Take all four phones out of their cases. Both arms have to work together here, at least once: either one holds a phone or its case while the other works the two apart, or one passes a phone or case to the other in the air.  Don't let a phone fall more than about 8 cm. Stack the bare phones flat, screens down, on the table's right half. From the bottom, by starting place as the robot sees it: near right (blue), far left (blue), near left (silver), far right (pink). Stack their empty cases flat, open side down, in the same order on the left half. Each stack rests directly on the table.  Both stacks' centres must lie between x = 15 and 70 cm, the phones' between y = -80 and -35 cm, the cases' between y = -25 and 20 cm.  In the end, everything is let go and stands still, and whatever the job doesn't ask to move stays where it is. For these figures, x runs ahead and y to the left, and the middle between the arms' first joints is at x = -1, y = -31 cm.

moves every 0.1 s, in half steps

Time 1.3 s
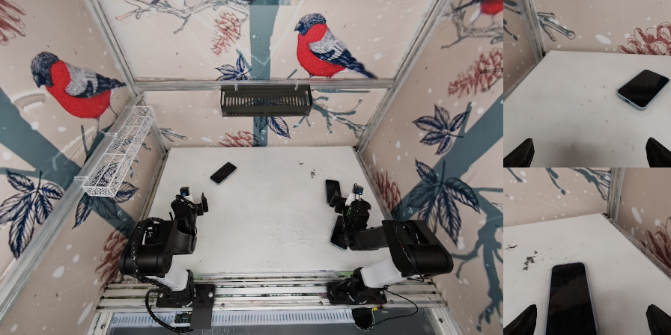C550 R607694373529527592595499470093 L433693372486525596599501515093

R501502497492500503500
R500502493486502507500
R501502487467504515500
R500500486452508523500
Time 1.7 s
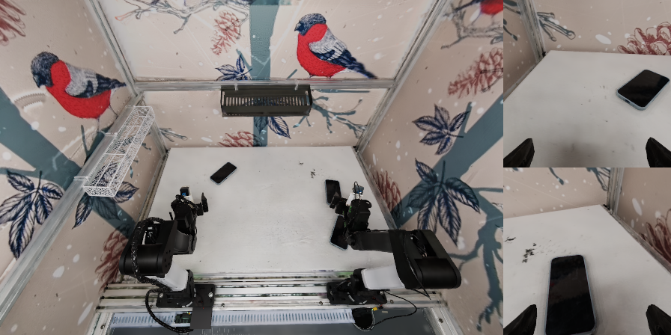C550 R607693372529535589595499469093 L433693372486525596599501515093

R499510477430510533500
R500538457406512539500
R500564435388514545500
R494572417378514549500
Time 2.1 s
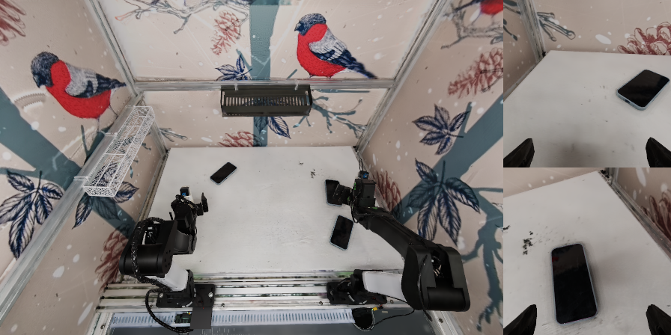C550 R608690373525566571593504464093 L433693372486525596599501515093

R489572406375514551500
R485564396378514551500
R483554393386514549500
R480546393392514547500
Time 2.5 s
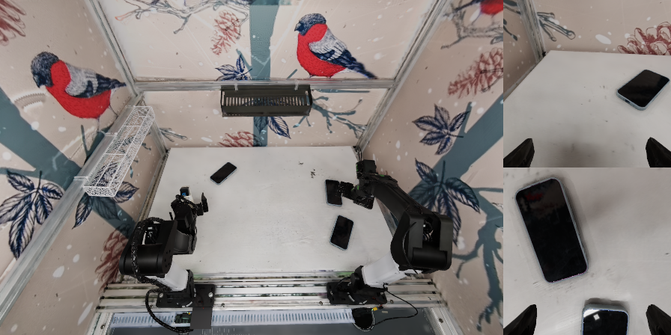C550 R609697367510596526590503456093 L433693372486525596599501515093

R479542398410510539500
R479538405426508530500
R481528419450506522500
R485520438466504514500
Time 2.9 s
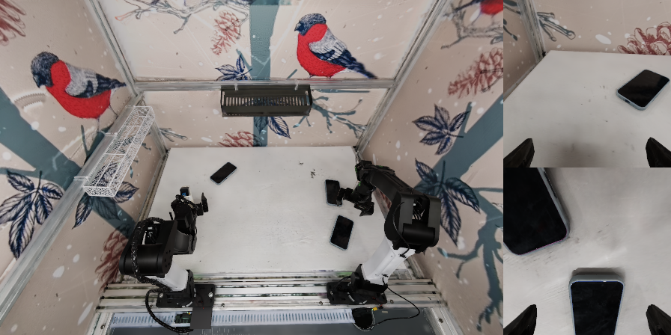C550 R608704358498600495588500452093 L433693372486525596599501515093

R489508459480502509500
R492506467485502506500
R493506468485502506500
R494506470485502506500
R494506470485502506500
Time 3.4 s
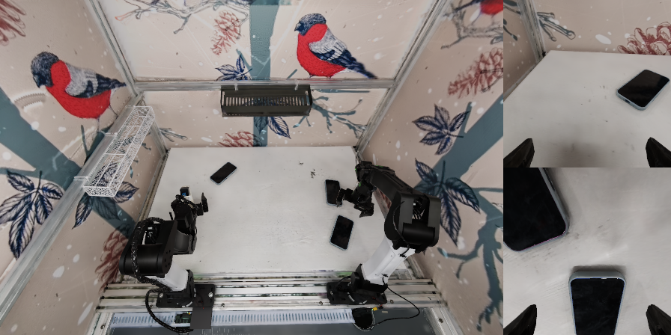C550 R607704357496600494588501452093 L433693372486525596599501515093

R494506470483502504500
R494506470485502503500
R494506470485502503500
R495506472485502503500
R494506470485502503500
R494506470485502503500
R494506470483502504500
R494506470483502504500
R494506470485502503500
R494506470485502503500
R495506472485502503500
R494506470485502503500
R494506470485502503500
R494506470485502503500
R494506470483502504500
R494506470483502504500
R495506472486502505500
R496504476488502503500
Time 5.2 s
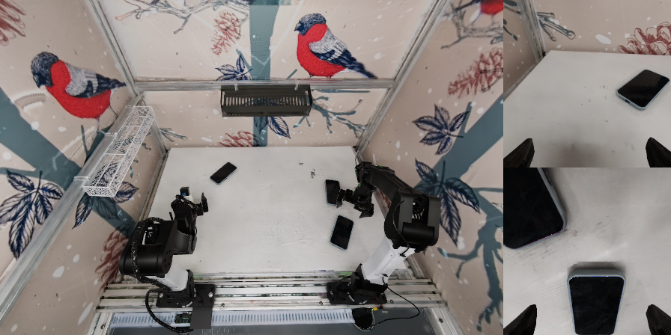C550 R607704356496600493587500451093 L433693372486525596599501515093

R497504478489502502500
R497504478489502502500
R493506471489502502500
R490510463489502502500
R487518456489502502500
R485520457494502502500
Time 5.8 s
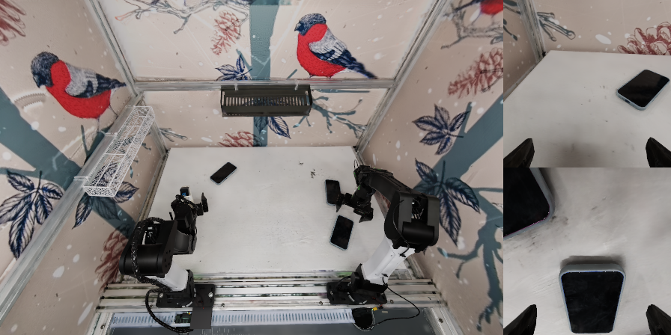C550 R606707352495599488587498451093 L433693372486525596599501515093

R486522466
R489522476
R490520485
R492512491
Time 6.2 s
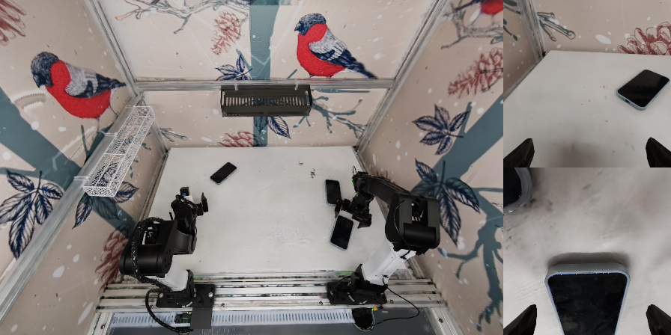C550 R605712348495599488587498450093 L433693372486525596599501515093

R492508496
R493508497
R493512493
R494514492
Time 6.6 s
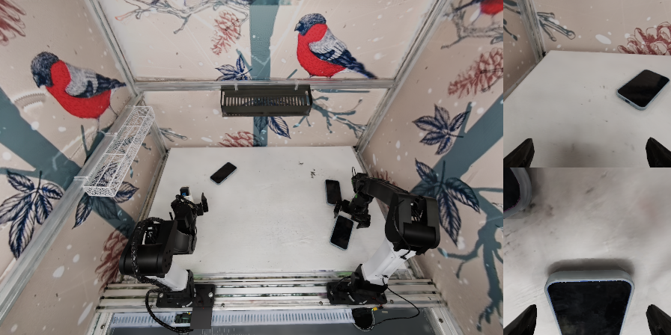C550 R605714349495599490587499450093 L433693372486525596599501515093

R493514490
R493514490
R494516487494500502500
R493514486492500503500
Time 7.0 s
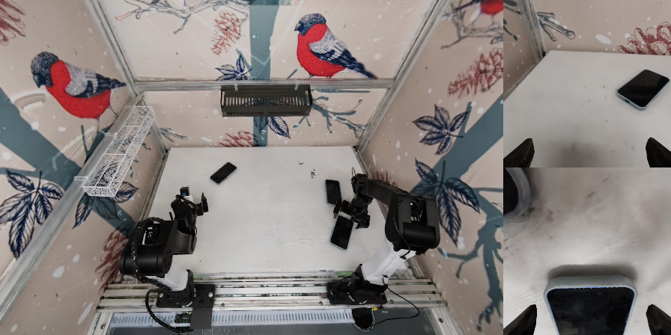C550 R605715349496599491587499450093 L433693372486525596599501515093

R493512486492500503500
R493508486492500503500
R493506486492500503500
R493506483492500503500
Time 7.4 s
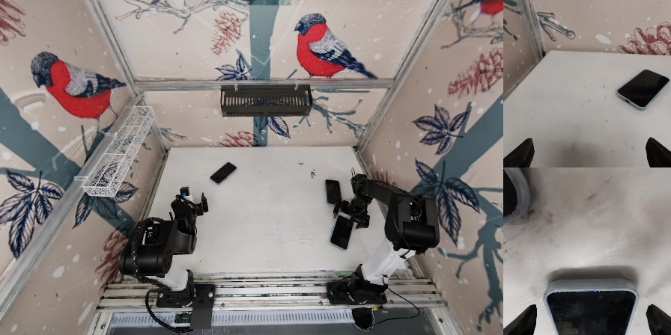C550 R605716349495600491587499450093 L433693372486525596599501515093

R493506483492500503500
R493506483492500503500
R493506483492500503500
R493506486492500503500
R493504486492500503500
R494504487492500503500
R494504487494500502500
R495504489494500502500
R495502489494500502500
R495502489494500502500
R495502489494500502500
R495502489494500502500
R495502489494500502500
R495502489494500502500
R496502491494500502500
R496502491
R496502491
R496502491
R496502491
R497502492
R497500492
R497500492
R497500492
R497500492
R497500492
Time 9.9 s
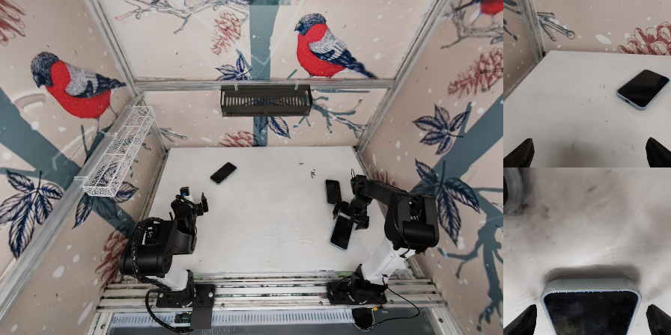C550 R605716348495599490587499450093 L433693372486525596599501515093

R496500493
R498500497
hold
hold
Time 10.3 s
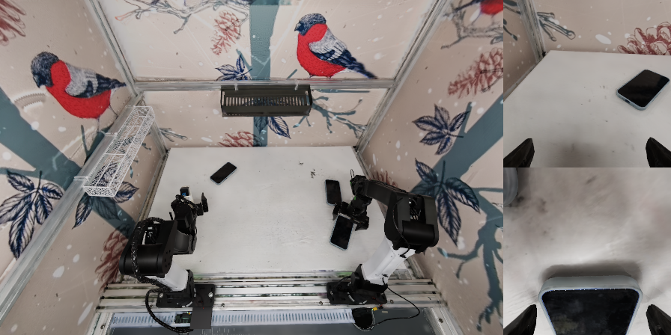C550 R605717348494599488587499450093 L433693372486525596599501515093

hold
hold
R500500500500500500467
R501500502500500500467
R501498502500500500481
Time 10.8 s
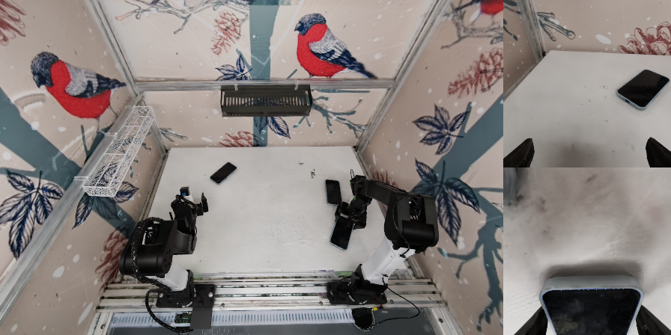C550 R604717347494599488587499450074 L433693372486525596599501515093

R501498502500500500487
R501498502502500499487
R501498502502500499487
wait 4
R501494502
R501488502
R497470499
R492452498
R476434492502486499490
R462420490504474499490
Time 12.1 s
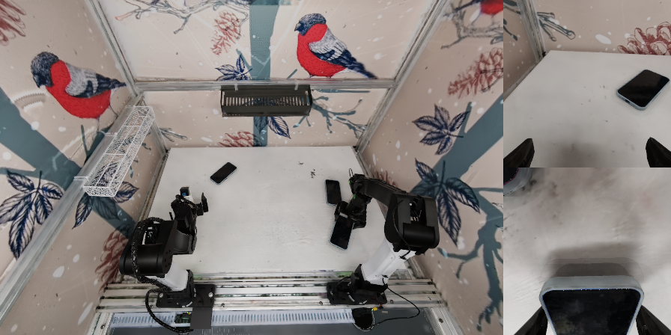C550 R602713347495599487588499453073 L433693372486525596599501515093

R442428482506448501490
R427444470506426501490
R419464463504406502490
R417478460504394502490
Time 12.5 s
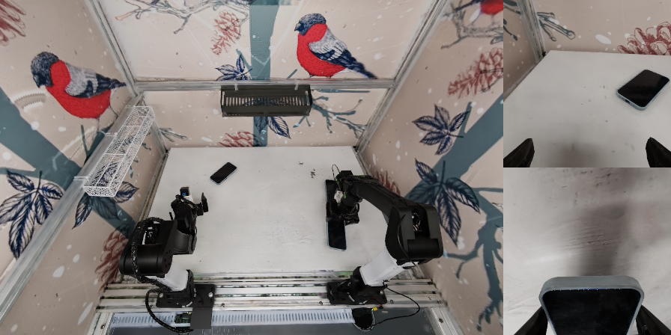C550 R589705344497599490599501487073 L433693372486525596599501515093

R422488456503388501490
R423492458504386499490
R424492462506384501490
R422492466507382500490
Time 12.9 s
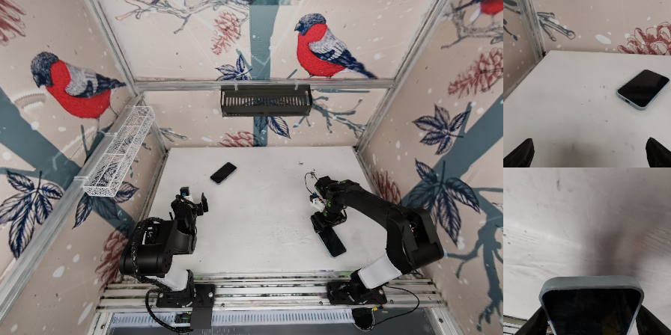C550 R574705337502600490590502544073 L433693372486525596599501515093

R422492471508382502490
R422492473508382502490
R423492475508384502490
R419492477508384502490
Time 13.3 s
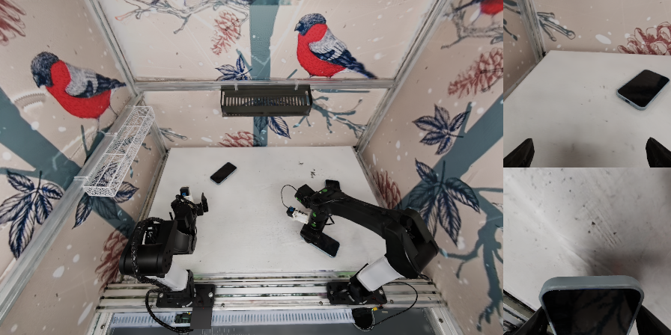C550 R560705330505600494549502587073 L433693372486525596599501515093

R416492480507382500490
R412492485507382500490
R408492490508382502490
R408490490508382502490
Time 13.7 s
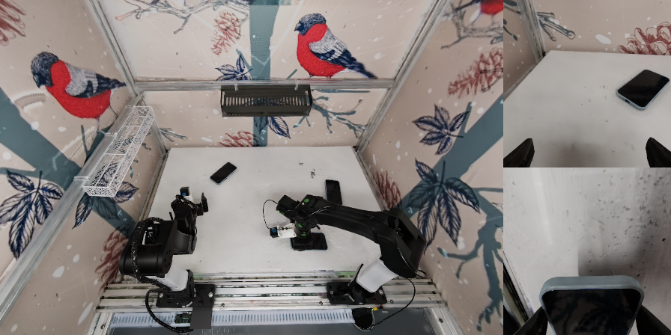C550 R546705324507600499492502600073 L433693372486525596599501515093

R408490490508380502490 L511502495493502500500
R406490489507380500490 L522502493487502499500
R406492489509380499490 L554504480468504500500
R404492487509380499490 L582506471451506499500
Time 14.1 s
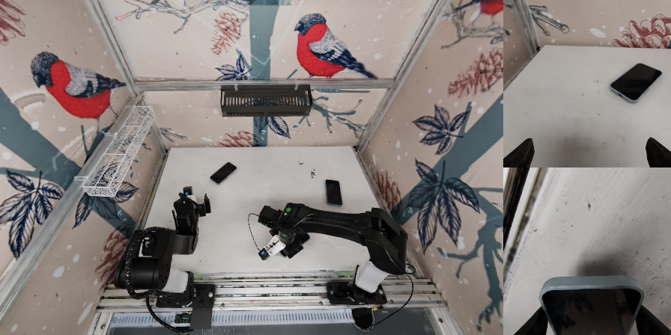C550 R531705319506600504438501578073 L439691371489531594599502510093

R406492486509380499490 L612518455428508501500
R406492486511382498490 L620546435405506502500
R414504491509398499490 L625578413384504506500
R422516495509412499490 L620590395372502511500
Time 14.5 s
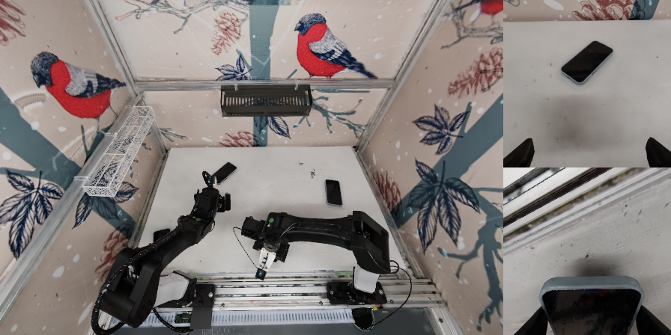C550 R517707314504600507406501535073 L464688369502560580600500497093

R441532502509440499490 L620586385370502515500
R453542505507460500490 L618574379371502517500
R465540509508476502490 L611566372376502516500
R470536513508486504490 L604556369382504515500
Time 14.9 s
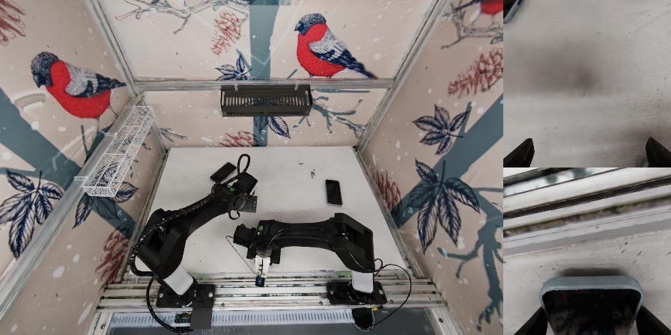C550 R512714313504600508401503516073 L491695361504593537599500489093

R478522515509490506490 L593556370398502513500
R487516513508494504490 L583554373412502513500
R493512512506494501490 L562554385436500512500
R493510512504494502490 L548550403455498511500
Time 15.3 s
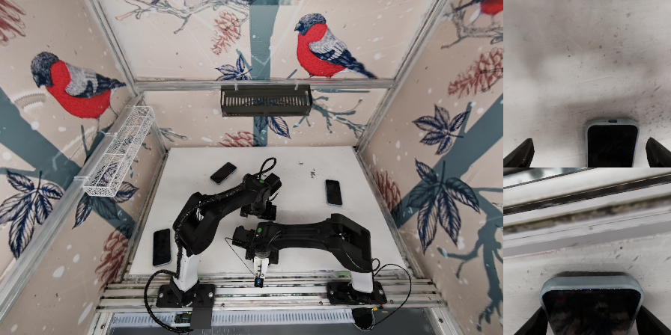C550 R511716313503599510401502515073 L508704348503600503599497484093

R495510511504496502490 L524538425471494510500
R496508508 L515526447480494509500
R498508508 L501516466487494509500
R498508508 L493508476488494508500
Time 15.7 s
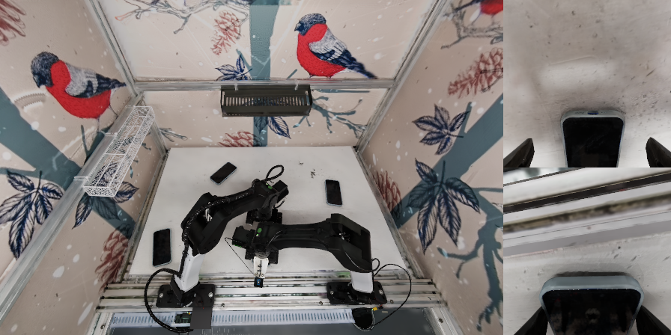C550 R510716314503599510401501514073 L513707343503600497599497486093

R498508508 L488506479490496510500
R498508508 L485506478490498510500
R497508507 L485506478490498510500
R497508507 L485506478490498510500
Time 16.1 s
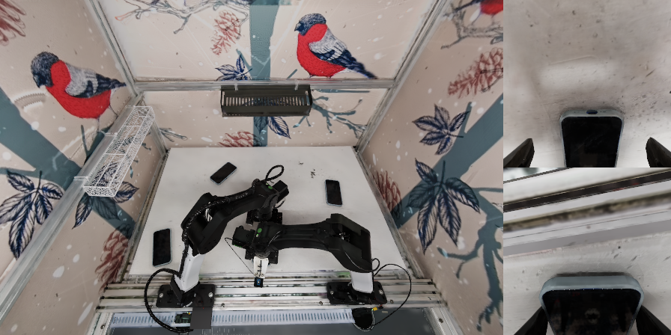C550 R510716314502599511401501514073 L513707343503600497599497487093

R498506504 L485506478490498510500
R498506504 L485506478490498510500
R498504504 L485506478490498510500
R498504504 L487506480491500508500
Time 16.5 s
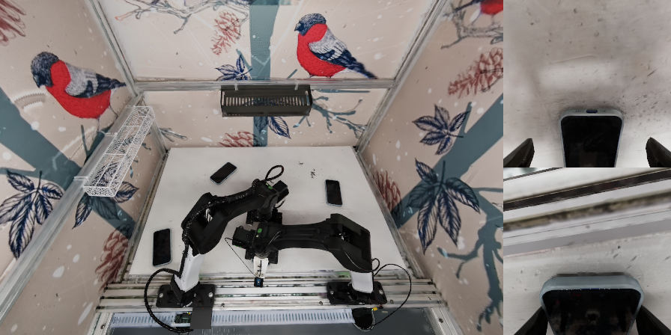C550 R510716314502599511401501514073 L513708343503600496599497487093

R499504503 L488504482491500508500
R499504503 L488504482491500508500
R499504503 L488504482491500508500
R499504503 L489506483493500507500
R499504503 L489506483493500507500
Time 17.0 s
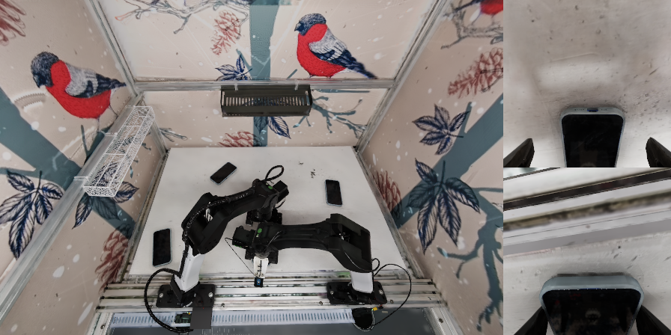C550 R510716314502599512401501514073 L512708342502600496599498487093

R499504503 L490504485493500507500
R499504503 L491504487494500506500
L491504487494500506500
L492504488494500506500
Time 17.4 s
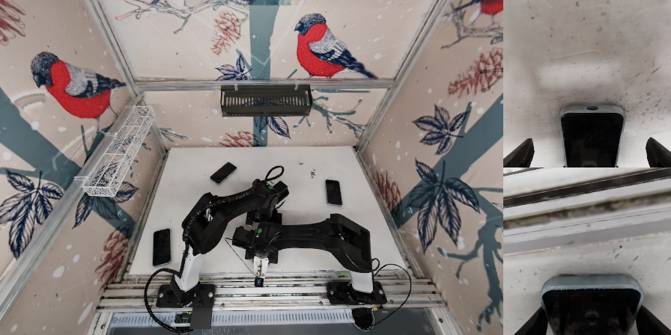C550 R510717314502599512401501513073 L512708342501600495599498487093

L492504488494500506500
L492504488494500506500
L492502488496500505500
L492502488496500505500
L493502490
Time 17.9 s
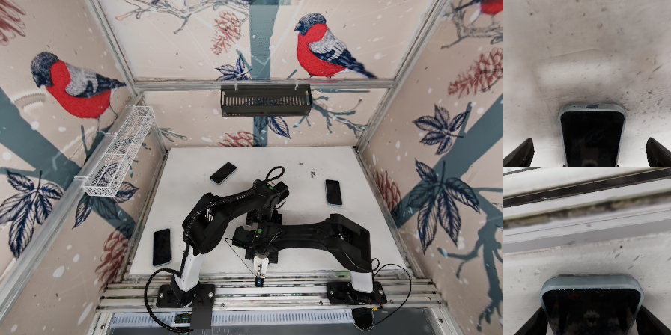C550 R510717314502599512401501513073 L512708341501600495599499487093

L493502493
L493502493
L493502493
L493510490
L495518489495500503500
L497528485492502503500
L498536482492502503500
L498538482492502503500
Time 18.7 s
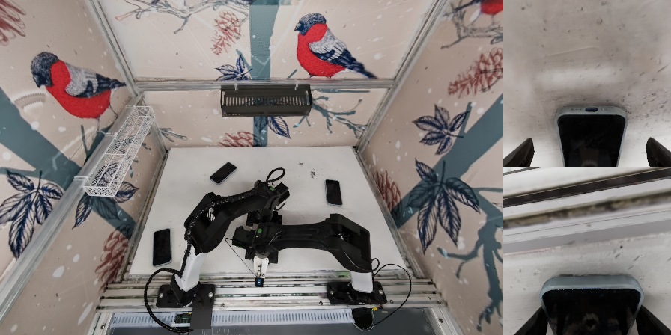C550 R510717314502599512401501512073 L512710340500600493599499487093

L496534483495502503500
L498530487
L497528488
L497528488497500502500
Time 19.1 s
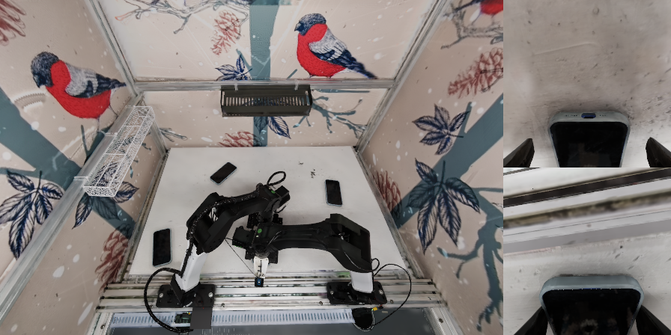C550 R510717314502599512401501512073 L513713339499600492599499486093

L495528486
L494524487
L493518490
L493514490
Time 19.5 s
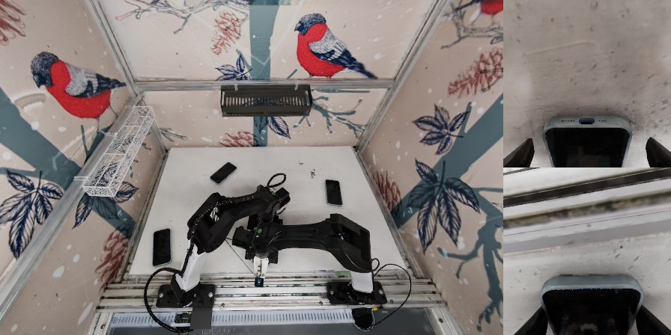C550 R510717314502599512401501512073 L513715339500600492599499486093

L493512493
L492512491
L492512491
L492512491
L492512491
L492512491
L492512491
L492512491
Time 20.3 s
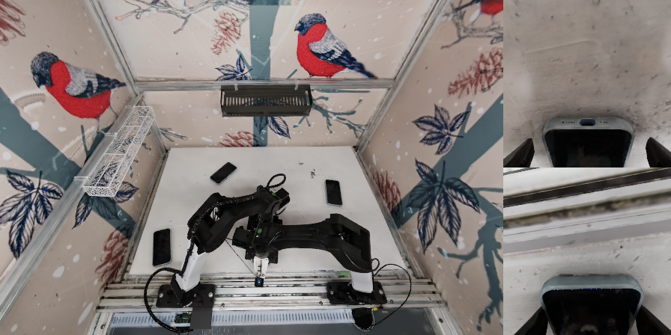C550 R510717314502599512401501512073 L513716338499600491599500486093

L496508493
L498504497
hold
hold
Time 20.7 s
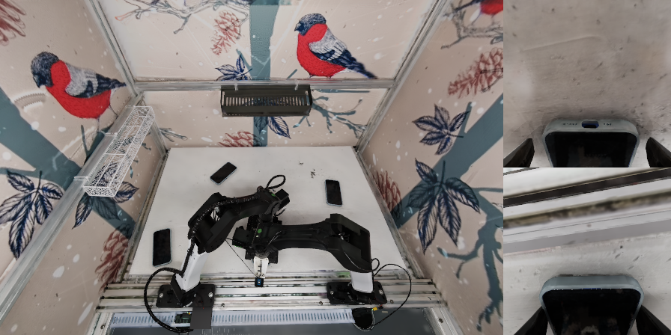C550 R510717314502599512401501512073 L513717338498600491599500486093

L499500498497500499467
L499500498497500499467
L499500498498500501481
L499500498498502501487
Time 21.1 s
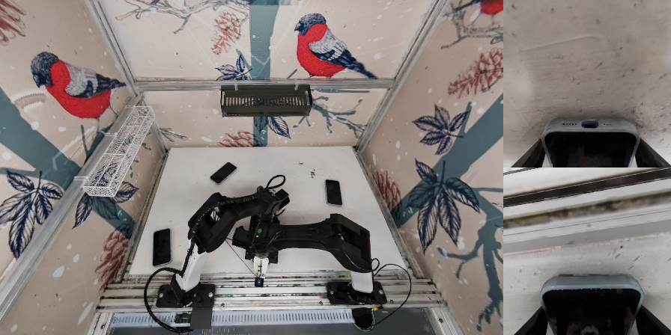C550 R510717314502599512401501512073 L513717338499600491599500486074

L499500498498502501487
L499500498498502501487
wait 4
L499500498498500501514
L499500498498500501512
L499498498498500497509
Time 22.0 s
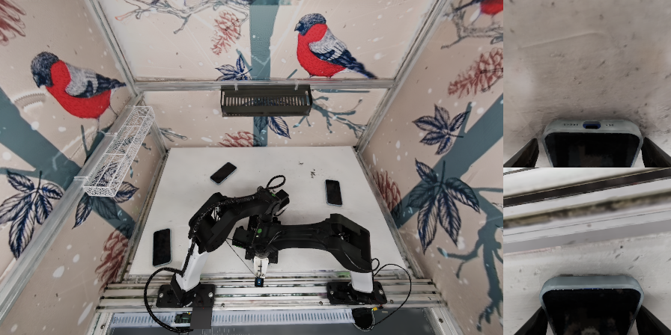C550 R510717314502599512401501512073 L512717337498599489599501486085

L501494502500500490500
L502488503499500481500
L502484506500500476500
L503482505501500473500
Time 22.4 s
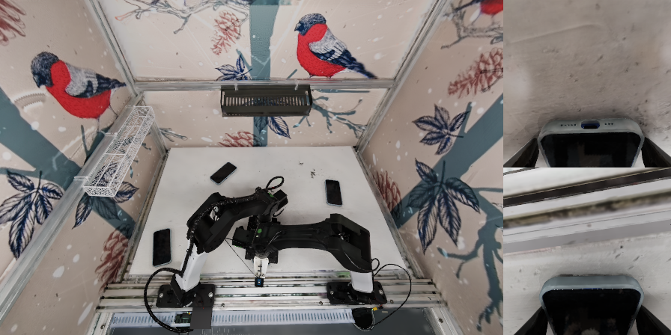C550 R510717314502599512401501512073 L512718336503599488599496485085

L503482505500500476500
L503484505502500482500
L503486505501500487500
L503488505502498489500
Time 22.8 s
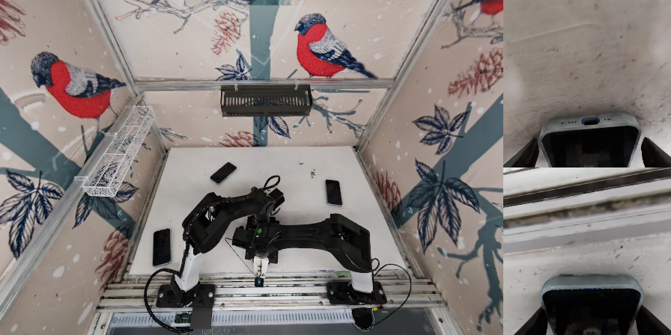C550 R510717314502599512401501512073 L512717336508599487598490485085

L503488505503498491500
L503488505502498492500
L502488503502498492500
L502488503502498492500
L502488503502498492500
L502488503502498492500
L502488503502498492500
L502488503502498492500
L502488503502498492500
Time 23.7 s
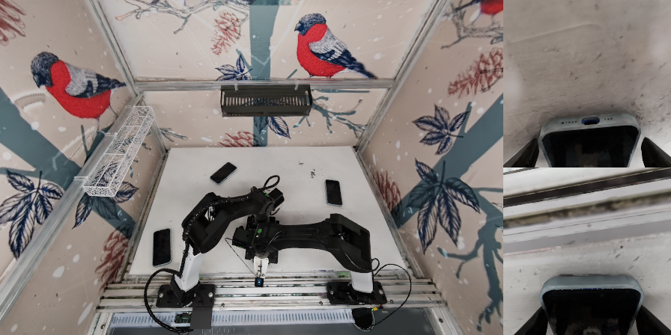C550 R510717314502599512401501512073 L512717336509599487598489486085

L502488503502498492500
L503490505503500493500
L503490505
L503492505
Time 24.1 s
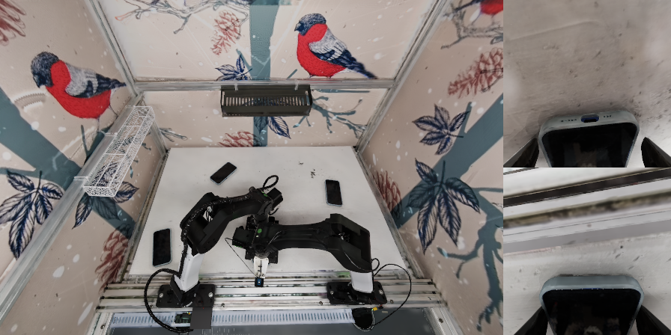C550 R510717314502599512401501512073 L512717336511598486598487486085

L501492504
L501492504
L501492504
L502492506
L501492504
L501492504
L501492504
L502492506
L502492506
L502492506
L502492506
L502492506
L502492506
L502494506
L499496506
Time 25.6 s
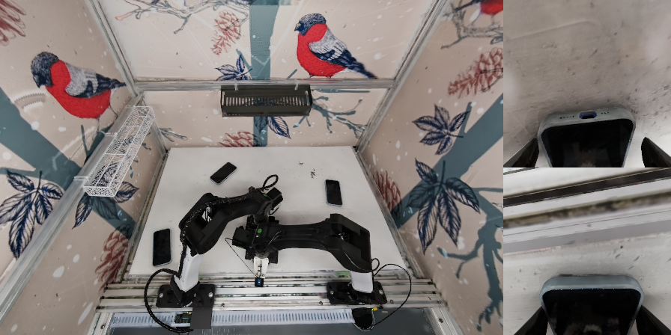C550 R510717314502599512401501512073 L512716336512598486598486486085

L499498506
L501498504
R499508498 L503500508501502502488
R498516497497500499490 L505502511501502502488
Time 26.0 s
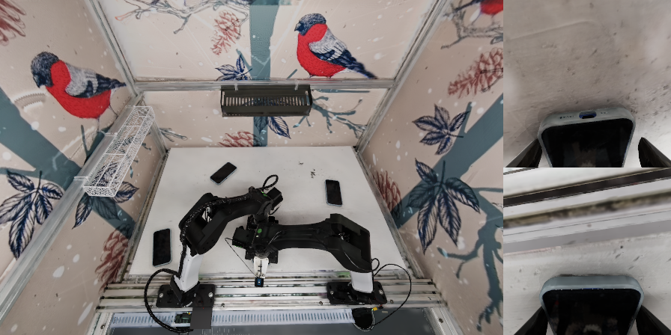C550 R510717314502599512401501512073 L512716336512598486598486486077

R498536494494500499490 L507502510501502502493
R498552494494500499490 L511504509
R499558491493500500490 L511504509
R498568489492500498490 L511506509
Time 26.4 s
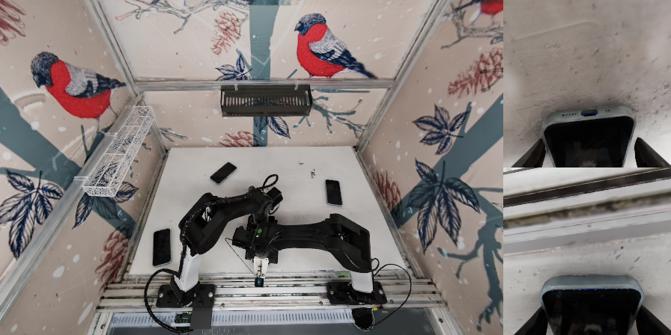C550 R510717314502599512401501512073 L512716336511598486598487485074

R499576488492500498490 L511506509
R498582487489500498490 L511506509
R498586487490502500490 L511506509
R497588488490502500490 L511506509
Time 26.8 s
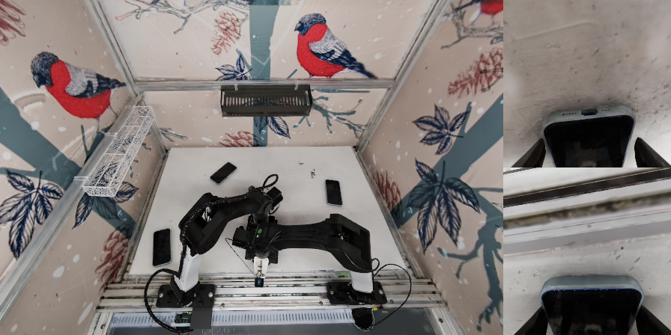C550 R510717314502599512401500512073 L512715336511598486598487485074

R495590486489502498490 L511508509
R497596485487502499490 L511508509
R497600485487502499490 L511508509
R497604485487502499490 L512508507
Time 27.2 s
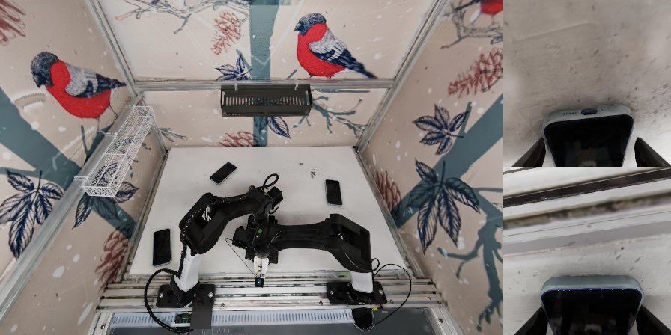C550 R510717314502599512401500512073 L512715337511598486598487485074

R496604483487502499490 L512508507
R494602485487502499490 L510508508
R493602486487502499490 L511508509
R494602485487502499490 L510508508
R496602483487502499490 L512508507
R497604485487502499490 L512508507
R496602483487502499490 L510508508
R494602485487502499490 L511508509
R493602486487502499490 L510508508
R494602485487502499490 L512508507
R497602485487502499490 L512510507
R497604485487502499490 L510508508
R494602485487502499490 L511508509
R494602485487502499490 L510510508
R494602485487502499490 L512510507
R497604485487502499490 L512510507
R496602483487502499490 L512508507
R494602485487502499490 L510510508
R493600486488502501490 L511508509
R494602485487502499490 L510510508
R495602486487502499490 L512508507
R494602485487502499490 L510510508
R497602485487502499490 L510510508
R497602485487502499490 L510510508
R494602485487502499490 L512510507
R493600486487502499490 L510510508502502499512
R494602485487502499490 L510508508502502499512
R497604485487502499490 L507510507502502499508
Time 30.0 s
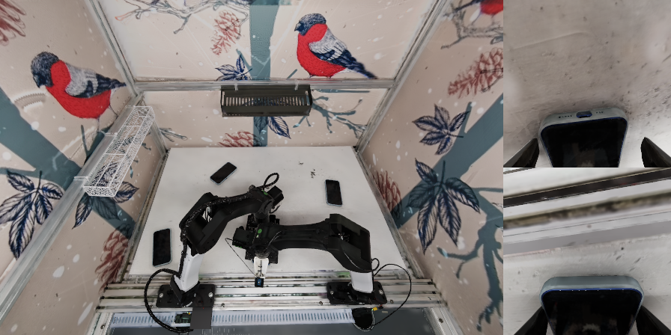C550 R510717314502599512401501512073 L513715338512598488598486485085

R497604485487502499490 L503512501
R494602485487502499490 L499512498
R493600486487502499490 L498512497
R494602485487502499490 L498512497
R497602485487502499490 L498512497
R497602485487502499490 L498512497
R496602483487502499490 L498512497
R494602485487502499490 L498512497
R494600485487502499490 L498512497
R494602485487502499490 L498512497
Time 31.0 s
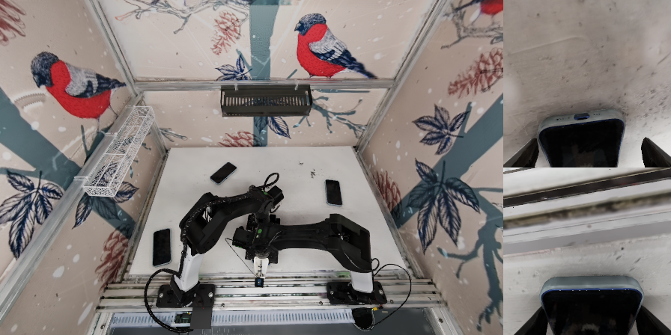C550 R510717314502599512401501512073 L514715338513598488598485484085

R497602485487502499490 L498512497
R497602485487502499490 L498508497
R494602485487502499490 L499504498
R493602486487502499490
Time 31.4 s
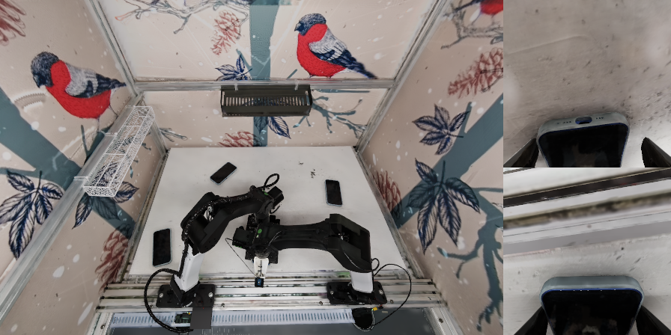C550 R510717314502599512401501512073 L513716338512598487598486484085

R500500500500500500490
R500500500
R502504499
R503508498
R503508498
R503506498
R503504498
R505502497
R506500498
R506498498
R506496498
R508494497
R508492497
R508492497
R505494497
R502500499500500500490
R500502500
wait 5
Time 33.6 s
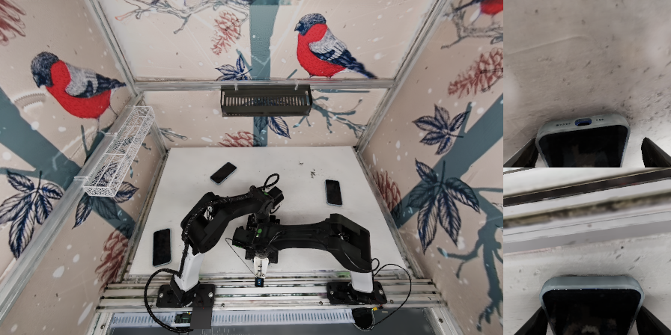C550 R510717314502599512401501512073 L513716338512598487598486484085

R499508498 L497502499498498501487
R501516497497500499490 L496506498498498501487
R499536496 L498504497500498500492
R500552493494502499490 L505502497
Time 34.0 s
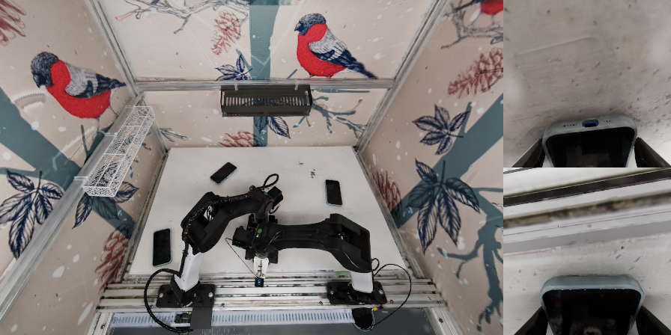C550 R510717314502599512401501512073 L512717338510599487598488485073

R499558491493502500490 L505502497
R500568490492502498490 L505500497
R499576488492502498490 L505500497
R499584488489502498490 L505500497
R498586487489502498490 L505500497
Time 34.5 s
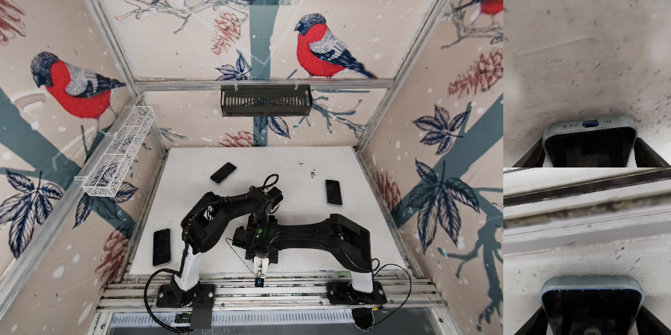C550 R510717314502599512401500512073 L512717338510599488598488485073

R498588487490502500490 L505500497
R498590487489502498490 L505498497
R498596487487502499490 L505498497
R497600485487502499490 L505498497
R499604484487502499490 L505498497
R497604485487502499490 L505498497
R495602486487502499490 L505498497
R495602486487502499490 L505498497
R495602486487502499490 L505498497
R495602486487502499490 L503498498
R495602486487502499490 L503498498
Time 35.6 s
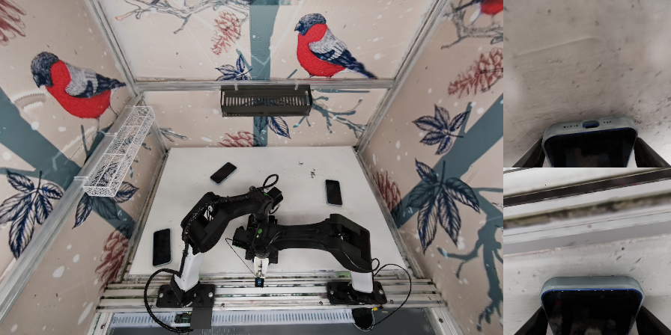C550 R510717314502599512401500512073 L512717338510599488598488486073

R497602485487502499490 L503498498
R497602485487502499490 L503498498
R497602485487502499490 L503498498498500501500
R494602485487502499490 L503500498499500503500
R495602486487502499490 L501508494498500508500
R495602486487502499490 L497514492498500516500
R497602485487502499490 L489530488497502521500
R497602485487502499490 L482546483496502527500
R497602485487502499490 L474560479493504529500
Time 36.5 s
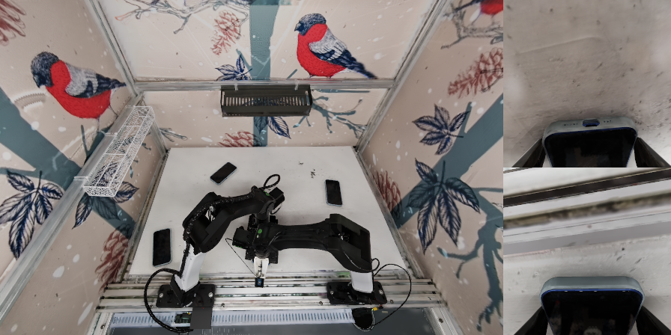C550 R510717314502599512401500512073 L512717338507599488599491486073

R495600486487502499490 L469572475492504532500
R495600486487502499490 L464580471491504533500
R495600486487502499490 L464580471490504531500
R497602485487502499490 L460588469491504533500
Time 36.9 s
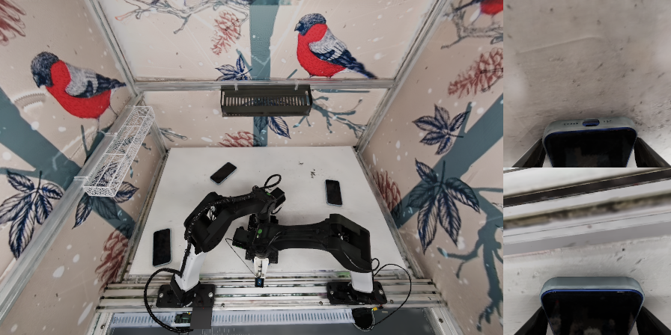C550 R510717314502599512401500512073 L512717338506599488599493486073

R497602485487502499490 L456592467489506534500
R497602485487502499490 L454598464489506537500
R497600485487502499490 L451602463489506537500
R497600485487502499490 L450604462489506537500
R495600486487502499490 L448604463490506538500
R495600486487502499490 L448606463488506539500
R495600486487502499490 L448606463490506538500
R497600485487502499490 L448606463490506538500
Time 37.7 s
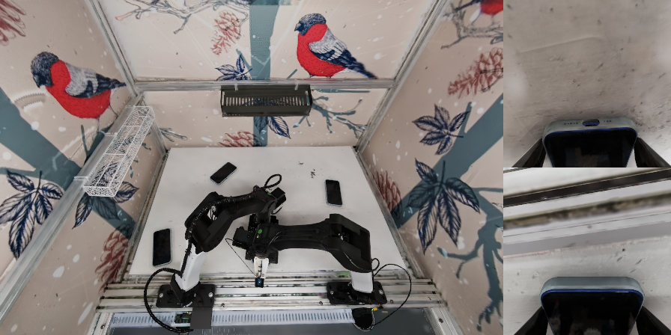C550 R510717314502599512401500512073 L512717338505599488599494487073

R499602484487502499490 L448606463490506538500
R497600485487502499490 L448606463490506538500
R495600486487502499490 L449606464490506538500
R495600486487502499490 L448606463489506537500
R497600485487502499490 L449606464489506537500
R497600485487502499490 L448606463489506537500
R500500500500500500490 L448606463489506537500
L448606463489506537500
R503506498 L448606463489506537500
R506510498 L448606463489506537500
R506508498 L449606464489506537500
R508506497 L448606463489506537500
R508504497 L449606464489506537500
R509502496 L449606464489506537500
R509502496 L448606463489506537500
R509500496 L448606463489506537500
R512498497 L449606464489506537500
R512496497 L448606463489506537500
R514494495 L448606463489506537500
R514494495 L448606463489506537500
R513500494 L448606463489506537500
R510506493 L448606463489506537500
R504522492496500501490 L448606463489506537500
R506520494 L448606463489506537500
R506520494 L448606463489506537500
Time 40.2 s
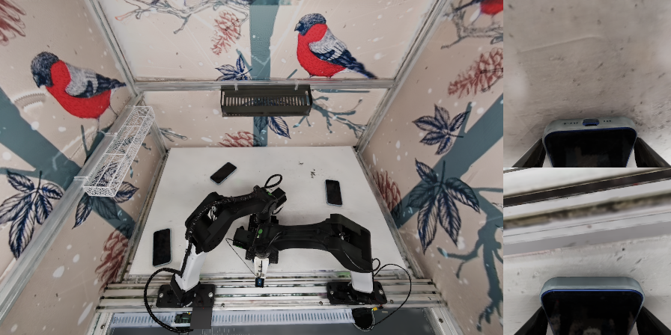C550 R510717314501599513401500512073 L512717338504599488599495487073

R504520492 L448606463489506537500
R506520491 L448606463489506537500
R506520491 L449606464487506535500
R504520492 L448606463487506535500
R504520492 L448606463487506535500
R504520492 L448606463487506535500
R504520492 L448606463487506535486
R506520491 L449606464487506535486
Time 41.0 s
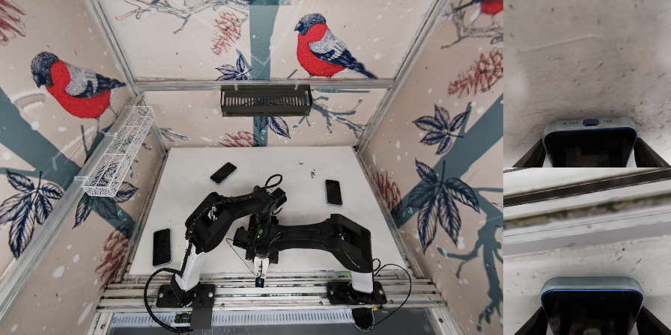C550 R510717314501599513401499512073 L512717338504599489599495487073

R504520492 L448608463487506535487
R506520491 L448606463487506535490
R504520492 L448606463487506535490
R506520491 L448608463487506535490
R504520492 L448606463487506535490
R506520491 L448606463487506535490
R504520492 L448608463487506535490
R504520492 L448608463487506535490
R506520491 L448608463487506535490
R506520491 L448608463487506535490
R506520491 L448608463487506535490
R504520492 L449602464487506535490
R506520491 L452598468489506534490
R504520492 L455588470490506531490
R506520491 L459576475492506527490
R506524491494500499490 L465562480492504524490
R506528491493500497490 L467552484493504522490
R508540490492502496490 L467548484493504522490
R510554486491502497490 L468542485493504519490
R512568485489502495490 L469542487493504519490
R512582482487502495490 L469540487493504519490
R514588481486502493490 L472540487495504518490
R514590481486502493490 L474538486494504516490
R509586482487502495490 L481534489493504512490
R509584482487502495490 L484530491494504506490
R509584482487502495490 L492524491496504501490
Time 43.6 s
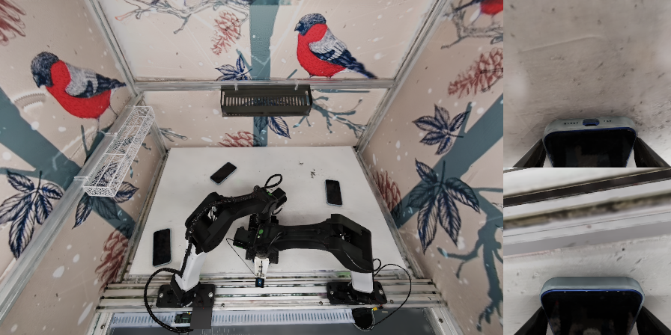C550 R510717314501599513401499512073 L512717338504599489599495487072

R509584482487502495490 L496520493495504496490
R509584482487502495490 L498518494495504496490
R509584482487502495490 L502514496493504490490
R509584482487502495490 L508510497493504486490
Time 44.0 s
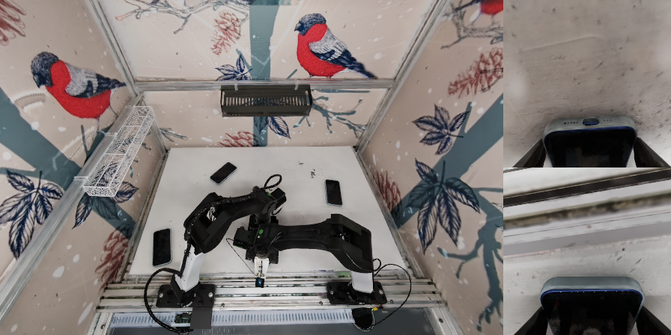C550 R510717314501599513401499512073 L512717338505599490599494487072

R509584482487502495490 L508510497493504486490
R509584482487502495490 L511508495492506481490
R509584482487502495490 L514506495492506477490
R509584482487502495490 L515504494489506473490
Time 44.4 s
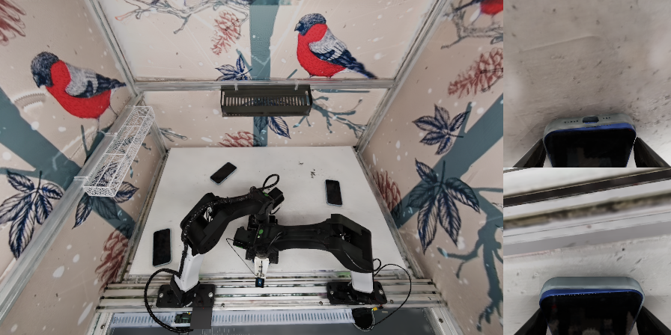C550 R510717314501599513401499512073 L512716338510599490598489487072

R509584482487502495490 L517504493489508473490
R509584482487502495490 L517504493490508475490
R509584482487502495490 L517504493491506480490
R509584482487502495490 L517506493490506482490
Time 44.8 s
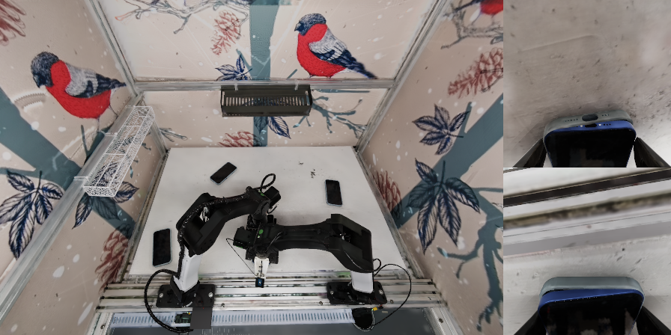C550 R510717314501599513401499512073 L512716338515598489598483487072

R509584482487502495490 L515506494493506486490
R509584482487502495490 L515508494493506486490
R509586482487502495490 L517508493493506486490
R509586482487502495490 L517508496493506486490
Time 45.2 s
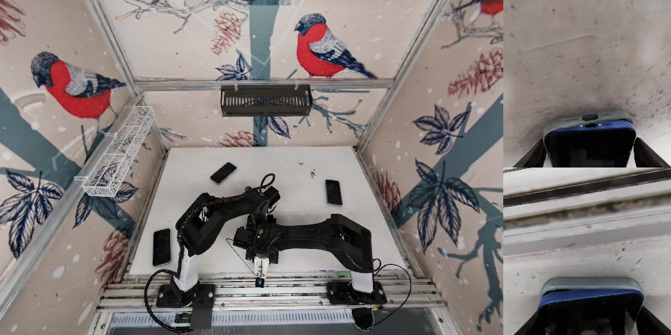C550 R510717314501599513401499512073 L512716338516598489598482487072

R509584482487502495490 L517508496492506488490
R509584482487502495490 L515508497492506488490
R509584482487502495490 L515508497492506488490
R509584482487502495490 L515508497492506488521
R509584482487502495490 L515508497493506490521
R510578483487502495490 L511506498495506496517
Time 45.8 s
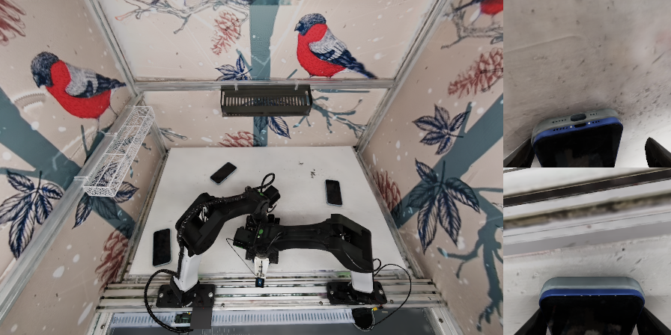C550 R510717314501599513401499512073 L514715338521597487597478487092

R509572484488502496490 L493508500497504509500
R508554487491502497490 L489502502501504519500
R508542487491502497490 L485500503502504528500
R508538487491502497490 L483498504505502528500
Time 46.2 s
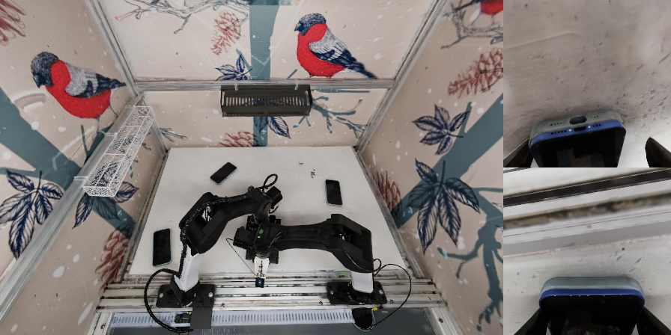C550 R510717314500599513401499512073 L514716337515598486597483485092

R509534489492502496490 L482494505505500525500
R508526490493502497490 L480492506504500524500
R507520493493502497490 L481492511505500521500
R507516493495502496490 L481494511503500519500
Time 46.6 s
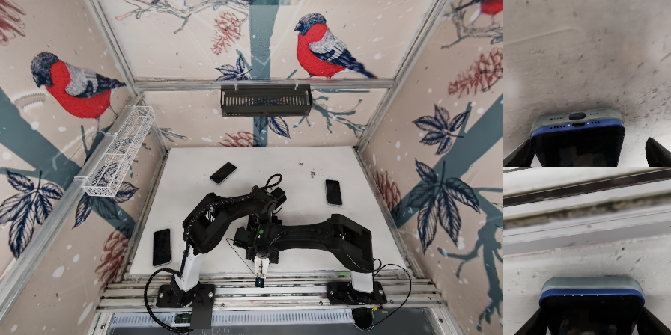C550 R510717314500599513401499512073 L514715337509599487598489485092

R507510493 L481496511503500519500
R507510493 L481496511502500518500
R506504494496500498490 L481496511504500517500
R507498496 L480496509505500518500
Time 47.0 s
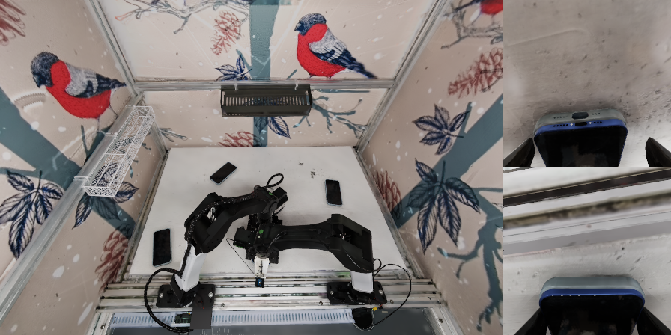C550 R510717314500599513401499512073 L514715337506599488599493485092

R507496496 L480496509504500517500
R507498496 L482496510503500515500
R507498496 L483496511502500513500
R507498496 L483496511503500512500
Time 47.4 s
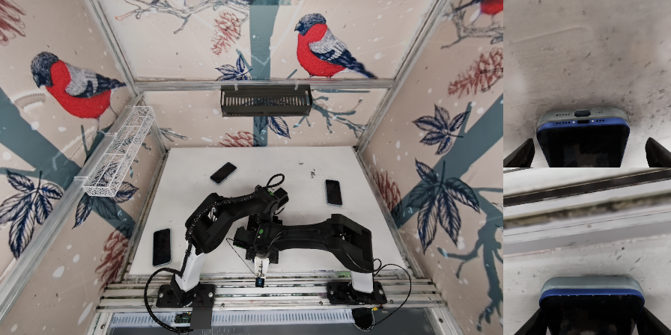C550 R510717314500599513401499511073 L514715337503599488599495485092

R507498496 L483498511503500512500
R507498496 L485498510503500512500
R507498496 L485498510502500511500
R507498496 L485498510502500511500
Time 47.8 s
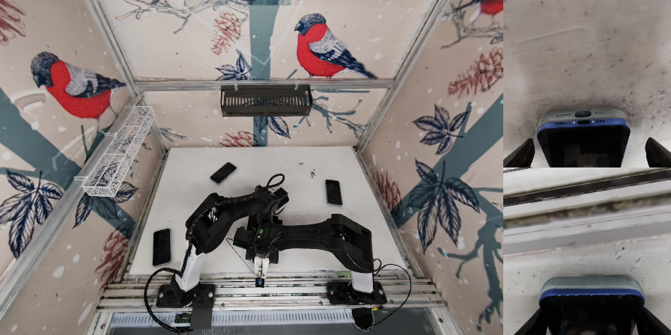C550 R510717314500599513401499511073 L514715337503599488599495486092

R507498496 L485496510502500511500
R507498496 L485496510502500511500
R506498494 L485496510502502511500
R507498496 L485496510502502511500
R507498496 L485496510502502511500
R507498496 L485498510502502511500
R507498496 L486498512502502511500
R507498496 L487498509503502508500
R507498496 L487498506503502508500
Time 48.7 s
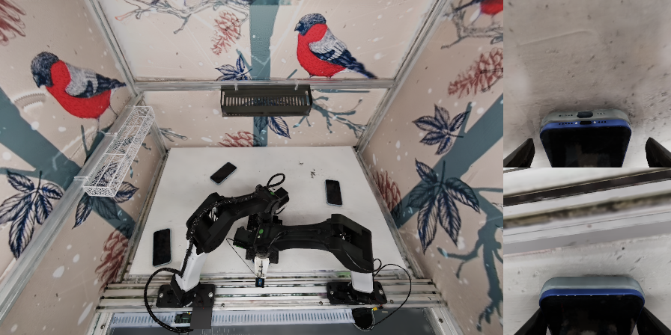C550 R510717314500599513401499511073 L513715337501599489599497486092

R507498496 L487498506502502506500
R507498496 L487498506502502506500
R507498496 L489498505502502506500
R507498496 L489498505502500506500
R507498496 L489498505502500506500
R507498496 L489498505502502506500
R507498496 L489498505502502506500
R507498496 L487498506502502506500
R507498496 L489498505502502506500
R507498496497502499520 L489498505502502506500
R507498496497502499520 L489498505502502506500
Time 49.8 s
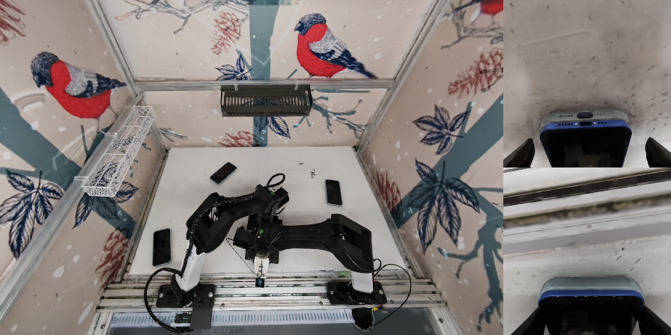C550 R510717314500599513401499511084 L513715337501599489599497486092

R507498496496502498516 L489498505502502506500
R509494496 L487498506502502506500
R509490496 L489498505
R509488496 L493498504
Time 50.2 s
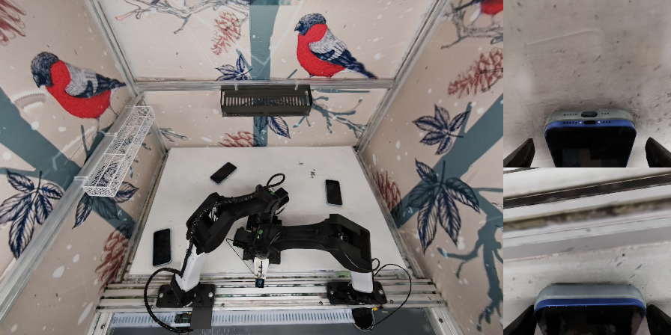C550 R510718314500599512401499510092 L512715337500599489599499486092

R508486497 L496498505
R508484497 L496498505
R508474497503504498500 L496498505
R507464496505504497500 L496498505
R512442497511504498500 L496498505
R521420498515504497500 L496498505
R548400499521504498500 L496500505
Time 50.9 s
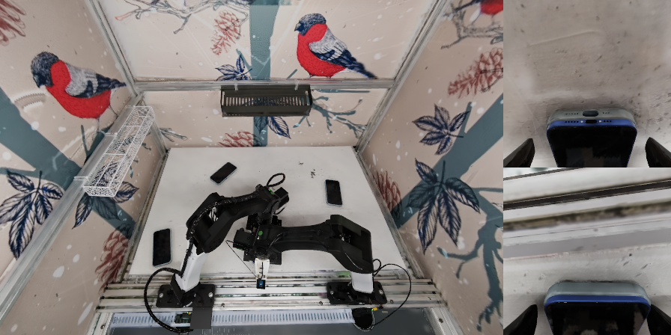C550 R511716313502599514400501509092 L512714338499599490599499485092

R569382502523506502500
R609390508518512502500
R644408509514516500500
R660430515505530504500 L499502498
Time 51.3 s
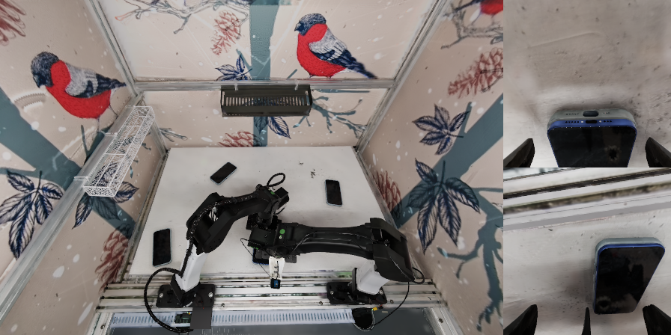C550 R525702314498598522401496511092 L512714338499599490599500485092

R659438525499542513500
R647444536495558528500 L500500486503498501500
R638450537490570538500 L498500475504498499500
R619460530489570541500 L494500456509498499500
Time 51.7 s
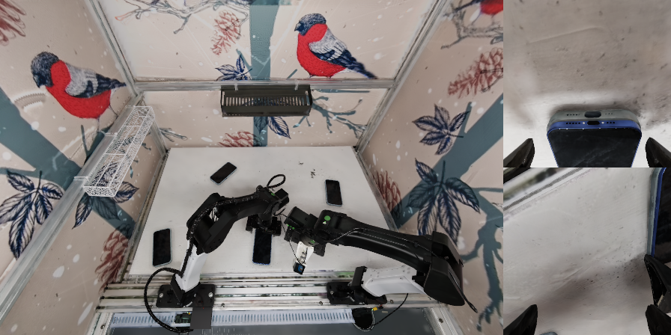C550 R549695322492597523410483541092 L511716336497599490599501484092

R599466522489564541500 L496494440512498497500
R568476505491546533500 L504484449516498492500
R545482496492532527500 L510482464518496488500
R521486488492516517500 L510490486515492490500
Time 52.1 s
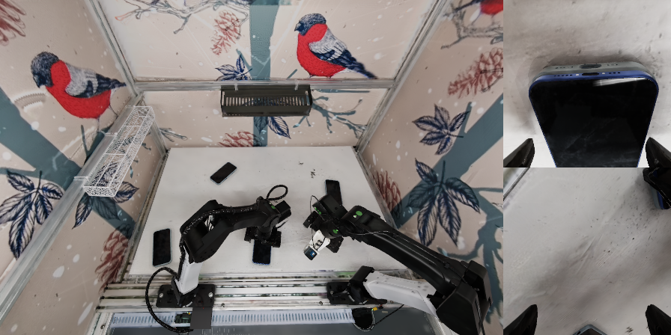C550 R561692326483595524428471563092 L510716327496600494598502482092

R507490486495508511500 L507496496512492492500
R503490486497504507500 L508494502508494494500
R503492486498504504500 L506492501506496494500
R505492487498504504500 L504492499506496494500
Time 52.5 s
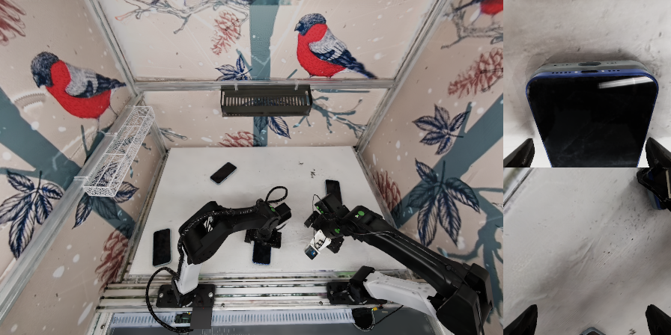C550 R561691326481595523429470564092 L511717327497600496599502483092

R505492487 L504492499506496494500
R505492487 L503492498504496495500
R505492487 L501490497504496495500
R505490487 L501490497504498495500
R505492487 L502490496504498495500
R505492487 L502490496504498495500
R507490488 L503490498504498495500
R507490488 L503490498504498495500
R504490488 L503490498504498495500
R505490487 L503490498504498495500
R507490488 L503490498504498495500
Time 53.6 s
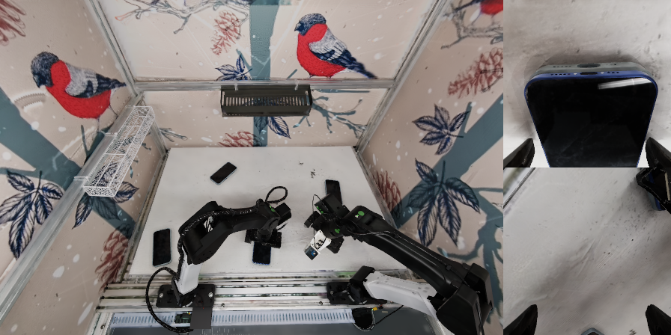C550 R561692326481595523429470564092 L511717327498600496599502484092

R507490488 L502490499504498495500
R505490487 L502490499
R507490488 L503494501
R507490488
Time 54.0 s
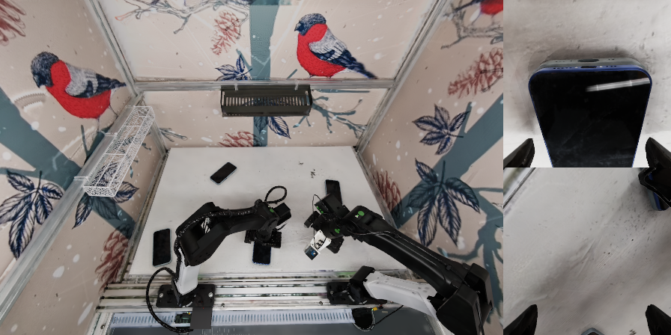C550 R561692326481595523429470564092 L511716326499600497599500485092

R505490487
R507490488
R507490488
R507490488
R507490488
R507490488
R505492489
R503496493
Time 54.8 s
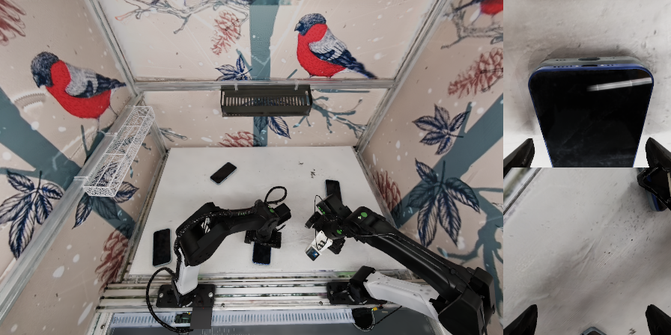C550 R561690325480595523429469563092 L511716326499600497599501485092

R502498496
hold
hold
hold
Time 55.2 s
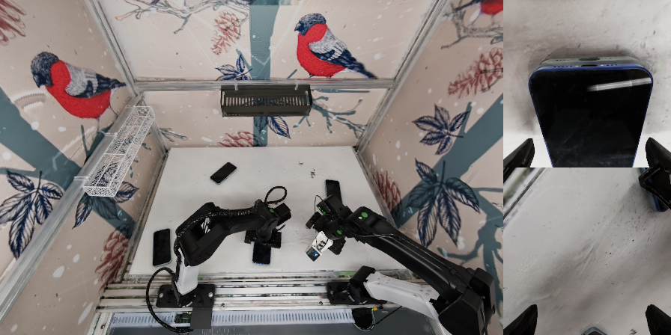C550 R562691324480595523429470564092 L511716326499600497599500485092

hold
R498500501
R495500503
R493502504502502499500
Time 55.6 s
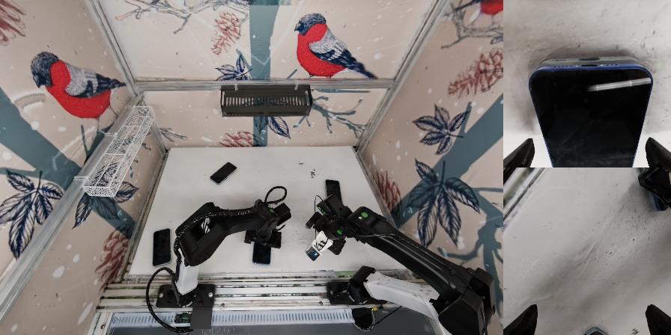C550 R562691324480595522430470565092 L511716326499600497599500485092

R493502504
R494500506
R496500508
R496500508
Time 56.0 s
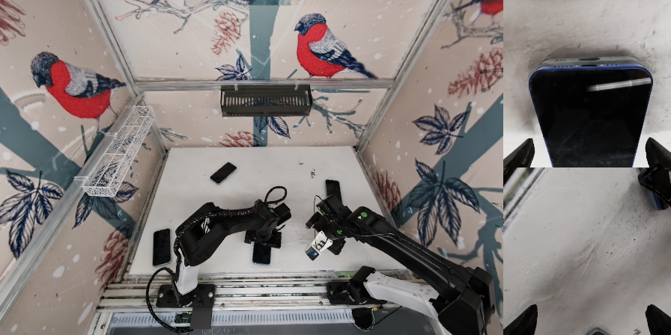C550 R562691324480596522431471566092 L511716326499600497599500485092

R496500508
R496498508
R496498508
R496498508
R496498508
R496498508
R496498508
R496496508
R497496507
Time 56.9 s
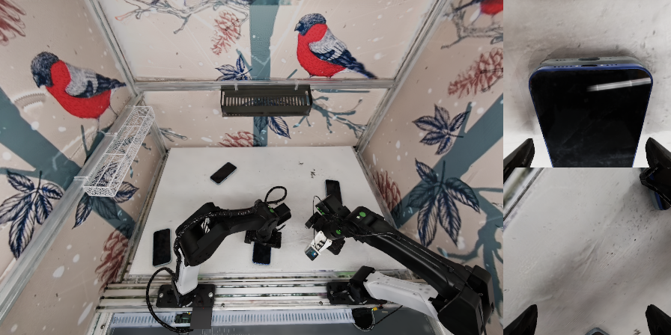C550 R561691324481596522430471566092 L511716326499600498599500485092

R496496505
R496496505
R498496504
R498496504
R498496504
R498496504
R498496504
R498496504
R498496504
R498496504
R498496504
R499498503
hold
L500498500
L500494500
L500496500
L500496500
L501496502
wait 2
L501498502500500500467
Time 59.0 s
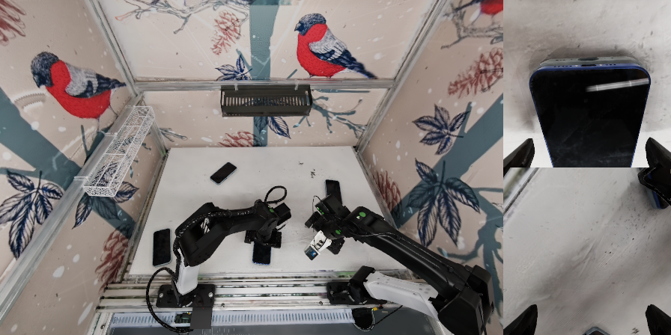C550 R561691325481595523431470565092 L511715326500600498599500485085

L501498502500500500467
L501498502500500500482
L500498500500500500489
L500498500500500500489
L500498500500500500489
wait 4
L500494500
L500490500
L498476504
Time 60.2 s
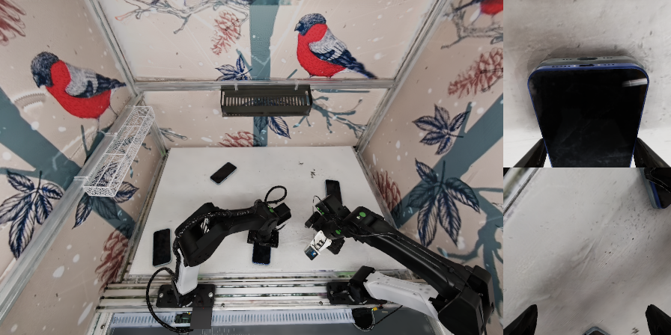C550 R561691325481595523431470565092 L511715326500600498599500485071

L496460505
L495438513500494490490
L496420522501490480490
L499412530500480461490
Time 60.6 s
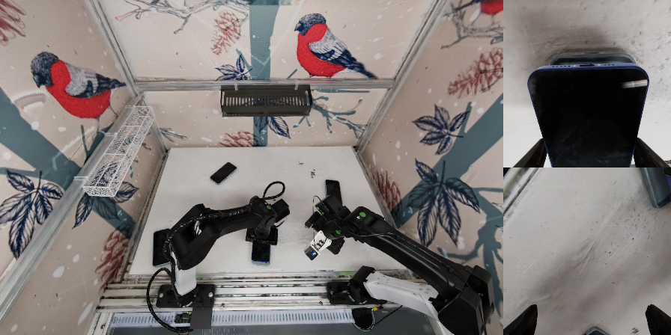C550 R561691325481595523431470565092 L509707327504600499599496487071

L502414535498472443490
L511428531497466425490
L522440526495464411490
R496496501500500507500 L539442529495468397490
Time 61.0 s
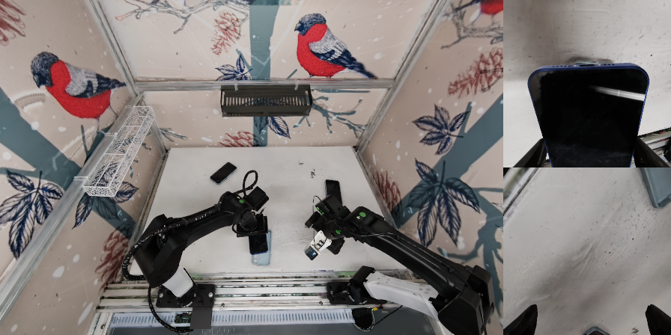C550 R561691325481595523430470565092 L504698331533594503594467507071

R492494503502500513500 L555430542500472386490
R478486507505498533500 L565412553506482377490
R469484511508496550500 L570394557515492372490
R456480513512488571500 L572374560523506371490
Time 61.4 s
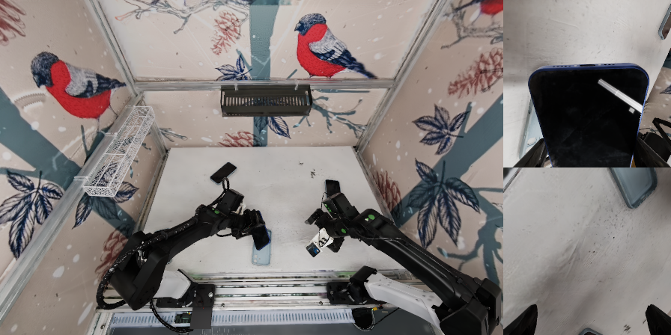C550 R559688327466589529438456565092 L506695335572569511565428524071

R440476514518480587500 L568356561535518370490
R425464517526468596500 L562344559546530379490
R413450521535460602500 L551344555552540385490
R409436523546448600500 L537362540550540403490
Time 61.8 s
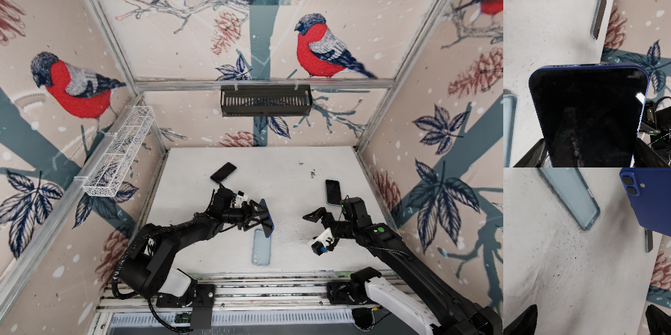C550 R553686331430563534459426554092 L513686344594532515530406518071

R409428523555440598500 L525374526550540418490
R412418523565432589500 L514398510544536436490
R417412520574428580500 L507422496535530455490
R418410514573432569500 L501446487527522472490
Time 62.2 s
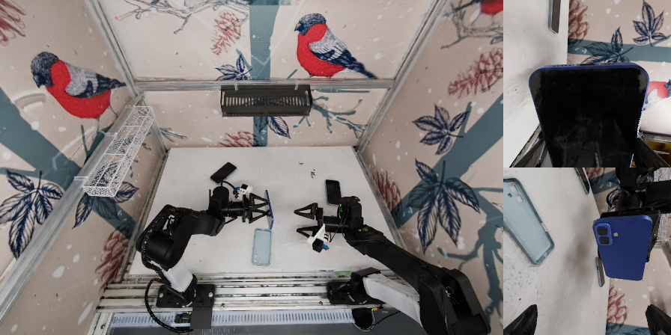C550 R541681336406526522481407530092 L516679348599508508508401509071

R415416507572436560500 L499462484520516484490
R415434495560446546500 L498474487517512489490
R412452485546454536500 L496482491515510490490
R429458485533470524500 L498482494516508492490
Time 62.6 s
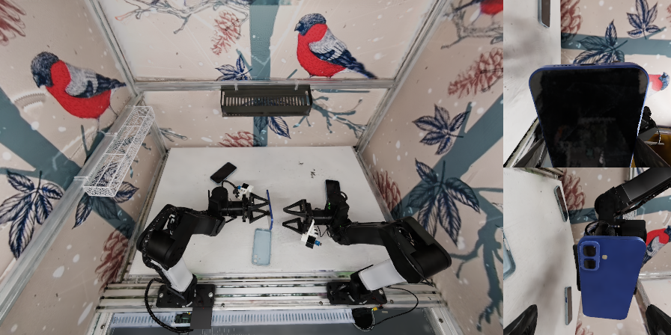C550 R528678338400506502494401509093 L516677346600505505505400508071

R454456490523486516500 L497482495516508492490
R478466493514494510500 L498484497516508492490
R489484498504498507500 L498484497516508492490
R497492502 L496486498517506493490
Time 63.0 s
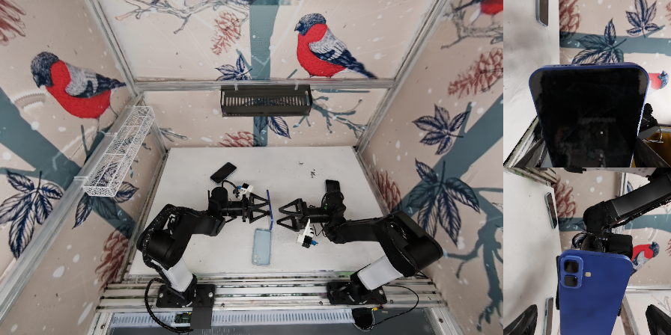C550 R525674336400501497499400499093 L516676346600505504504400508071

R497496502 L496486498515506494490
L496486498515506494490
L496486498515506494490
L496486498515506494490
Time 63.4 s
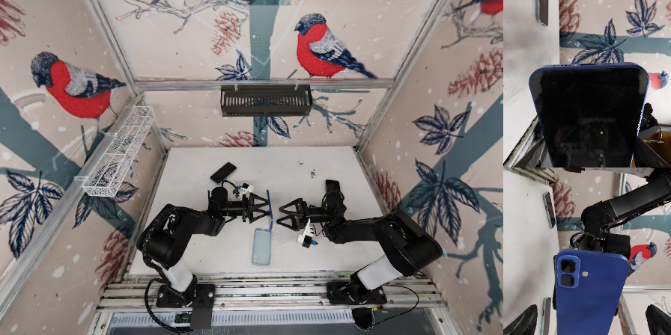C550 R524673336400500497500400498093 L516676346600505504504400508071

L497486499515506494490
L497486499515504494490
L500488500515504494490
L500488500513502494490
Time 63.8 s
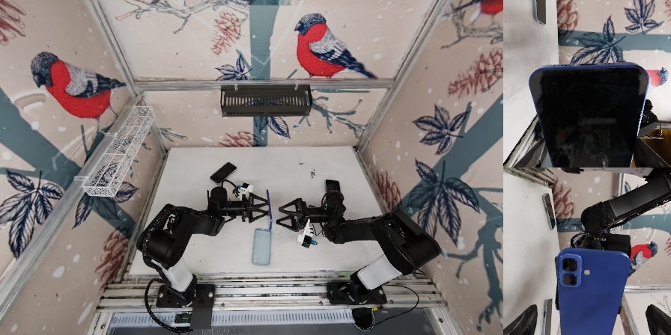C550 R524673336400500497500400500093 L516676346600504503504400506071

L501490502511502495490
L501492502511502495490
L501492502509502496490
L498492501509502496490
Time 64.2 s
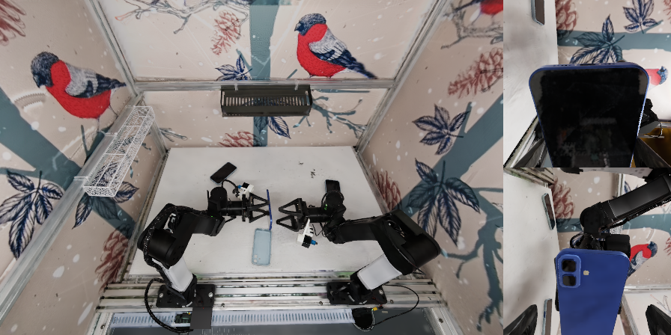C550 R524673336400500497500400500093 L516676346600503502503400505071

L498492501509502496490
L500492500509502496490
L499492503509502496490
L499492503509502496490
L499492503509500496490
L499492503509500496490
L499490503509500496490
L499492503509500496490
L499492503509500496490
L499492503509500496490
R491500501497500499500 L499492503509500496490
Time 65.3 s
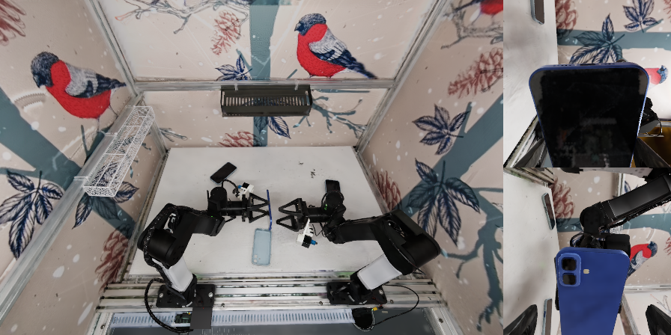C550 R524673336400500497500400500093 L516676346600503502503400504071

R482498505 L499492503508500497490
R473498506 L499492503508500497490
R474500508494502499500 L499494503
R477502506494502499500 L499496503
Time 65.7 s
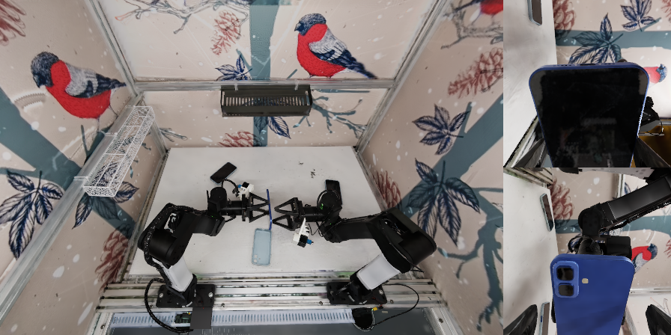C550 R520673336400499496501400500093 L516675346600502502502400503071

R480502506492504498500
R481502508493502500500
R487502506494502499500
R489502505
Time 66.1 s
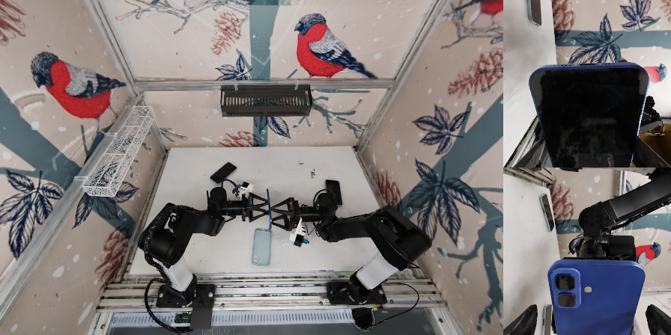C550 R517674337400500496500400502093 L516675346600502502502400502071

R488498503
R488496503
R492500503
R498502504
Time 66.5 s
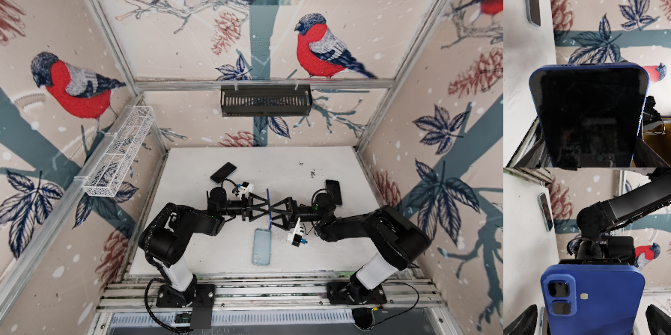C550 R516673337400500497500400501093 L516675346600502502502400501071

R499502503
hold
hold
R499502503496502498460
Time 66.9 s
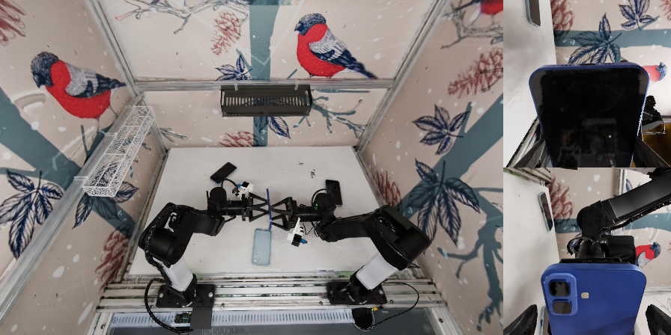C550 R516673337400500497500400501084 L516675346600502502502400501071

R501502502497500499460
R500500500497500499460
R500500500497500499460
R500500500497500499460
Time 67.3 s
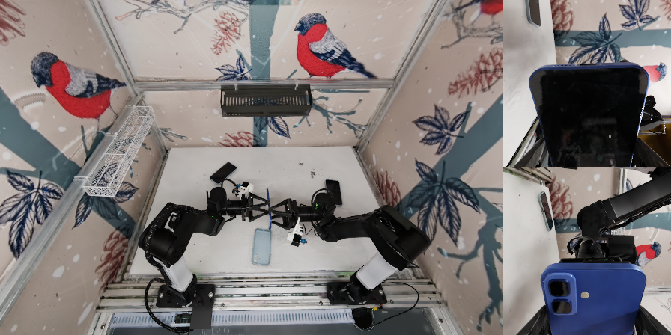C550 R515673337400500497500400502071 L516675346600502502502400501071

R500500500497500499460
hold
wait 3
L500498500500500500522
L500498500500500500522
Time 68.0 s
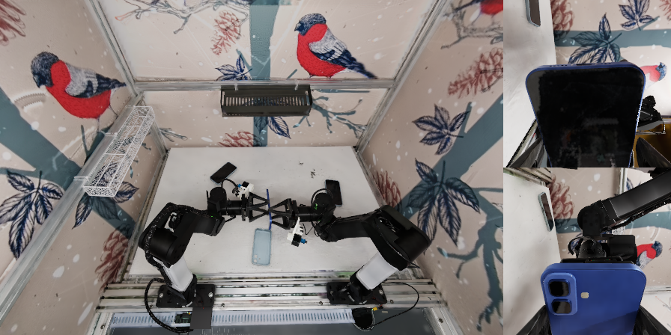C550 R515674337400501497499400504071 L516675346600501502501400500084

L500498500500500500516
R500492500507500503490
R500492500507500503490
R500492500507500503490
R500492500507500503490
R500492500507500503490
R500492500507500503490 L499504498
R500492500507500503490 L496502498
R507492500506502501490 L486502497
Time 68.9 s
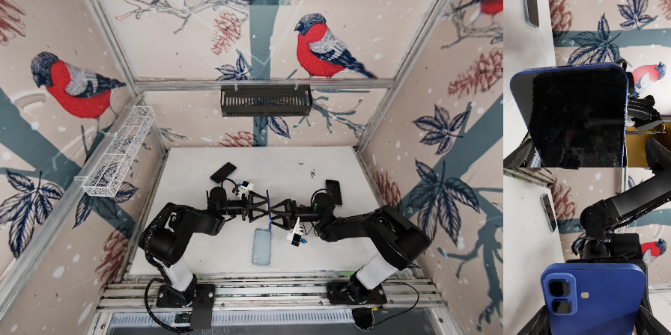C550 R515674337400501497498400506071 L516674346600501502501400500092

R514494500503504501490 L476502497
R536502503494512494490 L461506495498500504500
R555510503482522488490 L449508489498502508500
R580526504463536474490 L451522478496506527500
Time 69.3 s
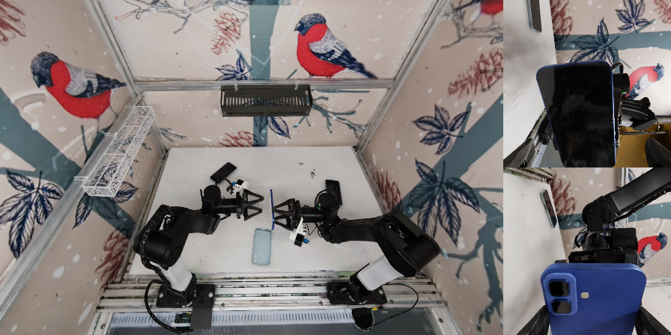C550 R520673338400503504497401510071 L509673348600503504503400498092

R592542508449548464490 L457536469496508544500
R599564508434556453490 L475556459494510569500
R603588505423562443490 L483580454492510592500
R606608503415562435490 L486608444488508617500
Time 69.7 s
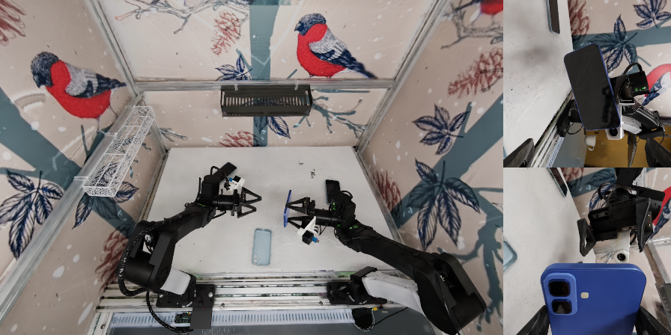C550 R534675340407524529486407535071 L507673348598521504522403493092

R610608503411562430490 L484620434488508636500
R616596501416560426490 L481624419491512651500
R621592490418556422490 L469624415492514660500
R625590481421550418490 L451628420492510660500
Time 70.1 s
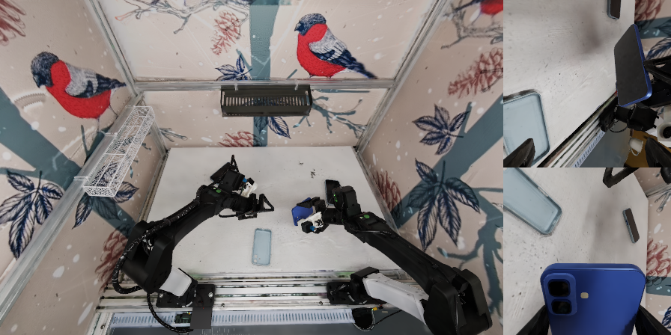C550 R549685345433564538476433570071 L513681342572569501569428488092

R627588477420548417490 L432636432491504654500
R631584472421542416490 L430630443491498637500
R633576468423538415490 L441612453496496616500
R628576464432530425490 L463590463499494588500
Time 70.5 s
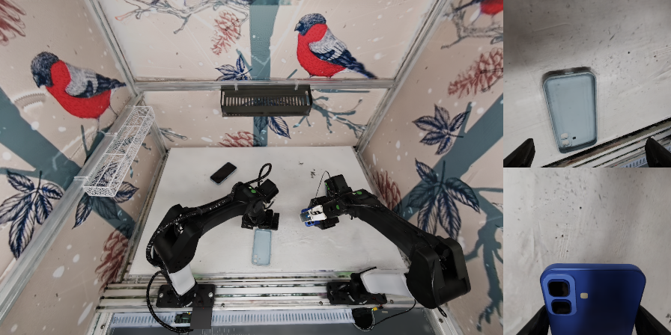C550 R565696347472594521473471592071 L512697334522598497596478483092

R621578461441524434490 L477578470501492562500
R605576458456516453490 L483558478502490542500
R585570462467508469490 L484544484500490529500
R561552469479504483490 L483526490500492522500
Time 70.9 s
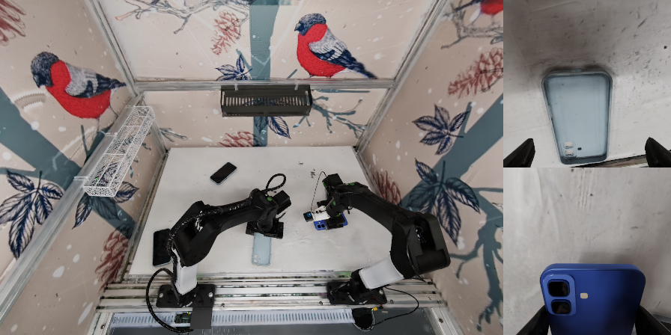C550 R579706347495600507480492598071 L513705331506600498599494485092

R544546465483498490490 L483516492500494517500
R526534463484496494490 L480512492498496516500
R517524464483494497490 L479512487497496514500
R511518463483496497490 L479514487497498514500
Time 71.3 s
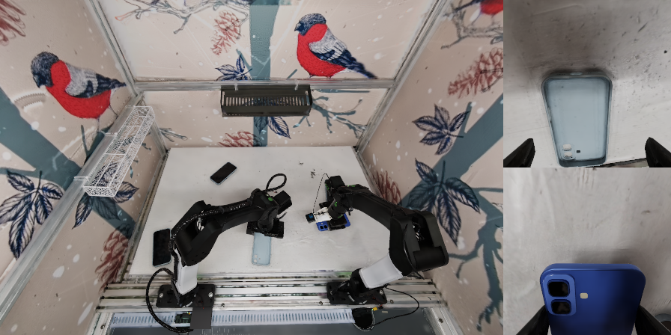C550 R582709347497600507480492598071 L514705332506600499599494486092

R512516461483496497490 L479514487496498515500
R511516459481496496490 L477514487496498515500
R511516459481496496490 L477514487496498515500
R512516458481496496490 L477514487496498515500
R511514459481498496490 L477514487496498515500
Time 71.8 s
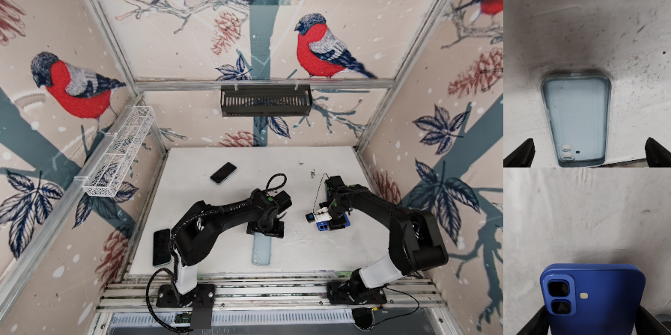C550 R582709347497600507480492598071 L514705332506600499599494486092

R511514459482498498490 L477514487497498517500
R511514459482498498490 L477514487496498515500
R511514459482498498490 L478514486496498515500
R511514459482498498490 L481512486496498512500
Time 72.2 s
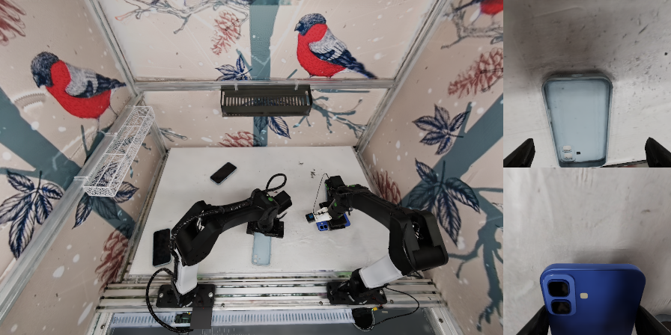C550 R582709347497600507480492598071 L514705332505600499599495486092

R511514459482498498490 L481512486497498514500
R509514460482498498490 L481512486496498512500
R506510467484498498490 L480512485495498513500
R503506476489498498490 L480512485495498513500
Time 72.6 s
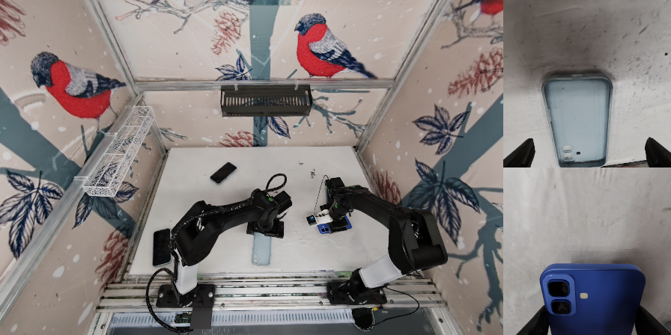C550 R583711344498600503479497598071 L514705332505600500599495486092

R502502484494498499490 L478512486495498513500
R501502487 L481512486496498512500
R501502487 L481512486496498512500
R502502489 L481512486496498512500
R500502490 L480512485495498513500
R500502490 L480512485495500513500
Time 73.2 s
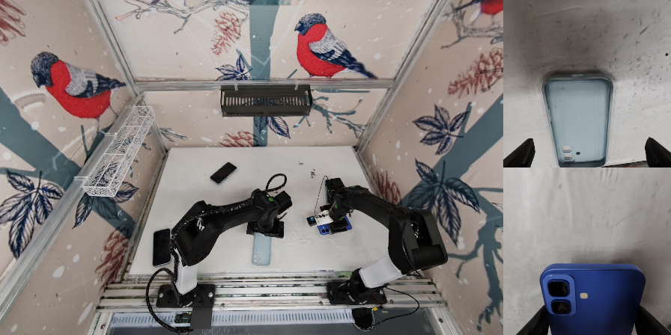C550 R583711344498600502479498598071 L514705332505600500599495487092

R502500492 L481510486496500512500
R502500492 L483508490497500509500
R500500493 L486508490497500509500
R500500493 L486508490497500509500
R500508493 L486520490497500509500
R500514493 L486532490497500509500
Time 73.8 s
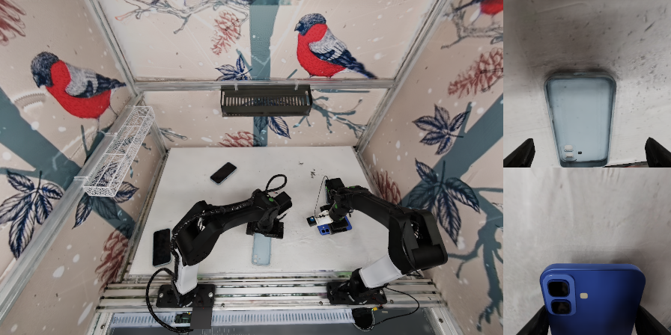C550 R583711343498600501478498598071 L513706332503600499599496487092

R500520493 L486542490497500509500
R499522496 L483548490497500509500
R500520500 L485546488497500509500
R498516504 L486540490498500508500
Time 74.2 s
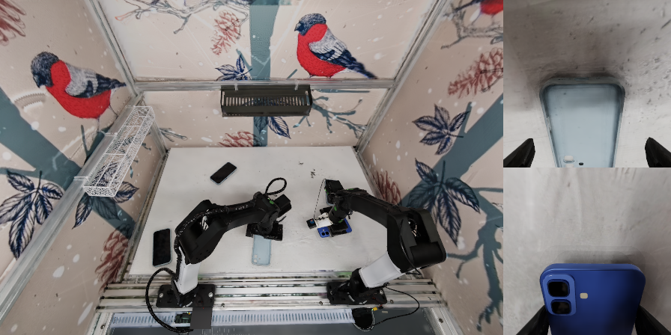C550 R583714342498600500478500598071 L513711331502600498599498487092

R498514504 L487534492500500507500
R499512503 L486530490499500506500
R498514501 L486530490497500507500
R498514501 L486532490497500507500
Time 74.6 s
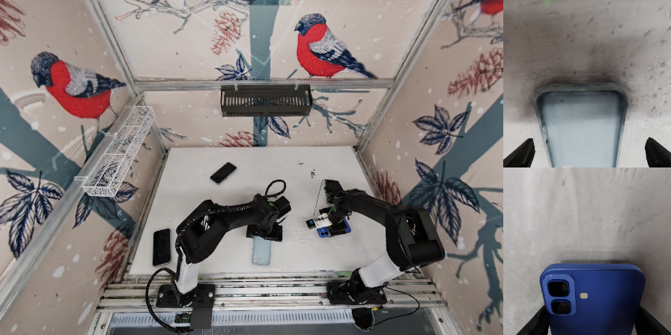C550 R583716342498600500478499598071 L513713332503600499599497487092

R500514500 L486532490497500509500
R500508500 L485528488497500509500
R498504501 L483522490497500509500
L483516490497500507500
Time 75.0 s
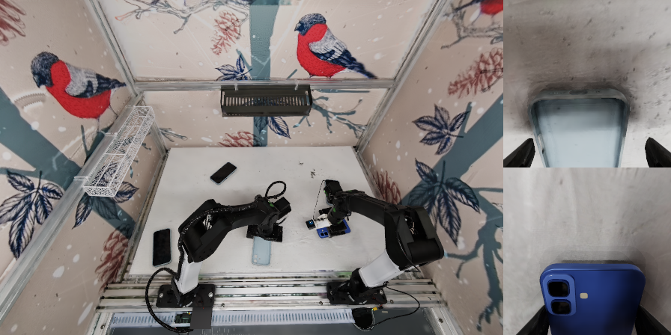C550 R583717342498600500478499598071 L513715332503600499599497487092

L482514488497500507500
L482514488497500509500
L482512488497500509500
L482512488497500509500
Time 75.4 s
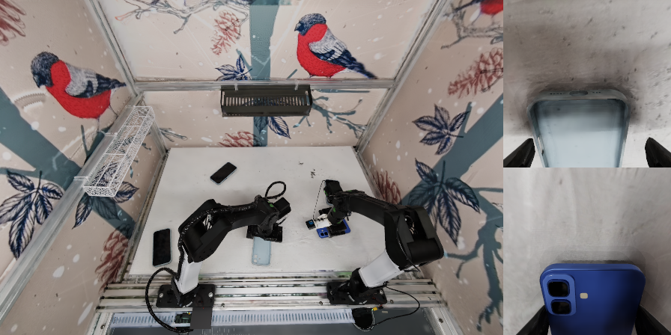C550 R583717342498600500478499598071 L513716332503600499599497487092

L482512488497500509500
L484512487496500508500
L482512488496500508500
L482512488497500509500
L482512488497500509500
L482512488497500509500
L482512488496500508500
L485512488496500508500
L485512488497500507500
L485512488497500507500
L485512488497500507500
L486510490497500507500
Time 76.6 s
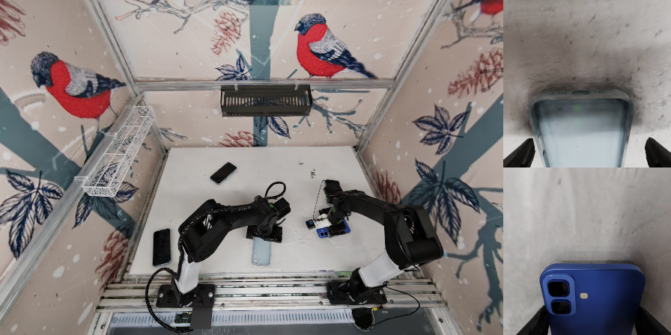C550 R583717343498600500478499598071 L513716331502600499599498486092

L486510490497500507500
L489508491497500507500
L490508492497498507500
L490508492
L491506494
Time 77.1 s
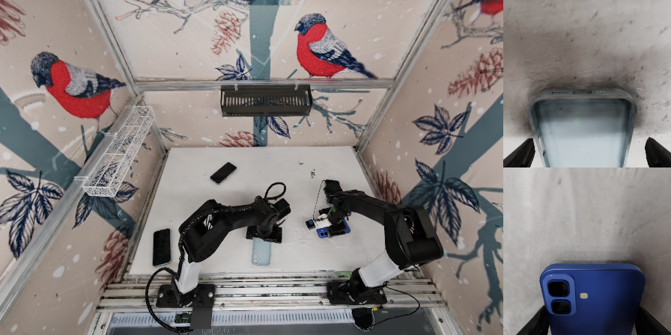C550 R583717343498600500478499598071 L512716331501600498599498487092

L491506494
L492504496
L491506494
L491504494
L491504494
L491506494
L491506494
L491504494
L491506494
L492504496
L491506494
L492504496
L492504496
L491504494
L492504496
L491506494
L491504494
L491506494
L492504496
L491504494
L491506494
L491506494
L492504496
L491504494
L491504494
L492506496
L492504496
L492504496
L492504496
L492504496
L492504496
L492504496
L495502496
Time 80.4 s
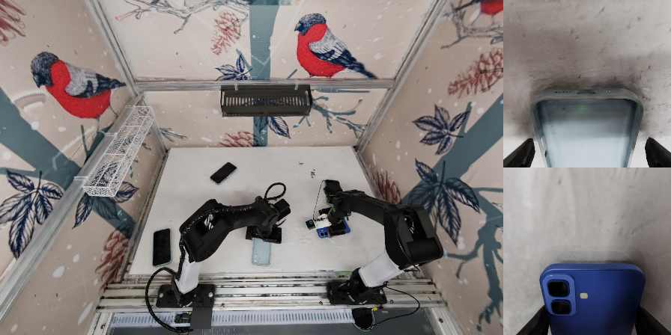C550 R583717343498600500478499598071 L512717331500600498599500487092

L498502497
hold
hold
R500500500500500500523 L499500498500500500474
R500500500500500500523 L499500498500500500474
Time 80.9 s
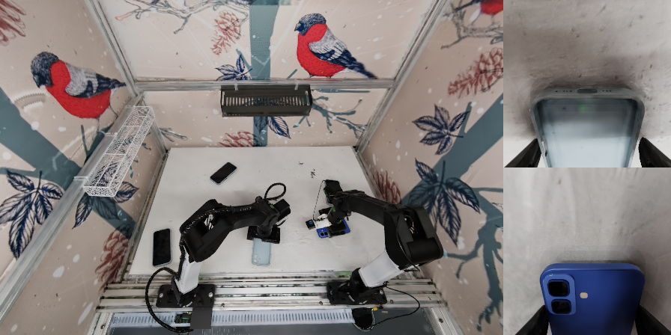C550 R583717343498600500478499598082 L512717331500600498599500487077

R500500500500500500521 L499500498500500500485
L499500498500500500493
L499500498500500500493
L499500498500502500493
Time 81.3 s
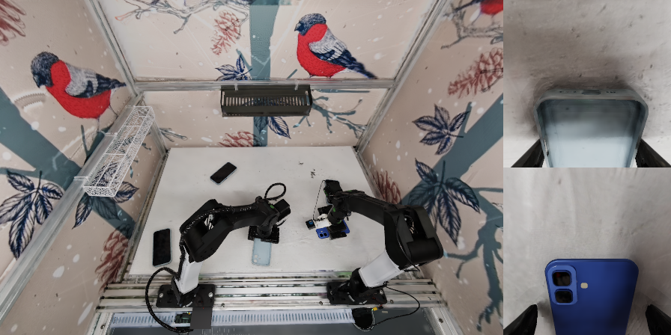C550 R583717343498600500478499598092 L512717331500600498599500487074

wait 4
R500496500 L497492499
R502492499 L499484498
R502478499 L498466501501498497490
R502464499 L499446503500496493490
R497444502502506503500 L503424508502488477490
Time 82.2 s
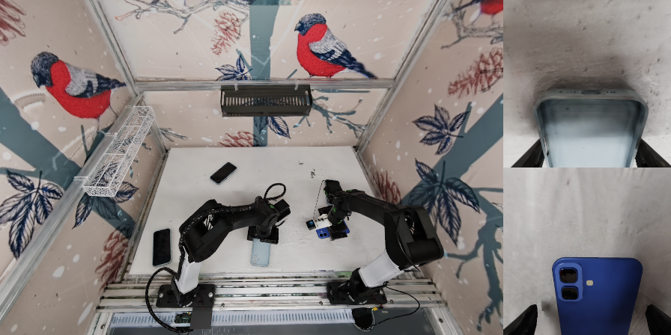C550 R583716342498600499478501598092 L510716330499600497599501487074

R490428507507514507500 L510404518504480459490
R479424502515532519500 L519398528502466431490
R468428495521550527500 L517406536499456413490
R453436491522570540500 L525414541498456397490
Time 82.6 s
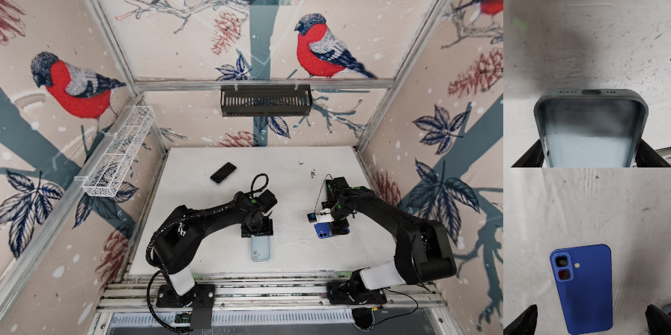C550 R581705343492599510493490599092 L507704332524597500597476504074

R443450488522584550500 L541410547502460385490
R436458488518590563500 L556396554507472375490
R428456498519592571500 L564378563512480368490
R422448509518590580500 L564358570522496364490
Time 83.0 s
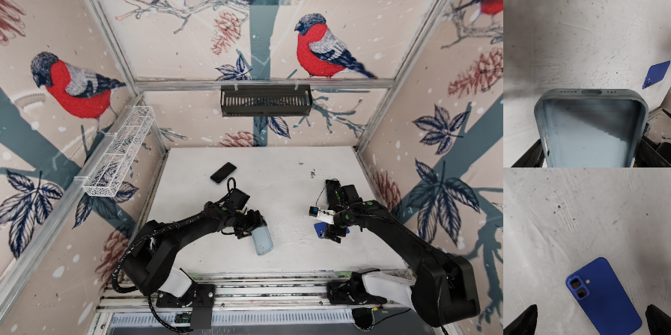C550 R575699338476594526538484591092 L507700337566574508571434525073

R418442514515588589500 L563338571531508361490
R417438517507582596500 L556324568544524369490
R416432518503576601500 L548314564554536376490
R414426519496566609500 L535330551556540394490
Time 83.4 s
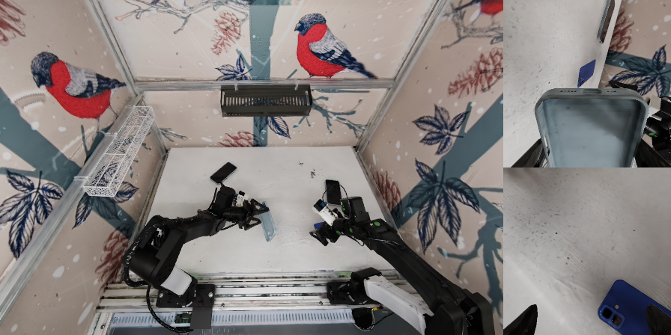C550 R565695337456579542573505568092 L514689346593534514531407521073

R413420521492558614500 L520344537558542410490
R414414519485548617500 L510374518549536433490
R412404516481538619500 L503400501538530453490
R411396515477528619500 L499422491530522470490
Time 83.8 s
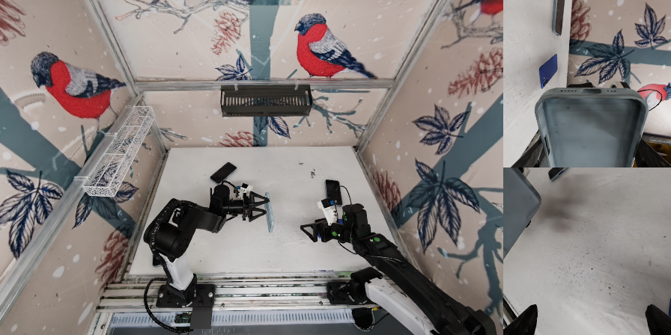C550 R555690336435557549576550542092 L516681351599508506507401512073

R411390512474518622500 L498440489524516482490
R412384509468506621500 L497452495520510487490
R415378507467496619500 L496462498518508490490
R420372503469488611500 L496464501518506490490
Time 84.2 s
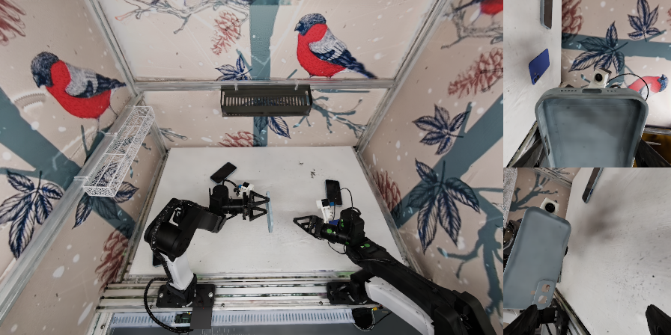C550 R543686336417533545544588516092 L516679350600504503504401511073

R427368499475484602500 L497466502519506492490
R431374501485484585500 L497466502519506492490
R435388500492484571500 L497466502519506492490
R438408505502490549500 L497466502519506492490
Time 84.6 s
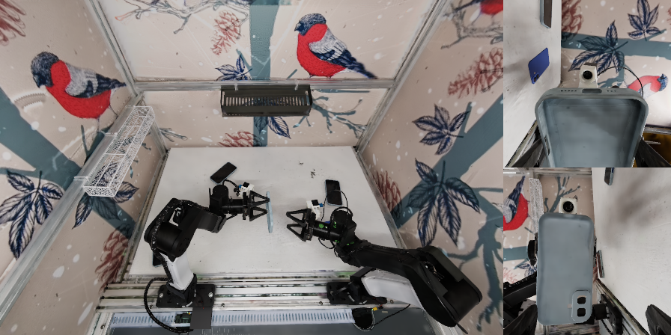C550 R533682336408515536514599494092 L516679350600504503504401511073

R443424512511496534500 L495466503519504492490
R455430519517500525500 L496466505519504492490
R463434527521504520500 L496466505519504492490
R478436525521504517500 L496466505519504492490
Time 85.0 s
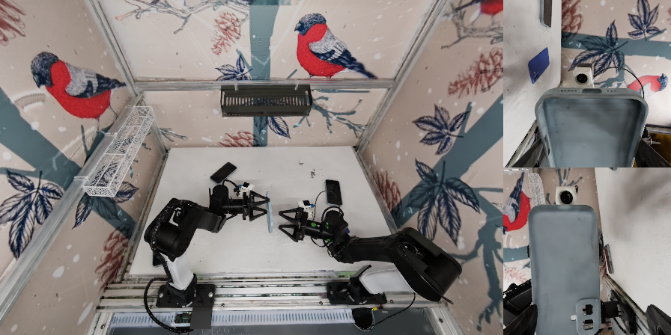C550 R526682337406513533509599489092 L516679350600504503504401511073

R486436519521504517500 L495466503519504492490
R492436513523502516500 L495466503519504492490
R493440512523502516500 L498468504517504493490
R492440510522502514500 L499468503517504493490
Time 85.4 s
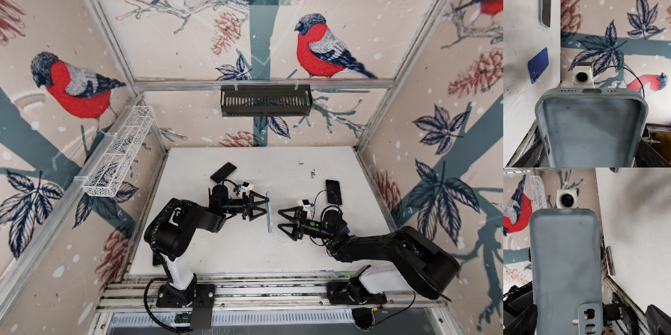C550 R526681337407512534509599489092 L516679350600504502504401510073

R492440510522502514500 L498470504517504493490
R492442510522500514500 L498468504517504493490
R491440508522500514500 L498470504517504493490
R491440508522500514500 L499470506517504493490
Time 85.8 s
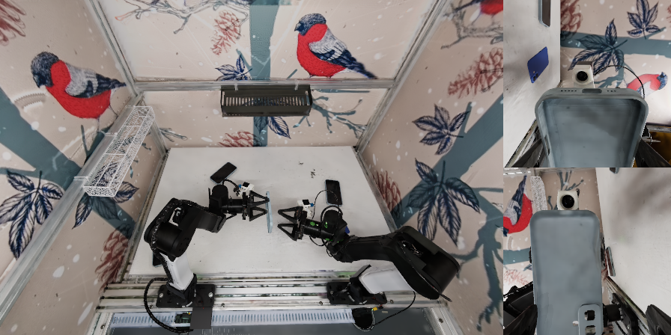C550 R526681338407512534509599489092 L516679349600504502504401510073

R492442510522500514500 L499470506517502493490
R491440508522500514500 L499468506517502493490
R491440508522500514500 L499470506517502493490
R493440507522500514500 L499470506517502493490
R493442507522500514500 L499470506517502493490
R494442509522500514500 L499470506517502493490
R491442508522500514500 L499470506517502493490
R493442507522500514500 L499472506514502493490
R493442507522500514500 L499480503511502495490
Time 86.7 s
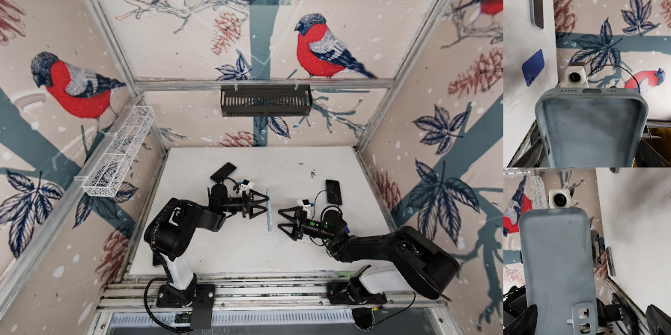C550 R526681338407512534509599489092 L516676350600501502501400504073

R494442509522500514500 L500488500506502498490
R492442510522500514500 L499496498
R493442507522500514500
R492440510522500514500
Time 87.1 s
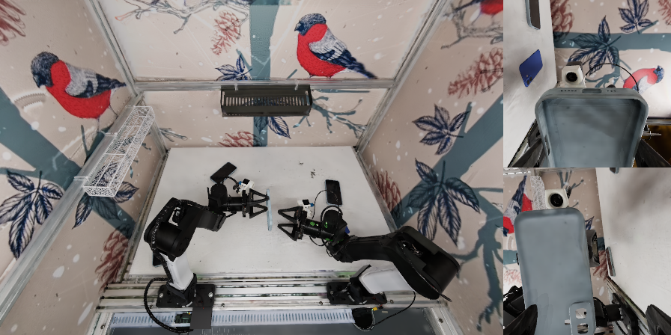C550 R526681338407512534509599489092 L516675350600501501501400503073

R493442507522500514500
R493442507522500514500
R493442507522500514500
R493442507522500514500
R493442507522500514500
R493444507522500514500
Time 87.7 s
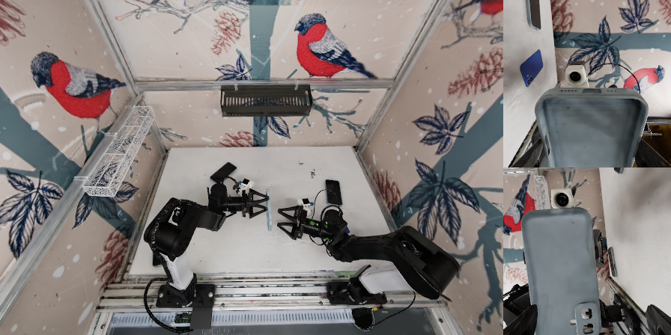C550 R525679338407509534507599492092 L516675350600501501501400503073

R494452506518500512500
R498466504513500508500 L500496500
R499476503509500506500 L500496500
R501480502508500504500
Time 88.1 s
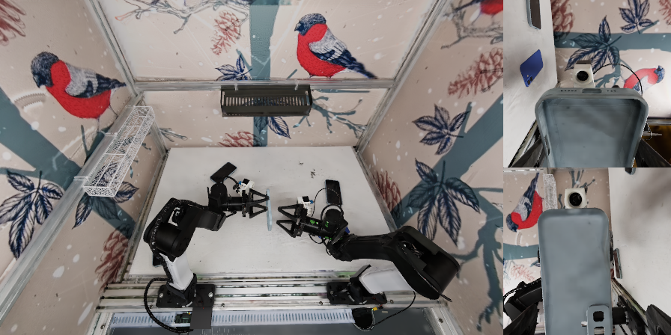C550 R524677339406506535505600495092 L516675350600501501501400503074

R500480500508500504500
R500480500508500504500
R500480500508500504500
R501482502506500506500
R501482502506500506500
R500484500506500506500
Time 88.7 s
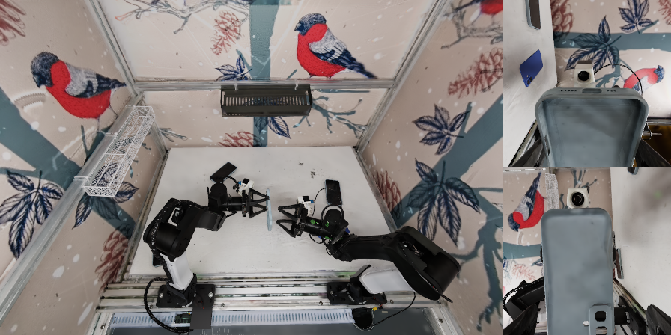C550 R525676339406505535504600496092 L516675350600501501501400503074

R500486500505500504500
R500488500
R500490500
R501490502
R500490500
R500490500
R500490500
R501490502
R501490502
R500490500
R500490500
R500490500
R501490502
R500490500
R501490502
R500490500
R500490500
R500490500
R501490502
R500490500
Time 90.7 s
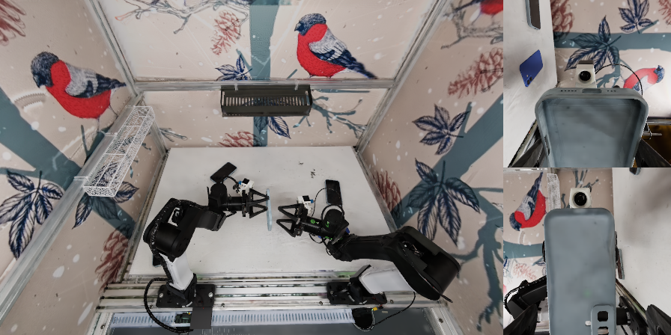C550 R524675339406504535503600497092 L516675350600501501501400503074

R500490500
R500492500
R500492500
R501494502
R501494502
R492492498
R481490496504500502500
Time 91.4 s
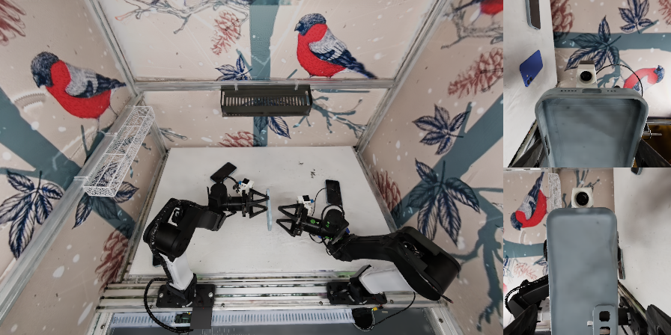C550 R524674338406503534503600498092 L516675350600501501501400503074

R472490495
R473492499
R479500505
R483504507
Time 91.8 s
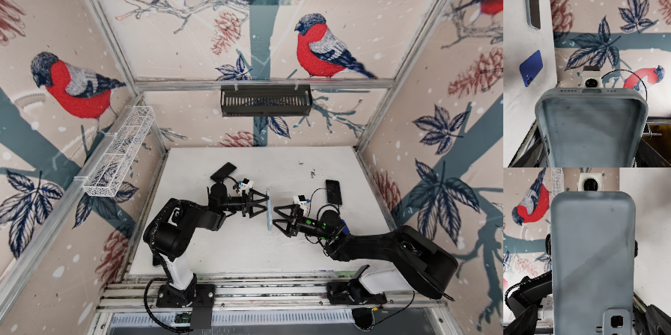C550 R519673337406502533502600500092 L516675350600501501501400503074

R485504506
R489504505
R487504506
R486508507
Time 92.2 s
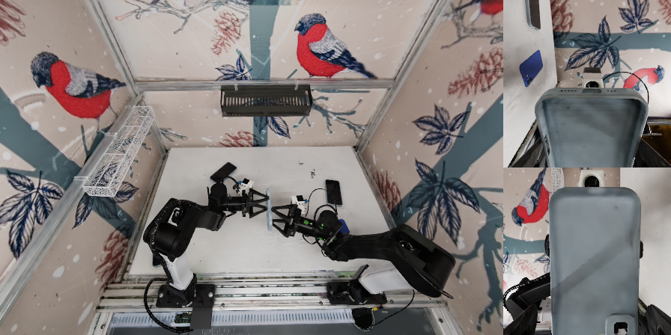C550 R517672337406502534502600500092 L516675350600501501501400503074

R487508506
R493506504
R498504504
R498504504
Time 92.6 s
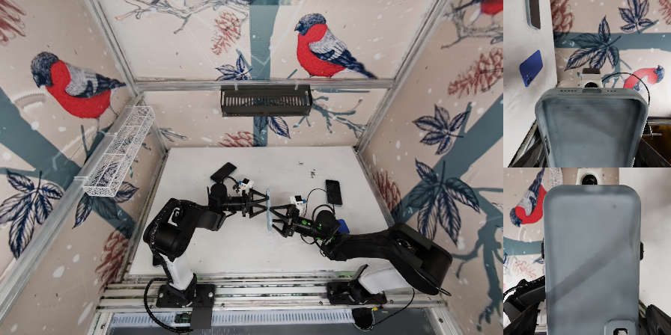C550 R516673337406502534502600499092 L516675350600501501501400503074

R499504503
R499504503
R499504503
R499504503
R499504503
R499504503
R499504503
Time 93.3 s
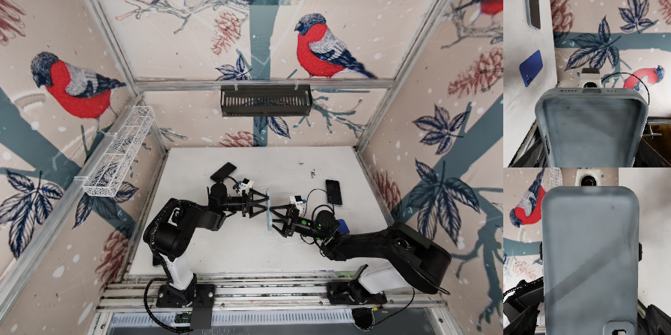C550 R516673337406502535502600499093 L516675350600501501501400503074

hold
hold
hold
hold
R500500500502500499474
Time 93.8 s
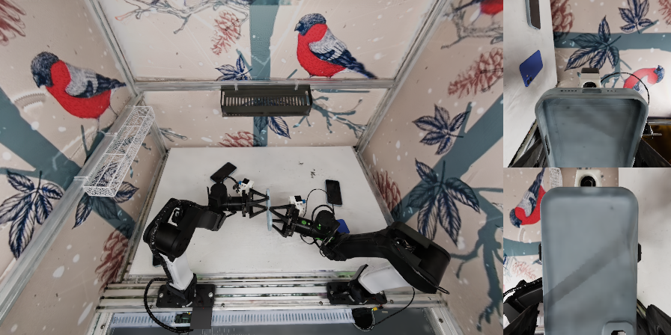C550 R516673337406502535502600499087 L516675350600501501501400503074

R500500500502500499474
R500500500502500499485
R500500500502500499493
R500500500502500499493
R500500500502500499493
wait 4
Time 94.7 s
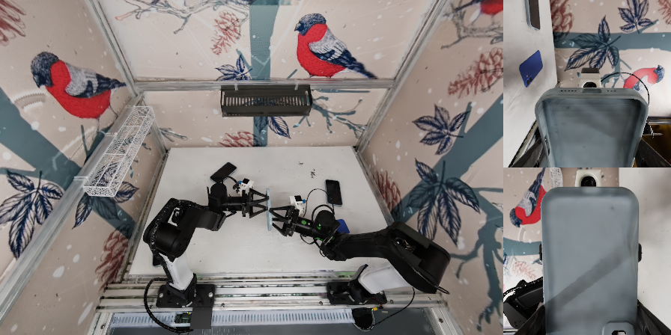C550 R516673337406502535502600500074 L516675350600501501501400502074

L500500500499500498520
L500500500499500498520
L500502500500500500515
L500506500
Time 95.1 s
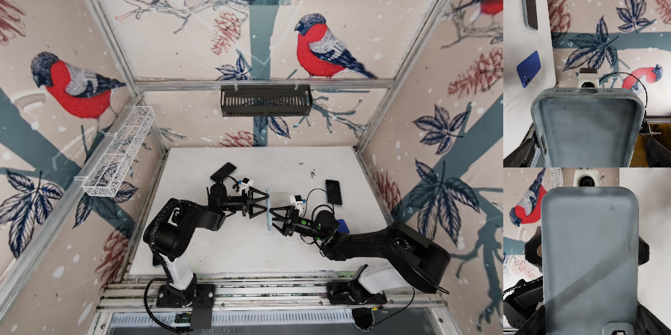C550 R516673337406502535503600501074 L516674350600500501500400502092

L500508500
L500508500
L500508500
L500506500
L499506498
L497506499
L487506499
L480506499
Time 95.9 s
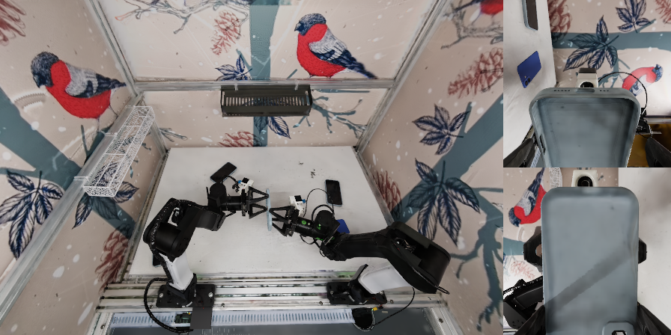C550 R516673337406503535503600501074 L515674351600500501500400501092

L462508501498498501500
L448510499499498503500
L434518516508488512500
L426522530517480518500
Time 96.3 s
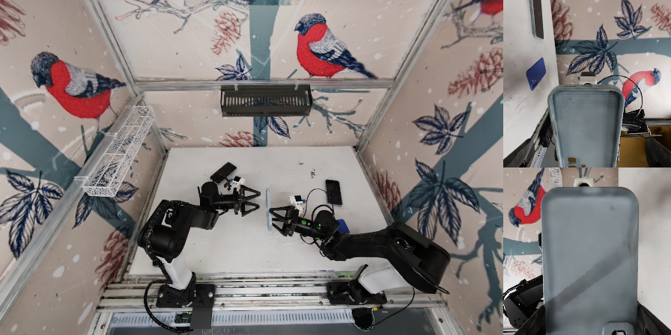C550 R516673337406503535503600500074 L506674354600502507502400498092

R503500501500500500490 L425536560528468534500
R507502500502502496490 L423554583535460549500
R504512509508502483490 L425566606540460567500
R500524517514504467490 L420576614541460581500
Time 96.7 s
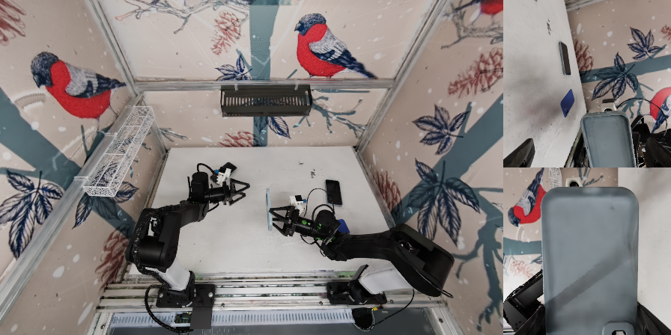C550 R516673337406504535505600502074 L494675369594517529524405479092

R483542538526504442490 L420584610536472596500
R473562552531504421490 L419592601528482606500
R464584561536498403490 L417602595519496613500
R463606559536490389490 L414612587507506618500
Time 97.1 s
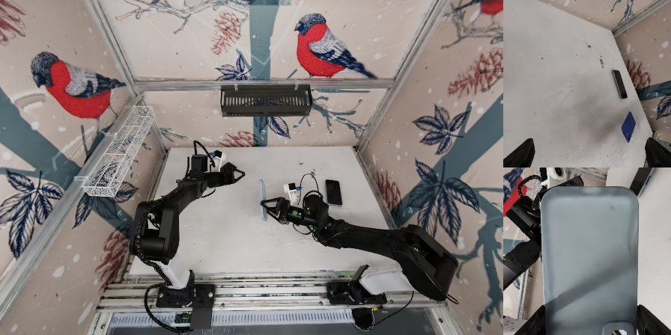C550 R510672347411524540533592519074 L484678389575547546565433464092

R465626555533480381490 L412614574498522618500
R473632550530472376490 L411608565490532618500
R481626544528460377490 L411602553483542611500
R487618538525452379490 L413600542474546604500
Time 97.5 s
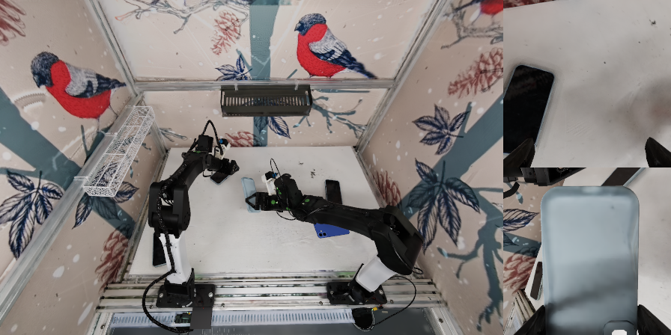C550 R500682359429559538570559540074 L473685408547577543584476452092

R494614533521444384490 L416604533470544588500
R499614527516438385490 L420608528469538572500
R503618519508440398490 L427608513469526550500
R508622516503444408490 L433600509472516533500
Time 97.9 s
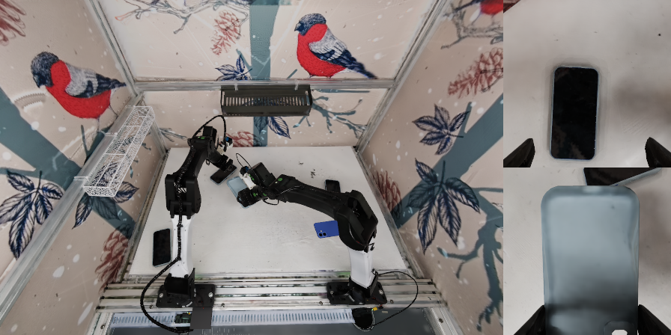C550 R492692369452582533575518564074 L464695419527591533579499439092

R518626505498458429490 L447582497475508520500
R522622500495468446490 L462564494479506512500
R523602492491480462490 L481546486484504508500
R516578492493488476490 L492538481485502506500
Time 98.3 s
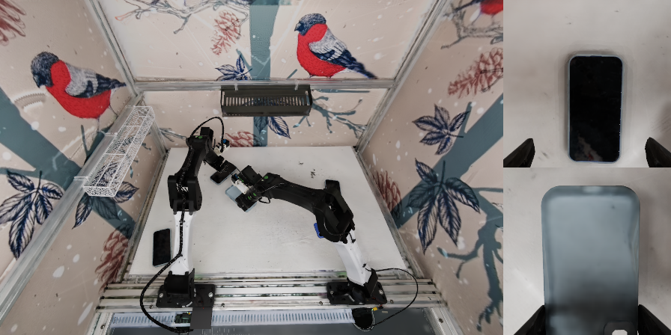C550 R492705371468590528567501574074 L459700422523593529577501437092

R512550492494492485490 L497536478485502506500
R510536490495494489490 L497534478486500505500
R509532492493496490490 L497534481486500505500
R509532489493496490490 L498536482486500505500
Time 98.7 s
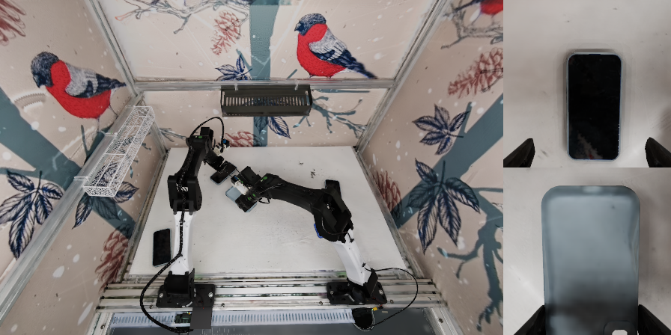C550 R492706372469591528566500575074 L459700422523593529577500436092

R509534489492498491490 L498536482486500505500
R513536487490498490490 L498536482488500503500
R513536487490498490490 L498536482488500503500
R511536488492498491490 L498538482488500503500
R513538487490498490490 L498536482488500503500
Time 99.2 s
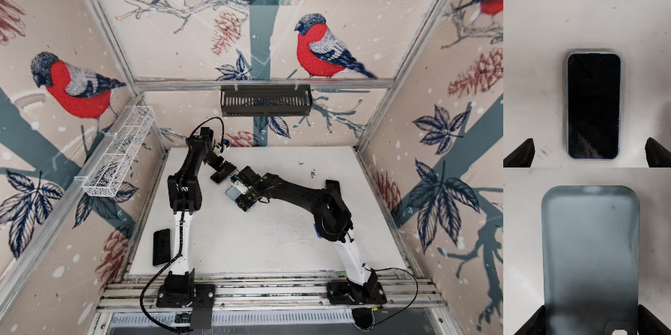C550 R492706372468591528566500575074 L459700421523593528577500436092

R513538487490498490490 L496536483488498503500
R513538487490498490490 L497534485488498503500
R513538487490498490490 L497534485488498503500
R513538487490498490490 L497534485488498503500
R513534487492498491490 L499534484488498503500
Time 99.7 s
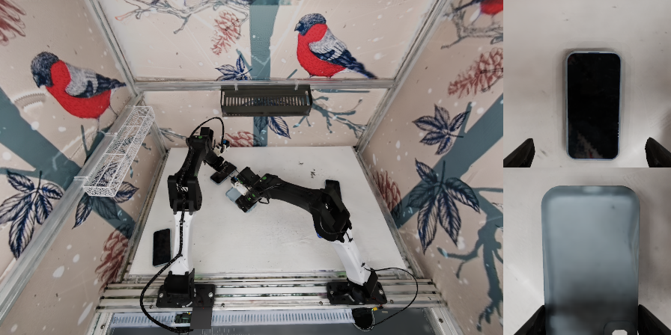C550 R493709371471592526566500575074 L459700421523593528577500436092

R509522489494498494490 L499534484488498503500
R506508494 L497534485488498503500
R502504496 L499534484488500503500
R502504496 L499534484488500503500
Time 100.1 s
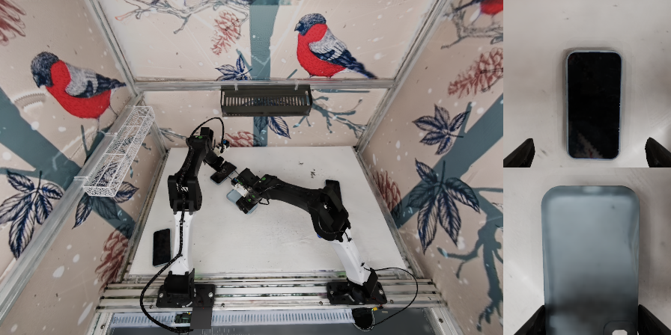C550 R493710371472593525566499575074 L459701421523593528577500436092

R502504496 L499532484488500503500
R502504496 L500530486489500502500
R502504496 L500530486489500502500
R502504496 L498530487489500502500
R503504498 L498528487489500502500
R503504498 L500530486489500502500
R503504498 L498530487489500502500
R503504498 L498528487489500502500
R503504498 L498528487489500502500
R503504498 L498528487489500502500
R503504498 L499528488491500504500
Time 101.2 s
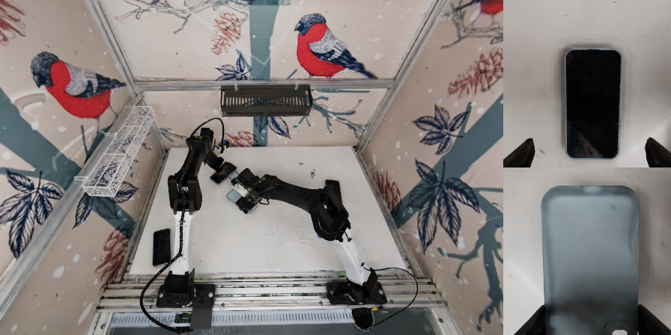C550 R493710371472593525565499576074 L459702421522594527577500436092

R503504498 L499526488492500503500
R503502498 L500524490492500503500
L500518490494500502500
L500518490494500502500
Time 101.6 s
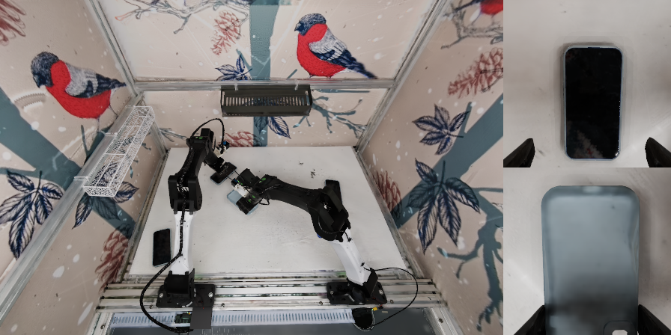C550 R494711370472593525565499576074 L458702421522594526577500436092

L500518490494500502500
L500518490494500502500
R500506500 L500528490494500502500
R500512500 L500536490494500502500
R498522501 L500546493
R495526503 L501542502500502500500
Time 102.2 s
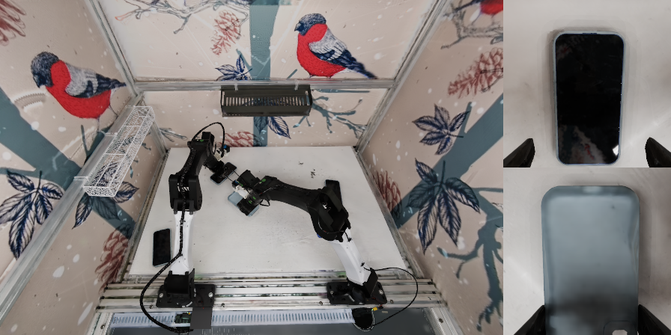C550 R495713370474594524565499576074 L458709418522595522577497436092

R492524506 L502534506
R490522507 L502524511506502501500
R491516508 L504522509
R491512508 L502520506
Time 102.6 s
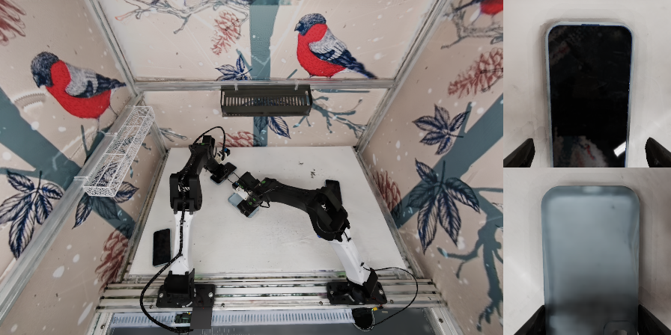C550 R495715369474594524565499576074 L458713419522595522577497436092

R491510508 L502518506
R492510506 L501520504
R492510506 L501518504
R493510504 L501518504
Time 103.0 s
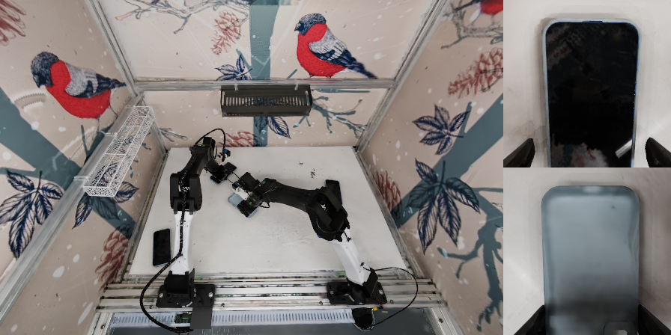C550 R495716370473593524565499576074 L458715419522595523577498436092

R494508506 L501514502
R494506506 L501512502
R493506504 L502510499
R492506506 L501508502
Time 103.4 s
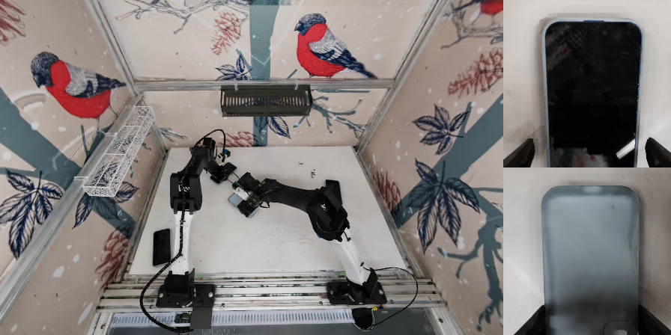C550 R495716370473593524565499576074 L458716419522595523577498436092

R493506504 L502508499
R494506506 L502508499
R494506506 L502508499
R494506506 L500506500
R492504506 L500506500
R492506506 L500506500
R493504504 L502506499
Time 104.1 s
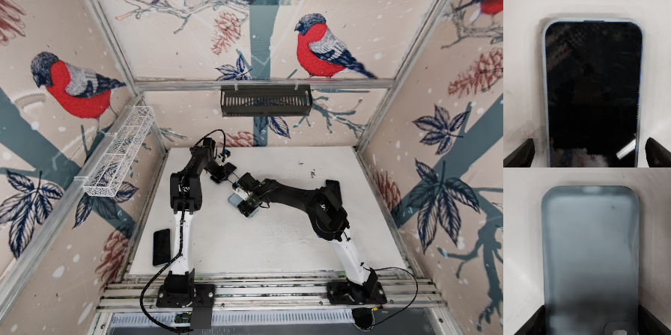C550 R495717370473593524565499576074 L458716419522595523577498436092

R493502504 L502506499
R493502504 L502506499
R493500504 L500506500
R496502505 L500506500
R496500505 L500506500
R495500503 L502506499
R495502503 L500506500
R495502503 L499506498
R495502503 L499506498
R495502503 L502506499
R495502503 L502506499
R495502503 L502506499
R497502502 L499506498
R497502502 L499506498
R497502502 L499506498
R497502502 L501506497
R497502502 L502506499
R497502502 L502506499
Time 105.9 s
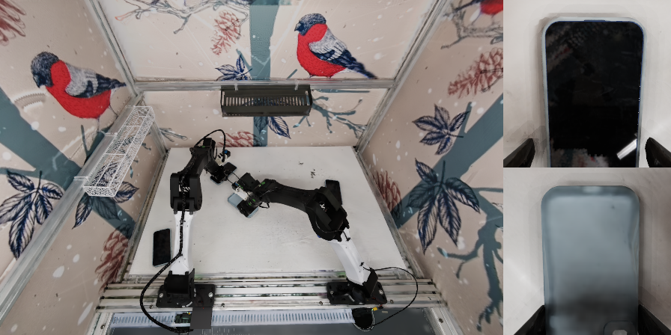C550 R494717370473593524565499576074 L458716419521595524577499436092

L500504500
L499504498
L499504498
L500504500
L502504499
L502504499
L500504500
L499504498
L499504498
L500504500
L502504499
L502504499
L500504500
L499504498
L499504498
L500504500
L502504499
L502504499
L500504500
L499504498
L500504500
L502504499
L502504499
L500504500
L499504498
L499504498
L500504500
L502504499
L502504499
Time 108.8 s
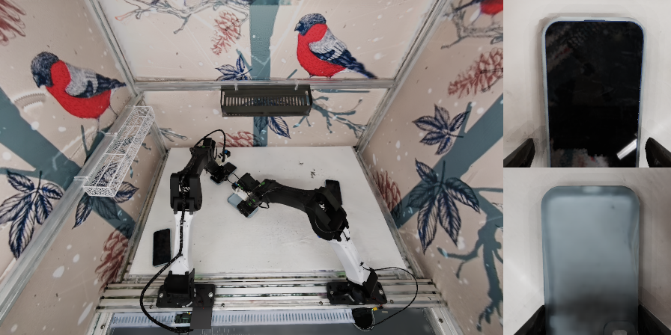C550 R494717370472593524565499576074 L458716419521595524577499436092

R501498502502500499520 L500504500500502500468
R500498500502500499520 L499504498500502500468
R500498500500500500515 L500504500500502500482
L502504499499502498487
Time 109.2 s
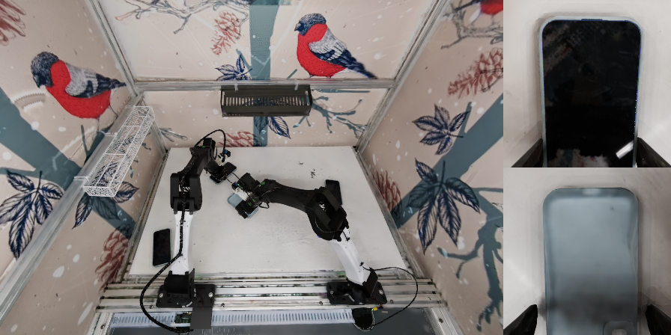C550 R494717370472593525565499576092 L458717419521595524576499435074

L502504499499500498487
L502504499499502498487
L503504498
L503504498
L503504498
L503504498
L503504498
L503504498
L503504498
L504504499
L503504498
L502504499
L502504499
L502504499
L502504499
L502504499
L502504499
L502504499
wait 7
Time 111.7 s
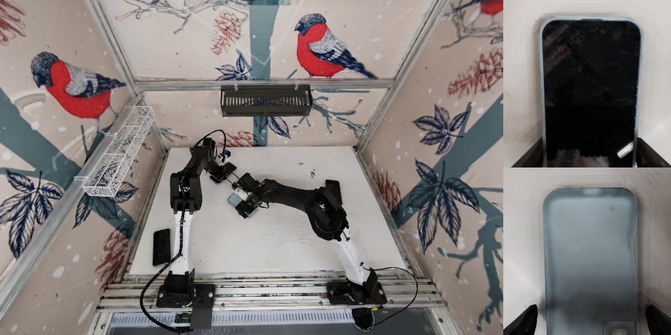C550 R494717370473593524565499576092 L458717419522595523576499435074

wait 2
R500496500 L502498499
R502492499 L502492499
R507480496 L502476496
R510466493 L504458492
R522448483503494498500 L514440471500496500490
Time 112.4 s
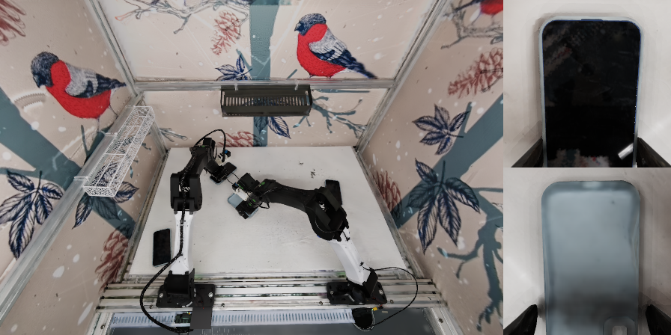C550 R495717369474594523565499576092 L458716419522595522576497435074

R534430475506488498500 L524422450501492502490
R562418456513470494500 L543414410502486503490
R586424442517454486500 L561406384504480502490
R611440425521434478500 L576408376512474504490
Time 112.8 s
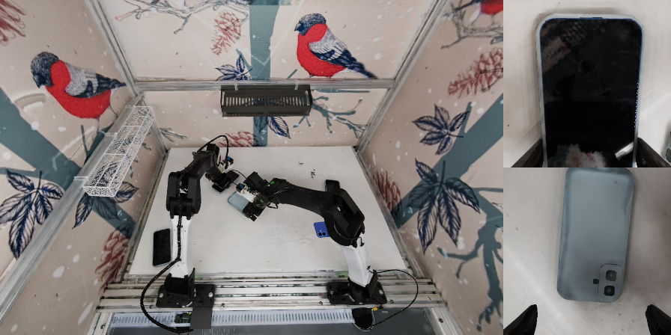C550 R504706362473593524554494584092 L465715400521597513579491439074

R625452420525420473500 L578410387521468503490
R637462417528410469500 L574418399528464503490
R636464420529404468500 L568422408533460502490
R637466417529400468500 L568426411533458502490
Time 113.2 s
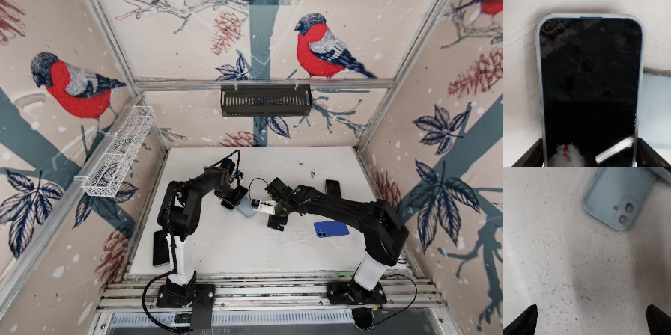C550 R524699348475594524514479597092 L478712375516598513585493447074

R639470413528398467500 L568432408532456500490
R643476408526396463500 L570436404530454499490
R645480407522396461500 L569444398527452496490
R634488412517404462500 L567448396525450498490
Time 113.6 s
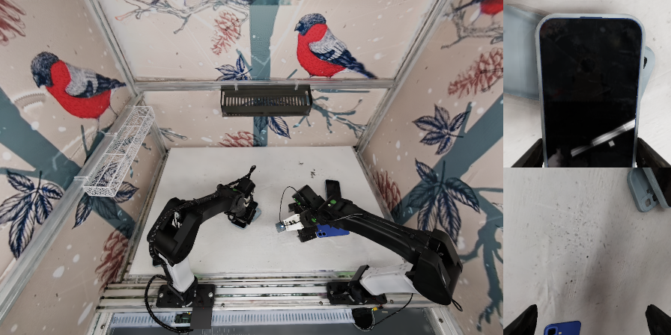C550 R545691336475593527466466588092 L491710352511598518590498457074

R623496414513412462500 L563450397525448495490
R596506428506428467500 L560454396524448496490
R573514441501444473500 L552460395522448497490
R547522459495464479500 L540476413521452495490
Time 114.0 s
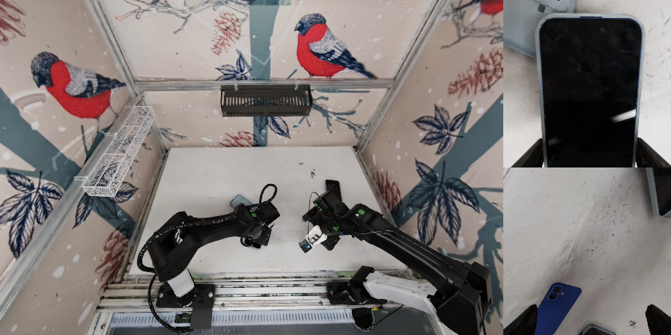C550 R558688328477593528437464569092 L505709330507597522595500469074

R529526468493478486500 L527490429521456495490
R518524476492486488500 L509508460519462497490
R514522481493492493500 L502522484521468498490
R512520482493496493500 L494526506519476499490
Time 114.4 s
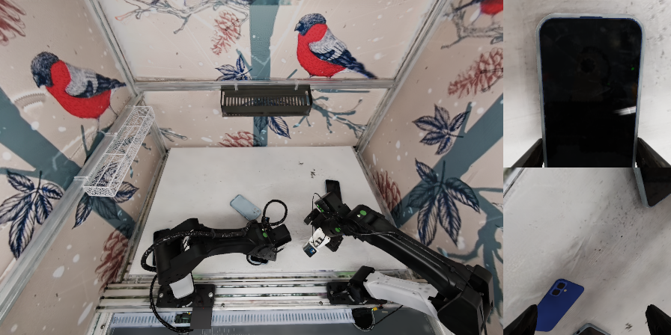C550 R559688327479594526432467565092 L509714319503597523598501481074

R512520482494498494500 L497522517519482497490
R512520482494498494500 L503504522520488494490
R513520484494498494500 L497500521518492495490
R512520485494498494500 L493496519516494499490
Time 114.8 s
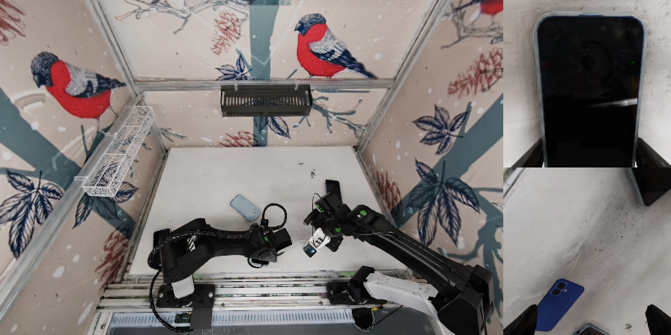C550 R559688327479594526431467565092 L509717319504597525599500485074

R512520485494498494500 L491494516514494500490
R512520485494498494500 L491494516514494500490
R512520485494498494500 L491494516514494500490
R512520485494498494500 L491494516514494500490
R512520485494498494500 L492494517514494500490
R512520485492498496500 L492494517514494500490
R510516486495498496500 L491494516514494500490
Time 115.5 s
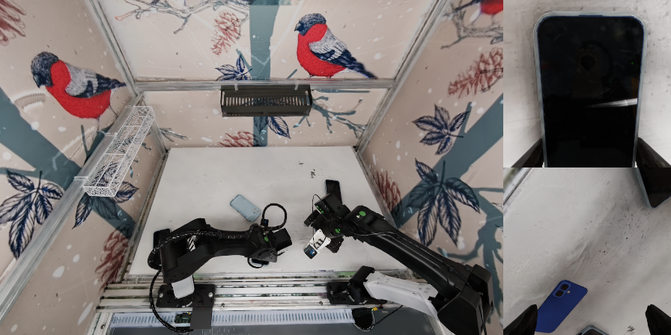C550 R560690326480595524430469565092 L509717319504597525599500485074

R506508491 L491494516514494500490
R504506492 L491494516514494500490
R503504493 L491494516514494500490
R503506493 L491494516514494500490
R504506495 L491494516514494500490
R504506495 L491494516514494500490
R504506495 L492494517514494500490
R503506493 L491494516514494500490
R503506493 L491494516514494500490
R504506495 L491494516514494500490
R504506495 L491494516514494500490
R504506495 L491494516514496500490
R503506493 L491494516514496500490
R503506493 L492494517514496500490
R503506493 L491494516514496500490
R504506495 L491494516514496500490
R504506495 L491494516514496500490
R504504495 L491494516514496500490
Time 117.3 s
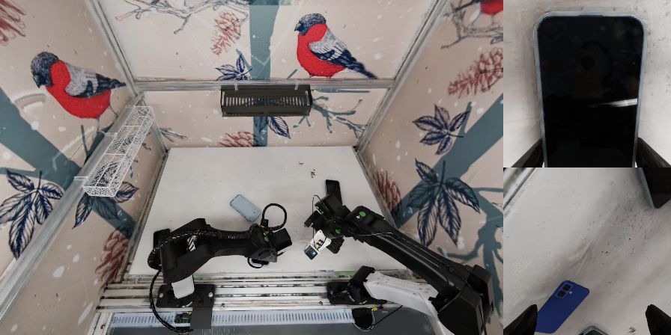C550 R560690326480595524430469565092 L509717319504597526599500485074

R504504495 L491494516514496500490
R504504495 L491494516514496500490
R504504495 L491494516514496500520
R502504496 L491494516514494500520
R502504496 L491492516514496500515
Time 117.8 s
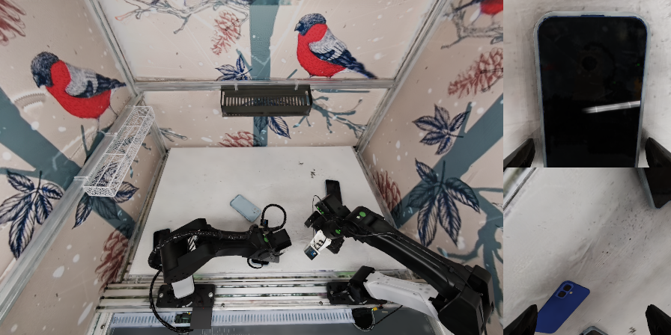C550 R561690325480595524430469564092 L509717319504596527599500486092

R502502496 L493488514513496501500
R502502496 L495486513510496500500
R502502496 L492488510510496500500
R502502496 L492488510510498500500
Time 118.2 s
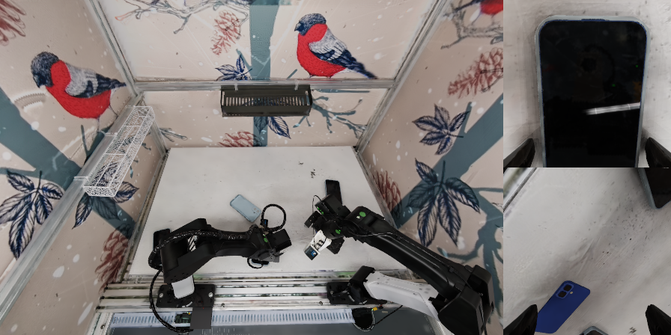C550 R561690325480595524430469564092 L509717320504596528599499487092

L492488510510498500500
L490484510508498502500
L491482508508498502500
L491472508507498503500
L491464508505498504500
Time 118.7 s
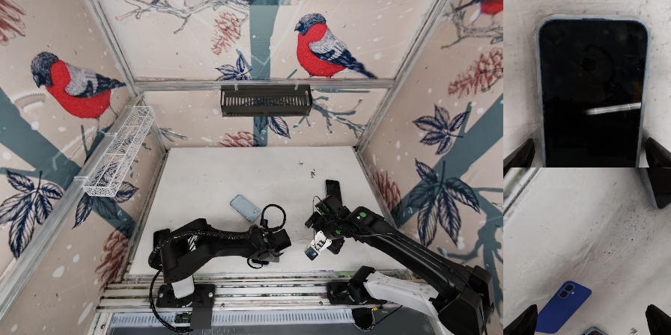C550 R561691325481595523430470565092 L509718320504596527599500487092

L494454523495498503500
L500444539487498502500
L505446564471498503500
L499458578455500509500
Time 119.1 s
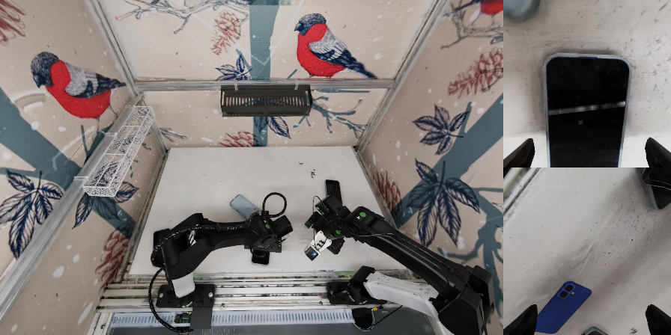C550 R561691325480595523430470565092 L512712328504598520599498490092

R491502497499496496500 L495470571449506513500
R481504493499490491500 L489474556446510513500
R456508484501474480500 L485474525455512511500
R432510478504460471500 L483474507462512509500
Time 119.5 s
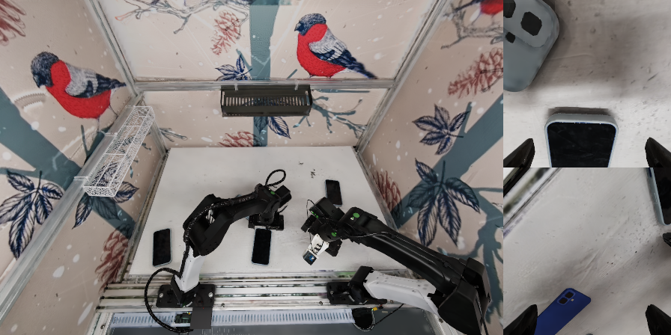C550 R557693321484597519421476557092 L514711342502600498600498491092

R404508476512444461500 L478476489476510507500
R388510477519438456500 L479478483485506506500
R378520481522444461500 L480478485492504506500
R377530486522452465500 L484478491495502503500
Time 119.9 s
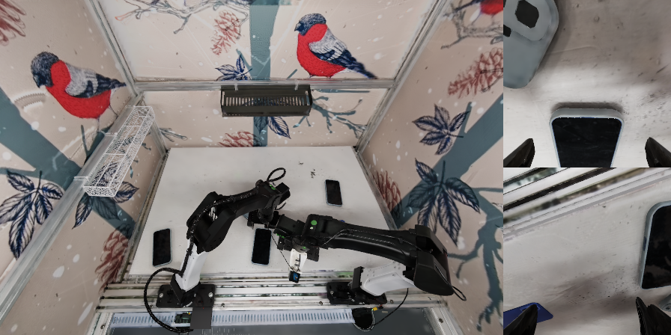C550 R538698314499598518403495524092 L513710340499600490599499488092

R375542498519468478500 L488478496
R365546507512480489500 L489480498
R375540515504492499500 L490480500
R386534517496498505500 L488480501
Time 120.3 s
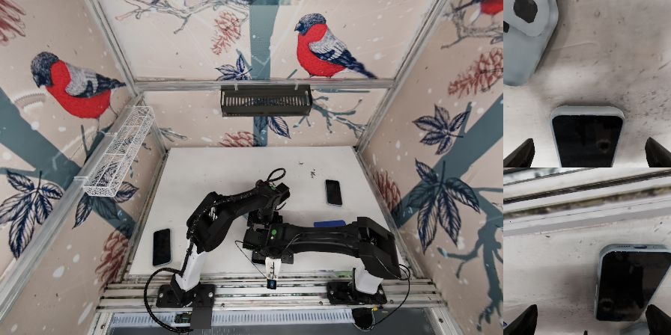C550 R519707314505598520401502512092 L513710340499599489599499487092

R420520513492502506500 L488480501
R447512507489502505500 L488480501
R472506502492500503500 L488480501
R487502502 L488480501
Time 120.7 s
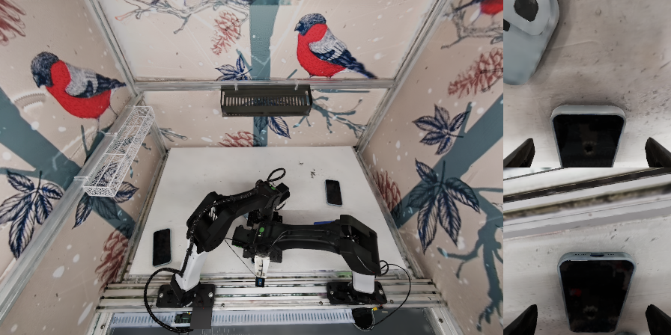C550 R511709314502599516401500512092 L513710340499599489599500487092

R492502503 L491480501
R491500504 L495482503
R492500506 L497484502
R492500506 L499488503
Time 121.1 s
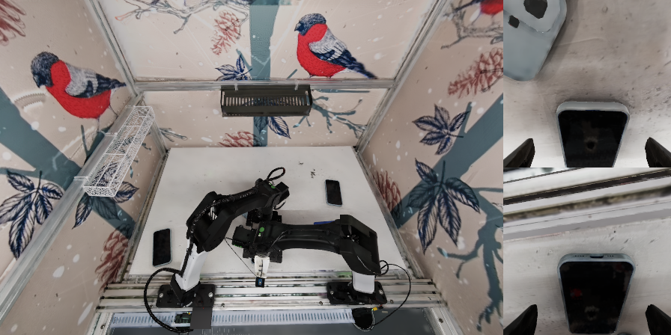C550 R511709314502599515401500512092 L512709339498599488599501487092

R492500506 L501488502
R492500506 L501488502
R492500506 L502488503
R496500505 L502488503
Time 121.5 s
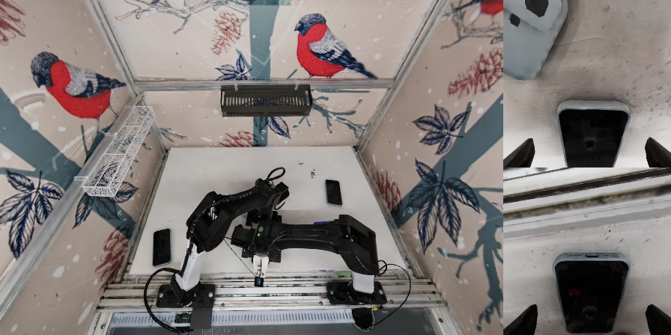C550 R509709314501599515401499512093 L512709339497599488599501487092

L502488503
R504502502 L502490503
L502490503
L502490503
L502490503
L502490503
L502490503
L502490503
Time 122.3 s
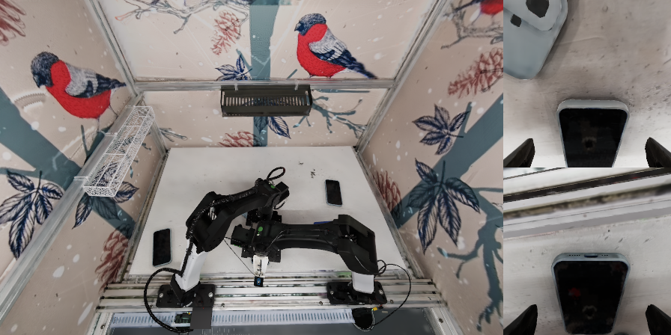C550 R509709314501599515401500512093 L512708339498599488599500487092

L501494502
hold
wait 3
R500506500497502499500 L500508500501500497500
R499514498 L501514497500502493500
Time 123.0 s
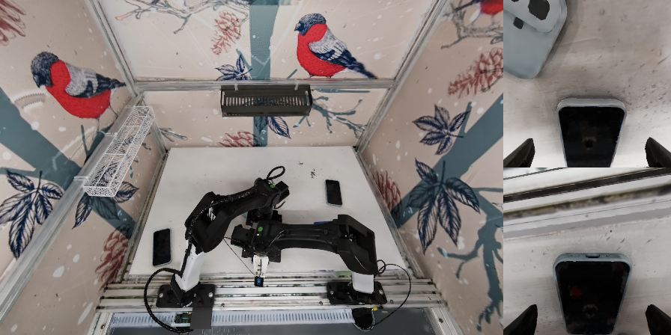C550 R510710314502599515401500512093 L512708340499599489599499487092

R498522497496504501500 L500524493499502488500
R496524498 L500530490498502487500
R495524496497504502500 L503530491500504486500
R497524495497506502500 L510526493500504486500
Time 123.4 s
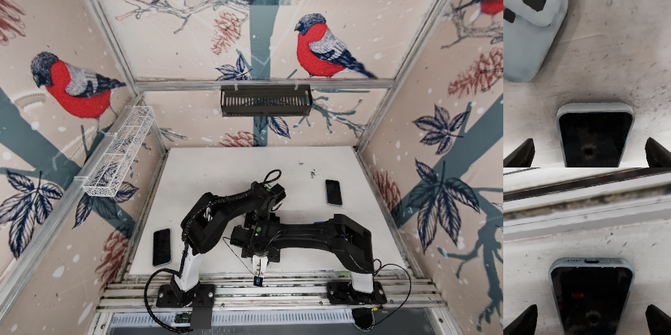C550 R509712315503599515401501512093 L511711338503599489599495487092

R498524494497506502500 L511522495500504486500
R501526494495506503500 L511520495500504486500
R503528493495506503500 L508522494500502486500
R503526493495506503500 L506520494499502488500
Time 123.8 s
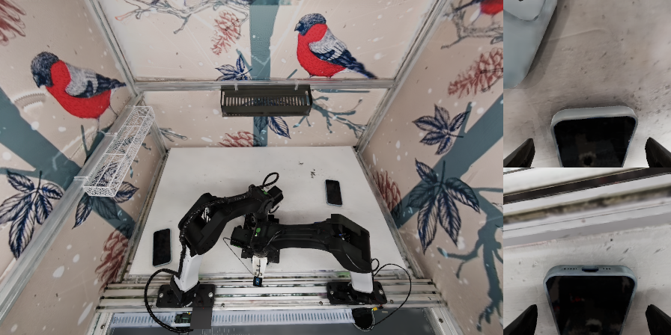C550 R509715315503599514401501513093 L511714337508599489598490485092

R500520493497506502500 L508514497499502491500
R500514493497504502500 L509508499498502494500
R501510494 L506506498
R503508493 L504506495
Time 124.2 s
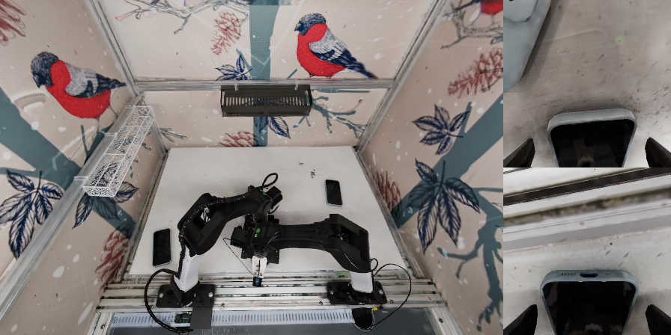C550 R509716314502599513401500513093 L511715338510599489598488485092

R503508493 L502506496
R503508493 L502506496
R503508493 L502506496
R503508493 L502506496
R504508495 L502506496
R502504496 L502506496
L499506496
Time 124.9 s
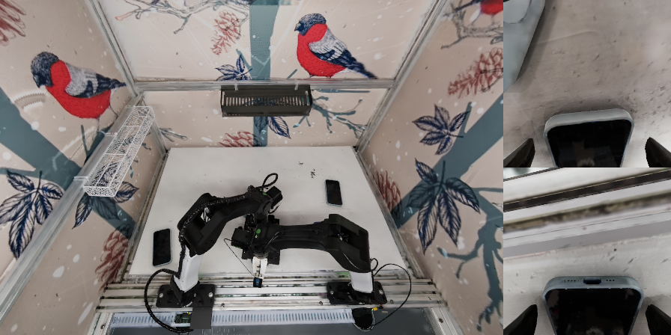C550 R510717314502599512401501514093 L512715338511599489598487485092

L498506497
L498506497
L498506497
L498506497
L498506497
L498504497
L498504497
L498504497
L498504497
L498504497
L499504498
L498504497
L499504498
L499504498
R500500500500500500468 L499504498
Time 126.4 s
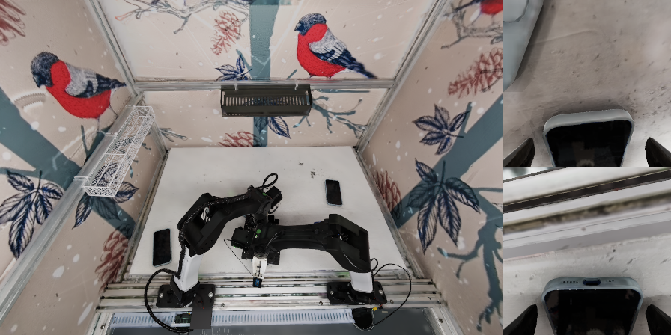C550 R509717314502599512401500515086 L512715337512599489598487485092

R500500500500500500468 L499504498
R500500500500500500481 L498504497
R500500500500500500487 L499504498
R500500500500500500487 L499504498
R500500500500500500487 L499504498
L499504498
L499504498
L499504498
L499504498
L499504498
L499504498
L499504498
L499504498
L499504498
L499504498
L499504498
L499504498
L499504498
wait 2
L502506499
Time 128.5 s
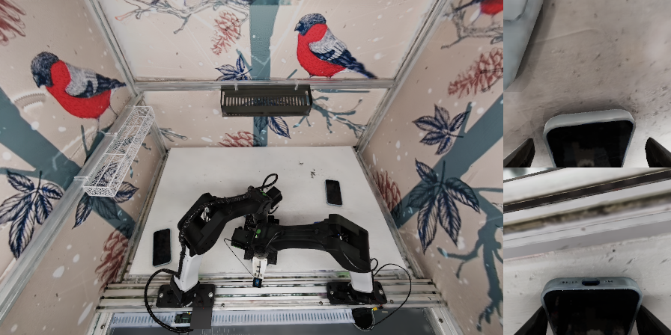C550 R509717314502599512401500515074 L512715337511599488598487485092

L503508501
L504506502
L504504502
L504500502
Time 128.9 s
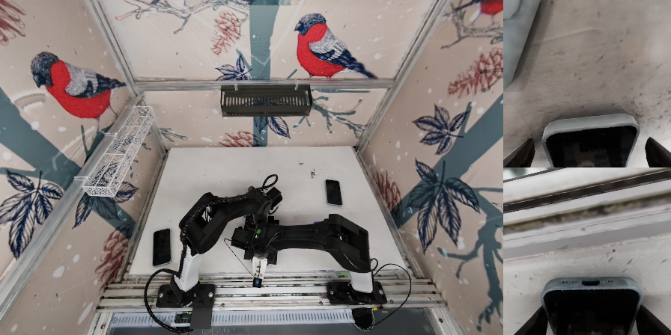C550 R509717314502599512401500515074 L512716337511599488598487485092

L504498502
L504498502
L503498501
L503498501
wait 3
R500506500 L504500499502502499480
R501514497 L504500499502502499480
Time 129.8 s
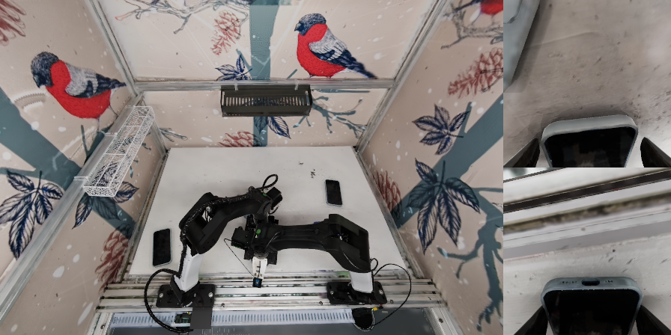C550 R509717314502599512401500515074 L512716338511599488598487485079

R502534496496502498490 L506500501502502499489
R504548495495502496490 L506500501
R506554494495502496490 L506500501
R504562492492500496490 L506500501
R505572489492502496490 L506500501
R505578489491502494490 L506500501
R505584489491502494490 L506500501
R507588488489502495490 L506500501
R507590488489502495490 L506500501
R507596488488502493490 L506500501
R505600487488502493490 L506500501
R505602487488502493490 L506500501
R505600487489502495490 L506498501
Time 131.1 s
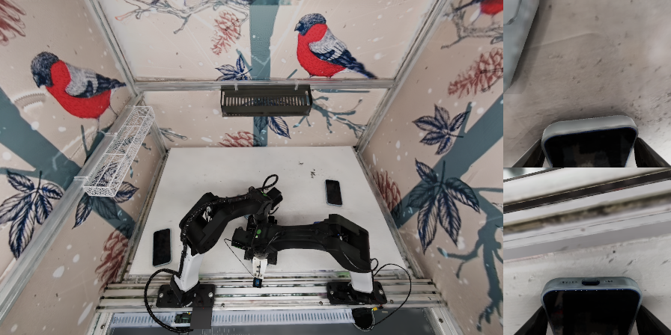C550 R509717314502599512401500515074 L512717338511599488598488485073

R504598488489502495490 L506498501
R502596489489502495490 L506498501
R502596489489502495490 L506498501
R504596488489502495490 L506498501
R505598487489502495490 L504498502
R504598488489502495490 L506498501
R502596489489502495490 L506498501
R501596487489502495490 L504498502
R504596488489502495490 L504498502
R505598487489502495490 L506498501
R505598487489502495490 L504498502
R501596487489502495490 L504498502
R501596487489502495490 L504498502
R502596489489502495490 L504498502
R505598487489502495490 L504498502
R504598488489502495490 L504498502
R504596488489502495490 L506498501
R501596487489502495490 L504498502
R504596488489502495490 L504498502
R504596488489502495490 L504498502
R504598488489502495490 L504498502
R504596488489502495490 L504498502
R504596488489502495490 L504498502
R504596488489502495490 L504498502
R504596488489502495490 L504500502501500502500
R504596488489502495490 L504500502501500504500
R502596489489502495490 L501508497501500509500
R504596488489502495490 L497516495502500513500
R504596488489502495490 L489532491501502519500
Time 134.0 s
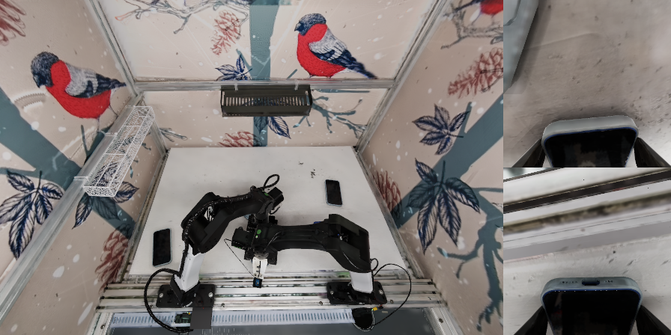C550 R509717314502599512401500515074 L512716338508599488598490484073

R505596487489502495490 L480548485498502526500
R504596488489502495490 L472562480496502527500
R504596488489502495490 L466574475495500528500
R502594489489502495490 L463582470493500529500
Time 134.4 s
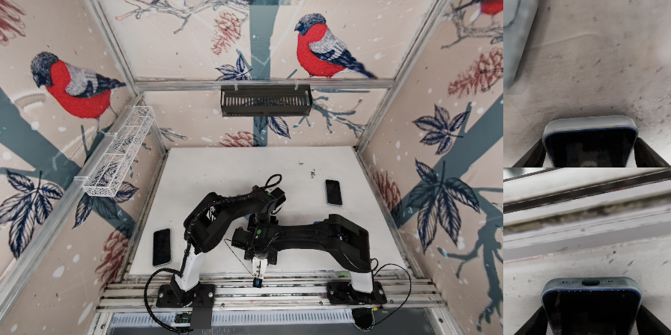C550 R509717314501599512401500515074 L512716338505599488598494483073

R504596488489502495490 L461584471493500529500
R504596488489502495490 L458590466491500530500
R505596487489502495490 L455596465491500533500
R504596488489502495490 L451600463491502533500
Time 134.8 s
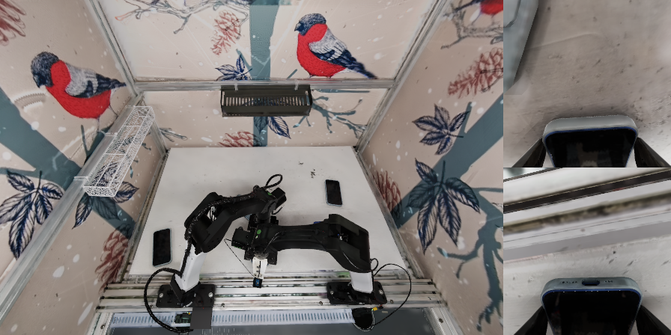C550 R509717314501599512401500515074 L512716338504599488598495483073

R504596488489502495490 L450604462489502534500
R501594487489502495490 L447604461489502534500
R504596488489502495490 L446606459490502536500
R504596488489502495490 L442612457489502537500
R505596487489502495490 L443612459489502537500
R504596488489502495490 L443610459489502537500
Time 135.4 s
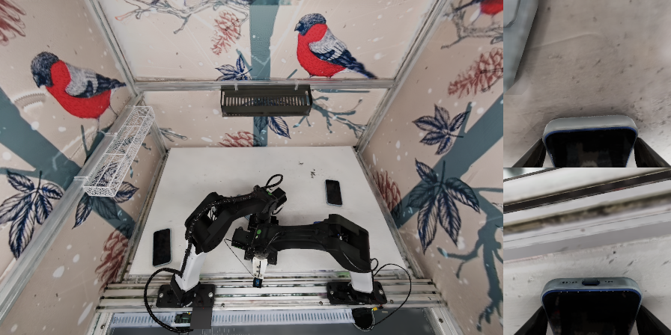C550 R509717314501599512401500515074 L512716338503599488598495483073

R504594488489502495490 L446610459490502536500
R501594487489502495490 L446610459490502536500
R504594488489502495490 L446608459490502536500
R505596487489502495490 L447608461490502536500
R505596487488502493490 L447608461489502534500
R504596488489502495490 L446610459489502534500
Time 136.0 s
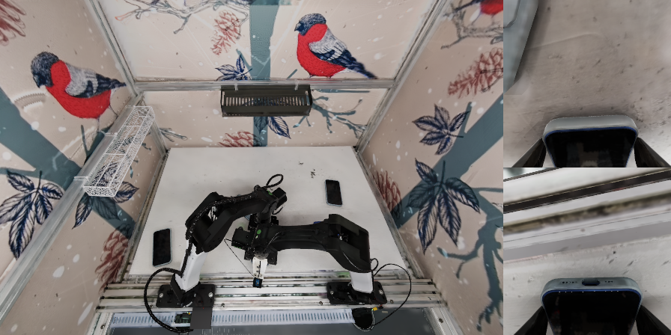C550 R509717314501599512401500515074 L512716338502599488598496483073

R504594488489502495490 L446610459489502534486
R505596487488502493490 L447608461491502533486
R504596488489502495490 L447608461491502533487
R505596487488502493490 L438618455490502538490
R505596487488502493490 L439614457489502537490
R505596487488502493490 L444606460491502533490
R505596487488502493490 L444606460491502533490
R505596487488502493490 L444606460491502533490
R505596487488502493490 L444606460491502533490
R505596487488502493490 L444606460491502533490
R505596487488502493490 L444606460491502533490
R505596487488502493490 L444606460491502533490
R505596487488502493490 L444606460491502533490
R505596487488502493490 L445602462491502533490
R505596487488502493490 L449596464492502532490
R505596487488502493490 L453586469493500529490
R505596487488502493490 L456574474495500525490
R505596487488502493490 L461564478496500522490
R505596487488502493490 L462554480497498521490
R505596487488502493490 L467546484497498517490
R505596487488502493490 L472538487497498514490
R505596487488502493490 L478532489498498508490
R505596487488502493490 L484528491498498504490
R505596487488502493490 L490522492499498498490
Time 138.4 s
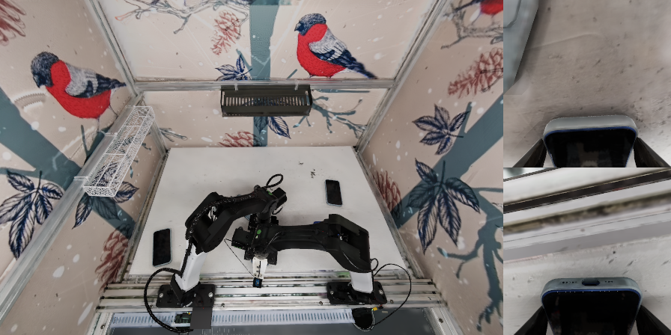C550 R509717314501599512401500515074 L512716338503599488598496483072

R505596487488502493490 L497518495500498493490
R505596487488502493490 L501512497498498487490
R505596487488502493490 L506510498497498481490
R505596487489502495490 L508506497494498477490
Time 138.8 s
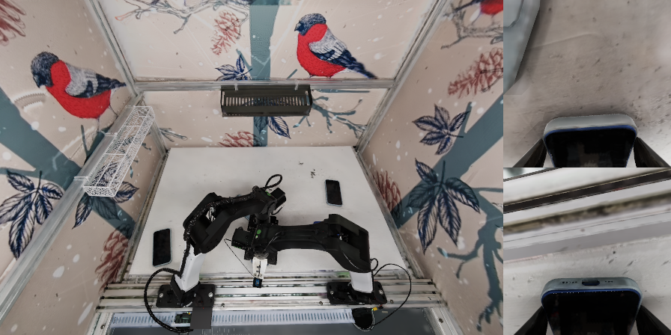C550 R509717314502599512401500515074 L512716338505599490598493483072

R505596487489502495490 L511504498494500473490
R505596487489502495490 L514502495493500471490
R501594487489502495490 L514502495493500471490
R501594487489502495490 L515504494492500474490
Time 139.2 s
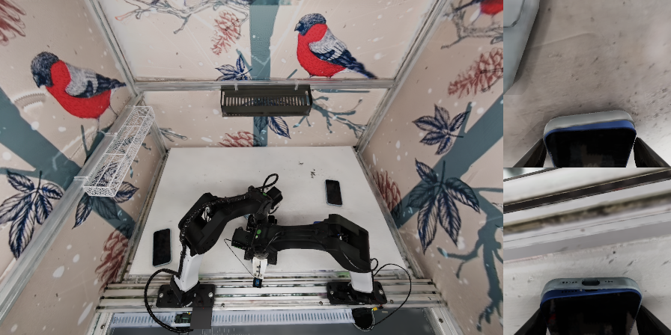C550 R509717314502599512401500515074 L512715338512599489598486483072

R504594488489502495490 L514504495493500476490
R505596487489502495490 L514504495494500480490
R505596487489502495490 L514506495495500482490
R504594488489502495490 L514506495494500485490
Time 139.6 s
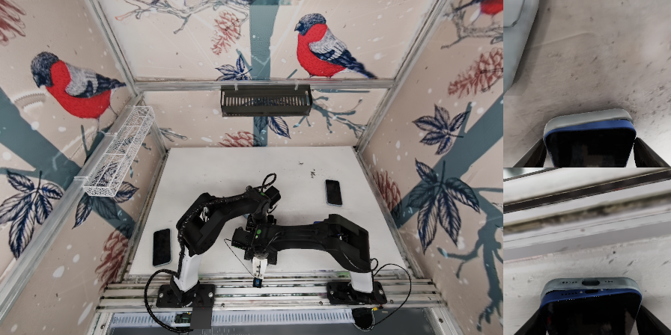C550 R509717314502599512401500515074 L512715338515598488597484483072

R501594487489502495490 L513506498494498485490
R501594487489502495490 L513506498494498485490
R504596488489502495490 L513506498494498485490
R505596487489502495490 L513506498494498485490
R505596487489502495490 L513506498494498485490
R504596488489502495490 L513506498494498485490
R502594489489502495490 L513506498494498485490
R501594487489502495490 L513506498495498486522
R504596488489502495490 L512506497495498486522
R504588488489502495490 L509504499497498492516
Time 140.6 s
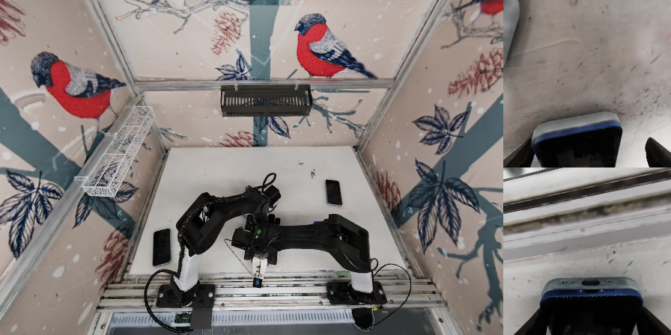C550 R509717314501599512401500515074 L514715338519597488596479483092

R505582489489502495490 L489504495497498507500
R503564491492500496490 L485502496500498517500
R504550492493500497490 L483500497502498525500
R504550492494500494490 L481498496502496525500
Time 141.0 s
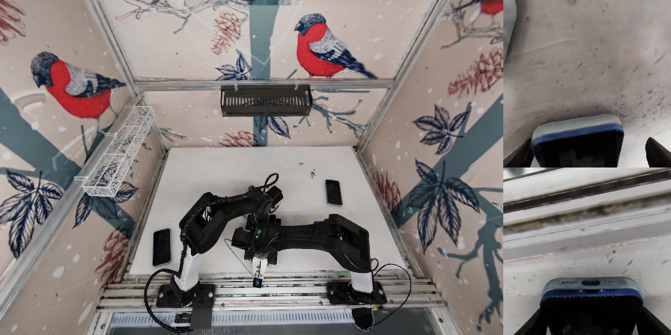C550 R509717314501599512401500515074 L514716338514598488597484482092

R504540495495500496490 L477494498503496522500
R504532495 L477492498502494521500
R504526495 L476492500502494521500
R503520498498500497490 L474494498502494521500
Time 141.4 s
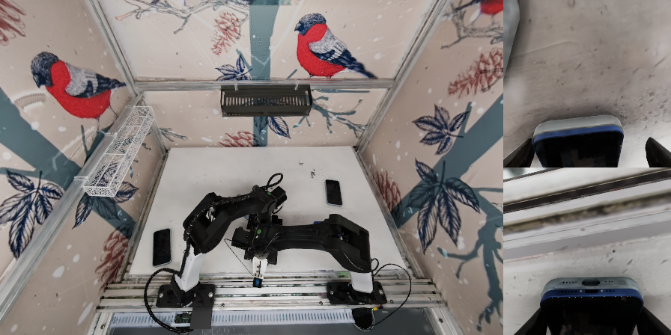C550 R509717314501599512401499515074 L515715338508599490598490481092

R503516498 L472494497501494519500
R503514498 L472494497501494516500
R503508498 L472494497500494517500
R502502499 L471496496501494519500
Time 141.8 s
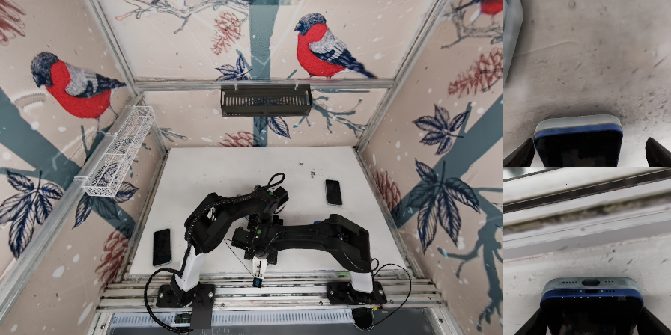C550 R509717314501599512401499515074 L515714339506599491598493481092

R502500499 L471496496501494519500
L468498495500494517500
L466498496498494516500
L469500497497494514500
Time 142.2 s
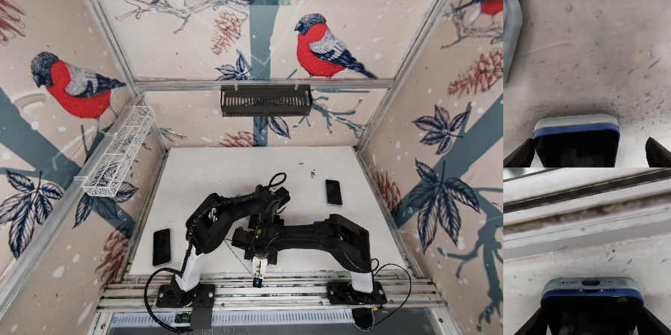C550 R509717314501599512401499515074 L515714339504600492598494481092

L469500497497494514500
L469500497497494514500
L467500498499494513500
L469500497499494513500
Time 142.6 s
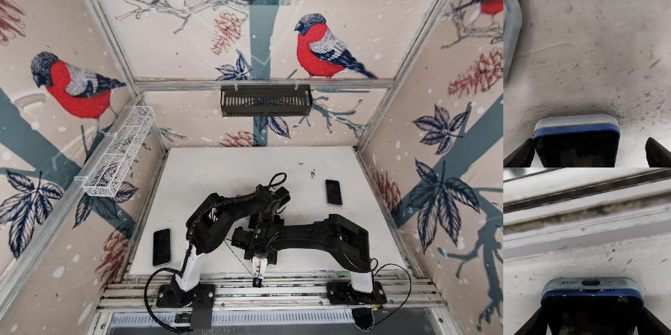C550 R509717314502599512401500516074 L515714339504600491598494481092

L469500497499494513500
L466500496499494513500
L468500495499494513500
L466500496499494513500
L466500496497494514500
L466500496497494514500
L468500495499494513500
L469500497499494513500
L466500496499494513500
L466500496499494513500
L466500496499494513500
L466500496497494514500
L466500496497494514500
L466500496497494514500
L469500497499494513500
L469500497499494513500
L469500497499494513500
L468500495499494513500
R500502500501500502520 L466500496499494513500
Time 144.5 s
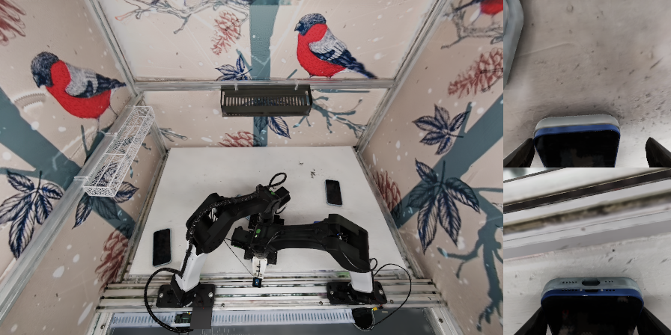C550 R509717314502599511401501516075 L515714339504600492598495481092

R500502500501500502520 L469500497499494513500
R500502500503500501516 L469500497499494513500
L469500494498496511500
R502500503 L471500496498496511500
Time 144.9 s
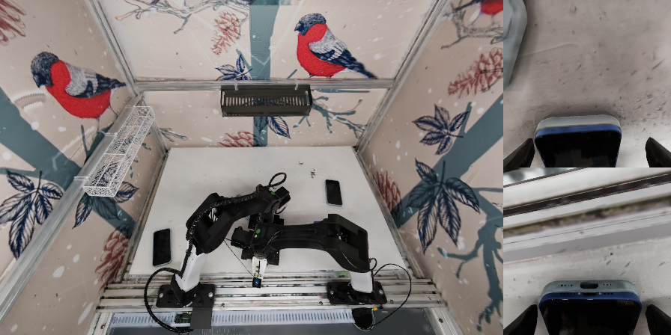C550 R509717313502599510401500516092 L515714339503600492598495482092

R503498505 L471500496498496511500
R503494505 L471500496498496511500
R503492505 L471500496498496511500
R502476503509498499500 L471500496498496511500
R502462503513498498500 L473500496498496511500
R521436505521498498500 L481500496498496508500
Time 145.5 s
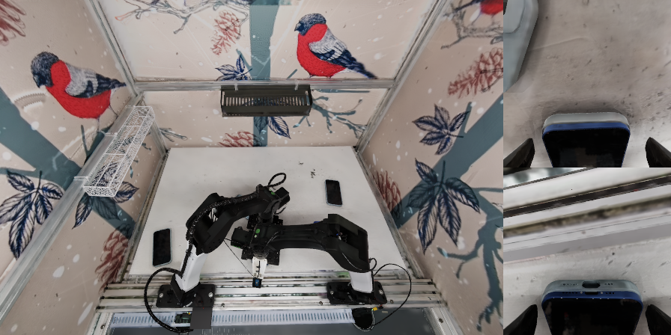C550 R509717313503599510401501515092 L513714338500600491598498482092

R535414505525498498500 L488500496
R575398507528498498500 L491500497
R613396510528502498500 L493500497
R652416518520514501500 L494500499
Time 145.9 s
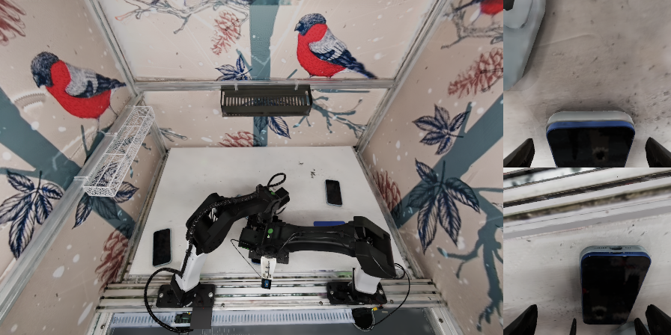C550 R519704312501598519401499513092 L512714338499600491599500483092

R668432527512526507500 L494500499
R667446544505548521500 L492500496
R660452551499564534500 L493500493
R639460548498568543500 L492498477503500501500
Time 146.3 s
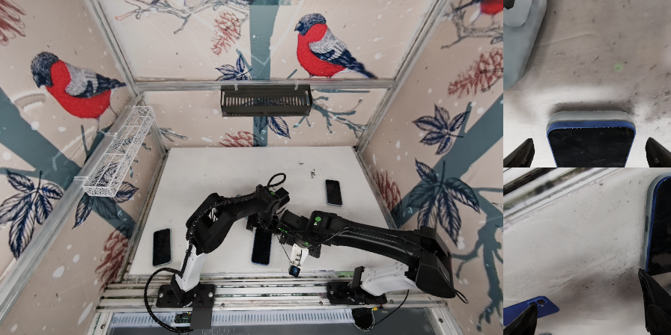C550 R546695320495598521409487539092 L512714338498600491599500483092

R618466543497568546500 L490498463507500500500
R581478527497550538500 L492492450511500498500
R552488516497534528500 L503480447516500492500
R521498503500514517500 L507476461515498490500
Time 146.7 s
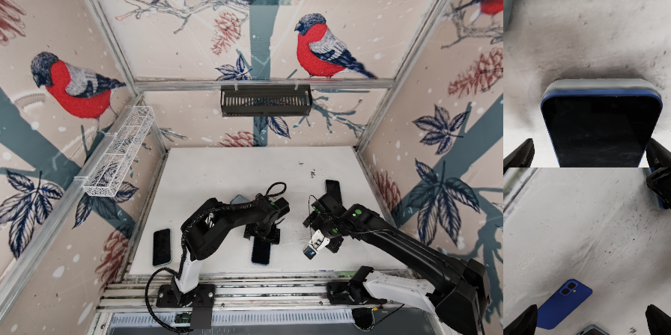C550 R561691326484596522429473565092 L509715328496600492598503482092

R506502498501504509500 L508480476513496491500
L508486494512496492500
L506492501508496494500
R501498502505502504500 L505490504507498496500
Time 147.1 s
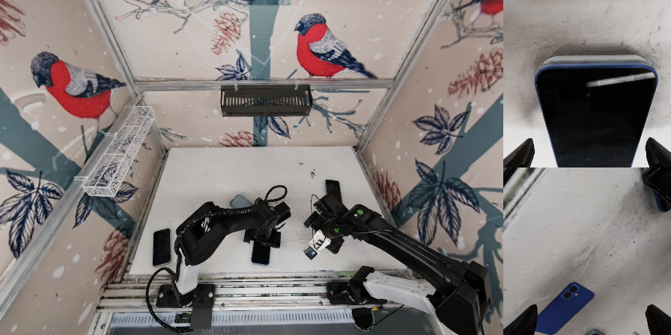C550 R560691325482596520429473565092 L510715326497600495599502483092

R504498502507502503500 L505488504506498494500
R502498503506502501500 L504488502506500494500
R501498504 L504488502506500494500
R501500504 L504488502504500495500
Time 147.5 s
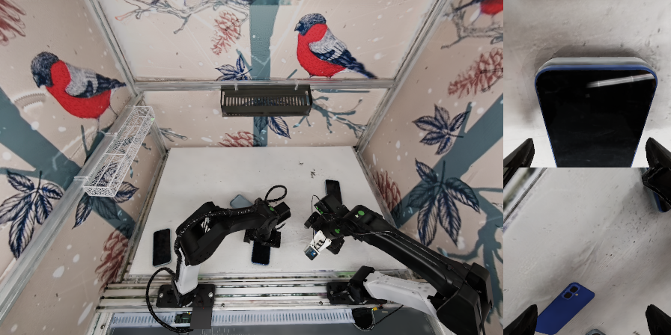C550 R561691324481596521430472565092 L510715326497600496599502484092

R501500504 L504488502504500495500
R502500506 L504488502504500495500
R502498506 L504488502504500495500
R501500504 L504488502504500495500
R501498504 L504486502504500495500
R501500504 L504488502504500495500
R502500506 L503492501
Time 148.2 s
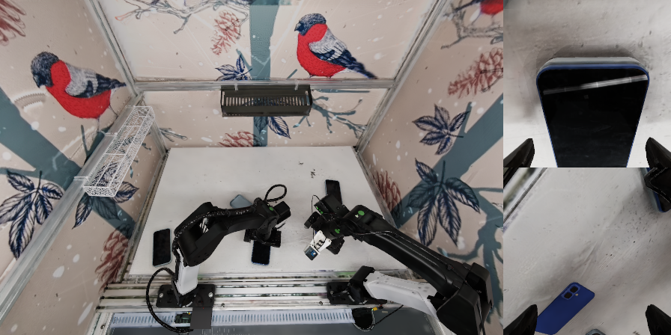C550 R561691324481596521430472565092 L510714327499600497599500484092

R502500506
R501498504
R501500504
R501498504
R502500506
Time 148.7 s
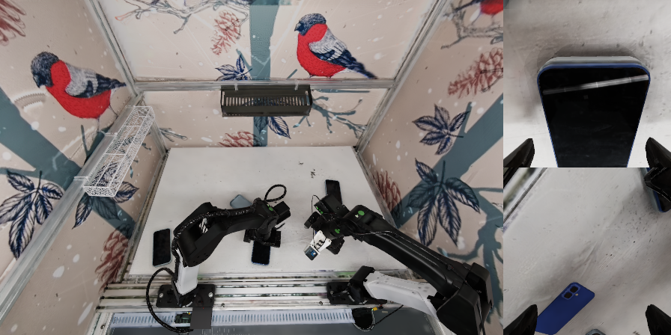C550 R561691324481596521430472565092 L510714327499600497599500484092

R502498506
R502498506
R501500504
R501500504
R501500504
R502500506
R502498506 L500506500
R502498506 L500512500
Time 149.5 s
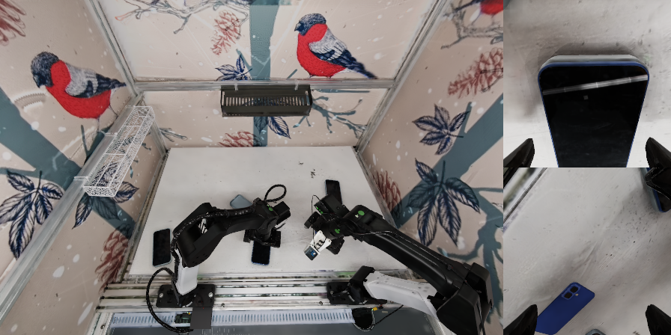C550 R561691324481596521430472565092 L510713326499600497599500484092

R501500504 L500514500
R501498504 L500510500
R501500504 L501508502
R503498505 L501506502
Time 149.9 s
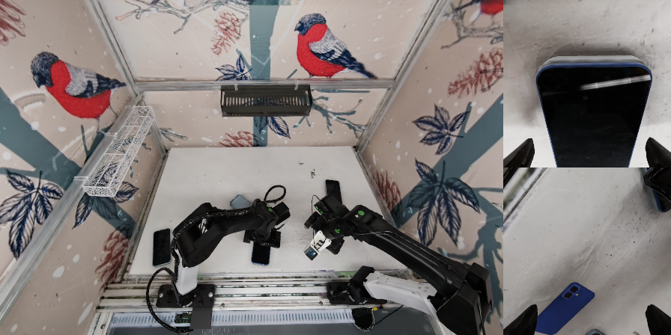C550 R561691324481596521430472565092 L510714326500600498599500484092

R503500505 L500506500
R502500506 L500506500
R501500504 L500506500
R501498504 L500506500
R502498506 L500506500
R502498506 L500506500
R502498506 L500506500
R501498504 L500506500
R501498504 L500506500
R502498506 L499506498
R502498506 L499506498
R502498506 L497506499
R501498504 L497506499
R501498504 L497506499
R501498504 L497506499
R502498506 L497506499
R502498506 L497506499
R503498505 L497506499
R503498505 L497506499
R503498505
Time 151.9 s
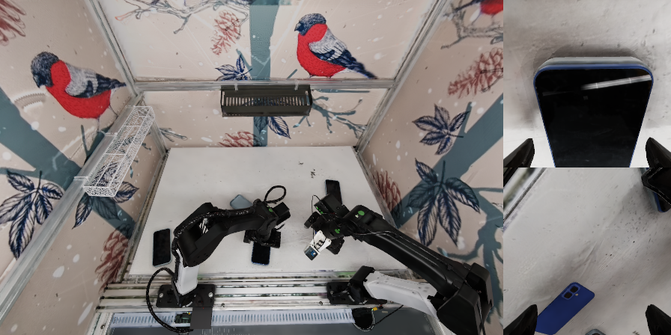C550 R561691324481596521430472565092 L510715326500600497599500484092

R502500503
R502500503
R502500503
R501498504
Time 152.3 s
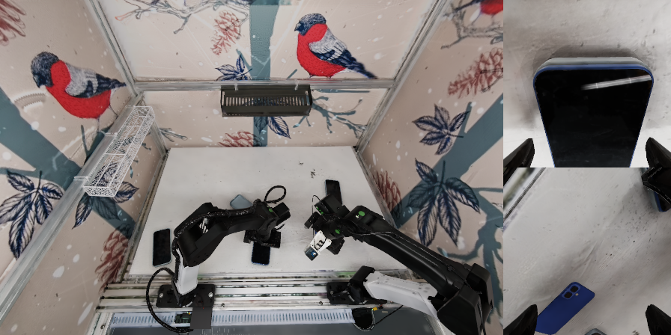C550 R561691325481596522430471565092 L510715326500600497599500484092

R501498504
hold
hold
hold
L500500500500500500467
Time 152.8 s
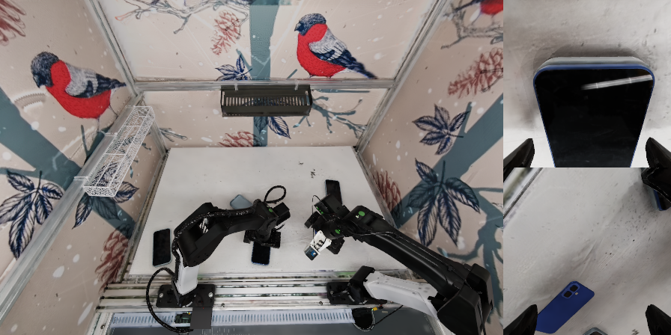C550 R561691325481596522430471565092 L510715326499600497599500484085

L500500500500500500467
L500500500500500500482
L500500500501500502490
L500498500500500500490
L500498500500500500490
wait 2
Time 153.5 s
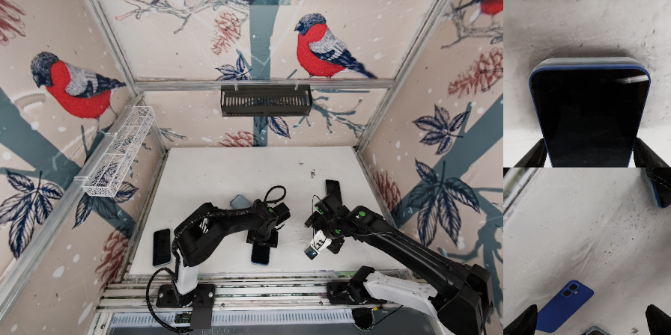C550 R561691325481596523430471565092 L510715326500600497599500484071

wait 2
L501494502
L501490502
L499474503
L496460505
L495436513500496490490
L495414518502490482490
L499396527502480457490
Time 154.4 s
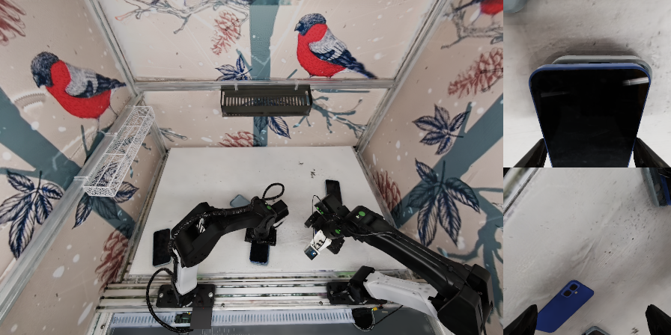C550 R561691325481596523430471565092 L508711328501600497599499487071

L508388533503470437490
L516398530502464417490
L525414526501462405490
R497498502500500507500 L543420529500466393490
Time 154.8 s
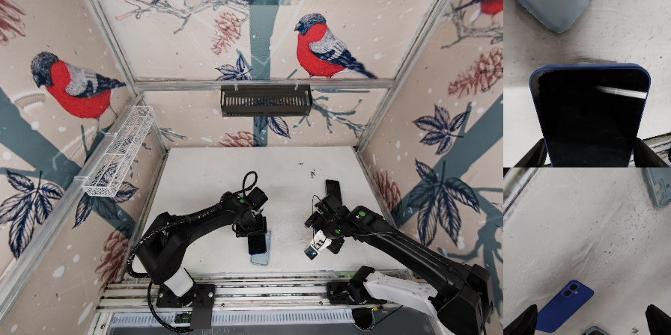C550 R561691325481595523430471565092 L503700331532595501594468507071

R492496503503498515500 L559408537504470384490
R478488507506496534500 L570390549511480374490
R467478512510494551500 L573372554517488368490
R447466519517486575500 L573354557527506366490
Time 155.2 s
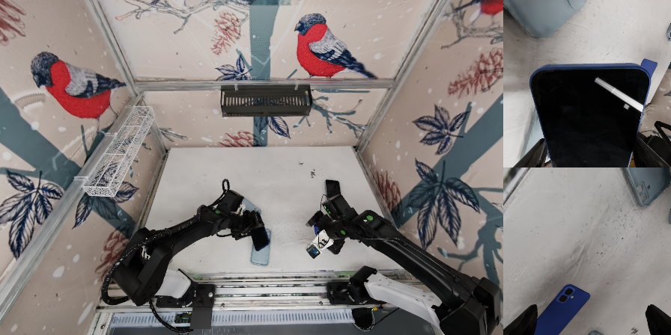C550 R561690326468591527438458567092 L505698335571570510566430526071

R432454524526478591500 L571334558536518364490
R417444527534466600500 L565322557547532374490
R408430531542456605500 L555320550555540381490
R401416533552446602500 L541336535555542400490
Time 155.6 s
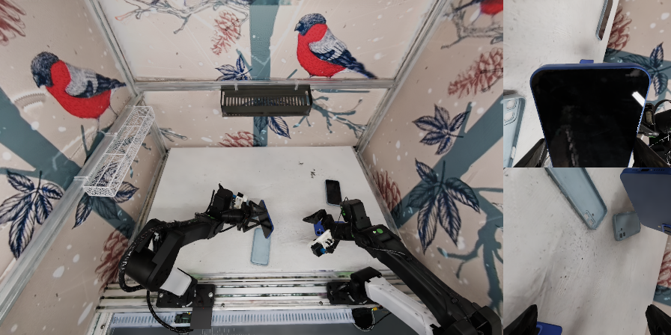C550 R553688330431565533460428557092 L512689344594533513530407521071

R404406533563438600500 L529348521555542414490
R408396531575430589500 L518374505547536434490
R415388528583428584500 L509398492541530453490
R415390524584430571500 L503420483532524469490
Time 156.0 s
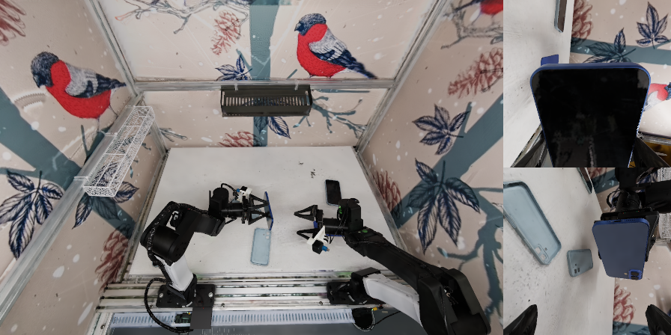C550 R542684335407528522481408534092 L515682348599509507508401513071

R414398515583434562500 L501436480525518480490
R410416503569442548500 L502448484522514485490
R406434493556452537500 L499458488519510489490
R425440493542468527500 L499460491519510489490
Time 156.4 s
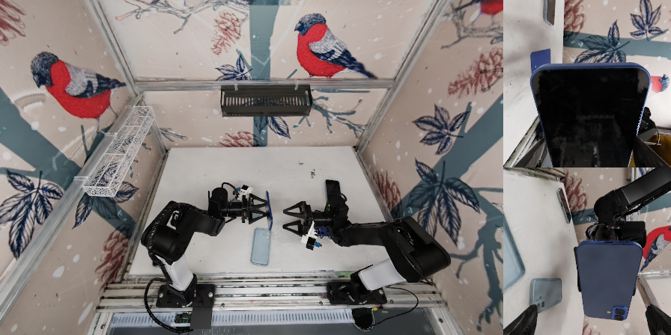C550 R529680336400507502493401513092 L516680347600505504505401512071

R451440499532484519500 L499460491522508490490
R476452504522494514500 L500460493522508490490
R486470507513496508500 L500460493522508490490
R492482510509500506500 L500460493522508490490
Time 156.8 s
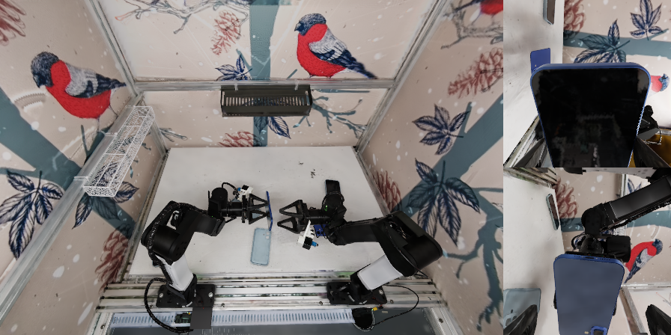C550 R525675336400502498498400503092 L516680347600505503505401512071

R492484510508500504500 L498460494522508490490
R492486510505500504500 L500460493522508490490
R493488507 L498460494522508490490
R493488507 L498460494522506490490
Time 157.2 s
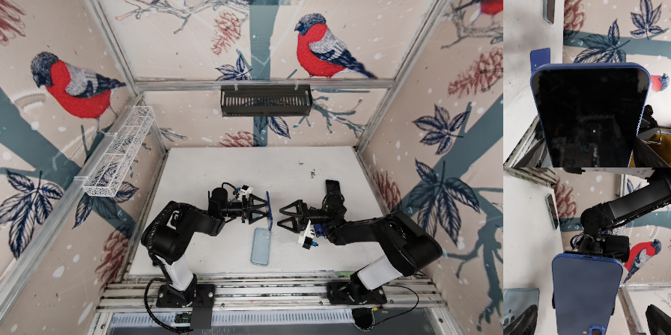C550 R525675336400501498499400503093 L516680347600505503505401512071

R493488507505498504500 L498460494522506490490
R493488507505498504500 L499460496522506490490
R493488507505498504500 L499462496522506490490
R493488507507500503500 L499462496522506490490
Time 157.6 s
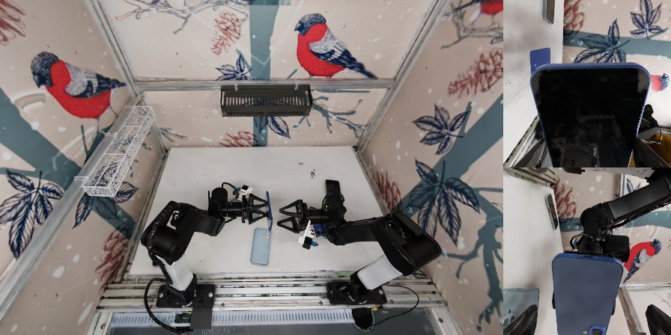C550 R525675336400501498499400503093 L516680347600505503505401512071

R494486509507500503500 L499462496522506490490
R494488509 L499462496520506491490
R493488507 L498462494520506491490
R493488507 L499464496520506491490
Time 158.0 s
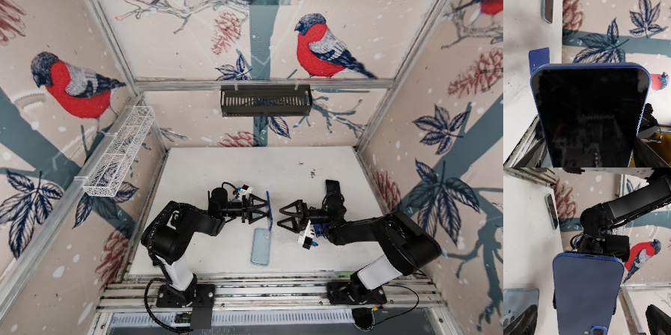C550 R525675336400501498499400503093 L516679346600505503504401511071

R493488507 L499464496519506492490
R493488507 L499464496519506492490
R494488506 L499466496519506492490
R494488506 L499466498519504492490
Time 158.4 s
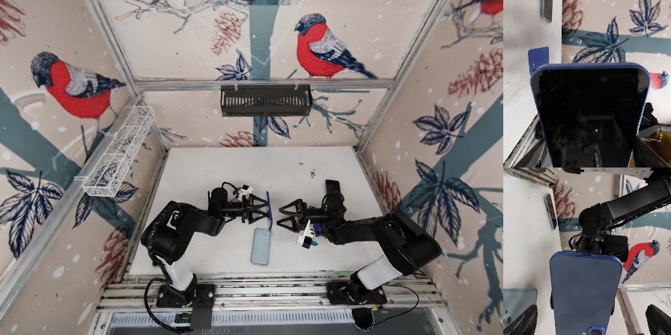C550 R525674336400500498500400502093 L516679346600505502504401511071

R496494505 L499466498519504492490
R498496504 L499466498519504492490
R498496504 L499466498519504492490
R498494504 L499466498519504492490
R498494504 L499466498519504492490
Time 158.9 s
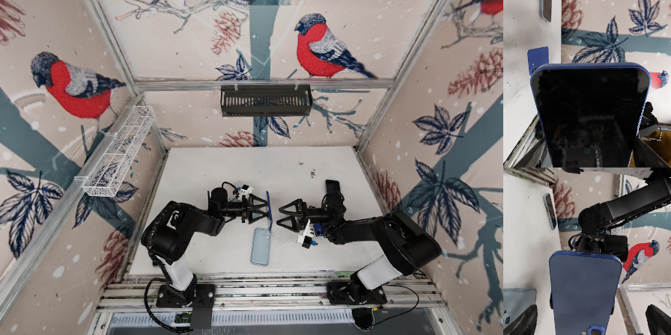C550 R524674336400500498500400502093 L516679346600504502504401510071

R498494504 L499468498516504492490
R498496504 L501472497514504493490
R498496504 L502478499511502495490
R498496501 L501484502508500497490
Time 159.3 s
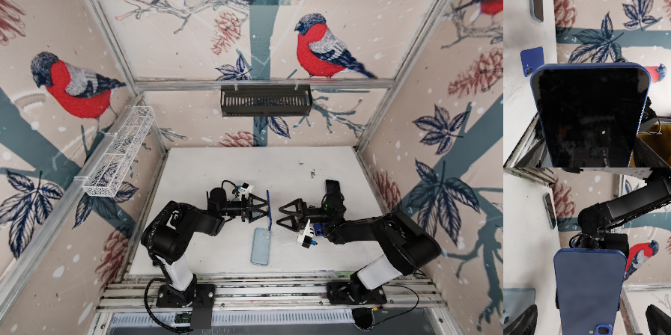C550 R524674336400500498500400501093 L515676346600502500502400505071

L501486502
L501486502
L501486502
L501486502
L501486502
R491496504500500500500 L501486502
R480496506497500499500 L501486502
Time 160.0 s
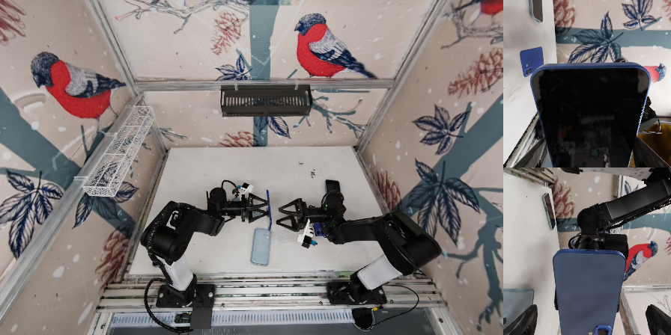C550 R524673336400500497500400500093 L515676346600501500501400504071

R473498506 L501488502
R474504508492502498500 L502492503
R477508508491504497500 L502496503
R481508511489504498500
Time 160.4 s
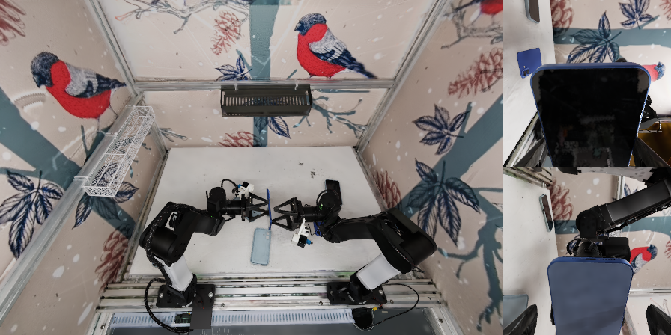C550 R519672336400499496501400499093 L515675346600501500501400503071

R482506510492504498500
R484508508491504497500
R483506507492504498500
R487504506493504497500
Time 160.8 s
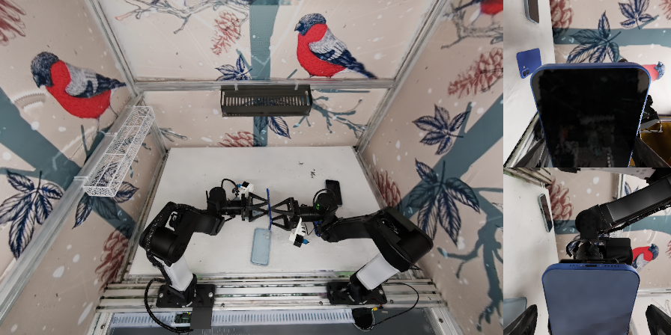C550 R516672336400499496501400500093 L515675346600501500501400502071

R492506506492504498500
R497506507493504497500
R499506506493502497500
R499506506494502499500
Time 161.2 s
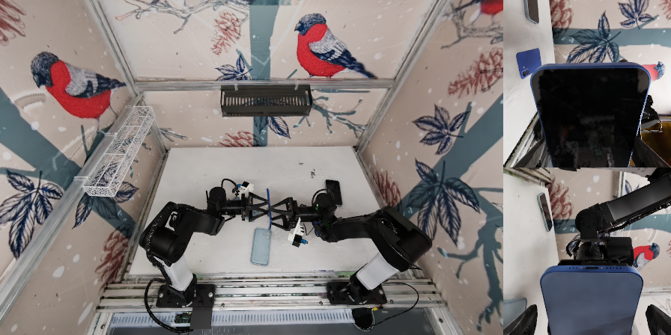C550 R516672337400499497501400501093 L515674346600501500501400502071

R501506504494502499500
R501506504494502499500
R501504504
R501504504
R501504504
R501502504
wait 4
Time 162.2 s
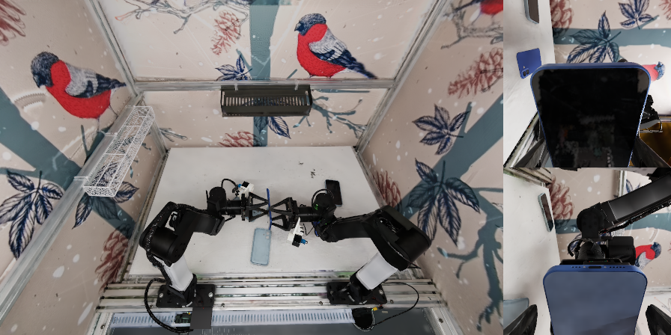C550 R516673337400500497500400502093 L515675346600501500501400502071

hold
hold
hold
hold
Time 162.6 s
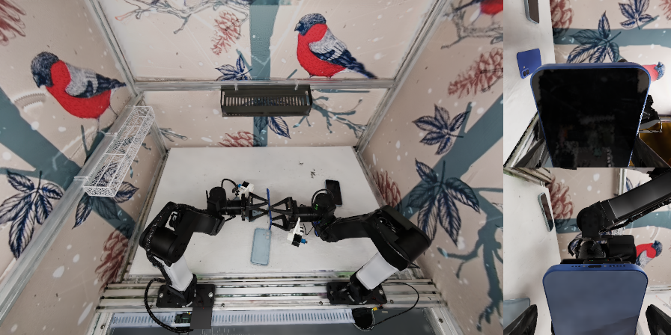C550 R516673337400500497500400503093 L515675346600501500501400502071

hold
R500500500500500500460
R500500500500500500460
R500500500500500500460
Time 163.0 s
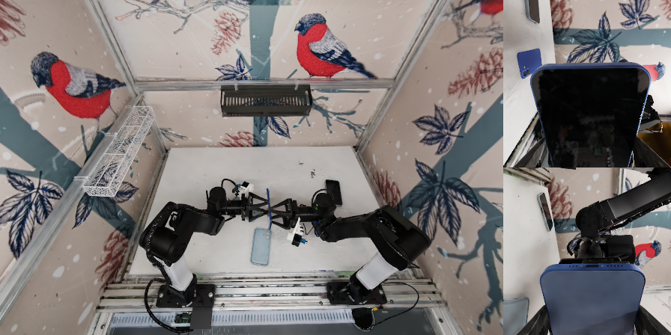C550 R516673337400500497500400503071 L515675346600501500501400503071

R500502500499500498460
R500502500499500498460
R500502500499500498460
hold
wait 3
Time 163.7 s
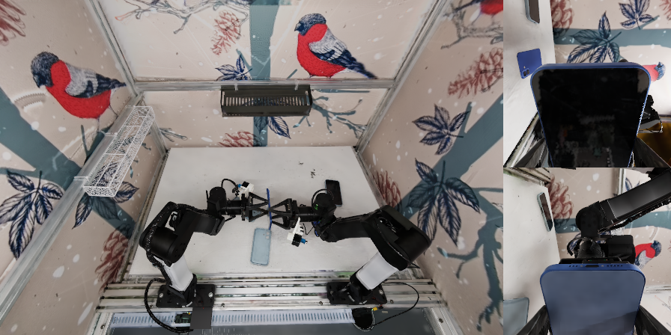C550 R516673337400500497500400503071 L515675346600501500501400502071

L500500500499500498523
L500500500499500498523
L500502500500500500516
R502492499505500504490 L500506500
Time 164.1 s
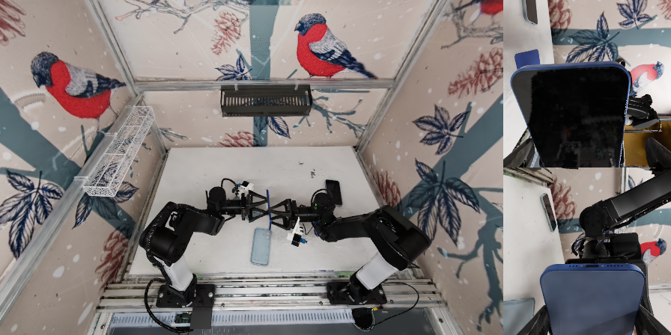C550 R516674337400501498498400506071 L515674346600500501500400501092

R502492499505500504490 L500506500
R502492499505500504490 L500506500
R501492497505500504490 L499506498
R501492497 L499506498
R502492499505500504490 L497506499
R502492499505500504490 L496506498
R509492499504500502490 L489506498
R516494499503502501490 L479506497
R534500501492512496490 L462508497497500502500
R553506500482520488490 L448510494495498503500
R576514502467536476490 L447526478487494516500
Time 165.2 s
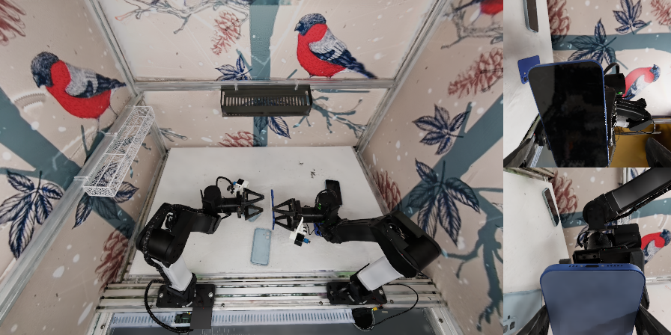C550 R521674338400505505495401512071 L510673349600500505500400500092

R587526504454546468490 L453544466477490527500
R595544505441554455490 L468566456469484550500
R598570506428560447490 L478592457461476570500
R603588505420562438490 L485618457456476592500
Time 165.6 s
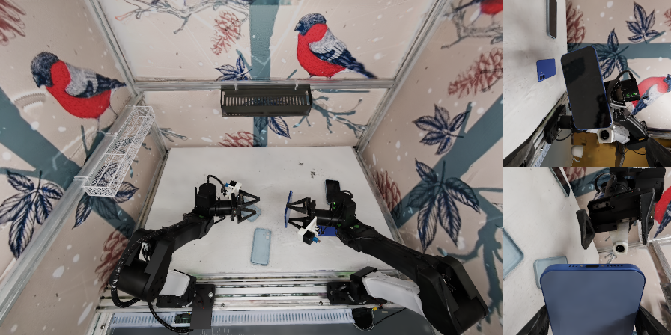C550 R535675340408527529485408537071 L506672345598516514516401504092

R604584507419562434490 L490628453459480610500
R609574504423558429490 L486630447466492624500
R613570496425556425490 L474630443473502634500
R617570491426550422490 L460628440479514637500
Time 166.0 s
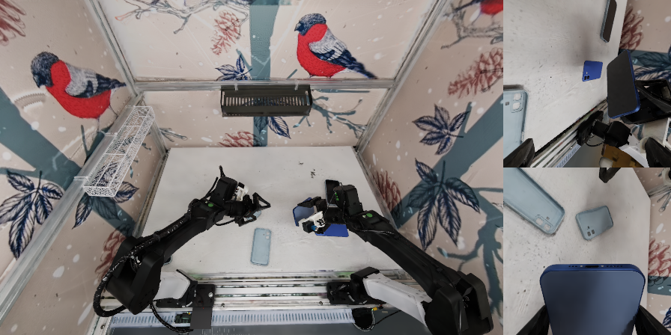C550 R550682343434566537475435571071 L511679343579559515558419510092

R621570486426548420490 L445632440479522637500
R624570484428542418490 L434626438483532632500
R625562481431538419490 L432608439486538625500
R620562481439530428490 L444594442489540609500
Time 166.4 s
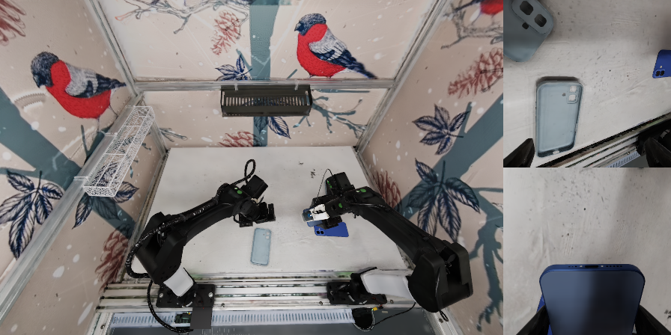C550 R566691345473594519473473592071 L512691338537593505593463499092

R614566479447524437490 L453588445490536596500
R597566475461516454490 L464586450489526573500
R579564478473510467490 L473582456489516556500
R555550485485504481490 L475566464491508540500
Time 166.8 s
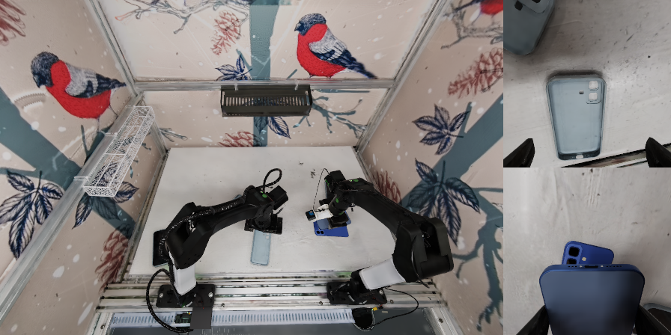C550 R580700345496600504479495598071 L513701334510599501598490485092

R536546483489500491490 L480550470490502528500
R521536481489498495490 L477534477491500523500
R512526482492498498490 L475526481491498518500
R508518483492498498490 L472522480491498518500
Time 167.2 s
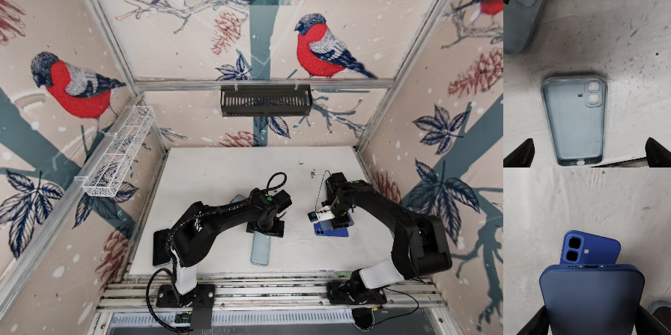C550 R583703345498600504479496598071 L514704333507600502598493483092

R507518481492498498490 L472522480491498518500
R505518479489498498490 L471524479491498518500
R504518478489498498490 L471524479491498518500
R506518477489498498490 L470524477491498518500
R506516477489498498490 L470524477488498518500
R504516478489498498490 L470524477488498518500
R504516478489498498490 L470524477488498518500
R504516478489498498490 L470524477488498518500
R504516478489498498490 L472524476488498518500
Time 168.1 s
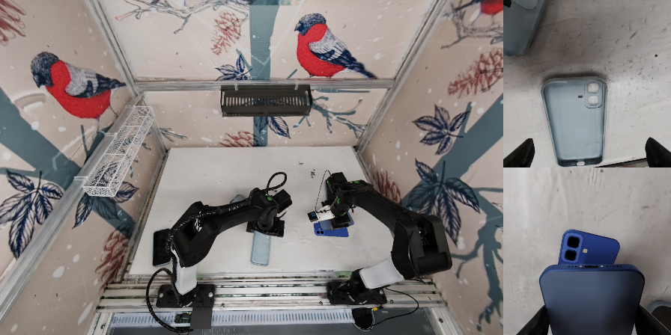C550 R583703345498600504479495598071 L514704333507600502598494483092

R504516478489498498490 L470524477488498518500
R504516478490498500490 L473522477490498517500
R503512483493498500490 L474516479491498516500
R503506491 L475516481492498513500
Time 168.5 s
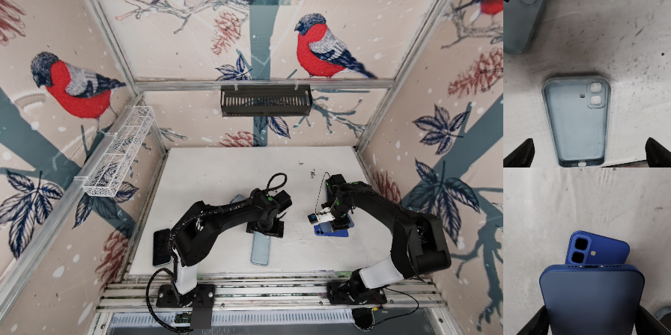C550 R583705343499600501478498598071 L514705333505600501598495483092

R501502494 L475516481492498513500
R501502494 L475516481492498513500
R501502494 L475516481492498513500
R499502496 L475516481492498513500
R501500497 L477516480492498513500
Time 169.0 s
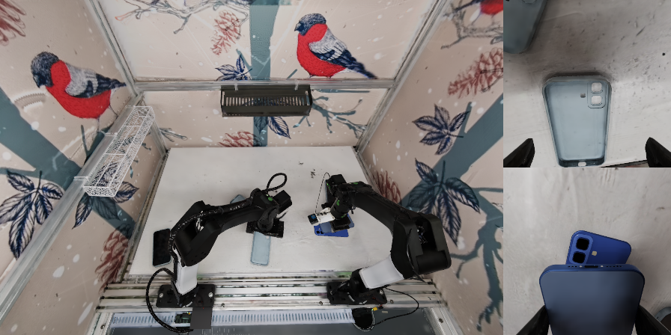C550 R583705343499600501478499598071 L513705333505600501599496484092

L479514483493498512500
L484512487495500511500
L486510490496500508500
L489508491497500507500
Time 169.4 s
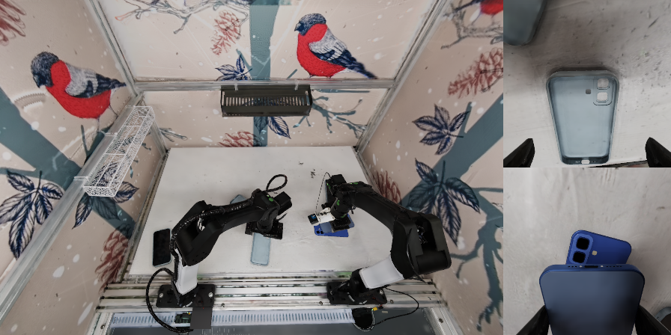C550 R583705343499600501478499598071 L512706332502600499599498484092

L490506492
L491506494
L491506494
L491506494
R499504498498506501490 L491518494
R497508499500510500490 L491530494
R497516502500520500490 L492548496
R496522505500528500490 L496556498
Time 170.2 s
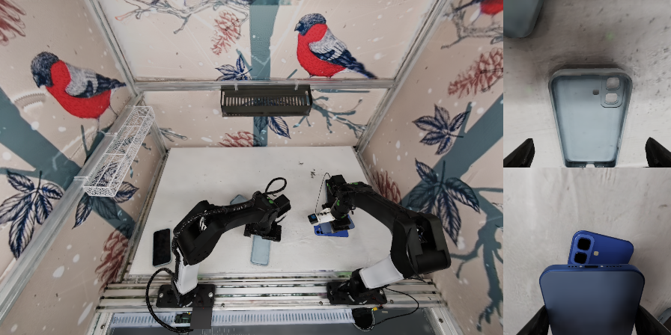C550 R584706342499600500482500598071 L510710330498600497599501484092

R496522508500528500490 L503548501
R494526509503530501490 L505536504
R495526511503528501490 L508524504
R495528511503528501490 L505518504
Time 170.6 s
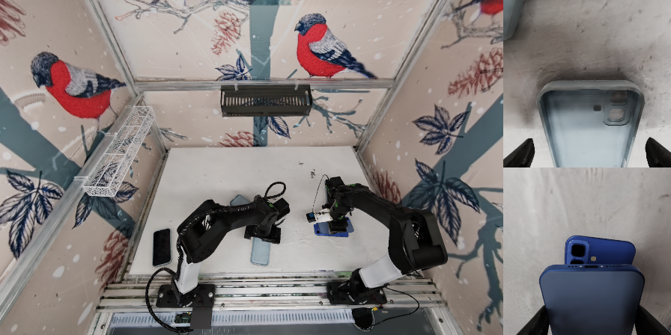C550 R583710343499600499494501600071 L511715330499600497599501484092

R497520509503522501490 L503514501
R497518509504516499490 L500512500
R495516511506514501490 L499510498
R496520508504512499490 L499508498
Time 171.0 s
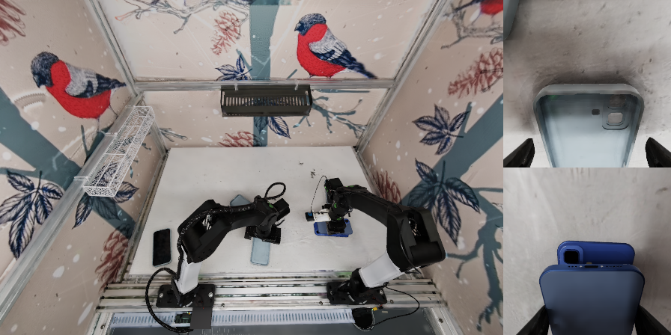C550 R583712343499600500501500600071 L511716331499600498599500484092

R497518507503510501490 L497508499
R497516507503508501490 L496508498
R497514507503506501490 L496508498
R496512505 L496506498
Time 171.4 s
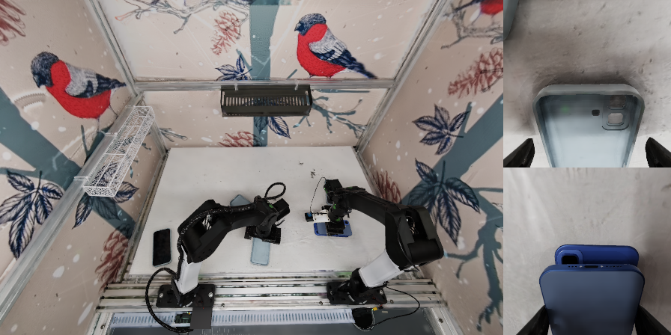C550 R583714343499600499503501600071 L511716331499600498599500484092

R496510505 L499506498
R496506505 L497506499
R496504505 L499506498
R498504504 L499506498
R498504504 L497506499
R497504502 L497506499
R495504503 L499506498
R497504502 L499506498
R498504504 L497506499
R498504504 L497506499
R497504502 L499506498
R497504502 L499506498
R497504502 L497506499
R497504502 L499506498
R497504502 L499506498
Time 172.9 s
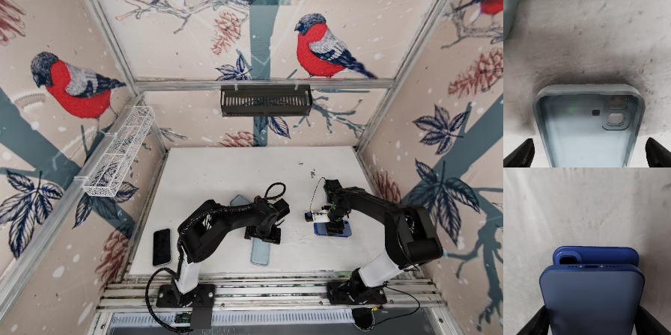C550 R583715343499600499504501600071 L511716331499600498599500484092

R498504504 L499506498
R499502503 L497506499
L499506498
L499504498
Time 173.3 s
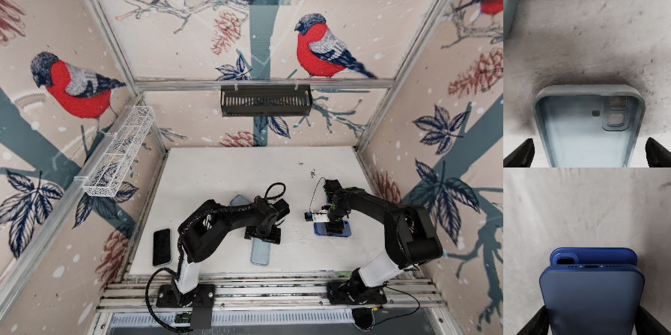C550 R583715344499600500505500600071 L511716331499600498599500484092

L499504498
L497504499
L497504499
L497504499
L497504499
R500500500500500500523 L497504499500500500474
R500500500500500500523 L497504499500500500474
R498500501500500500521 L499504498500500500485
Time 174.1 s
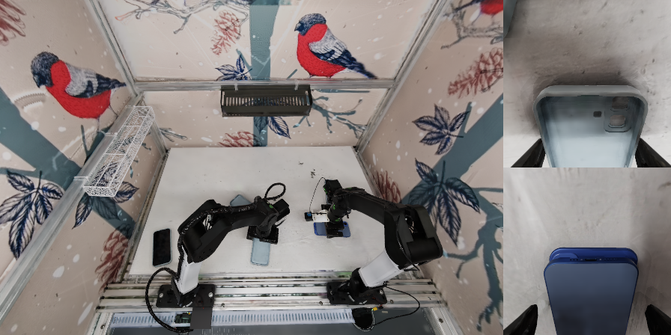C550 R583715344499600500505500600092 L511716330499600498599500484074

L499502498500500500493
L499502498500500500493
L499502498500500500493
hold
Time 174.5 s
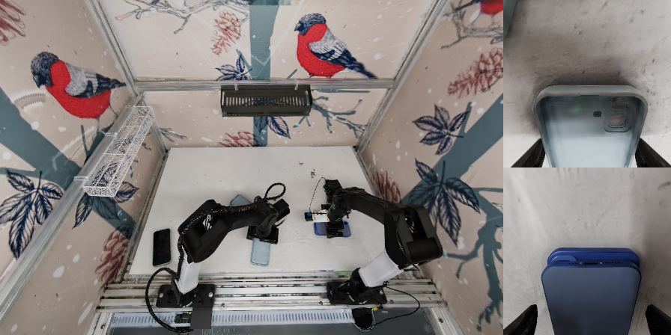C550 R583715344499600500505500600092 L511716330499600498599500484074

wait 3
R500496500 L499494498
R500490500 L499486498
R500476500 L498466501499498498490
R499462503 L501448502498496494490
R495442503505506504500 L504426509500488478490
R489426502510514508500 L510404518502478460490
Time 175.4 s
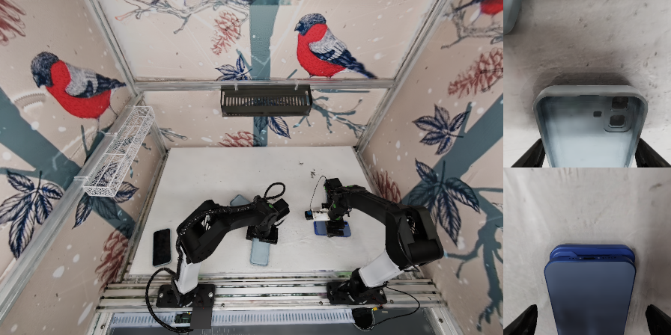C550 R583711344499600500507500600092 L510713330501600497599498486074

R474420498518534519500 L518394526502466431490
R464424493525550529500 L518400534501456412490
R450434490527568544500 L524408539498456397490
R439446485528580556500 L542406544500460386490
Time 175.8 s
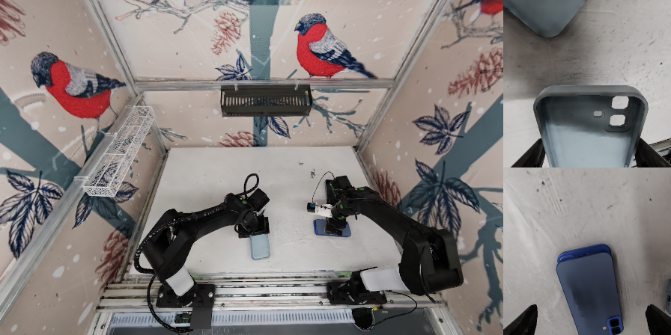C550 R579701343488598515530490595092 L506704333535594501593465509074

R431454491524586568500 L556392554505472376490
R426450502524588578500 L562376559512480368490
R423444511519586589500 L565356567522496364490
R419438516516582595500 L562338569531508363490
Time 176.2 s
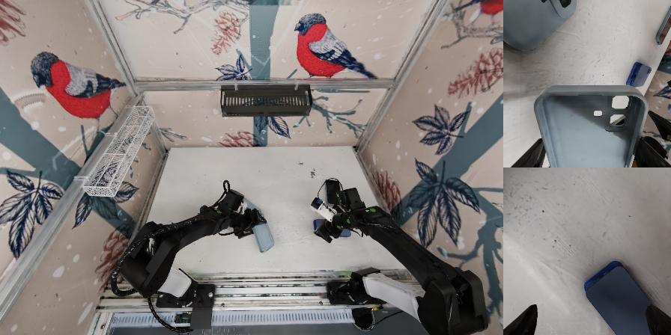C550 R570696338467588533569498572092 L508699339576564511560425526074

R416430518507572604500 L557320570542524370490
R413424518504564609500 L548314564552536378490
R413416518495554614500 L536330550554540398490
R412410516493546618500 L524344535555542414490
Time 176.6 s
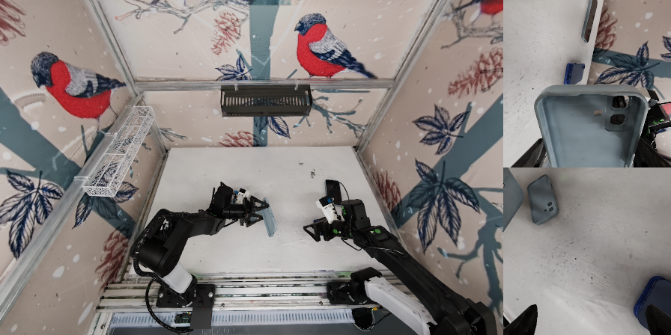C550 R559692337444568546581536545092 L515687349596523512521404518074

R412404516485534621500 L510374515547536437490
R411396515482524623500 L503402501539528457490
R410384513476512622500 L501420494530520473490
R412376509474500622500 L501440494523514484490
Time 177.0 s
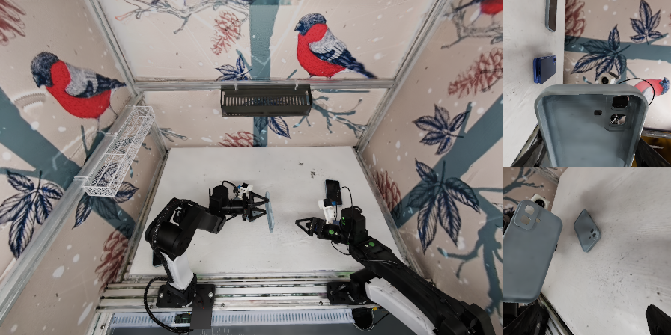C550 R547687336422541547556580521092 L516680350600505505505401511074

R418372507475490613500 L499454498519510489490
R426368502478484607500 L498462501519508492490
R429376502487484588500 L499462503519506492490
R432384503494484574500 L499462506520506491490
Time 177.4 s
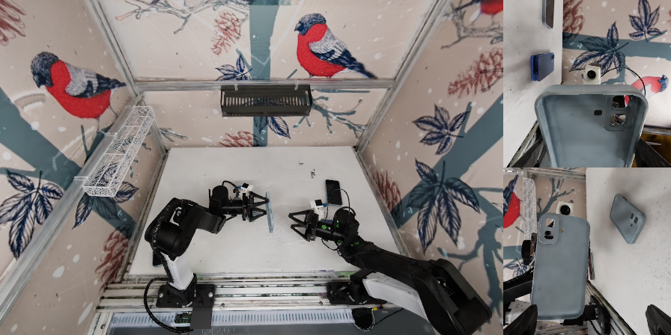C550 R535683336409520538520598497092 L516680349600505503504401511074

R438404508504490553500 L499462506520506491490
R446420517513498537500 L499462506520506491490
R455426523520502525500 L499462506519506492490
R464432532522506519500 L499464506519506492490
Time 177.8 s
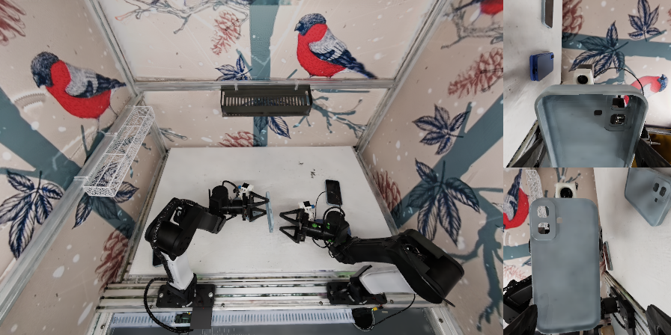C550 R526682335406513531509599489092 L516680349600504503504401511074

R480432528524508518500 L499464506519506492490
R491438523523508516500 L499464506519506492490
R498442518522506514500 L499464506519506492490
R497444517523506513500 L499464506519506492490
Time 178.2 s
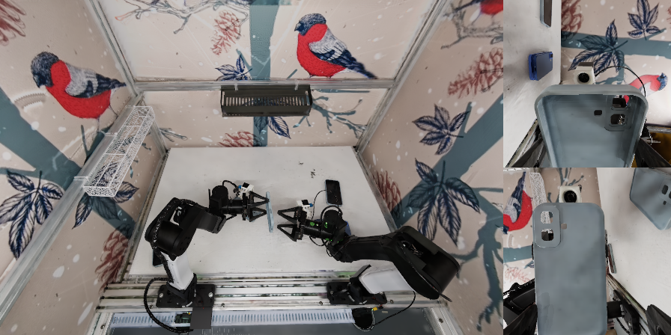C550 R525681337406511532508599489092 L516679349600503502503401510074

R497444517523506513500 L497466507519504492490
R497444517523504513500 L499476506514502495490
R497444514523504513500 L498488501508500497490
R497444514523504513500 L500492500
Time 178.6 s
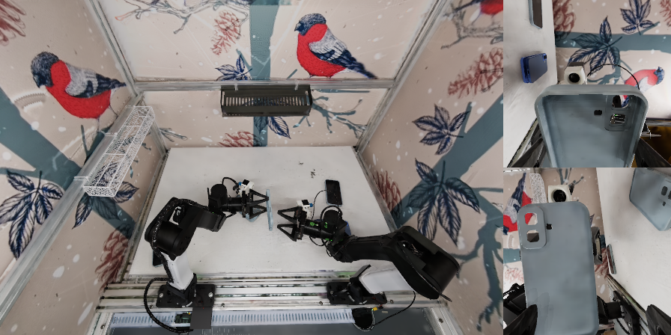C550 R525681337406511533508599488092 L516676350600501501501400505074

R497444514523504513500 L500494500
R497444514523504513500 L500494500
R497444514523504513500 L500494500
R497444514523504513500 L500496500
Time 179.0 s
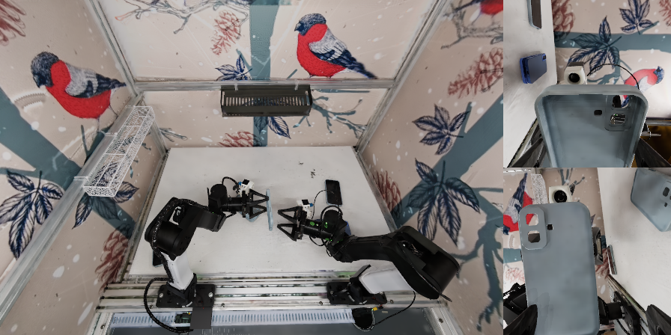C550 R525680337406510533507599490092 L516676350600501501501400504074

R497446514522504511500 L500496500
R498456508519502511500 L500496500
R501468504514502507500 L498496501
R501476502511500505500 L500496500
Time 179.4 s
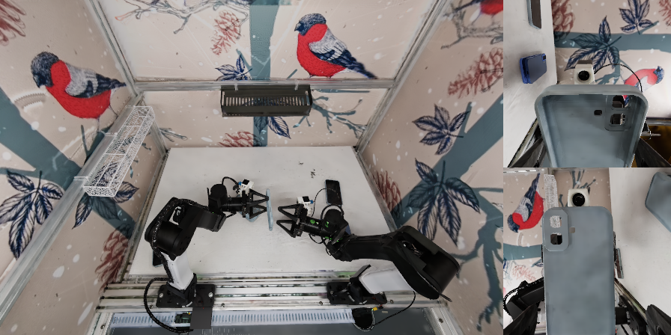C550 R525676339406505535504600495092 L516676350600501501501400504074

R501482502509500503500 L500496500
R501482502509500503500 L500496500
R501482502509500503500 L500496500
R501482502509500503500 L498496501
R501482502509500503500 L500496500
R500484500508500504500
R500486500507500503500
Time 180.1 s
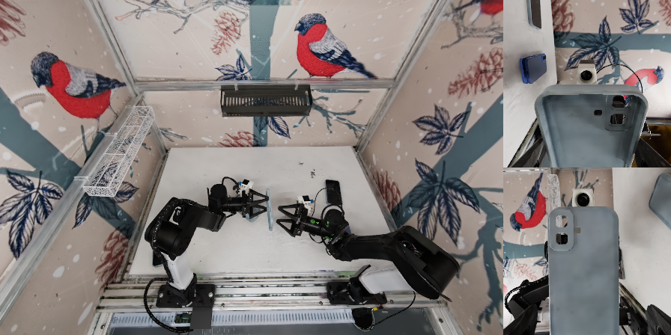C550 R524675339406504535503600497092 L516676350600501501501400504074

R500492500 L500496500
R500496500
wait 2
R492496498
R483494497
R476492497
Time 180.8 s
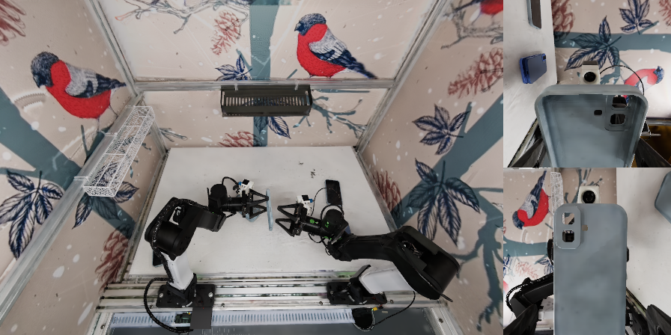C550 R523673338406502534502600499092 L516676350600501501501400504074

R476496500
R479502502
R482510502
R483516504497504495500
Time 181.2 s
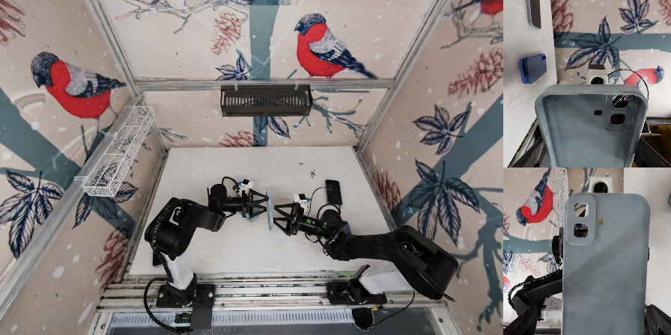C550 R519671338406500534500600501092 L516675350600501501501400503074

R483518504497504495500
R482518505497502495500
R485516503495502496500
R488516501495500496500
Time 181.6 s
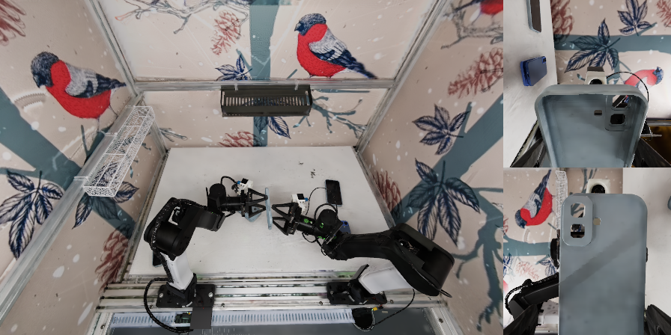C550 R518671339407500536501600502092 L515675351600500502500400502074

R491516497495498496500 L503500498
R493516497495498496500 L503500498
R497516499495500496500
R497516499495500496500
R497516499495500496500
R497516499495500496500
R497516499495500496500
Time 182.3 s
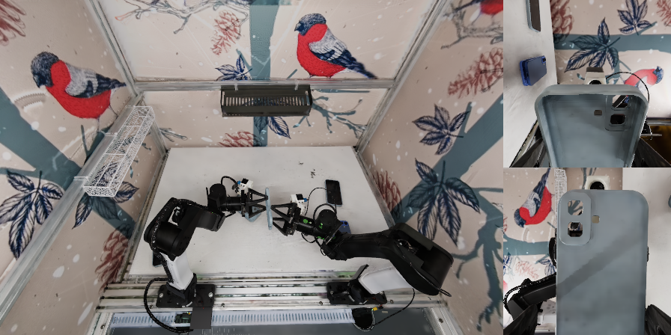C550 R517671338406501535501600501092 L515675351600500502500400502074

R497514499
R498512501
R500508500
R500508500
R500508500
R500508500
R500508500
R500508500
R500508500
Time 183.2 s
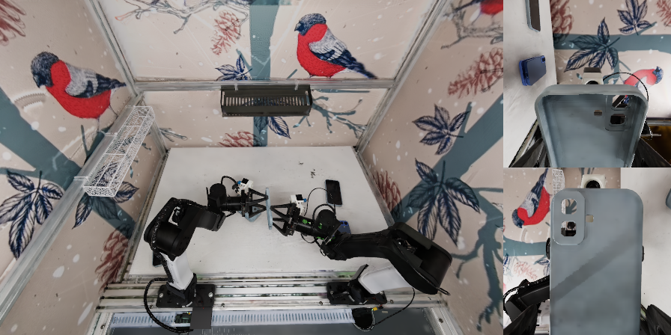C550 R517672338406502535502600500092 L515675351600500502500400503074

R500506500
R500506500
hold
hold
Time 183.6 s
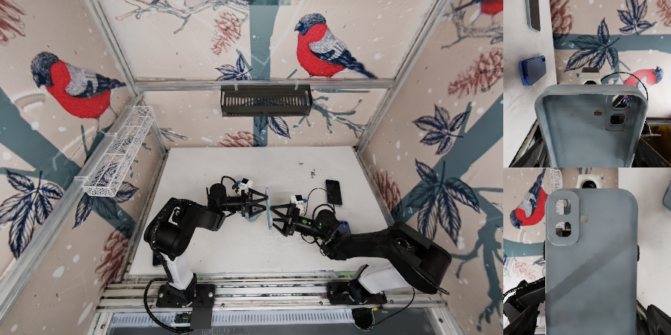C550 R517673338406503535503600500092 L515675351600500502500400503074

hold
hold
R500500500500500500474
R500500500500500500474
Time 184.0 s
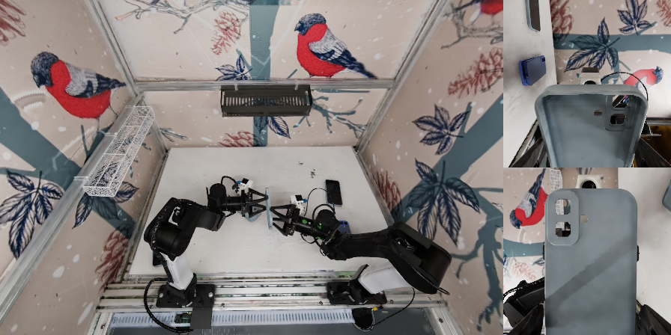C550 R517673338406503535503600500078 L515675351600500502500400503074

R500500500500500500485
R500500500500500500493
R500500500500500500493
R500500500500500500493
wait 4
L500502500500500500520
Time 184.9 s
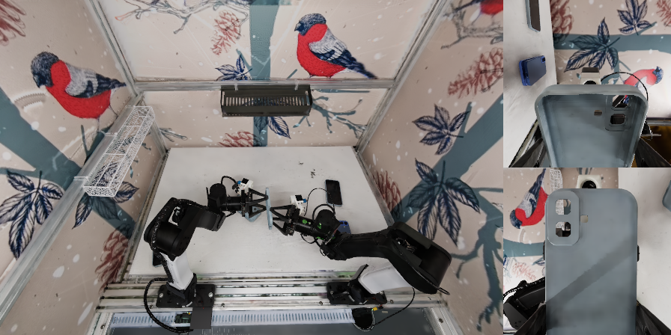C550 R517673338406503535503600500074 L515675351600500502500400503076

L500502500500500500520
L500502500500500500515
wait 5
L497502499
L494500499
L484500498
L473500499
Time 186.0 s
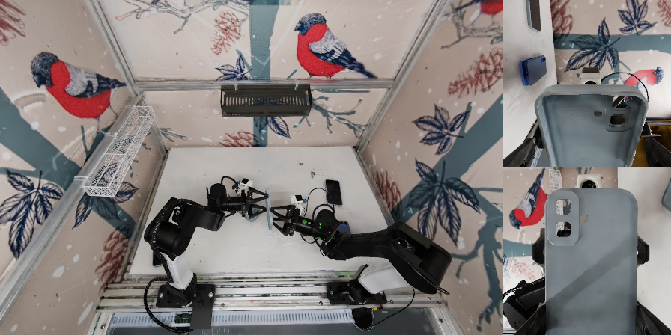C550 R517673338406503535503600499074 L515675351600500502500400503092

L449502496501496502500
L425504493501492504500
L395510487502476513500
L378508481507464522500
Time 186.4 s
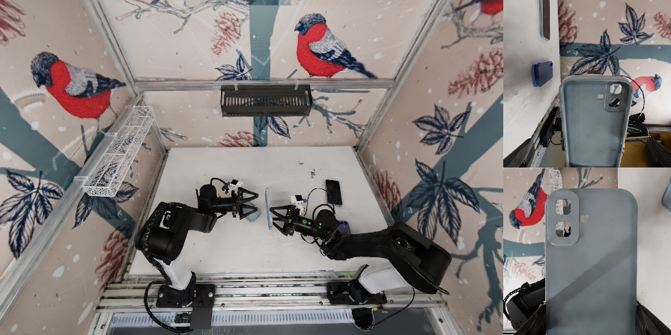C550 R517673338406503535503600499074 L503676352599503511503400503092

R504500499502500499490 L361522476505446540500
R507500500502500496490 L350544478500432553500
R508508512509502482490 L343572478489430573500
R506514520516504470490 L336600476475432584500
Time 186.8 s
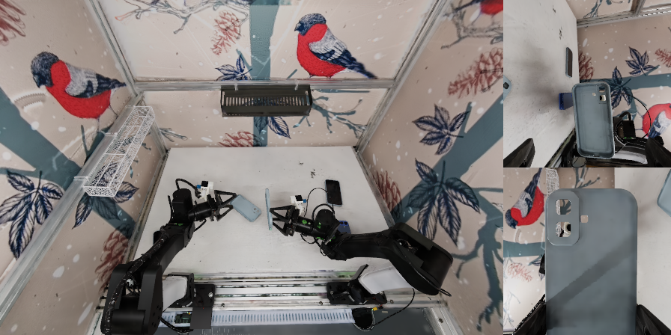C550 R517674338407506535507600501074 L480672351587520545524403497092

R494522541529504447490 L331616467457442597500
R484534559536504428490 L320606462449452607500
R477554573539498408490 L317592450443474611500
R477572573540494395490 L322590437433490611500
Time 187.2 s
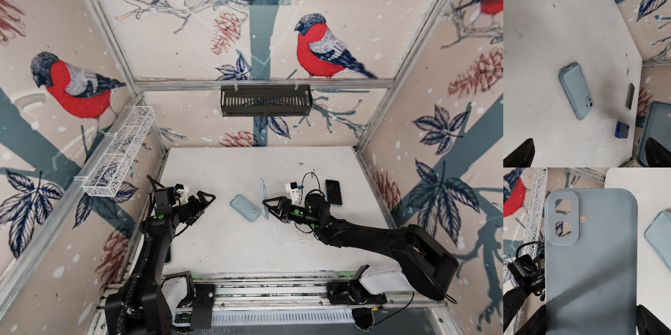C550 R512672349412524540534592520074 L453681353551563559563426524092

R481594568536484386490 L333594425418512599500
R487606559531476382490 L340588417409526591500
R491602552529464382490 L344570420409538576500
R495592547525456384490 L350558421410544563500
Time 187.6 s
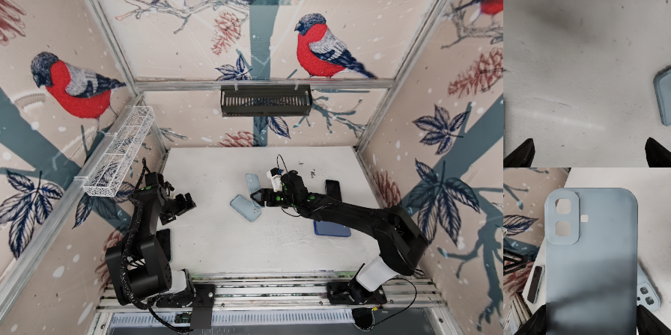C550 R505680363429557541570558541074 L428692350519595525588472539092

R499586542522448386490 L361554420424540544500
R503582537517440389490 L371552420436534531500
R510588529509442400490 L392546426455524519500
R516594523503446411490 L411542440470518509500
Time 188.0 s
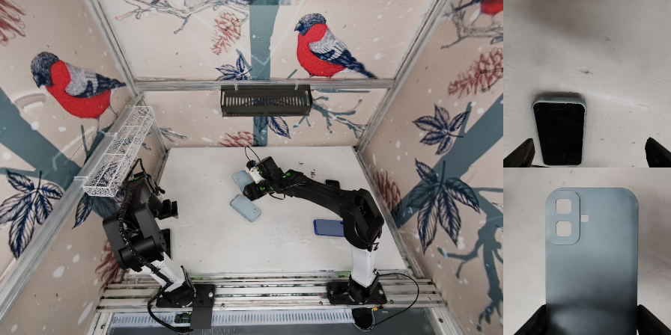C550 R498688375451580536574516565074 L408701344504600498595496532092

R524600510496460430490 L439530457481514503500
R524596503493470447490 L457520469488510501500
R524578493491482465490 L479508476492508498500
R500500500500500500490 L500500500500500500500
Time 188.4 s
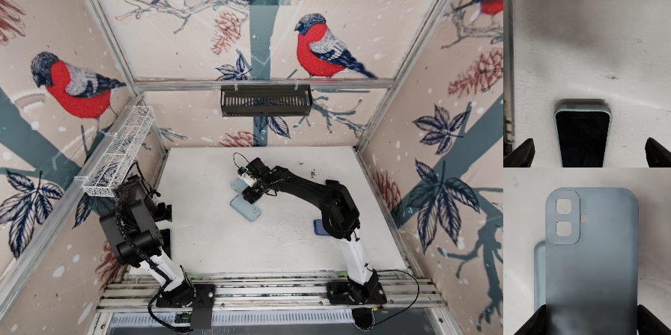C550 R499701378466589530566500575074 L402703343501600497596500528092

R500500500500500500490 L500500500
R500492500
R504494495 L502500489
R504494495 L504500485495496496500
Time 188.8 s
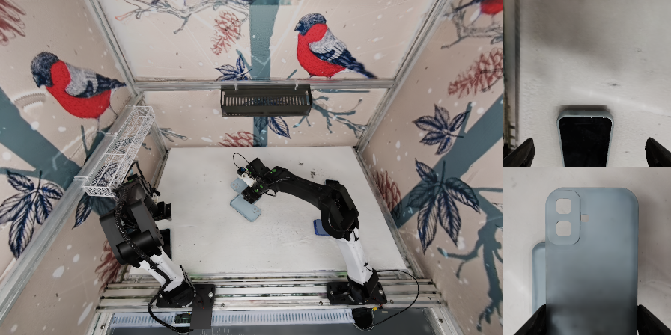C550 R498701379466589531566500575074 L401703345500600499596500528092

R504496495 L506500484495496496500
R504496495 L506500484495498496500
R504494495 L506498474
R503496493 L509494448502498496500
R504496495 L513492416511502498500
R504496495 L522492386519502499500
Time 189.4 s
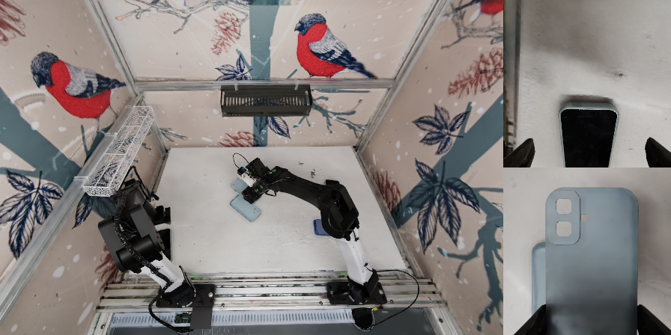C550 R498701379466589531566499575074 L401704338500600501596500529092

R503494493 L526494386527506504500
R503496493 L529504408526510506500
R503496493 L526512439519512504500
R503496493 L519512470512512499500
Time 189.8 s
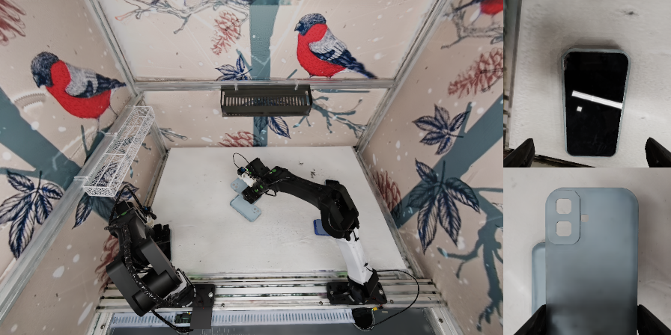C550 R498701379466589531566499575074 L404703323496599513596501529092

R503496493 L510508490506510498500
R503496493 L509506496502506496500
R503496493 L513506491501504494500
R504496495 L515508490
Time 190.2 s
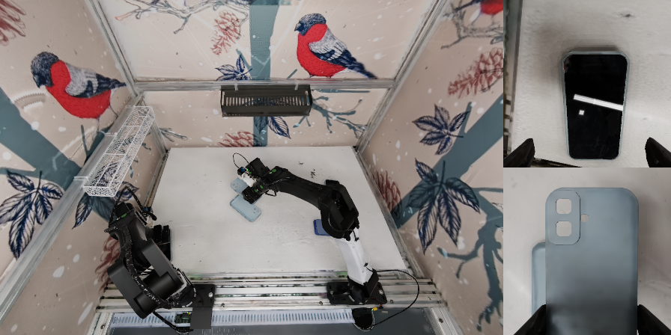C550 R498701379466589531566499575074 L404703324495599515597501526092

R504496495 L515508490
R504496495 L514508488
R504496495 L514508488
R504496495 L514508488
R504496495 L514508488
R505496497 L514508488
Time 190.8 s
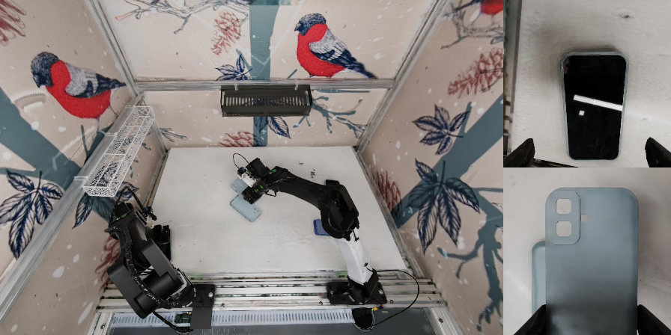C550 R499701379466589530566499575074 L404703324495599515597501526092

R503494498 L514508488
R502494499 L514506488
R502494499 L510504490
R500494500 L507500493
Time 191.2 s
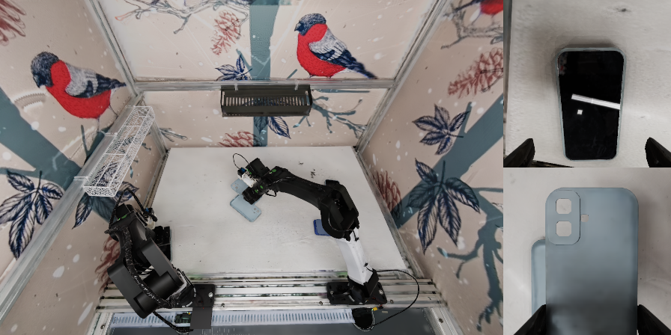C550 R499702378467589530566500575074 L405704323497599515597499525092

R500494500 L506498494
R500494500 L506498494
R500494500 L506498494
R500494500 L506500494
R501494502 L506500494
R500494500 L506500494
R500494500 L506498494
R501494502 L504498495
R501494502 L504498495
R501494502 L504500495
R500494500 L504500495
R504502499499500498490 L504500495
R511516495496496493490 L504500495
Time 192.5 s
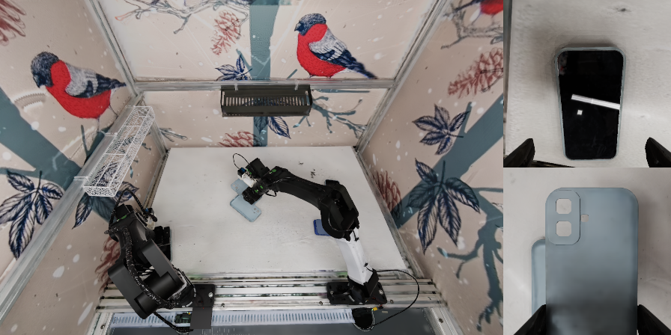C550 R499702378467590530566500575074 L405704323497599515597499525092

R514522493493494490490 L504500495
R513520494494496492490 L505500497
R508518497497496492490 L505500497
R504514502
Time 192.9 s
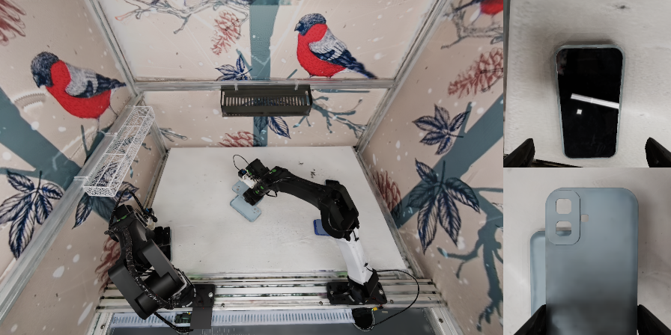C550 R500703377469591527565500576074 L405704323498599515597498525092

R502514503
R502512503
R501512504
R501512504
R501512504
R501512504
R501512504
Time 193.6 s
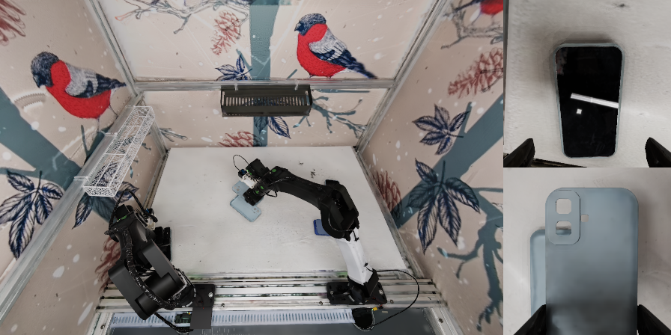C550 R500702377469591527565499576074 L406704322498599515597498525092

R501512504
R499514503
R502514503
R501516502
R501516502
R502516503
R501516502
R501516502
R502516503
R501516502
R501516502
R501516502
R501516502
R501516502
R501516502
R501514502
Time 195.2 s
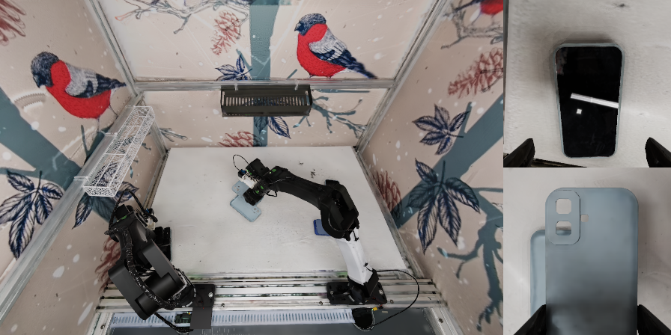C550 R500703377469591527564499577074 L406704322498599515597498525092

R501514502
R501510502
R499506503
R499504503
R501504502
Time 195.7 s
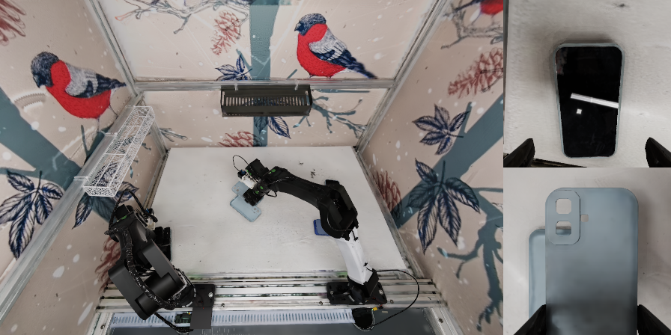C550 R500703377469591527564499577074 L406704322498599515597498525092

R501506502
R501506502
R501510494498498501490 L498508501
R499512488498496501490 L499518503
R497522471500488500490 L498538504
R494530456500484500490 L496550508
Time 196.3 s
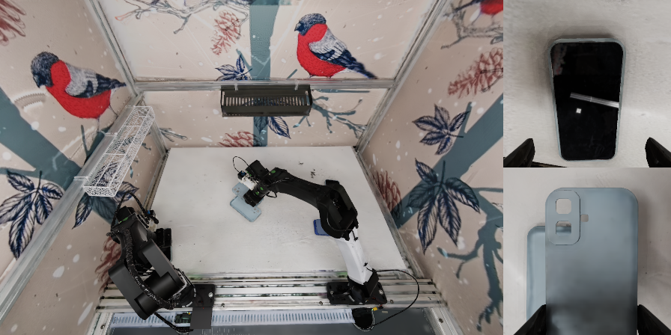C550 R501707375471592526562498578074 L407707322499599514597498525092

R492520460500484500490 L492542510
R484502465502486506490 L488536515
R479488476505486511490 L485528517504500507500
R486494473504488509490 L488530515
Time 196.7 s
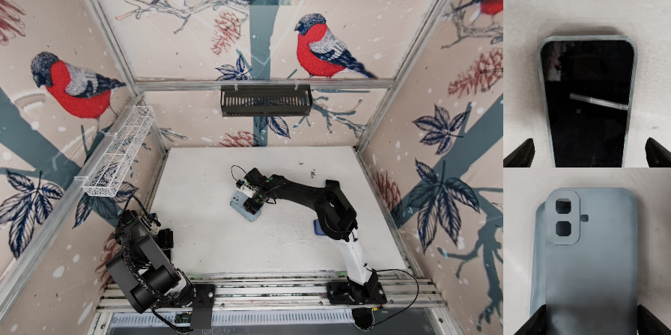C550 R500712370471593522557498582074 L406713322499599514597498525092

R489492473503488508490 L493528512
R487488480504490509490 L491520511
R488488482504492509490 L491516511
R490492482503494508490 L491514508
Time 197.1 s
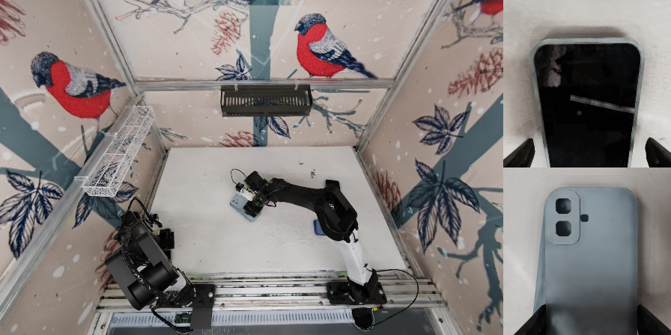C550 R500714368469593522554498584074 L406715323498599515597498525092

R492492481503494508490 L494514506
R492496481502494506490 L495512503
R493498483501494504490 L495508503
R493498483498496504490 L496506505
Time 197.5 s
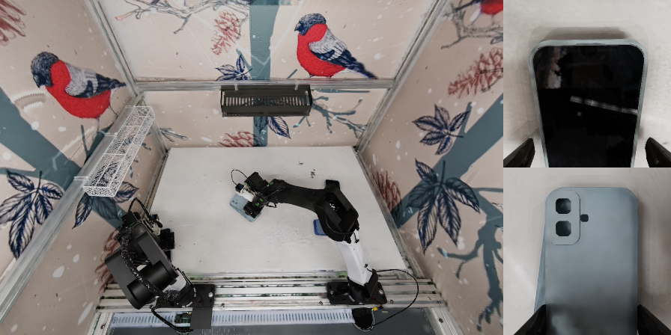C550 R499714368468592523553497585074 L406716323497599515597499525092

R493498483498496504490 L495506503
R493500483 L495506503
R493498483 L495506503
R493498483 L495506503
R494498485 L495506503
R494498485 L497504502
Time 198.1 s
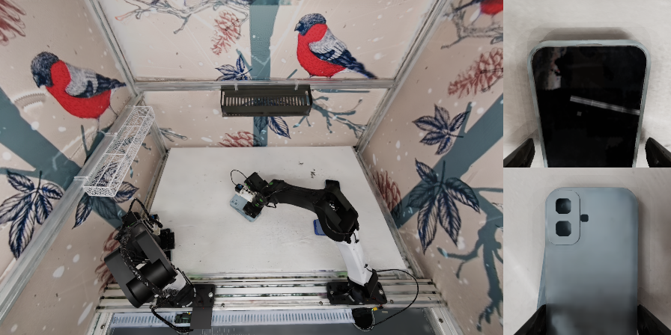C550 R499714368468592523553497585074 L406717323498599515597498525092

R497498485 L497502502
R498498487
R498498487
R498498487
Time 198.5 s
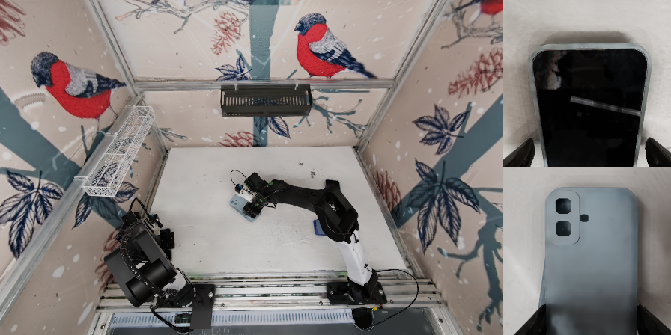C550 R499714368468592523553497585074 L406717323497599515597499525092

R498498487
R499500488
R499500488
R498500489
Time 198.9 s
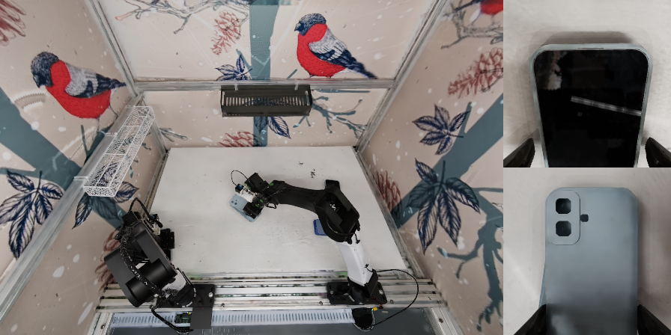C550 R499714367467591524553497585074 L405717323497599515597499525092

R498500489
R498500489
R499500488
R499500488
R499500488
R498500489
R498500489
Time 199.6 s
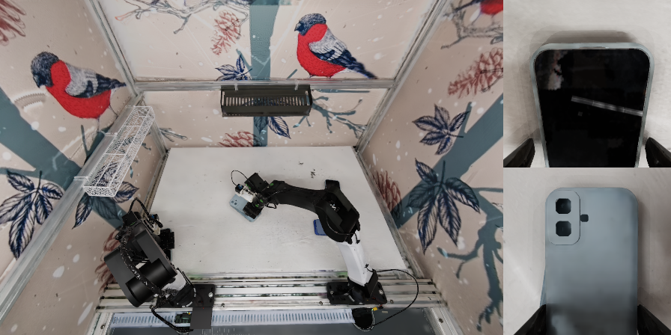C550 R499714367466591523552498585074 L405717323497599515597499525092

R500500490
R502500492
R500500493
R500500493
R500500493
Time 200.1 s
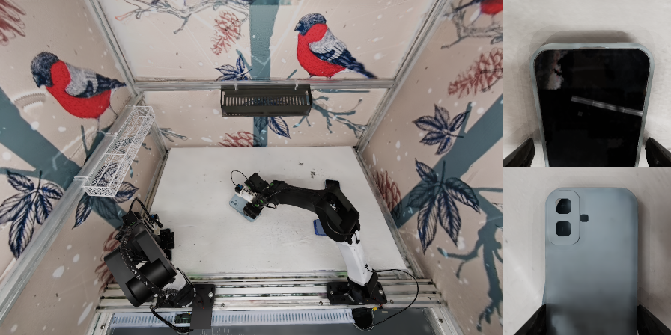C550 R498714367466591523552498585074 L405717323497599515597499525092

R500500493497500499520 L500500500502500499468
R501500494497500499520 L500500500502500499468
R502500496499500498515 L500500500500500500482
R506498501 L500500500500500500487
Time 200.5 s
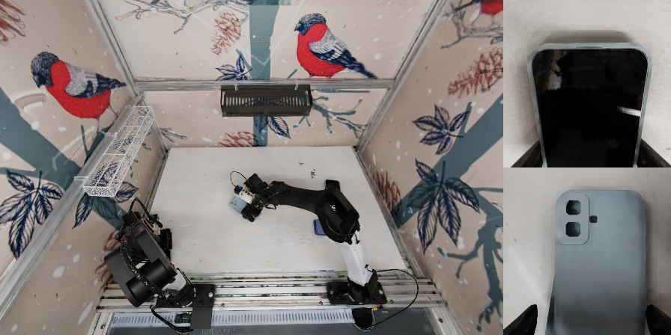C550 R497714365465591521551500586092 L405717323497599515597499525074

R508498504 L500500500500500500487
R509498506 L500500500500500500487
R509498506
R508498504
R508498504
R509498506
R507496507
R507496507
R507496507
R507496507
R507496507
R507496507
R506496506
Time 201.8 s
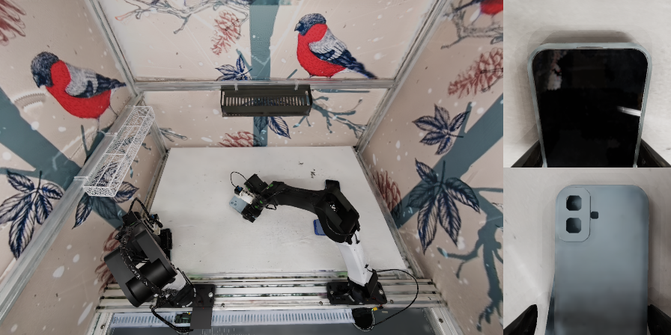C550 R498715365466592520551500586092 L405717323497599515597499525074

R506496508
R504496509
R503496508
R504496509
R503496508
R503496508
R503496508
R506496508
R503496508
R503496508
R503496508
R503496508
R503496508
R502496506
R501496504
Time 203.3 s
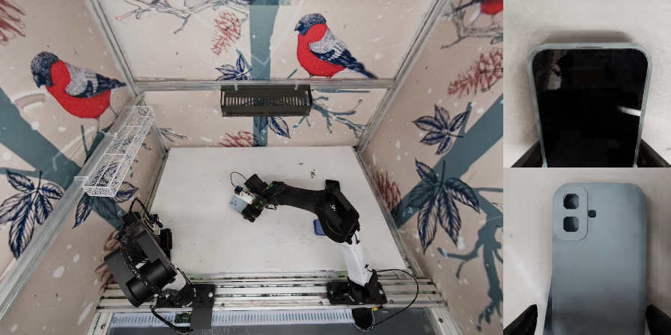C550 R498715365467592521551499586092 L405717323497599515597499525074

R499494503
R499494503
R501490502 L500494500
R503486501 L500490500
R505472497 L503474501
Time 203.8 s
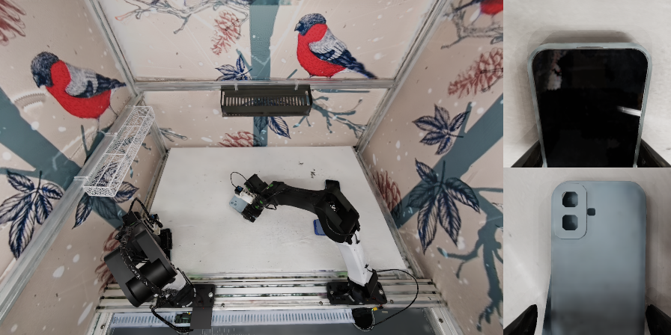C550 R499715365467592521551499586092 L406717323497599515597499525074

R510458493 L506460501
R526444482504492499500 L527440501
R543436471508486497500 L542426508504502502490
R579444449513466487500 L577428511504506502490
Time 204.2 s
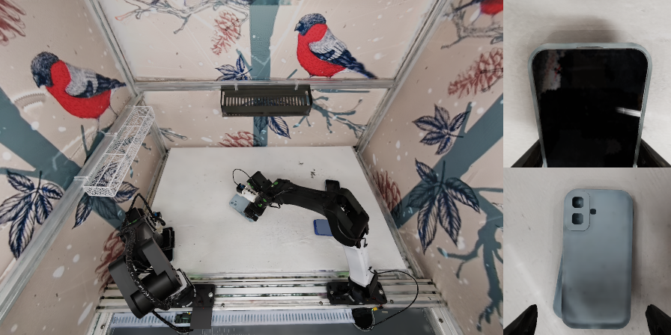C550 R502705362466591523548496587092 L411711323497599515598499522074

R605456434519448478500 L605438506503508501490
R629470420525428469500 L634460501499508498490
R639478413529414464500 L645478493498504497490
R644482410531404460500 L651492487495500496490
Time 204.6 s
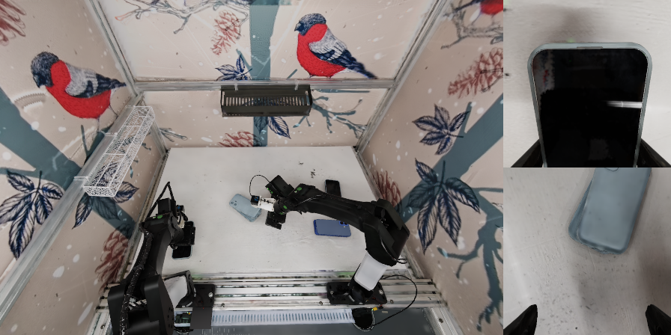C550 R522697350469592524518481597092 L434705326500599517600499506074

R644484410531398460500 L647498485496496498490
R645486407529396457500 L640496492498492501490
R648490405525394454500 L638494501501490502490
R639494409520400455500 L638490511503488501490
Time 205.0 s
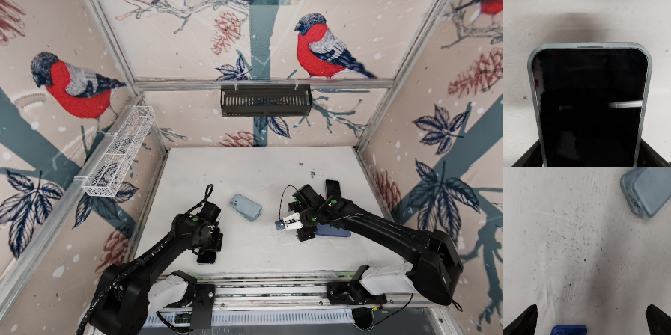C550 R544691336473592527470465589092 L460707321500600509600501494074

R629500413516406456500 L646480527511490498490
R599510428507424461500 L654476536515492494490
R576518441501440466500 L658478533514494495490
R546526461495460475500 L653484529513496494490
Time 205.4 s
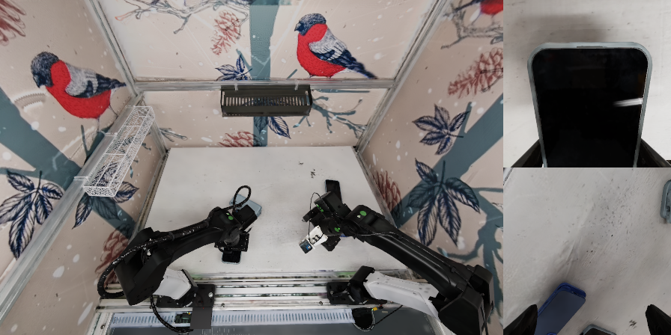C550 R558687328476593528438463569092 L485707323500599510599502488074

R528528474492476481500 L647488528511498495490
R517526482491486487500 L623502525509498496490
R513524487492492488500 L604514521509498496490
R511522488492494491500 L568528519508498497490
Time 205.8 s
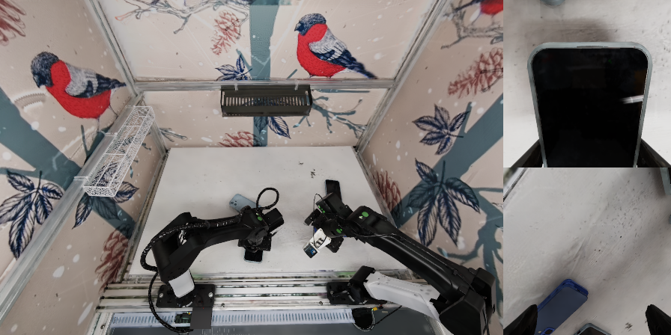C550 R559688326478594527432465565092 L504710324501599511599501485074

R511522488492496491500 L546536517508496497490
R509522489492496491500 L530530519508496497490
R509522489492498491500 L525524519509496496490
R509522489493498493500 L518514517509498496490
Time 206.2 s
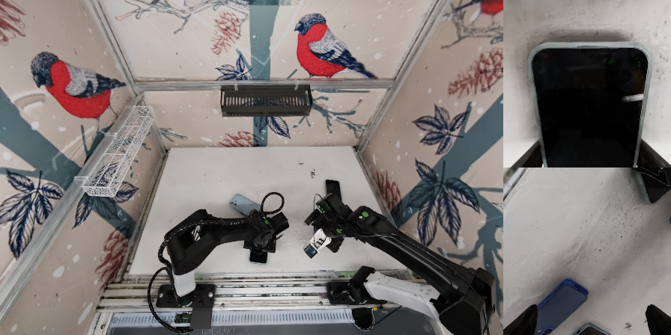C550 R560688326478594527432466564092 L508716325501599512599501486074

R509522489491498494500 L509510513508498497490
R509522489491498494500 L502504511
R509522489491498494500 L498502508
R507522488491498494500 L498500508
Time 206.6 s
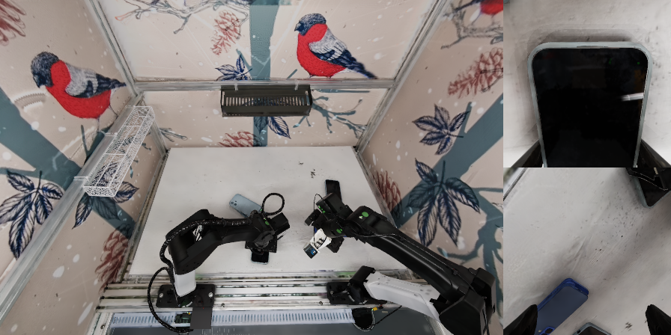C550 R560688326478594527432466565092 L509717325503599513599499486074

R507522488491498494500 L496500508
R507520488491498494500 L496500508
R507520488491498494500 L496500508
R507520488491498494500 L496500508
R507520488491496494500 L496500508
R507520488491496494500 L496500508
R507520488491498494500 L494500506
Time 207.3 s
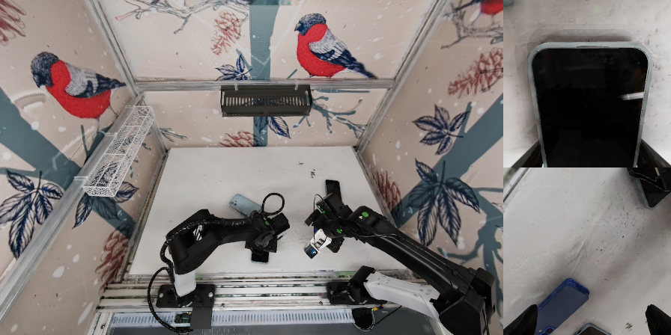C550 R560688326478594526431466564092 L509717326502599514599500487074

R506520491491498494500 L496498505
R506518491491498494500 L498498504
R506518491492498496500
R506516491494498494500
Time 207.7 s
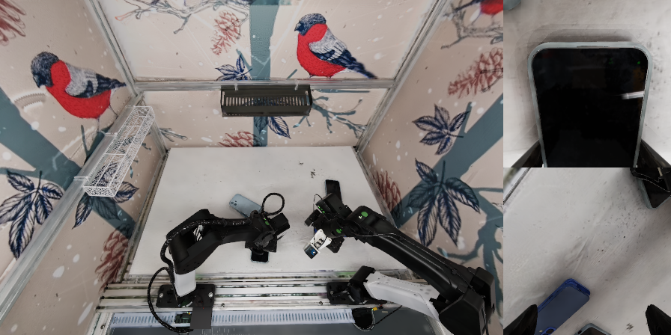C550 R560689326479594526431467565092 L509717326502599515599500487074

R506516491494498494500
R506516491494498494500
R506516491494498494500
R506516491494498494500
R504514492495498496500
R504510495
R501504497
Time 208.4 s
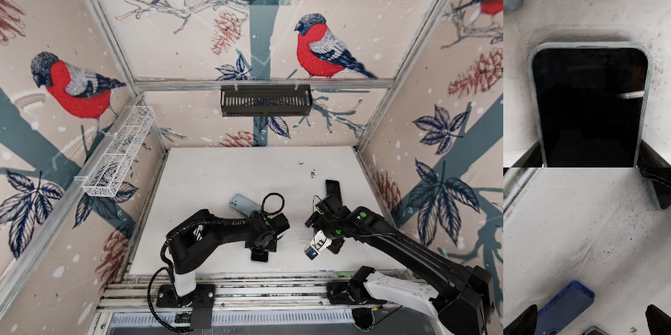C550 R561690325480595524430469565092 L509717326502599515599500487074

hold
hold
L500498500500500500520
L500498500500500500520
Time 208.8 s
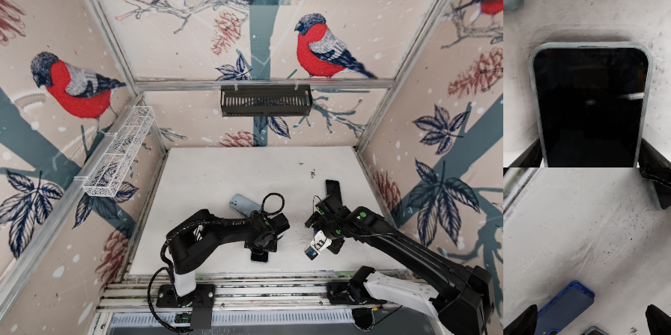C550 R561690325480595524430470565092 L509717326501599515599501487084

L502498499500500500515
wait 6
L502498499
L501492497
L501484497
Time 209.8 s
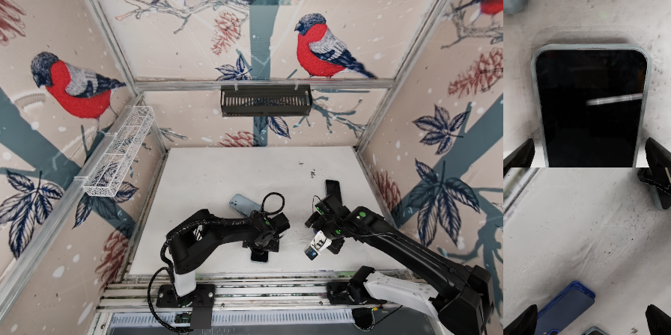C550 R561691325481595523430470565092 L509717326501599515599501487092

L502474506493500500500
L503466515490500500500
L508462533480502499500
L501468545471502503500
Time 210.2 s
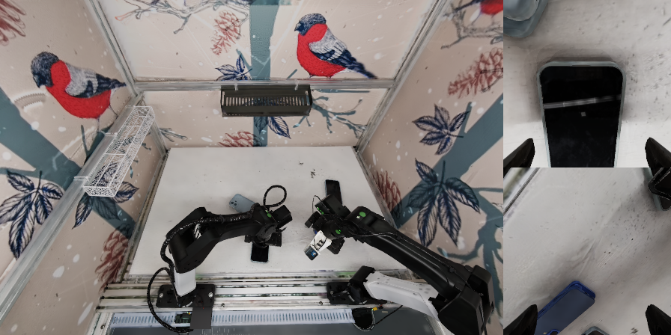C550 R561691325481595523430470565092 L512710331502599513599499489092

R491502497499494496500 L495482547461504507500
R481504493500490493500 L493492539458506509500
R456508484502472482500 L490498517462508509500
R433506480505460472500 L488498501467510505500
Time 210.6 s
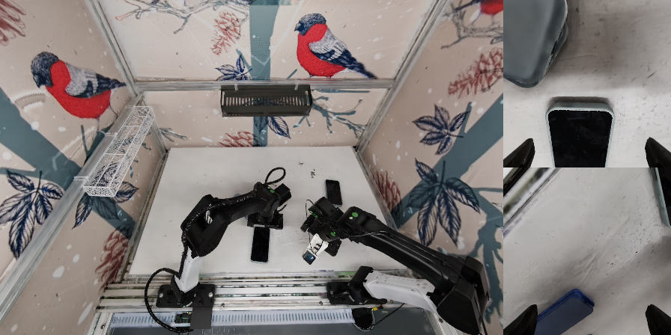C550 R556693322484597519422476557092 L513708342500600500600500490092

R404508473513444462500 L486500483476510504500
R390512473519436456500 L489502481482508502500
R384524475521442459500 L492506481487504502500
R384534482521452464500 L495506486490504500500
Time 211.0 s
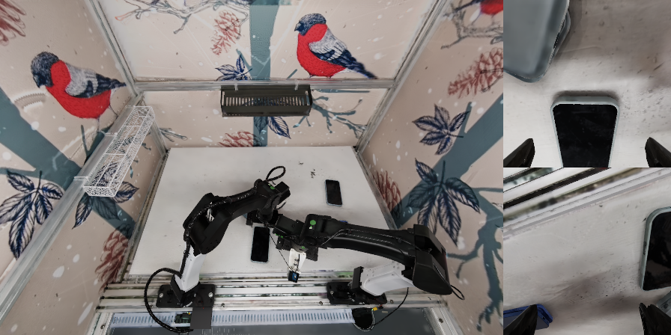C550 R537698314499598518403494524092 L512707341499600495599501488092

R381542496516470477500 L498506489492502498500
R374548506512482489500 L499506491492502498500
R382542515503492501500 L497506492492502498500
R394534514496498505500 L497506492493502500500
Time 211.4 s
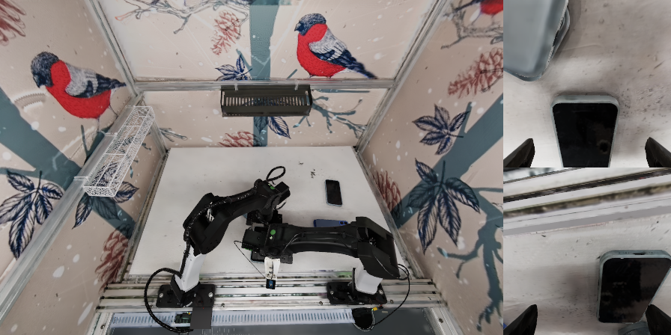C550 R518707314505598521401502512092 L512707341499600494599501488092

R426520512492502506500 L497506492493502500500
R450512505486502505500 L498506494493502500500
R478504500489500502500 L498506494494502499500
R493500500493500500500 L498506494494502499500
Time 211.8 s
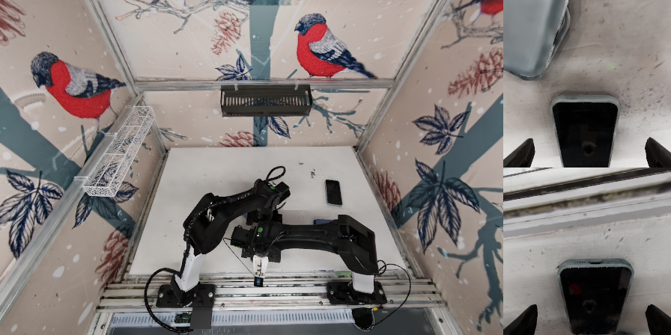C550 R509709314502599516401500512092 L512707341499600494599501488092

L498508494494502499500
L498508494494502499500
L498508494494502499500
L498508494494502499500
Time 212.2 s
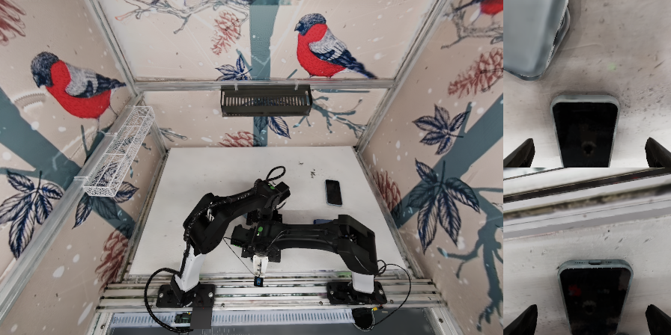C550 R509709314501599515401500512092 L512707341499600494599501488092

L498508494494502499500
L498506494494502499500
L497506495
L495506496
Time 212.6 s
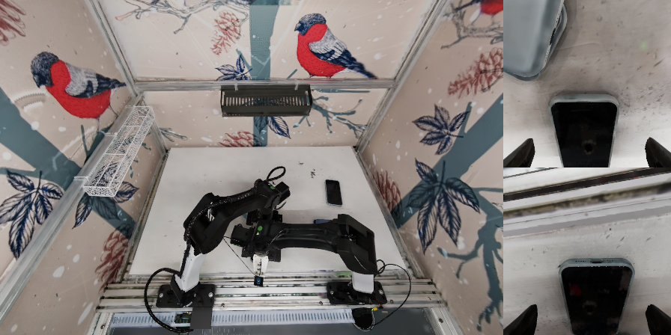C550 R510709314502599515401501512092 L512707340499600493599500487092

L495506496
L496506498
L495506496
L496506498
L496506498
L495504496
L496504498
L496504498
L496504498
L496504498
L496504498
L496504498
L496504498
L496504498
L496502498
L498502497
R498508501 L496510498498500497500
R497514502 L495516496498500494500
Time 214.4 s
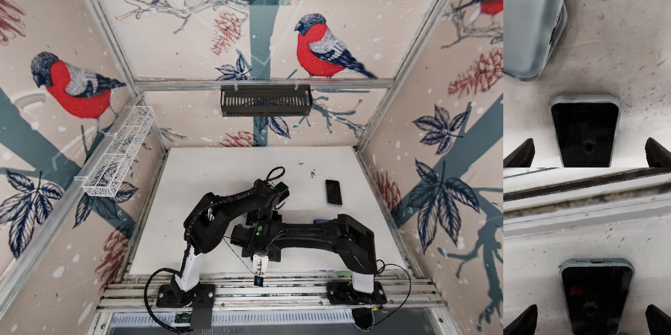C550 R510709314503599515401501512093 L511709340499600491599500487092

R495524503498500501500 L495524496498500489500
R495528503 L500520500500500486500
R495528503497498502500 L509512506502502482500
R498528501 L513504508505502479500
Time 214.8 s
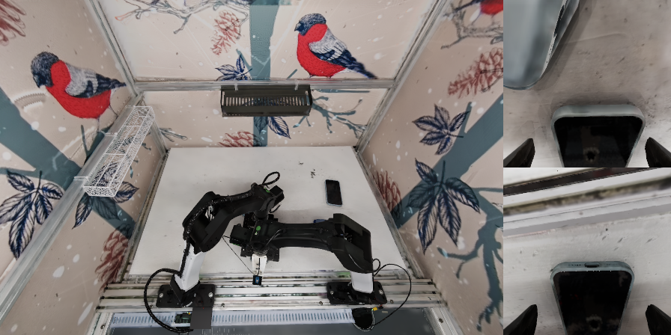C550 R508712316502599515401500512093 L509715338501599487599497487092

R502526499 L516496509505502479500
R505528497494498499500 L516494509507502481500
R506530494493498497500 L517490510507502478500
R506528494494500499500 L517486510508502480500
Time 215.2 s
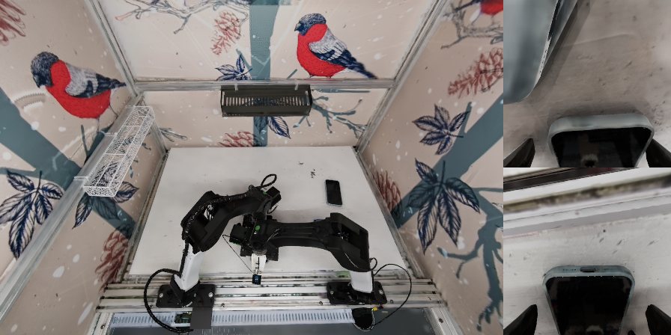C550 R508714316502599514401500512093 L509717338506599486599492487092

R507522493 L513486508506502484500
R507516493 L513488508507502488500
R507512493 L513488508506502491500
R508512494 L513488508506500491500
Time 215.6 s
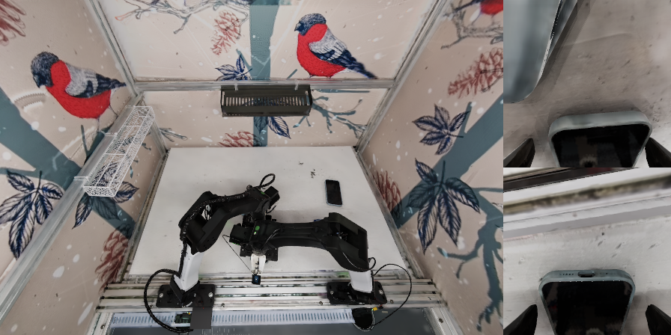C550 R508715316501599513401500512093 L508717338508599486599490487092

R510512493 L513488508506500491500
R510512493 L513488508506500491500
R510512493 L513488508506500491500
R509512492 L513488508506500491500
R509512492 L513490508506500491500
R507510493 L513490508506502494500
R508508494 L510490508504502495500
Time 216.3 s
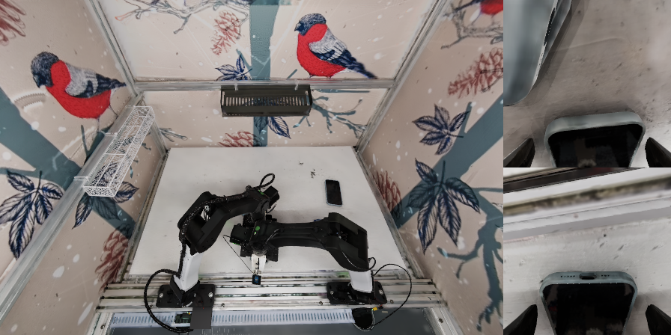C550 R508716316501599513401500512093 L509717339511599488598488487092

R508508494 L506492506
R507506496 L505492504
R502504496 L505492504
R502504496 L505492504
R503504498 L505492504
R503502498 L505492504
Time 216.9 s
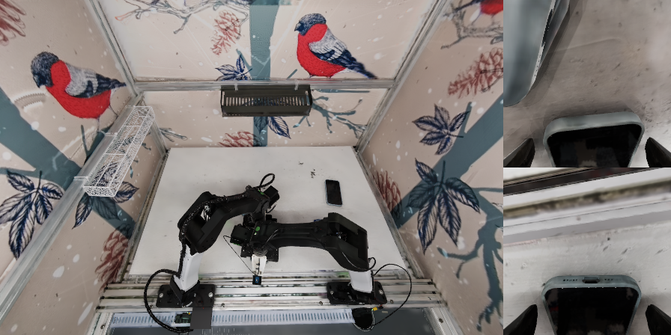C550 R508716316502599512401500512093 L510717339511599488598487487092

R503502498 L505492504
R503502498 L504492502
L501492502
L501492502
L500492500
L500492500
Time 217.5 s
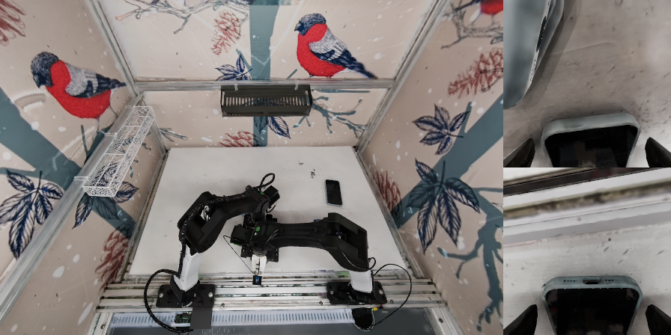C550 R509717316502599512401500512093 L510717339512599488598486486092

L500492500
L500492500
L500492500
L500494500
R500500500500498500468 L500494500
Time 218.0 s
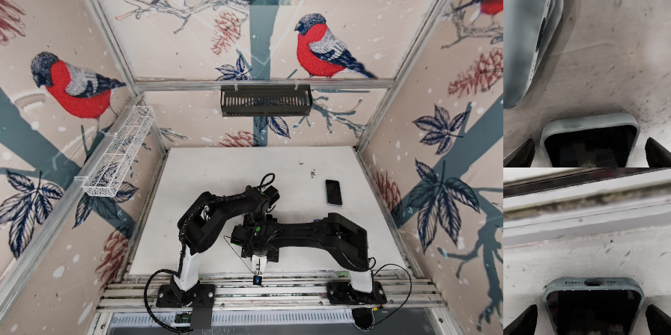C550 R509717316502599512401500512086 L510717339512599488598486486092

R500500500500498500467 L500494500
R500500500500500500482 L500494500
R500500500500500500487 L500494500
R500500500500500500487 L500494500
R500500500500500500487 L500494500
L500494500
L500494500
L500494500
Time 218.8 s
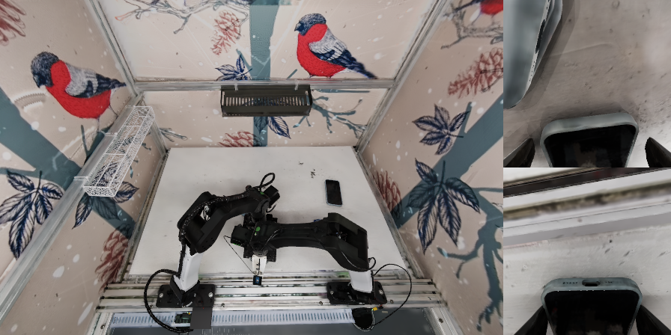C550 R509717316502599512401500512073 L510716339513599489598486486092

L500494500
hold
hold
hold
hold
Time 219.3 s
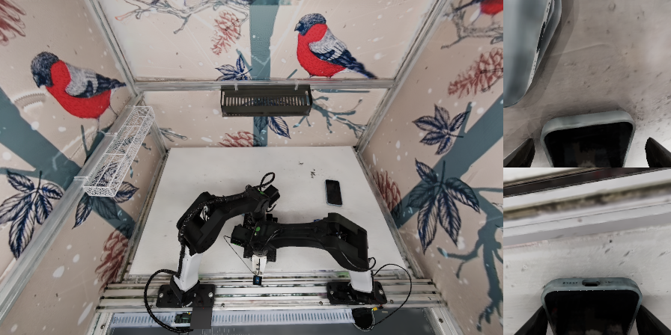C550 R509717316502599512401500512073 L510716339513599489598486486092

R499506498 L503502501501500502480
R501514497497500499490 L506502501501500502480
R501534494496500498490 L506504501500500500489
R506550491494500494490 L504504502
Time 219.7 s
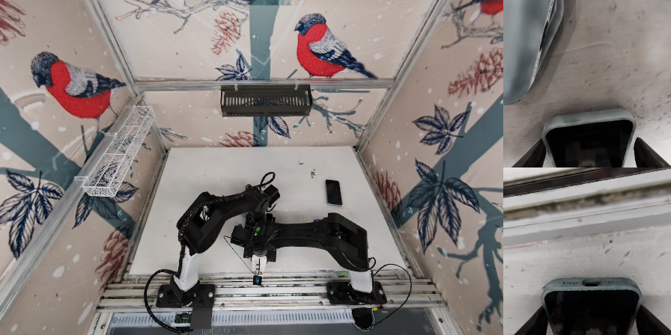C550 R509717316502599512401500512073 L510715339512599489598486486073

R506554491492500496490 L506506501
R507564488491500494490 L506506501
R507574488491500494490 L504506502
R508580487491500494490 L506508501
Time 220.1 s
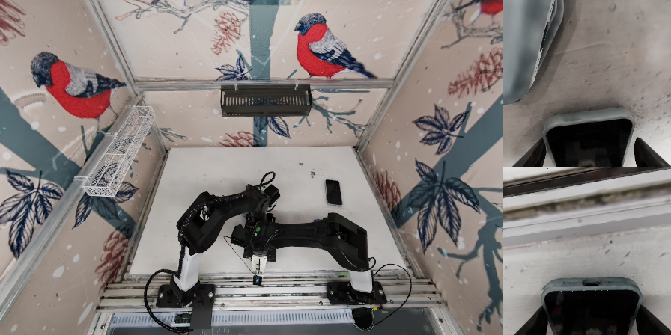C550 R509717316501599512401500512073 L510715339512599489598486486073

R508584487488502493490 L506508501
R507590486488502493490 L504508499
R509592484488502493490 L506508501
R509596484488502493490 L506508501
R509600484488502493490 L506508501
R506600484487502495490 L506508501
R504598485487502495490 L506508501
R504598485487502495490 L506508501
R506598484487502495490 L506508501
R508600483487502495490 L503508501
R506600484487502495490 L503508501
R504598485487502495490 L503508501
R504598485487502495490 L503508501
R506598484487502495490 L503508501
R508600483487502495490 L503508501
R506600484487502495490 L503508501
R506598484487502495490 L503506501
R504598485487502495490 L504502499
R506598484487502495490
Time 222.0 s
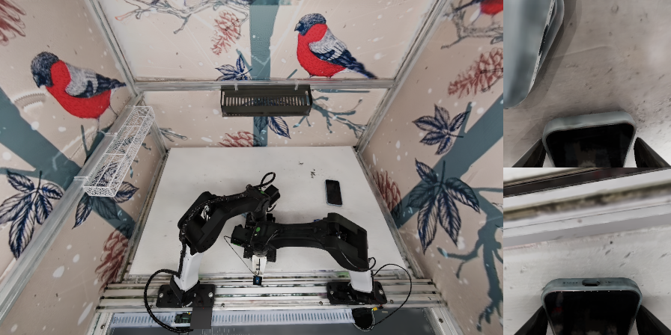C550 R509717316501599512401500512073 L510716340512599489598487486073

R506598484487502495490
R506598484487502495490
R504598485487502495490
R506598484487502495490
R506598484487502495490
R506600484487502495490 L502502499501500502500
R506598484487502495490 L502502499501500504500
R506598484487502495490 L499510496500500510500
R506598484487502495490 L496518493500502514500
R506598484487502495490 L487532487499502520500
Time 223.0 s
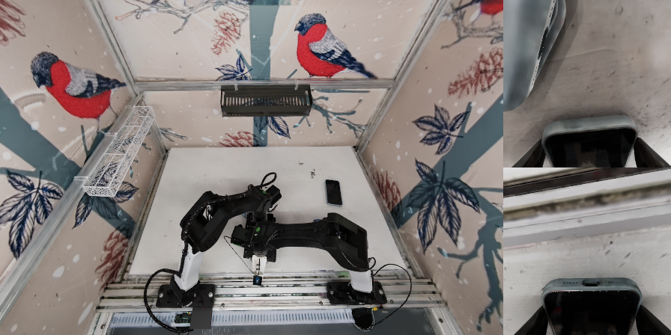C550 R509717316501599512401500512073 L510717340509599488599490487073

R506598484487502495490 L479544480497504524500
R506598484487502495490 L472558476495504528500
R506598484487502495490 L465570470494504531500
R506598484487502495490 L460578466492504532500
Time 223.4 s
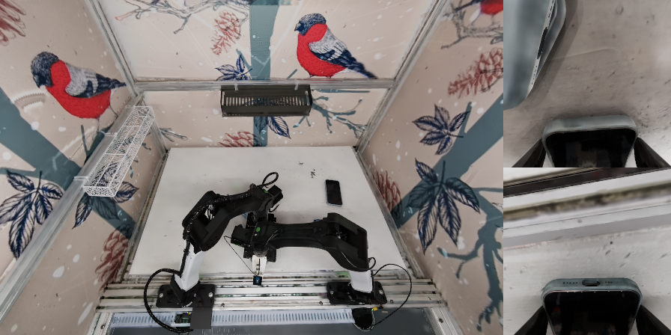C550 R509717316501599512401500512073 L510716340506599488599493487073

R506598484487502495490 L460578466491504530500
R506598484487502495490 L456586464490504531500
R506598484488502493490 L454592461491504533500
R506598484488502493490 L451596460489504534500
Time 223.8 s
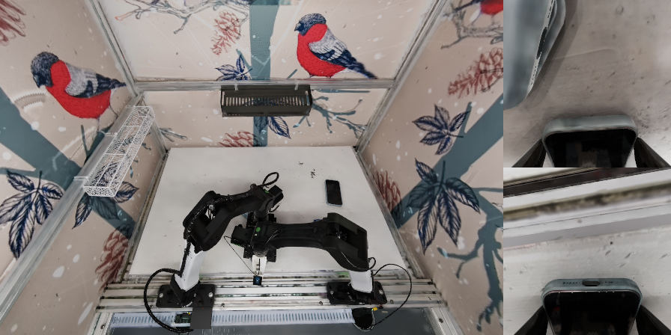C550 R509717316501599512401500512073 L511716340505599488599494487073

R506598484488502493490 L448600458489504537500
R508598483488502493490 L446602457489504537500
R508598483488502493490 L445602455489506537500
R508598483488502493490 L443606454490506538500
R506598484487502495490 L443606454490506538500
R506596484487502495490 L443606454490506538500
R506596484488502493490 L444604456490506538500
R506598484488502493490 L444604456490506538500
R508598483488502493490 L444604456489506537500
R508598483488502493490 L444604456489506537500
R508598483488502493490 L444604456489506537500
R506596484488502493490 L446604457489506537500
R506596484487502495490 L444604456489506537486
R506598484488502493490 L444604456489506537486
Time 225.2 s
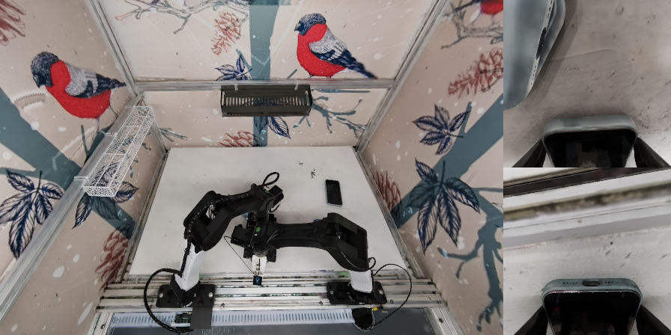C550 R509717316501599512401500512073 L511716340505599488599494487073

R508598483488502493490 L444606456489506537487
R508598483488502493490 L445604458489506537490
R508598483488502493490 L444604456489506537490
R506596484488502493490 L444604456489506537490
R506596484488502493490 L444606456489506537490
R506598484488502493490 L444604456489506537490
R506598484488502493490 L444604456489506537490
R509598484488502493490 L444604456489506537490
R508598483488502493490 L444604456489506537490
R506598484488502493490 L444604456489506537490
R506596484487502495490 L444604456489506537490
R506598484488502493490 L444604456489506537490
R508598483488502493490 L445600458490506536490
R508598483488502493490 L448596458490504536490
R506598484488502493490 L452584465492504532490
R506596484488502493490 L455574470493504529490
R506598484488502493490 L458562473496504527490
R508598483488502493490 L461554478497502524490
R509598484488502493490 L466544482497502521490
R506598484488502493490 L470536484497502517490
R506596484488502493490 L477530487499502513490
R506598484488502493490 L482526488498502508490
R508598483488502493490 L489520491498502501490
R509598484488502493490 L497514492499502496490
R508598483488502493490 L501512494500502490490
R506598484487502495490 L505508497499502484490
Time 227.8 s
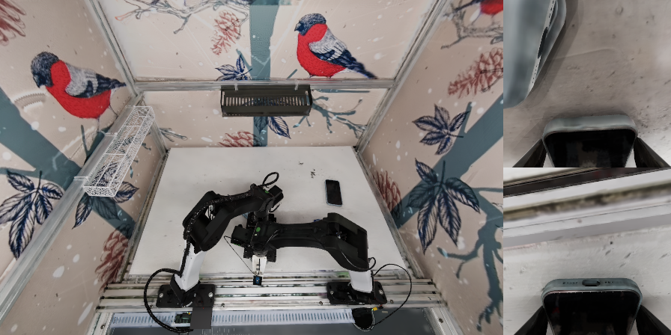C550 R509717316501599512401500512073 L511716340506599489599493487072

R504596485487502495490 L507504496498502479490
R506596484487502495490 L509502496496502473490
R506598484488502493490 L513502494495504472490
R508598483488502493490 L514500493494504473490
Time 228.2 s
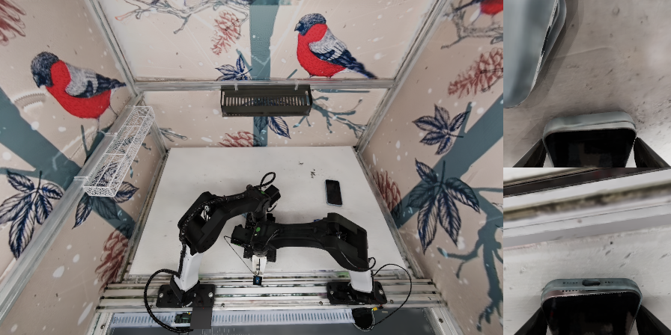C550 R509717316501599512401500512073 L510716340512599489598487487072

R506598484488502493490 L514502493493504476490
R508598483488502493490 L514502493494504477490
R506598484488502493490 L514502493495504479490
R508598483488502493490 L514502493495504482490
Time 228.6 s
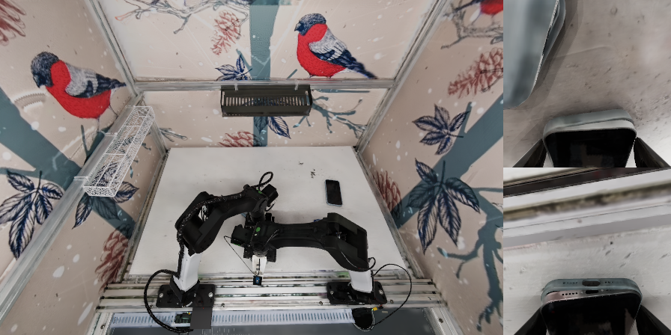C550 R509717316501599512401500512073 L510715340516598489598483487072

R506598484488502493490 L516504492496504483490
R508598483488502493490 L514504493495504486490
R506598484488502493490 L514504493495504486490
R508598483488502493490 L514504495495502486490
R506598484488502493490 L514504495495502486490
R509598484488502493490 L514504495497502485490
R506598484487502495490 L513504494495502486521
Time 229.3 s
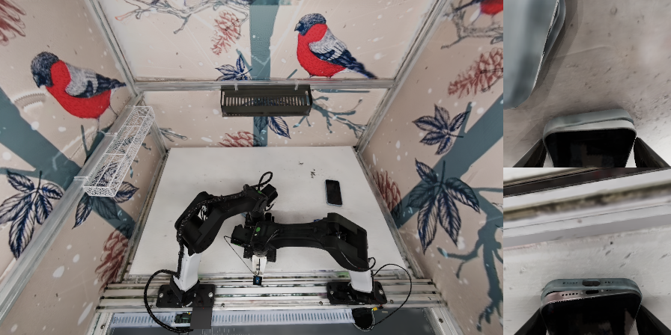C550 R509717316501599512401500512073 L510715340517598488598482487074

R508598483488502493490 L513504494497502488522
R504590485489502495490 L509502496498502494516
R505582487489502495490 L491502494498502508500
R505564489492502496490 L487498495501502519500
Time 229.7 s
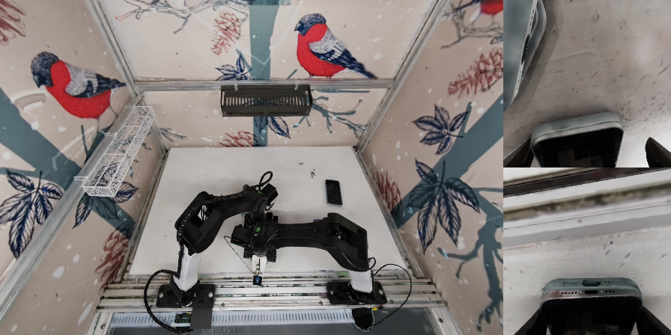C550 R509717316501599512401500512073 L513716340520597488597478487092

R503550491493502497490 L482496495502502525500
R506548491494502494490 L481494496504502527500
R504540492495500496490 L478490496504500524500
R506532494 L476488497503498522500
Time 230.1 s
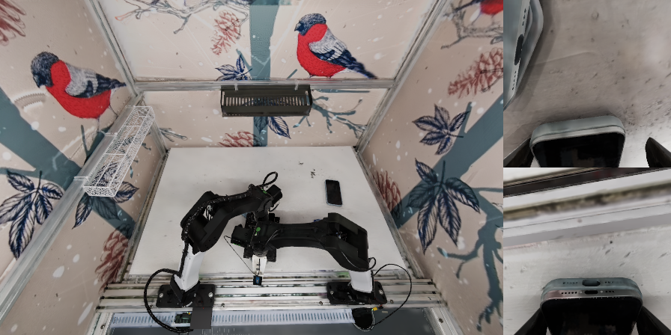C550 R509717316501599512401500512073 L513716340512599489598487486092

R504526495 L476488497503498522500
R504520495498500497490 L473490496502498521500
R502514496 L473492496502498521500
R503514498 L472494495501500519500
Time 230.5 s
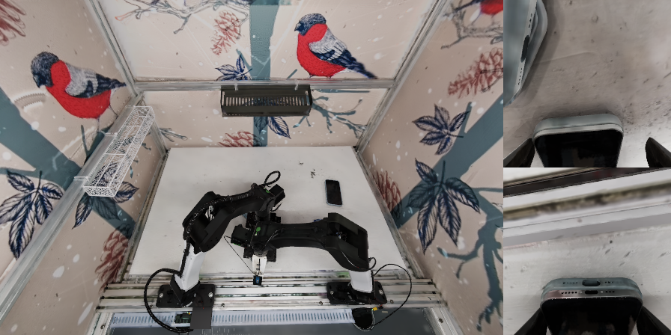C550 R509717316501599512401500512073 L513715340508599490599491486092

R503508498 L472494495501500519500
R502502499499500498490 L471494493501500519500
R502500499 L471494496501498519500
L473494496501498516500
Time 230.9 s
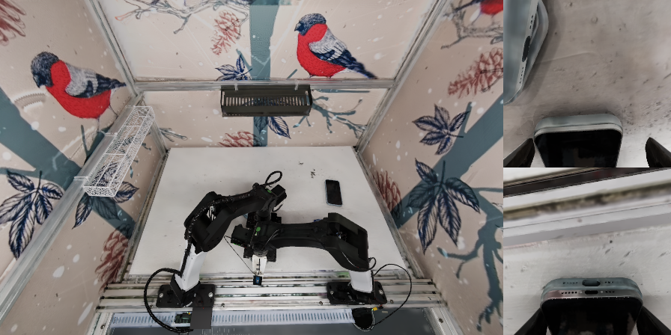C550 R509717316501599512401500512073 L513714341505599491599493486092

L473494496500500514500
L469498494500500514500
L469498494500500514500
L468498492500500514500
L469498494500500514500
L469498494500500514500
L469498494500500514500
L468498492500500514500
L469498494500500514500
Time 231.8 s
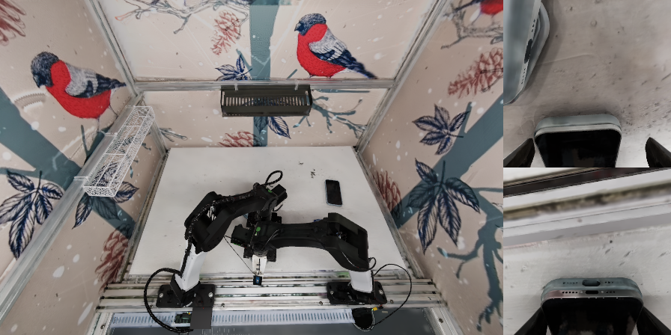C550 R509717316501599512401500512073 L513714341504600492599494486092

L471498493499500513500
L474498494498500511500
L476498492498500511500
L476498492498500511500
L476498492498500511500
L477498494498500511500
L477498494500500510500
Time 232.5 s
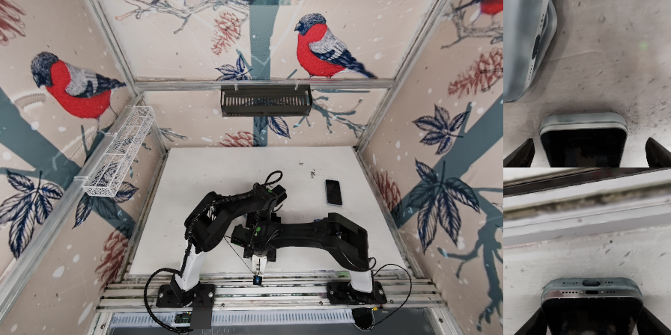C550 R509717316501599512401500512073 L512714340502600491599496486092

L481498496498500508500
L483496497500500507500
L483498497500500507500
L484498498499500506500
L486498497
L485498496
L485498496
L485498496
R500500500500500500520 L486498497
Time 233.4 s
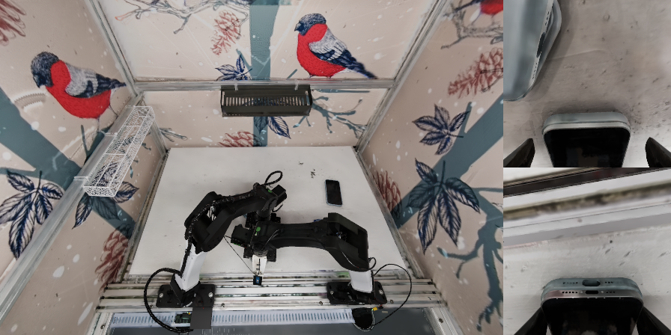C550 R509717316501599512401500511075 L511714340502600491599497486092

R500500500500500500520 L485498496
R500500500500500500516 L486498497
L486498497
L487498499
L487498499
R500498500 L487498499
R500494500502500499500 L487498499
R500478500506500498500 L487498499
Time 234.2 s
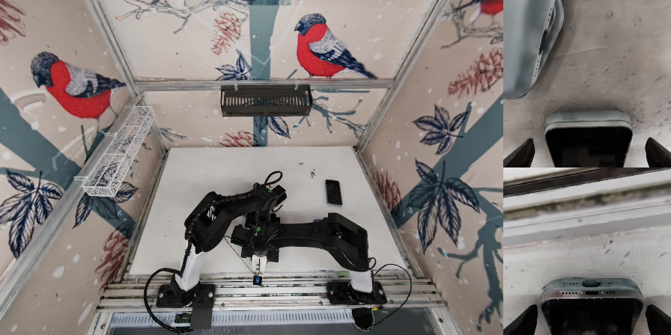C550 R509717316501599512401500511092 L511714340501600491599498486092

R500462500511498498500 L489498498
R519438504517498496500 L492498498
R532412505522498500500 L494498499
R568394507524500503500 L496498498
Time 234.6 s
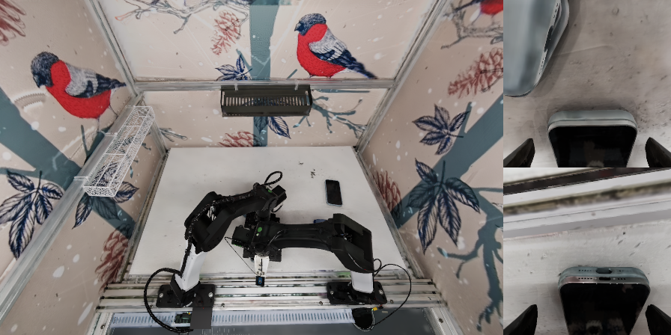C550 R512711316503599517401501510092 L510714340500600491599499486092

R607396508524502503500 L497498499
R644416513515516504500
R656432520507528510500 L497498499
R654444536500550524500 L496498498
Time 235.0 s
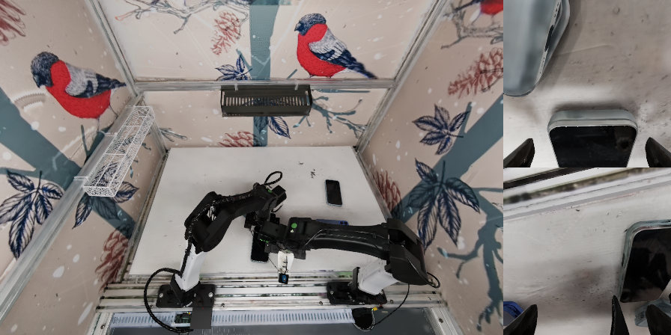C550 R534699317500597523402495519092 L510714340499600491599499486092

R647450538494566538500 L498498497
R624458534491570544500 L497498485503500501500
R608464528491570547500 L494496473506498501500
R570474518493554539500 L494496456509500499500
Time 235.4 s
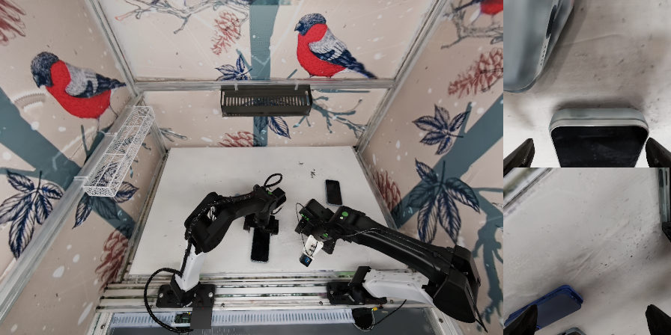C550 R557692324488597523420477555092 L509716337497599490599502485092

R546482510494538531500 L502488446514498495500
R514490500496520519500 L509484456516498492500
R501494497496508512500 L509488467516496492500
R493494497498504508500 L510496486513494491500
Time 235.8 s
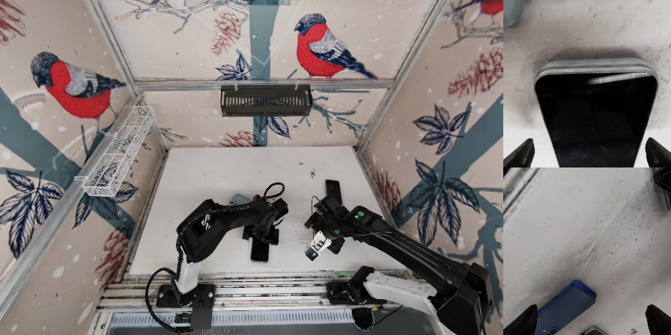C550 R561691325483596523428472564092 L508715328497600494599502484092

R494494499500504507500 L508500497510494493500
R496494501501504504500 L508496504507496493500
R496494501501504504500 L508492504507498493500
R497492502501504504500 L507492503506498494500
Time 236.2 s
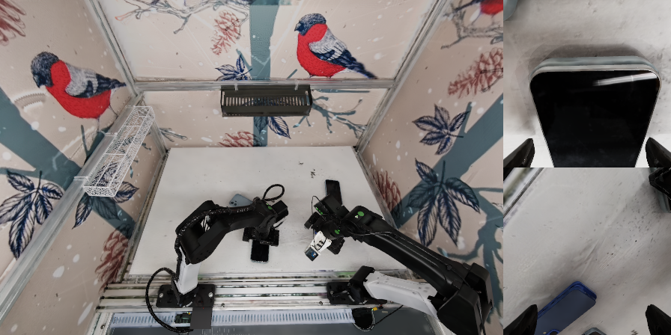C550 R561692325482596522428472564092 L508716328498600496599501485092

R497492502501504504500 L504492502504498495500
R497492502501504504500 L506490501504498495500
R497492502502504503500 L506490501504498495500
R497492502502504503500 L506490501504498495500
R497492502502504503500 L504490502504498495500
R497492502 L504490502504498495500
R497492502 L504490502505500497500
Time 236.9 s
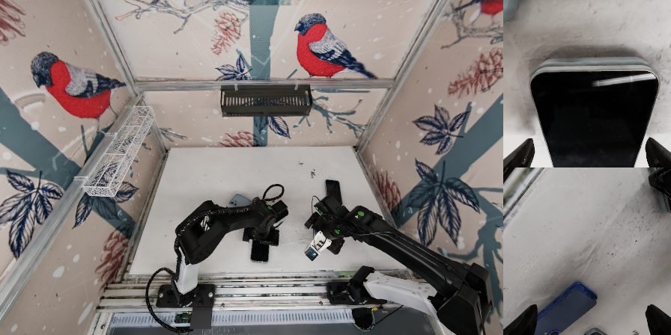C550 R561691325482596522429472565092 L509716328498600496599501486092

R497492502 L503492501
R497494502 L503492501
R497496502 L503492501
R498496504 L503492501
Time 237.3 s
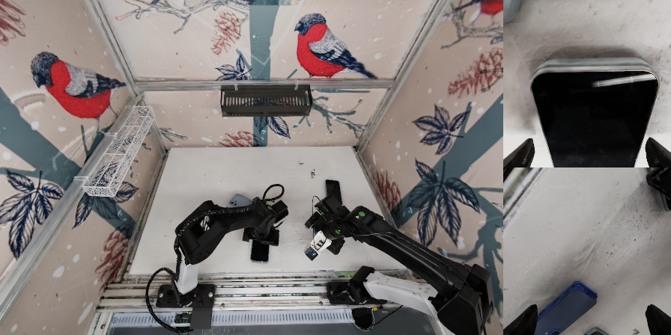C550 R561691325482596522430471565092 L509716328498600497599501486092

R498496504 L504492499
R498496504 L504492499
R497496502 L503494501
R497496502 L503496501
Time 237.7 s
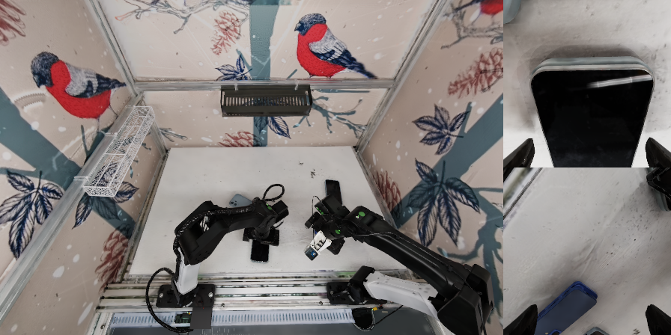C550 R561691325482596522430471566092 L509715328499600497599501485092

R498496504
R498496504
R498496504 L500496500
R498496504
R498496504
R498496504
R497496502
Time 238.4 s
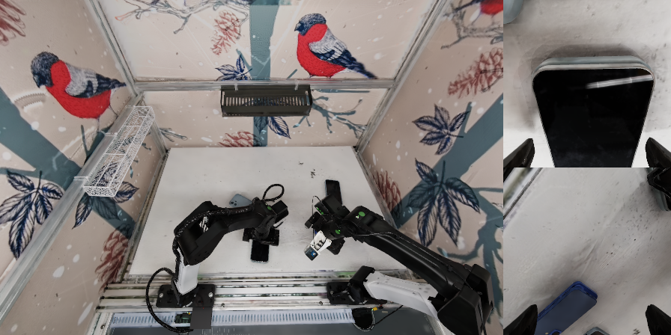C550 R561691325482596522430471566092 L509715328499600498599501486092

R497496502
R498496504
R498496504
R498496504
R497496502
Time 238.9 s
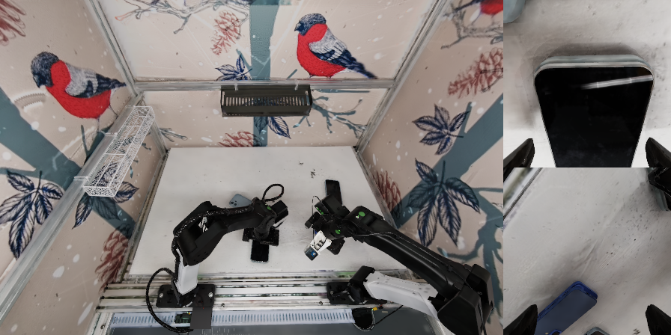C550 R561691325482596522430471566092 L509715328499600498599501486092

R498496504 L500500500500500500468
R498496504 L500500500500500500468
R498496504 L500500500500500500482
R498496504 L500502500500498500489
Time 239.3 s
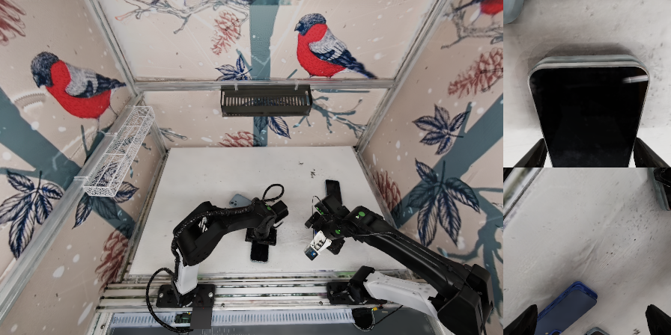C550 R561691325482596522430471566092 L509715328500600498599500486071

R498496504 L500500500500498500489
R498496504 L500500500500500500489
R497496502
R497496502
R498496504
R498496504
R498496504
R498496504
R498496504
R498496504
R497496502
R498496504
R498496504
R498496504
R497496502
R498496504
R498496504
R498496504
R498496504
R498496504
R498496504
R497496502
R498496504
R498496504
R498496504
R498496504
R498496504
R498496504 L500496500
R497496502 L500492500
R497496502 L499476503
R498496504 L496462505
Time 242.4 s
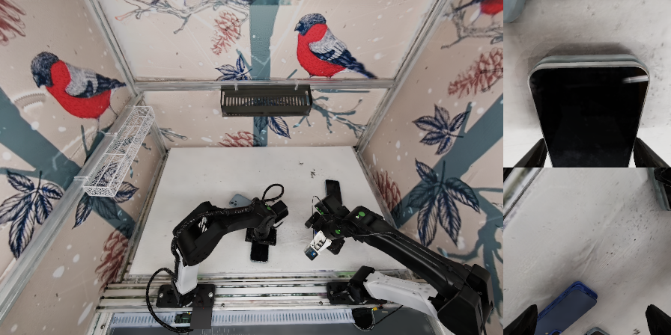C550 R561691325482596522430471566092 L509714328499600498599500486071

R499496503 L495438513500494490490
R498496504 L495420521501490480490
R497496502 L499410527502478460490
R498496504 L502410532500470442490
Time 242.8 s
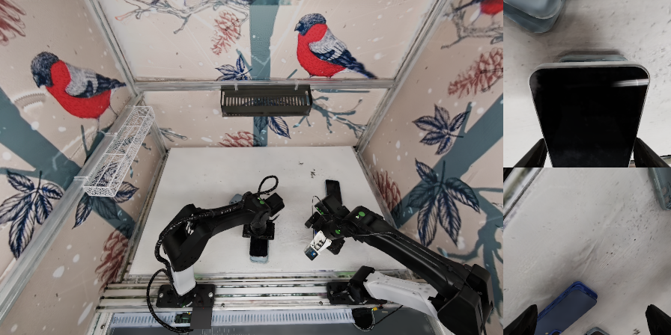C550 R561691325482596522430471566092 L507703331510600501599490491071

R498496504 L511426527497464425490
R498496504 L523440523494462410490
R493494504503498508500 L540440526495466397490
R490492507505500514500 L556428537500472386490
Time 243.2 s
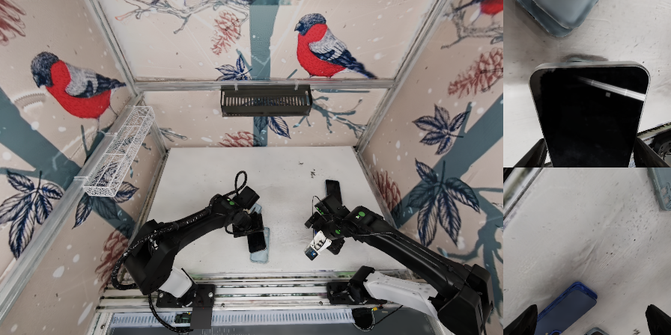C550 R561691325481596522431471566092 L503698332544590506589456512071

R478484510509496535500 L569408548506482377490
R467480515511496553500 L572392553513490373490
R453474520518488573500 L573374557522506372490
R435466522523480588500 L568356558531520371490
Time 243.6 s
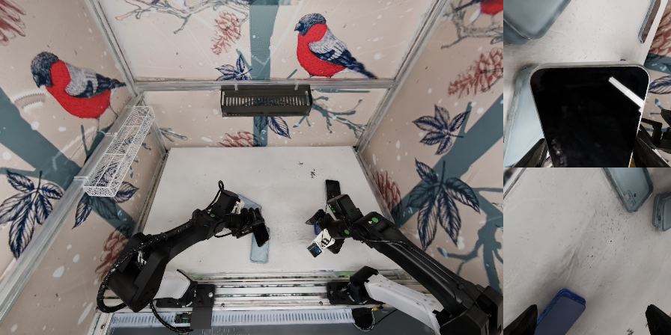C550 R559688327459586529443451566092 L507693338580559515555420523071

R421456527533468599500 L563344554544532379490
R414442529542458602500 L554342548549542387490
R408428531554446601500 L540360534549542404490
R408418531563440597500 L527372523549542419490
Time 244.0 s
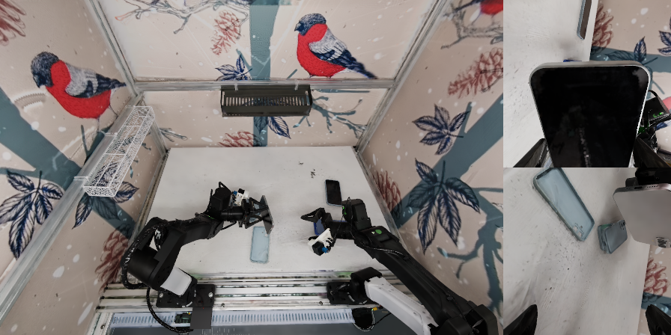C550 R550686331422554531466421552092 L514684346596523514521403514071

R411408529575432589500 L516398506541536439490
R417402527582430582500 L507424493531530457490
R416402523581432570500 L502446484523522473490
R414410515581434563500 L499462484515516483490
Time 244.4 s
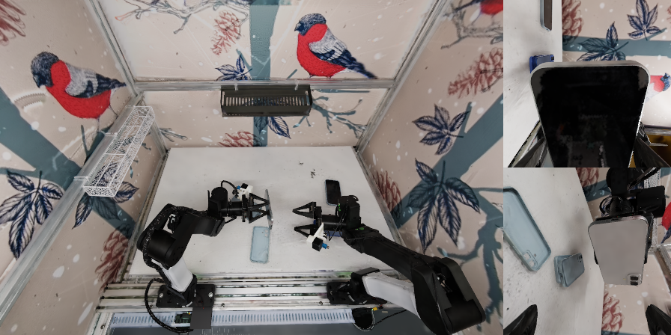C550 R539681337404521519485405527092 L516677347600505506505400506071

R410428503569444548500 L498474489512512489490
R407442491557452538500 L496484493512510492490
R422450488543466529500 L498486497512508492490
R448448494533484521500 L496486498512506492490
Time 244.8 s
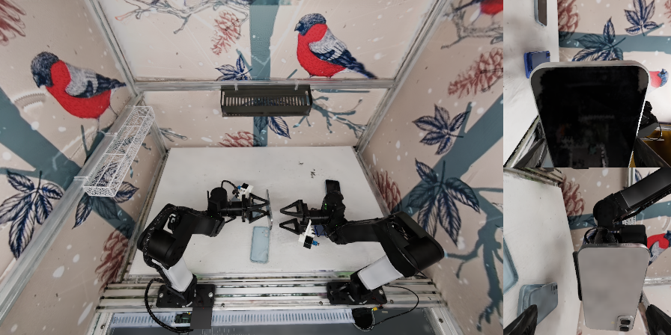C550 R526678337400505499495401509092 L516676346600504504504400506071

R476454497525494515500 L497486499512506492490
R490470500516498509500 L496486498513506494490
R495482503509500506500 L496486498513506494490
R496486505506502506500 L496486498513506494490
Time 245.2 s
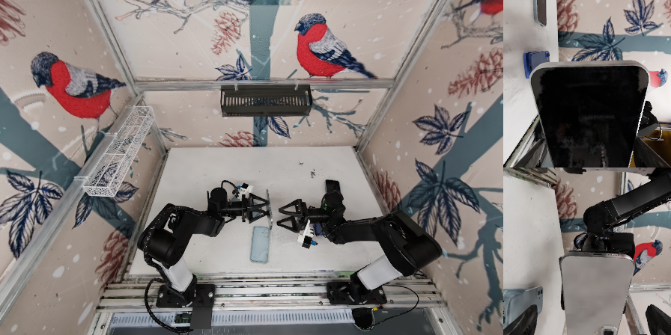C550 R525675336400502497498400503092 L516676346600504504503400506071

R496488505505502504500 L496488498513506494490
R496490505505502504500 L497488499513506494490
R498492504 L497488499513506494490
R498492504 L497486499513506494490
R498492504 L497486499513506494490
R498492504 L497486499513506494490
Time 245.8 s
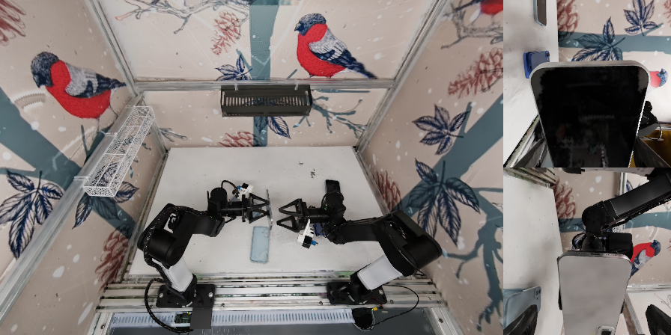C550 R525674336400501497499400502092 L516676346600504504503400506071

R498492504 L496488498513506494490
R497494502 L497486499513506494490
R497494502 L497486499511506495490
R497496502 L497486499511504495490
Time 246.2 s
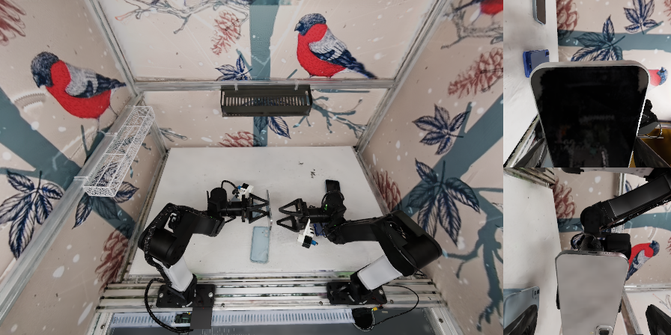C550 R524674336400500497499400502093 L516676346600503503503400506071

R497496502 L498486501511504495490
R497496502 L498486501511504495490
R497496502 L498486501511504495490
R497496502 L497486502511502495490
R497496502 L497486502511502495490
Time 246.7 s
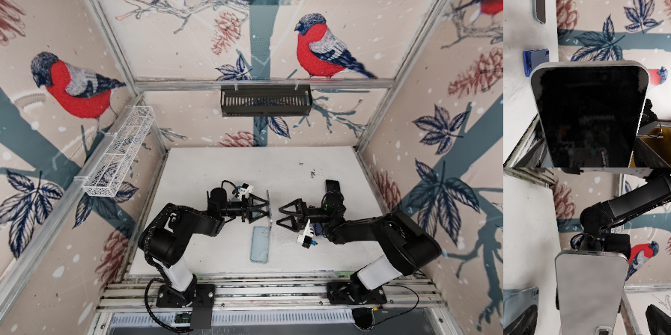C550 R524674336400500497500400501093 L516676346600503502503400506071

R499496503 L497486502511502495490
L497486502511502495490
L498486501511502495490
L498488501509502496490
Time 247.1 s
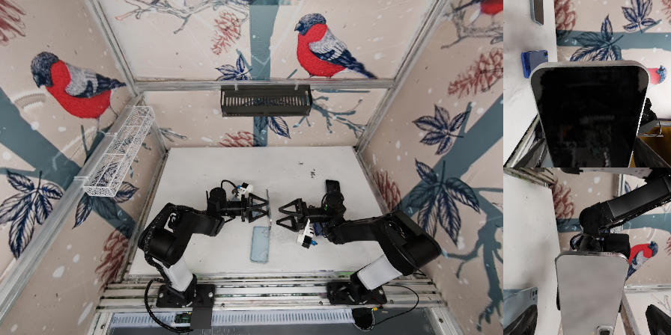C550 R524674336400500497500400501093 L515676346600502502502400504071

L500492500507502496490
L500494500505502497490
L501494502505502497490
L500496500
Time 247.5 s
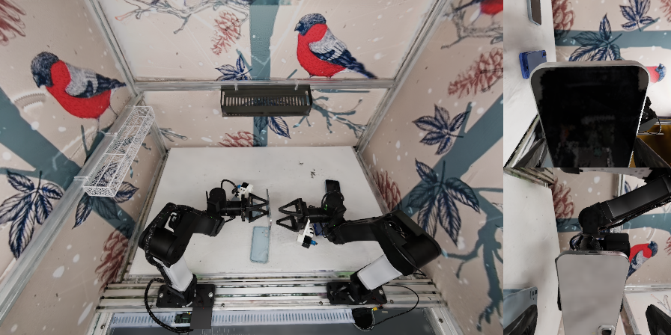C550 R524673336400500497500400501093 L515675346600501502501400503071

L501496502
R491500504 L501496502
R480498506 L501496502
R472498505497500499500 L501494502
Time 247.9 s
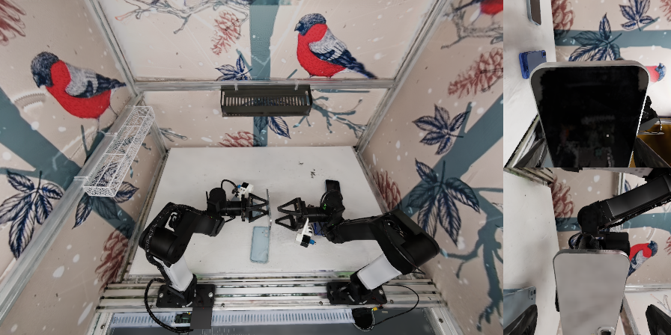C550 R522673337400500497500400500093 L515675346600501502501400502071

R471500503 L501496502
R475502502 L499496503
R478506503 L499496503
R481506503 L499496503
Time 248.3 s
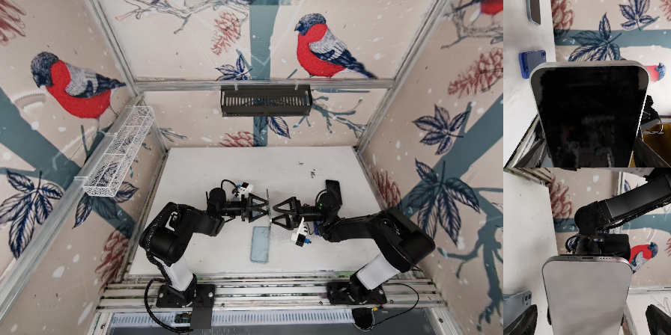C550 R518672337400499497501400500093 L515675346600501502501400502071

R487506502 L501494502
R487506502 L501494502
R484506498 L501496502
R484506498 L501496502
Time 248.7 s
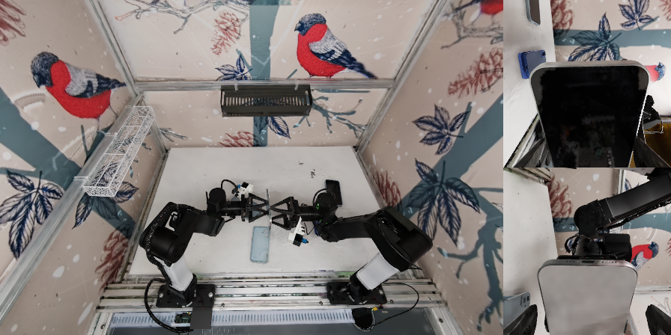C550 R516672337400499497501400500093 L515675346600501502501400502071

R490506500 L501496502
R496506501 L501496502
R497506499 L501496502
R499508498 L501496502
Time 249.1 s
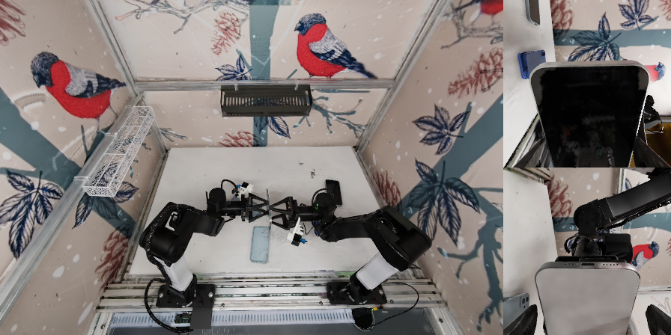C550 R516672338400499498501400500093 L515675346600501501501400502071

R499506498
R499506498
R499506498
R499506498
R499506498
R499506498
R499506498
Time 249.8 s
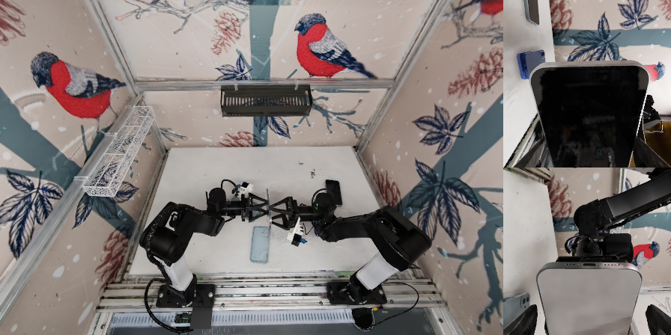C550 R516672338400499498501400500093 L515675346600500501500400501071

R499506498
R499504498
R499504498
hold
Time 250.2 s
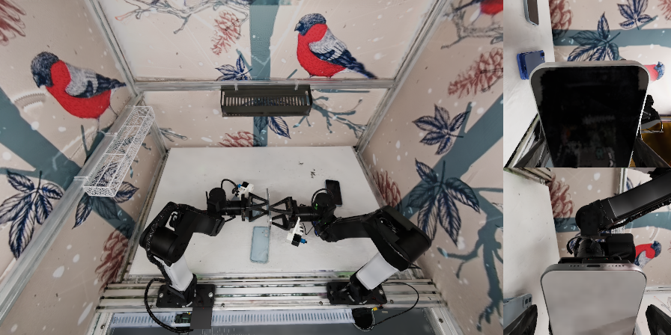C550 R516673337400500498500400502093 L515675346600500501500400501071

hold
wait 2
R499500498498500501460
R499500498498500501460
R500498500500500500460
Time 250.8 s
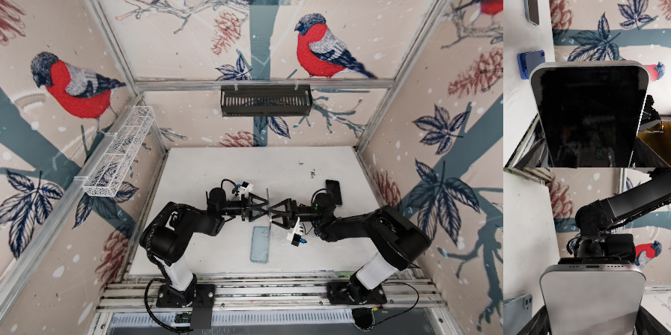C550 R515673337400500498500400502071 L515675346600501501500400501071

R502500499500500500460
R502500499500500500460
R502500499500500500460
hold
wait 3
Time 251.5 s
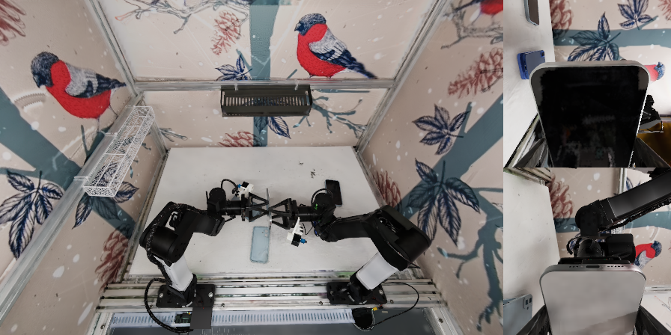C550 R515673337400500498500400502071 L515675346600501501500400501071

L500500500500500500522
L500500500500500500522
L500500500500500500516
R499496498 L499506498
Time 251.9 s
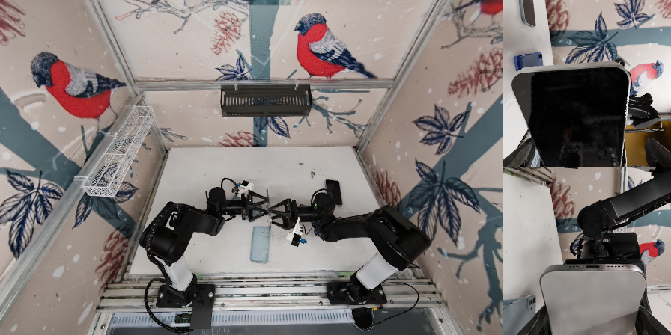C550 R515674337400501498499400504071 L516673346600499501499400499092

R499494498 L498510497
R500494500 L499510498495500503500
R500494500 L499510498495500503500
R500494500 L499510498495500503500
R500494500 L496510498495500503500
R500494500 L496510498495500503500
R507494500501500502490 L486510497495500503500
R514496500498502501490 L479510497495500503500
R527498501484506498490 L462512494493498504500
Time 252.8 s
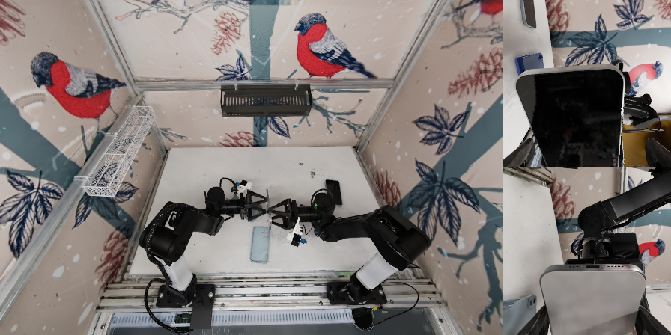C550 R516674337400501498499400506071 L514673347600499502499400499092

R539500500470512499490 L452512489492498506500
R550498502446520495490 L448526480485492517500
R554500502426528494490 L452540472477488527500
R554506505408534492490 L468562464469480550500
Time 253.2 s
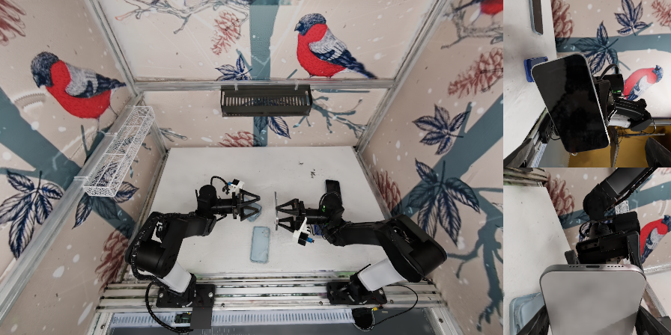C550 R523674337400504507499404529071 L507671347600504507504400499092

R553516507397538490490 L477588462459474569500
R553526510388540491490 L485612464458474591500
R554536509383544492490 L487624463459476610500
R555544506380546494490 L484628455466488624500
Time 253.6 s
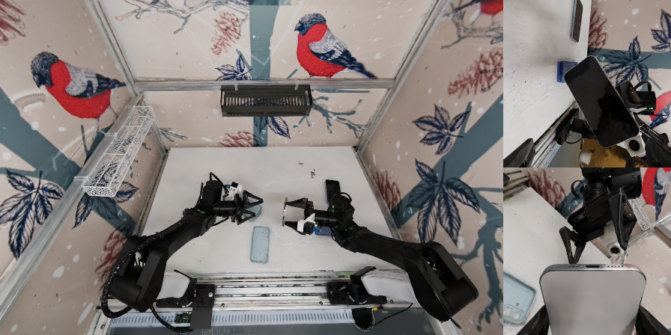C550 R531673339404513524507428569071 L507676345593534516533406510092

R555548503380550497490 L471628447472498637500
R557546502381552499490 L459626443479512640500
R557542502384556499490 L444628442482522640500
R558534504387558501490 L431626441483530635500
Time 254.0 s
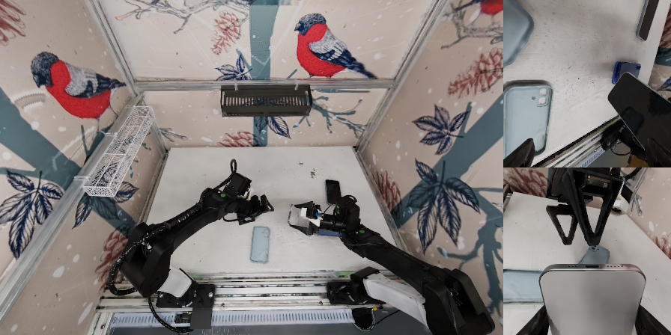C550 R539679339412531536528473592071 L511685343561579511578439509092

R558522507394562504490 L427608438487536630500
R558518507398566506490 L439592442489538612500
R557518502399568508490 L449584445491536598500
R559518501402570508490 L458580449490526574500
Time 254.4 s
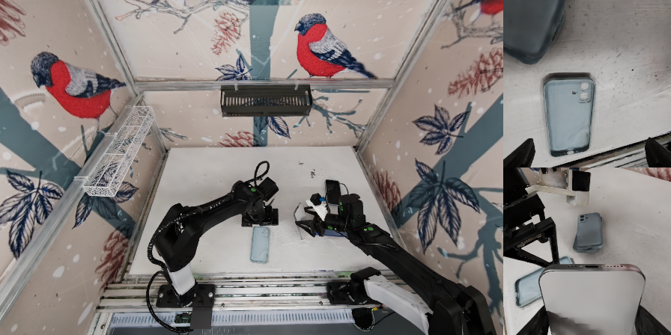C550 R548682341424550543557518580071 L512697338521598502598479493092

R559514501405574509490 L469574454492518559500
R559512498412578509490 L473558463492510542500
R558512497414580508490 L477544470494504531500
R561514497415584507490 L472528476494500523500
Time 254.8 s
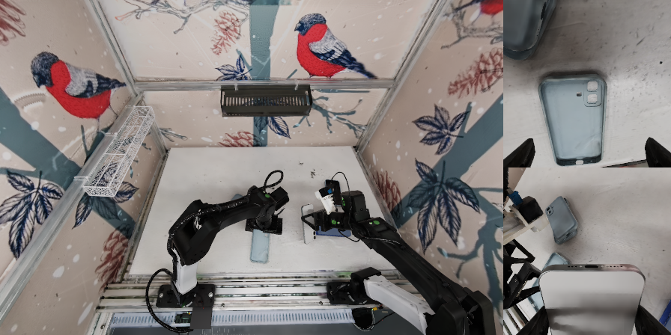C550 R556685342440567544579546539071 L513704335508600500599492486092

R564514498417586506490 L469520480495500521500
R563514496421588505490 L469516480493500519500
R563514493426590504490 L469516480493500519500
R564514491429594502490 L468516478493500519500
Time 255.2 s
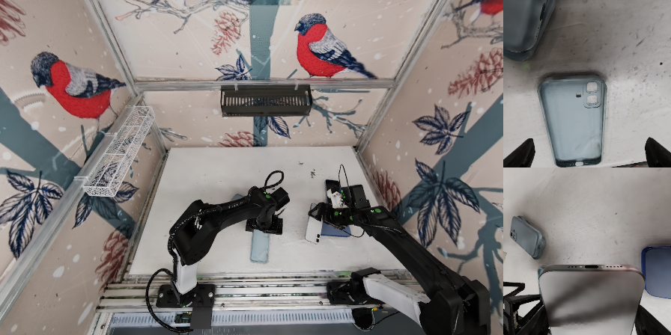C550 R565687343457582538584552484071 L513704335508600501599493486092

R564512491431596498490 L468516478493500519500
R565510492435600496490 L468516478492500520500
R567510491438600494490 L468516478492500520500
R569512487440604490490 L468516478492500520500
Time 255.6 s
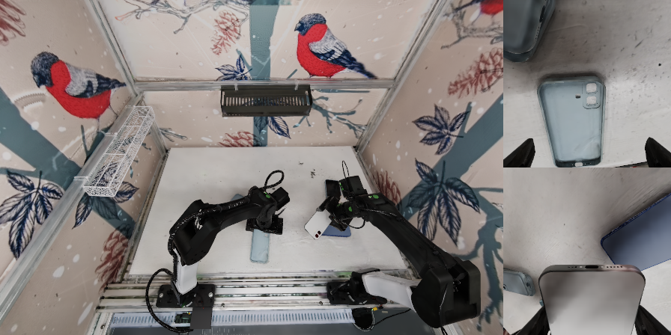C550 R574690344475593527564537433071 L513704335508600501599492486092

R569512485442604486490 L467518476492500520500
R570514482447604483490 L467518476492500520500
R572514478449602479490 L468516478492498517500
R575524476455590480490 L468512478491498516500
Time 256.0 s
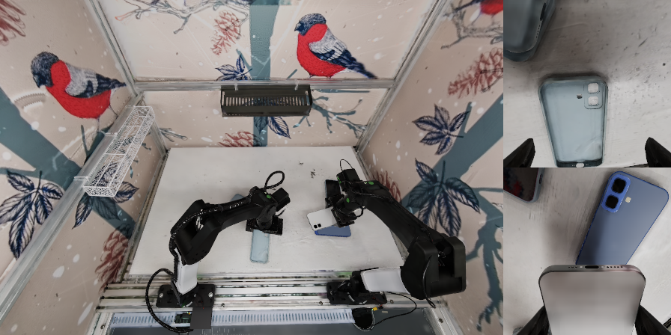C550 R583693345491599512525514404071 L513705335506600501599494486092

R577532474460578481490 L469512480491498516500
R572542475471554486490 L470512477491500516500
R564546476478534489490 L471512479491500516500
R548540477486516493490 L471512479491498516500
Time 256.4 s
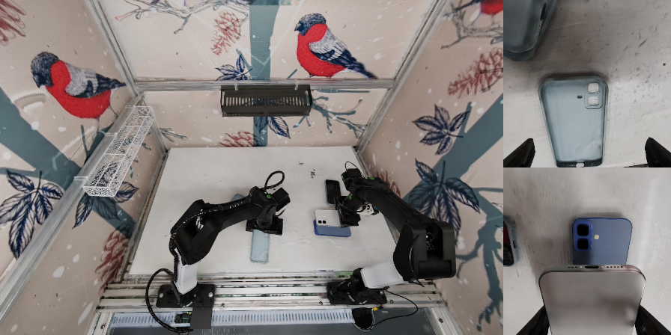C550 R593699346499600503497503400071 L513705335506600501599494486092

R534538475487506495490 L471512479491498516500
R519524475488502496490 L469512480491498516500
R511514478489498498490 L471512479493500514500
R508510476489498498490 L471512479493500514500
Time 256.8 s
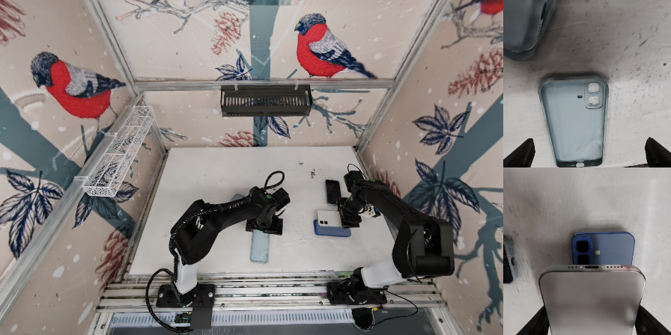C550 R596702346500600503493503400071 L513705335506600501599494486092

R507508471487496499490 L471512479491500516500
R506510469484496498490 L471512479491500516500
R508508468484496498490 L471512479491500516500
R505508468484496498490 L471512479493500514500
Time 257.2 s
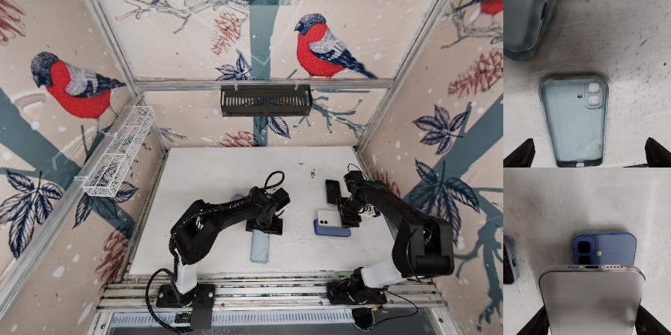C550 R596702347500600503493503400071 L513705335506600501599494486092

R506508469486496497490 L471512479493500514500
R506506469487496499490 L473512482493500514500
R506506469486496497490 L475512481495500513500
R505506468486496497490 L476510482495500513500
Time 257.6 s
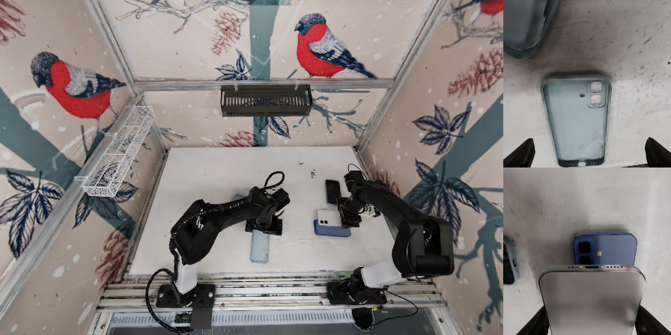C550 R596702347500600503493503400071 L512705335505600500599495486092

R505506468484496498490 L476510482493500512500
R505506468484496498490 L476510482493498512500
R505506468486496497490 L477510484493498512500
R505506468484496498490 L477510484493498512500
R505506468484496498490 L477510484493500512500
R505506468486496500490 L477510484495500511500
R505506468486496500490 L477510484495500511500
R505506468486496497490 L477510484493500512500
R505506468486496497490 L477510484493500512500
R505506468486496500490 L477510484493500512500
R505506468486496500490 L477510484495500511500
R503506469486496500490 L477510484495500511500
R503506469486496500490 L477510484495500511500
R502506467486496500490 L477510484493500512500
R502506467486496500490 L476510482493500512500
R502506467486496500490 L478510486495500511500
R502506467486496500490 L481510486495500511500
R502506467486496500490 L481510486494500509500
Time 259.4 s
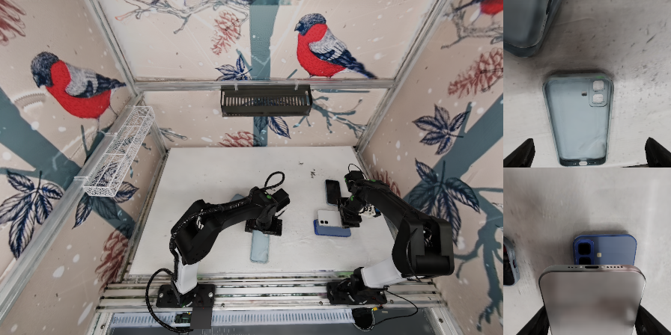C550 R596702346500600503493503400071 L512705334504600500599496486092

R503506469487496499490 L481510486494500509500
R502504474489498498490 L484508487496500508500
R502502484492498498490 L484508487496500508500
R502500492 L484508487496500508500
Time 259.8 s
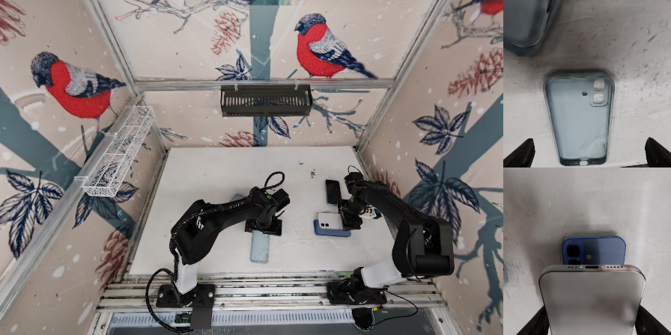C550 R596703344500600499494499400071 L512705334504600500599496486092

R503500493 L484508487496500508500
R501500494 L484510487496500508500
R501500494 L485508488496500508500
R501500494 L486508490497500507500
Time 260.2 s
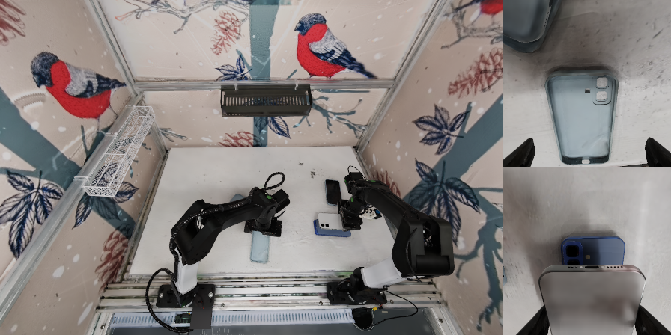C550 R596703344500600499494499400071 L511706334502600499599498486092

R501500494 L488506493496498505500
R501500494 L491506494
R502500496 L491506494
L492506496
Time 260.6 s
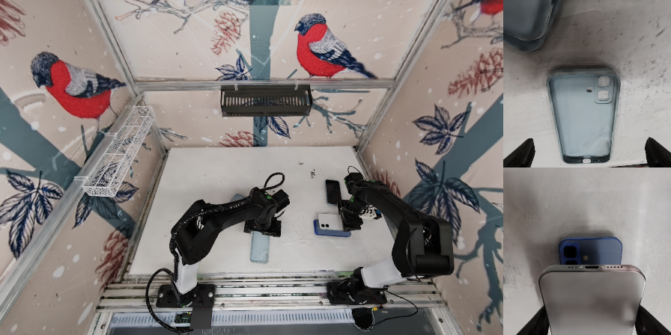C550 R596703343501600498494498400071 L511706333502600499599498486092

L492506496
L492506496
L494506494
R501506502 L492518496
R501514502 L492530496
R501524502 L494544494
R500530500 L496548498
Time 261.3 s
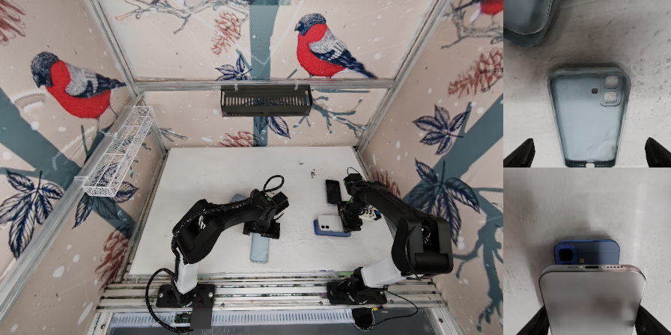C550 R597705342501600496495496400071 L509709332499600497599500486092

R499532503 L500544500
R500526507 L502534503
R501522509 L502526503
R500522507 L502520503
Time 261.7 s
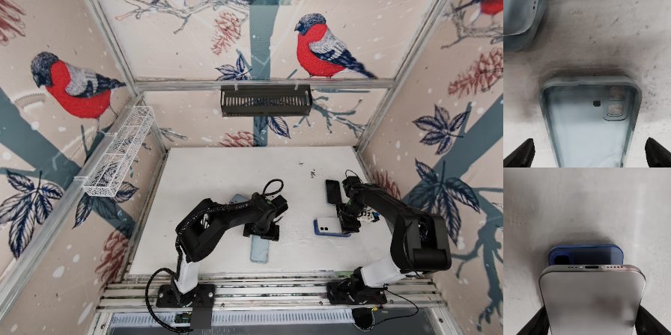C550 R597708342501600496495496400071 L509714332499600497599500486092

R499522506 L501518502
R501524504 L500518500
R501518504 L497516499
R501516504 L496512498
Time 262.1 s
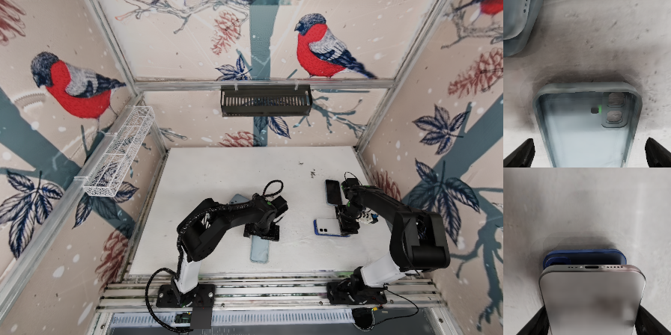C550 R597711342501600496495496400071 L510715333500600498599500486092

R499514506 L496510498
R501512504 L496508498
R499510503 L496508498
R499506503 L496508498
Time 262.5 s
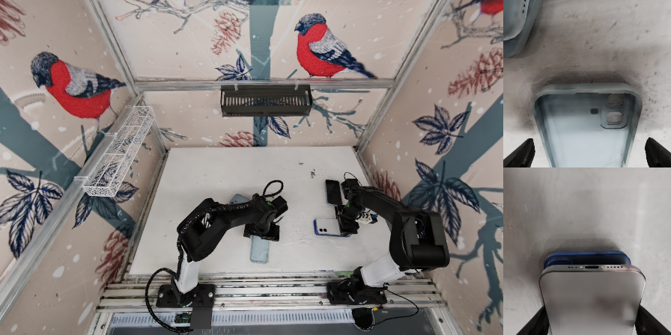C550 R597712342501600496495496400071 L510716333500600498599499486092

R499506503 L496508498
R501506502 L496508498
R500506500 L496508498
R500506500 L496506498
R500506500 L496504498
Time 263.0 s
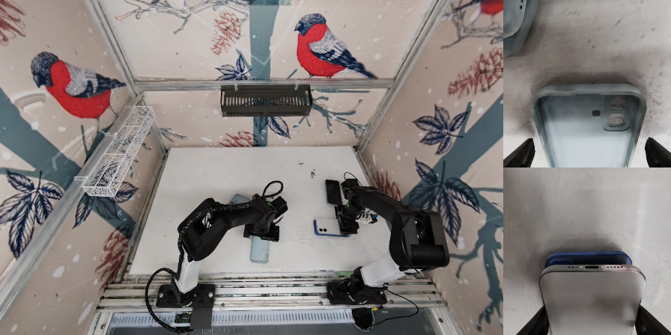C550 R597712343501600496495497400071 L509716333500600497599500487092

R500504500
R500504500
hold
hold
hold
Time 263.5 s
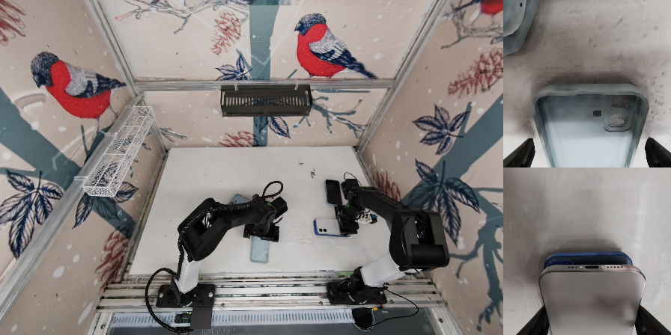C550 R597712342501600497495497400071 L509717332499600497599500487092

hold
hold
hold
hold
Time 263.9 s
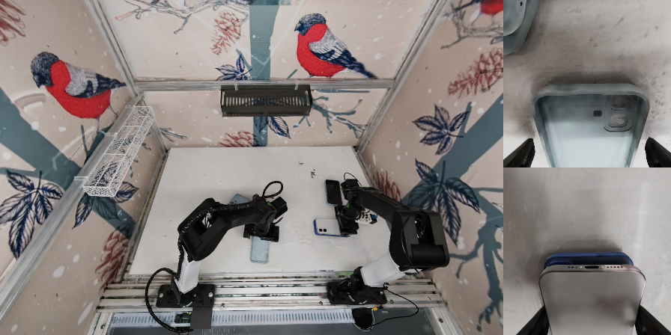C550 R597713343501600497495497400071 L509717332499600497599500487092

hold
hold
R500500500500500500523 L500500500500500500474
R500500500500500500523 L500500500500500500474
R500500500500500500521 L500498500500500500485
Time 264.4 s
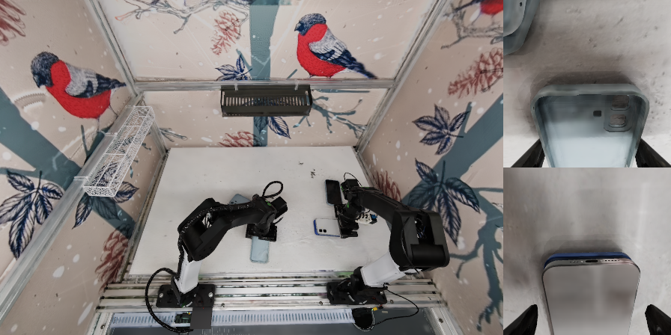C550 R597713343501600497495497400092 L509717332500600497599500487074

L500498500500500500493
L500498500500500500493
L500498500502500499493
L502500499
L500500500
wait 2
R500496500 L500492500
R500492500 L500484500
R500478500 L500464500501498497490
R499464503 L502444503501498494490
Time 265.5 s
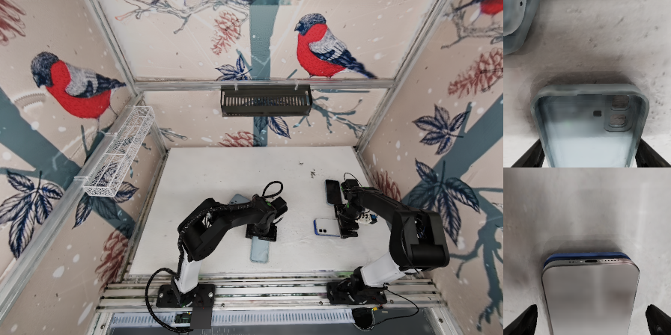C550 R597712342501600496495497400092 L509716332499600497599500487074

R491442504509498503500 L506422508502488477490
R482424505517496508500 L513402515504480459490
R457418500533488516500 L520398525505468432490
R433418497547480526500 L517408529503460416490
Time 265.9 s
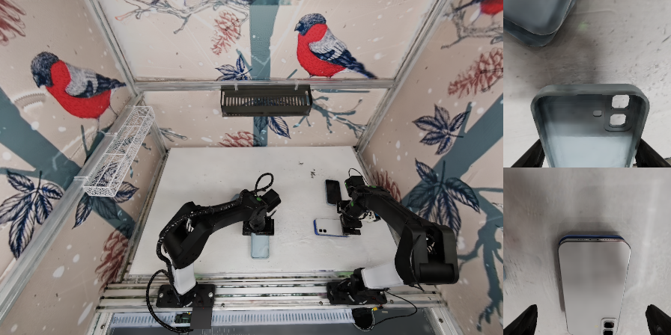C550 R594702343498600508497508400092 L507706333517599499599483498074

R403426493563468537500 L528416534502460400490
R386436488574462544500 L544412540504464388490
R375438498580454550500 L558396550509474378490
R370430511586450553500 L564380556516482371490
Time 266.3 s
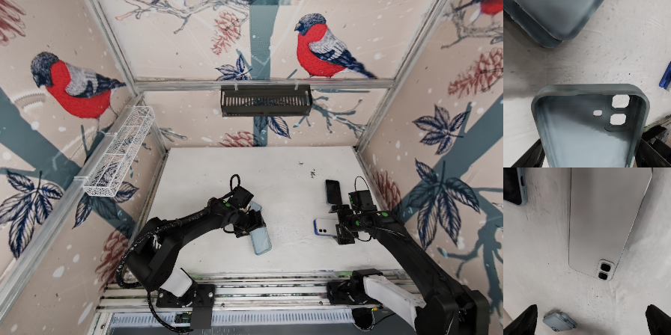C550 R579694337476589539510542410092 L506701336558581507579442522074

R369422521589444553500 L568360561524498368490
R366414523592440554500 L564344563533510367490
R365402521595436554500 L561326562545526373490
R365392519597434555500 L552320559555538381490
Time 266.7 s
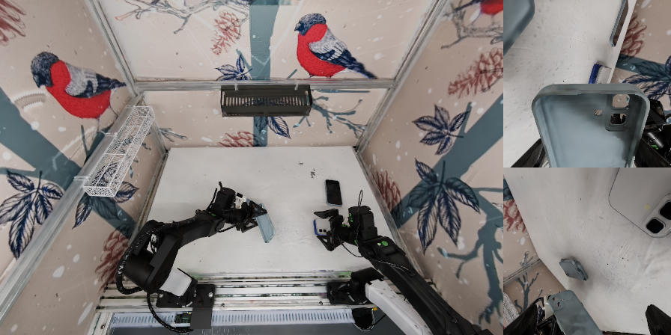C550 R562690336445562556517574435092 L511691345590542515538410523074

R366380513602432554500 L539336544555542400490
R367366510607430555500 L527350530557542416490
R376360506606432554500 L515380512547536437490
R385358501605436552500 L508408497537528458490
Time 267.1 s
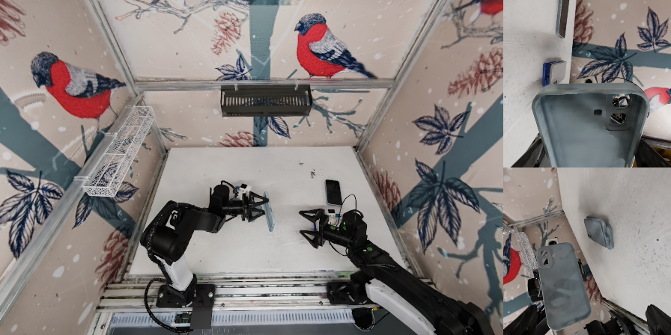C550 R546685337420533551514592463092 L515682351599510508509401513074

R392370498595444547500 L506428491529520475490
R396380493586450541500 L503446491523514484490
R404400497570462532500 L502458496519510489490
R416414501554474526500 L503462501518508490490
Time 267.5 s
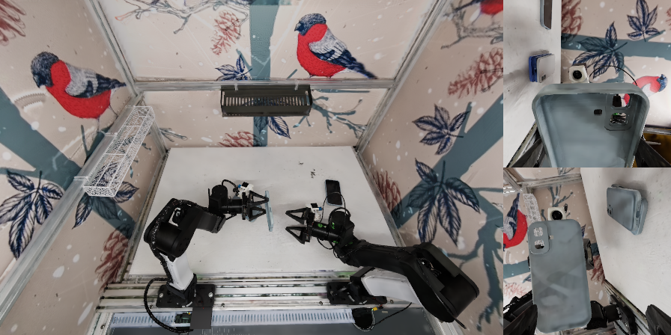C550 R532685337409518537511597480092 L516679350600504503504401510074

R439412510545488523500 L501466502519506492490
R454412521541496521500 L502466503519506492490
R472426519531500518500 L502468503519504492490
R483442514526500514500 L501468504519504492490
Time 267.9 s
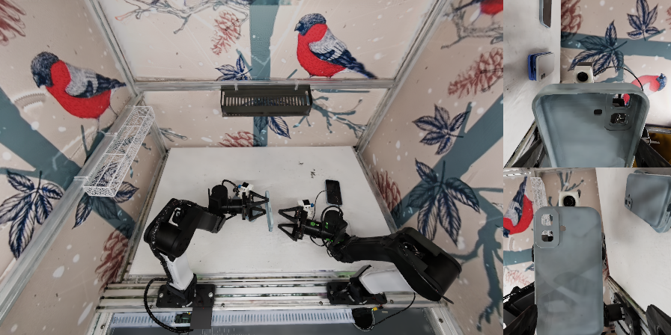C550 R526681337407512535508599488092 L516679349600504503503401511074

R490444510523500513500 L502468506519504492490
R491444508523498513500 L502468506520504494490
R490446507523498513500 L502470506520504494490
R490448507522498511500 L502470506520504494490
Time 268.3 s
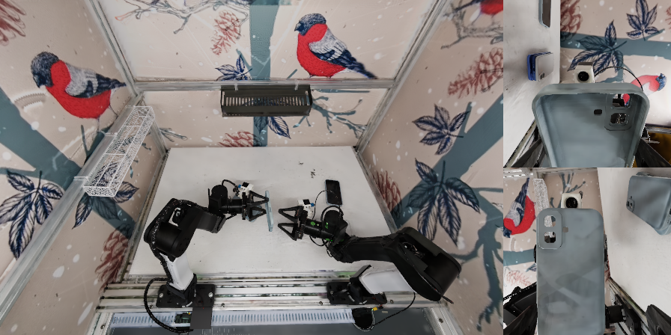C550 R526680338407511535507599489092 L516678349600504503503401511074

R490448507522498511500 L501470504520504494490
R490450507522498511500 L502470506520504494490
R490450507522498511500 L502470506520504494490
R490450507522498511500 L502470506520504494490
R489450505522496511500 L501470504520504494490
R489450505522496511500 L502470506520504494490
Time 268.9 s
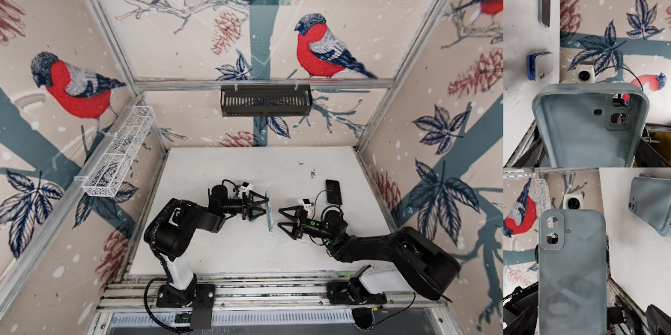C550 R526679338407510536507599491092 L516678349600504502503401510074

R491452504519498511500 L501470504519504492490
R492458503517498510500 L501472504519504492490
R494460502516498509500 L502474506517502493490
R495460503516498509500 L502476506515502494490
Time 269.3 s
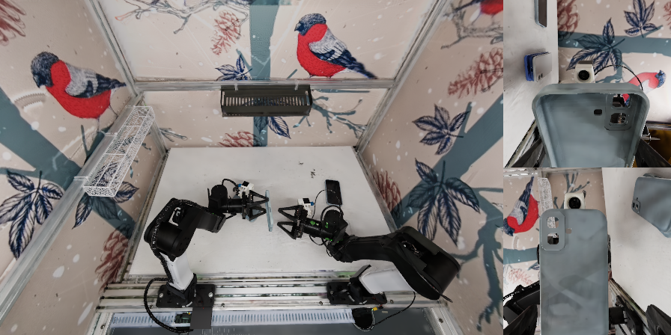C550 R525679338407509536506599492092 L516677349600503502502400508074

R495460503516498509500 L502478506514502495490
R495460503516498509500 L502478506514502495490
R495460503516498509500 L502478506514502495490
R495460503516498509500 L502478506514502495490
R494464502516498509500 L502478506514502495490
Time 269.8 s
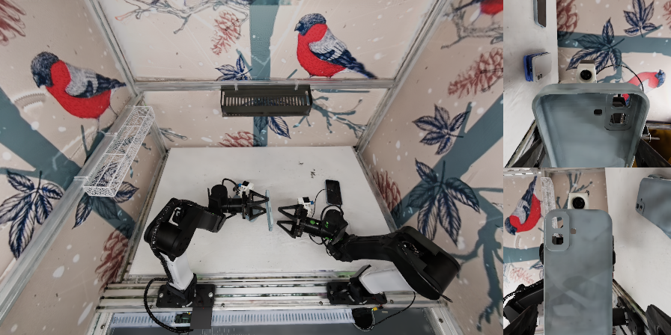C550 R525677339407507536505600494092 L516677350600502502502400507074

R496472501512498507500 L501480504514502495490
R497482499508498504500 L499486503509502496490
R499490498 L500492500506500498490
R499492498 L500496500
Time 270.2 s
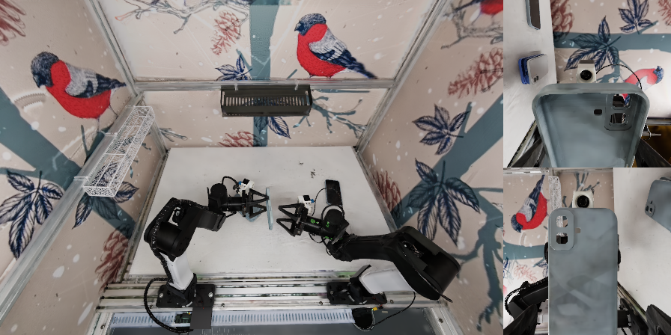C550 R525675339407504536503600498092 L516675350600501501501400503074

R499494498
R499494498
R491492497
R482490495
R472488495501500502500
R473492496
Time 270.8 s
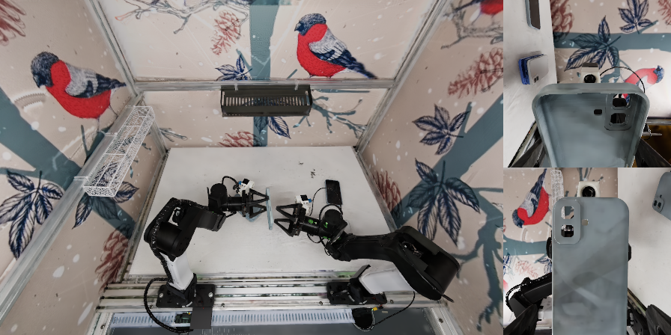C550 R521673338406502534502600500092 L516675350600501501501400503074

R478500503
R483506507494504499500
R483510507493504497500
R482510505493502497500
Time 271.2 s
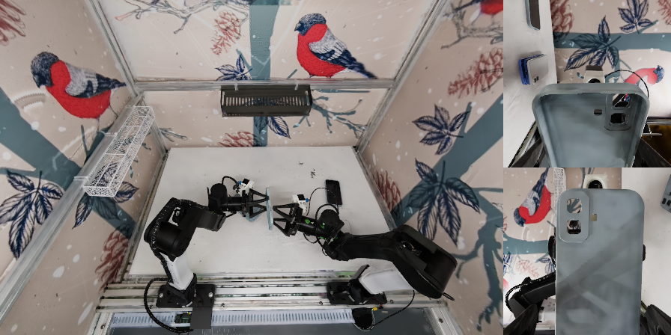C550 R518671337406501534501600501092 L516675350600501501501400503074

R482512505493502497500
R487516506492502496500
R493516504492504496500
R498514504493502497500
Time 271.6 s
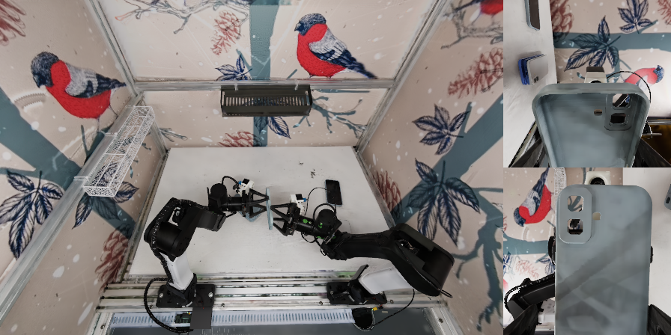C550 R517671338406501534501600501092 L516675350600501501501400502074

R498516504492502496500
R497516502493502497500
R498516504493502497500
R499516503493502497500
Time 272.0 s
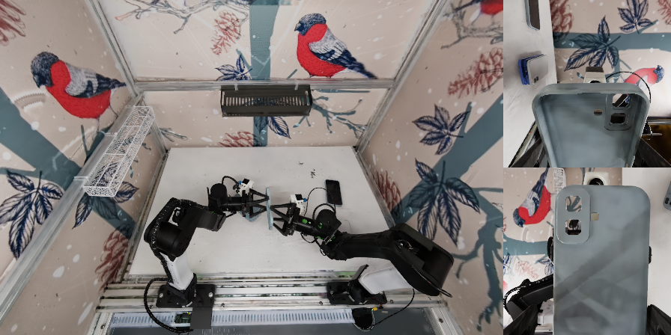C550 R517671338406501535501600500092 L516675350600501501501400502074

R499514503493500497500
R498512501493500497500
R498512501493500497500
R498512501493500497500
R498512501493500497500
R498512501493500497500
R498512501493500497500
R498510501
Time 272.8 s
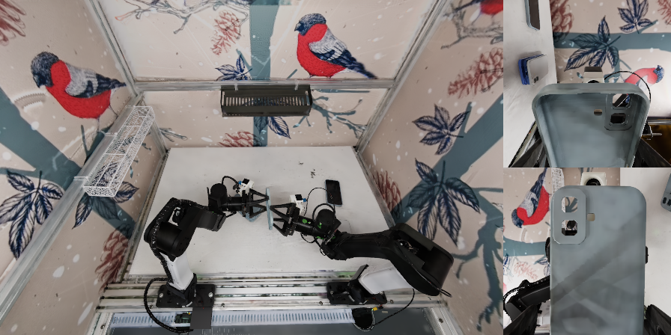C550 R516672338406502535502600499092 L516675350600501501500400502074

R498508501
R500506500
R500504500
R500504500
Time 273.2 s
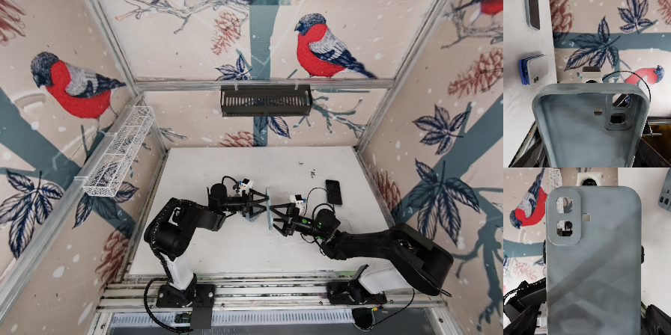C550 R516673338406503535502600498092 L516675350600500501500400502074

hold
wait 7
R500500500500502500474
R500500500500502500474
R500500500500500500485
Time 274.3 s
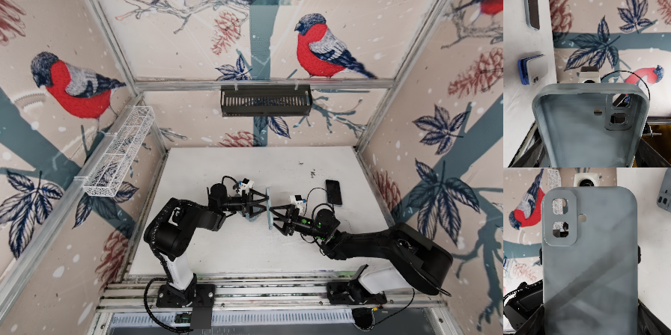C550 R516673338406503535503600497074 L516675350600500501500400502074

R500500500500500500493
R500500500500500500493
R500500500500500500493
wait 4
L500500500500500500520
L500500500500500500520
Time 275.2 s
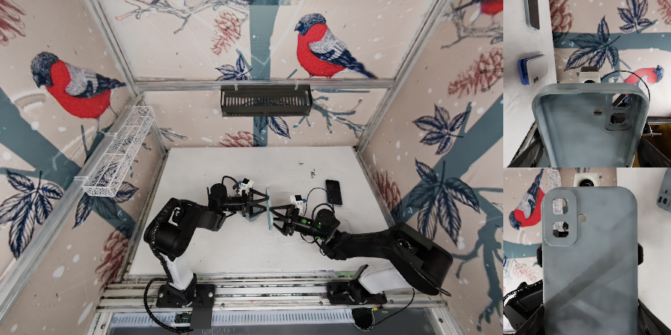C550 R516673338406503535503600497074 L516675350600500501500400502085

L500500500500500500514
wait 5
L497500499
L496500501
L486500500
L476502500
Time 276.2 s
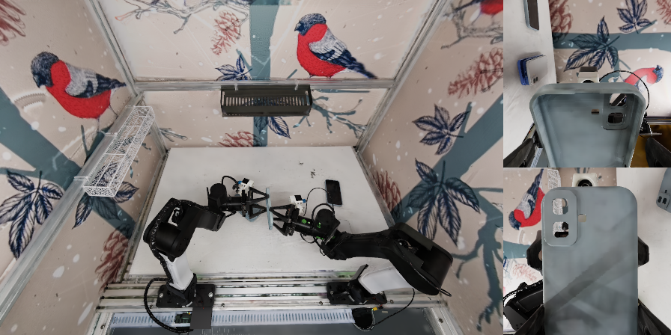C550 R516673338406503535503600497074 L515674350600500502500400502092

L453504498499496503500
L438504494499496503500
L418510490500484514500
L407520488498472526500
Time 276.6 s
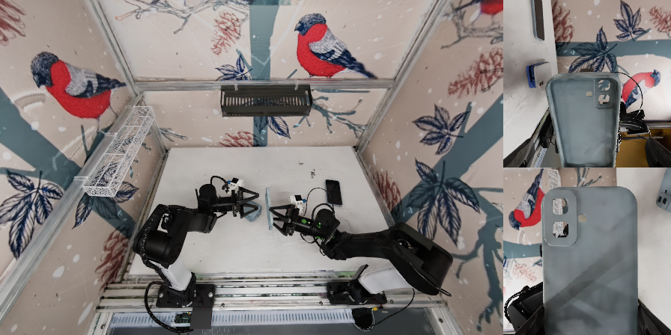C550 R516673338406503535503600497074 L504673351599502510502400499092

R504500499503500498490 L397536483494460548500
R510502500504502495490 L392554486490448564500
R510508510513502479490 L386582485481450586500
R509512520522502465490 L378600484470452602500
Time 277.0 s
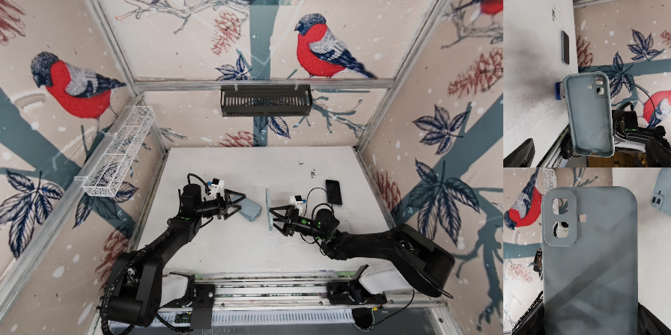C550 R517674338407507535507600498074 L490671350592522533525403495092

R496520541537500444490 L370598482467466619500
R488532557546500425490 L362592470463480631500
R482552566549492409490 L359590456457500636500
R484568566549488397490 L359590441448516637500
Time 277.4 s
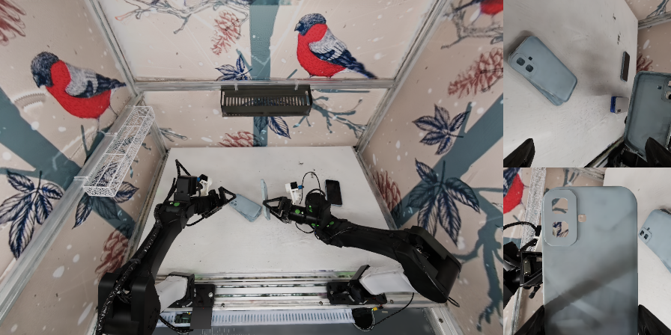C550 R513672348411525539535591521074 L474675353563565542570429506092

R486586565546478389490 L365592432437534627500
R490594557542468384490 L372586425430544615500
R494592548538456385490 L387568426431550598500
R498586543535446387490 L398548431435552583500
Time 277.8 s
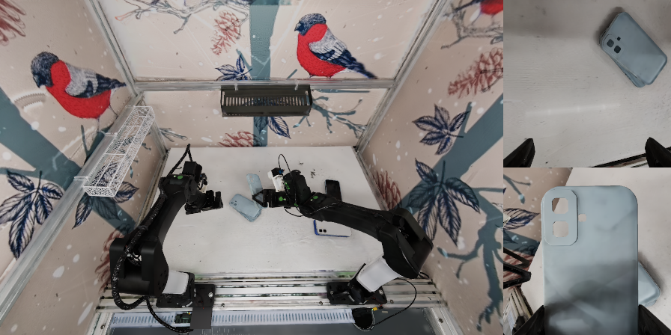C550 R507679362428557539569556546074 L457685350523596515597476503092

R502580539528438392490 L424530438446544563500
R506576534523432395490 L443518444454534546500
R509582528515434405490 L463510453466522528500
R513588520509436414490 L477506462474512518500
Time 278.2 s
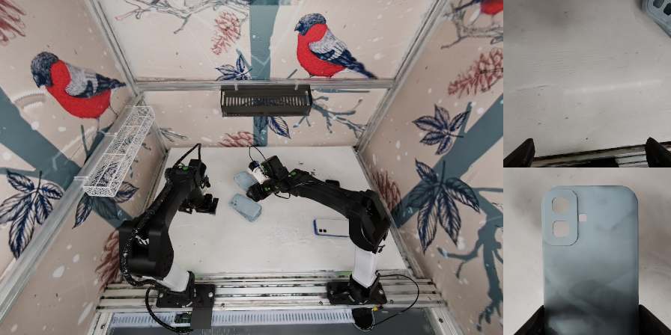C550 R501687373449580532568515572074 L450687347504600499599496489092

R519596511501450434490 L486506468479506512500
R522596504497462449490 L491506472481502508500
R522578497494476466490 L495506475482502505500
R518556498495486479490 L496506476482502505500
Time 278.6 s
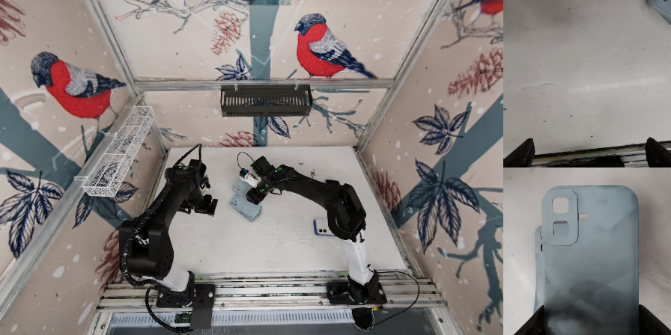C550 R502700376463590525556500583074 L449687347502600499599498488092

R514530495497492488490 L496506476482500505500
R511514495496496493490 L496506476482500505500
R511512495497498495490 L496506476482500505500
R509512496495498496490 L498506475482500505500
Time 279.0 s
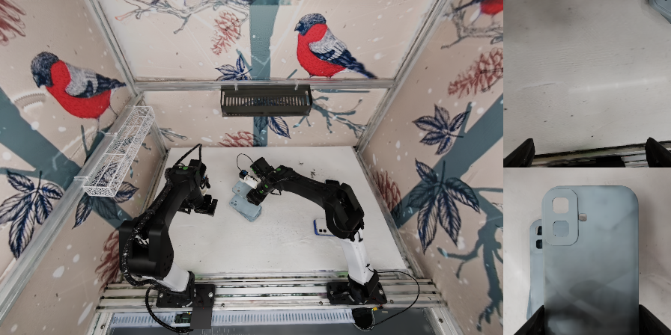C550 R502701376465590525554498584074 L449687347502600499599498487092

R510512493495498496490 L499506477483500504500
R510512493495498496490 L499506477483500504500
R510512493495498496490 L497506478483500504500
R510512493495500496490 L498506475482500505500
R510512493495500496490 L498506475482500505500
R510512493495500496490 L498506475482500505500
R510512493495500496490 L497506478483500504500
R510512493495500496490 L497506478483500504500
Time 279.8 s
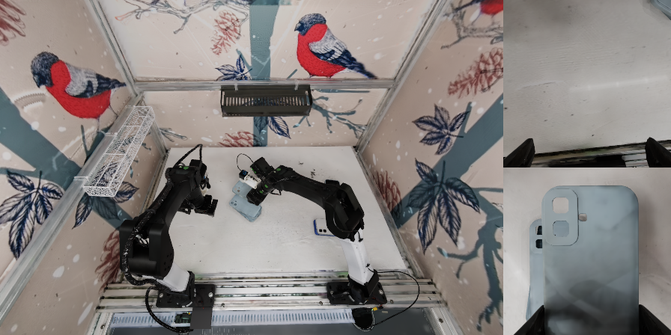C550 R502701376465590525554498584074 L449687346501600498599499487092

R510512493495500496490 L497504478485498503500
R508512494495500496490 L498502479485498503500
R508512494495498496490 L498502482487498502500
R507510493495498496490 L498502482487498502500
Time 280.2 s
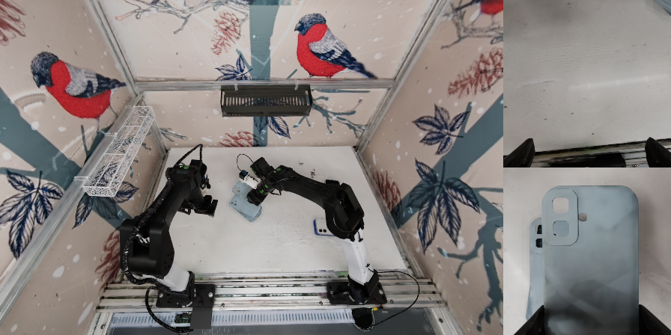C550 R503701376465590524554498584074 L449687346501600497599499487092

R506510494495498496490 L498504482487498502500
R504510492 L498504482487498502500
R504508495 L498504482488498503500
R502506496 L498504482488498503500
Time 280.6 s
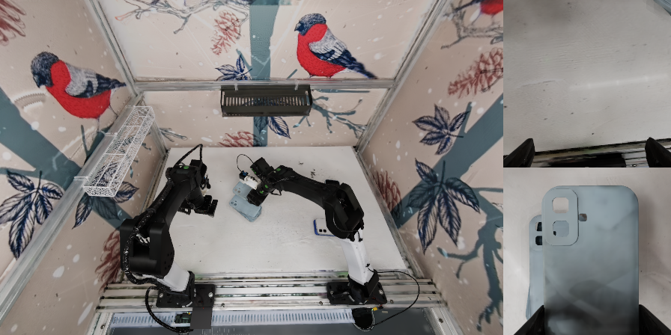C550 R503702375466591524554498584074 L449687346501600497599499487092

R502506496 L498504482488498503500
R502506496 L498502482487500502500
R502504496 L498502482487500502500
R502504496 L499502484489500502500
R502504496 L498502487491498501500
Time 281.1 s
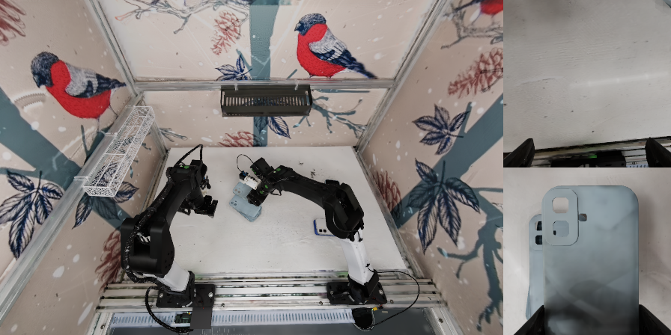C550 R503702375466591524553498584074 L449687345501600495599499487092

R502504496 L499502488491498501500
R502504496 L499502488491498501500
R501504497 L499502488491500501500
L499502488491500501500
L499502488494500502500
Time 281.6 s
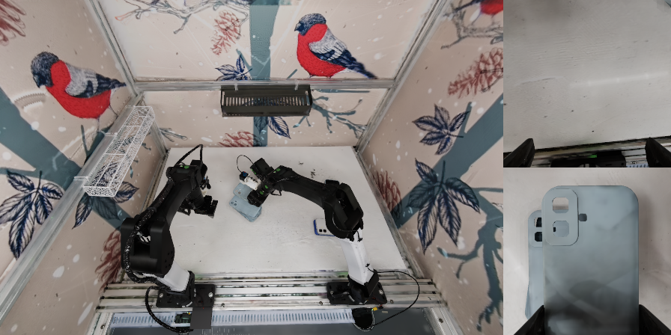C550 R504703375467592522553499585074 L449687345500600494599499487092

L499502488494498502500
R497496499 L499502488494498502500
R497496499 L499502488493498500500
L499502488493498500500
L499502488494498502500
R494502494499504503490 L499502488494500502500
R490506490499506503490 L499502488493498500500
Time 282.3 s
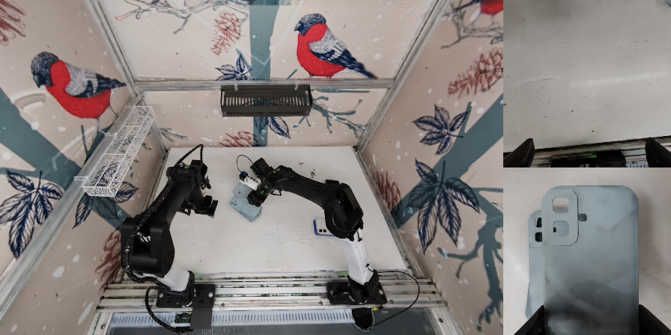C550 R503702375467592522553499585074 L449687345500600494599499487092

R484516477499512503490 L499502488493498500500
R476524465501520502490 L499502488494498502500
R480522467500518500490 L499502488493498500500
R482514474503518501490 L498502489493498500500
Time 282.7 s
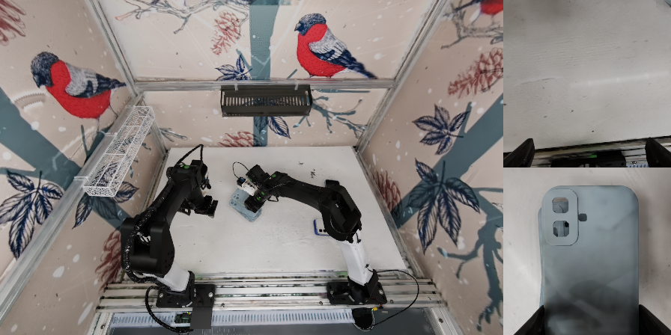C550 R500706369468592521556500583074 L449687345500600494599499487092

R487508487505520504490 L498502489493498500500
R490514490505520504490 L499502488493498500500
R496514491504520502490 L499502488493498500500
R493508493507516503490 L498502489494498502500
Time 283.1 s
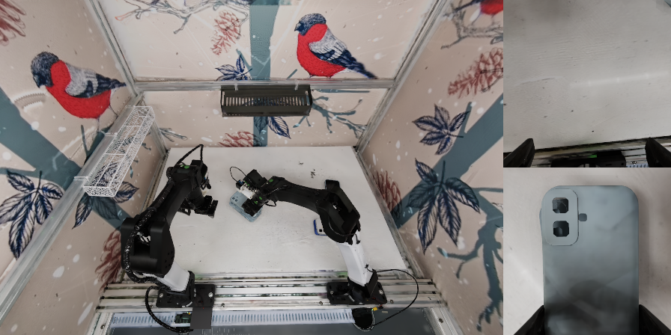C550 R499709367470592523562500579074 L449687345500600494599499487092

R491508494507512503490 L499502488493498500500
R495510496507510503490 L499502488493498500500
R497510499505510504490 L498502487493498500500
R500510500504508502490 L498502487493498500500
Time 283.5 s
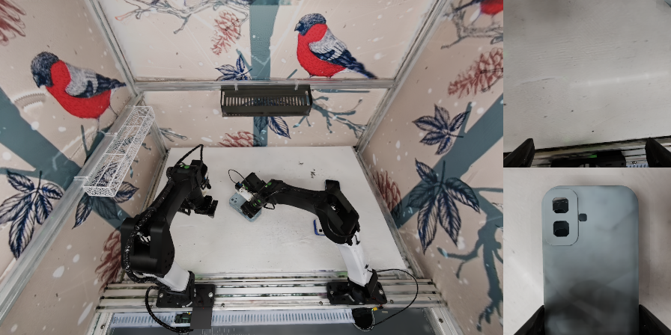C550 R498711366470592525564500577074 L449687345500600494599499487092

R500510500504508502490 L499502488494498502500
R500508500504506502490 L499502488494498502500
R502508499503506501490 L498502489493498500500
R502506499503506501490 L497502488493498500500
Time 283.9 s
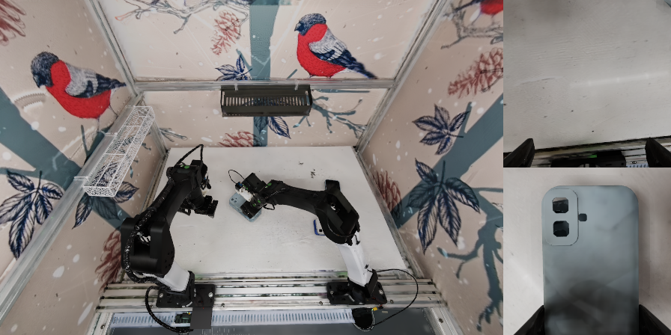C550 R497711366469592525564501577074 L449687345500600494599499487092

R502506499503504501490 L498502489494498502500
R502506499 L498502489494498502500
R502506499 L498502489493498500500
R502506499 L498502489493498500500
R502506499 L498502489493498500500
R502504499 L498502489493498500500
L498502489494498502500
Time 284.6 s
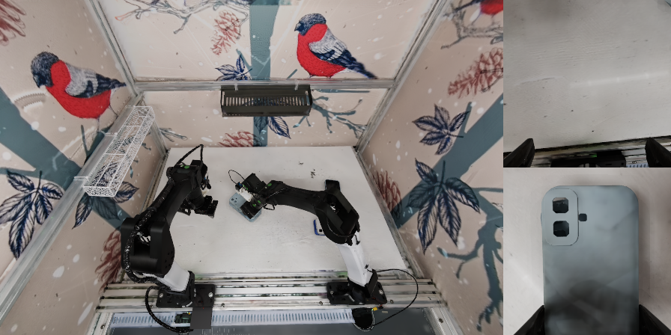C550 R497712366469592526565500576074 L449687345500600494599499487092

R502504499 L498502489494498502500
L499502491494498502500
L499502491
L498502494
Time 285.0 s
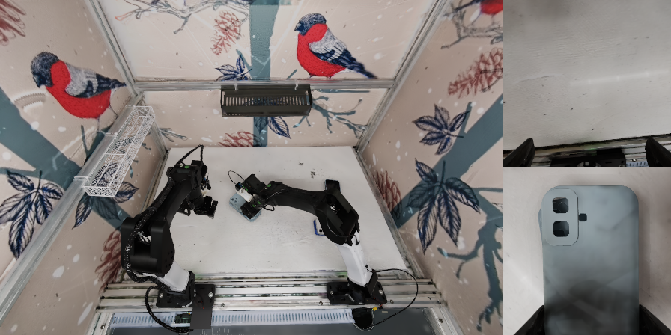C550 R498712366470592527565499576074 L449687344500600493599499487092

L498500494
L499500496
L499500496
L499500496
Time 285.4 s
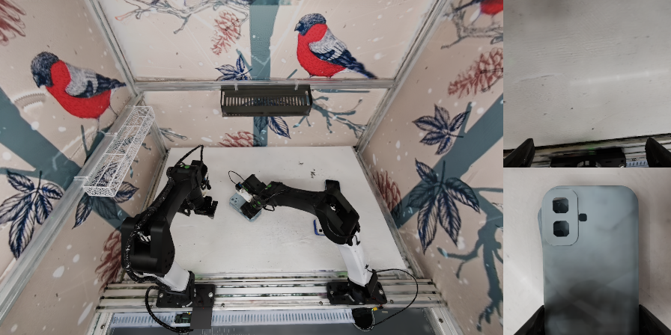C550 R498712366470591527566499575074 L449687344500600492599499487092

L499500496
L499500496
hold
hold
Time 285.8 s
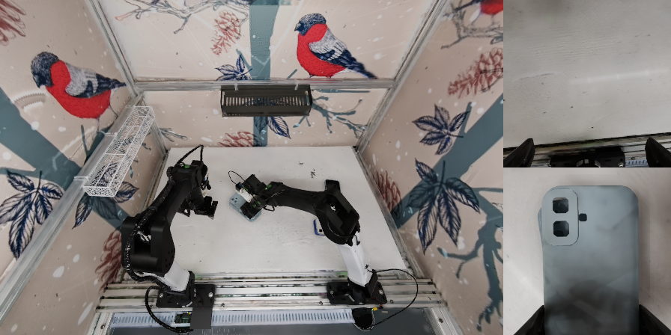C550 R498712366470591527566499575074 L449687344500600491599499488092

hold
hold
hold
R502500499499502498520
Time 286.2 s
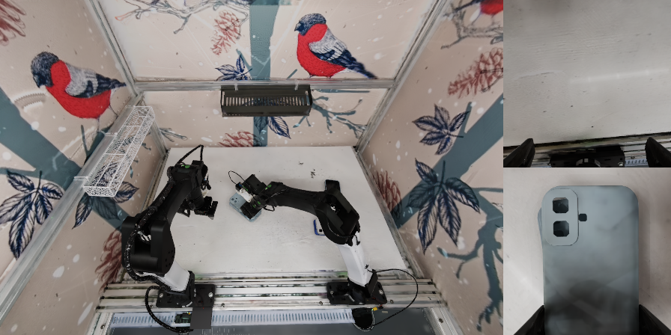C550 R498712366470591527566499575076 L449687344500600491599499488092

R502500499500502500520
R502500499500500500515
R498496501
R493488504
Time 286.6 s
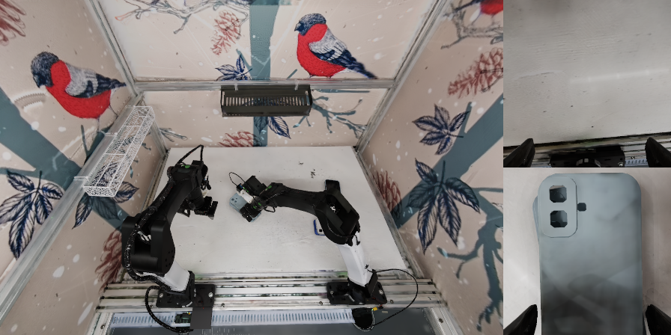C550 R499714365471592526566499575092 L449687344500600491599499488092

R492488506
R493486507
R493488507
R493488507
R493488507
R493486507
R493488507
R493488507
R493488507
R493488507
R493488507
R494488506
R493488504
R494488506
R494488506
R493488504
R494488506
R494488506
R494488506
R494488506
R494488506
R494488506
R494488506
R493488504
R495492503
R498494501
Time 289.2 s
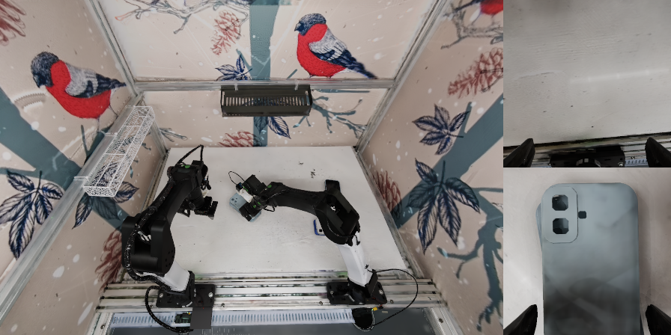C550 R498713366470591527566499575092 L449687344500600491599499488092

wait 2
R502494499
R502490499
R506478494
R510466490
R527452489499504498500
R542444486498506497500
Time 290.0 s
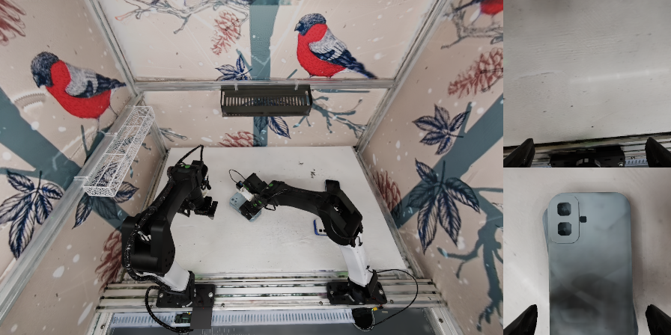C550 R498708366469591528566499575092 L449687344500600491599499488092

R575452493491516494500
R603466498484524491500
R642492513477538487500
R665512519470548484500
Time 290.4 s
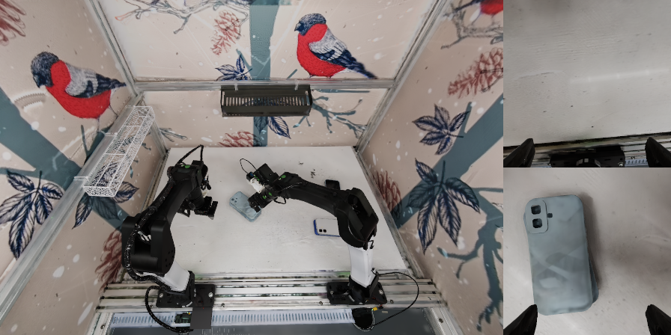C550 R511699370472591530575500566092 L449687344500600491599499488092

R674522518465552485500
R674522515464554486500
R671518510462552487500
R667514508463552489500
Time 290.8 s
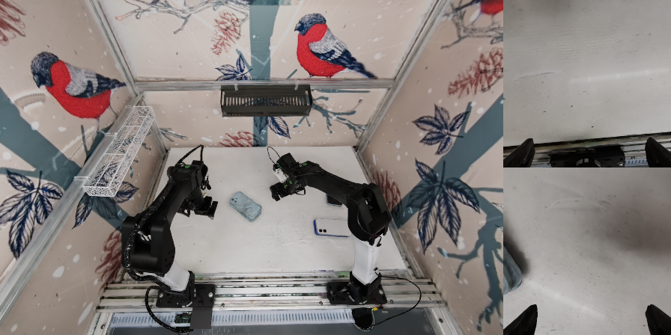C550 R539700378486596524591503542092 L449687344500600491599499488092

R661510507463552489500
R656502513466552492500
R653506515466552492500
R655520511460552491500
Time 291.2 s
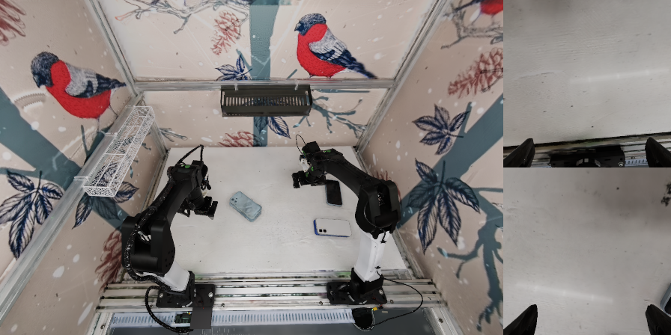C550 R564695387494598520599504514092 L449687344500600491599499488092

R649538503456548491500
R646542498456544491500
R633546492461534493500
R621548490465524495500
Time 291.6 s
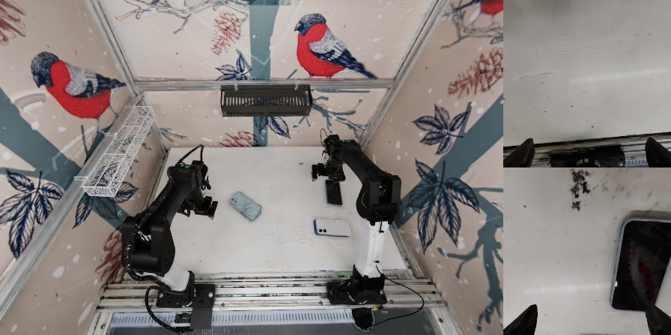C550 R588697394499599510600502491092 L449687344500600491599499488092

R599552486471514496500
R582554486474504498500
R557550481477498498500
R537542480480496499500
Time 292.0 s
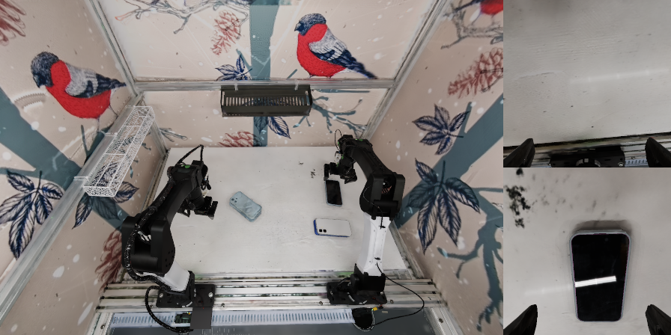C550 R602701396500600506599501484092 L449687344500600491599499488092

R518536476480494499500
R505530475481496501500
R501530473481496501500
R500532471481498501500
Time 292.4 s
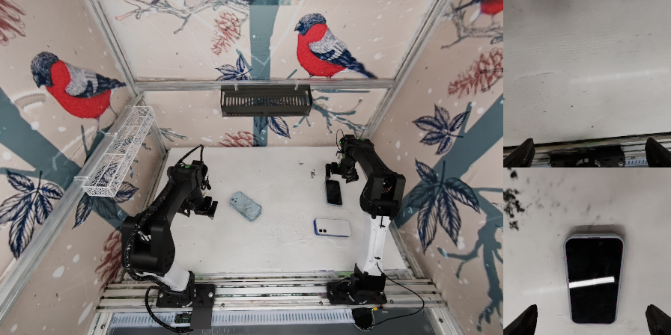C550 R603701397500600506599501485092 L449687344500600491599499488092

R500532471481498501500
R500532471481498501500
R500532471481498501500
R498532472481498501500
R498532472481498501500
R498532472481500501500
R498532472481500501500
R500534471481500501500
R501532473483500500500
R501532473483500500500
R499532474481500501500
R501534473481500501500
R501532473483500500500
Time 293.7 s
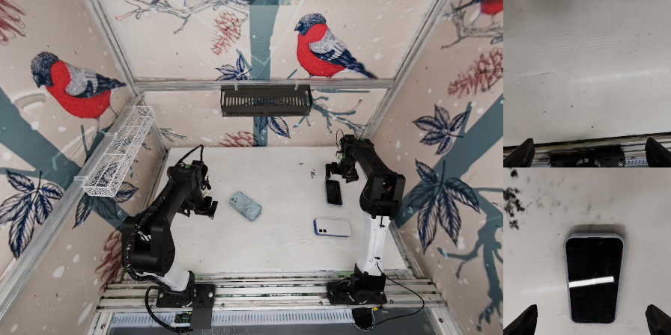C550 R603701397500600506599501486092 L449687344500600491599499488092

R500532471483500500500
R498534472481500501500
R500534471481500501500
R500532471483500500500
R500532471481500501500
R500534471481500501500
R500532471483500500500
R500532471483500500500
R500534471481500501500
R501534473481500501500
R500534471481500501500
R500532471483500500500
R500532471483500500500
R500532471481500501500
R500532471483500500500
R500534471483500500500
R500532471481500501500
R500532471481500501500
R500532471481500501500
R500532471483500500500
R500532471483500500500
R500532471483500500500
R500532471483500500500
R501534473481500501500
R501532473483500500500
R500528476484500501500
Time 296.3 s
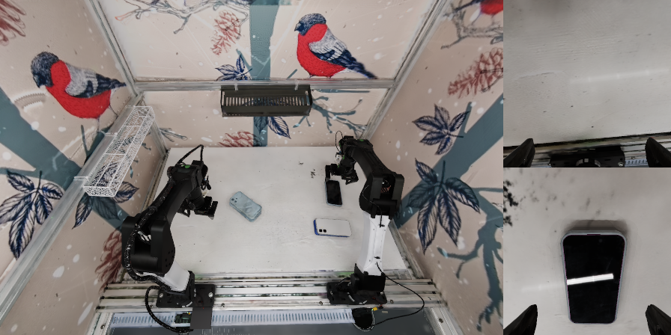C550 R603703396500600503599500486092 L449687344500600491599499488092

R501520480488500501500
R499516481490500500500
R498516482490500500500
R498516482490500500500
R499524481490500500500
R501534480491502501500
R501548480491502501500
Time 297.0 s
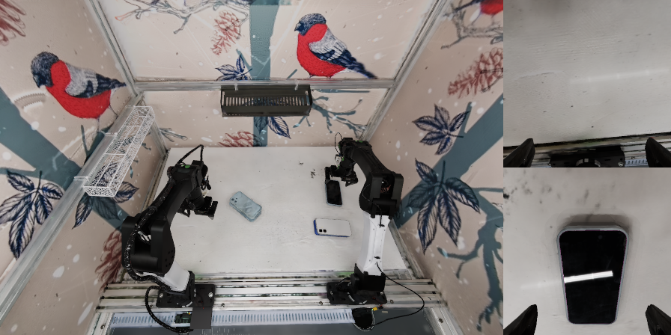C550 R603706394500600500599500486092 L449687344500600491599499488092

R500552486494502502500
R500546493
R499540496
R498536497
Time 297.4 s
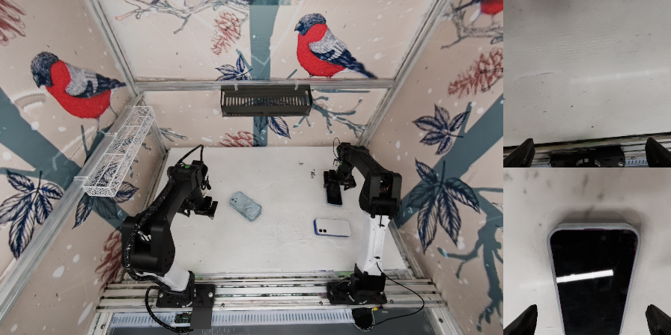C550 R603711393500600499599500486092 L449687344500600491599499488092

R498532497
R498530497
R498530494
R497526492
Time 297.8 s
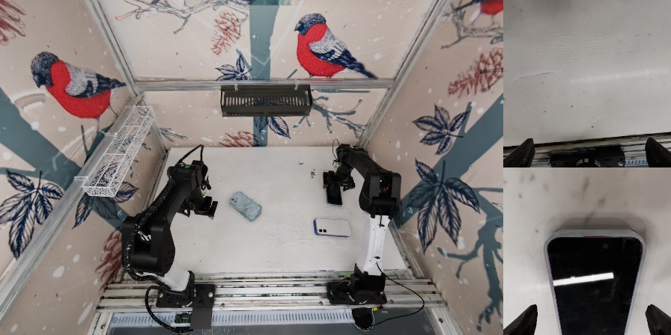C550 R603714393500600500599500486092 L449687344500600491599499488092

R498528489
R499528491
R498528489494502502500
R498524489494502502500
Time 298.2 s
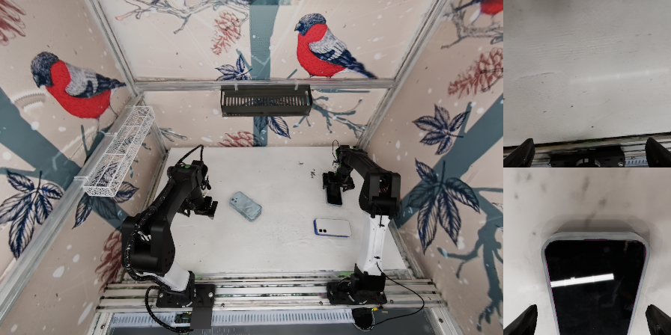C550 R603715393500600501599500486092 L449687344500600491599499488092

R498522489493502500500
R497522488493502500500
R497522488493502500500
R499520488493502500500
R500520486493502500500
R500520486493502500500
R500520486493502500500
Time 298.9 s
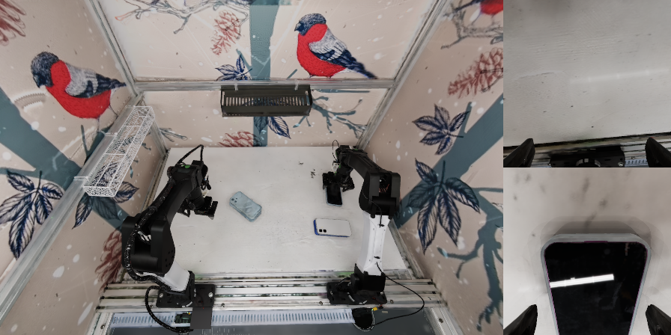C550 R603715394500600501599500486093 L449687344500600491599499488092

R501518487493502500500
R499518488493502500500
R499516488494502502500
R499514488494502502500
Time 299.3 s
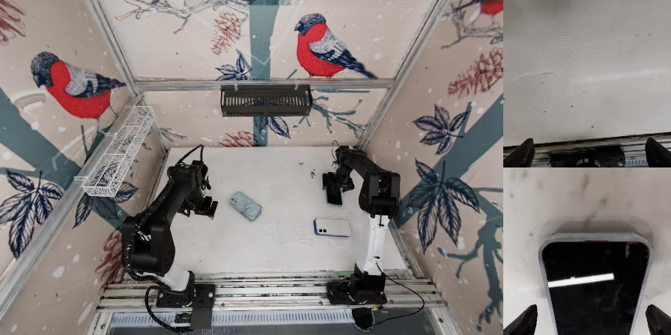C550 R603716393500600500599500486093 L449687344500600491599499488092

R500514490494502502500
R499512491
R496512491
R497512492
R497512492
R499512491
R497510492
R497510492
R497510492
R497510492
R497510492
R497510492
R497510492
R497510492
R497508492
R498504494
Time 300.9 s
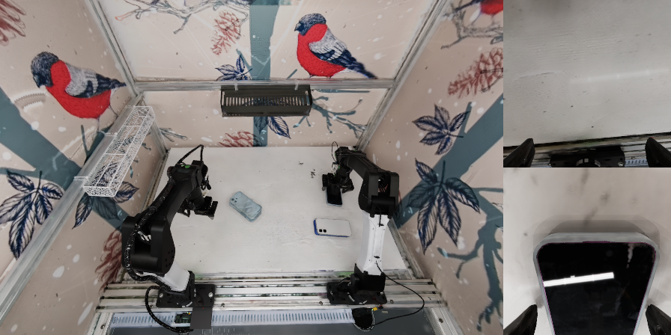C550 R603717393500600499599499486093 L449687344500600491599499488092

R498502494
R498502494
R498502494497502499468
R498502494497502499468
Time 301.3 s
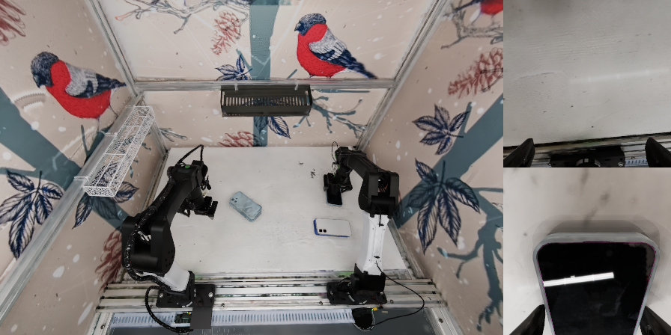C550 R603717393501600499599499486076 L449687344500600491599499488092

R498502494497502499482
R500502493498502501487
R500502493498502501487
R498502494498502501487
R498502494
R498502494
R498502494
R498502494
R498502494
R498502494
R501502494
R501502494
R501496494 L500502500
R498492494
R497474492
R494458492
R484434484498494501490
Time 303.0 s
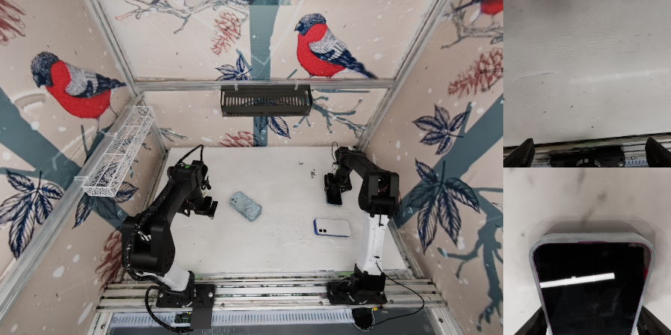C550 R604717392501600498599499485074 L449687344500600491599499488092

R473412475500486500490
R448402463503462501490
R426394456507440500490
R409410444508414502490
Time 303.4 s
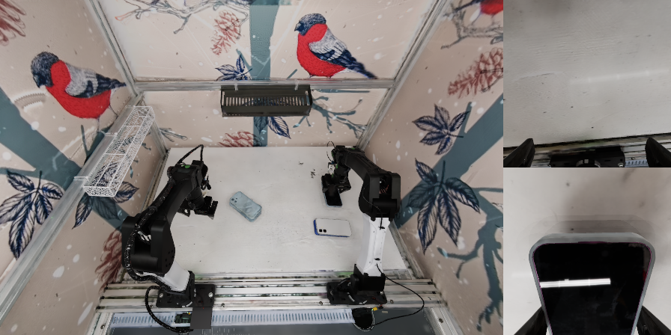C550 R596709386501600495600499501073 L449687344500600491599499488092

R403436435508398502490
R405458431507388503490
R406468436509384503490
R405466446512382504490
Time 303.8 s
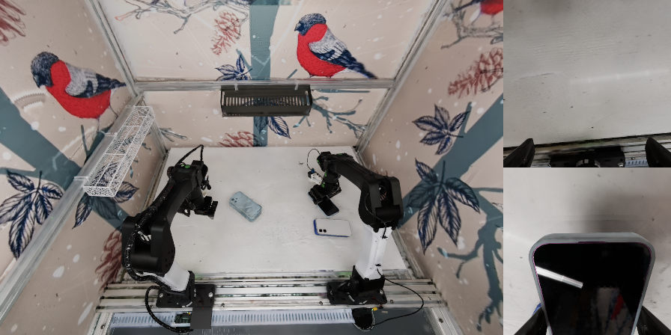C550 R580707371502600492586502550073 L449687344500600491599499488092

R403464452514380507490
R403464452514380507490
R403466450512380507490
R403468445512380507490
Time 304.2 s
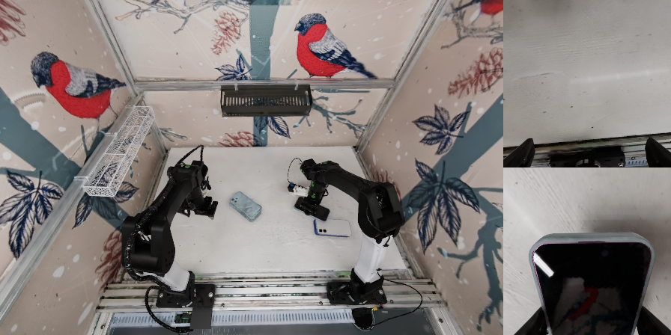C550 R564706361503600495545504589073 L449688344500600491599499488092

R403470442510380508490
R405470441510382508490
R405470441509382506490
R402472441507382507490
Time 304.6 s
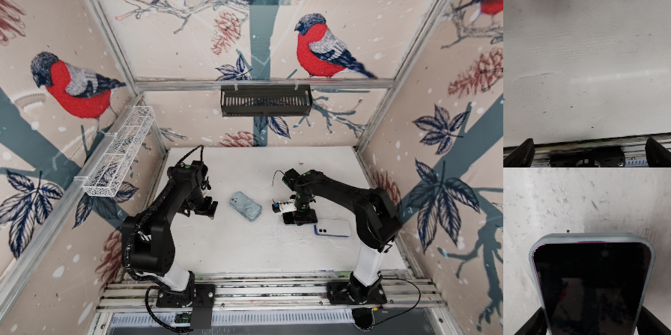C550 R548706350503600496488504599073 L449688344500600491599499488092

R402474438507382507490
R404474437506382508490
R404474437504382507490
R402474438504382507490
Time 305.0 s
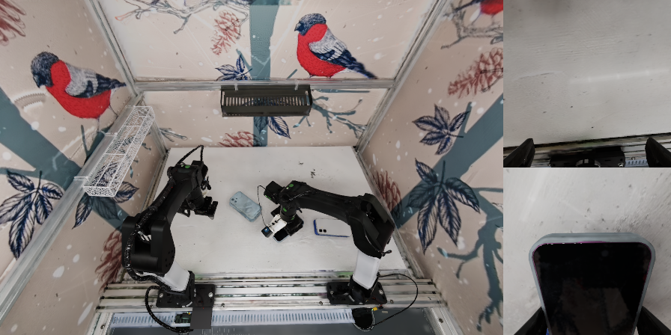C550 R533705338503600498435503576073 L449688344500600491599499488092

R399474440504382507490
R403484445503392505490
R414496447502400503490
R432514457501422502490
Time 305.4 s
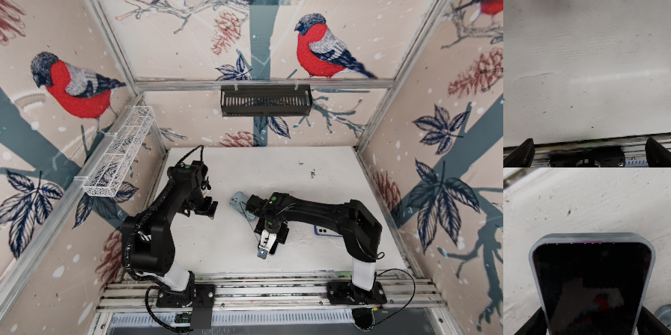C550 R519706327502600499406502534073 L449688344500600491599499488092

R443526469501438502490
R456536484502460503490
R461542495504476507490
R470536501503486508490
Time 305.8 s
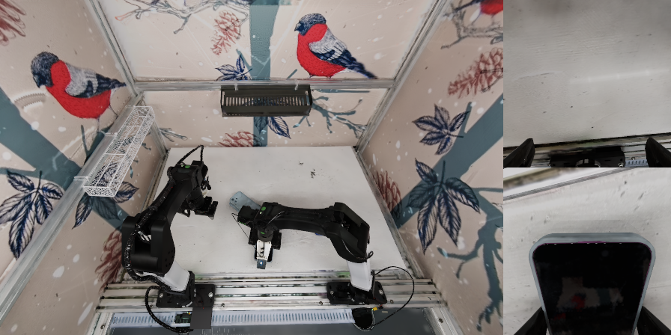C550 R513714323502600499401503517074 L449688344500600491599499488092

R478532500503490505490
R486522500502492503490
R487512499502492503490
R490504500502492503490
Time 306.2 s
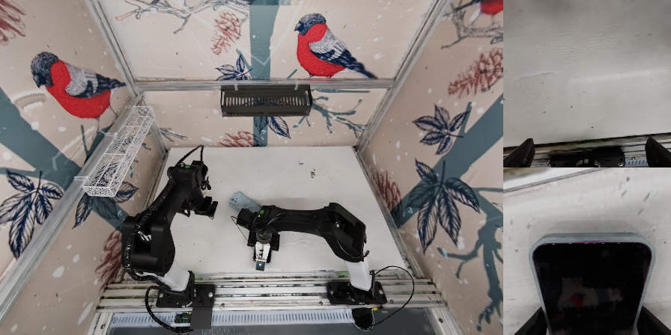C550 R513717324502600499401502516074 L449688344500600491599499488092

R492504498499492503490
R492504498499492503490
R492502498499492503490
R492502498499492503490
R492502498499492503490
R492502498499492503490
R492502498499492503490
R492502498499494503490
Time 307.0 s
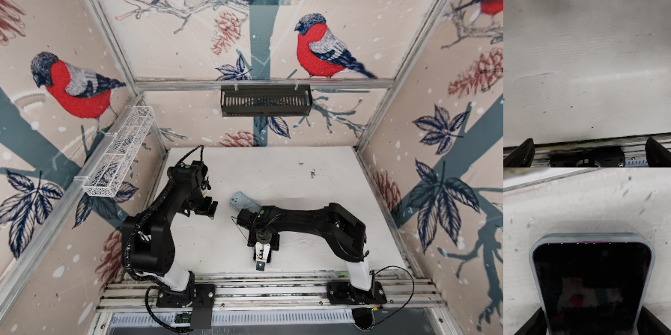C550 R513717324502600500401502515074 L449688344500600491599499488092

R492502498499494503490
R493502497
R493502497
R495502496
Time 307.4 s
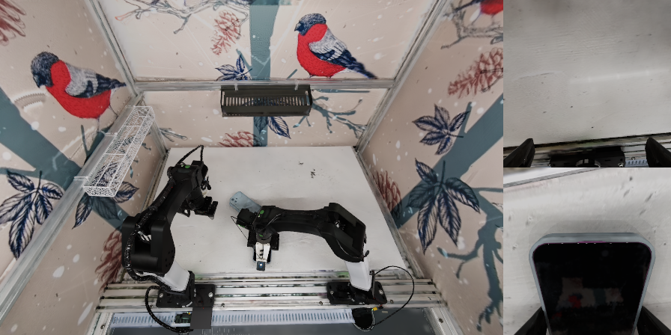C550 R512717324501600500401501512074 L449688344500600491599499488092

R495502496
R498502497
R498502497
R498502497
R498502497
R498502497
R498502497
R498502497
R498502497
R498502497
R498502497
R498502497
R498502497498500501520
R498502497498500501520
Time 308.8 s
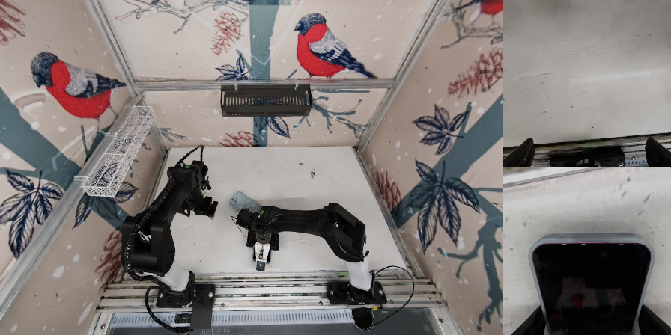C550 R511718324500600500401500512084 L449688344500600491599499488092

R499500498498500501516
R508496502
R512494504
R513494505
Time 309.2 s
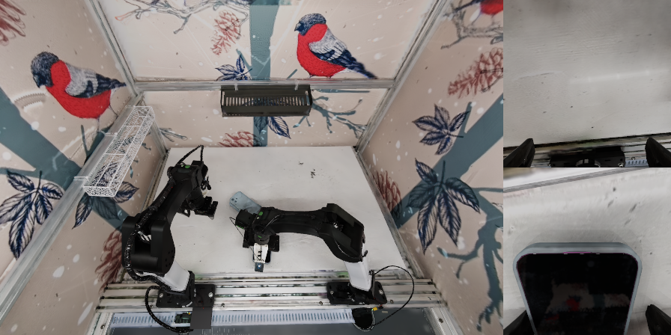C550 R509719323498600499401498511092 L449688344500600491599499488092

R513492505
R513492505
R513492505
R513490505
R515482504
R514474503502502496500
R512462492508502494500
R511450481514502493500
R506442469523504494500
R504436466529504497500
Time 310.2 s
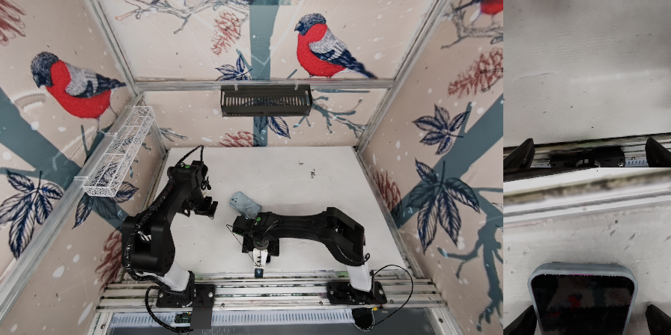C550 R509716317501600503400501509092 L449688344500600491599499488092

R506442477528506498500 L507502500
R514454488525508498500 L516504502
R518466505518510498500 L543510502
R521472513513510498500 L568516505
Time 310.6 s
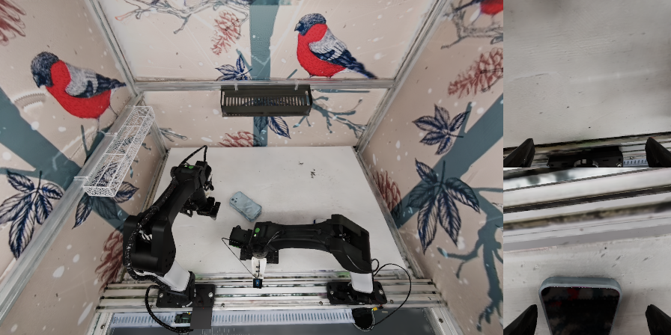C550 R508713313502599510400501509092 L453688343499600491599500485092

R518472517512508499500 L605524509
R515470514510506500500 L630530513502494499500
R512470514507504500500 L648530518503490498500
R511470512507504500500 L656526527507486496500
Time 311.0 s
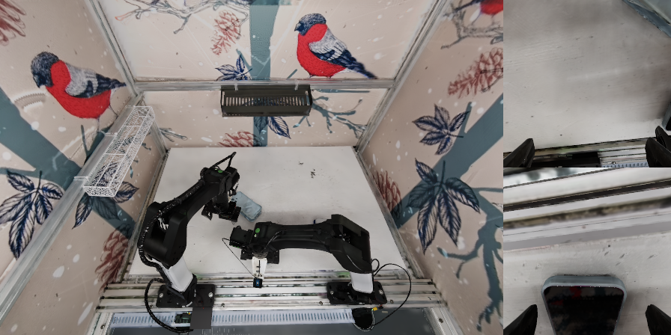C550 R509713313502599512401501511092 L473694342496599487598502480092

R511468512507504500500 L656524527510484493500
R511468512508504502500 L654526524508484494500
R509468513508504502500 L640532511507484496500
R509468513508504502500 L629538502506484494500
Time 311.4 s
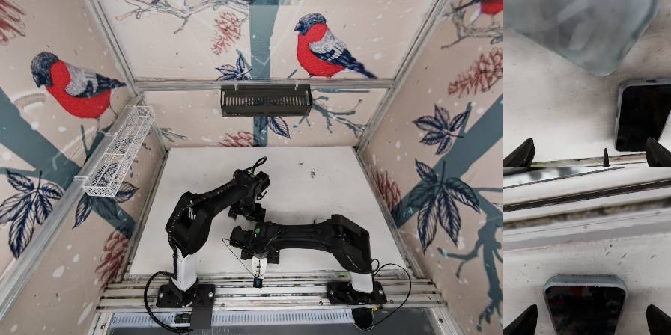C550 R509713313503599512401502511092 L497701343496599489598502481092

R509468513507504503500 L603538491506484494500
R508468512507504503500 L583536487504486495500
R508468512507504503500 L560526493506488494500
R509470513507504503500 L546518500504490492500
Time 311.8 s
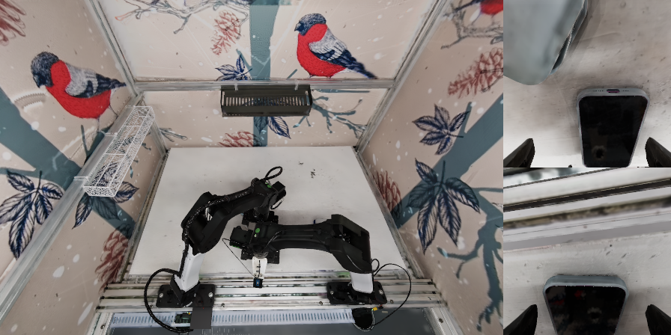C550 R509713313503599512401502511092 L508707339496599490599502483092

R508468512507504503500 L531506506504490492500
R508468512507502503500 L520502508502492496500
R509468513508504502500 L512500507501494497500
R508468512508502502500 L511500505
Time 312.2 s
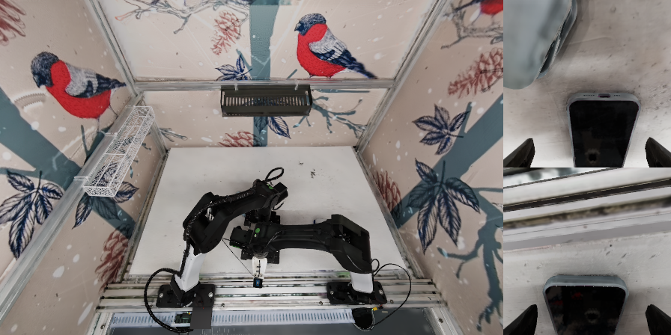C550 R509713313503599512401502511092 L510708340497600491599501486092

R508468512507502503500 L512496507
R508470512507502503500 L512496507
R508470512507502503500 L512496507
R508468512507502503500 L512496507
R508468512507502503500 L512496507
R508470512507502503500 L512496507
R508470512507502503500 L511496505
R508468512507502503500 L508496504
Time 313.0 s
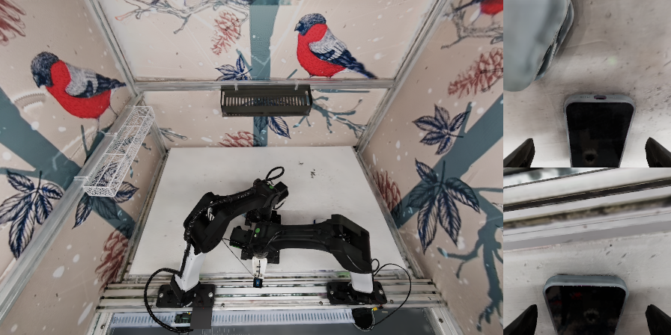C550 R509713313503599512401502511092 L511708340498600491599501487092

R508470512507502503500 L504498502
R508470512507502503500
R509468513507502503500
R509468513507502503500
R508468512508502502500
R509470513508502502500
R508470512507502503500
R508470512507502503500
R508470512507502503500
R508470512507502503500
R508470512507502503500
R508468512507502503500
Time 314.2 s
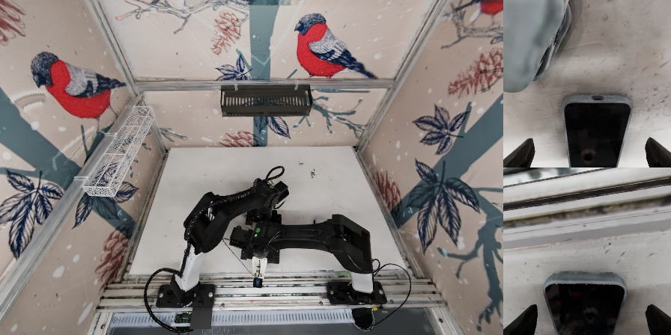C550 R509712313502599512401501511092 L511708340499600491599500487092

R508472512506502501500
R508484509
R509494506
R506494506
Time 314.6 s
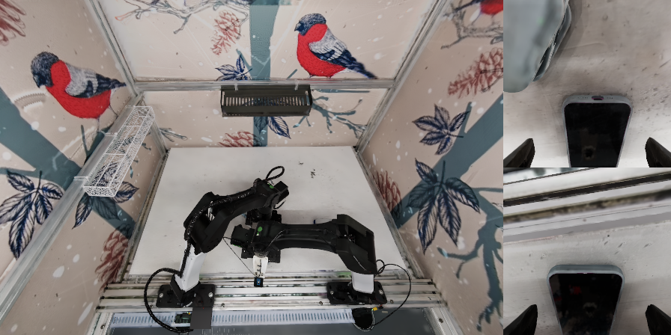C550 R509710314501599513401500511092 L511708340499600491599500487092

R506494506
R504494507
R507508507502504499500 L502508499499500496500
R508520509499504498500 L503514498500502493500
R508522509 L502514496500502493500
R504524509 L499522496499502491500
R502524511498504501500 L501522494499502488500
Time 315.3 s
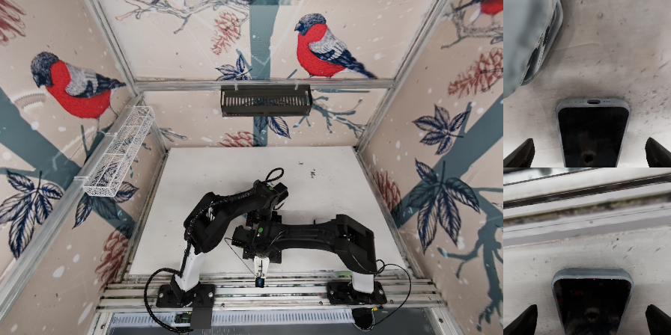C550 R510712314502599513401501512092 L512711340502600490599497487092

R502526511 L502522496498502487500
R503528508 L506516498500504486500
R502526506497502499500 L508510502502504484500
R501524504 L506510501502504484500
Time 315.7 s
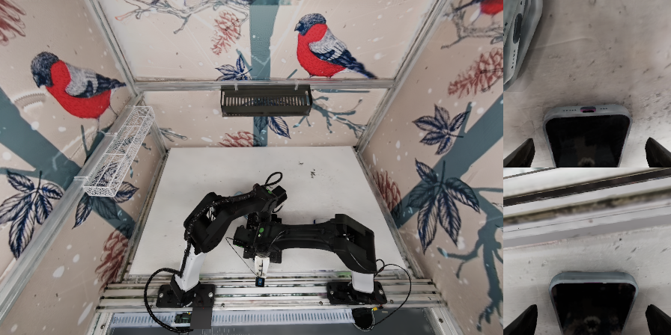C550 R511714314501599513401500513092 L513715338506599488599492487092

R501520504 L504510502502504484500
R502518503 L501506504503504486500
R504518502 L500498507504504488500
R505518504497502495500 L500492507503502491500
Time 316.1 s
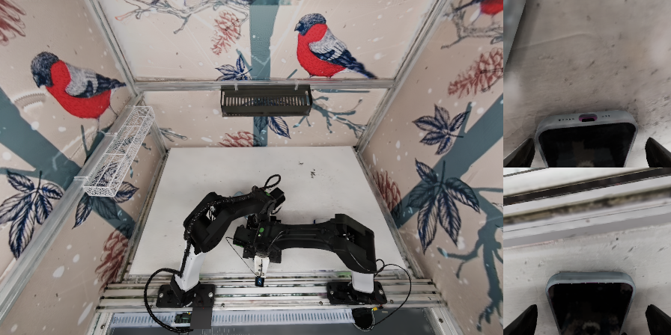C550 R510714314500599513401499513092 L513717337509599487598490486092

R505518504497502495500 L500488507504502492500
R505518504497502495500 L500490507504502492500
R504518502 L500490507504502492500
R502516503 L500490507504502492500
R502514503 L500490507504502492500
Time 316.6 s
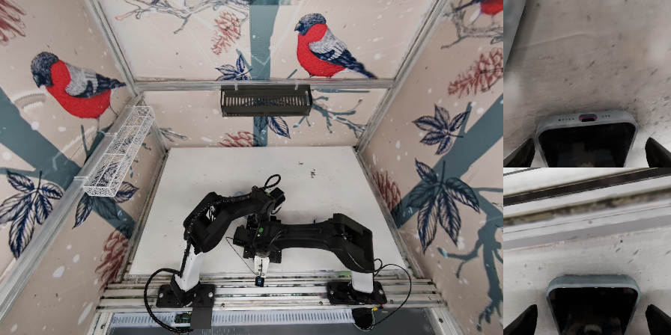C550 R511715314502599512401500513092 L513717337509599487598489486092

R499508503 L500490507504502492500
R499508503 L500490507506502494500
R499508503 L500490507504502495500
R499508503 L499492503
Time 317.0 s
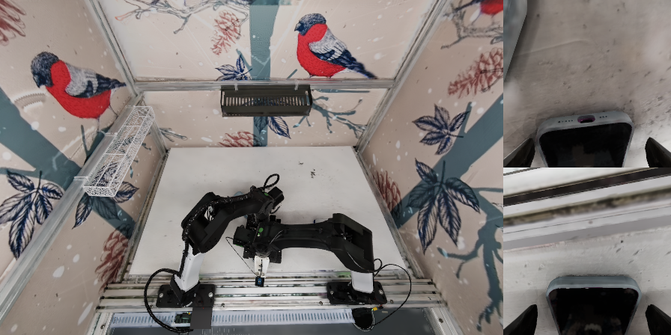C550 R511715314502599512401500513092 L514717338512599488598487485092

R499508503 L498492501
R499508503 L496494498
R499506503 L496494498
R498504501 L496494498
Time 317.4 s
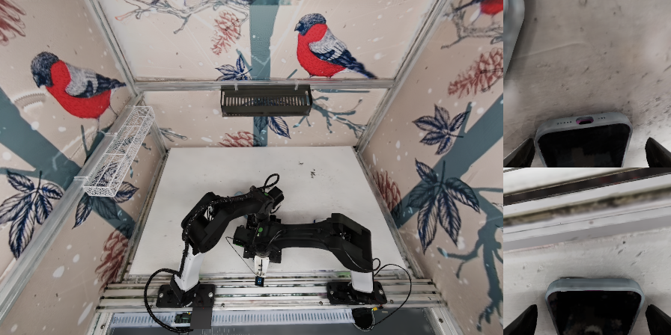C550 R511716315502599512401501514092 L514717339512599489598486484092

L496494498
L496492498
L496492498
L496494498
L496494498
L496494498
L496494498
L496494498
L496494498
L496496498
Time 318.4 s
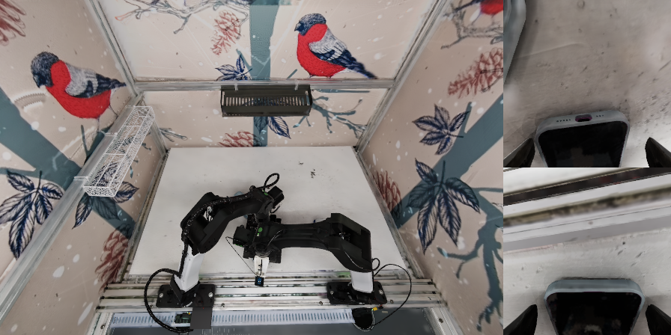C550 R511716315502599512401501514093 L514716339513599489598485484092

L496498498
hold
hold
hold
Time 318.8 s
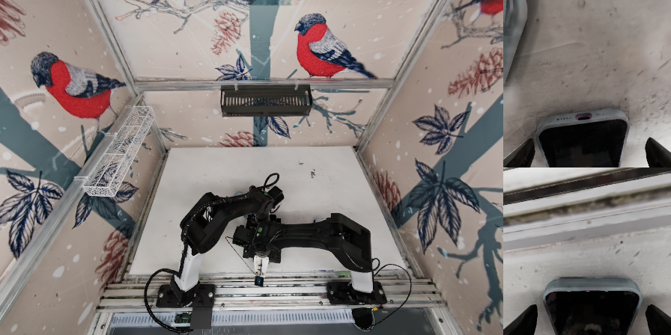C550 R511716315502599512401501514093 L514716339513599489598486484092

R500500500500500500468
R500500500500500500468
R500500500500500500481
R500500500500500500487
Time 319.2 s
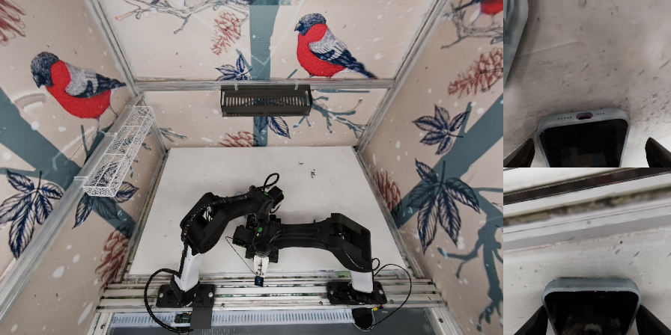C550 R511716315502599512401500514074 L514716338513599489598486484092

R500500500500500500487
R500500500500500500487
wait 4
R502508499 L499504503500498500480
R502514499 L499506506500498500480
R502534496496500498490 L501506504500498500489
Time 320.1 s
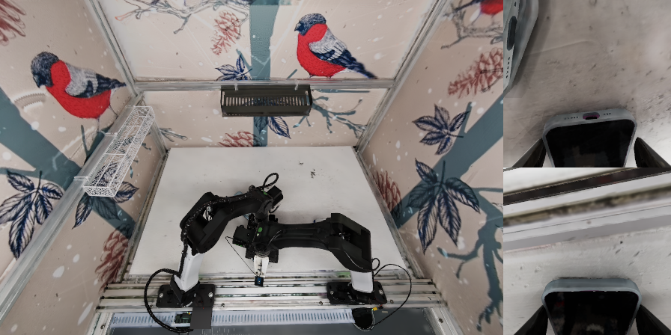C550 R511716315502599512401501514074 L513716339512599489598487485073

R504548492493500497490 L507504503
R504552492493500497490 L510504500
R505562489492500496490 L508504502
R505570489492500496490 L508504502
R507578488491500497490 L508504502
R505582487489500495490 L510504500
R505588487489500495490 L508504502
R505588487489500495490 L508504502
R505592487488502496490 L508504502
R504594485488502496490 L508504502
R504598485488502496490 L508504502
R504596485488502496490 L508504502
R504596485488500496490 L508504502
R504596485488500496490 L507504503
R504596485488502496490 L506504501
R504596485488502496490 L504504502
R504596485489502498490 L504504502
R504596485489500498490 L504504502
R504596485489500498490 L504504502
R504596485489500498490 L504504502
R504596485488502496490 L504504502
R504596485489502498490 L504504502
R504596485489502498490 L504504502
R504596485488500496490 L504504502
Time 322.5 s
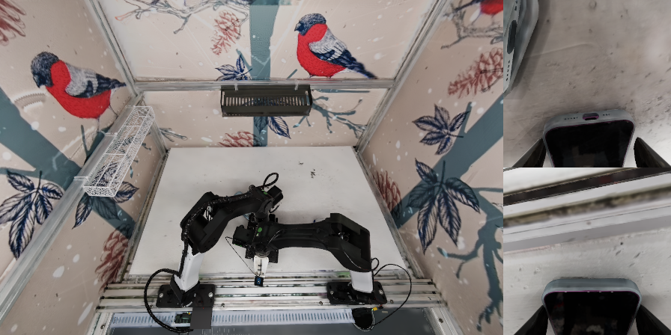C550 R511717315503599512401501514073 L513716339512599488598487486073

R504596485488500496490 L504504502
R504596485489500498490 L503502501
R504596485489500498490 L503500501
R504596485489500498490
R504596485488500496490
R504596485488500496490 L501502502501500502500
R504596485489500498490 L501502502501500504500
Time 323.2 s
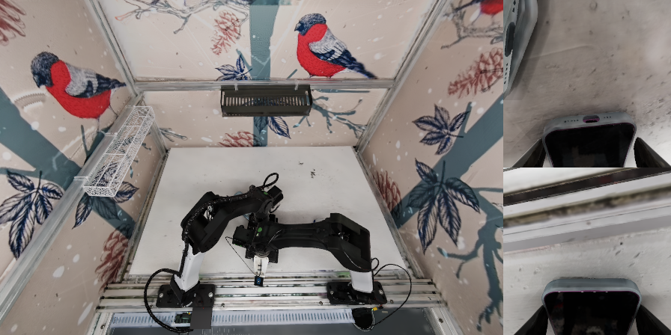C550 R511717315503599512401501514073 L513716339511599488598487486073

R504596485489500498490 L497510499502500511500
R504596485488500496490 L494518494501502516500
R504596485489500498490 L485532488500502522500
R504596485489500498490 L477544480498504526500
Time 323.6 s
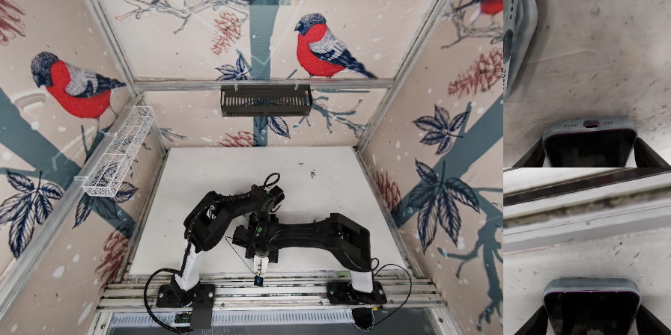C550 R511717315502599511401501515073 L513717340509599488599490487073

R504596485489500498490 L469558475496504529500
R504596485488500496490 L463570470494504531500
R504596485489500495490 L458580466494504533500
R504596485491500497490 L456580467494504533500
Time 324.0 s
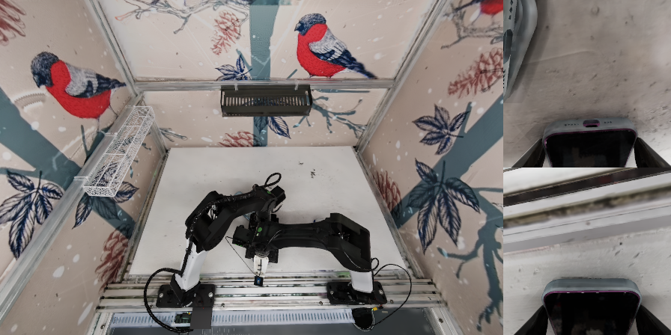C550 R511717315502599511401501515073 L513717340507599488599492487073

R504596485491500497490 L454586464492504534500
R504596485489500498490 L450592462491504537500
R504594485491500497490 L446596459491504537500
R504594485489500495490 L445602458491506540500
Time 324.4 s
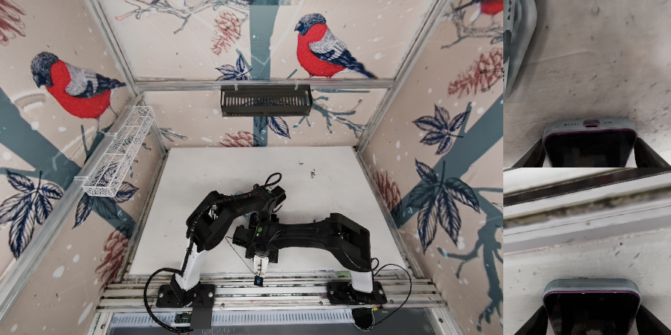C550 R511717315502599511401501515073 L513717340506599487599493487073

R504594485489500495490 L442604457491506540500
R504594485491500497490 L441608455491506540500
R504594485489500498490 L438608455491506540500
R504594485489500498490 L438608455491506540500
R504594485491500497490 L441606455491506540500
R504594485491500497490 L442604457491506540500
R504594485489500498490 L442604457491506540500
R504594485491500497490 L441606455491506540500
R504594485491500497490 L438606455491506540500
R504594485491500497490 L441606455491506540500
R504594485491500497490 L442604457493506539500
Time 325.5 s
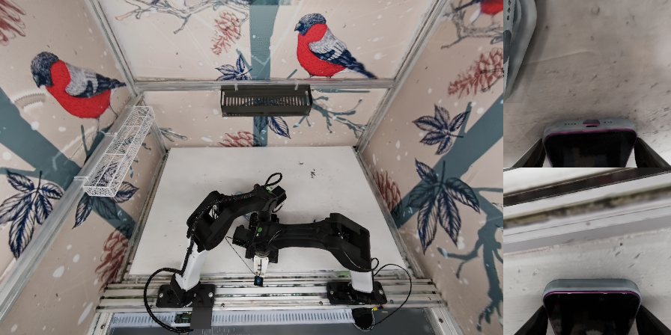C550 R511717315502599511401501515073 L513717340505599487599493487073

R504594485491500497490 L442604457493506539486
R504594485489500498490 L441606455493506539486
R504594485491500497490 L442604457493506539487
R504594485489500495490 L442604457493506539490
R504594485489500495490 L442604457493506539490
R504594485489500498490 L442604457493506539490
R504594485491500497490 L442604457493506539490
R504594485491500497490 L442604457493506539490
R504594485491500497490 L442604457493506539490
R504594485491500497490 L442604457493506539490
R504594485491500497490 L442604457493506539490
R504594485489500498490 L442604457493506539490
R504594485489500498490 L442604457493506539490
R504594485491500497490 L443600459491506537490
R504594485489500495490 L444596460493506536490
R504594485491500497490 L449584464494504533490
R504594485491500497490 L453574469497504531490
R504594485489500498490 L456564474497504528490
R504594485489500498490 L458554478498502526490
R504594485491500497490 L463544481498502523490
R504594485491500497490 L468536485501502519490
R504594485491500497490 L474530486500502514490
R504594485491500497490 L479526487501502509490
R504594485491500497490 L486520490499502503490
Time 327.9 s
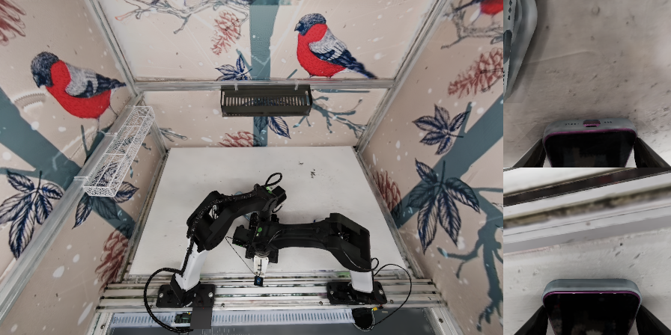C550 R511717315502599511401501515073 L513717340505599488599493487072

R504594485491500497490 L494514492501502497490
R504594485491500497490 L498510494500502490490
R504594485489500498490 L502506496500502486490
R504594485491500497490 L507504496499502481490
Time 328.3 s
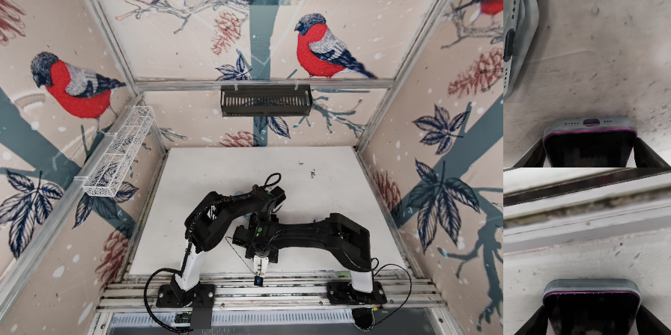C550 R511717315502599511401501515073 L513717340508599489599491487072

R504594485491500497490 L510500493496504476490
R504594485491500497490 L510500493495504475490
R504594485489500498490 L512500492495504475490
R504594485489500498490 L512500492496504476490
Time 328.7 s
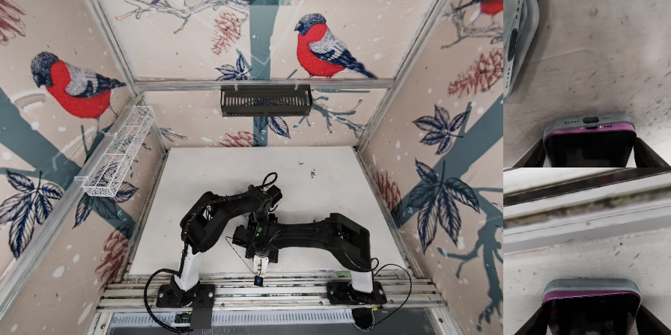C550 R511717315502599511401501515073 L513716340514598488598484487072

R504594485491500497490 L512500492497504481490
R504594485491500497490 L513502491496504483490
R504594485491500497490 L513502491497504485490
R504594485489500498490 L513502491497504485490
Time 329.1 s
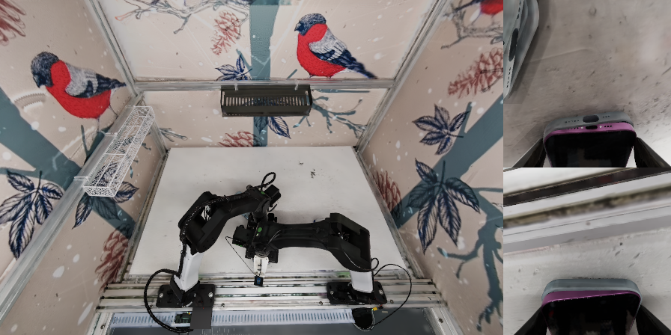C550 R511717315502599511401501515073 L513716340517598488597482487072

R504594485489500498490 L512502492497504485490
R504594485491500497490 L513504491497504488490
R504594485491500497490 L513504491497504488490
R504594485489500498490 L512504492497504488490
R504594485489500498490 L512504492497504488490
R504594485491500497490 L512502492498504489521
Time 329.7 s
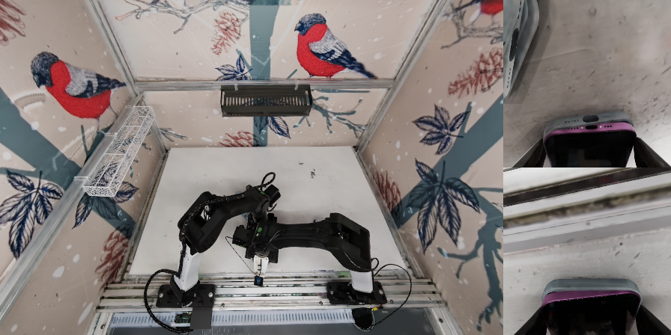C550 R511717315502599511401501515073 L513716340517598488597481487074

R504594485491500497490 L512502492498504489521
R505588487491500497490 L509502492499504496516
R505580487491498497490 L494502492500504507500
R505562489493498497490 L490500492502502518500
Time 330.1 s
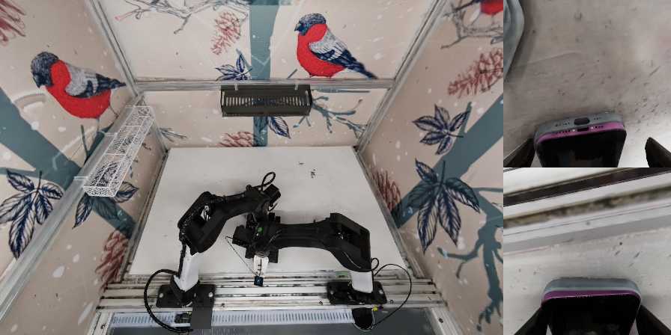C550 R511717315502599511401501515073 L515716340520597488597478487092

R504548492494498499490 L485498496502502525500
R506548491 L481496493502502528500
R504540492496498498490 L474496491502500528500
R506532494 L472494490502500525500
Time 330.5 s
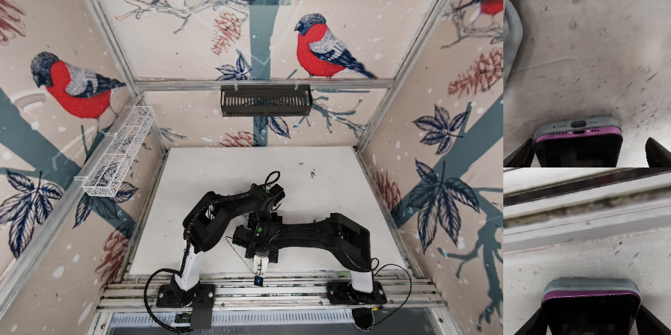C550 R511717315502599511401501515073 L516715341513599489598485486092

R504524495 L473496489501500523500
R505520497499498498490 L473498489501500523500
R505514497 L473500489500500522500
R505514497 L472500490499500520500
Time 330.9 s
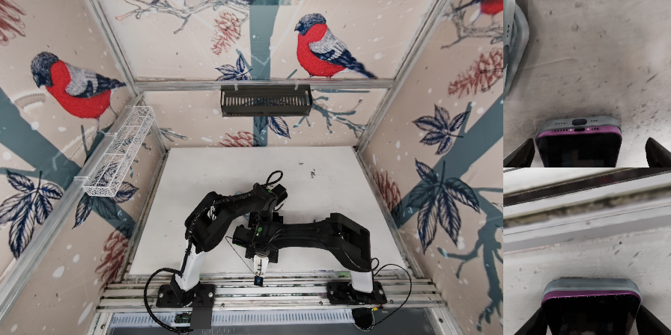C550 R511716315502599511401501515073 L516714341509599491598490486092

R505508497 L472500490499500520500
R503502498 L472498490500500522500
R504500499500498500490 L473498489501502519500
R503500498 L475498488500502517500
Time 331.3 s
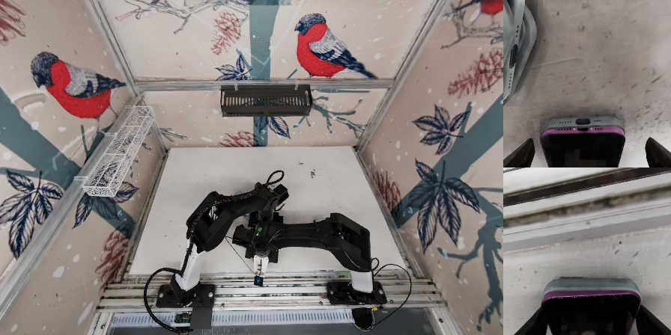C550 R511716315503599511401501515073 L515714341506599491599493486092

R503500498 L475500488498502516500
R504502499 L476500490500500514500
R503500498 L477500491499500513500
R503500498 L479500490499502513500
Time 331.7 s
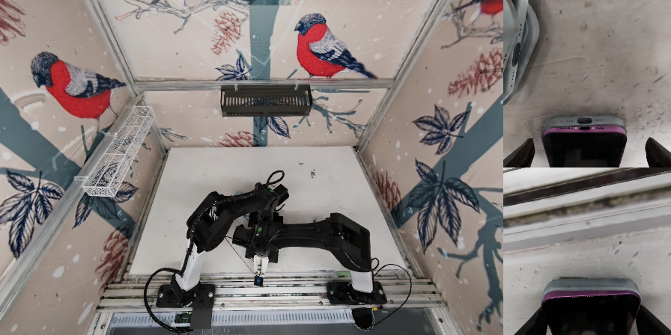C550 R511716315503599511401501515073 L515714341505600491599494486092

R503502498 L478500489499502513500
R504500499 L479500490499502513500
R503502498 L478500489499502513500
R503502498 L478500489499502513500
R503500498 L479500490499502513500
R504502499 L479500490499502513500
R503502498 L479500490499502513500
R504500499 L478500489499502513500
R504500499 L478500489499502513500
R504502499 L482500491500502510500
R503502498 L483500492500502510500
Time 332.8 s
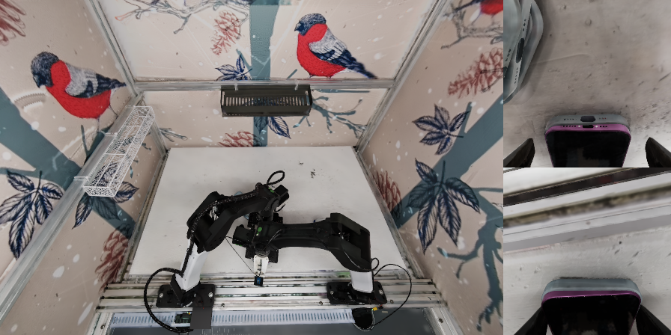C550 R511716315503599511401501515073 L514714341503600491599496486092

R503502498 L483500492498500508500
R503500498 L484500491498500508500
R503500498 L486500493500500507500
R503502498 L486500493500500507500
R504502499 L486500493500502507500
R504500499 L486500493500502507500
R504502499 L486500493500502507500
R503502498 L486500493500502507500
R503502498 L486500493500502507500
R504500499 L486500493500502507500
R503502498 L488500493499500506500
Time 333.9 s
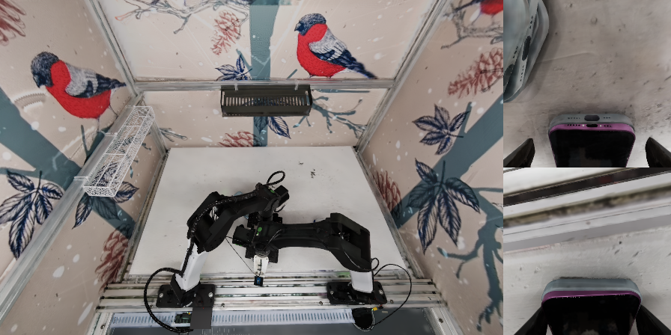C550 R511716315503599511401501515073 L513714340501600492599498486092

R503502498 L491500494
R503502498 L492500496
R504500499 L494500494
R504500499 L494500494
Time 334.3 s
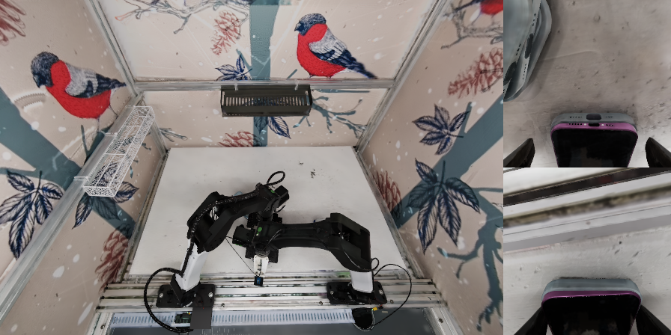C550 R511716315503599511401501515073 L513714340500600492599499486092

R503502498500498500520 L494500494
R503502498500498500520 L494500494
R504502499502498499516 L494500494
R506502498 L494500494
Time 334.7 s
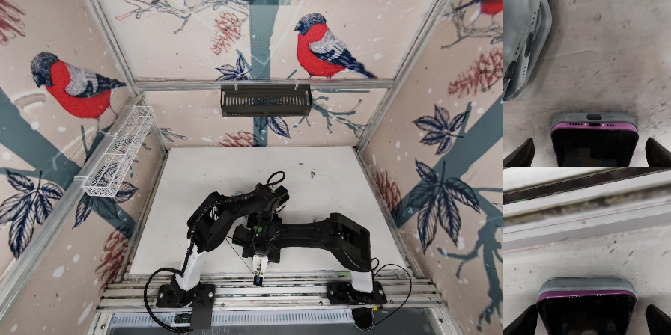C550 R510716315501599512401499515092 L513714340500600491599499486092

R508502497 L495498496
R508502497 L497498499
R509498499
R509496499
R510480500505498497500
R510464500509498496500
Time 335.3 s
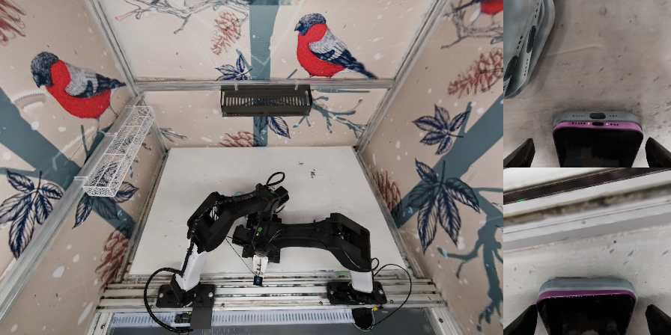C550 R510716315502599512401500515092 L512715340499600491599500486092

R527440501517498496500
R541416504522498497500
R580402504523498499500
R619404504522502497500
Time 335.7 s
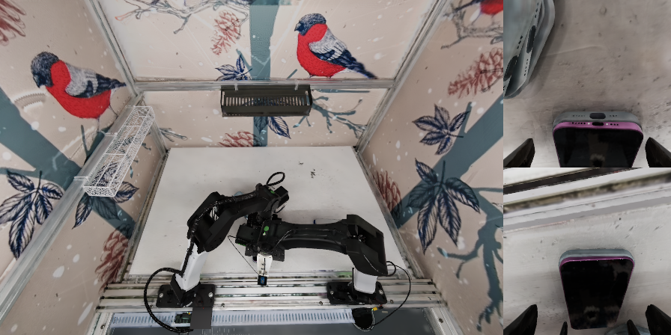C550 R515706315500598520401497513092 L512715340499600491599500486092

R657426510513514498500
R668442517507524503500
R667456532498546518500 L500496500
R657462536492560532500
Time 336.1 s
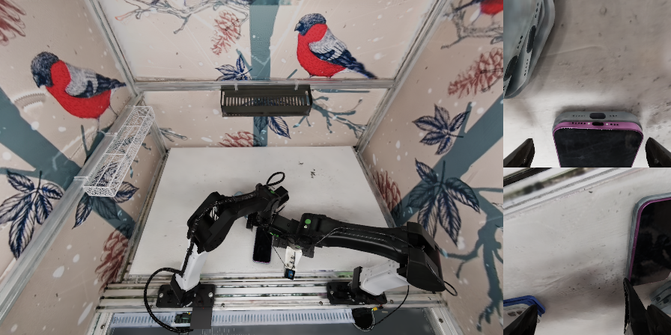C550 R540695319497597523405490530092 L512715340499600491599500486092

R633470533491566540500 L499496488
R612476526491566544500 L499496477504500499500
R576488512491548537500 L498496458508502497500
R550494502493534529500 L504492449513502494500
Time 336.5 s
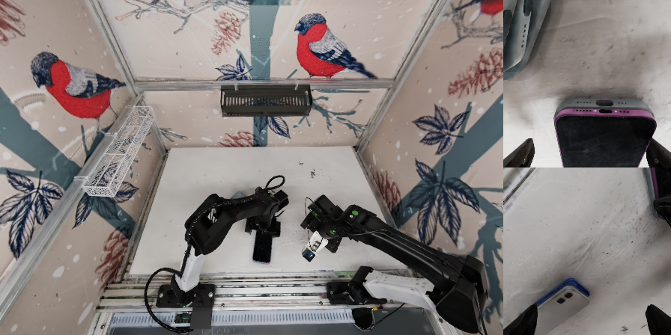C550 R560690326485596525426473561092 L510715334497600491599502485092

R518500495492516517500 L507494454513500494500
R503506491494506509500 L511496466513498494500
R498506489496500505500 L514500488512496492500
R502508492 L511504498510496493500
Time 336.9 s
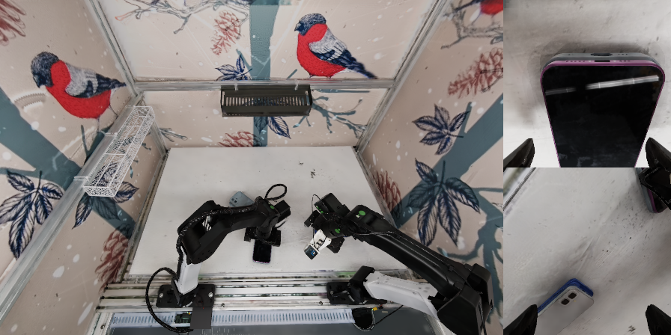C550 R561690326481595524429470564092 L510715327498600495599502485092

R503508493 L511502505508498494500
R503508493 L512498507507498496500
R501506494 L512496507504500495500
R501506494 L512496507504500495500
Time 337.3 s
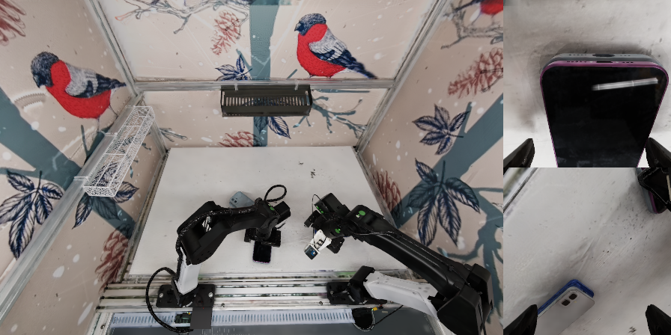C550 R561690325481595523429471564092 L510716327498600496599502486092

R501506494 L512496507504500495500
R501506494 L512496507504500495500
R501506494 L511496505
R501504494 L511496505
L511496505
L511496505
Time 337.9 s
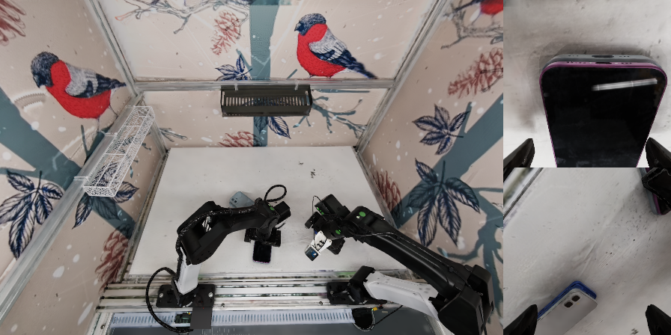C550 R561691325481596523429471565092 L510716328498600497599501486092

L511496505
L508496504
L507496503
L504496502
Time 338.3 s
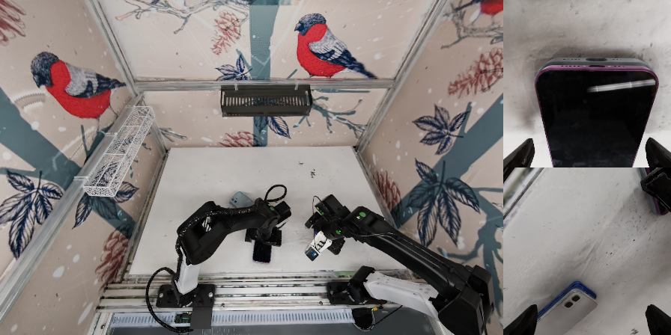C550 R561691324481596523429471565092 L511716328499600497599500486092

L503496501
L501496502
L501496502
L501496502
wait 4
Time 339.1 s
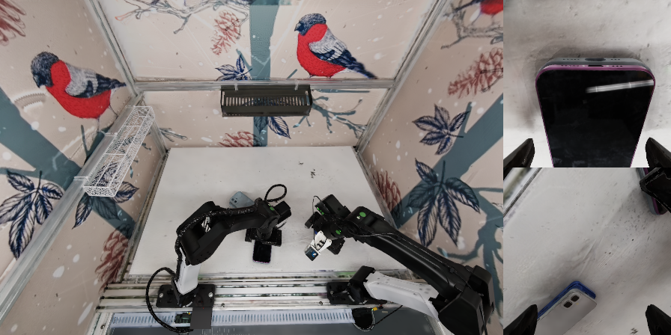C550 R561691325481595523430470565092 L511715328500600498599500486092

hold
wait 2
L500500500500500500467
L500500500500500500467
L500500500500500500482
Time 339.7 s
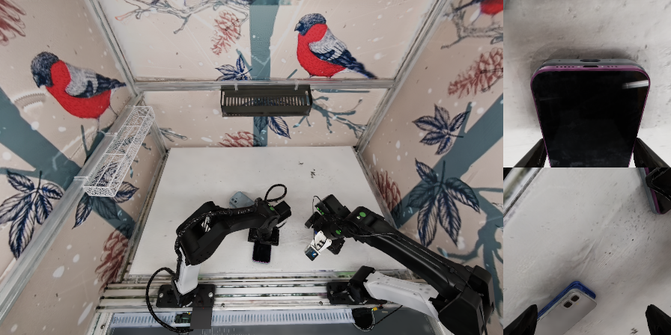C550 R561691325481595523430470565092 L511715328500600498599500486071

L500500500500500500490
L500500500500500500490
L500500500500500500490
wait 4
L500496500
L500492500
L498476501
L495462503
L493436512500496490490
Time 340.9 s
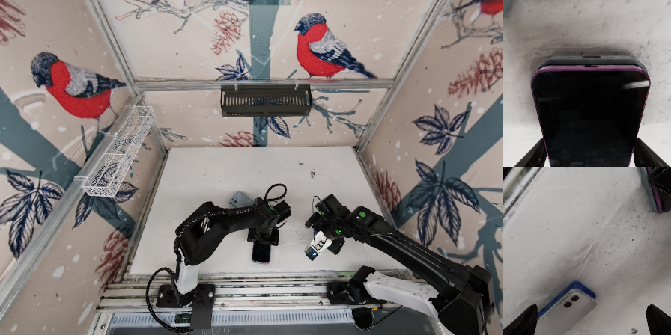C550 R561691325481595523430470565092 L511713328499600498599500486071

L495418521501490480490
L496410527502480460490
L500414532501470444490
L506428527497464425490
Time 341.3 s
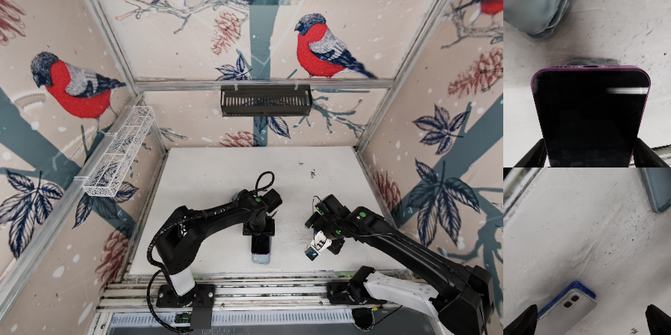C550 R561691325481595523430470565092 L508700332517598503598483496071

L521442524495462411490
R497498502500500507500 L538442527497466399490
R493494504502500513500 L555430538501470388490
R481486511505498533500 L563412547507480379490
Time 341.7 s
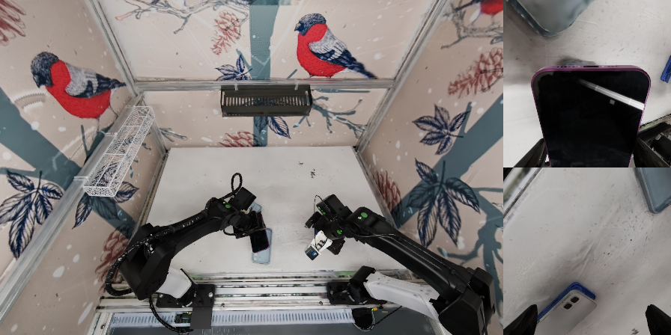C550 R561690325477595523432467566092 L505697333553584509582446519071

R468480514512496550500 L568394553516488373490
R451468521518488573500 L568376558523504371490
R435456525526480589500 L566358559532516369490
R420444532535468597500 L560344556542528377490
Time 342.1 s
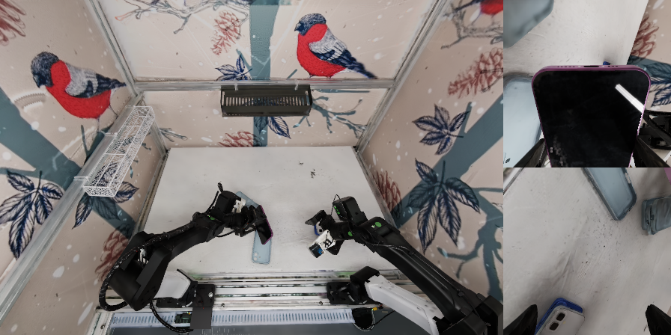C550 R558689327449581530448443564092 L510691340585549518545414524071

R411434533543460603500 L551342550551536383490
R408418536554448601500 L536358536551538400490
R408408536563442597500 L526370524551540415490
R411396536577432588500 L516394509543534435490
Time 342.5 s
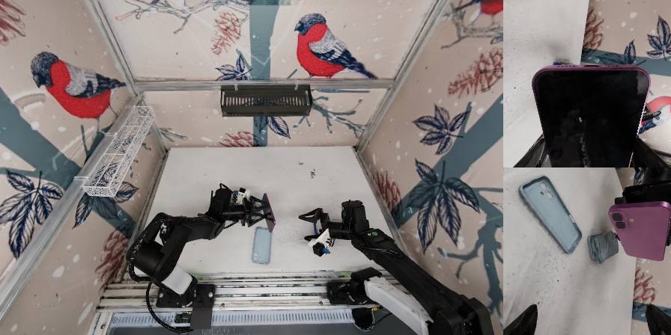C550 R547686331415544529472416546092 L515682347597517515515402515071

R416392533584430581500 L507420496535528452490
R417394527583434569500 L501442487528522469490
R414400519582436560500 L498458482519516482490
R412418509569446548500 L498472487517512489490
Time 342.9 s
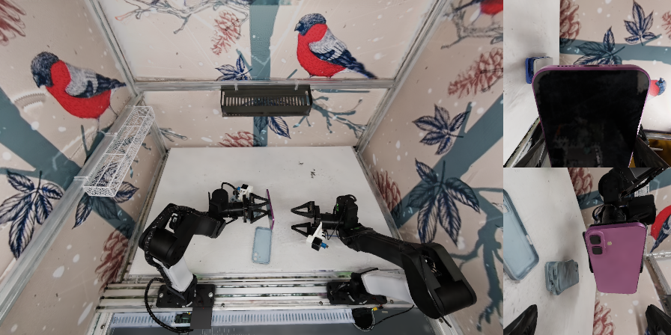C550 R536681337402514513489403522092 L517677347600504509503401510071

R410436498556454537500 L496480491513510491490
R427442499544470526500 L496482493514508493490
R449442503532486519500 L497482495514506493490
R473452506523496513500 L496484498514506493490
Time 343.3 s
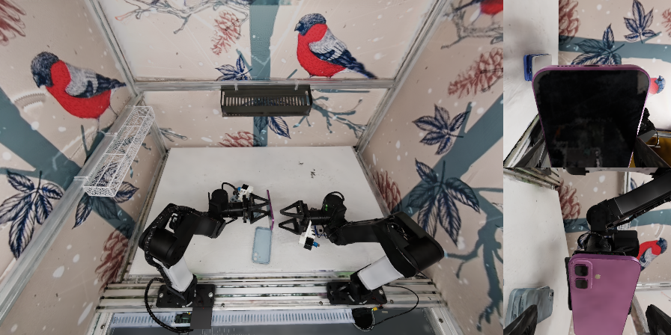C550 R526676335400503497497400505092 L517677347600503508503401510071

R485470510513500508500 L496484498514506493490
R493482514509504506500 L496484498514506493490
R494484516506504506500 L496484498515504494490
R493486514505504504500 L496486498515504494490
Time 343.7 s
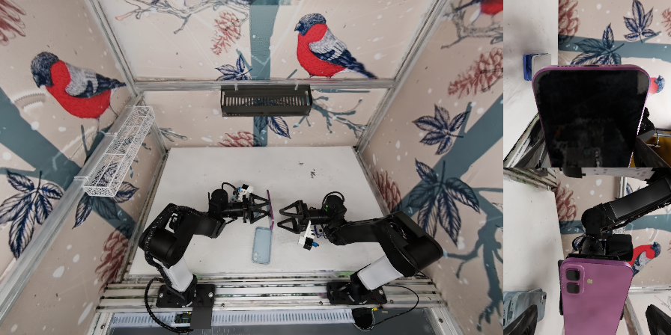C550 R525675335400501496499400503092 L517677346600503507502401510071

R495488513505504504500 L496486498515504494490
R495488513504502502500 L496486498515504494490
R495488513 L496486498515504494490
R493490512 L496486498515504494490
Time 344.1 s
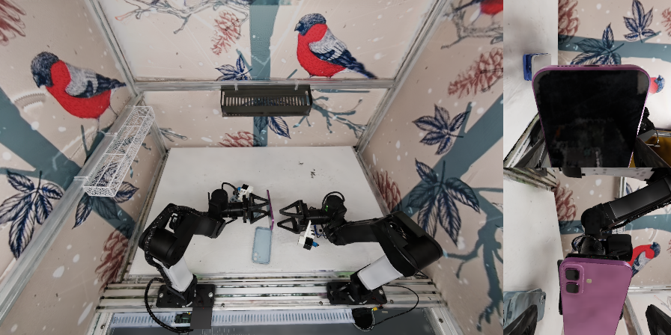C550 R525675335400501496499400502092 L516677346600503507502400510071

R495490513504504502500 L496486498515504494490
R493490514504504502500 L497488499513504494490
R495490513 L499492498509504496490
R495490513 L500494500508502497490
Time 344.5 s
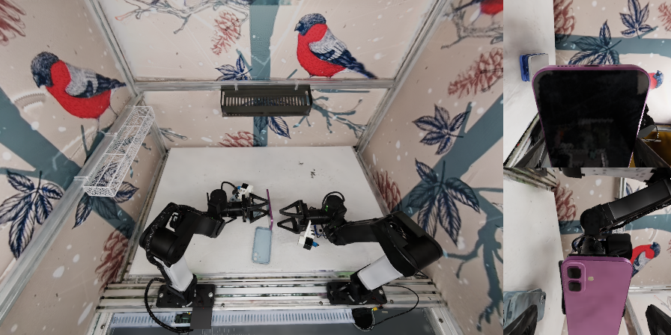C550 R525675335400501496499400502092 L516676346600501506501400506071

R493490512 L500494500506502498490
R495490513 L500494500506500498490
R493490512 L501494502506500498490
R493490512 L501494502505500497490
R495490513 L501494502
R495490513 L501494502
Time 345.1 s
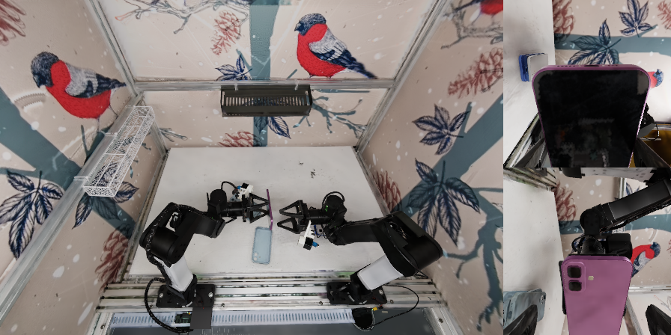C550 R525675335400501496499400502092 L516675346600501505500400505071

R493490512 L501494502
R495490513 L501496502
R495490513 L500496500
R493490512
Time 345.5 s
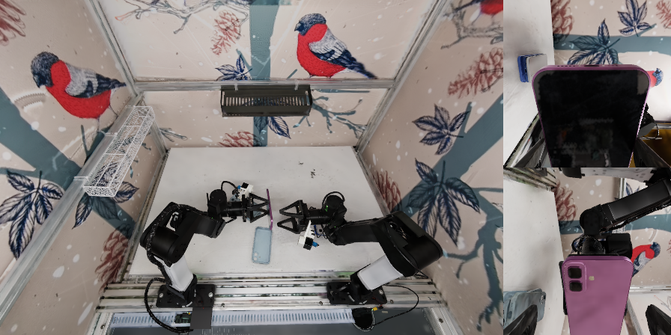C550 R525675335400501496499400502092 L516675346600500505500400504071

R493490512
R495490513
R493490512
R495490513
R493490512
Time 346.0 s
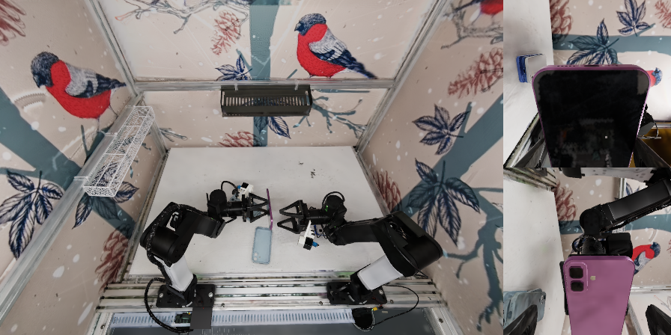C550 R525675335400501496499400502092 L516675346600500505499400504071

R493490512
R495490513
R495490513
R493490512
R493490512
R495490513
R493490512
R493490512
R493490512
R493490512
R495490513
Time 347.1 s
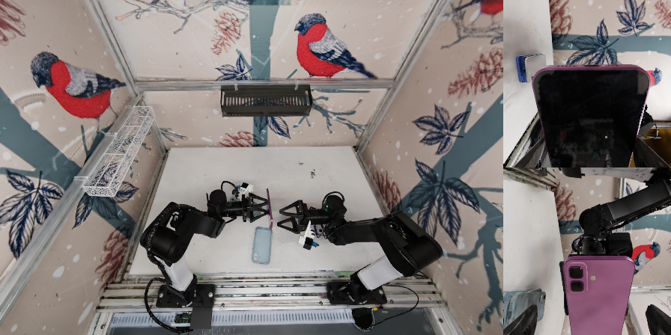C550 R525675335400501496499400502093 L516675346600499505499400504071

R495490513
R497492509
R497494507
R497496507
R497496507
R488494508
R481494511498502501500
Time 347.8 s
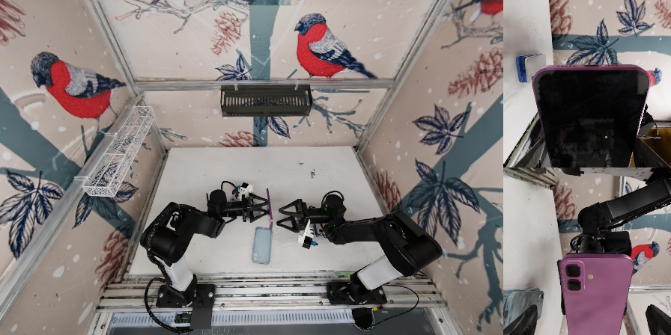C550 R524674335400500497499400501093 L516675346600499505499400504071

R473494511
R475496512
R476496511498502501500
R479496512
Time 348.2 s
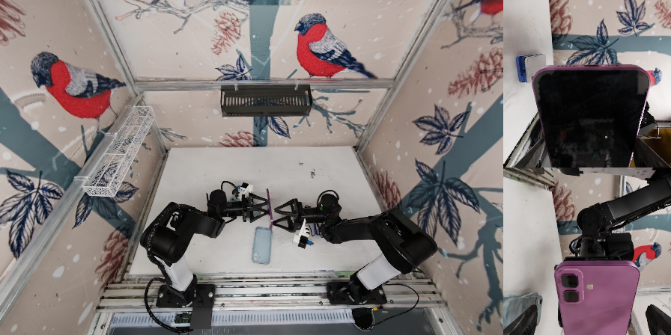C550 R520674336400501496499400503093 L516675346600499505499400504071

R482494512498504501500
R481494511
R480494509
R485496510
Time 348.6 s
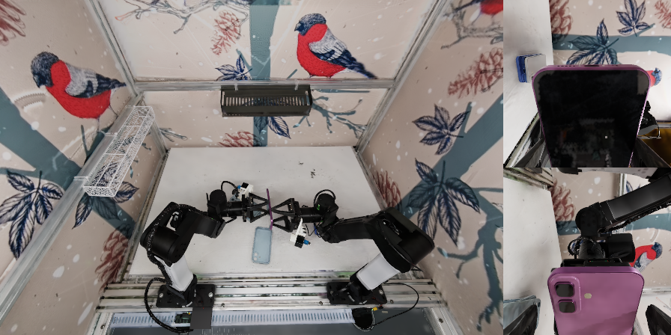C550 R517674336400500496499400503093 L516675346600499505499400504071

R492498510
R495498511
R497496509
R496496508
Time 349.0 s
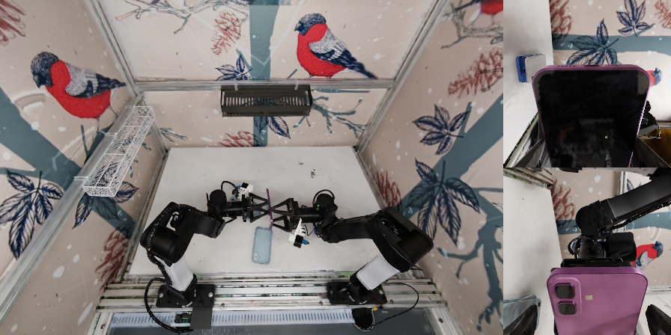C550 R517674336400501497499400504093 L516675346600499505499400504071

R497496507
R497496507
R497496507
R497496507
R497496507
R497498507
R498498504
hold
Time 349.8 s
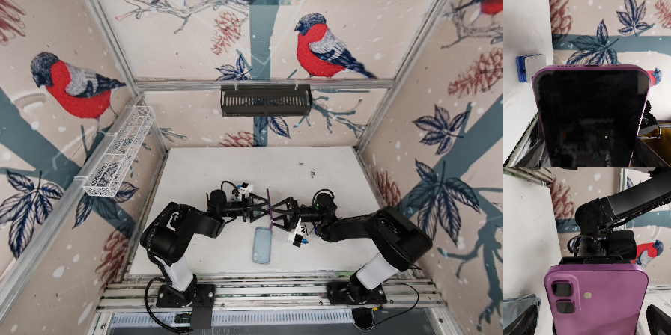C550 R517674337400501498499400504093 L516675346600499505499400504071

hold
hold
R500498500501500502460
R500498500501500502460
R500498500501500502460
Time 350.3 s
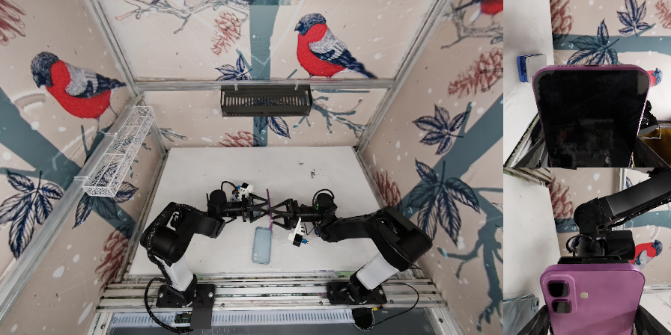C550 R517673337400500498500400504071 L516675346600500505500400504071

R500500500500500500460
R500500500500500500460
R500500500500500500460
hold
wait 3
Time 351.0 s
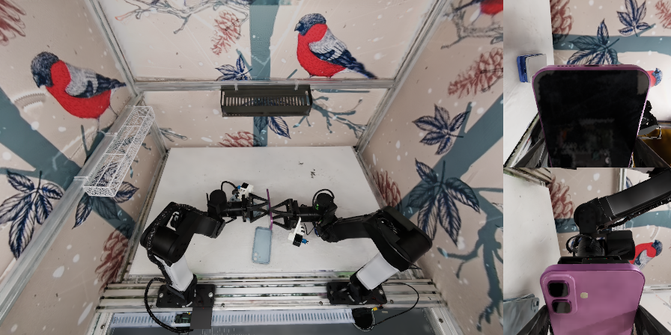C550 R517673337400500498500400504071 L516675346600500505500400504071

L501498502500500500523
L501498502500500500523
L501498502500500500516
hold
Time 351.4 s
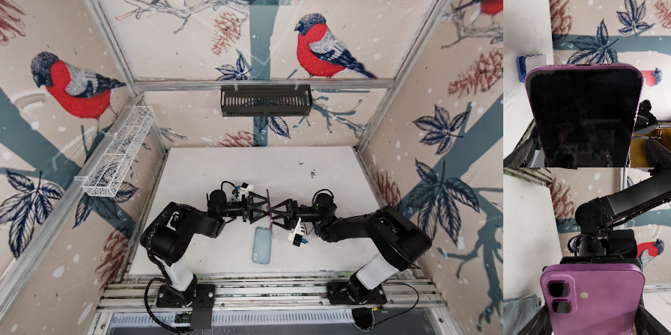C550 R516674337400501498499400505071 L516675346600500505499400504092

R502496499
R502496499
R502496499
R500496500
L498500501
R500496500 L497500502
R506496498500500500490 L488500501
R514496500498500501490 L480500499
R527498501483506500490 L462502497499500503500
R539500500467512498490 L450504490498498504500
R552504499443520495490 L448516480491494516500
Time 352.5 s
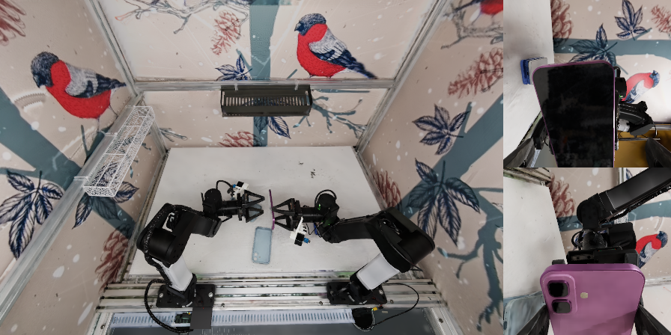C550 R520674338400501501499401514071 L511674348600500508500400504092

R557504498425526493490 L454530471485490527500
R556510501408532492490 L471552464476484550500
R554520505395536491490 L481580465468478570500
R554530505388540491490 L489606466466478593500
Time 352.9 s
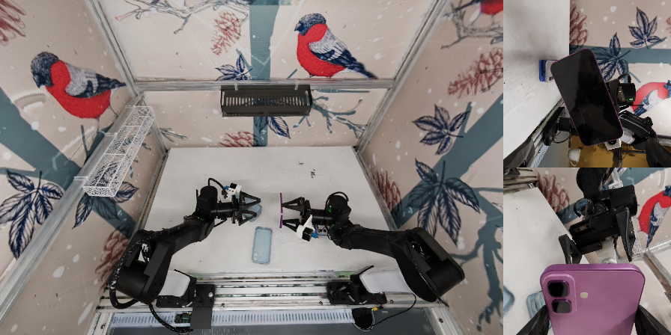C550 R528672338401507516502413550071 L507674345597517516516402508092

R555538506383544492490 L493618464466484610500
R557544502380546494490 L485622460473496624500
R557548502378550495490 L473618453479506633500
R559550501378552498490 L460616452484518634500
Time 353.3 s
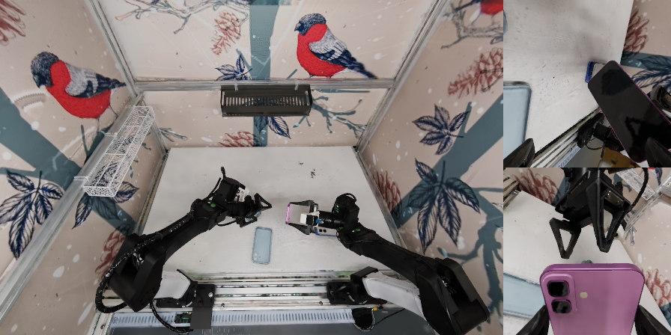C550 R536675339407521531517449585071 L512681343578561515560421514092

R559544501382554500490 L448618448486526633500
R558532504389558503490 L440610447489536626500
R557522505394560504490 L438592448493544621500
R557520502396564507490 L449582453494544605500
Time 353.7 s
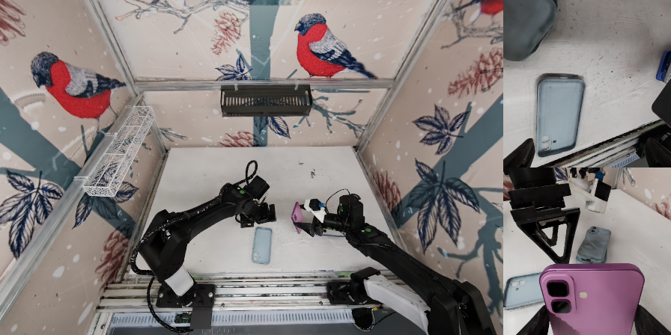C550 R544679341418540540543497590071 L512693339536593504593464501092

R558520500399568508490 L458576456494540591500
R558520497402572508490 L468574459494528569500
R558518497405572509490 L478568464494520552500
R561516497410576510490 L481552472495510535500
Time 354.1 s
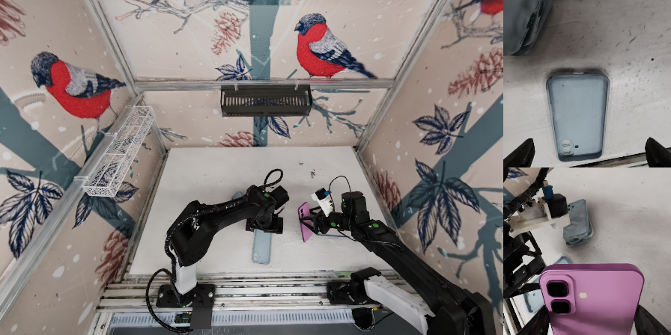C550 R553682341432558544570535562071 L514703334509600499599491486092

R561516497412580509490 L485540478495506525500
R562518495414582508490 L482524483496502519500
R562518495415586507490 L481516489497500517500
R563516493420588506490 L481512489497500514500
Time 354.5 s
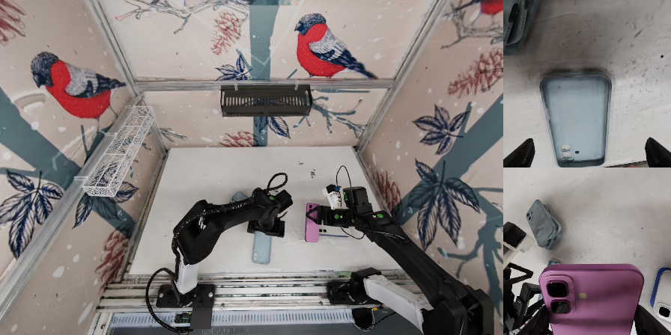C550 R561684342448574542584553511071 L515705333505600499599495484092

R562516492424590506490 L478512489497500514500
R563516489429594502490 L477512487496500515500
R563514489431596501490 L478512486495500513500
R564514488433598497490 L478512486495500513500
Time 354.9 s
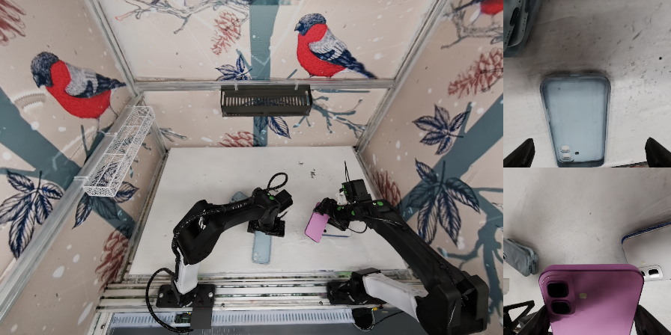C550 R570686343465588533577547456071 L515705334505600500599495484092

R567514488436600495490 L478512486495500513500
R568514486440602490490 L478512486495500513500
R567514481443604488490 L478512486495500513500
R570516479446604484490 L478512486495500513500
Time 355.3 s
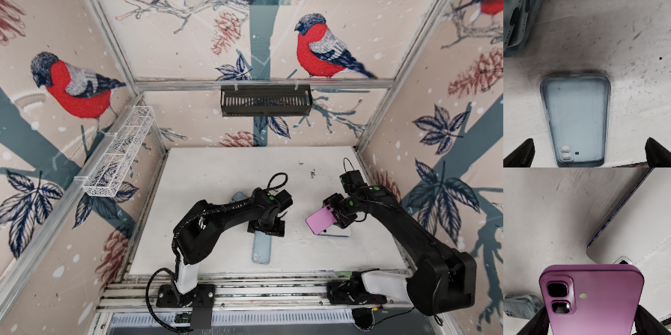C550 R579688345483596521546526415071 L515706334505600500599495484092

R572516478448604480490 L478512486495500513500
R575528476453590481490 L482510488496500512500
R577536474459578482490 L487506492496500508500
R572546471469556487490 L489502495
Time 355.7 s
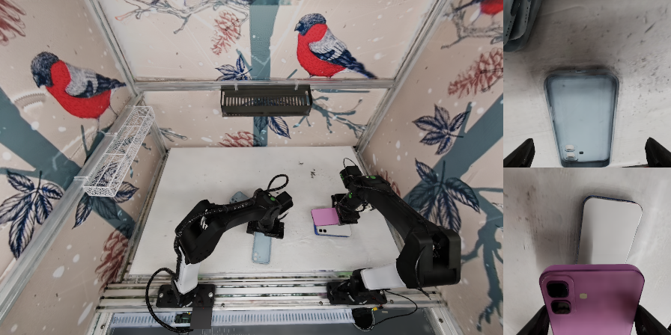C550 R589693346496600506505506400071 L513707332501600498599498484092

R564548473476536490490 L492500496
R548542475484518494490 L493500497
R535540474485508496490 L493500497
R520530472486502497490 L493500497
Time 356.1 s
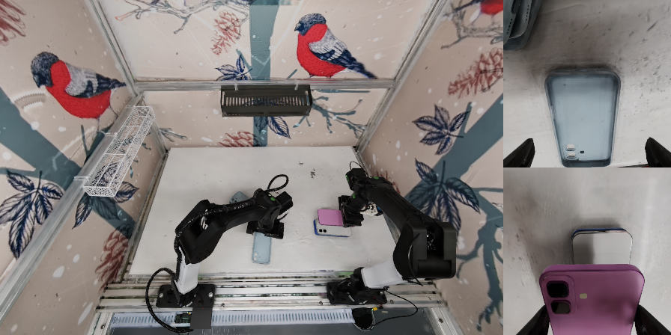C550 R596698346499600503492503400071 L513707332501600498599499484092

R511518473489498498490 L494500499
R505514472489496498490 L493500497
R506512469487496499490 L493500497
R505510468487496499490 L493500497
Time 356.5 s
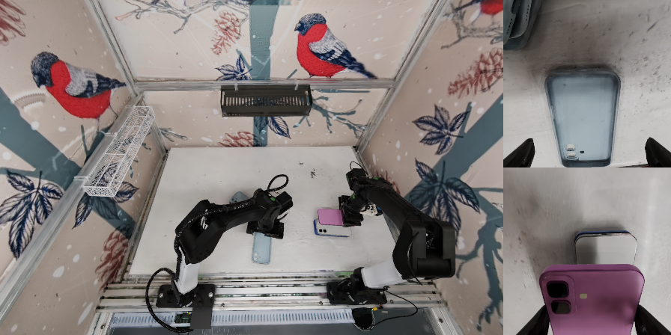C550 R596699347500600504492504400071 L513707332501600498599499484092

R505510468486496500490 L493500497
R506510467484496498490 L493500497
R506510467484496498490 L494500499
R504510466486496500490 L497500499
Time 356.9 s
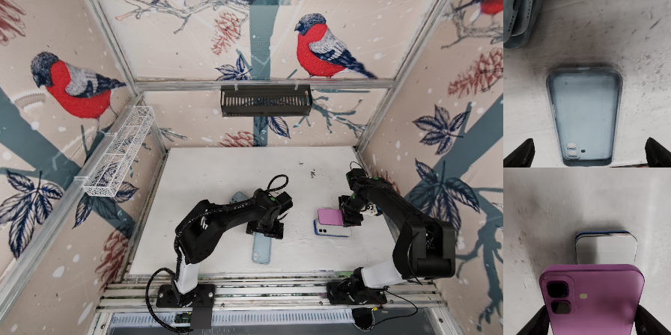C550 R596699347500600504492504400071 L513707332500600498599499484092

R506510467486496500490
R506510467484496498490
R504510466484496498490
R504510466486496500490
R504510466486496500490
R504510466486496500490
R504510466486496500490
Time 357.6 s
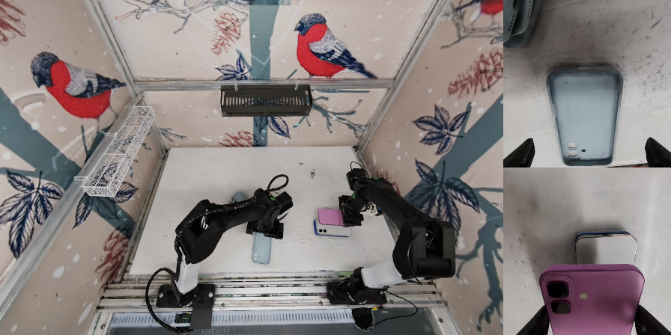C550 R596699347500600504492504400071 L513707332500600497599500484092

R504510466484496498490
R502510467487496499490
R502506474489498498490
R503506479492498498490
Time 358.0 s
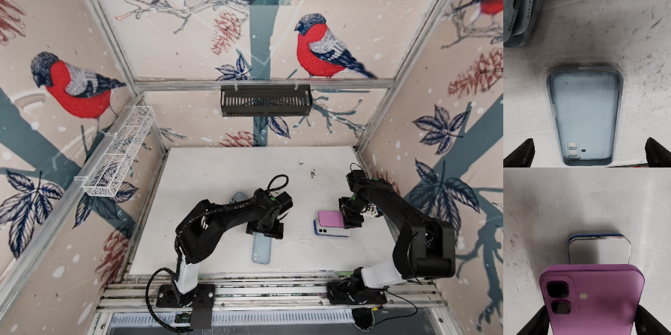C550 R597700345500600501493501400071 L513707332500600497599500484092

R503502483492498498490
R502502484493498500490
R502502484493498500490
R502502484493500500490
R502502484493500500490
R502502484493500500490
R502502484493500500490
R502502484493500500490
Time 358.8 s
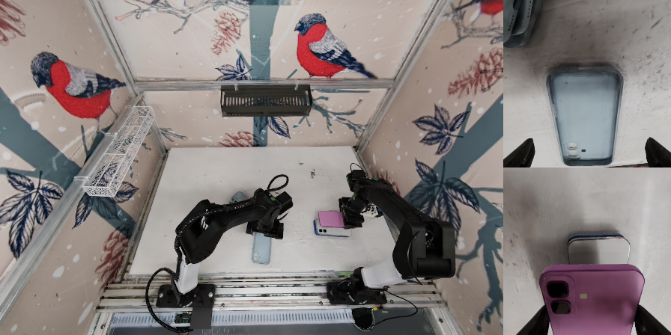C550 R597700345500600501493501400071 L513707332500600497599500484092

R502502484494500499490
R501502487
R500502490
R502502492
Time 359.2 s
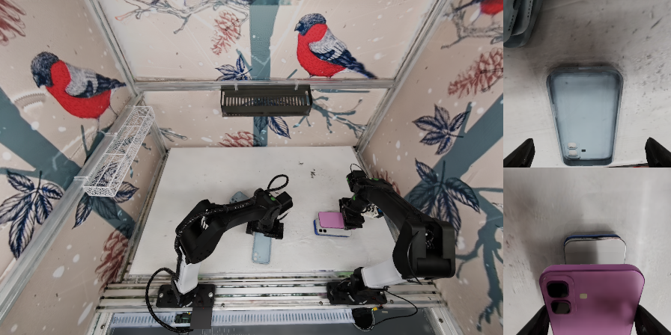C550 R597700344500600500493500400071 L513707332500600497599500484092

R502502492
R502510492 L500512500
R500516493 L500524500
R501526494 L500538500
R501530497 L496548498
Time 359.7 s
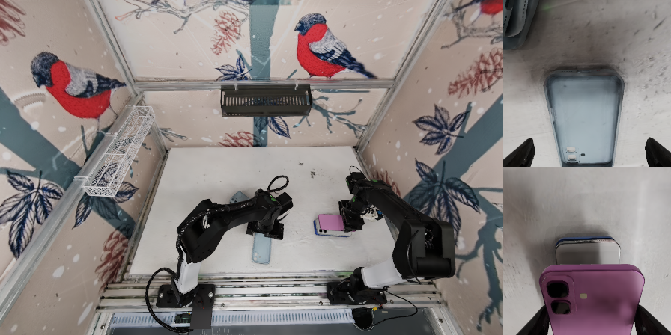C550 R597702342500600498493498400071 L513709332500600497599500484092

R501530502 L495550496
R501524504 L496540498
R502522506 L500530500
R502520506 L500524500
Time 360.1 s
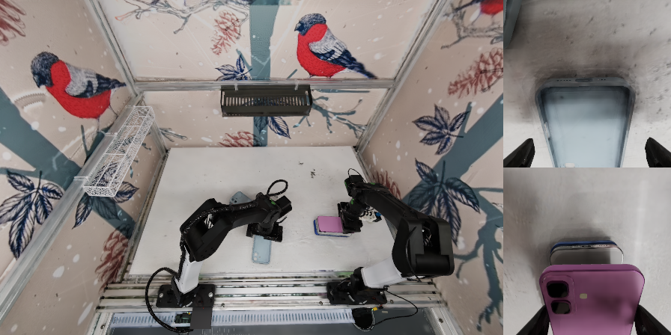C550 R597706342500600498493498400071 L513714332499600497599500484092

R501522504 L498522497
R501522504 L495522496
R501518504 L494520494
R501516504 L494516494
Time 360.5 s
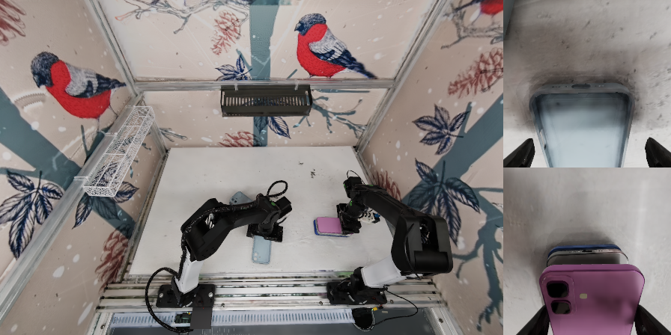C550 R597708342500600498493498400071 L513715332500600497599500484092

R502514503 L494514494
R501512502 L492512496
R501508502 L492512496
R501506502 L491512494
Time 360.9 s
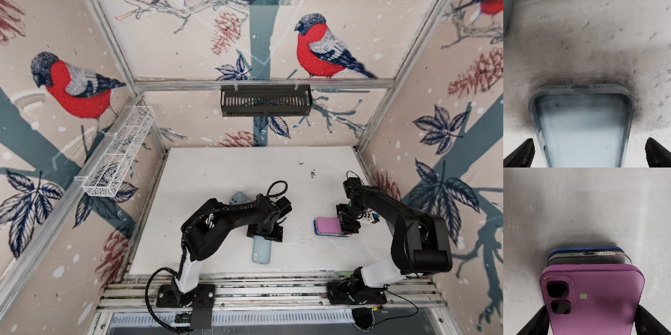C550 R597709342500600498493498400071 L513716332500600498599499484092

R501504502 L491512494
R503504501 L491512494
R502504499 L493512493
R502504499 L493512493
R502504499 L495508496
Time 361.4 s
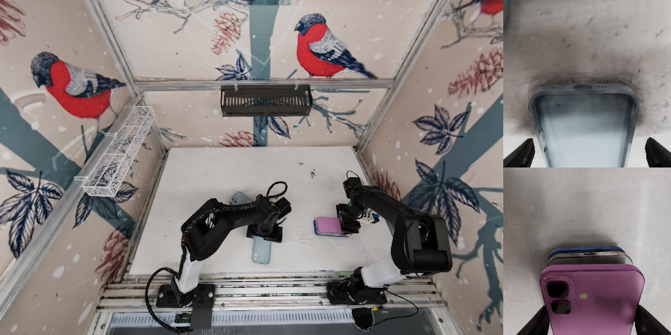C550 R597709343500600498493498400071 L513716332500600497599500484092

R502504499 L496506498
R502504499 L496506498
R500504500 L496506498
L496506498
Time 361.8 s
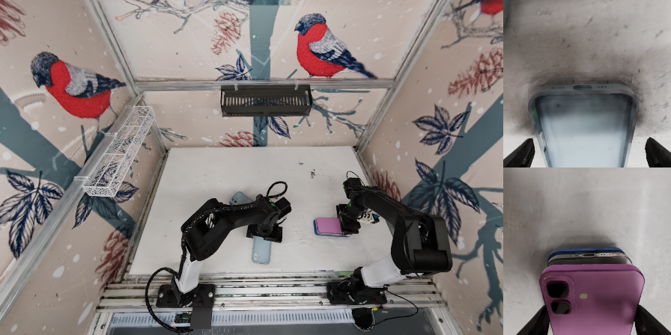C550 R597710342500600498493498400071 L513716332500600497599500484092

L495506496
L496506498
hold
hold
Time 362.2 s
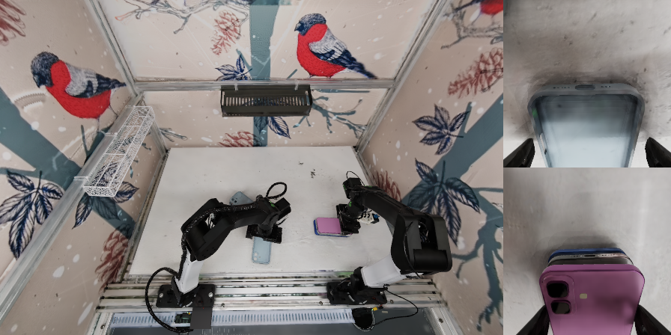C550 R597710342500600498493498400071 L512717332499600497599500484092

hold
hold
R500500500498500501523 L499500498500500500474
R500500500498500501523 L499500498500500500474
R500500500500500500521 L499500498501500502485
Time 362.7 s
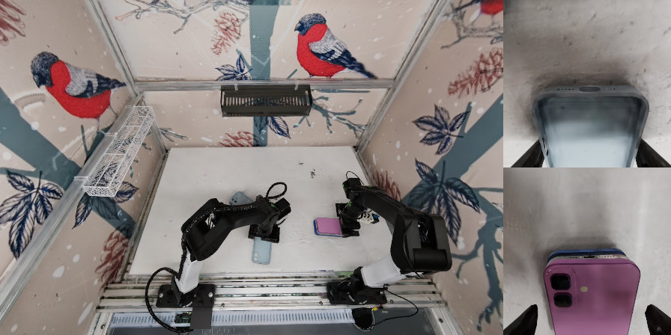C550 R597710342500600498493498400092 L512717332500600497599500484074

L500500500500500500493
L500500500500500500493
L498500501500498500493
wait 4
R500494500 L499492498
R500490500 L500484500
R500476500 L500464500501498497490
R499462503 L502444503503496493490
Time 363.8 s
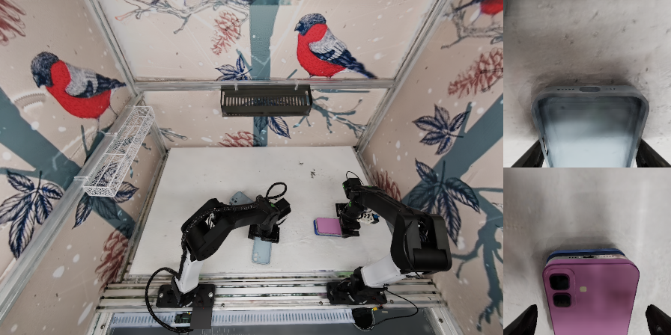C550 R597710342500600497493497400092 L512717331499600497599501484074

R491442504507496503500 L506422508503488476490
R482426505516494506500 L513402515504478459490
R458418499533488516500 L518392526505466432490
R433418494546480525500 L517402529502458414490
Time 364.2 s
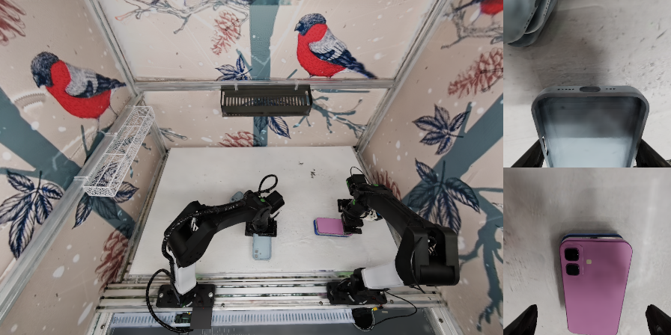C550 R595700343498600508496508400092 L510707333516599499599484496074

R404428490563468537500 L524410532501458398490
R386440488572460543500 L540406541503462387490
R375444498581454549500 L555392550508472376490
R368434512588448552500 L563374557513480370490
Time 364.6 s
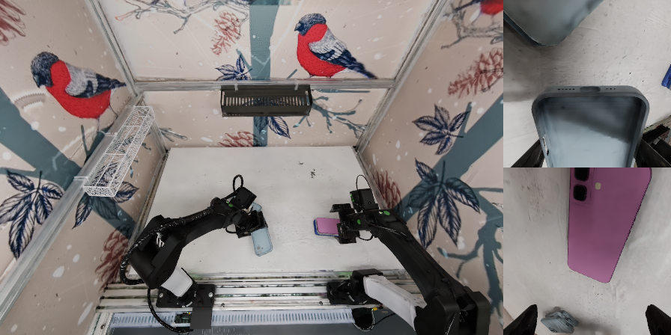C550 R580693337476589538509541409092 L507702336557582506580443521074

R366426520590444555500 L563356561522496364490
R366416523593440555500 L560338563531510363490
R366404523595436554500 L554322562542526370490
R365396519599434554500 L547314555554536379490
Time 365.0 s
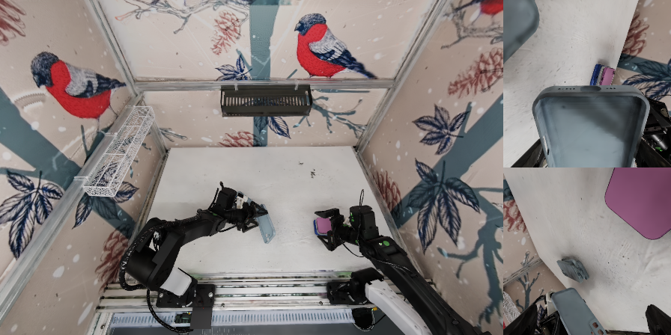C550 R562689336444562556516574434092 L512692345590542514538411523074

R365384514604432553500 L535330541556540397490
R366372509607430555500 L522344526555542414490
R378362505606434554500 L513374508547536437490
R386358502605436552500 L506404494537528458490
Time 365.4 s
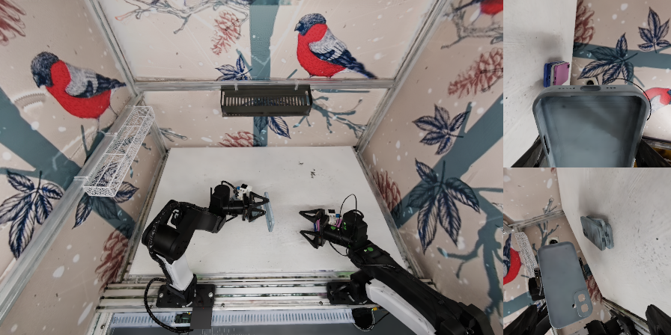C550 R546685337420533551514592463092 L516683351599510508509401513074

R392370498596444546500 L504424488530520473490
R396382496586450541500 L502444489523514484490
R404402497570462532500 L500458493519510489490
R416416501554474526500 L501466497516508492490
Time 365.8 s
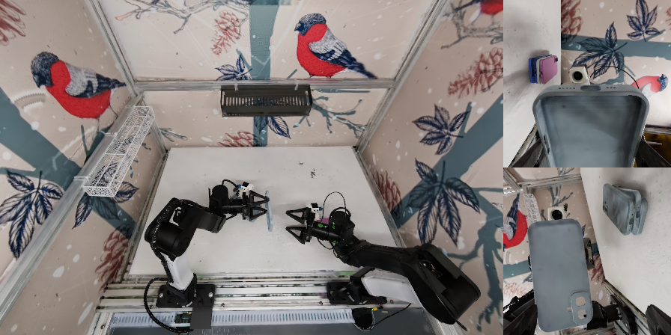C550 R532685337409518537511597480092 L516679350600504504504401509074

R438414508545486523500 L501466497516506492490
R456410520542496522500 L500466500517506493490
R473422521534500518500 L500466500519506492490
R483438514527500515500 L500466500519506492490
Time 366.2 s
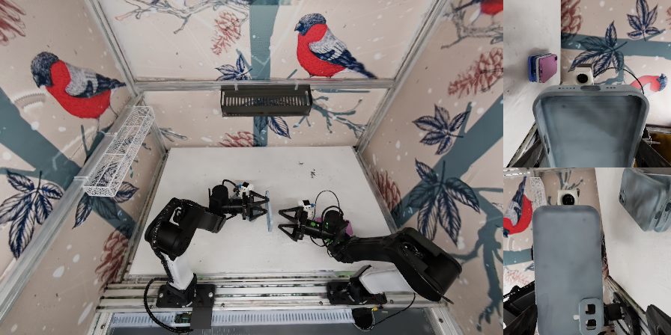C550 R526681337407512535508599488092 L516679350600504503504401510074

R491442511525500515500 L500468500519506492490
R490444510523500513500 L500466500519504492490
R490446507522498511500 L499466503519504492490
R490446507522498511500 L499466503519504492490
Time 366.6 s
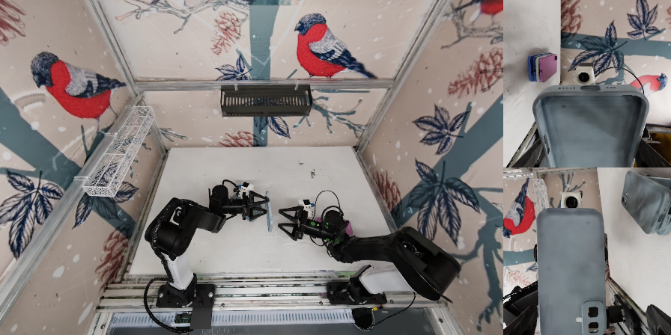C550 R526681338407511535507599489092 L516679350600504503503401510074

R490446507522498511500 L499466503519504492490
R490446507522498511500 L499466503519504492490
R490446507522498511500 L499468503519504492490
R490446507522498511500 L499468503519504492490
R489446505521498513500 L501470502517504493490
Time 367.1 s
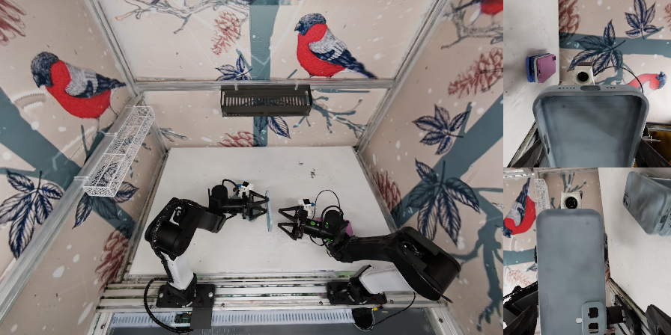C550 R525679338407510536507599491092 L516678350600503503503400508074

R491450504519498511500 L501472502515504494490
R496462501516498509500 L501474502514504495490
R498472501512498507500 L501474502514504495490
R498472501512498507500 L501474502514502495490
R498472501512498507500 L501474502514502495490
R498474501512500507500 L502474503514502495490
R498474501510500508500 L502474503514502495490
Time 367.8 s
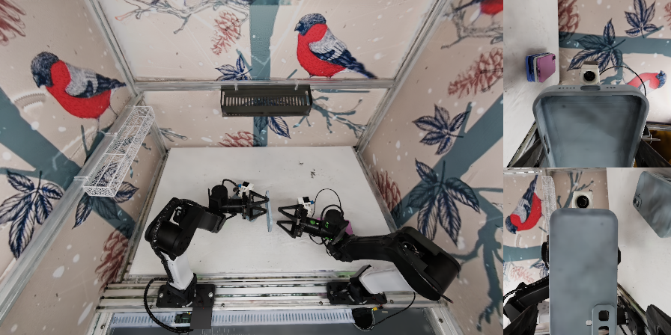C550 R525677339407507535505600494092 L516678350600503502503400508074

R498474501510498508500 L501474502514502495490
R498476501509498506500 L501474504514502495490
R500480500508498504500 L501474504514502495490
R498480501508500504500 L501474502514502495490
R498480501508500504500 L501474502514502495490
R498480501508500504500 L501474502514502495490
R500480500508498504500 L501474502514502495490
R500480500508498504500 L501474502514502495490
R498480501508498504500 L502474503514502495490
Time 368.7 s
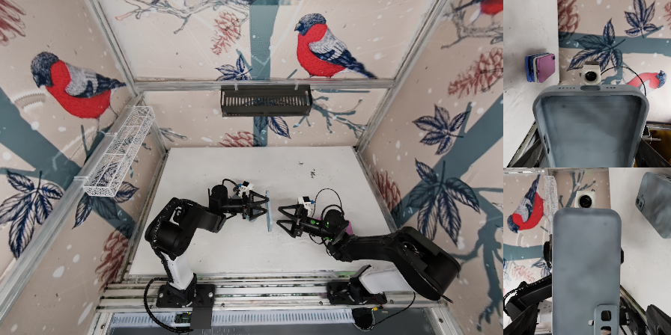C550 R525676339407506536504600495092 L516678350600502502502400507074

R498480501508498504500 L501476502514502495490
R498480501508500504500 L500480500511502495490
R498480501508500504500 L499484498509502496490
R498480501508500504500 L500486500508502497490
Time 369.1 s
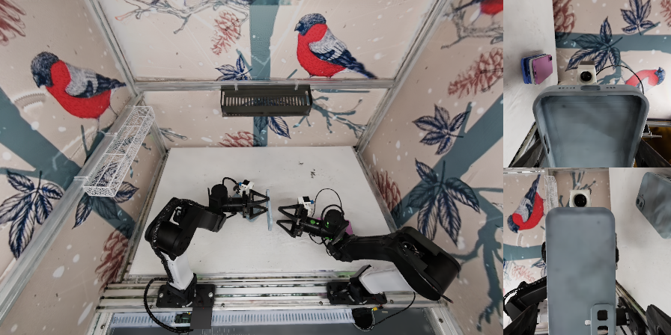C550 R525676339407506536504600495092 L516676350600501501501400504074

R500480500508498504500 L498488501
R500480500508498504500 L498490501
R500480500508498504500 L498490501
R498480501506498506500 L498490501
R498480501506500506500 L500490500
R489478498508500504500 L500490500
R482476498508500504500 L500490500
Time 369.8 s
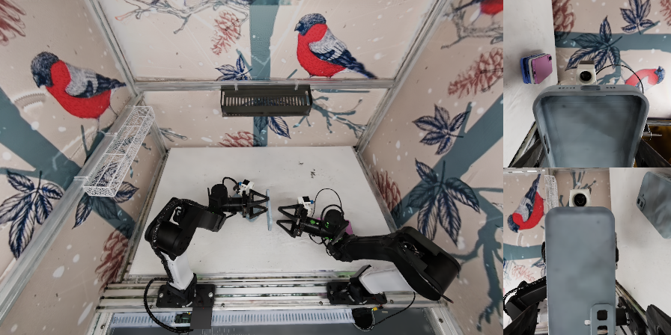C550 R524676338407505535504600496092 L516676350600501501501400504074

R472476497508500504500 L498490501
R472478502508500504500 L498490501
R476486504 L500490500
R480492506 L500492500
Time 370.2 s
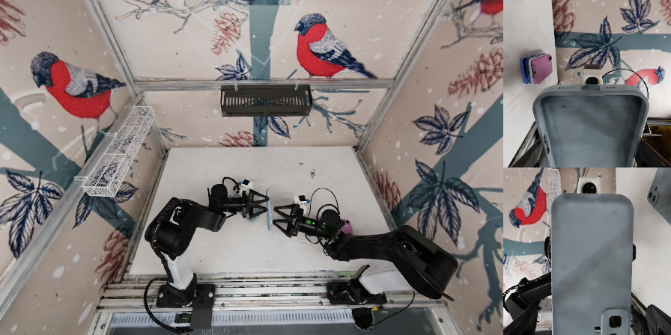C550 R520674337406504534503600498092 L516676350600501501501400504074

R481492503 L500492500
R488490503 L500490500
R486490505 L500490500
R485492506 L500492500
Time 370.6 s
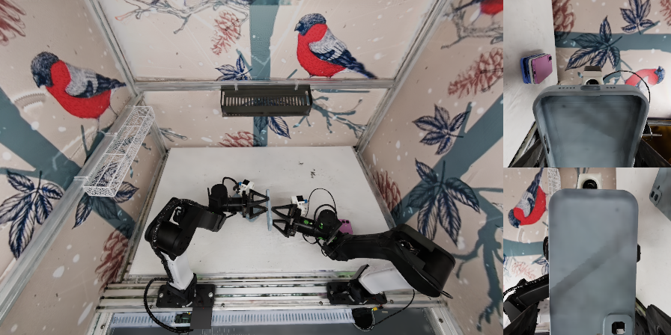C550 R518674337406504534503600498092 L516676350600501501501400504074

R486492505 L500492500
R491494504 L500492500
R496494505 L500492500
R496494505 L500490500
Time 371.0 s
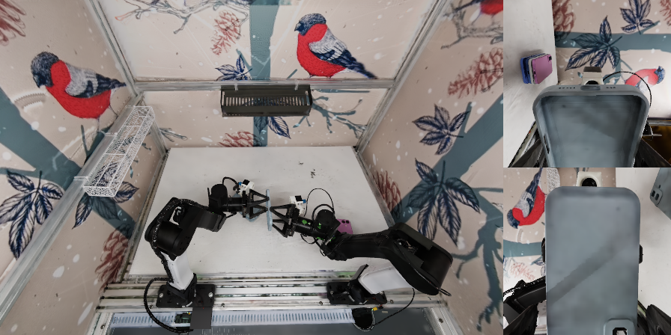C550 R517674338406504535504600498092 L516676350600501501501400504074

R497492502 L500492500
R497490502 L500492500
R497490502 L500492500
R497490502 L500492500
R497490502 L500492500
R497490502 L500492500
R497490502 L500492500
R498494501 L500494500
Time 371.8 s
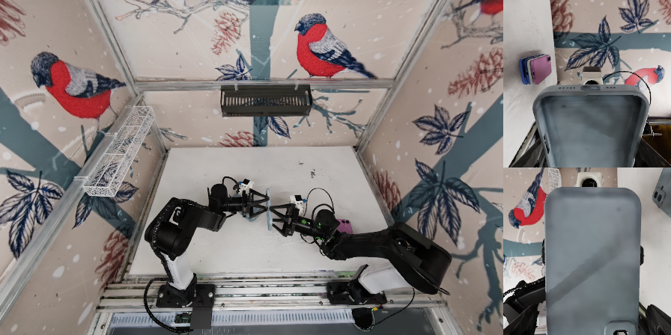C550 R516673338406503535503600499092 L516675350600501501501400502074

R500496500
hold
hold
hold
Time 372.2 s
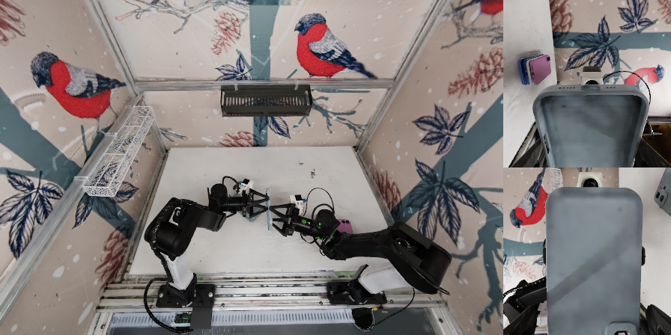C550 R516673338406502535502600500092 L516675350600500501500400502074

R500500500500500500474
R500500500500500500474
R500500500500500500485
R500498500500500500493
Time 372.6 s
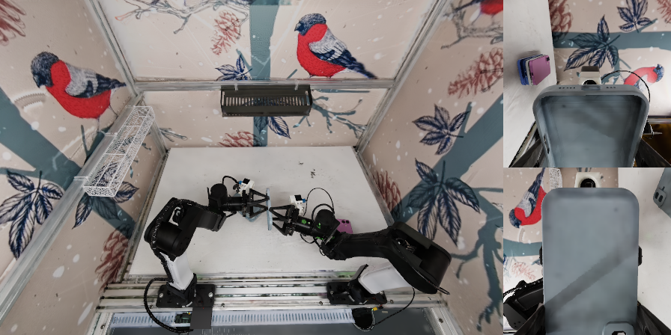C550 R516673338406503535503600500074 L516675350600500501500400501074

R500498500500500500493
R500498500500500500493
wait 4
L500502500498500501520
L500502500498500501520
L500502500498500501515
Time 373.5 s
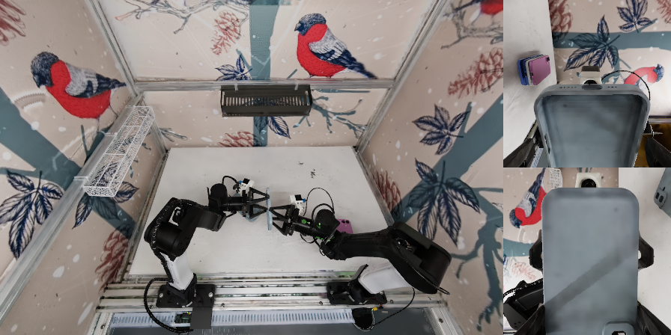C550 R516673338406503535503600500074 L516675350600500501500400501092

hold
hold
hold
hold
hold
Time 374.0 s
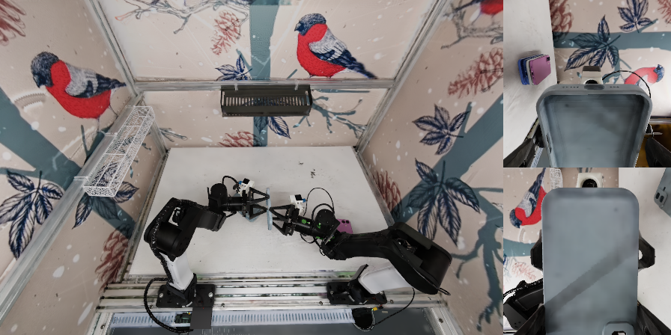C550 R516673338406503535503600500074 L516675350600501501501400502092

L497500499
L496500501
L486500500
L476500500
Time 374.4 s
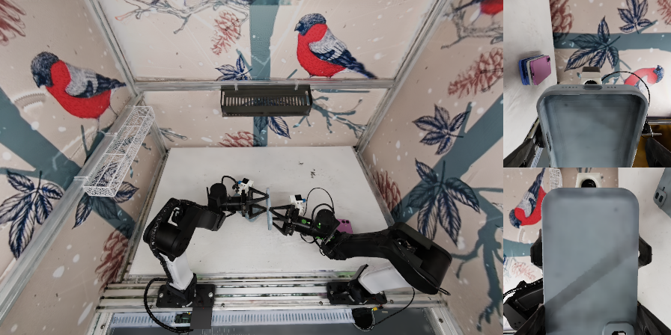C550 R516673338406503535503600500074 L515675351600501501501400502092

L456502496500496500500
L441506492499494503500
L419518484498482516500
L407526481498472526500
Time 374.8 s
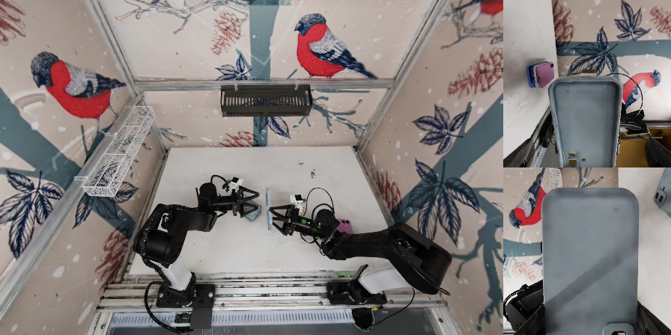C550 R516673338406503535503600500074 L504673352600503510503400499092

R504500499 L396538479495458547500
R507502500502500496490 L392558479490448564500
R508508509508502483490 L390586480481450586500
R508516519513506469490 L383606480472452601500
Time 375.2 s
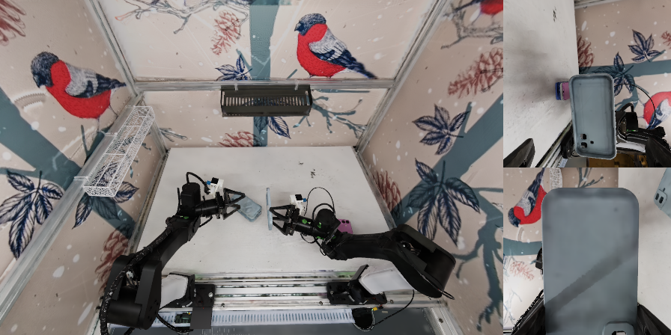C550 R516672338406504535506600502074 L489670350591523534526404495092

R497528538523506445490 L376608478468466616500
R491544554531506424490 L369604468464480626500
R484564569534502404490 L369600456457502628500
R485584571534496393490 L372600447450518626500
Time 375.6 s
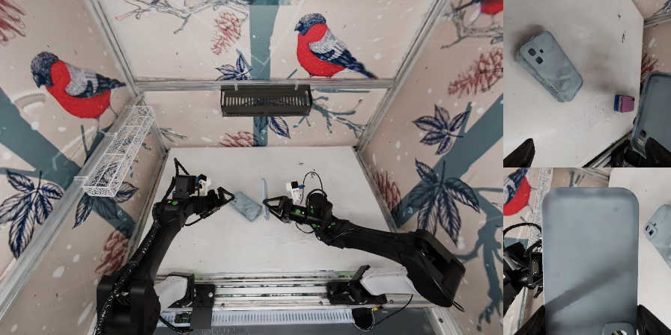C550 R512668347411522540533592521074 L473675352561568541572431507092

R490600567531486385490 L376598442440534618500
R493616558526478378490 L380588437435544611500
R496616548524468378490 L391568439437550596500
R500606543522458379490 L402552441441552584500
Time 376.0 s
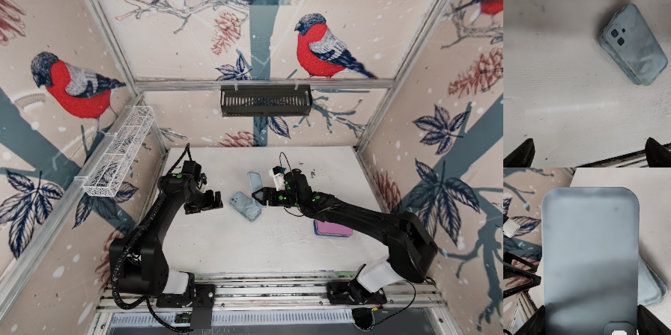C550 R506675361428556541570559541074 L457684350524596514597475503092

R505598540517450382490 L425540442449544564500
R512594535512444386490 L444530449458534548500
R517602529505444397490 L462520458468522531500
R522610521499446406490 L476516468476512521500
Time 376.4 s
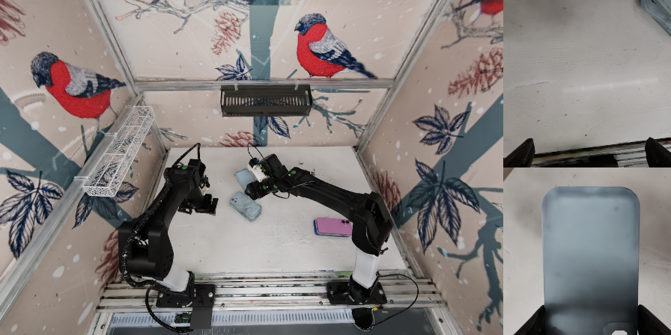C550 R501681372451580535575517564074 L450686346505600498599495490092

R527616511493458425490 L488514475482508512500
R528614505490470442490 L492514477482504510500
R528596495489482462490 L495516479484502508500
R522576497490490475490 L497516481486502507500
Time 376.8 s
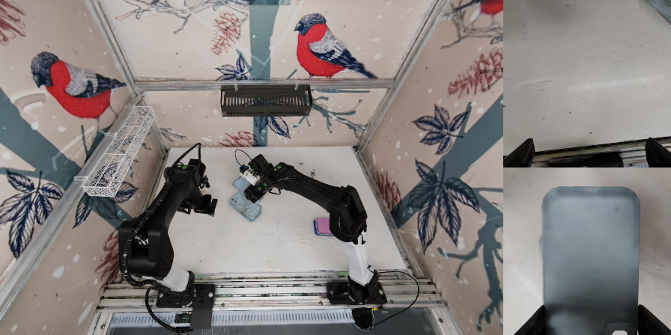C550 R501693375467590529566500575074 L450686346503600498599497488092

R518552495492496484490 L497516481486502507500
R515540494492500488490 L495516482486500507500
R515536494492500491490 L497516481486500507500
R513534494490502492490 L497516481486500507500
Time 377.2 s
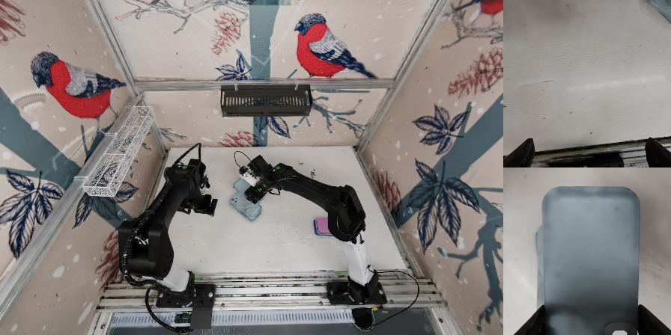C550 R502695375468590529564498577074 L449686346503600498599497488092

R513534494490502492490 L497516481485500506500
R513534494490502492490 L497516481485500506500
R513534494490502492490 L497516481485500506500
R514534493490502492490 L498516482485500506500
R513534494490502492490 L498516482485500506500
R514534495490502492490 L497514485487500506500
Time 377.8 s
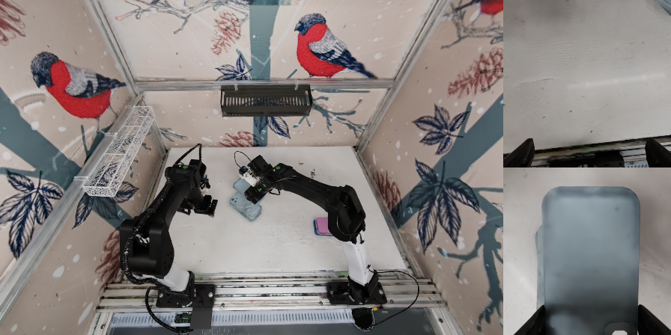C550 R502695375468590529564498577074 L449687345502600495599497488092

R515534494490504492490 L498510487489500505500
R515534494490504492490 L498508487492500506500
R514534493490504492490 L498508487491500504500
R514536493490504492490 L498508487491500504500
R514534493490504492490 L498508487491500504500
R515534494490504492490 L498508487491500504500
R515534494490504492490 L498508487491500504500
R514534493490504492490 L498508489492500506500
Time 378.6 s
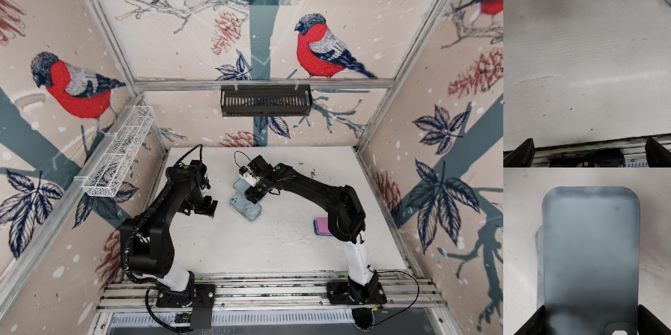C550 R502695375468590529564498577074 L449687344501600493599498487092

R513534494490504492490 L497506492493500504500
R514536493490504492490 L498504497
R514534493490504492490
R513534494490504492490
R513534494490502492490
R514534493490502492490
R514534493490504492490
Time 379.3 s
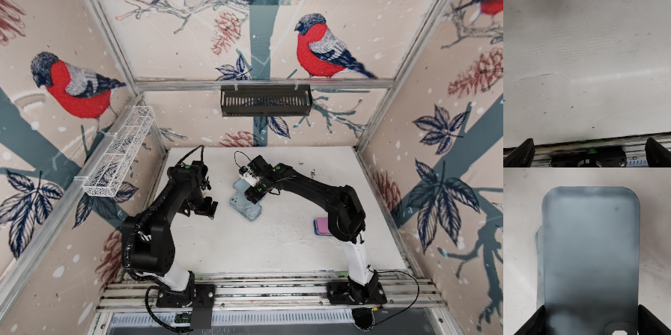C550 R502695375468590529564498577074 L449688344500600491599499486092

R514534493490504492490
R514534493490504492490
R513536494490504492490
R514534493490504492490
R513534494490504492490
R514536493490504492490
R514534493490504492490
R514534493490504492490
R513534494490504492490
R513534494490504492490
R514534493490504492490
R513534494490504492490
R513534494490504492490
R513534494490504492490
R513534494490504492490
R514534493490504492490
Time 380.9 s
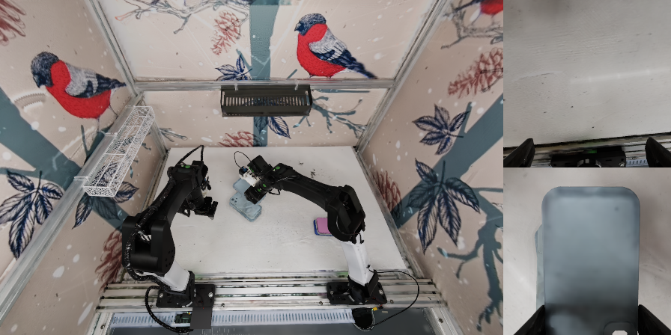C550 R502696375469591528564498577074 L449688344499600491599499487092

R513532494490502492490
R510522493492502496490
R508514494495502496490
R507510496
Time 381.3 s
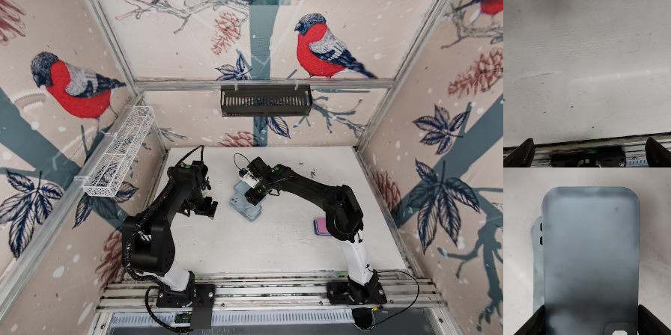C550 R502698374470592527564498577074 L449688344499600491599499487092

R507510496
R504514492496500498490
R501516487496496498490
R493526478496490498490
R484536470496484498490
R485536471496486498490
R483542468496484498490
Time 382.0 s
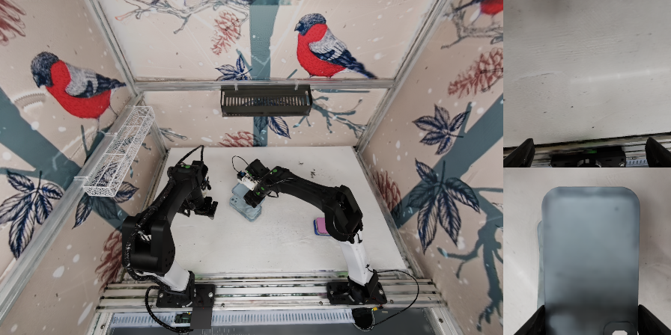C550 R501699372470592526560497580074 L449688344499600491599499487092

R484542472494486499490
R486546473494486499490
R489546473494488499490
R492544477494490499490
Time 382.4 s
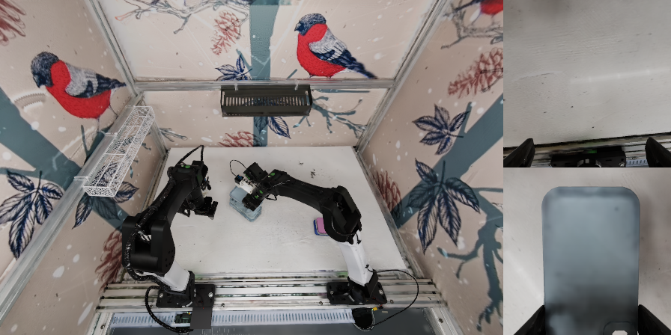C550 R499702370469592524556497583074 L449688344499600491599499487092

R494542480494492499490
R493540483494492499490
R496538483494492499490
R498538482494494499490
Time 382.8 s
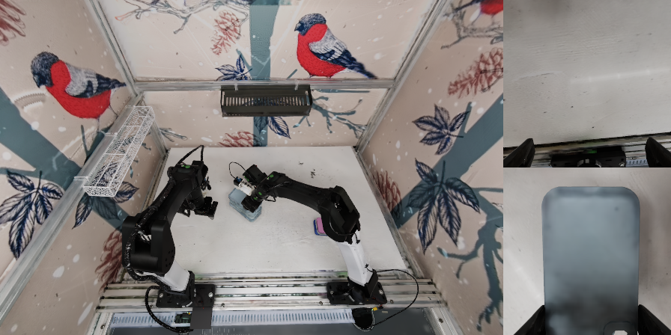C550 R498704370468592524554497584074 L449688344499600491599499487092

R500538483494496499490
R500534483493496497490
R502528484494496499490
R500526486494496499490
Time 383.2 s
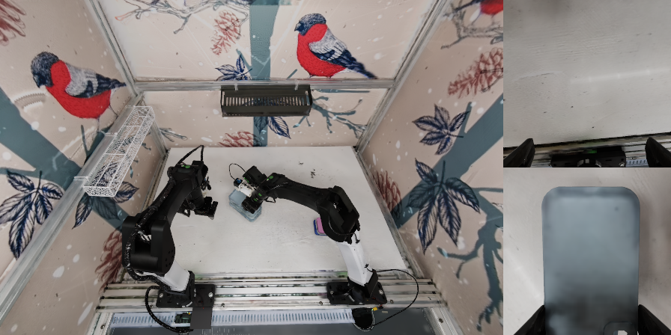C550 R498706369468592523554497584074 L449688344499600491599499487092

R500524486494496499490
R502524484494496499490
R502524484493498497490
R502524484493498497490
R502524484493498497490
R502524484493498497490
R502522484494498499490
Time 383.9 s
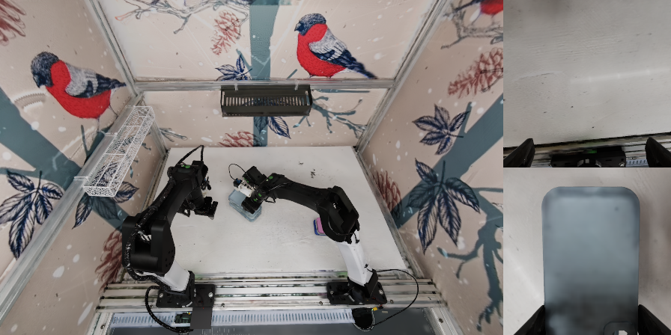C550 R498707369468592523553497585074 L449688344499600491599499487092

R503520486494498499490
R502516489
R501510494
R501510494
R501510494
R501510494
R501510494
R501510494
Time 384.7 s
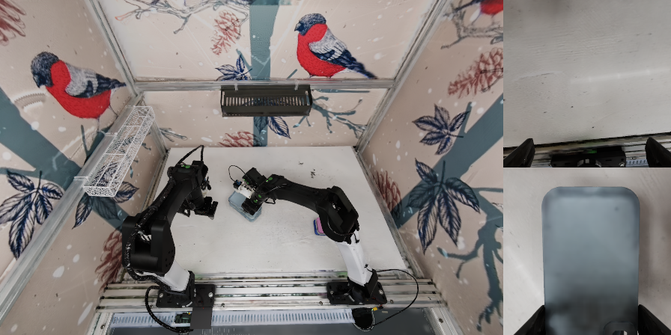C550 R498708368468592522553498585074 L449688344499600491599499487092

R502508496
R502506496
hold
hold
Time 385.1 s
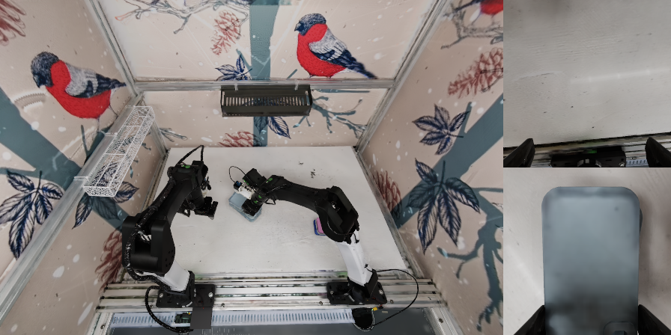C550 R498709367468593521552499585074 L449688344499600491599499487092

hold
hold
R500500500500500500520
R500498500500500500520
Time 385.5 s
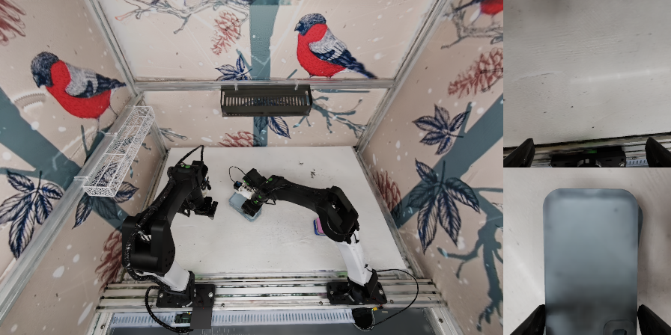C550 R498709367468592521552499585085 L449688344499600491599499487092

R500498500500500500515
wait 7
R502496499
R503492498
R507480496
R513468494
R526446485
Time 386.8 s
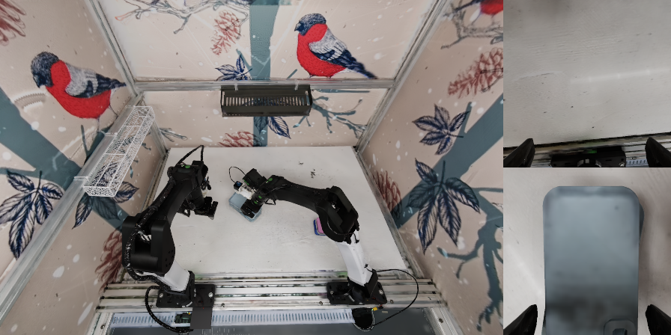C550 R498709367469593520552499585092 L449688344499600491599499487092

R538424477
R560398464
R578382455
R599382440
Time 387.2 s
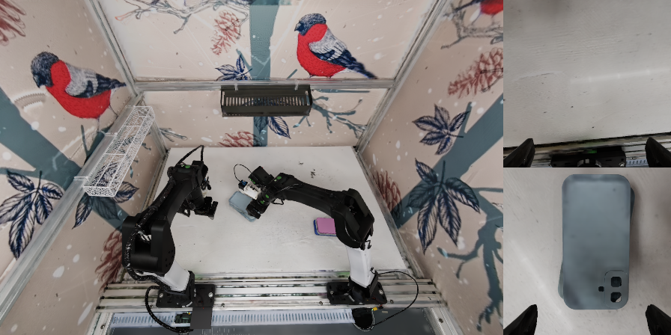C550 R506697360468593520552499586092 L449688344499600491599499487092

R617388433
R618406435
R607418440
R578442452
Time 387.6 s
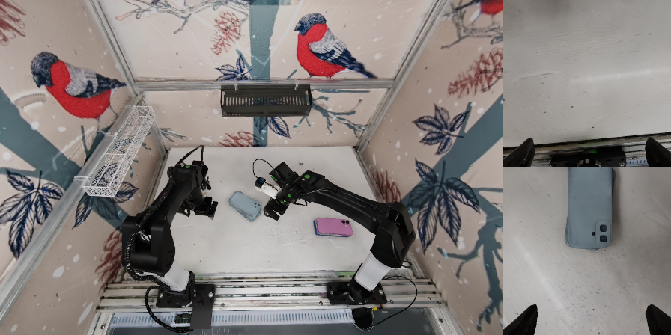C550 R521682352467592522553498585092 L449688344499600491599499487092

R561464461
R540484473495498496500
R528494484
R519494489
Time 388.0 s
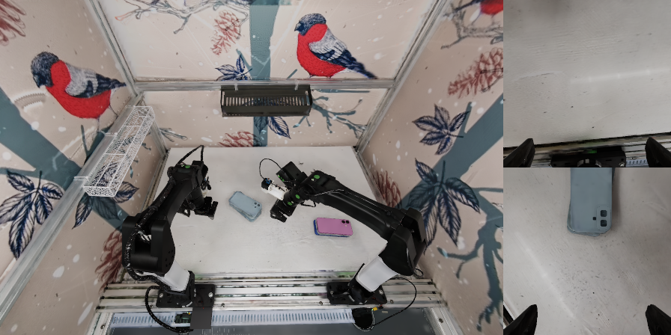C550 R526679349468592521552499585092 L449688344499600491599499487092

R516492492
R514490493
R513490494
R514490495
R514490495
R514490495
R514490495
R514490495
R514490495
R511490495
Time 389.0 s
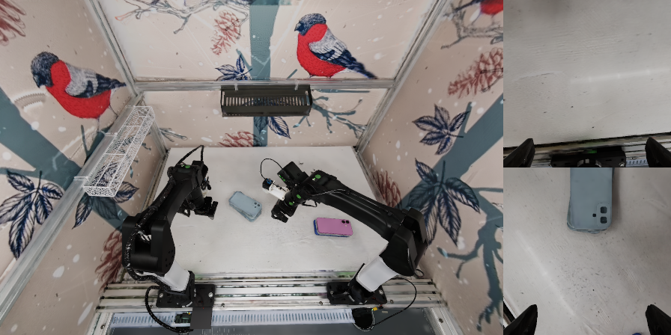C550 R527679348468593520552499585092 L449688344499600491599499487092

R507492496
R502496496
hold
hold
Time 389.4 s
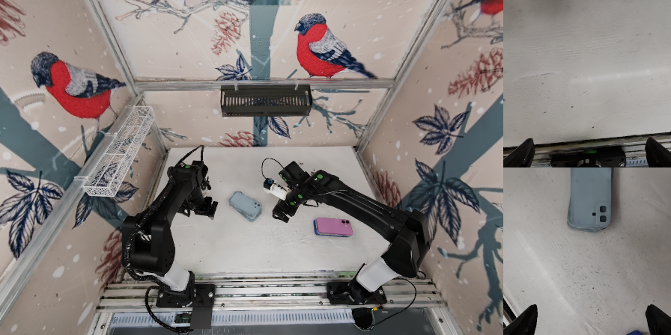C550 R527678348468592520552499585092 L449688344499600491599499487092

hold
hold
hold
hold
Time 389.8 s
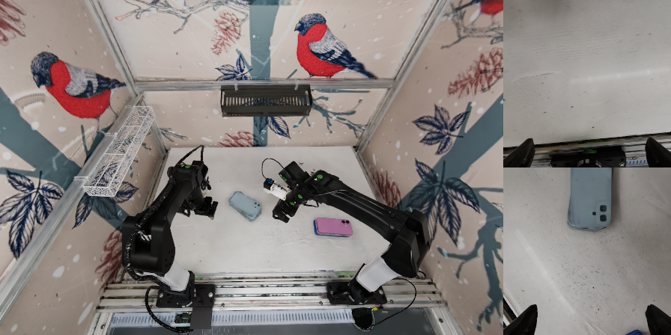C550 R528678348468593520552499585092 L449688344499600491599499487092

hold
hold
hold
hold
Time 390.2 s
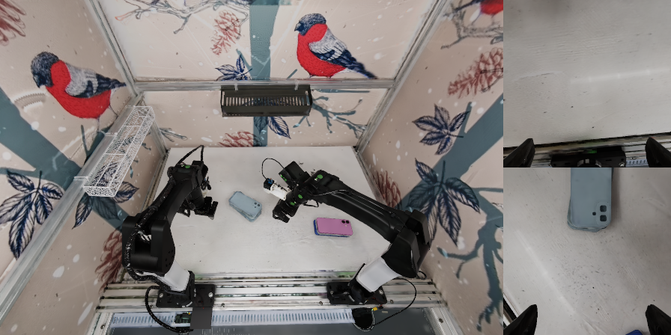C550 R528678348468593520552499585092 L449688344499600491599499487092

hold
hold
hold
hold
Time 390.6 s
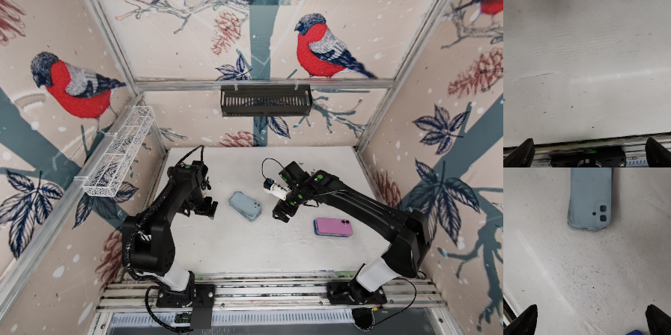C550 R528678348468593520552499585092 L449688344499600491599499487092

done
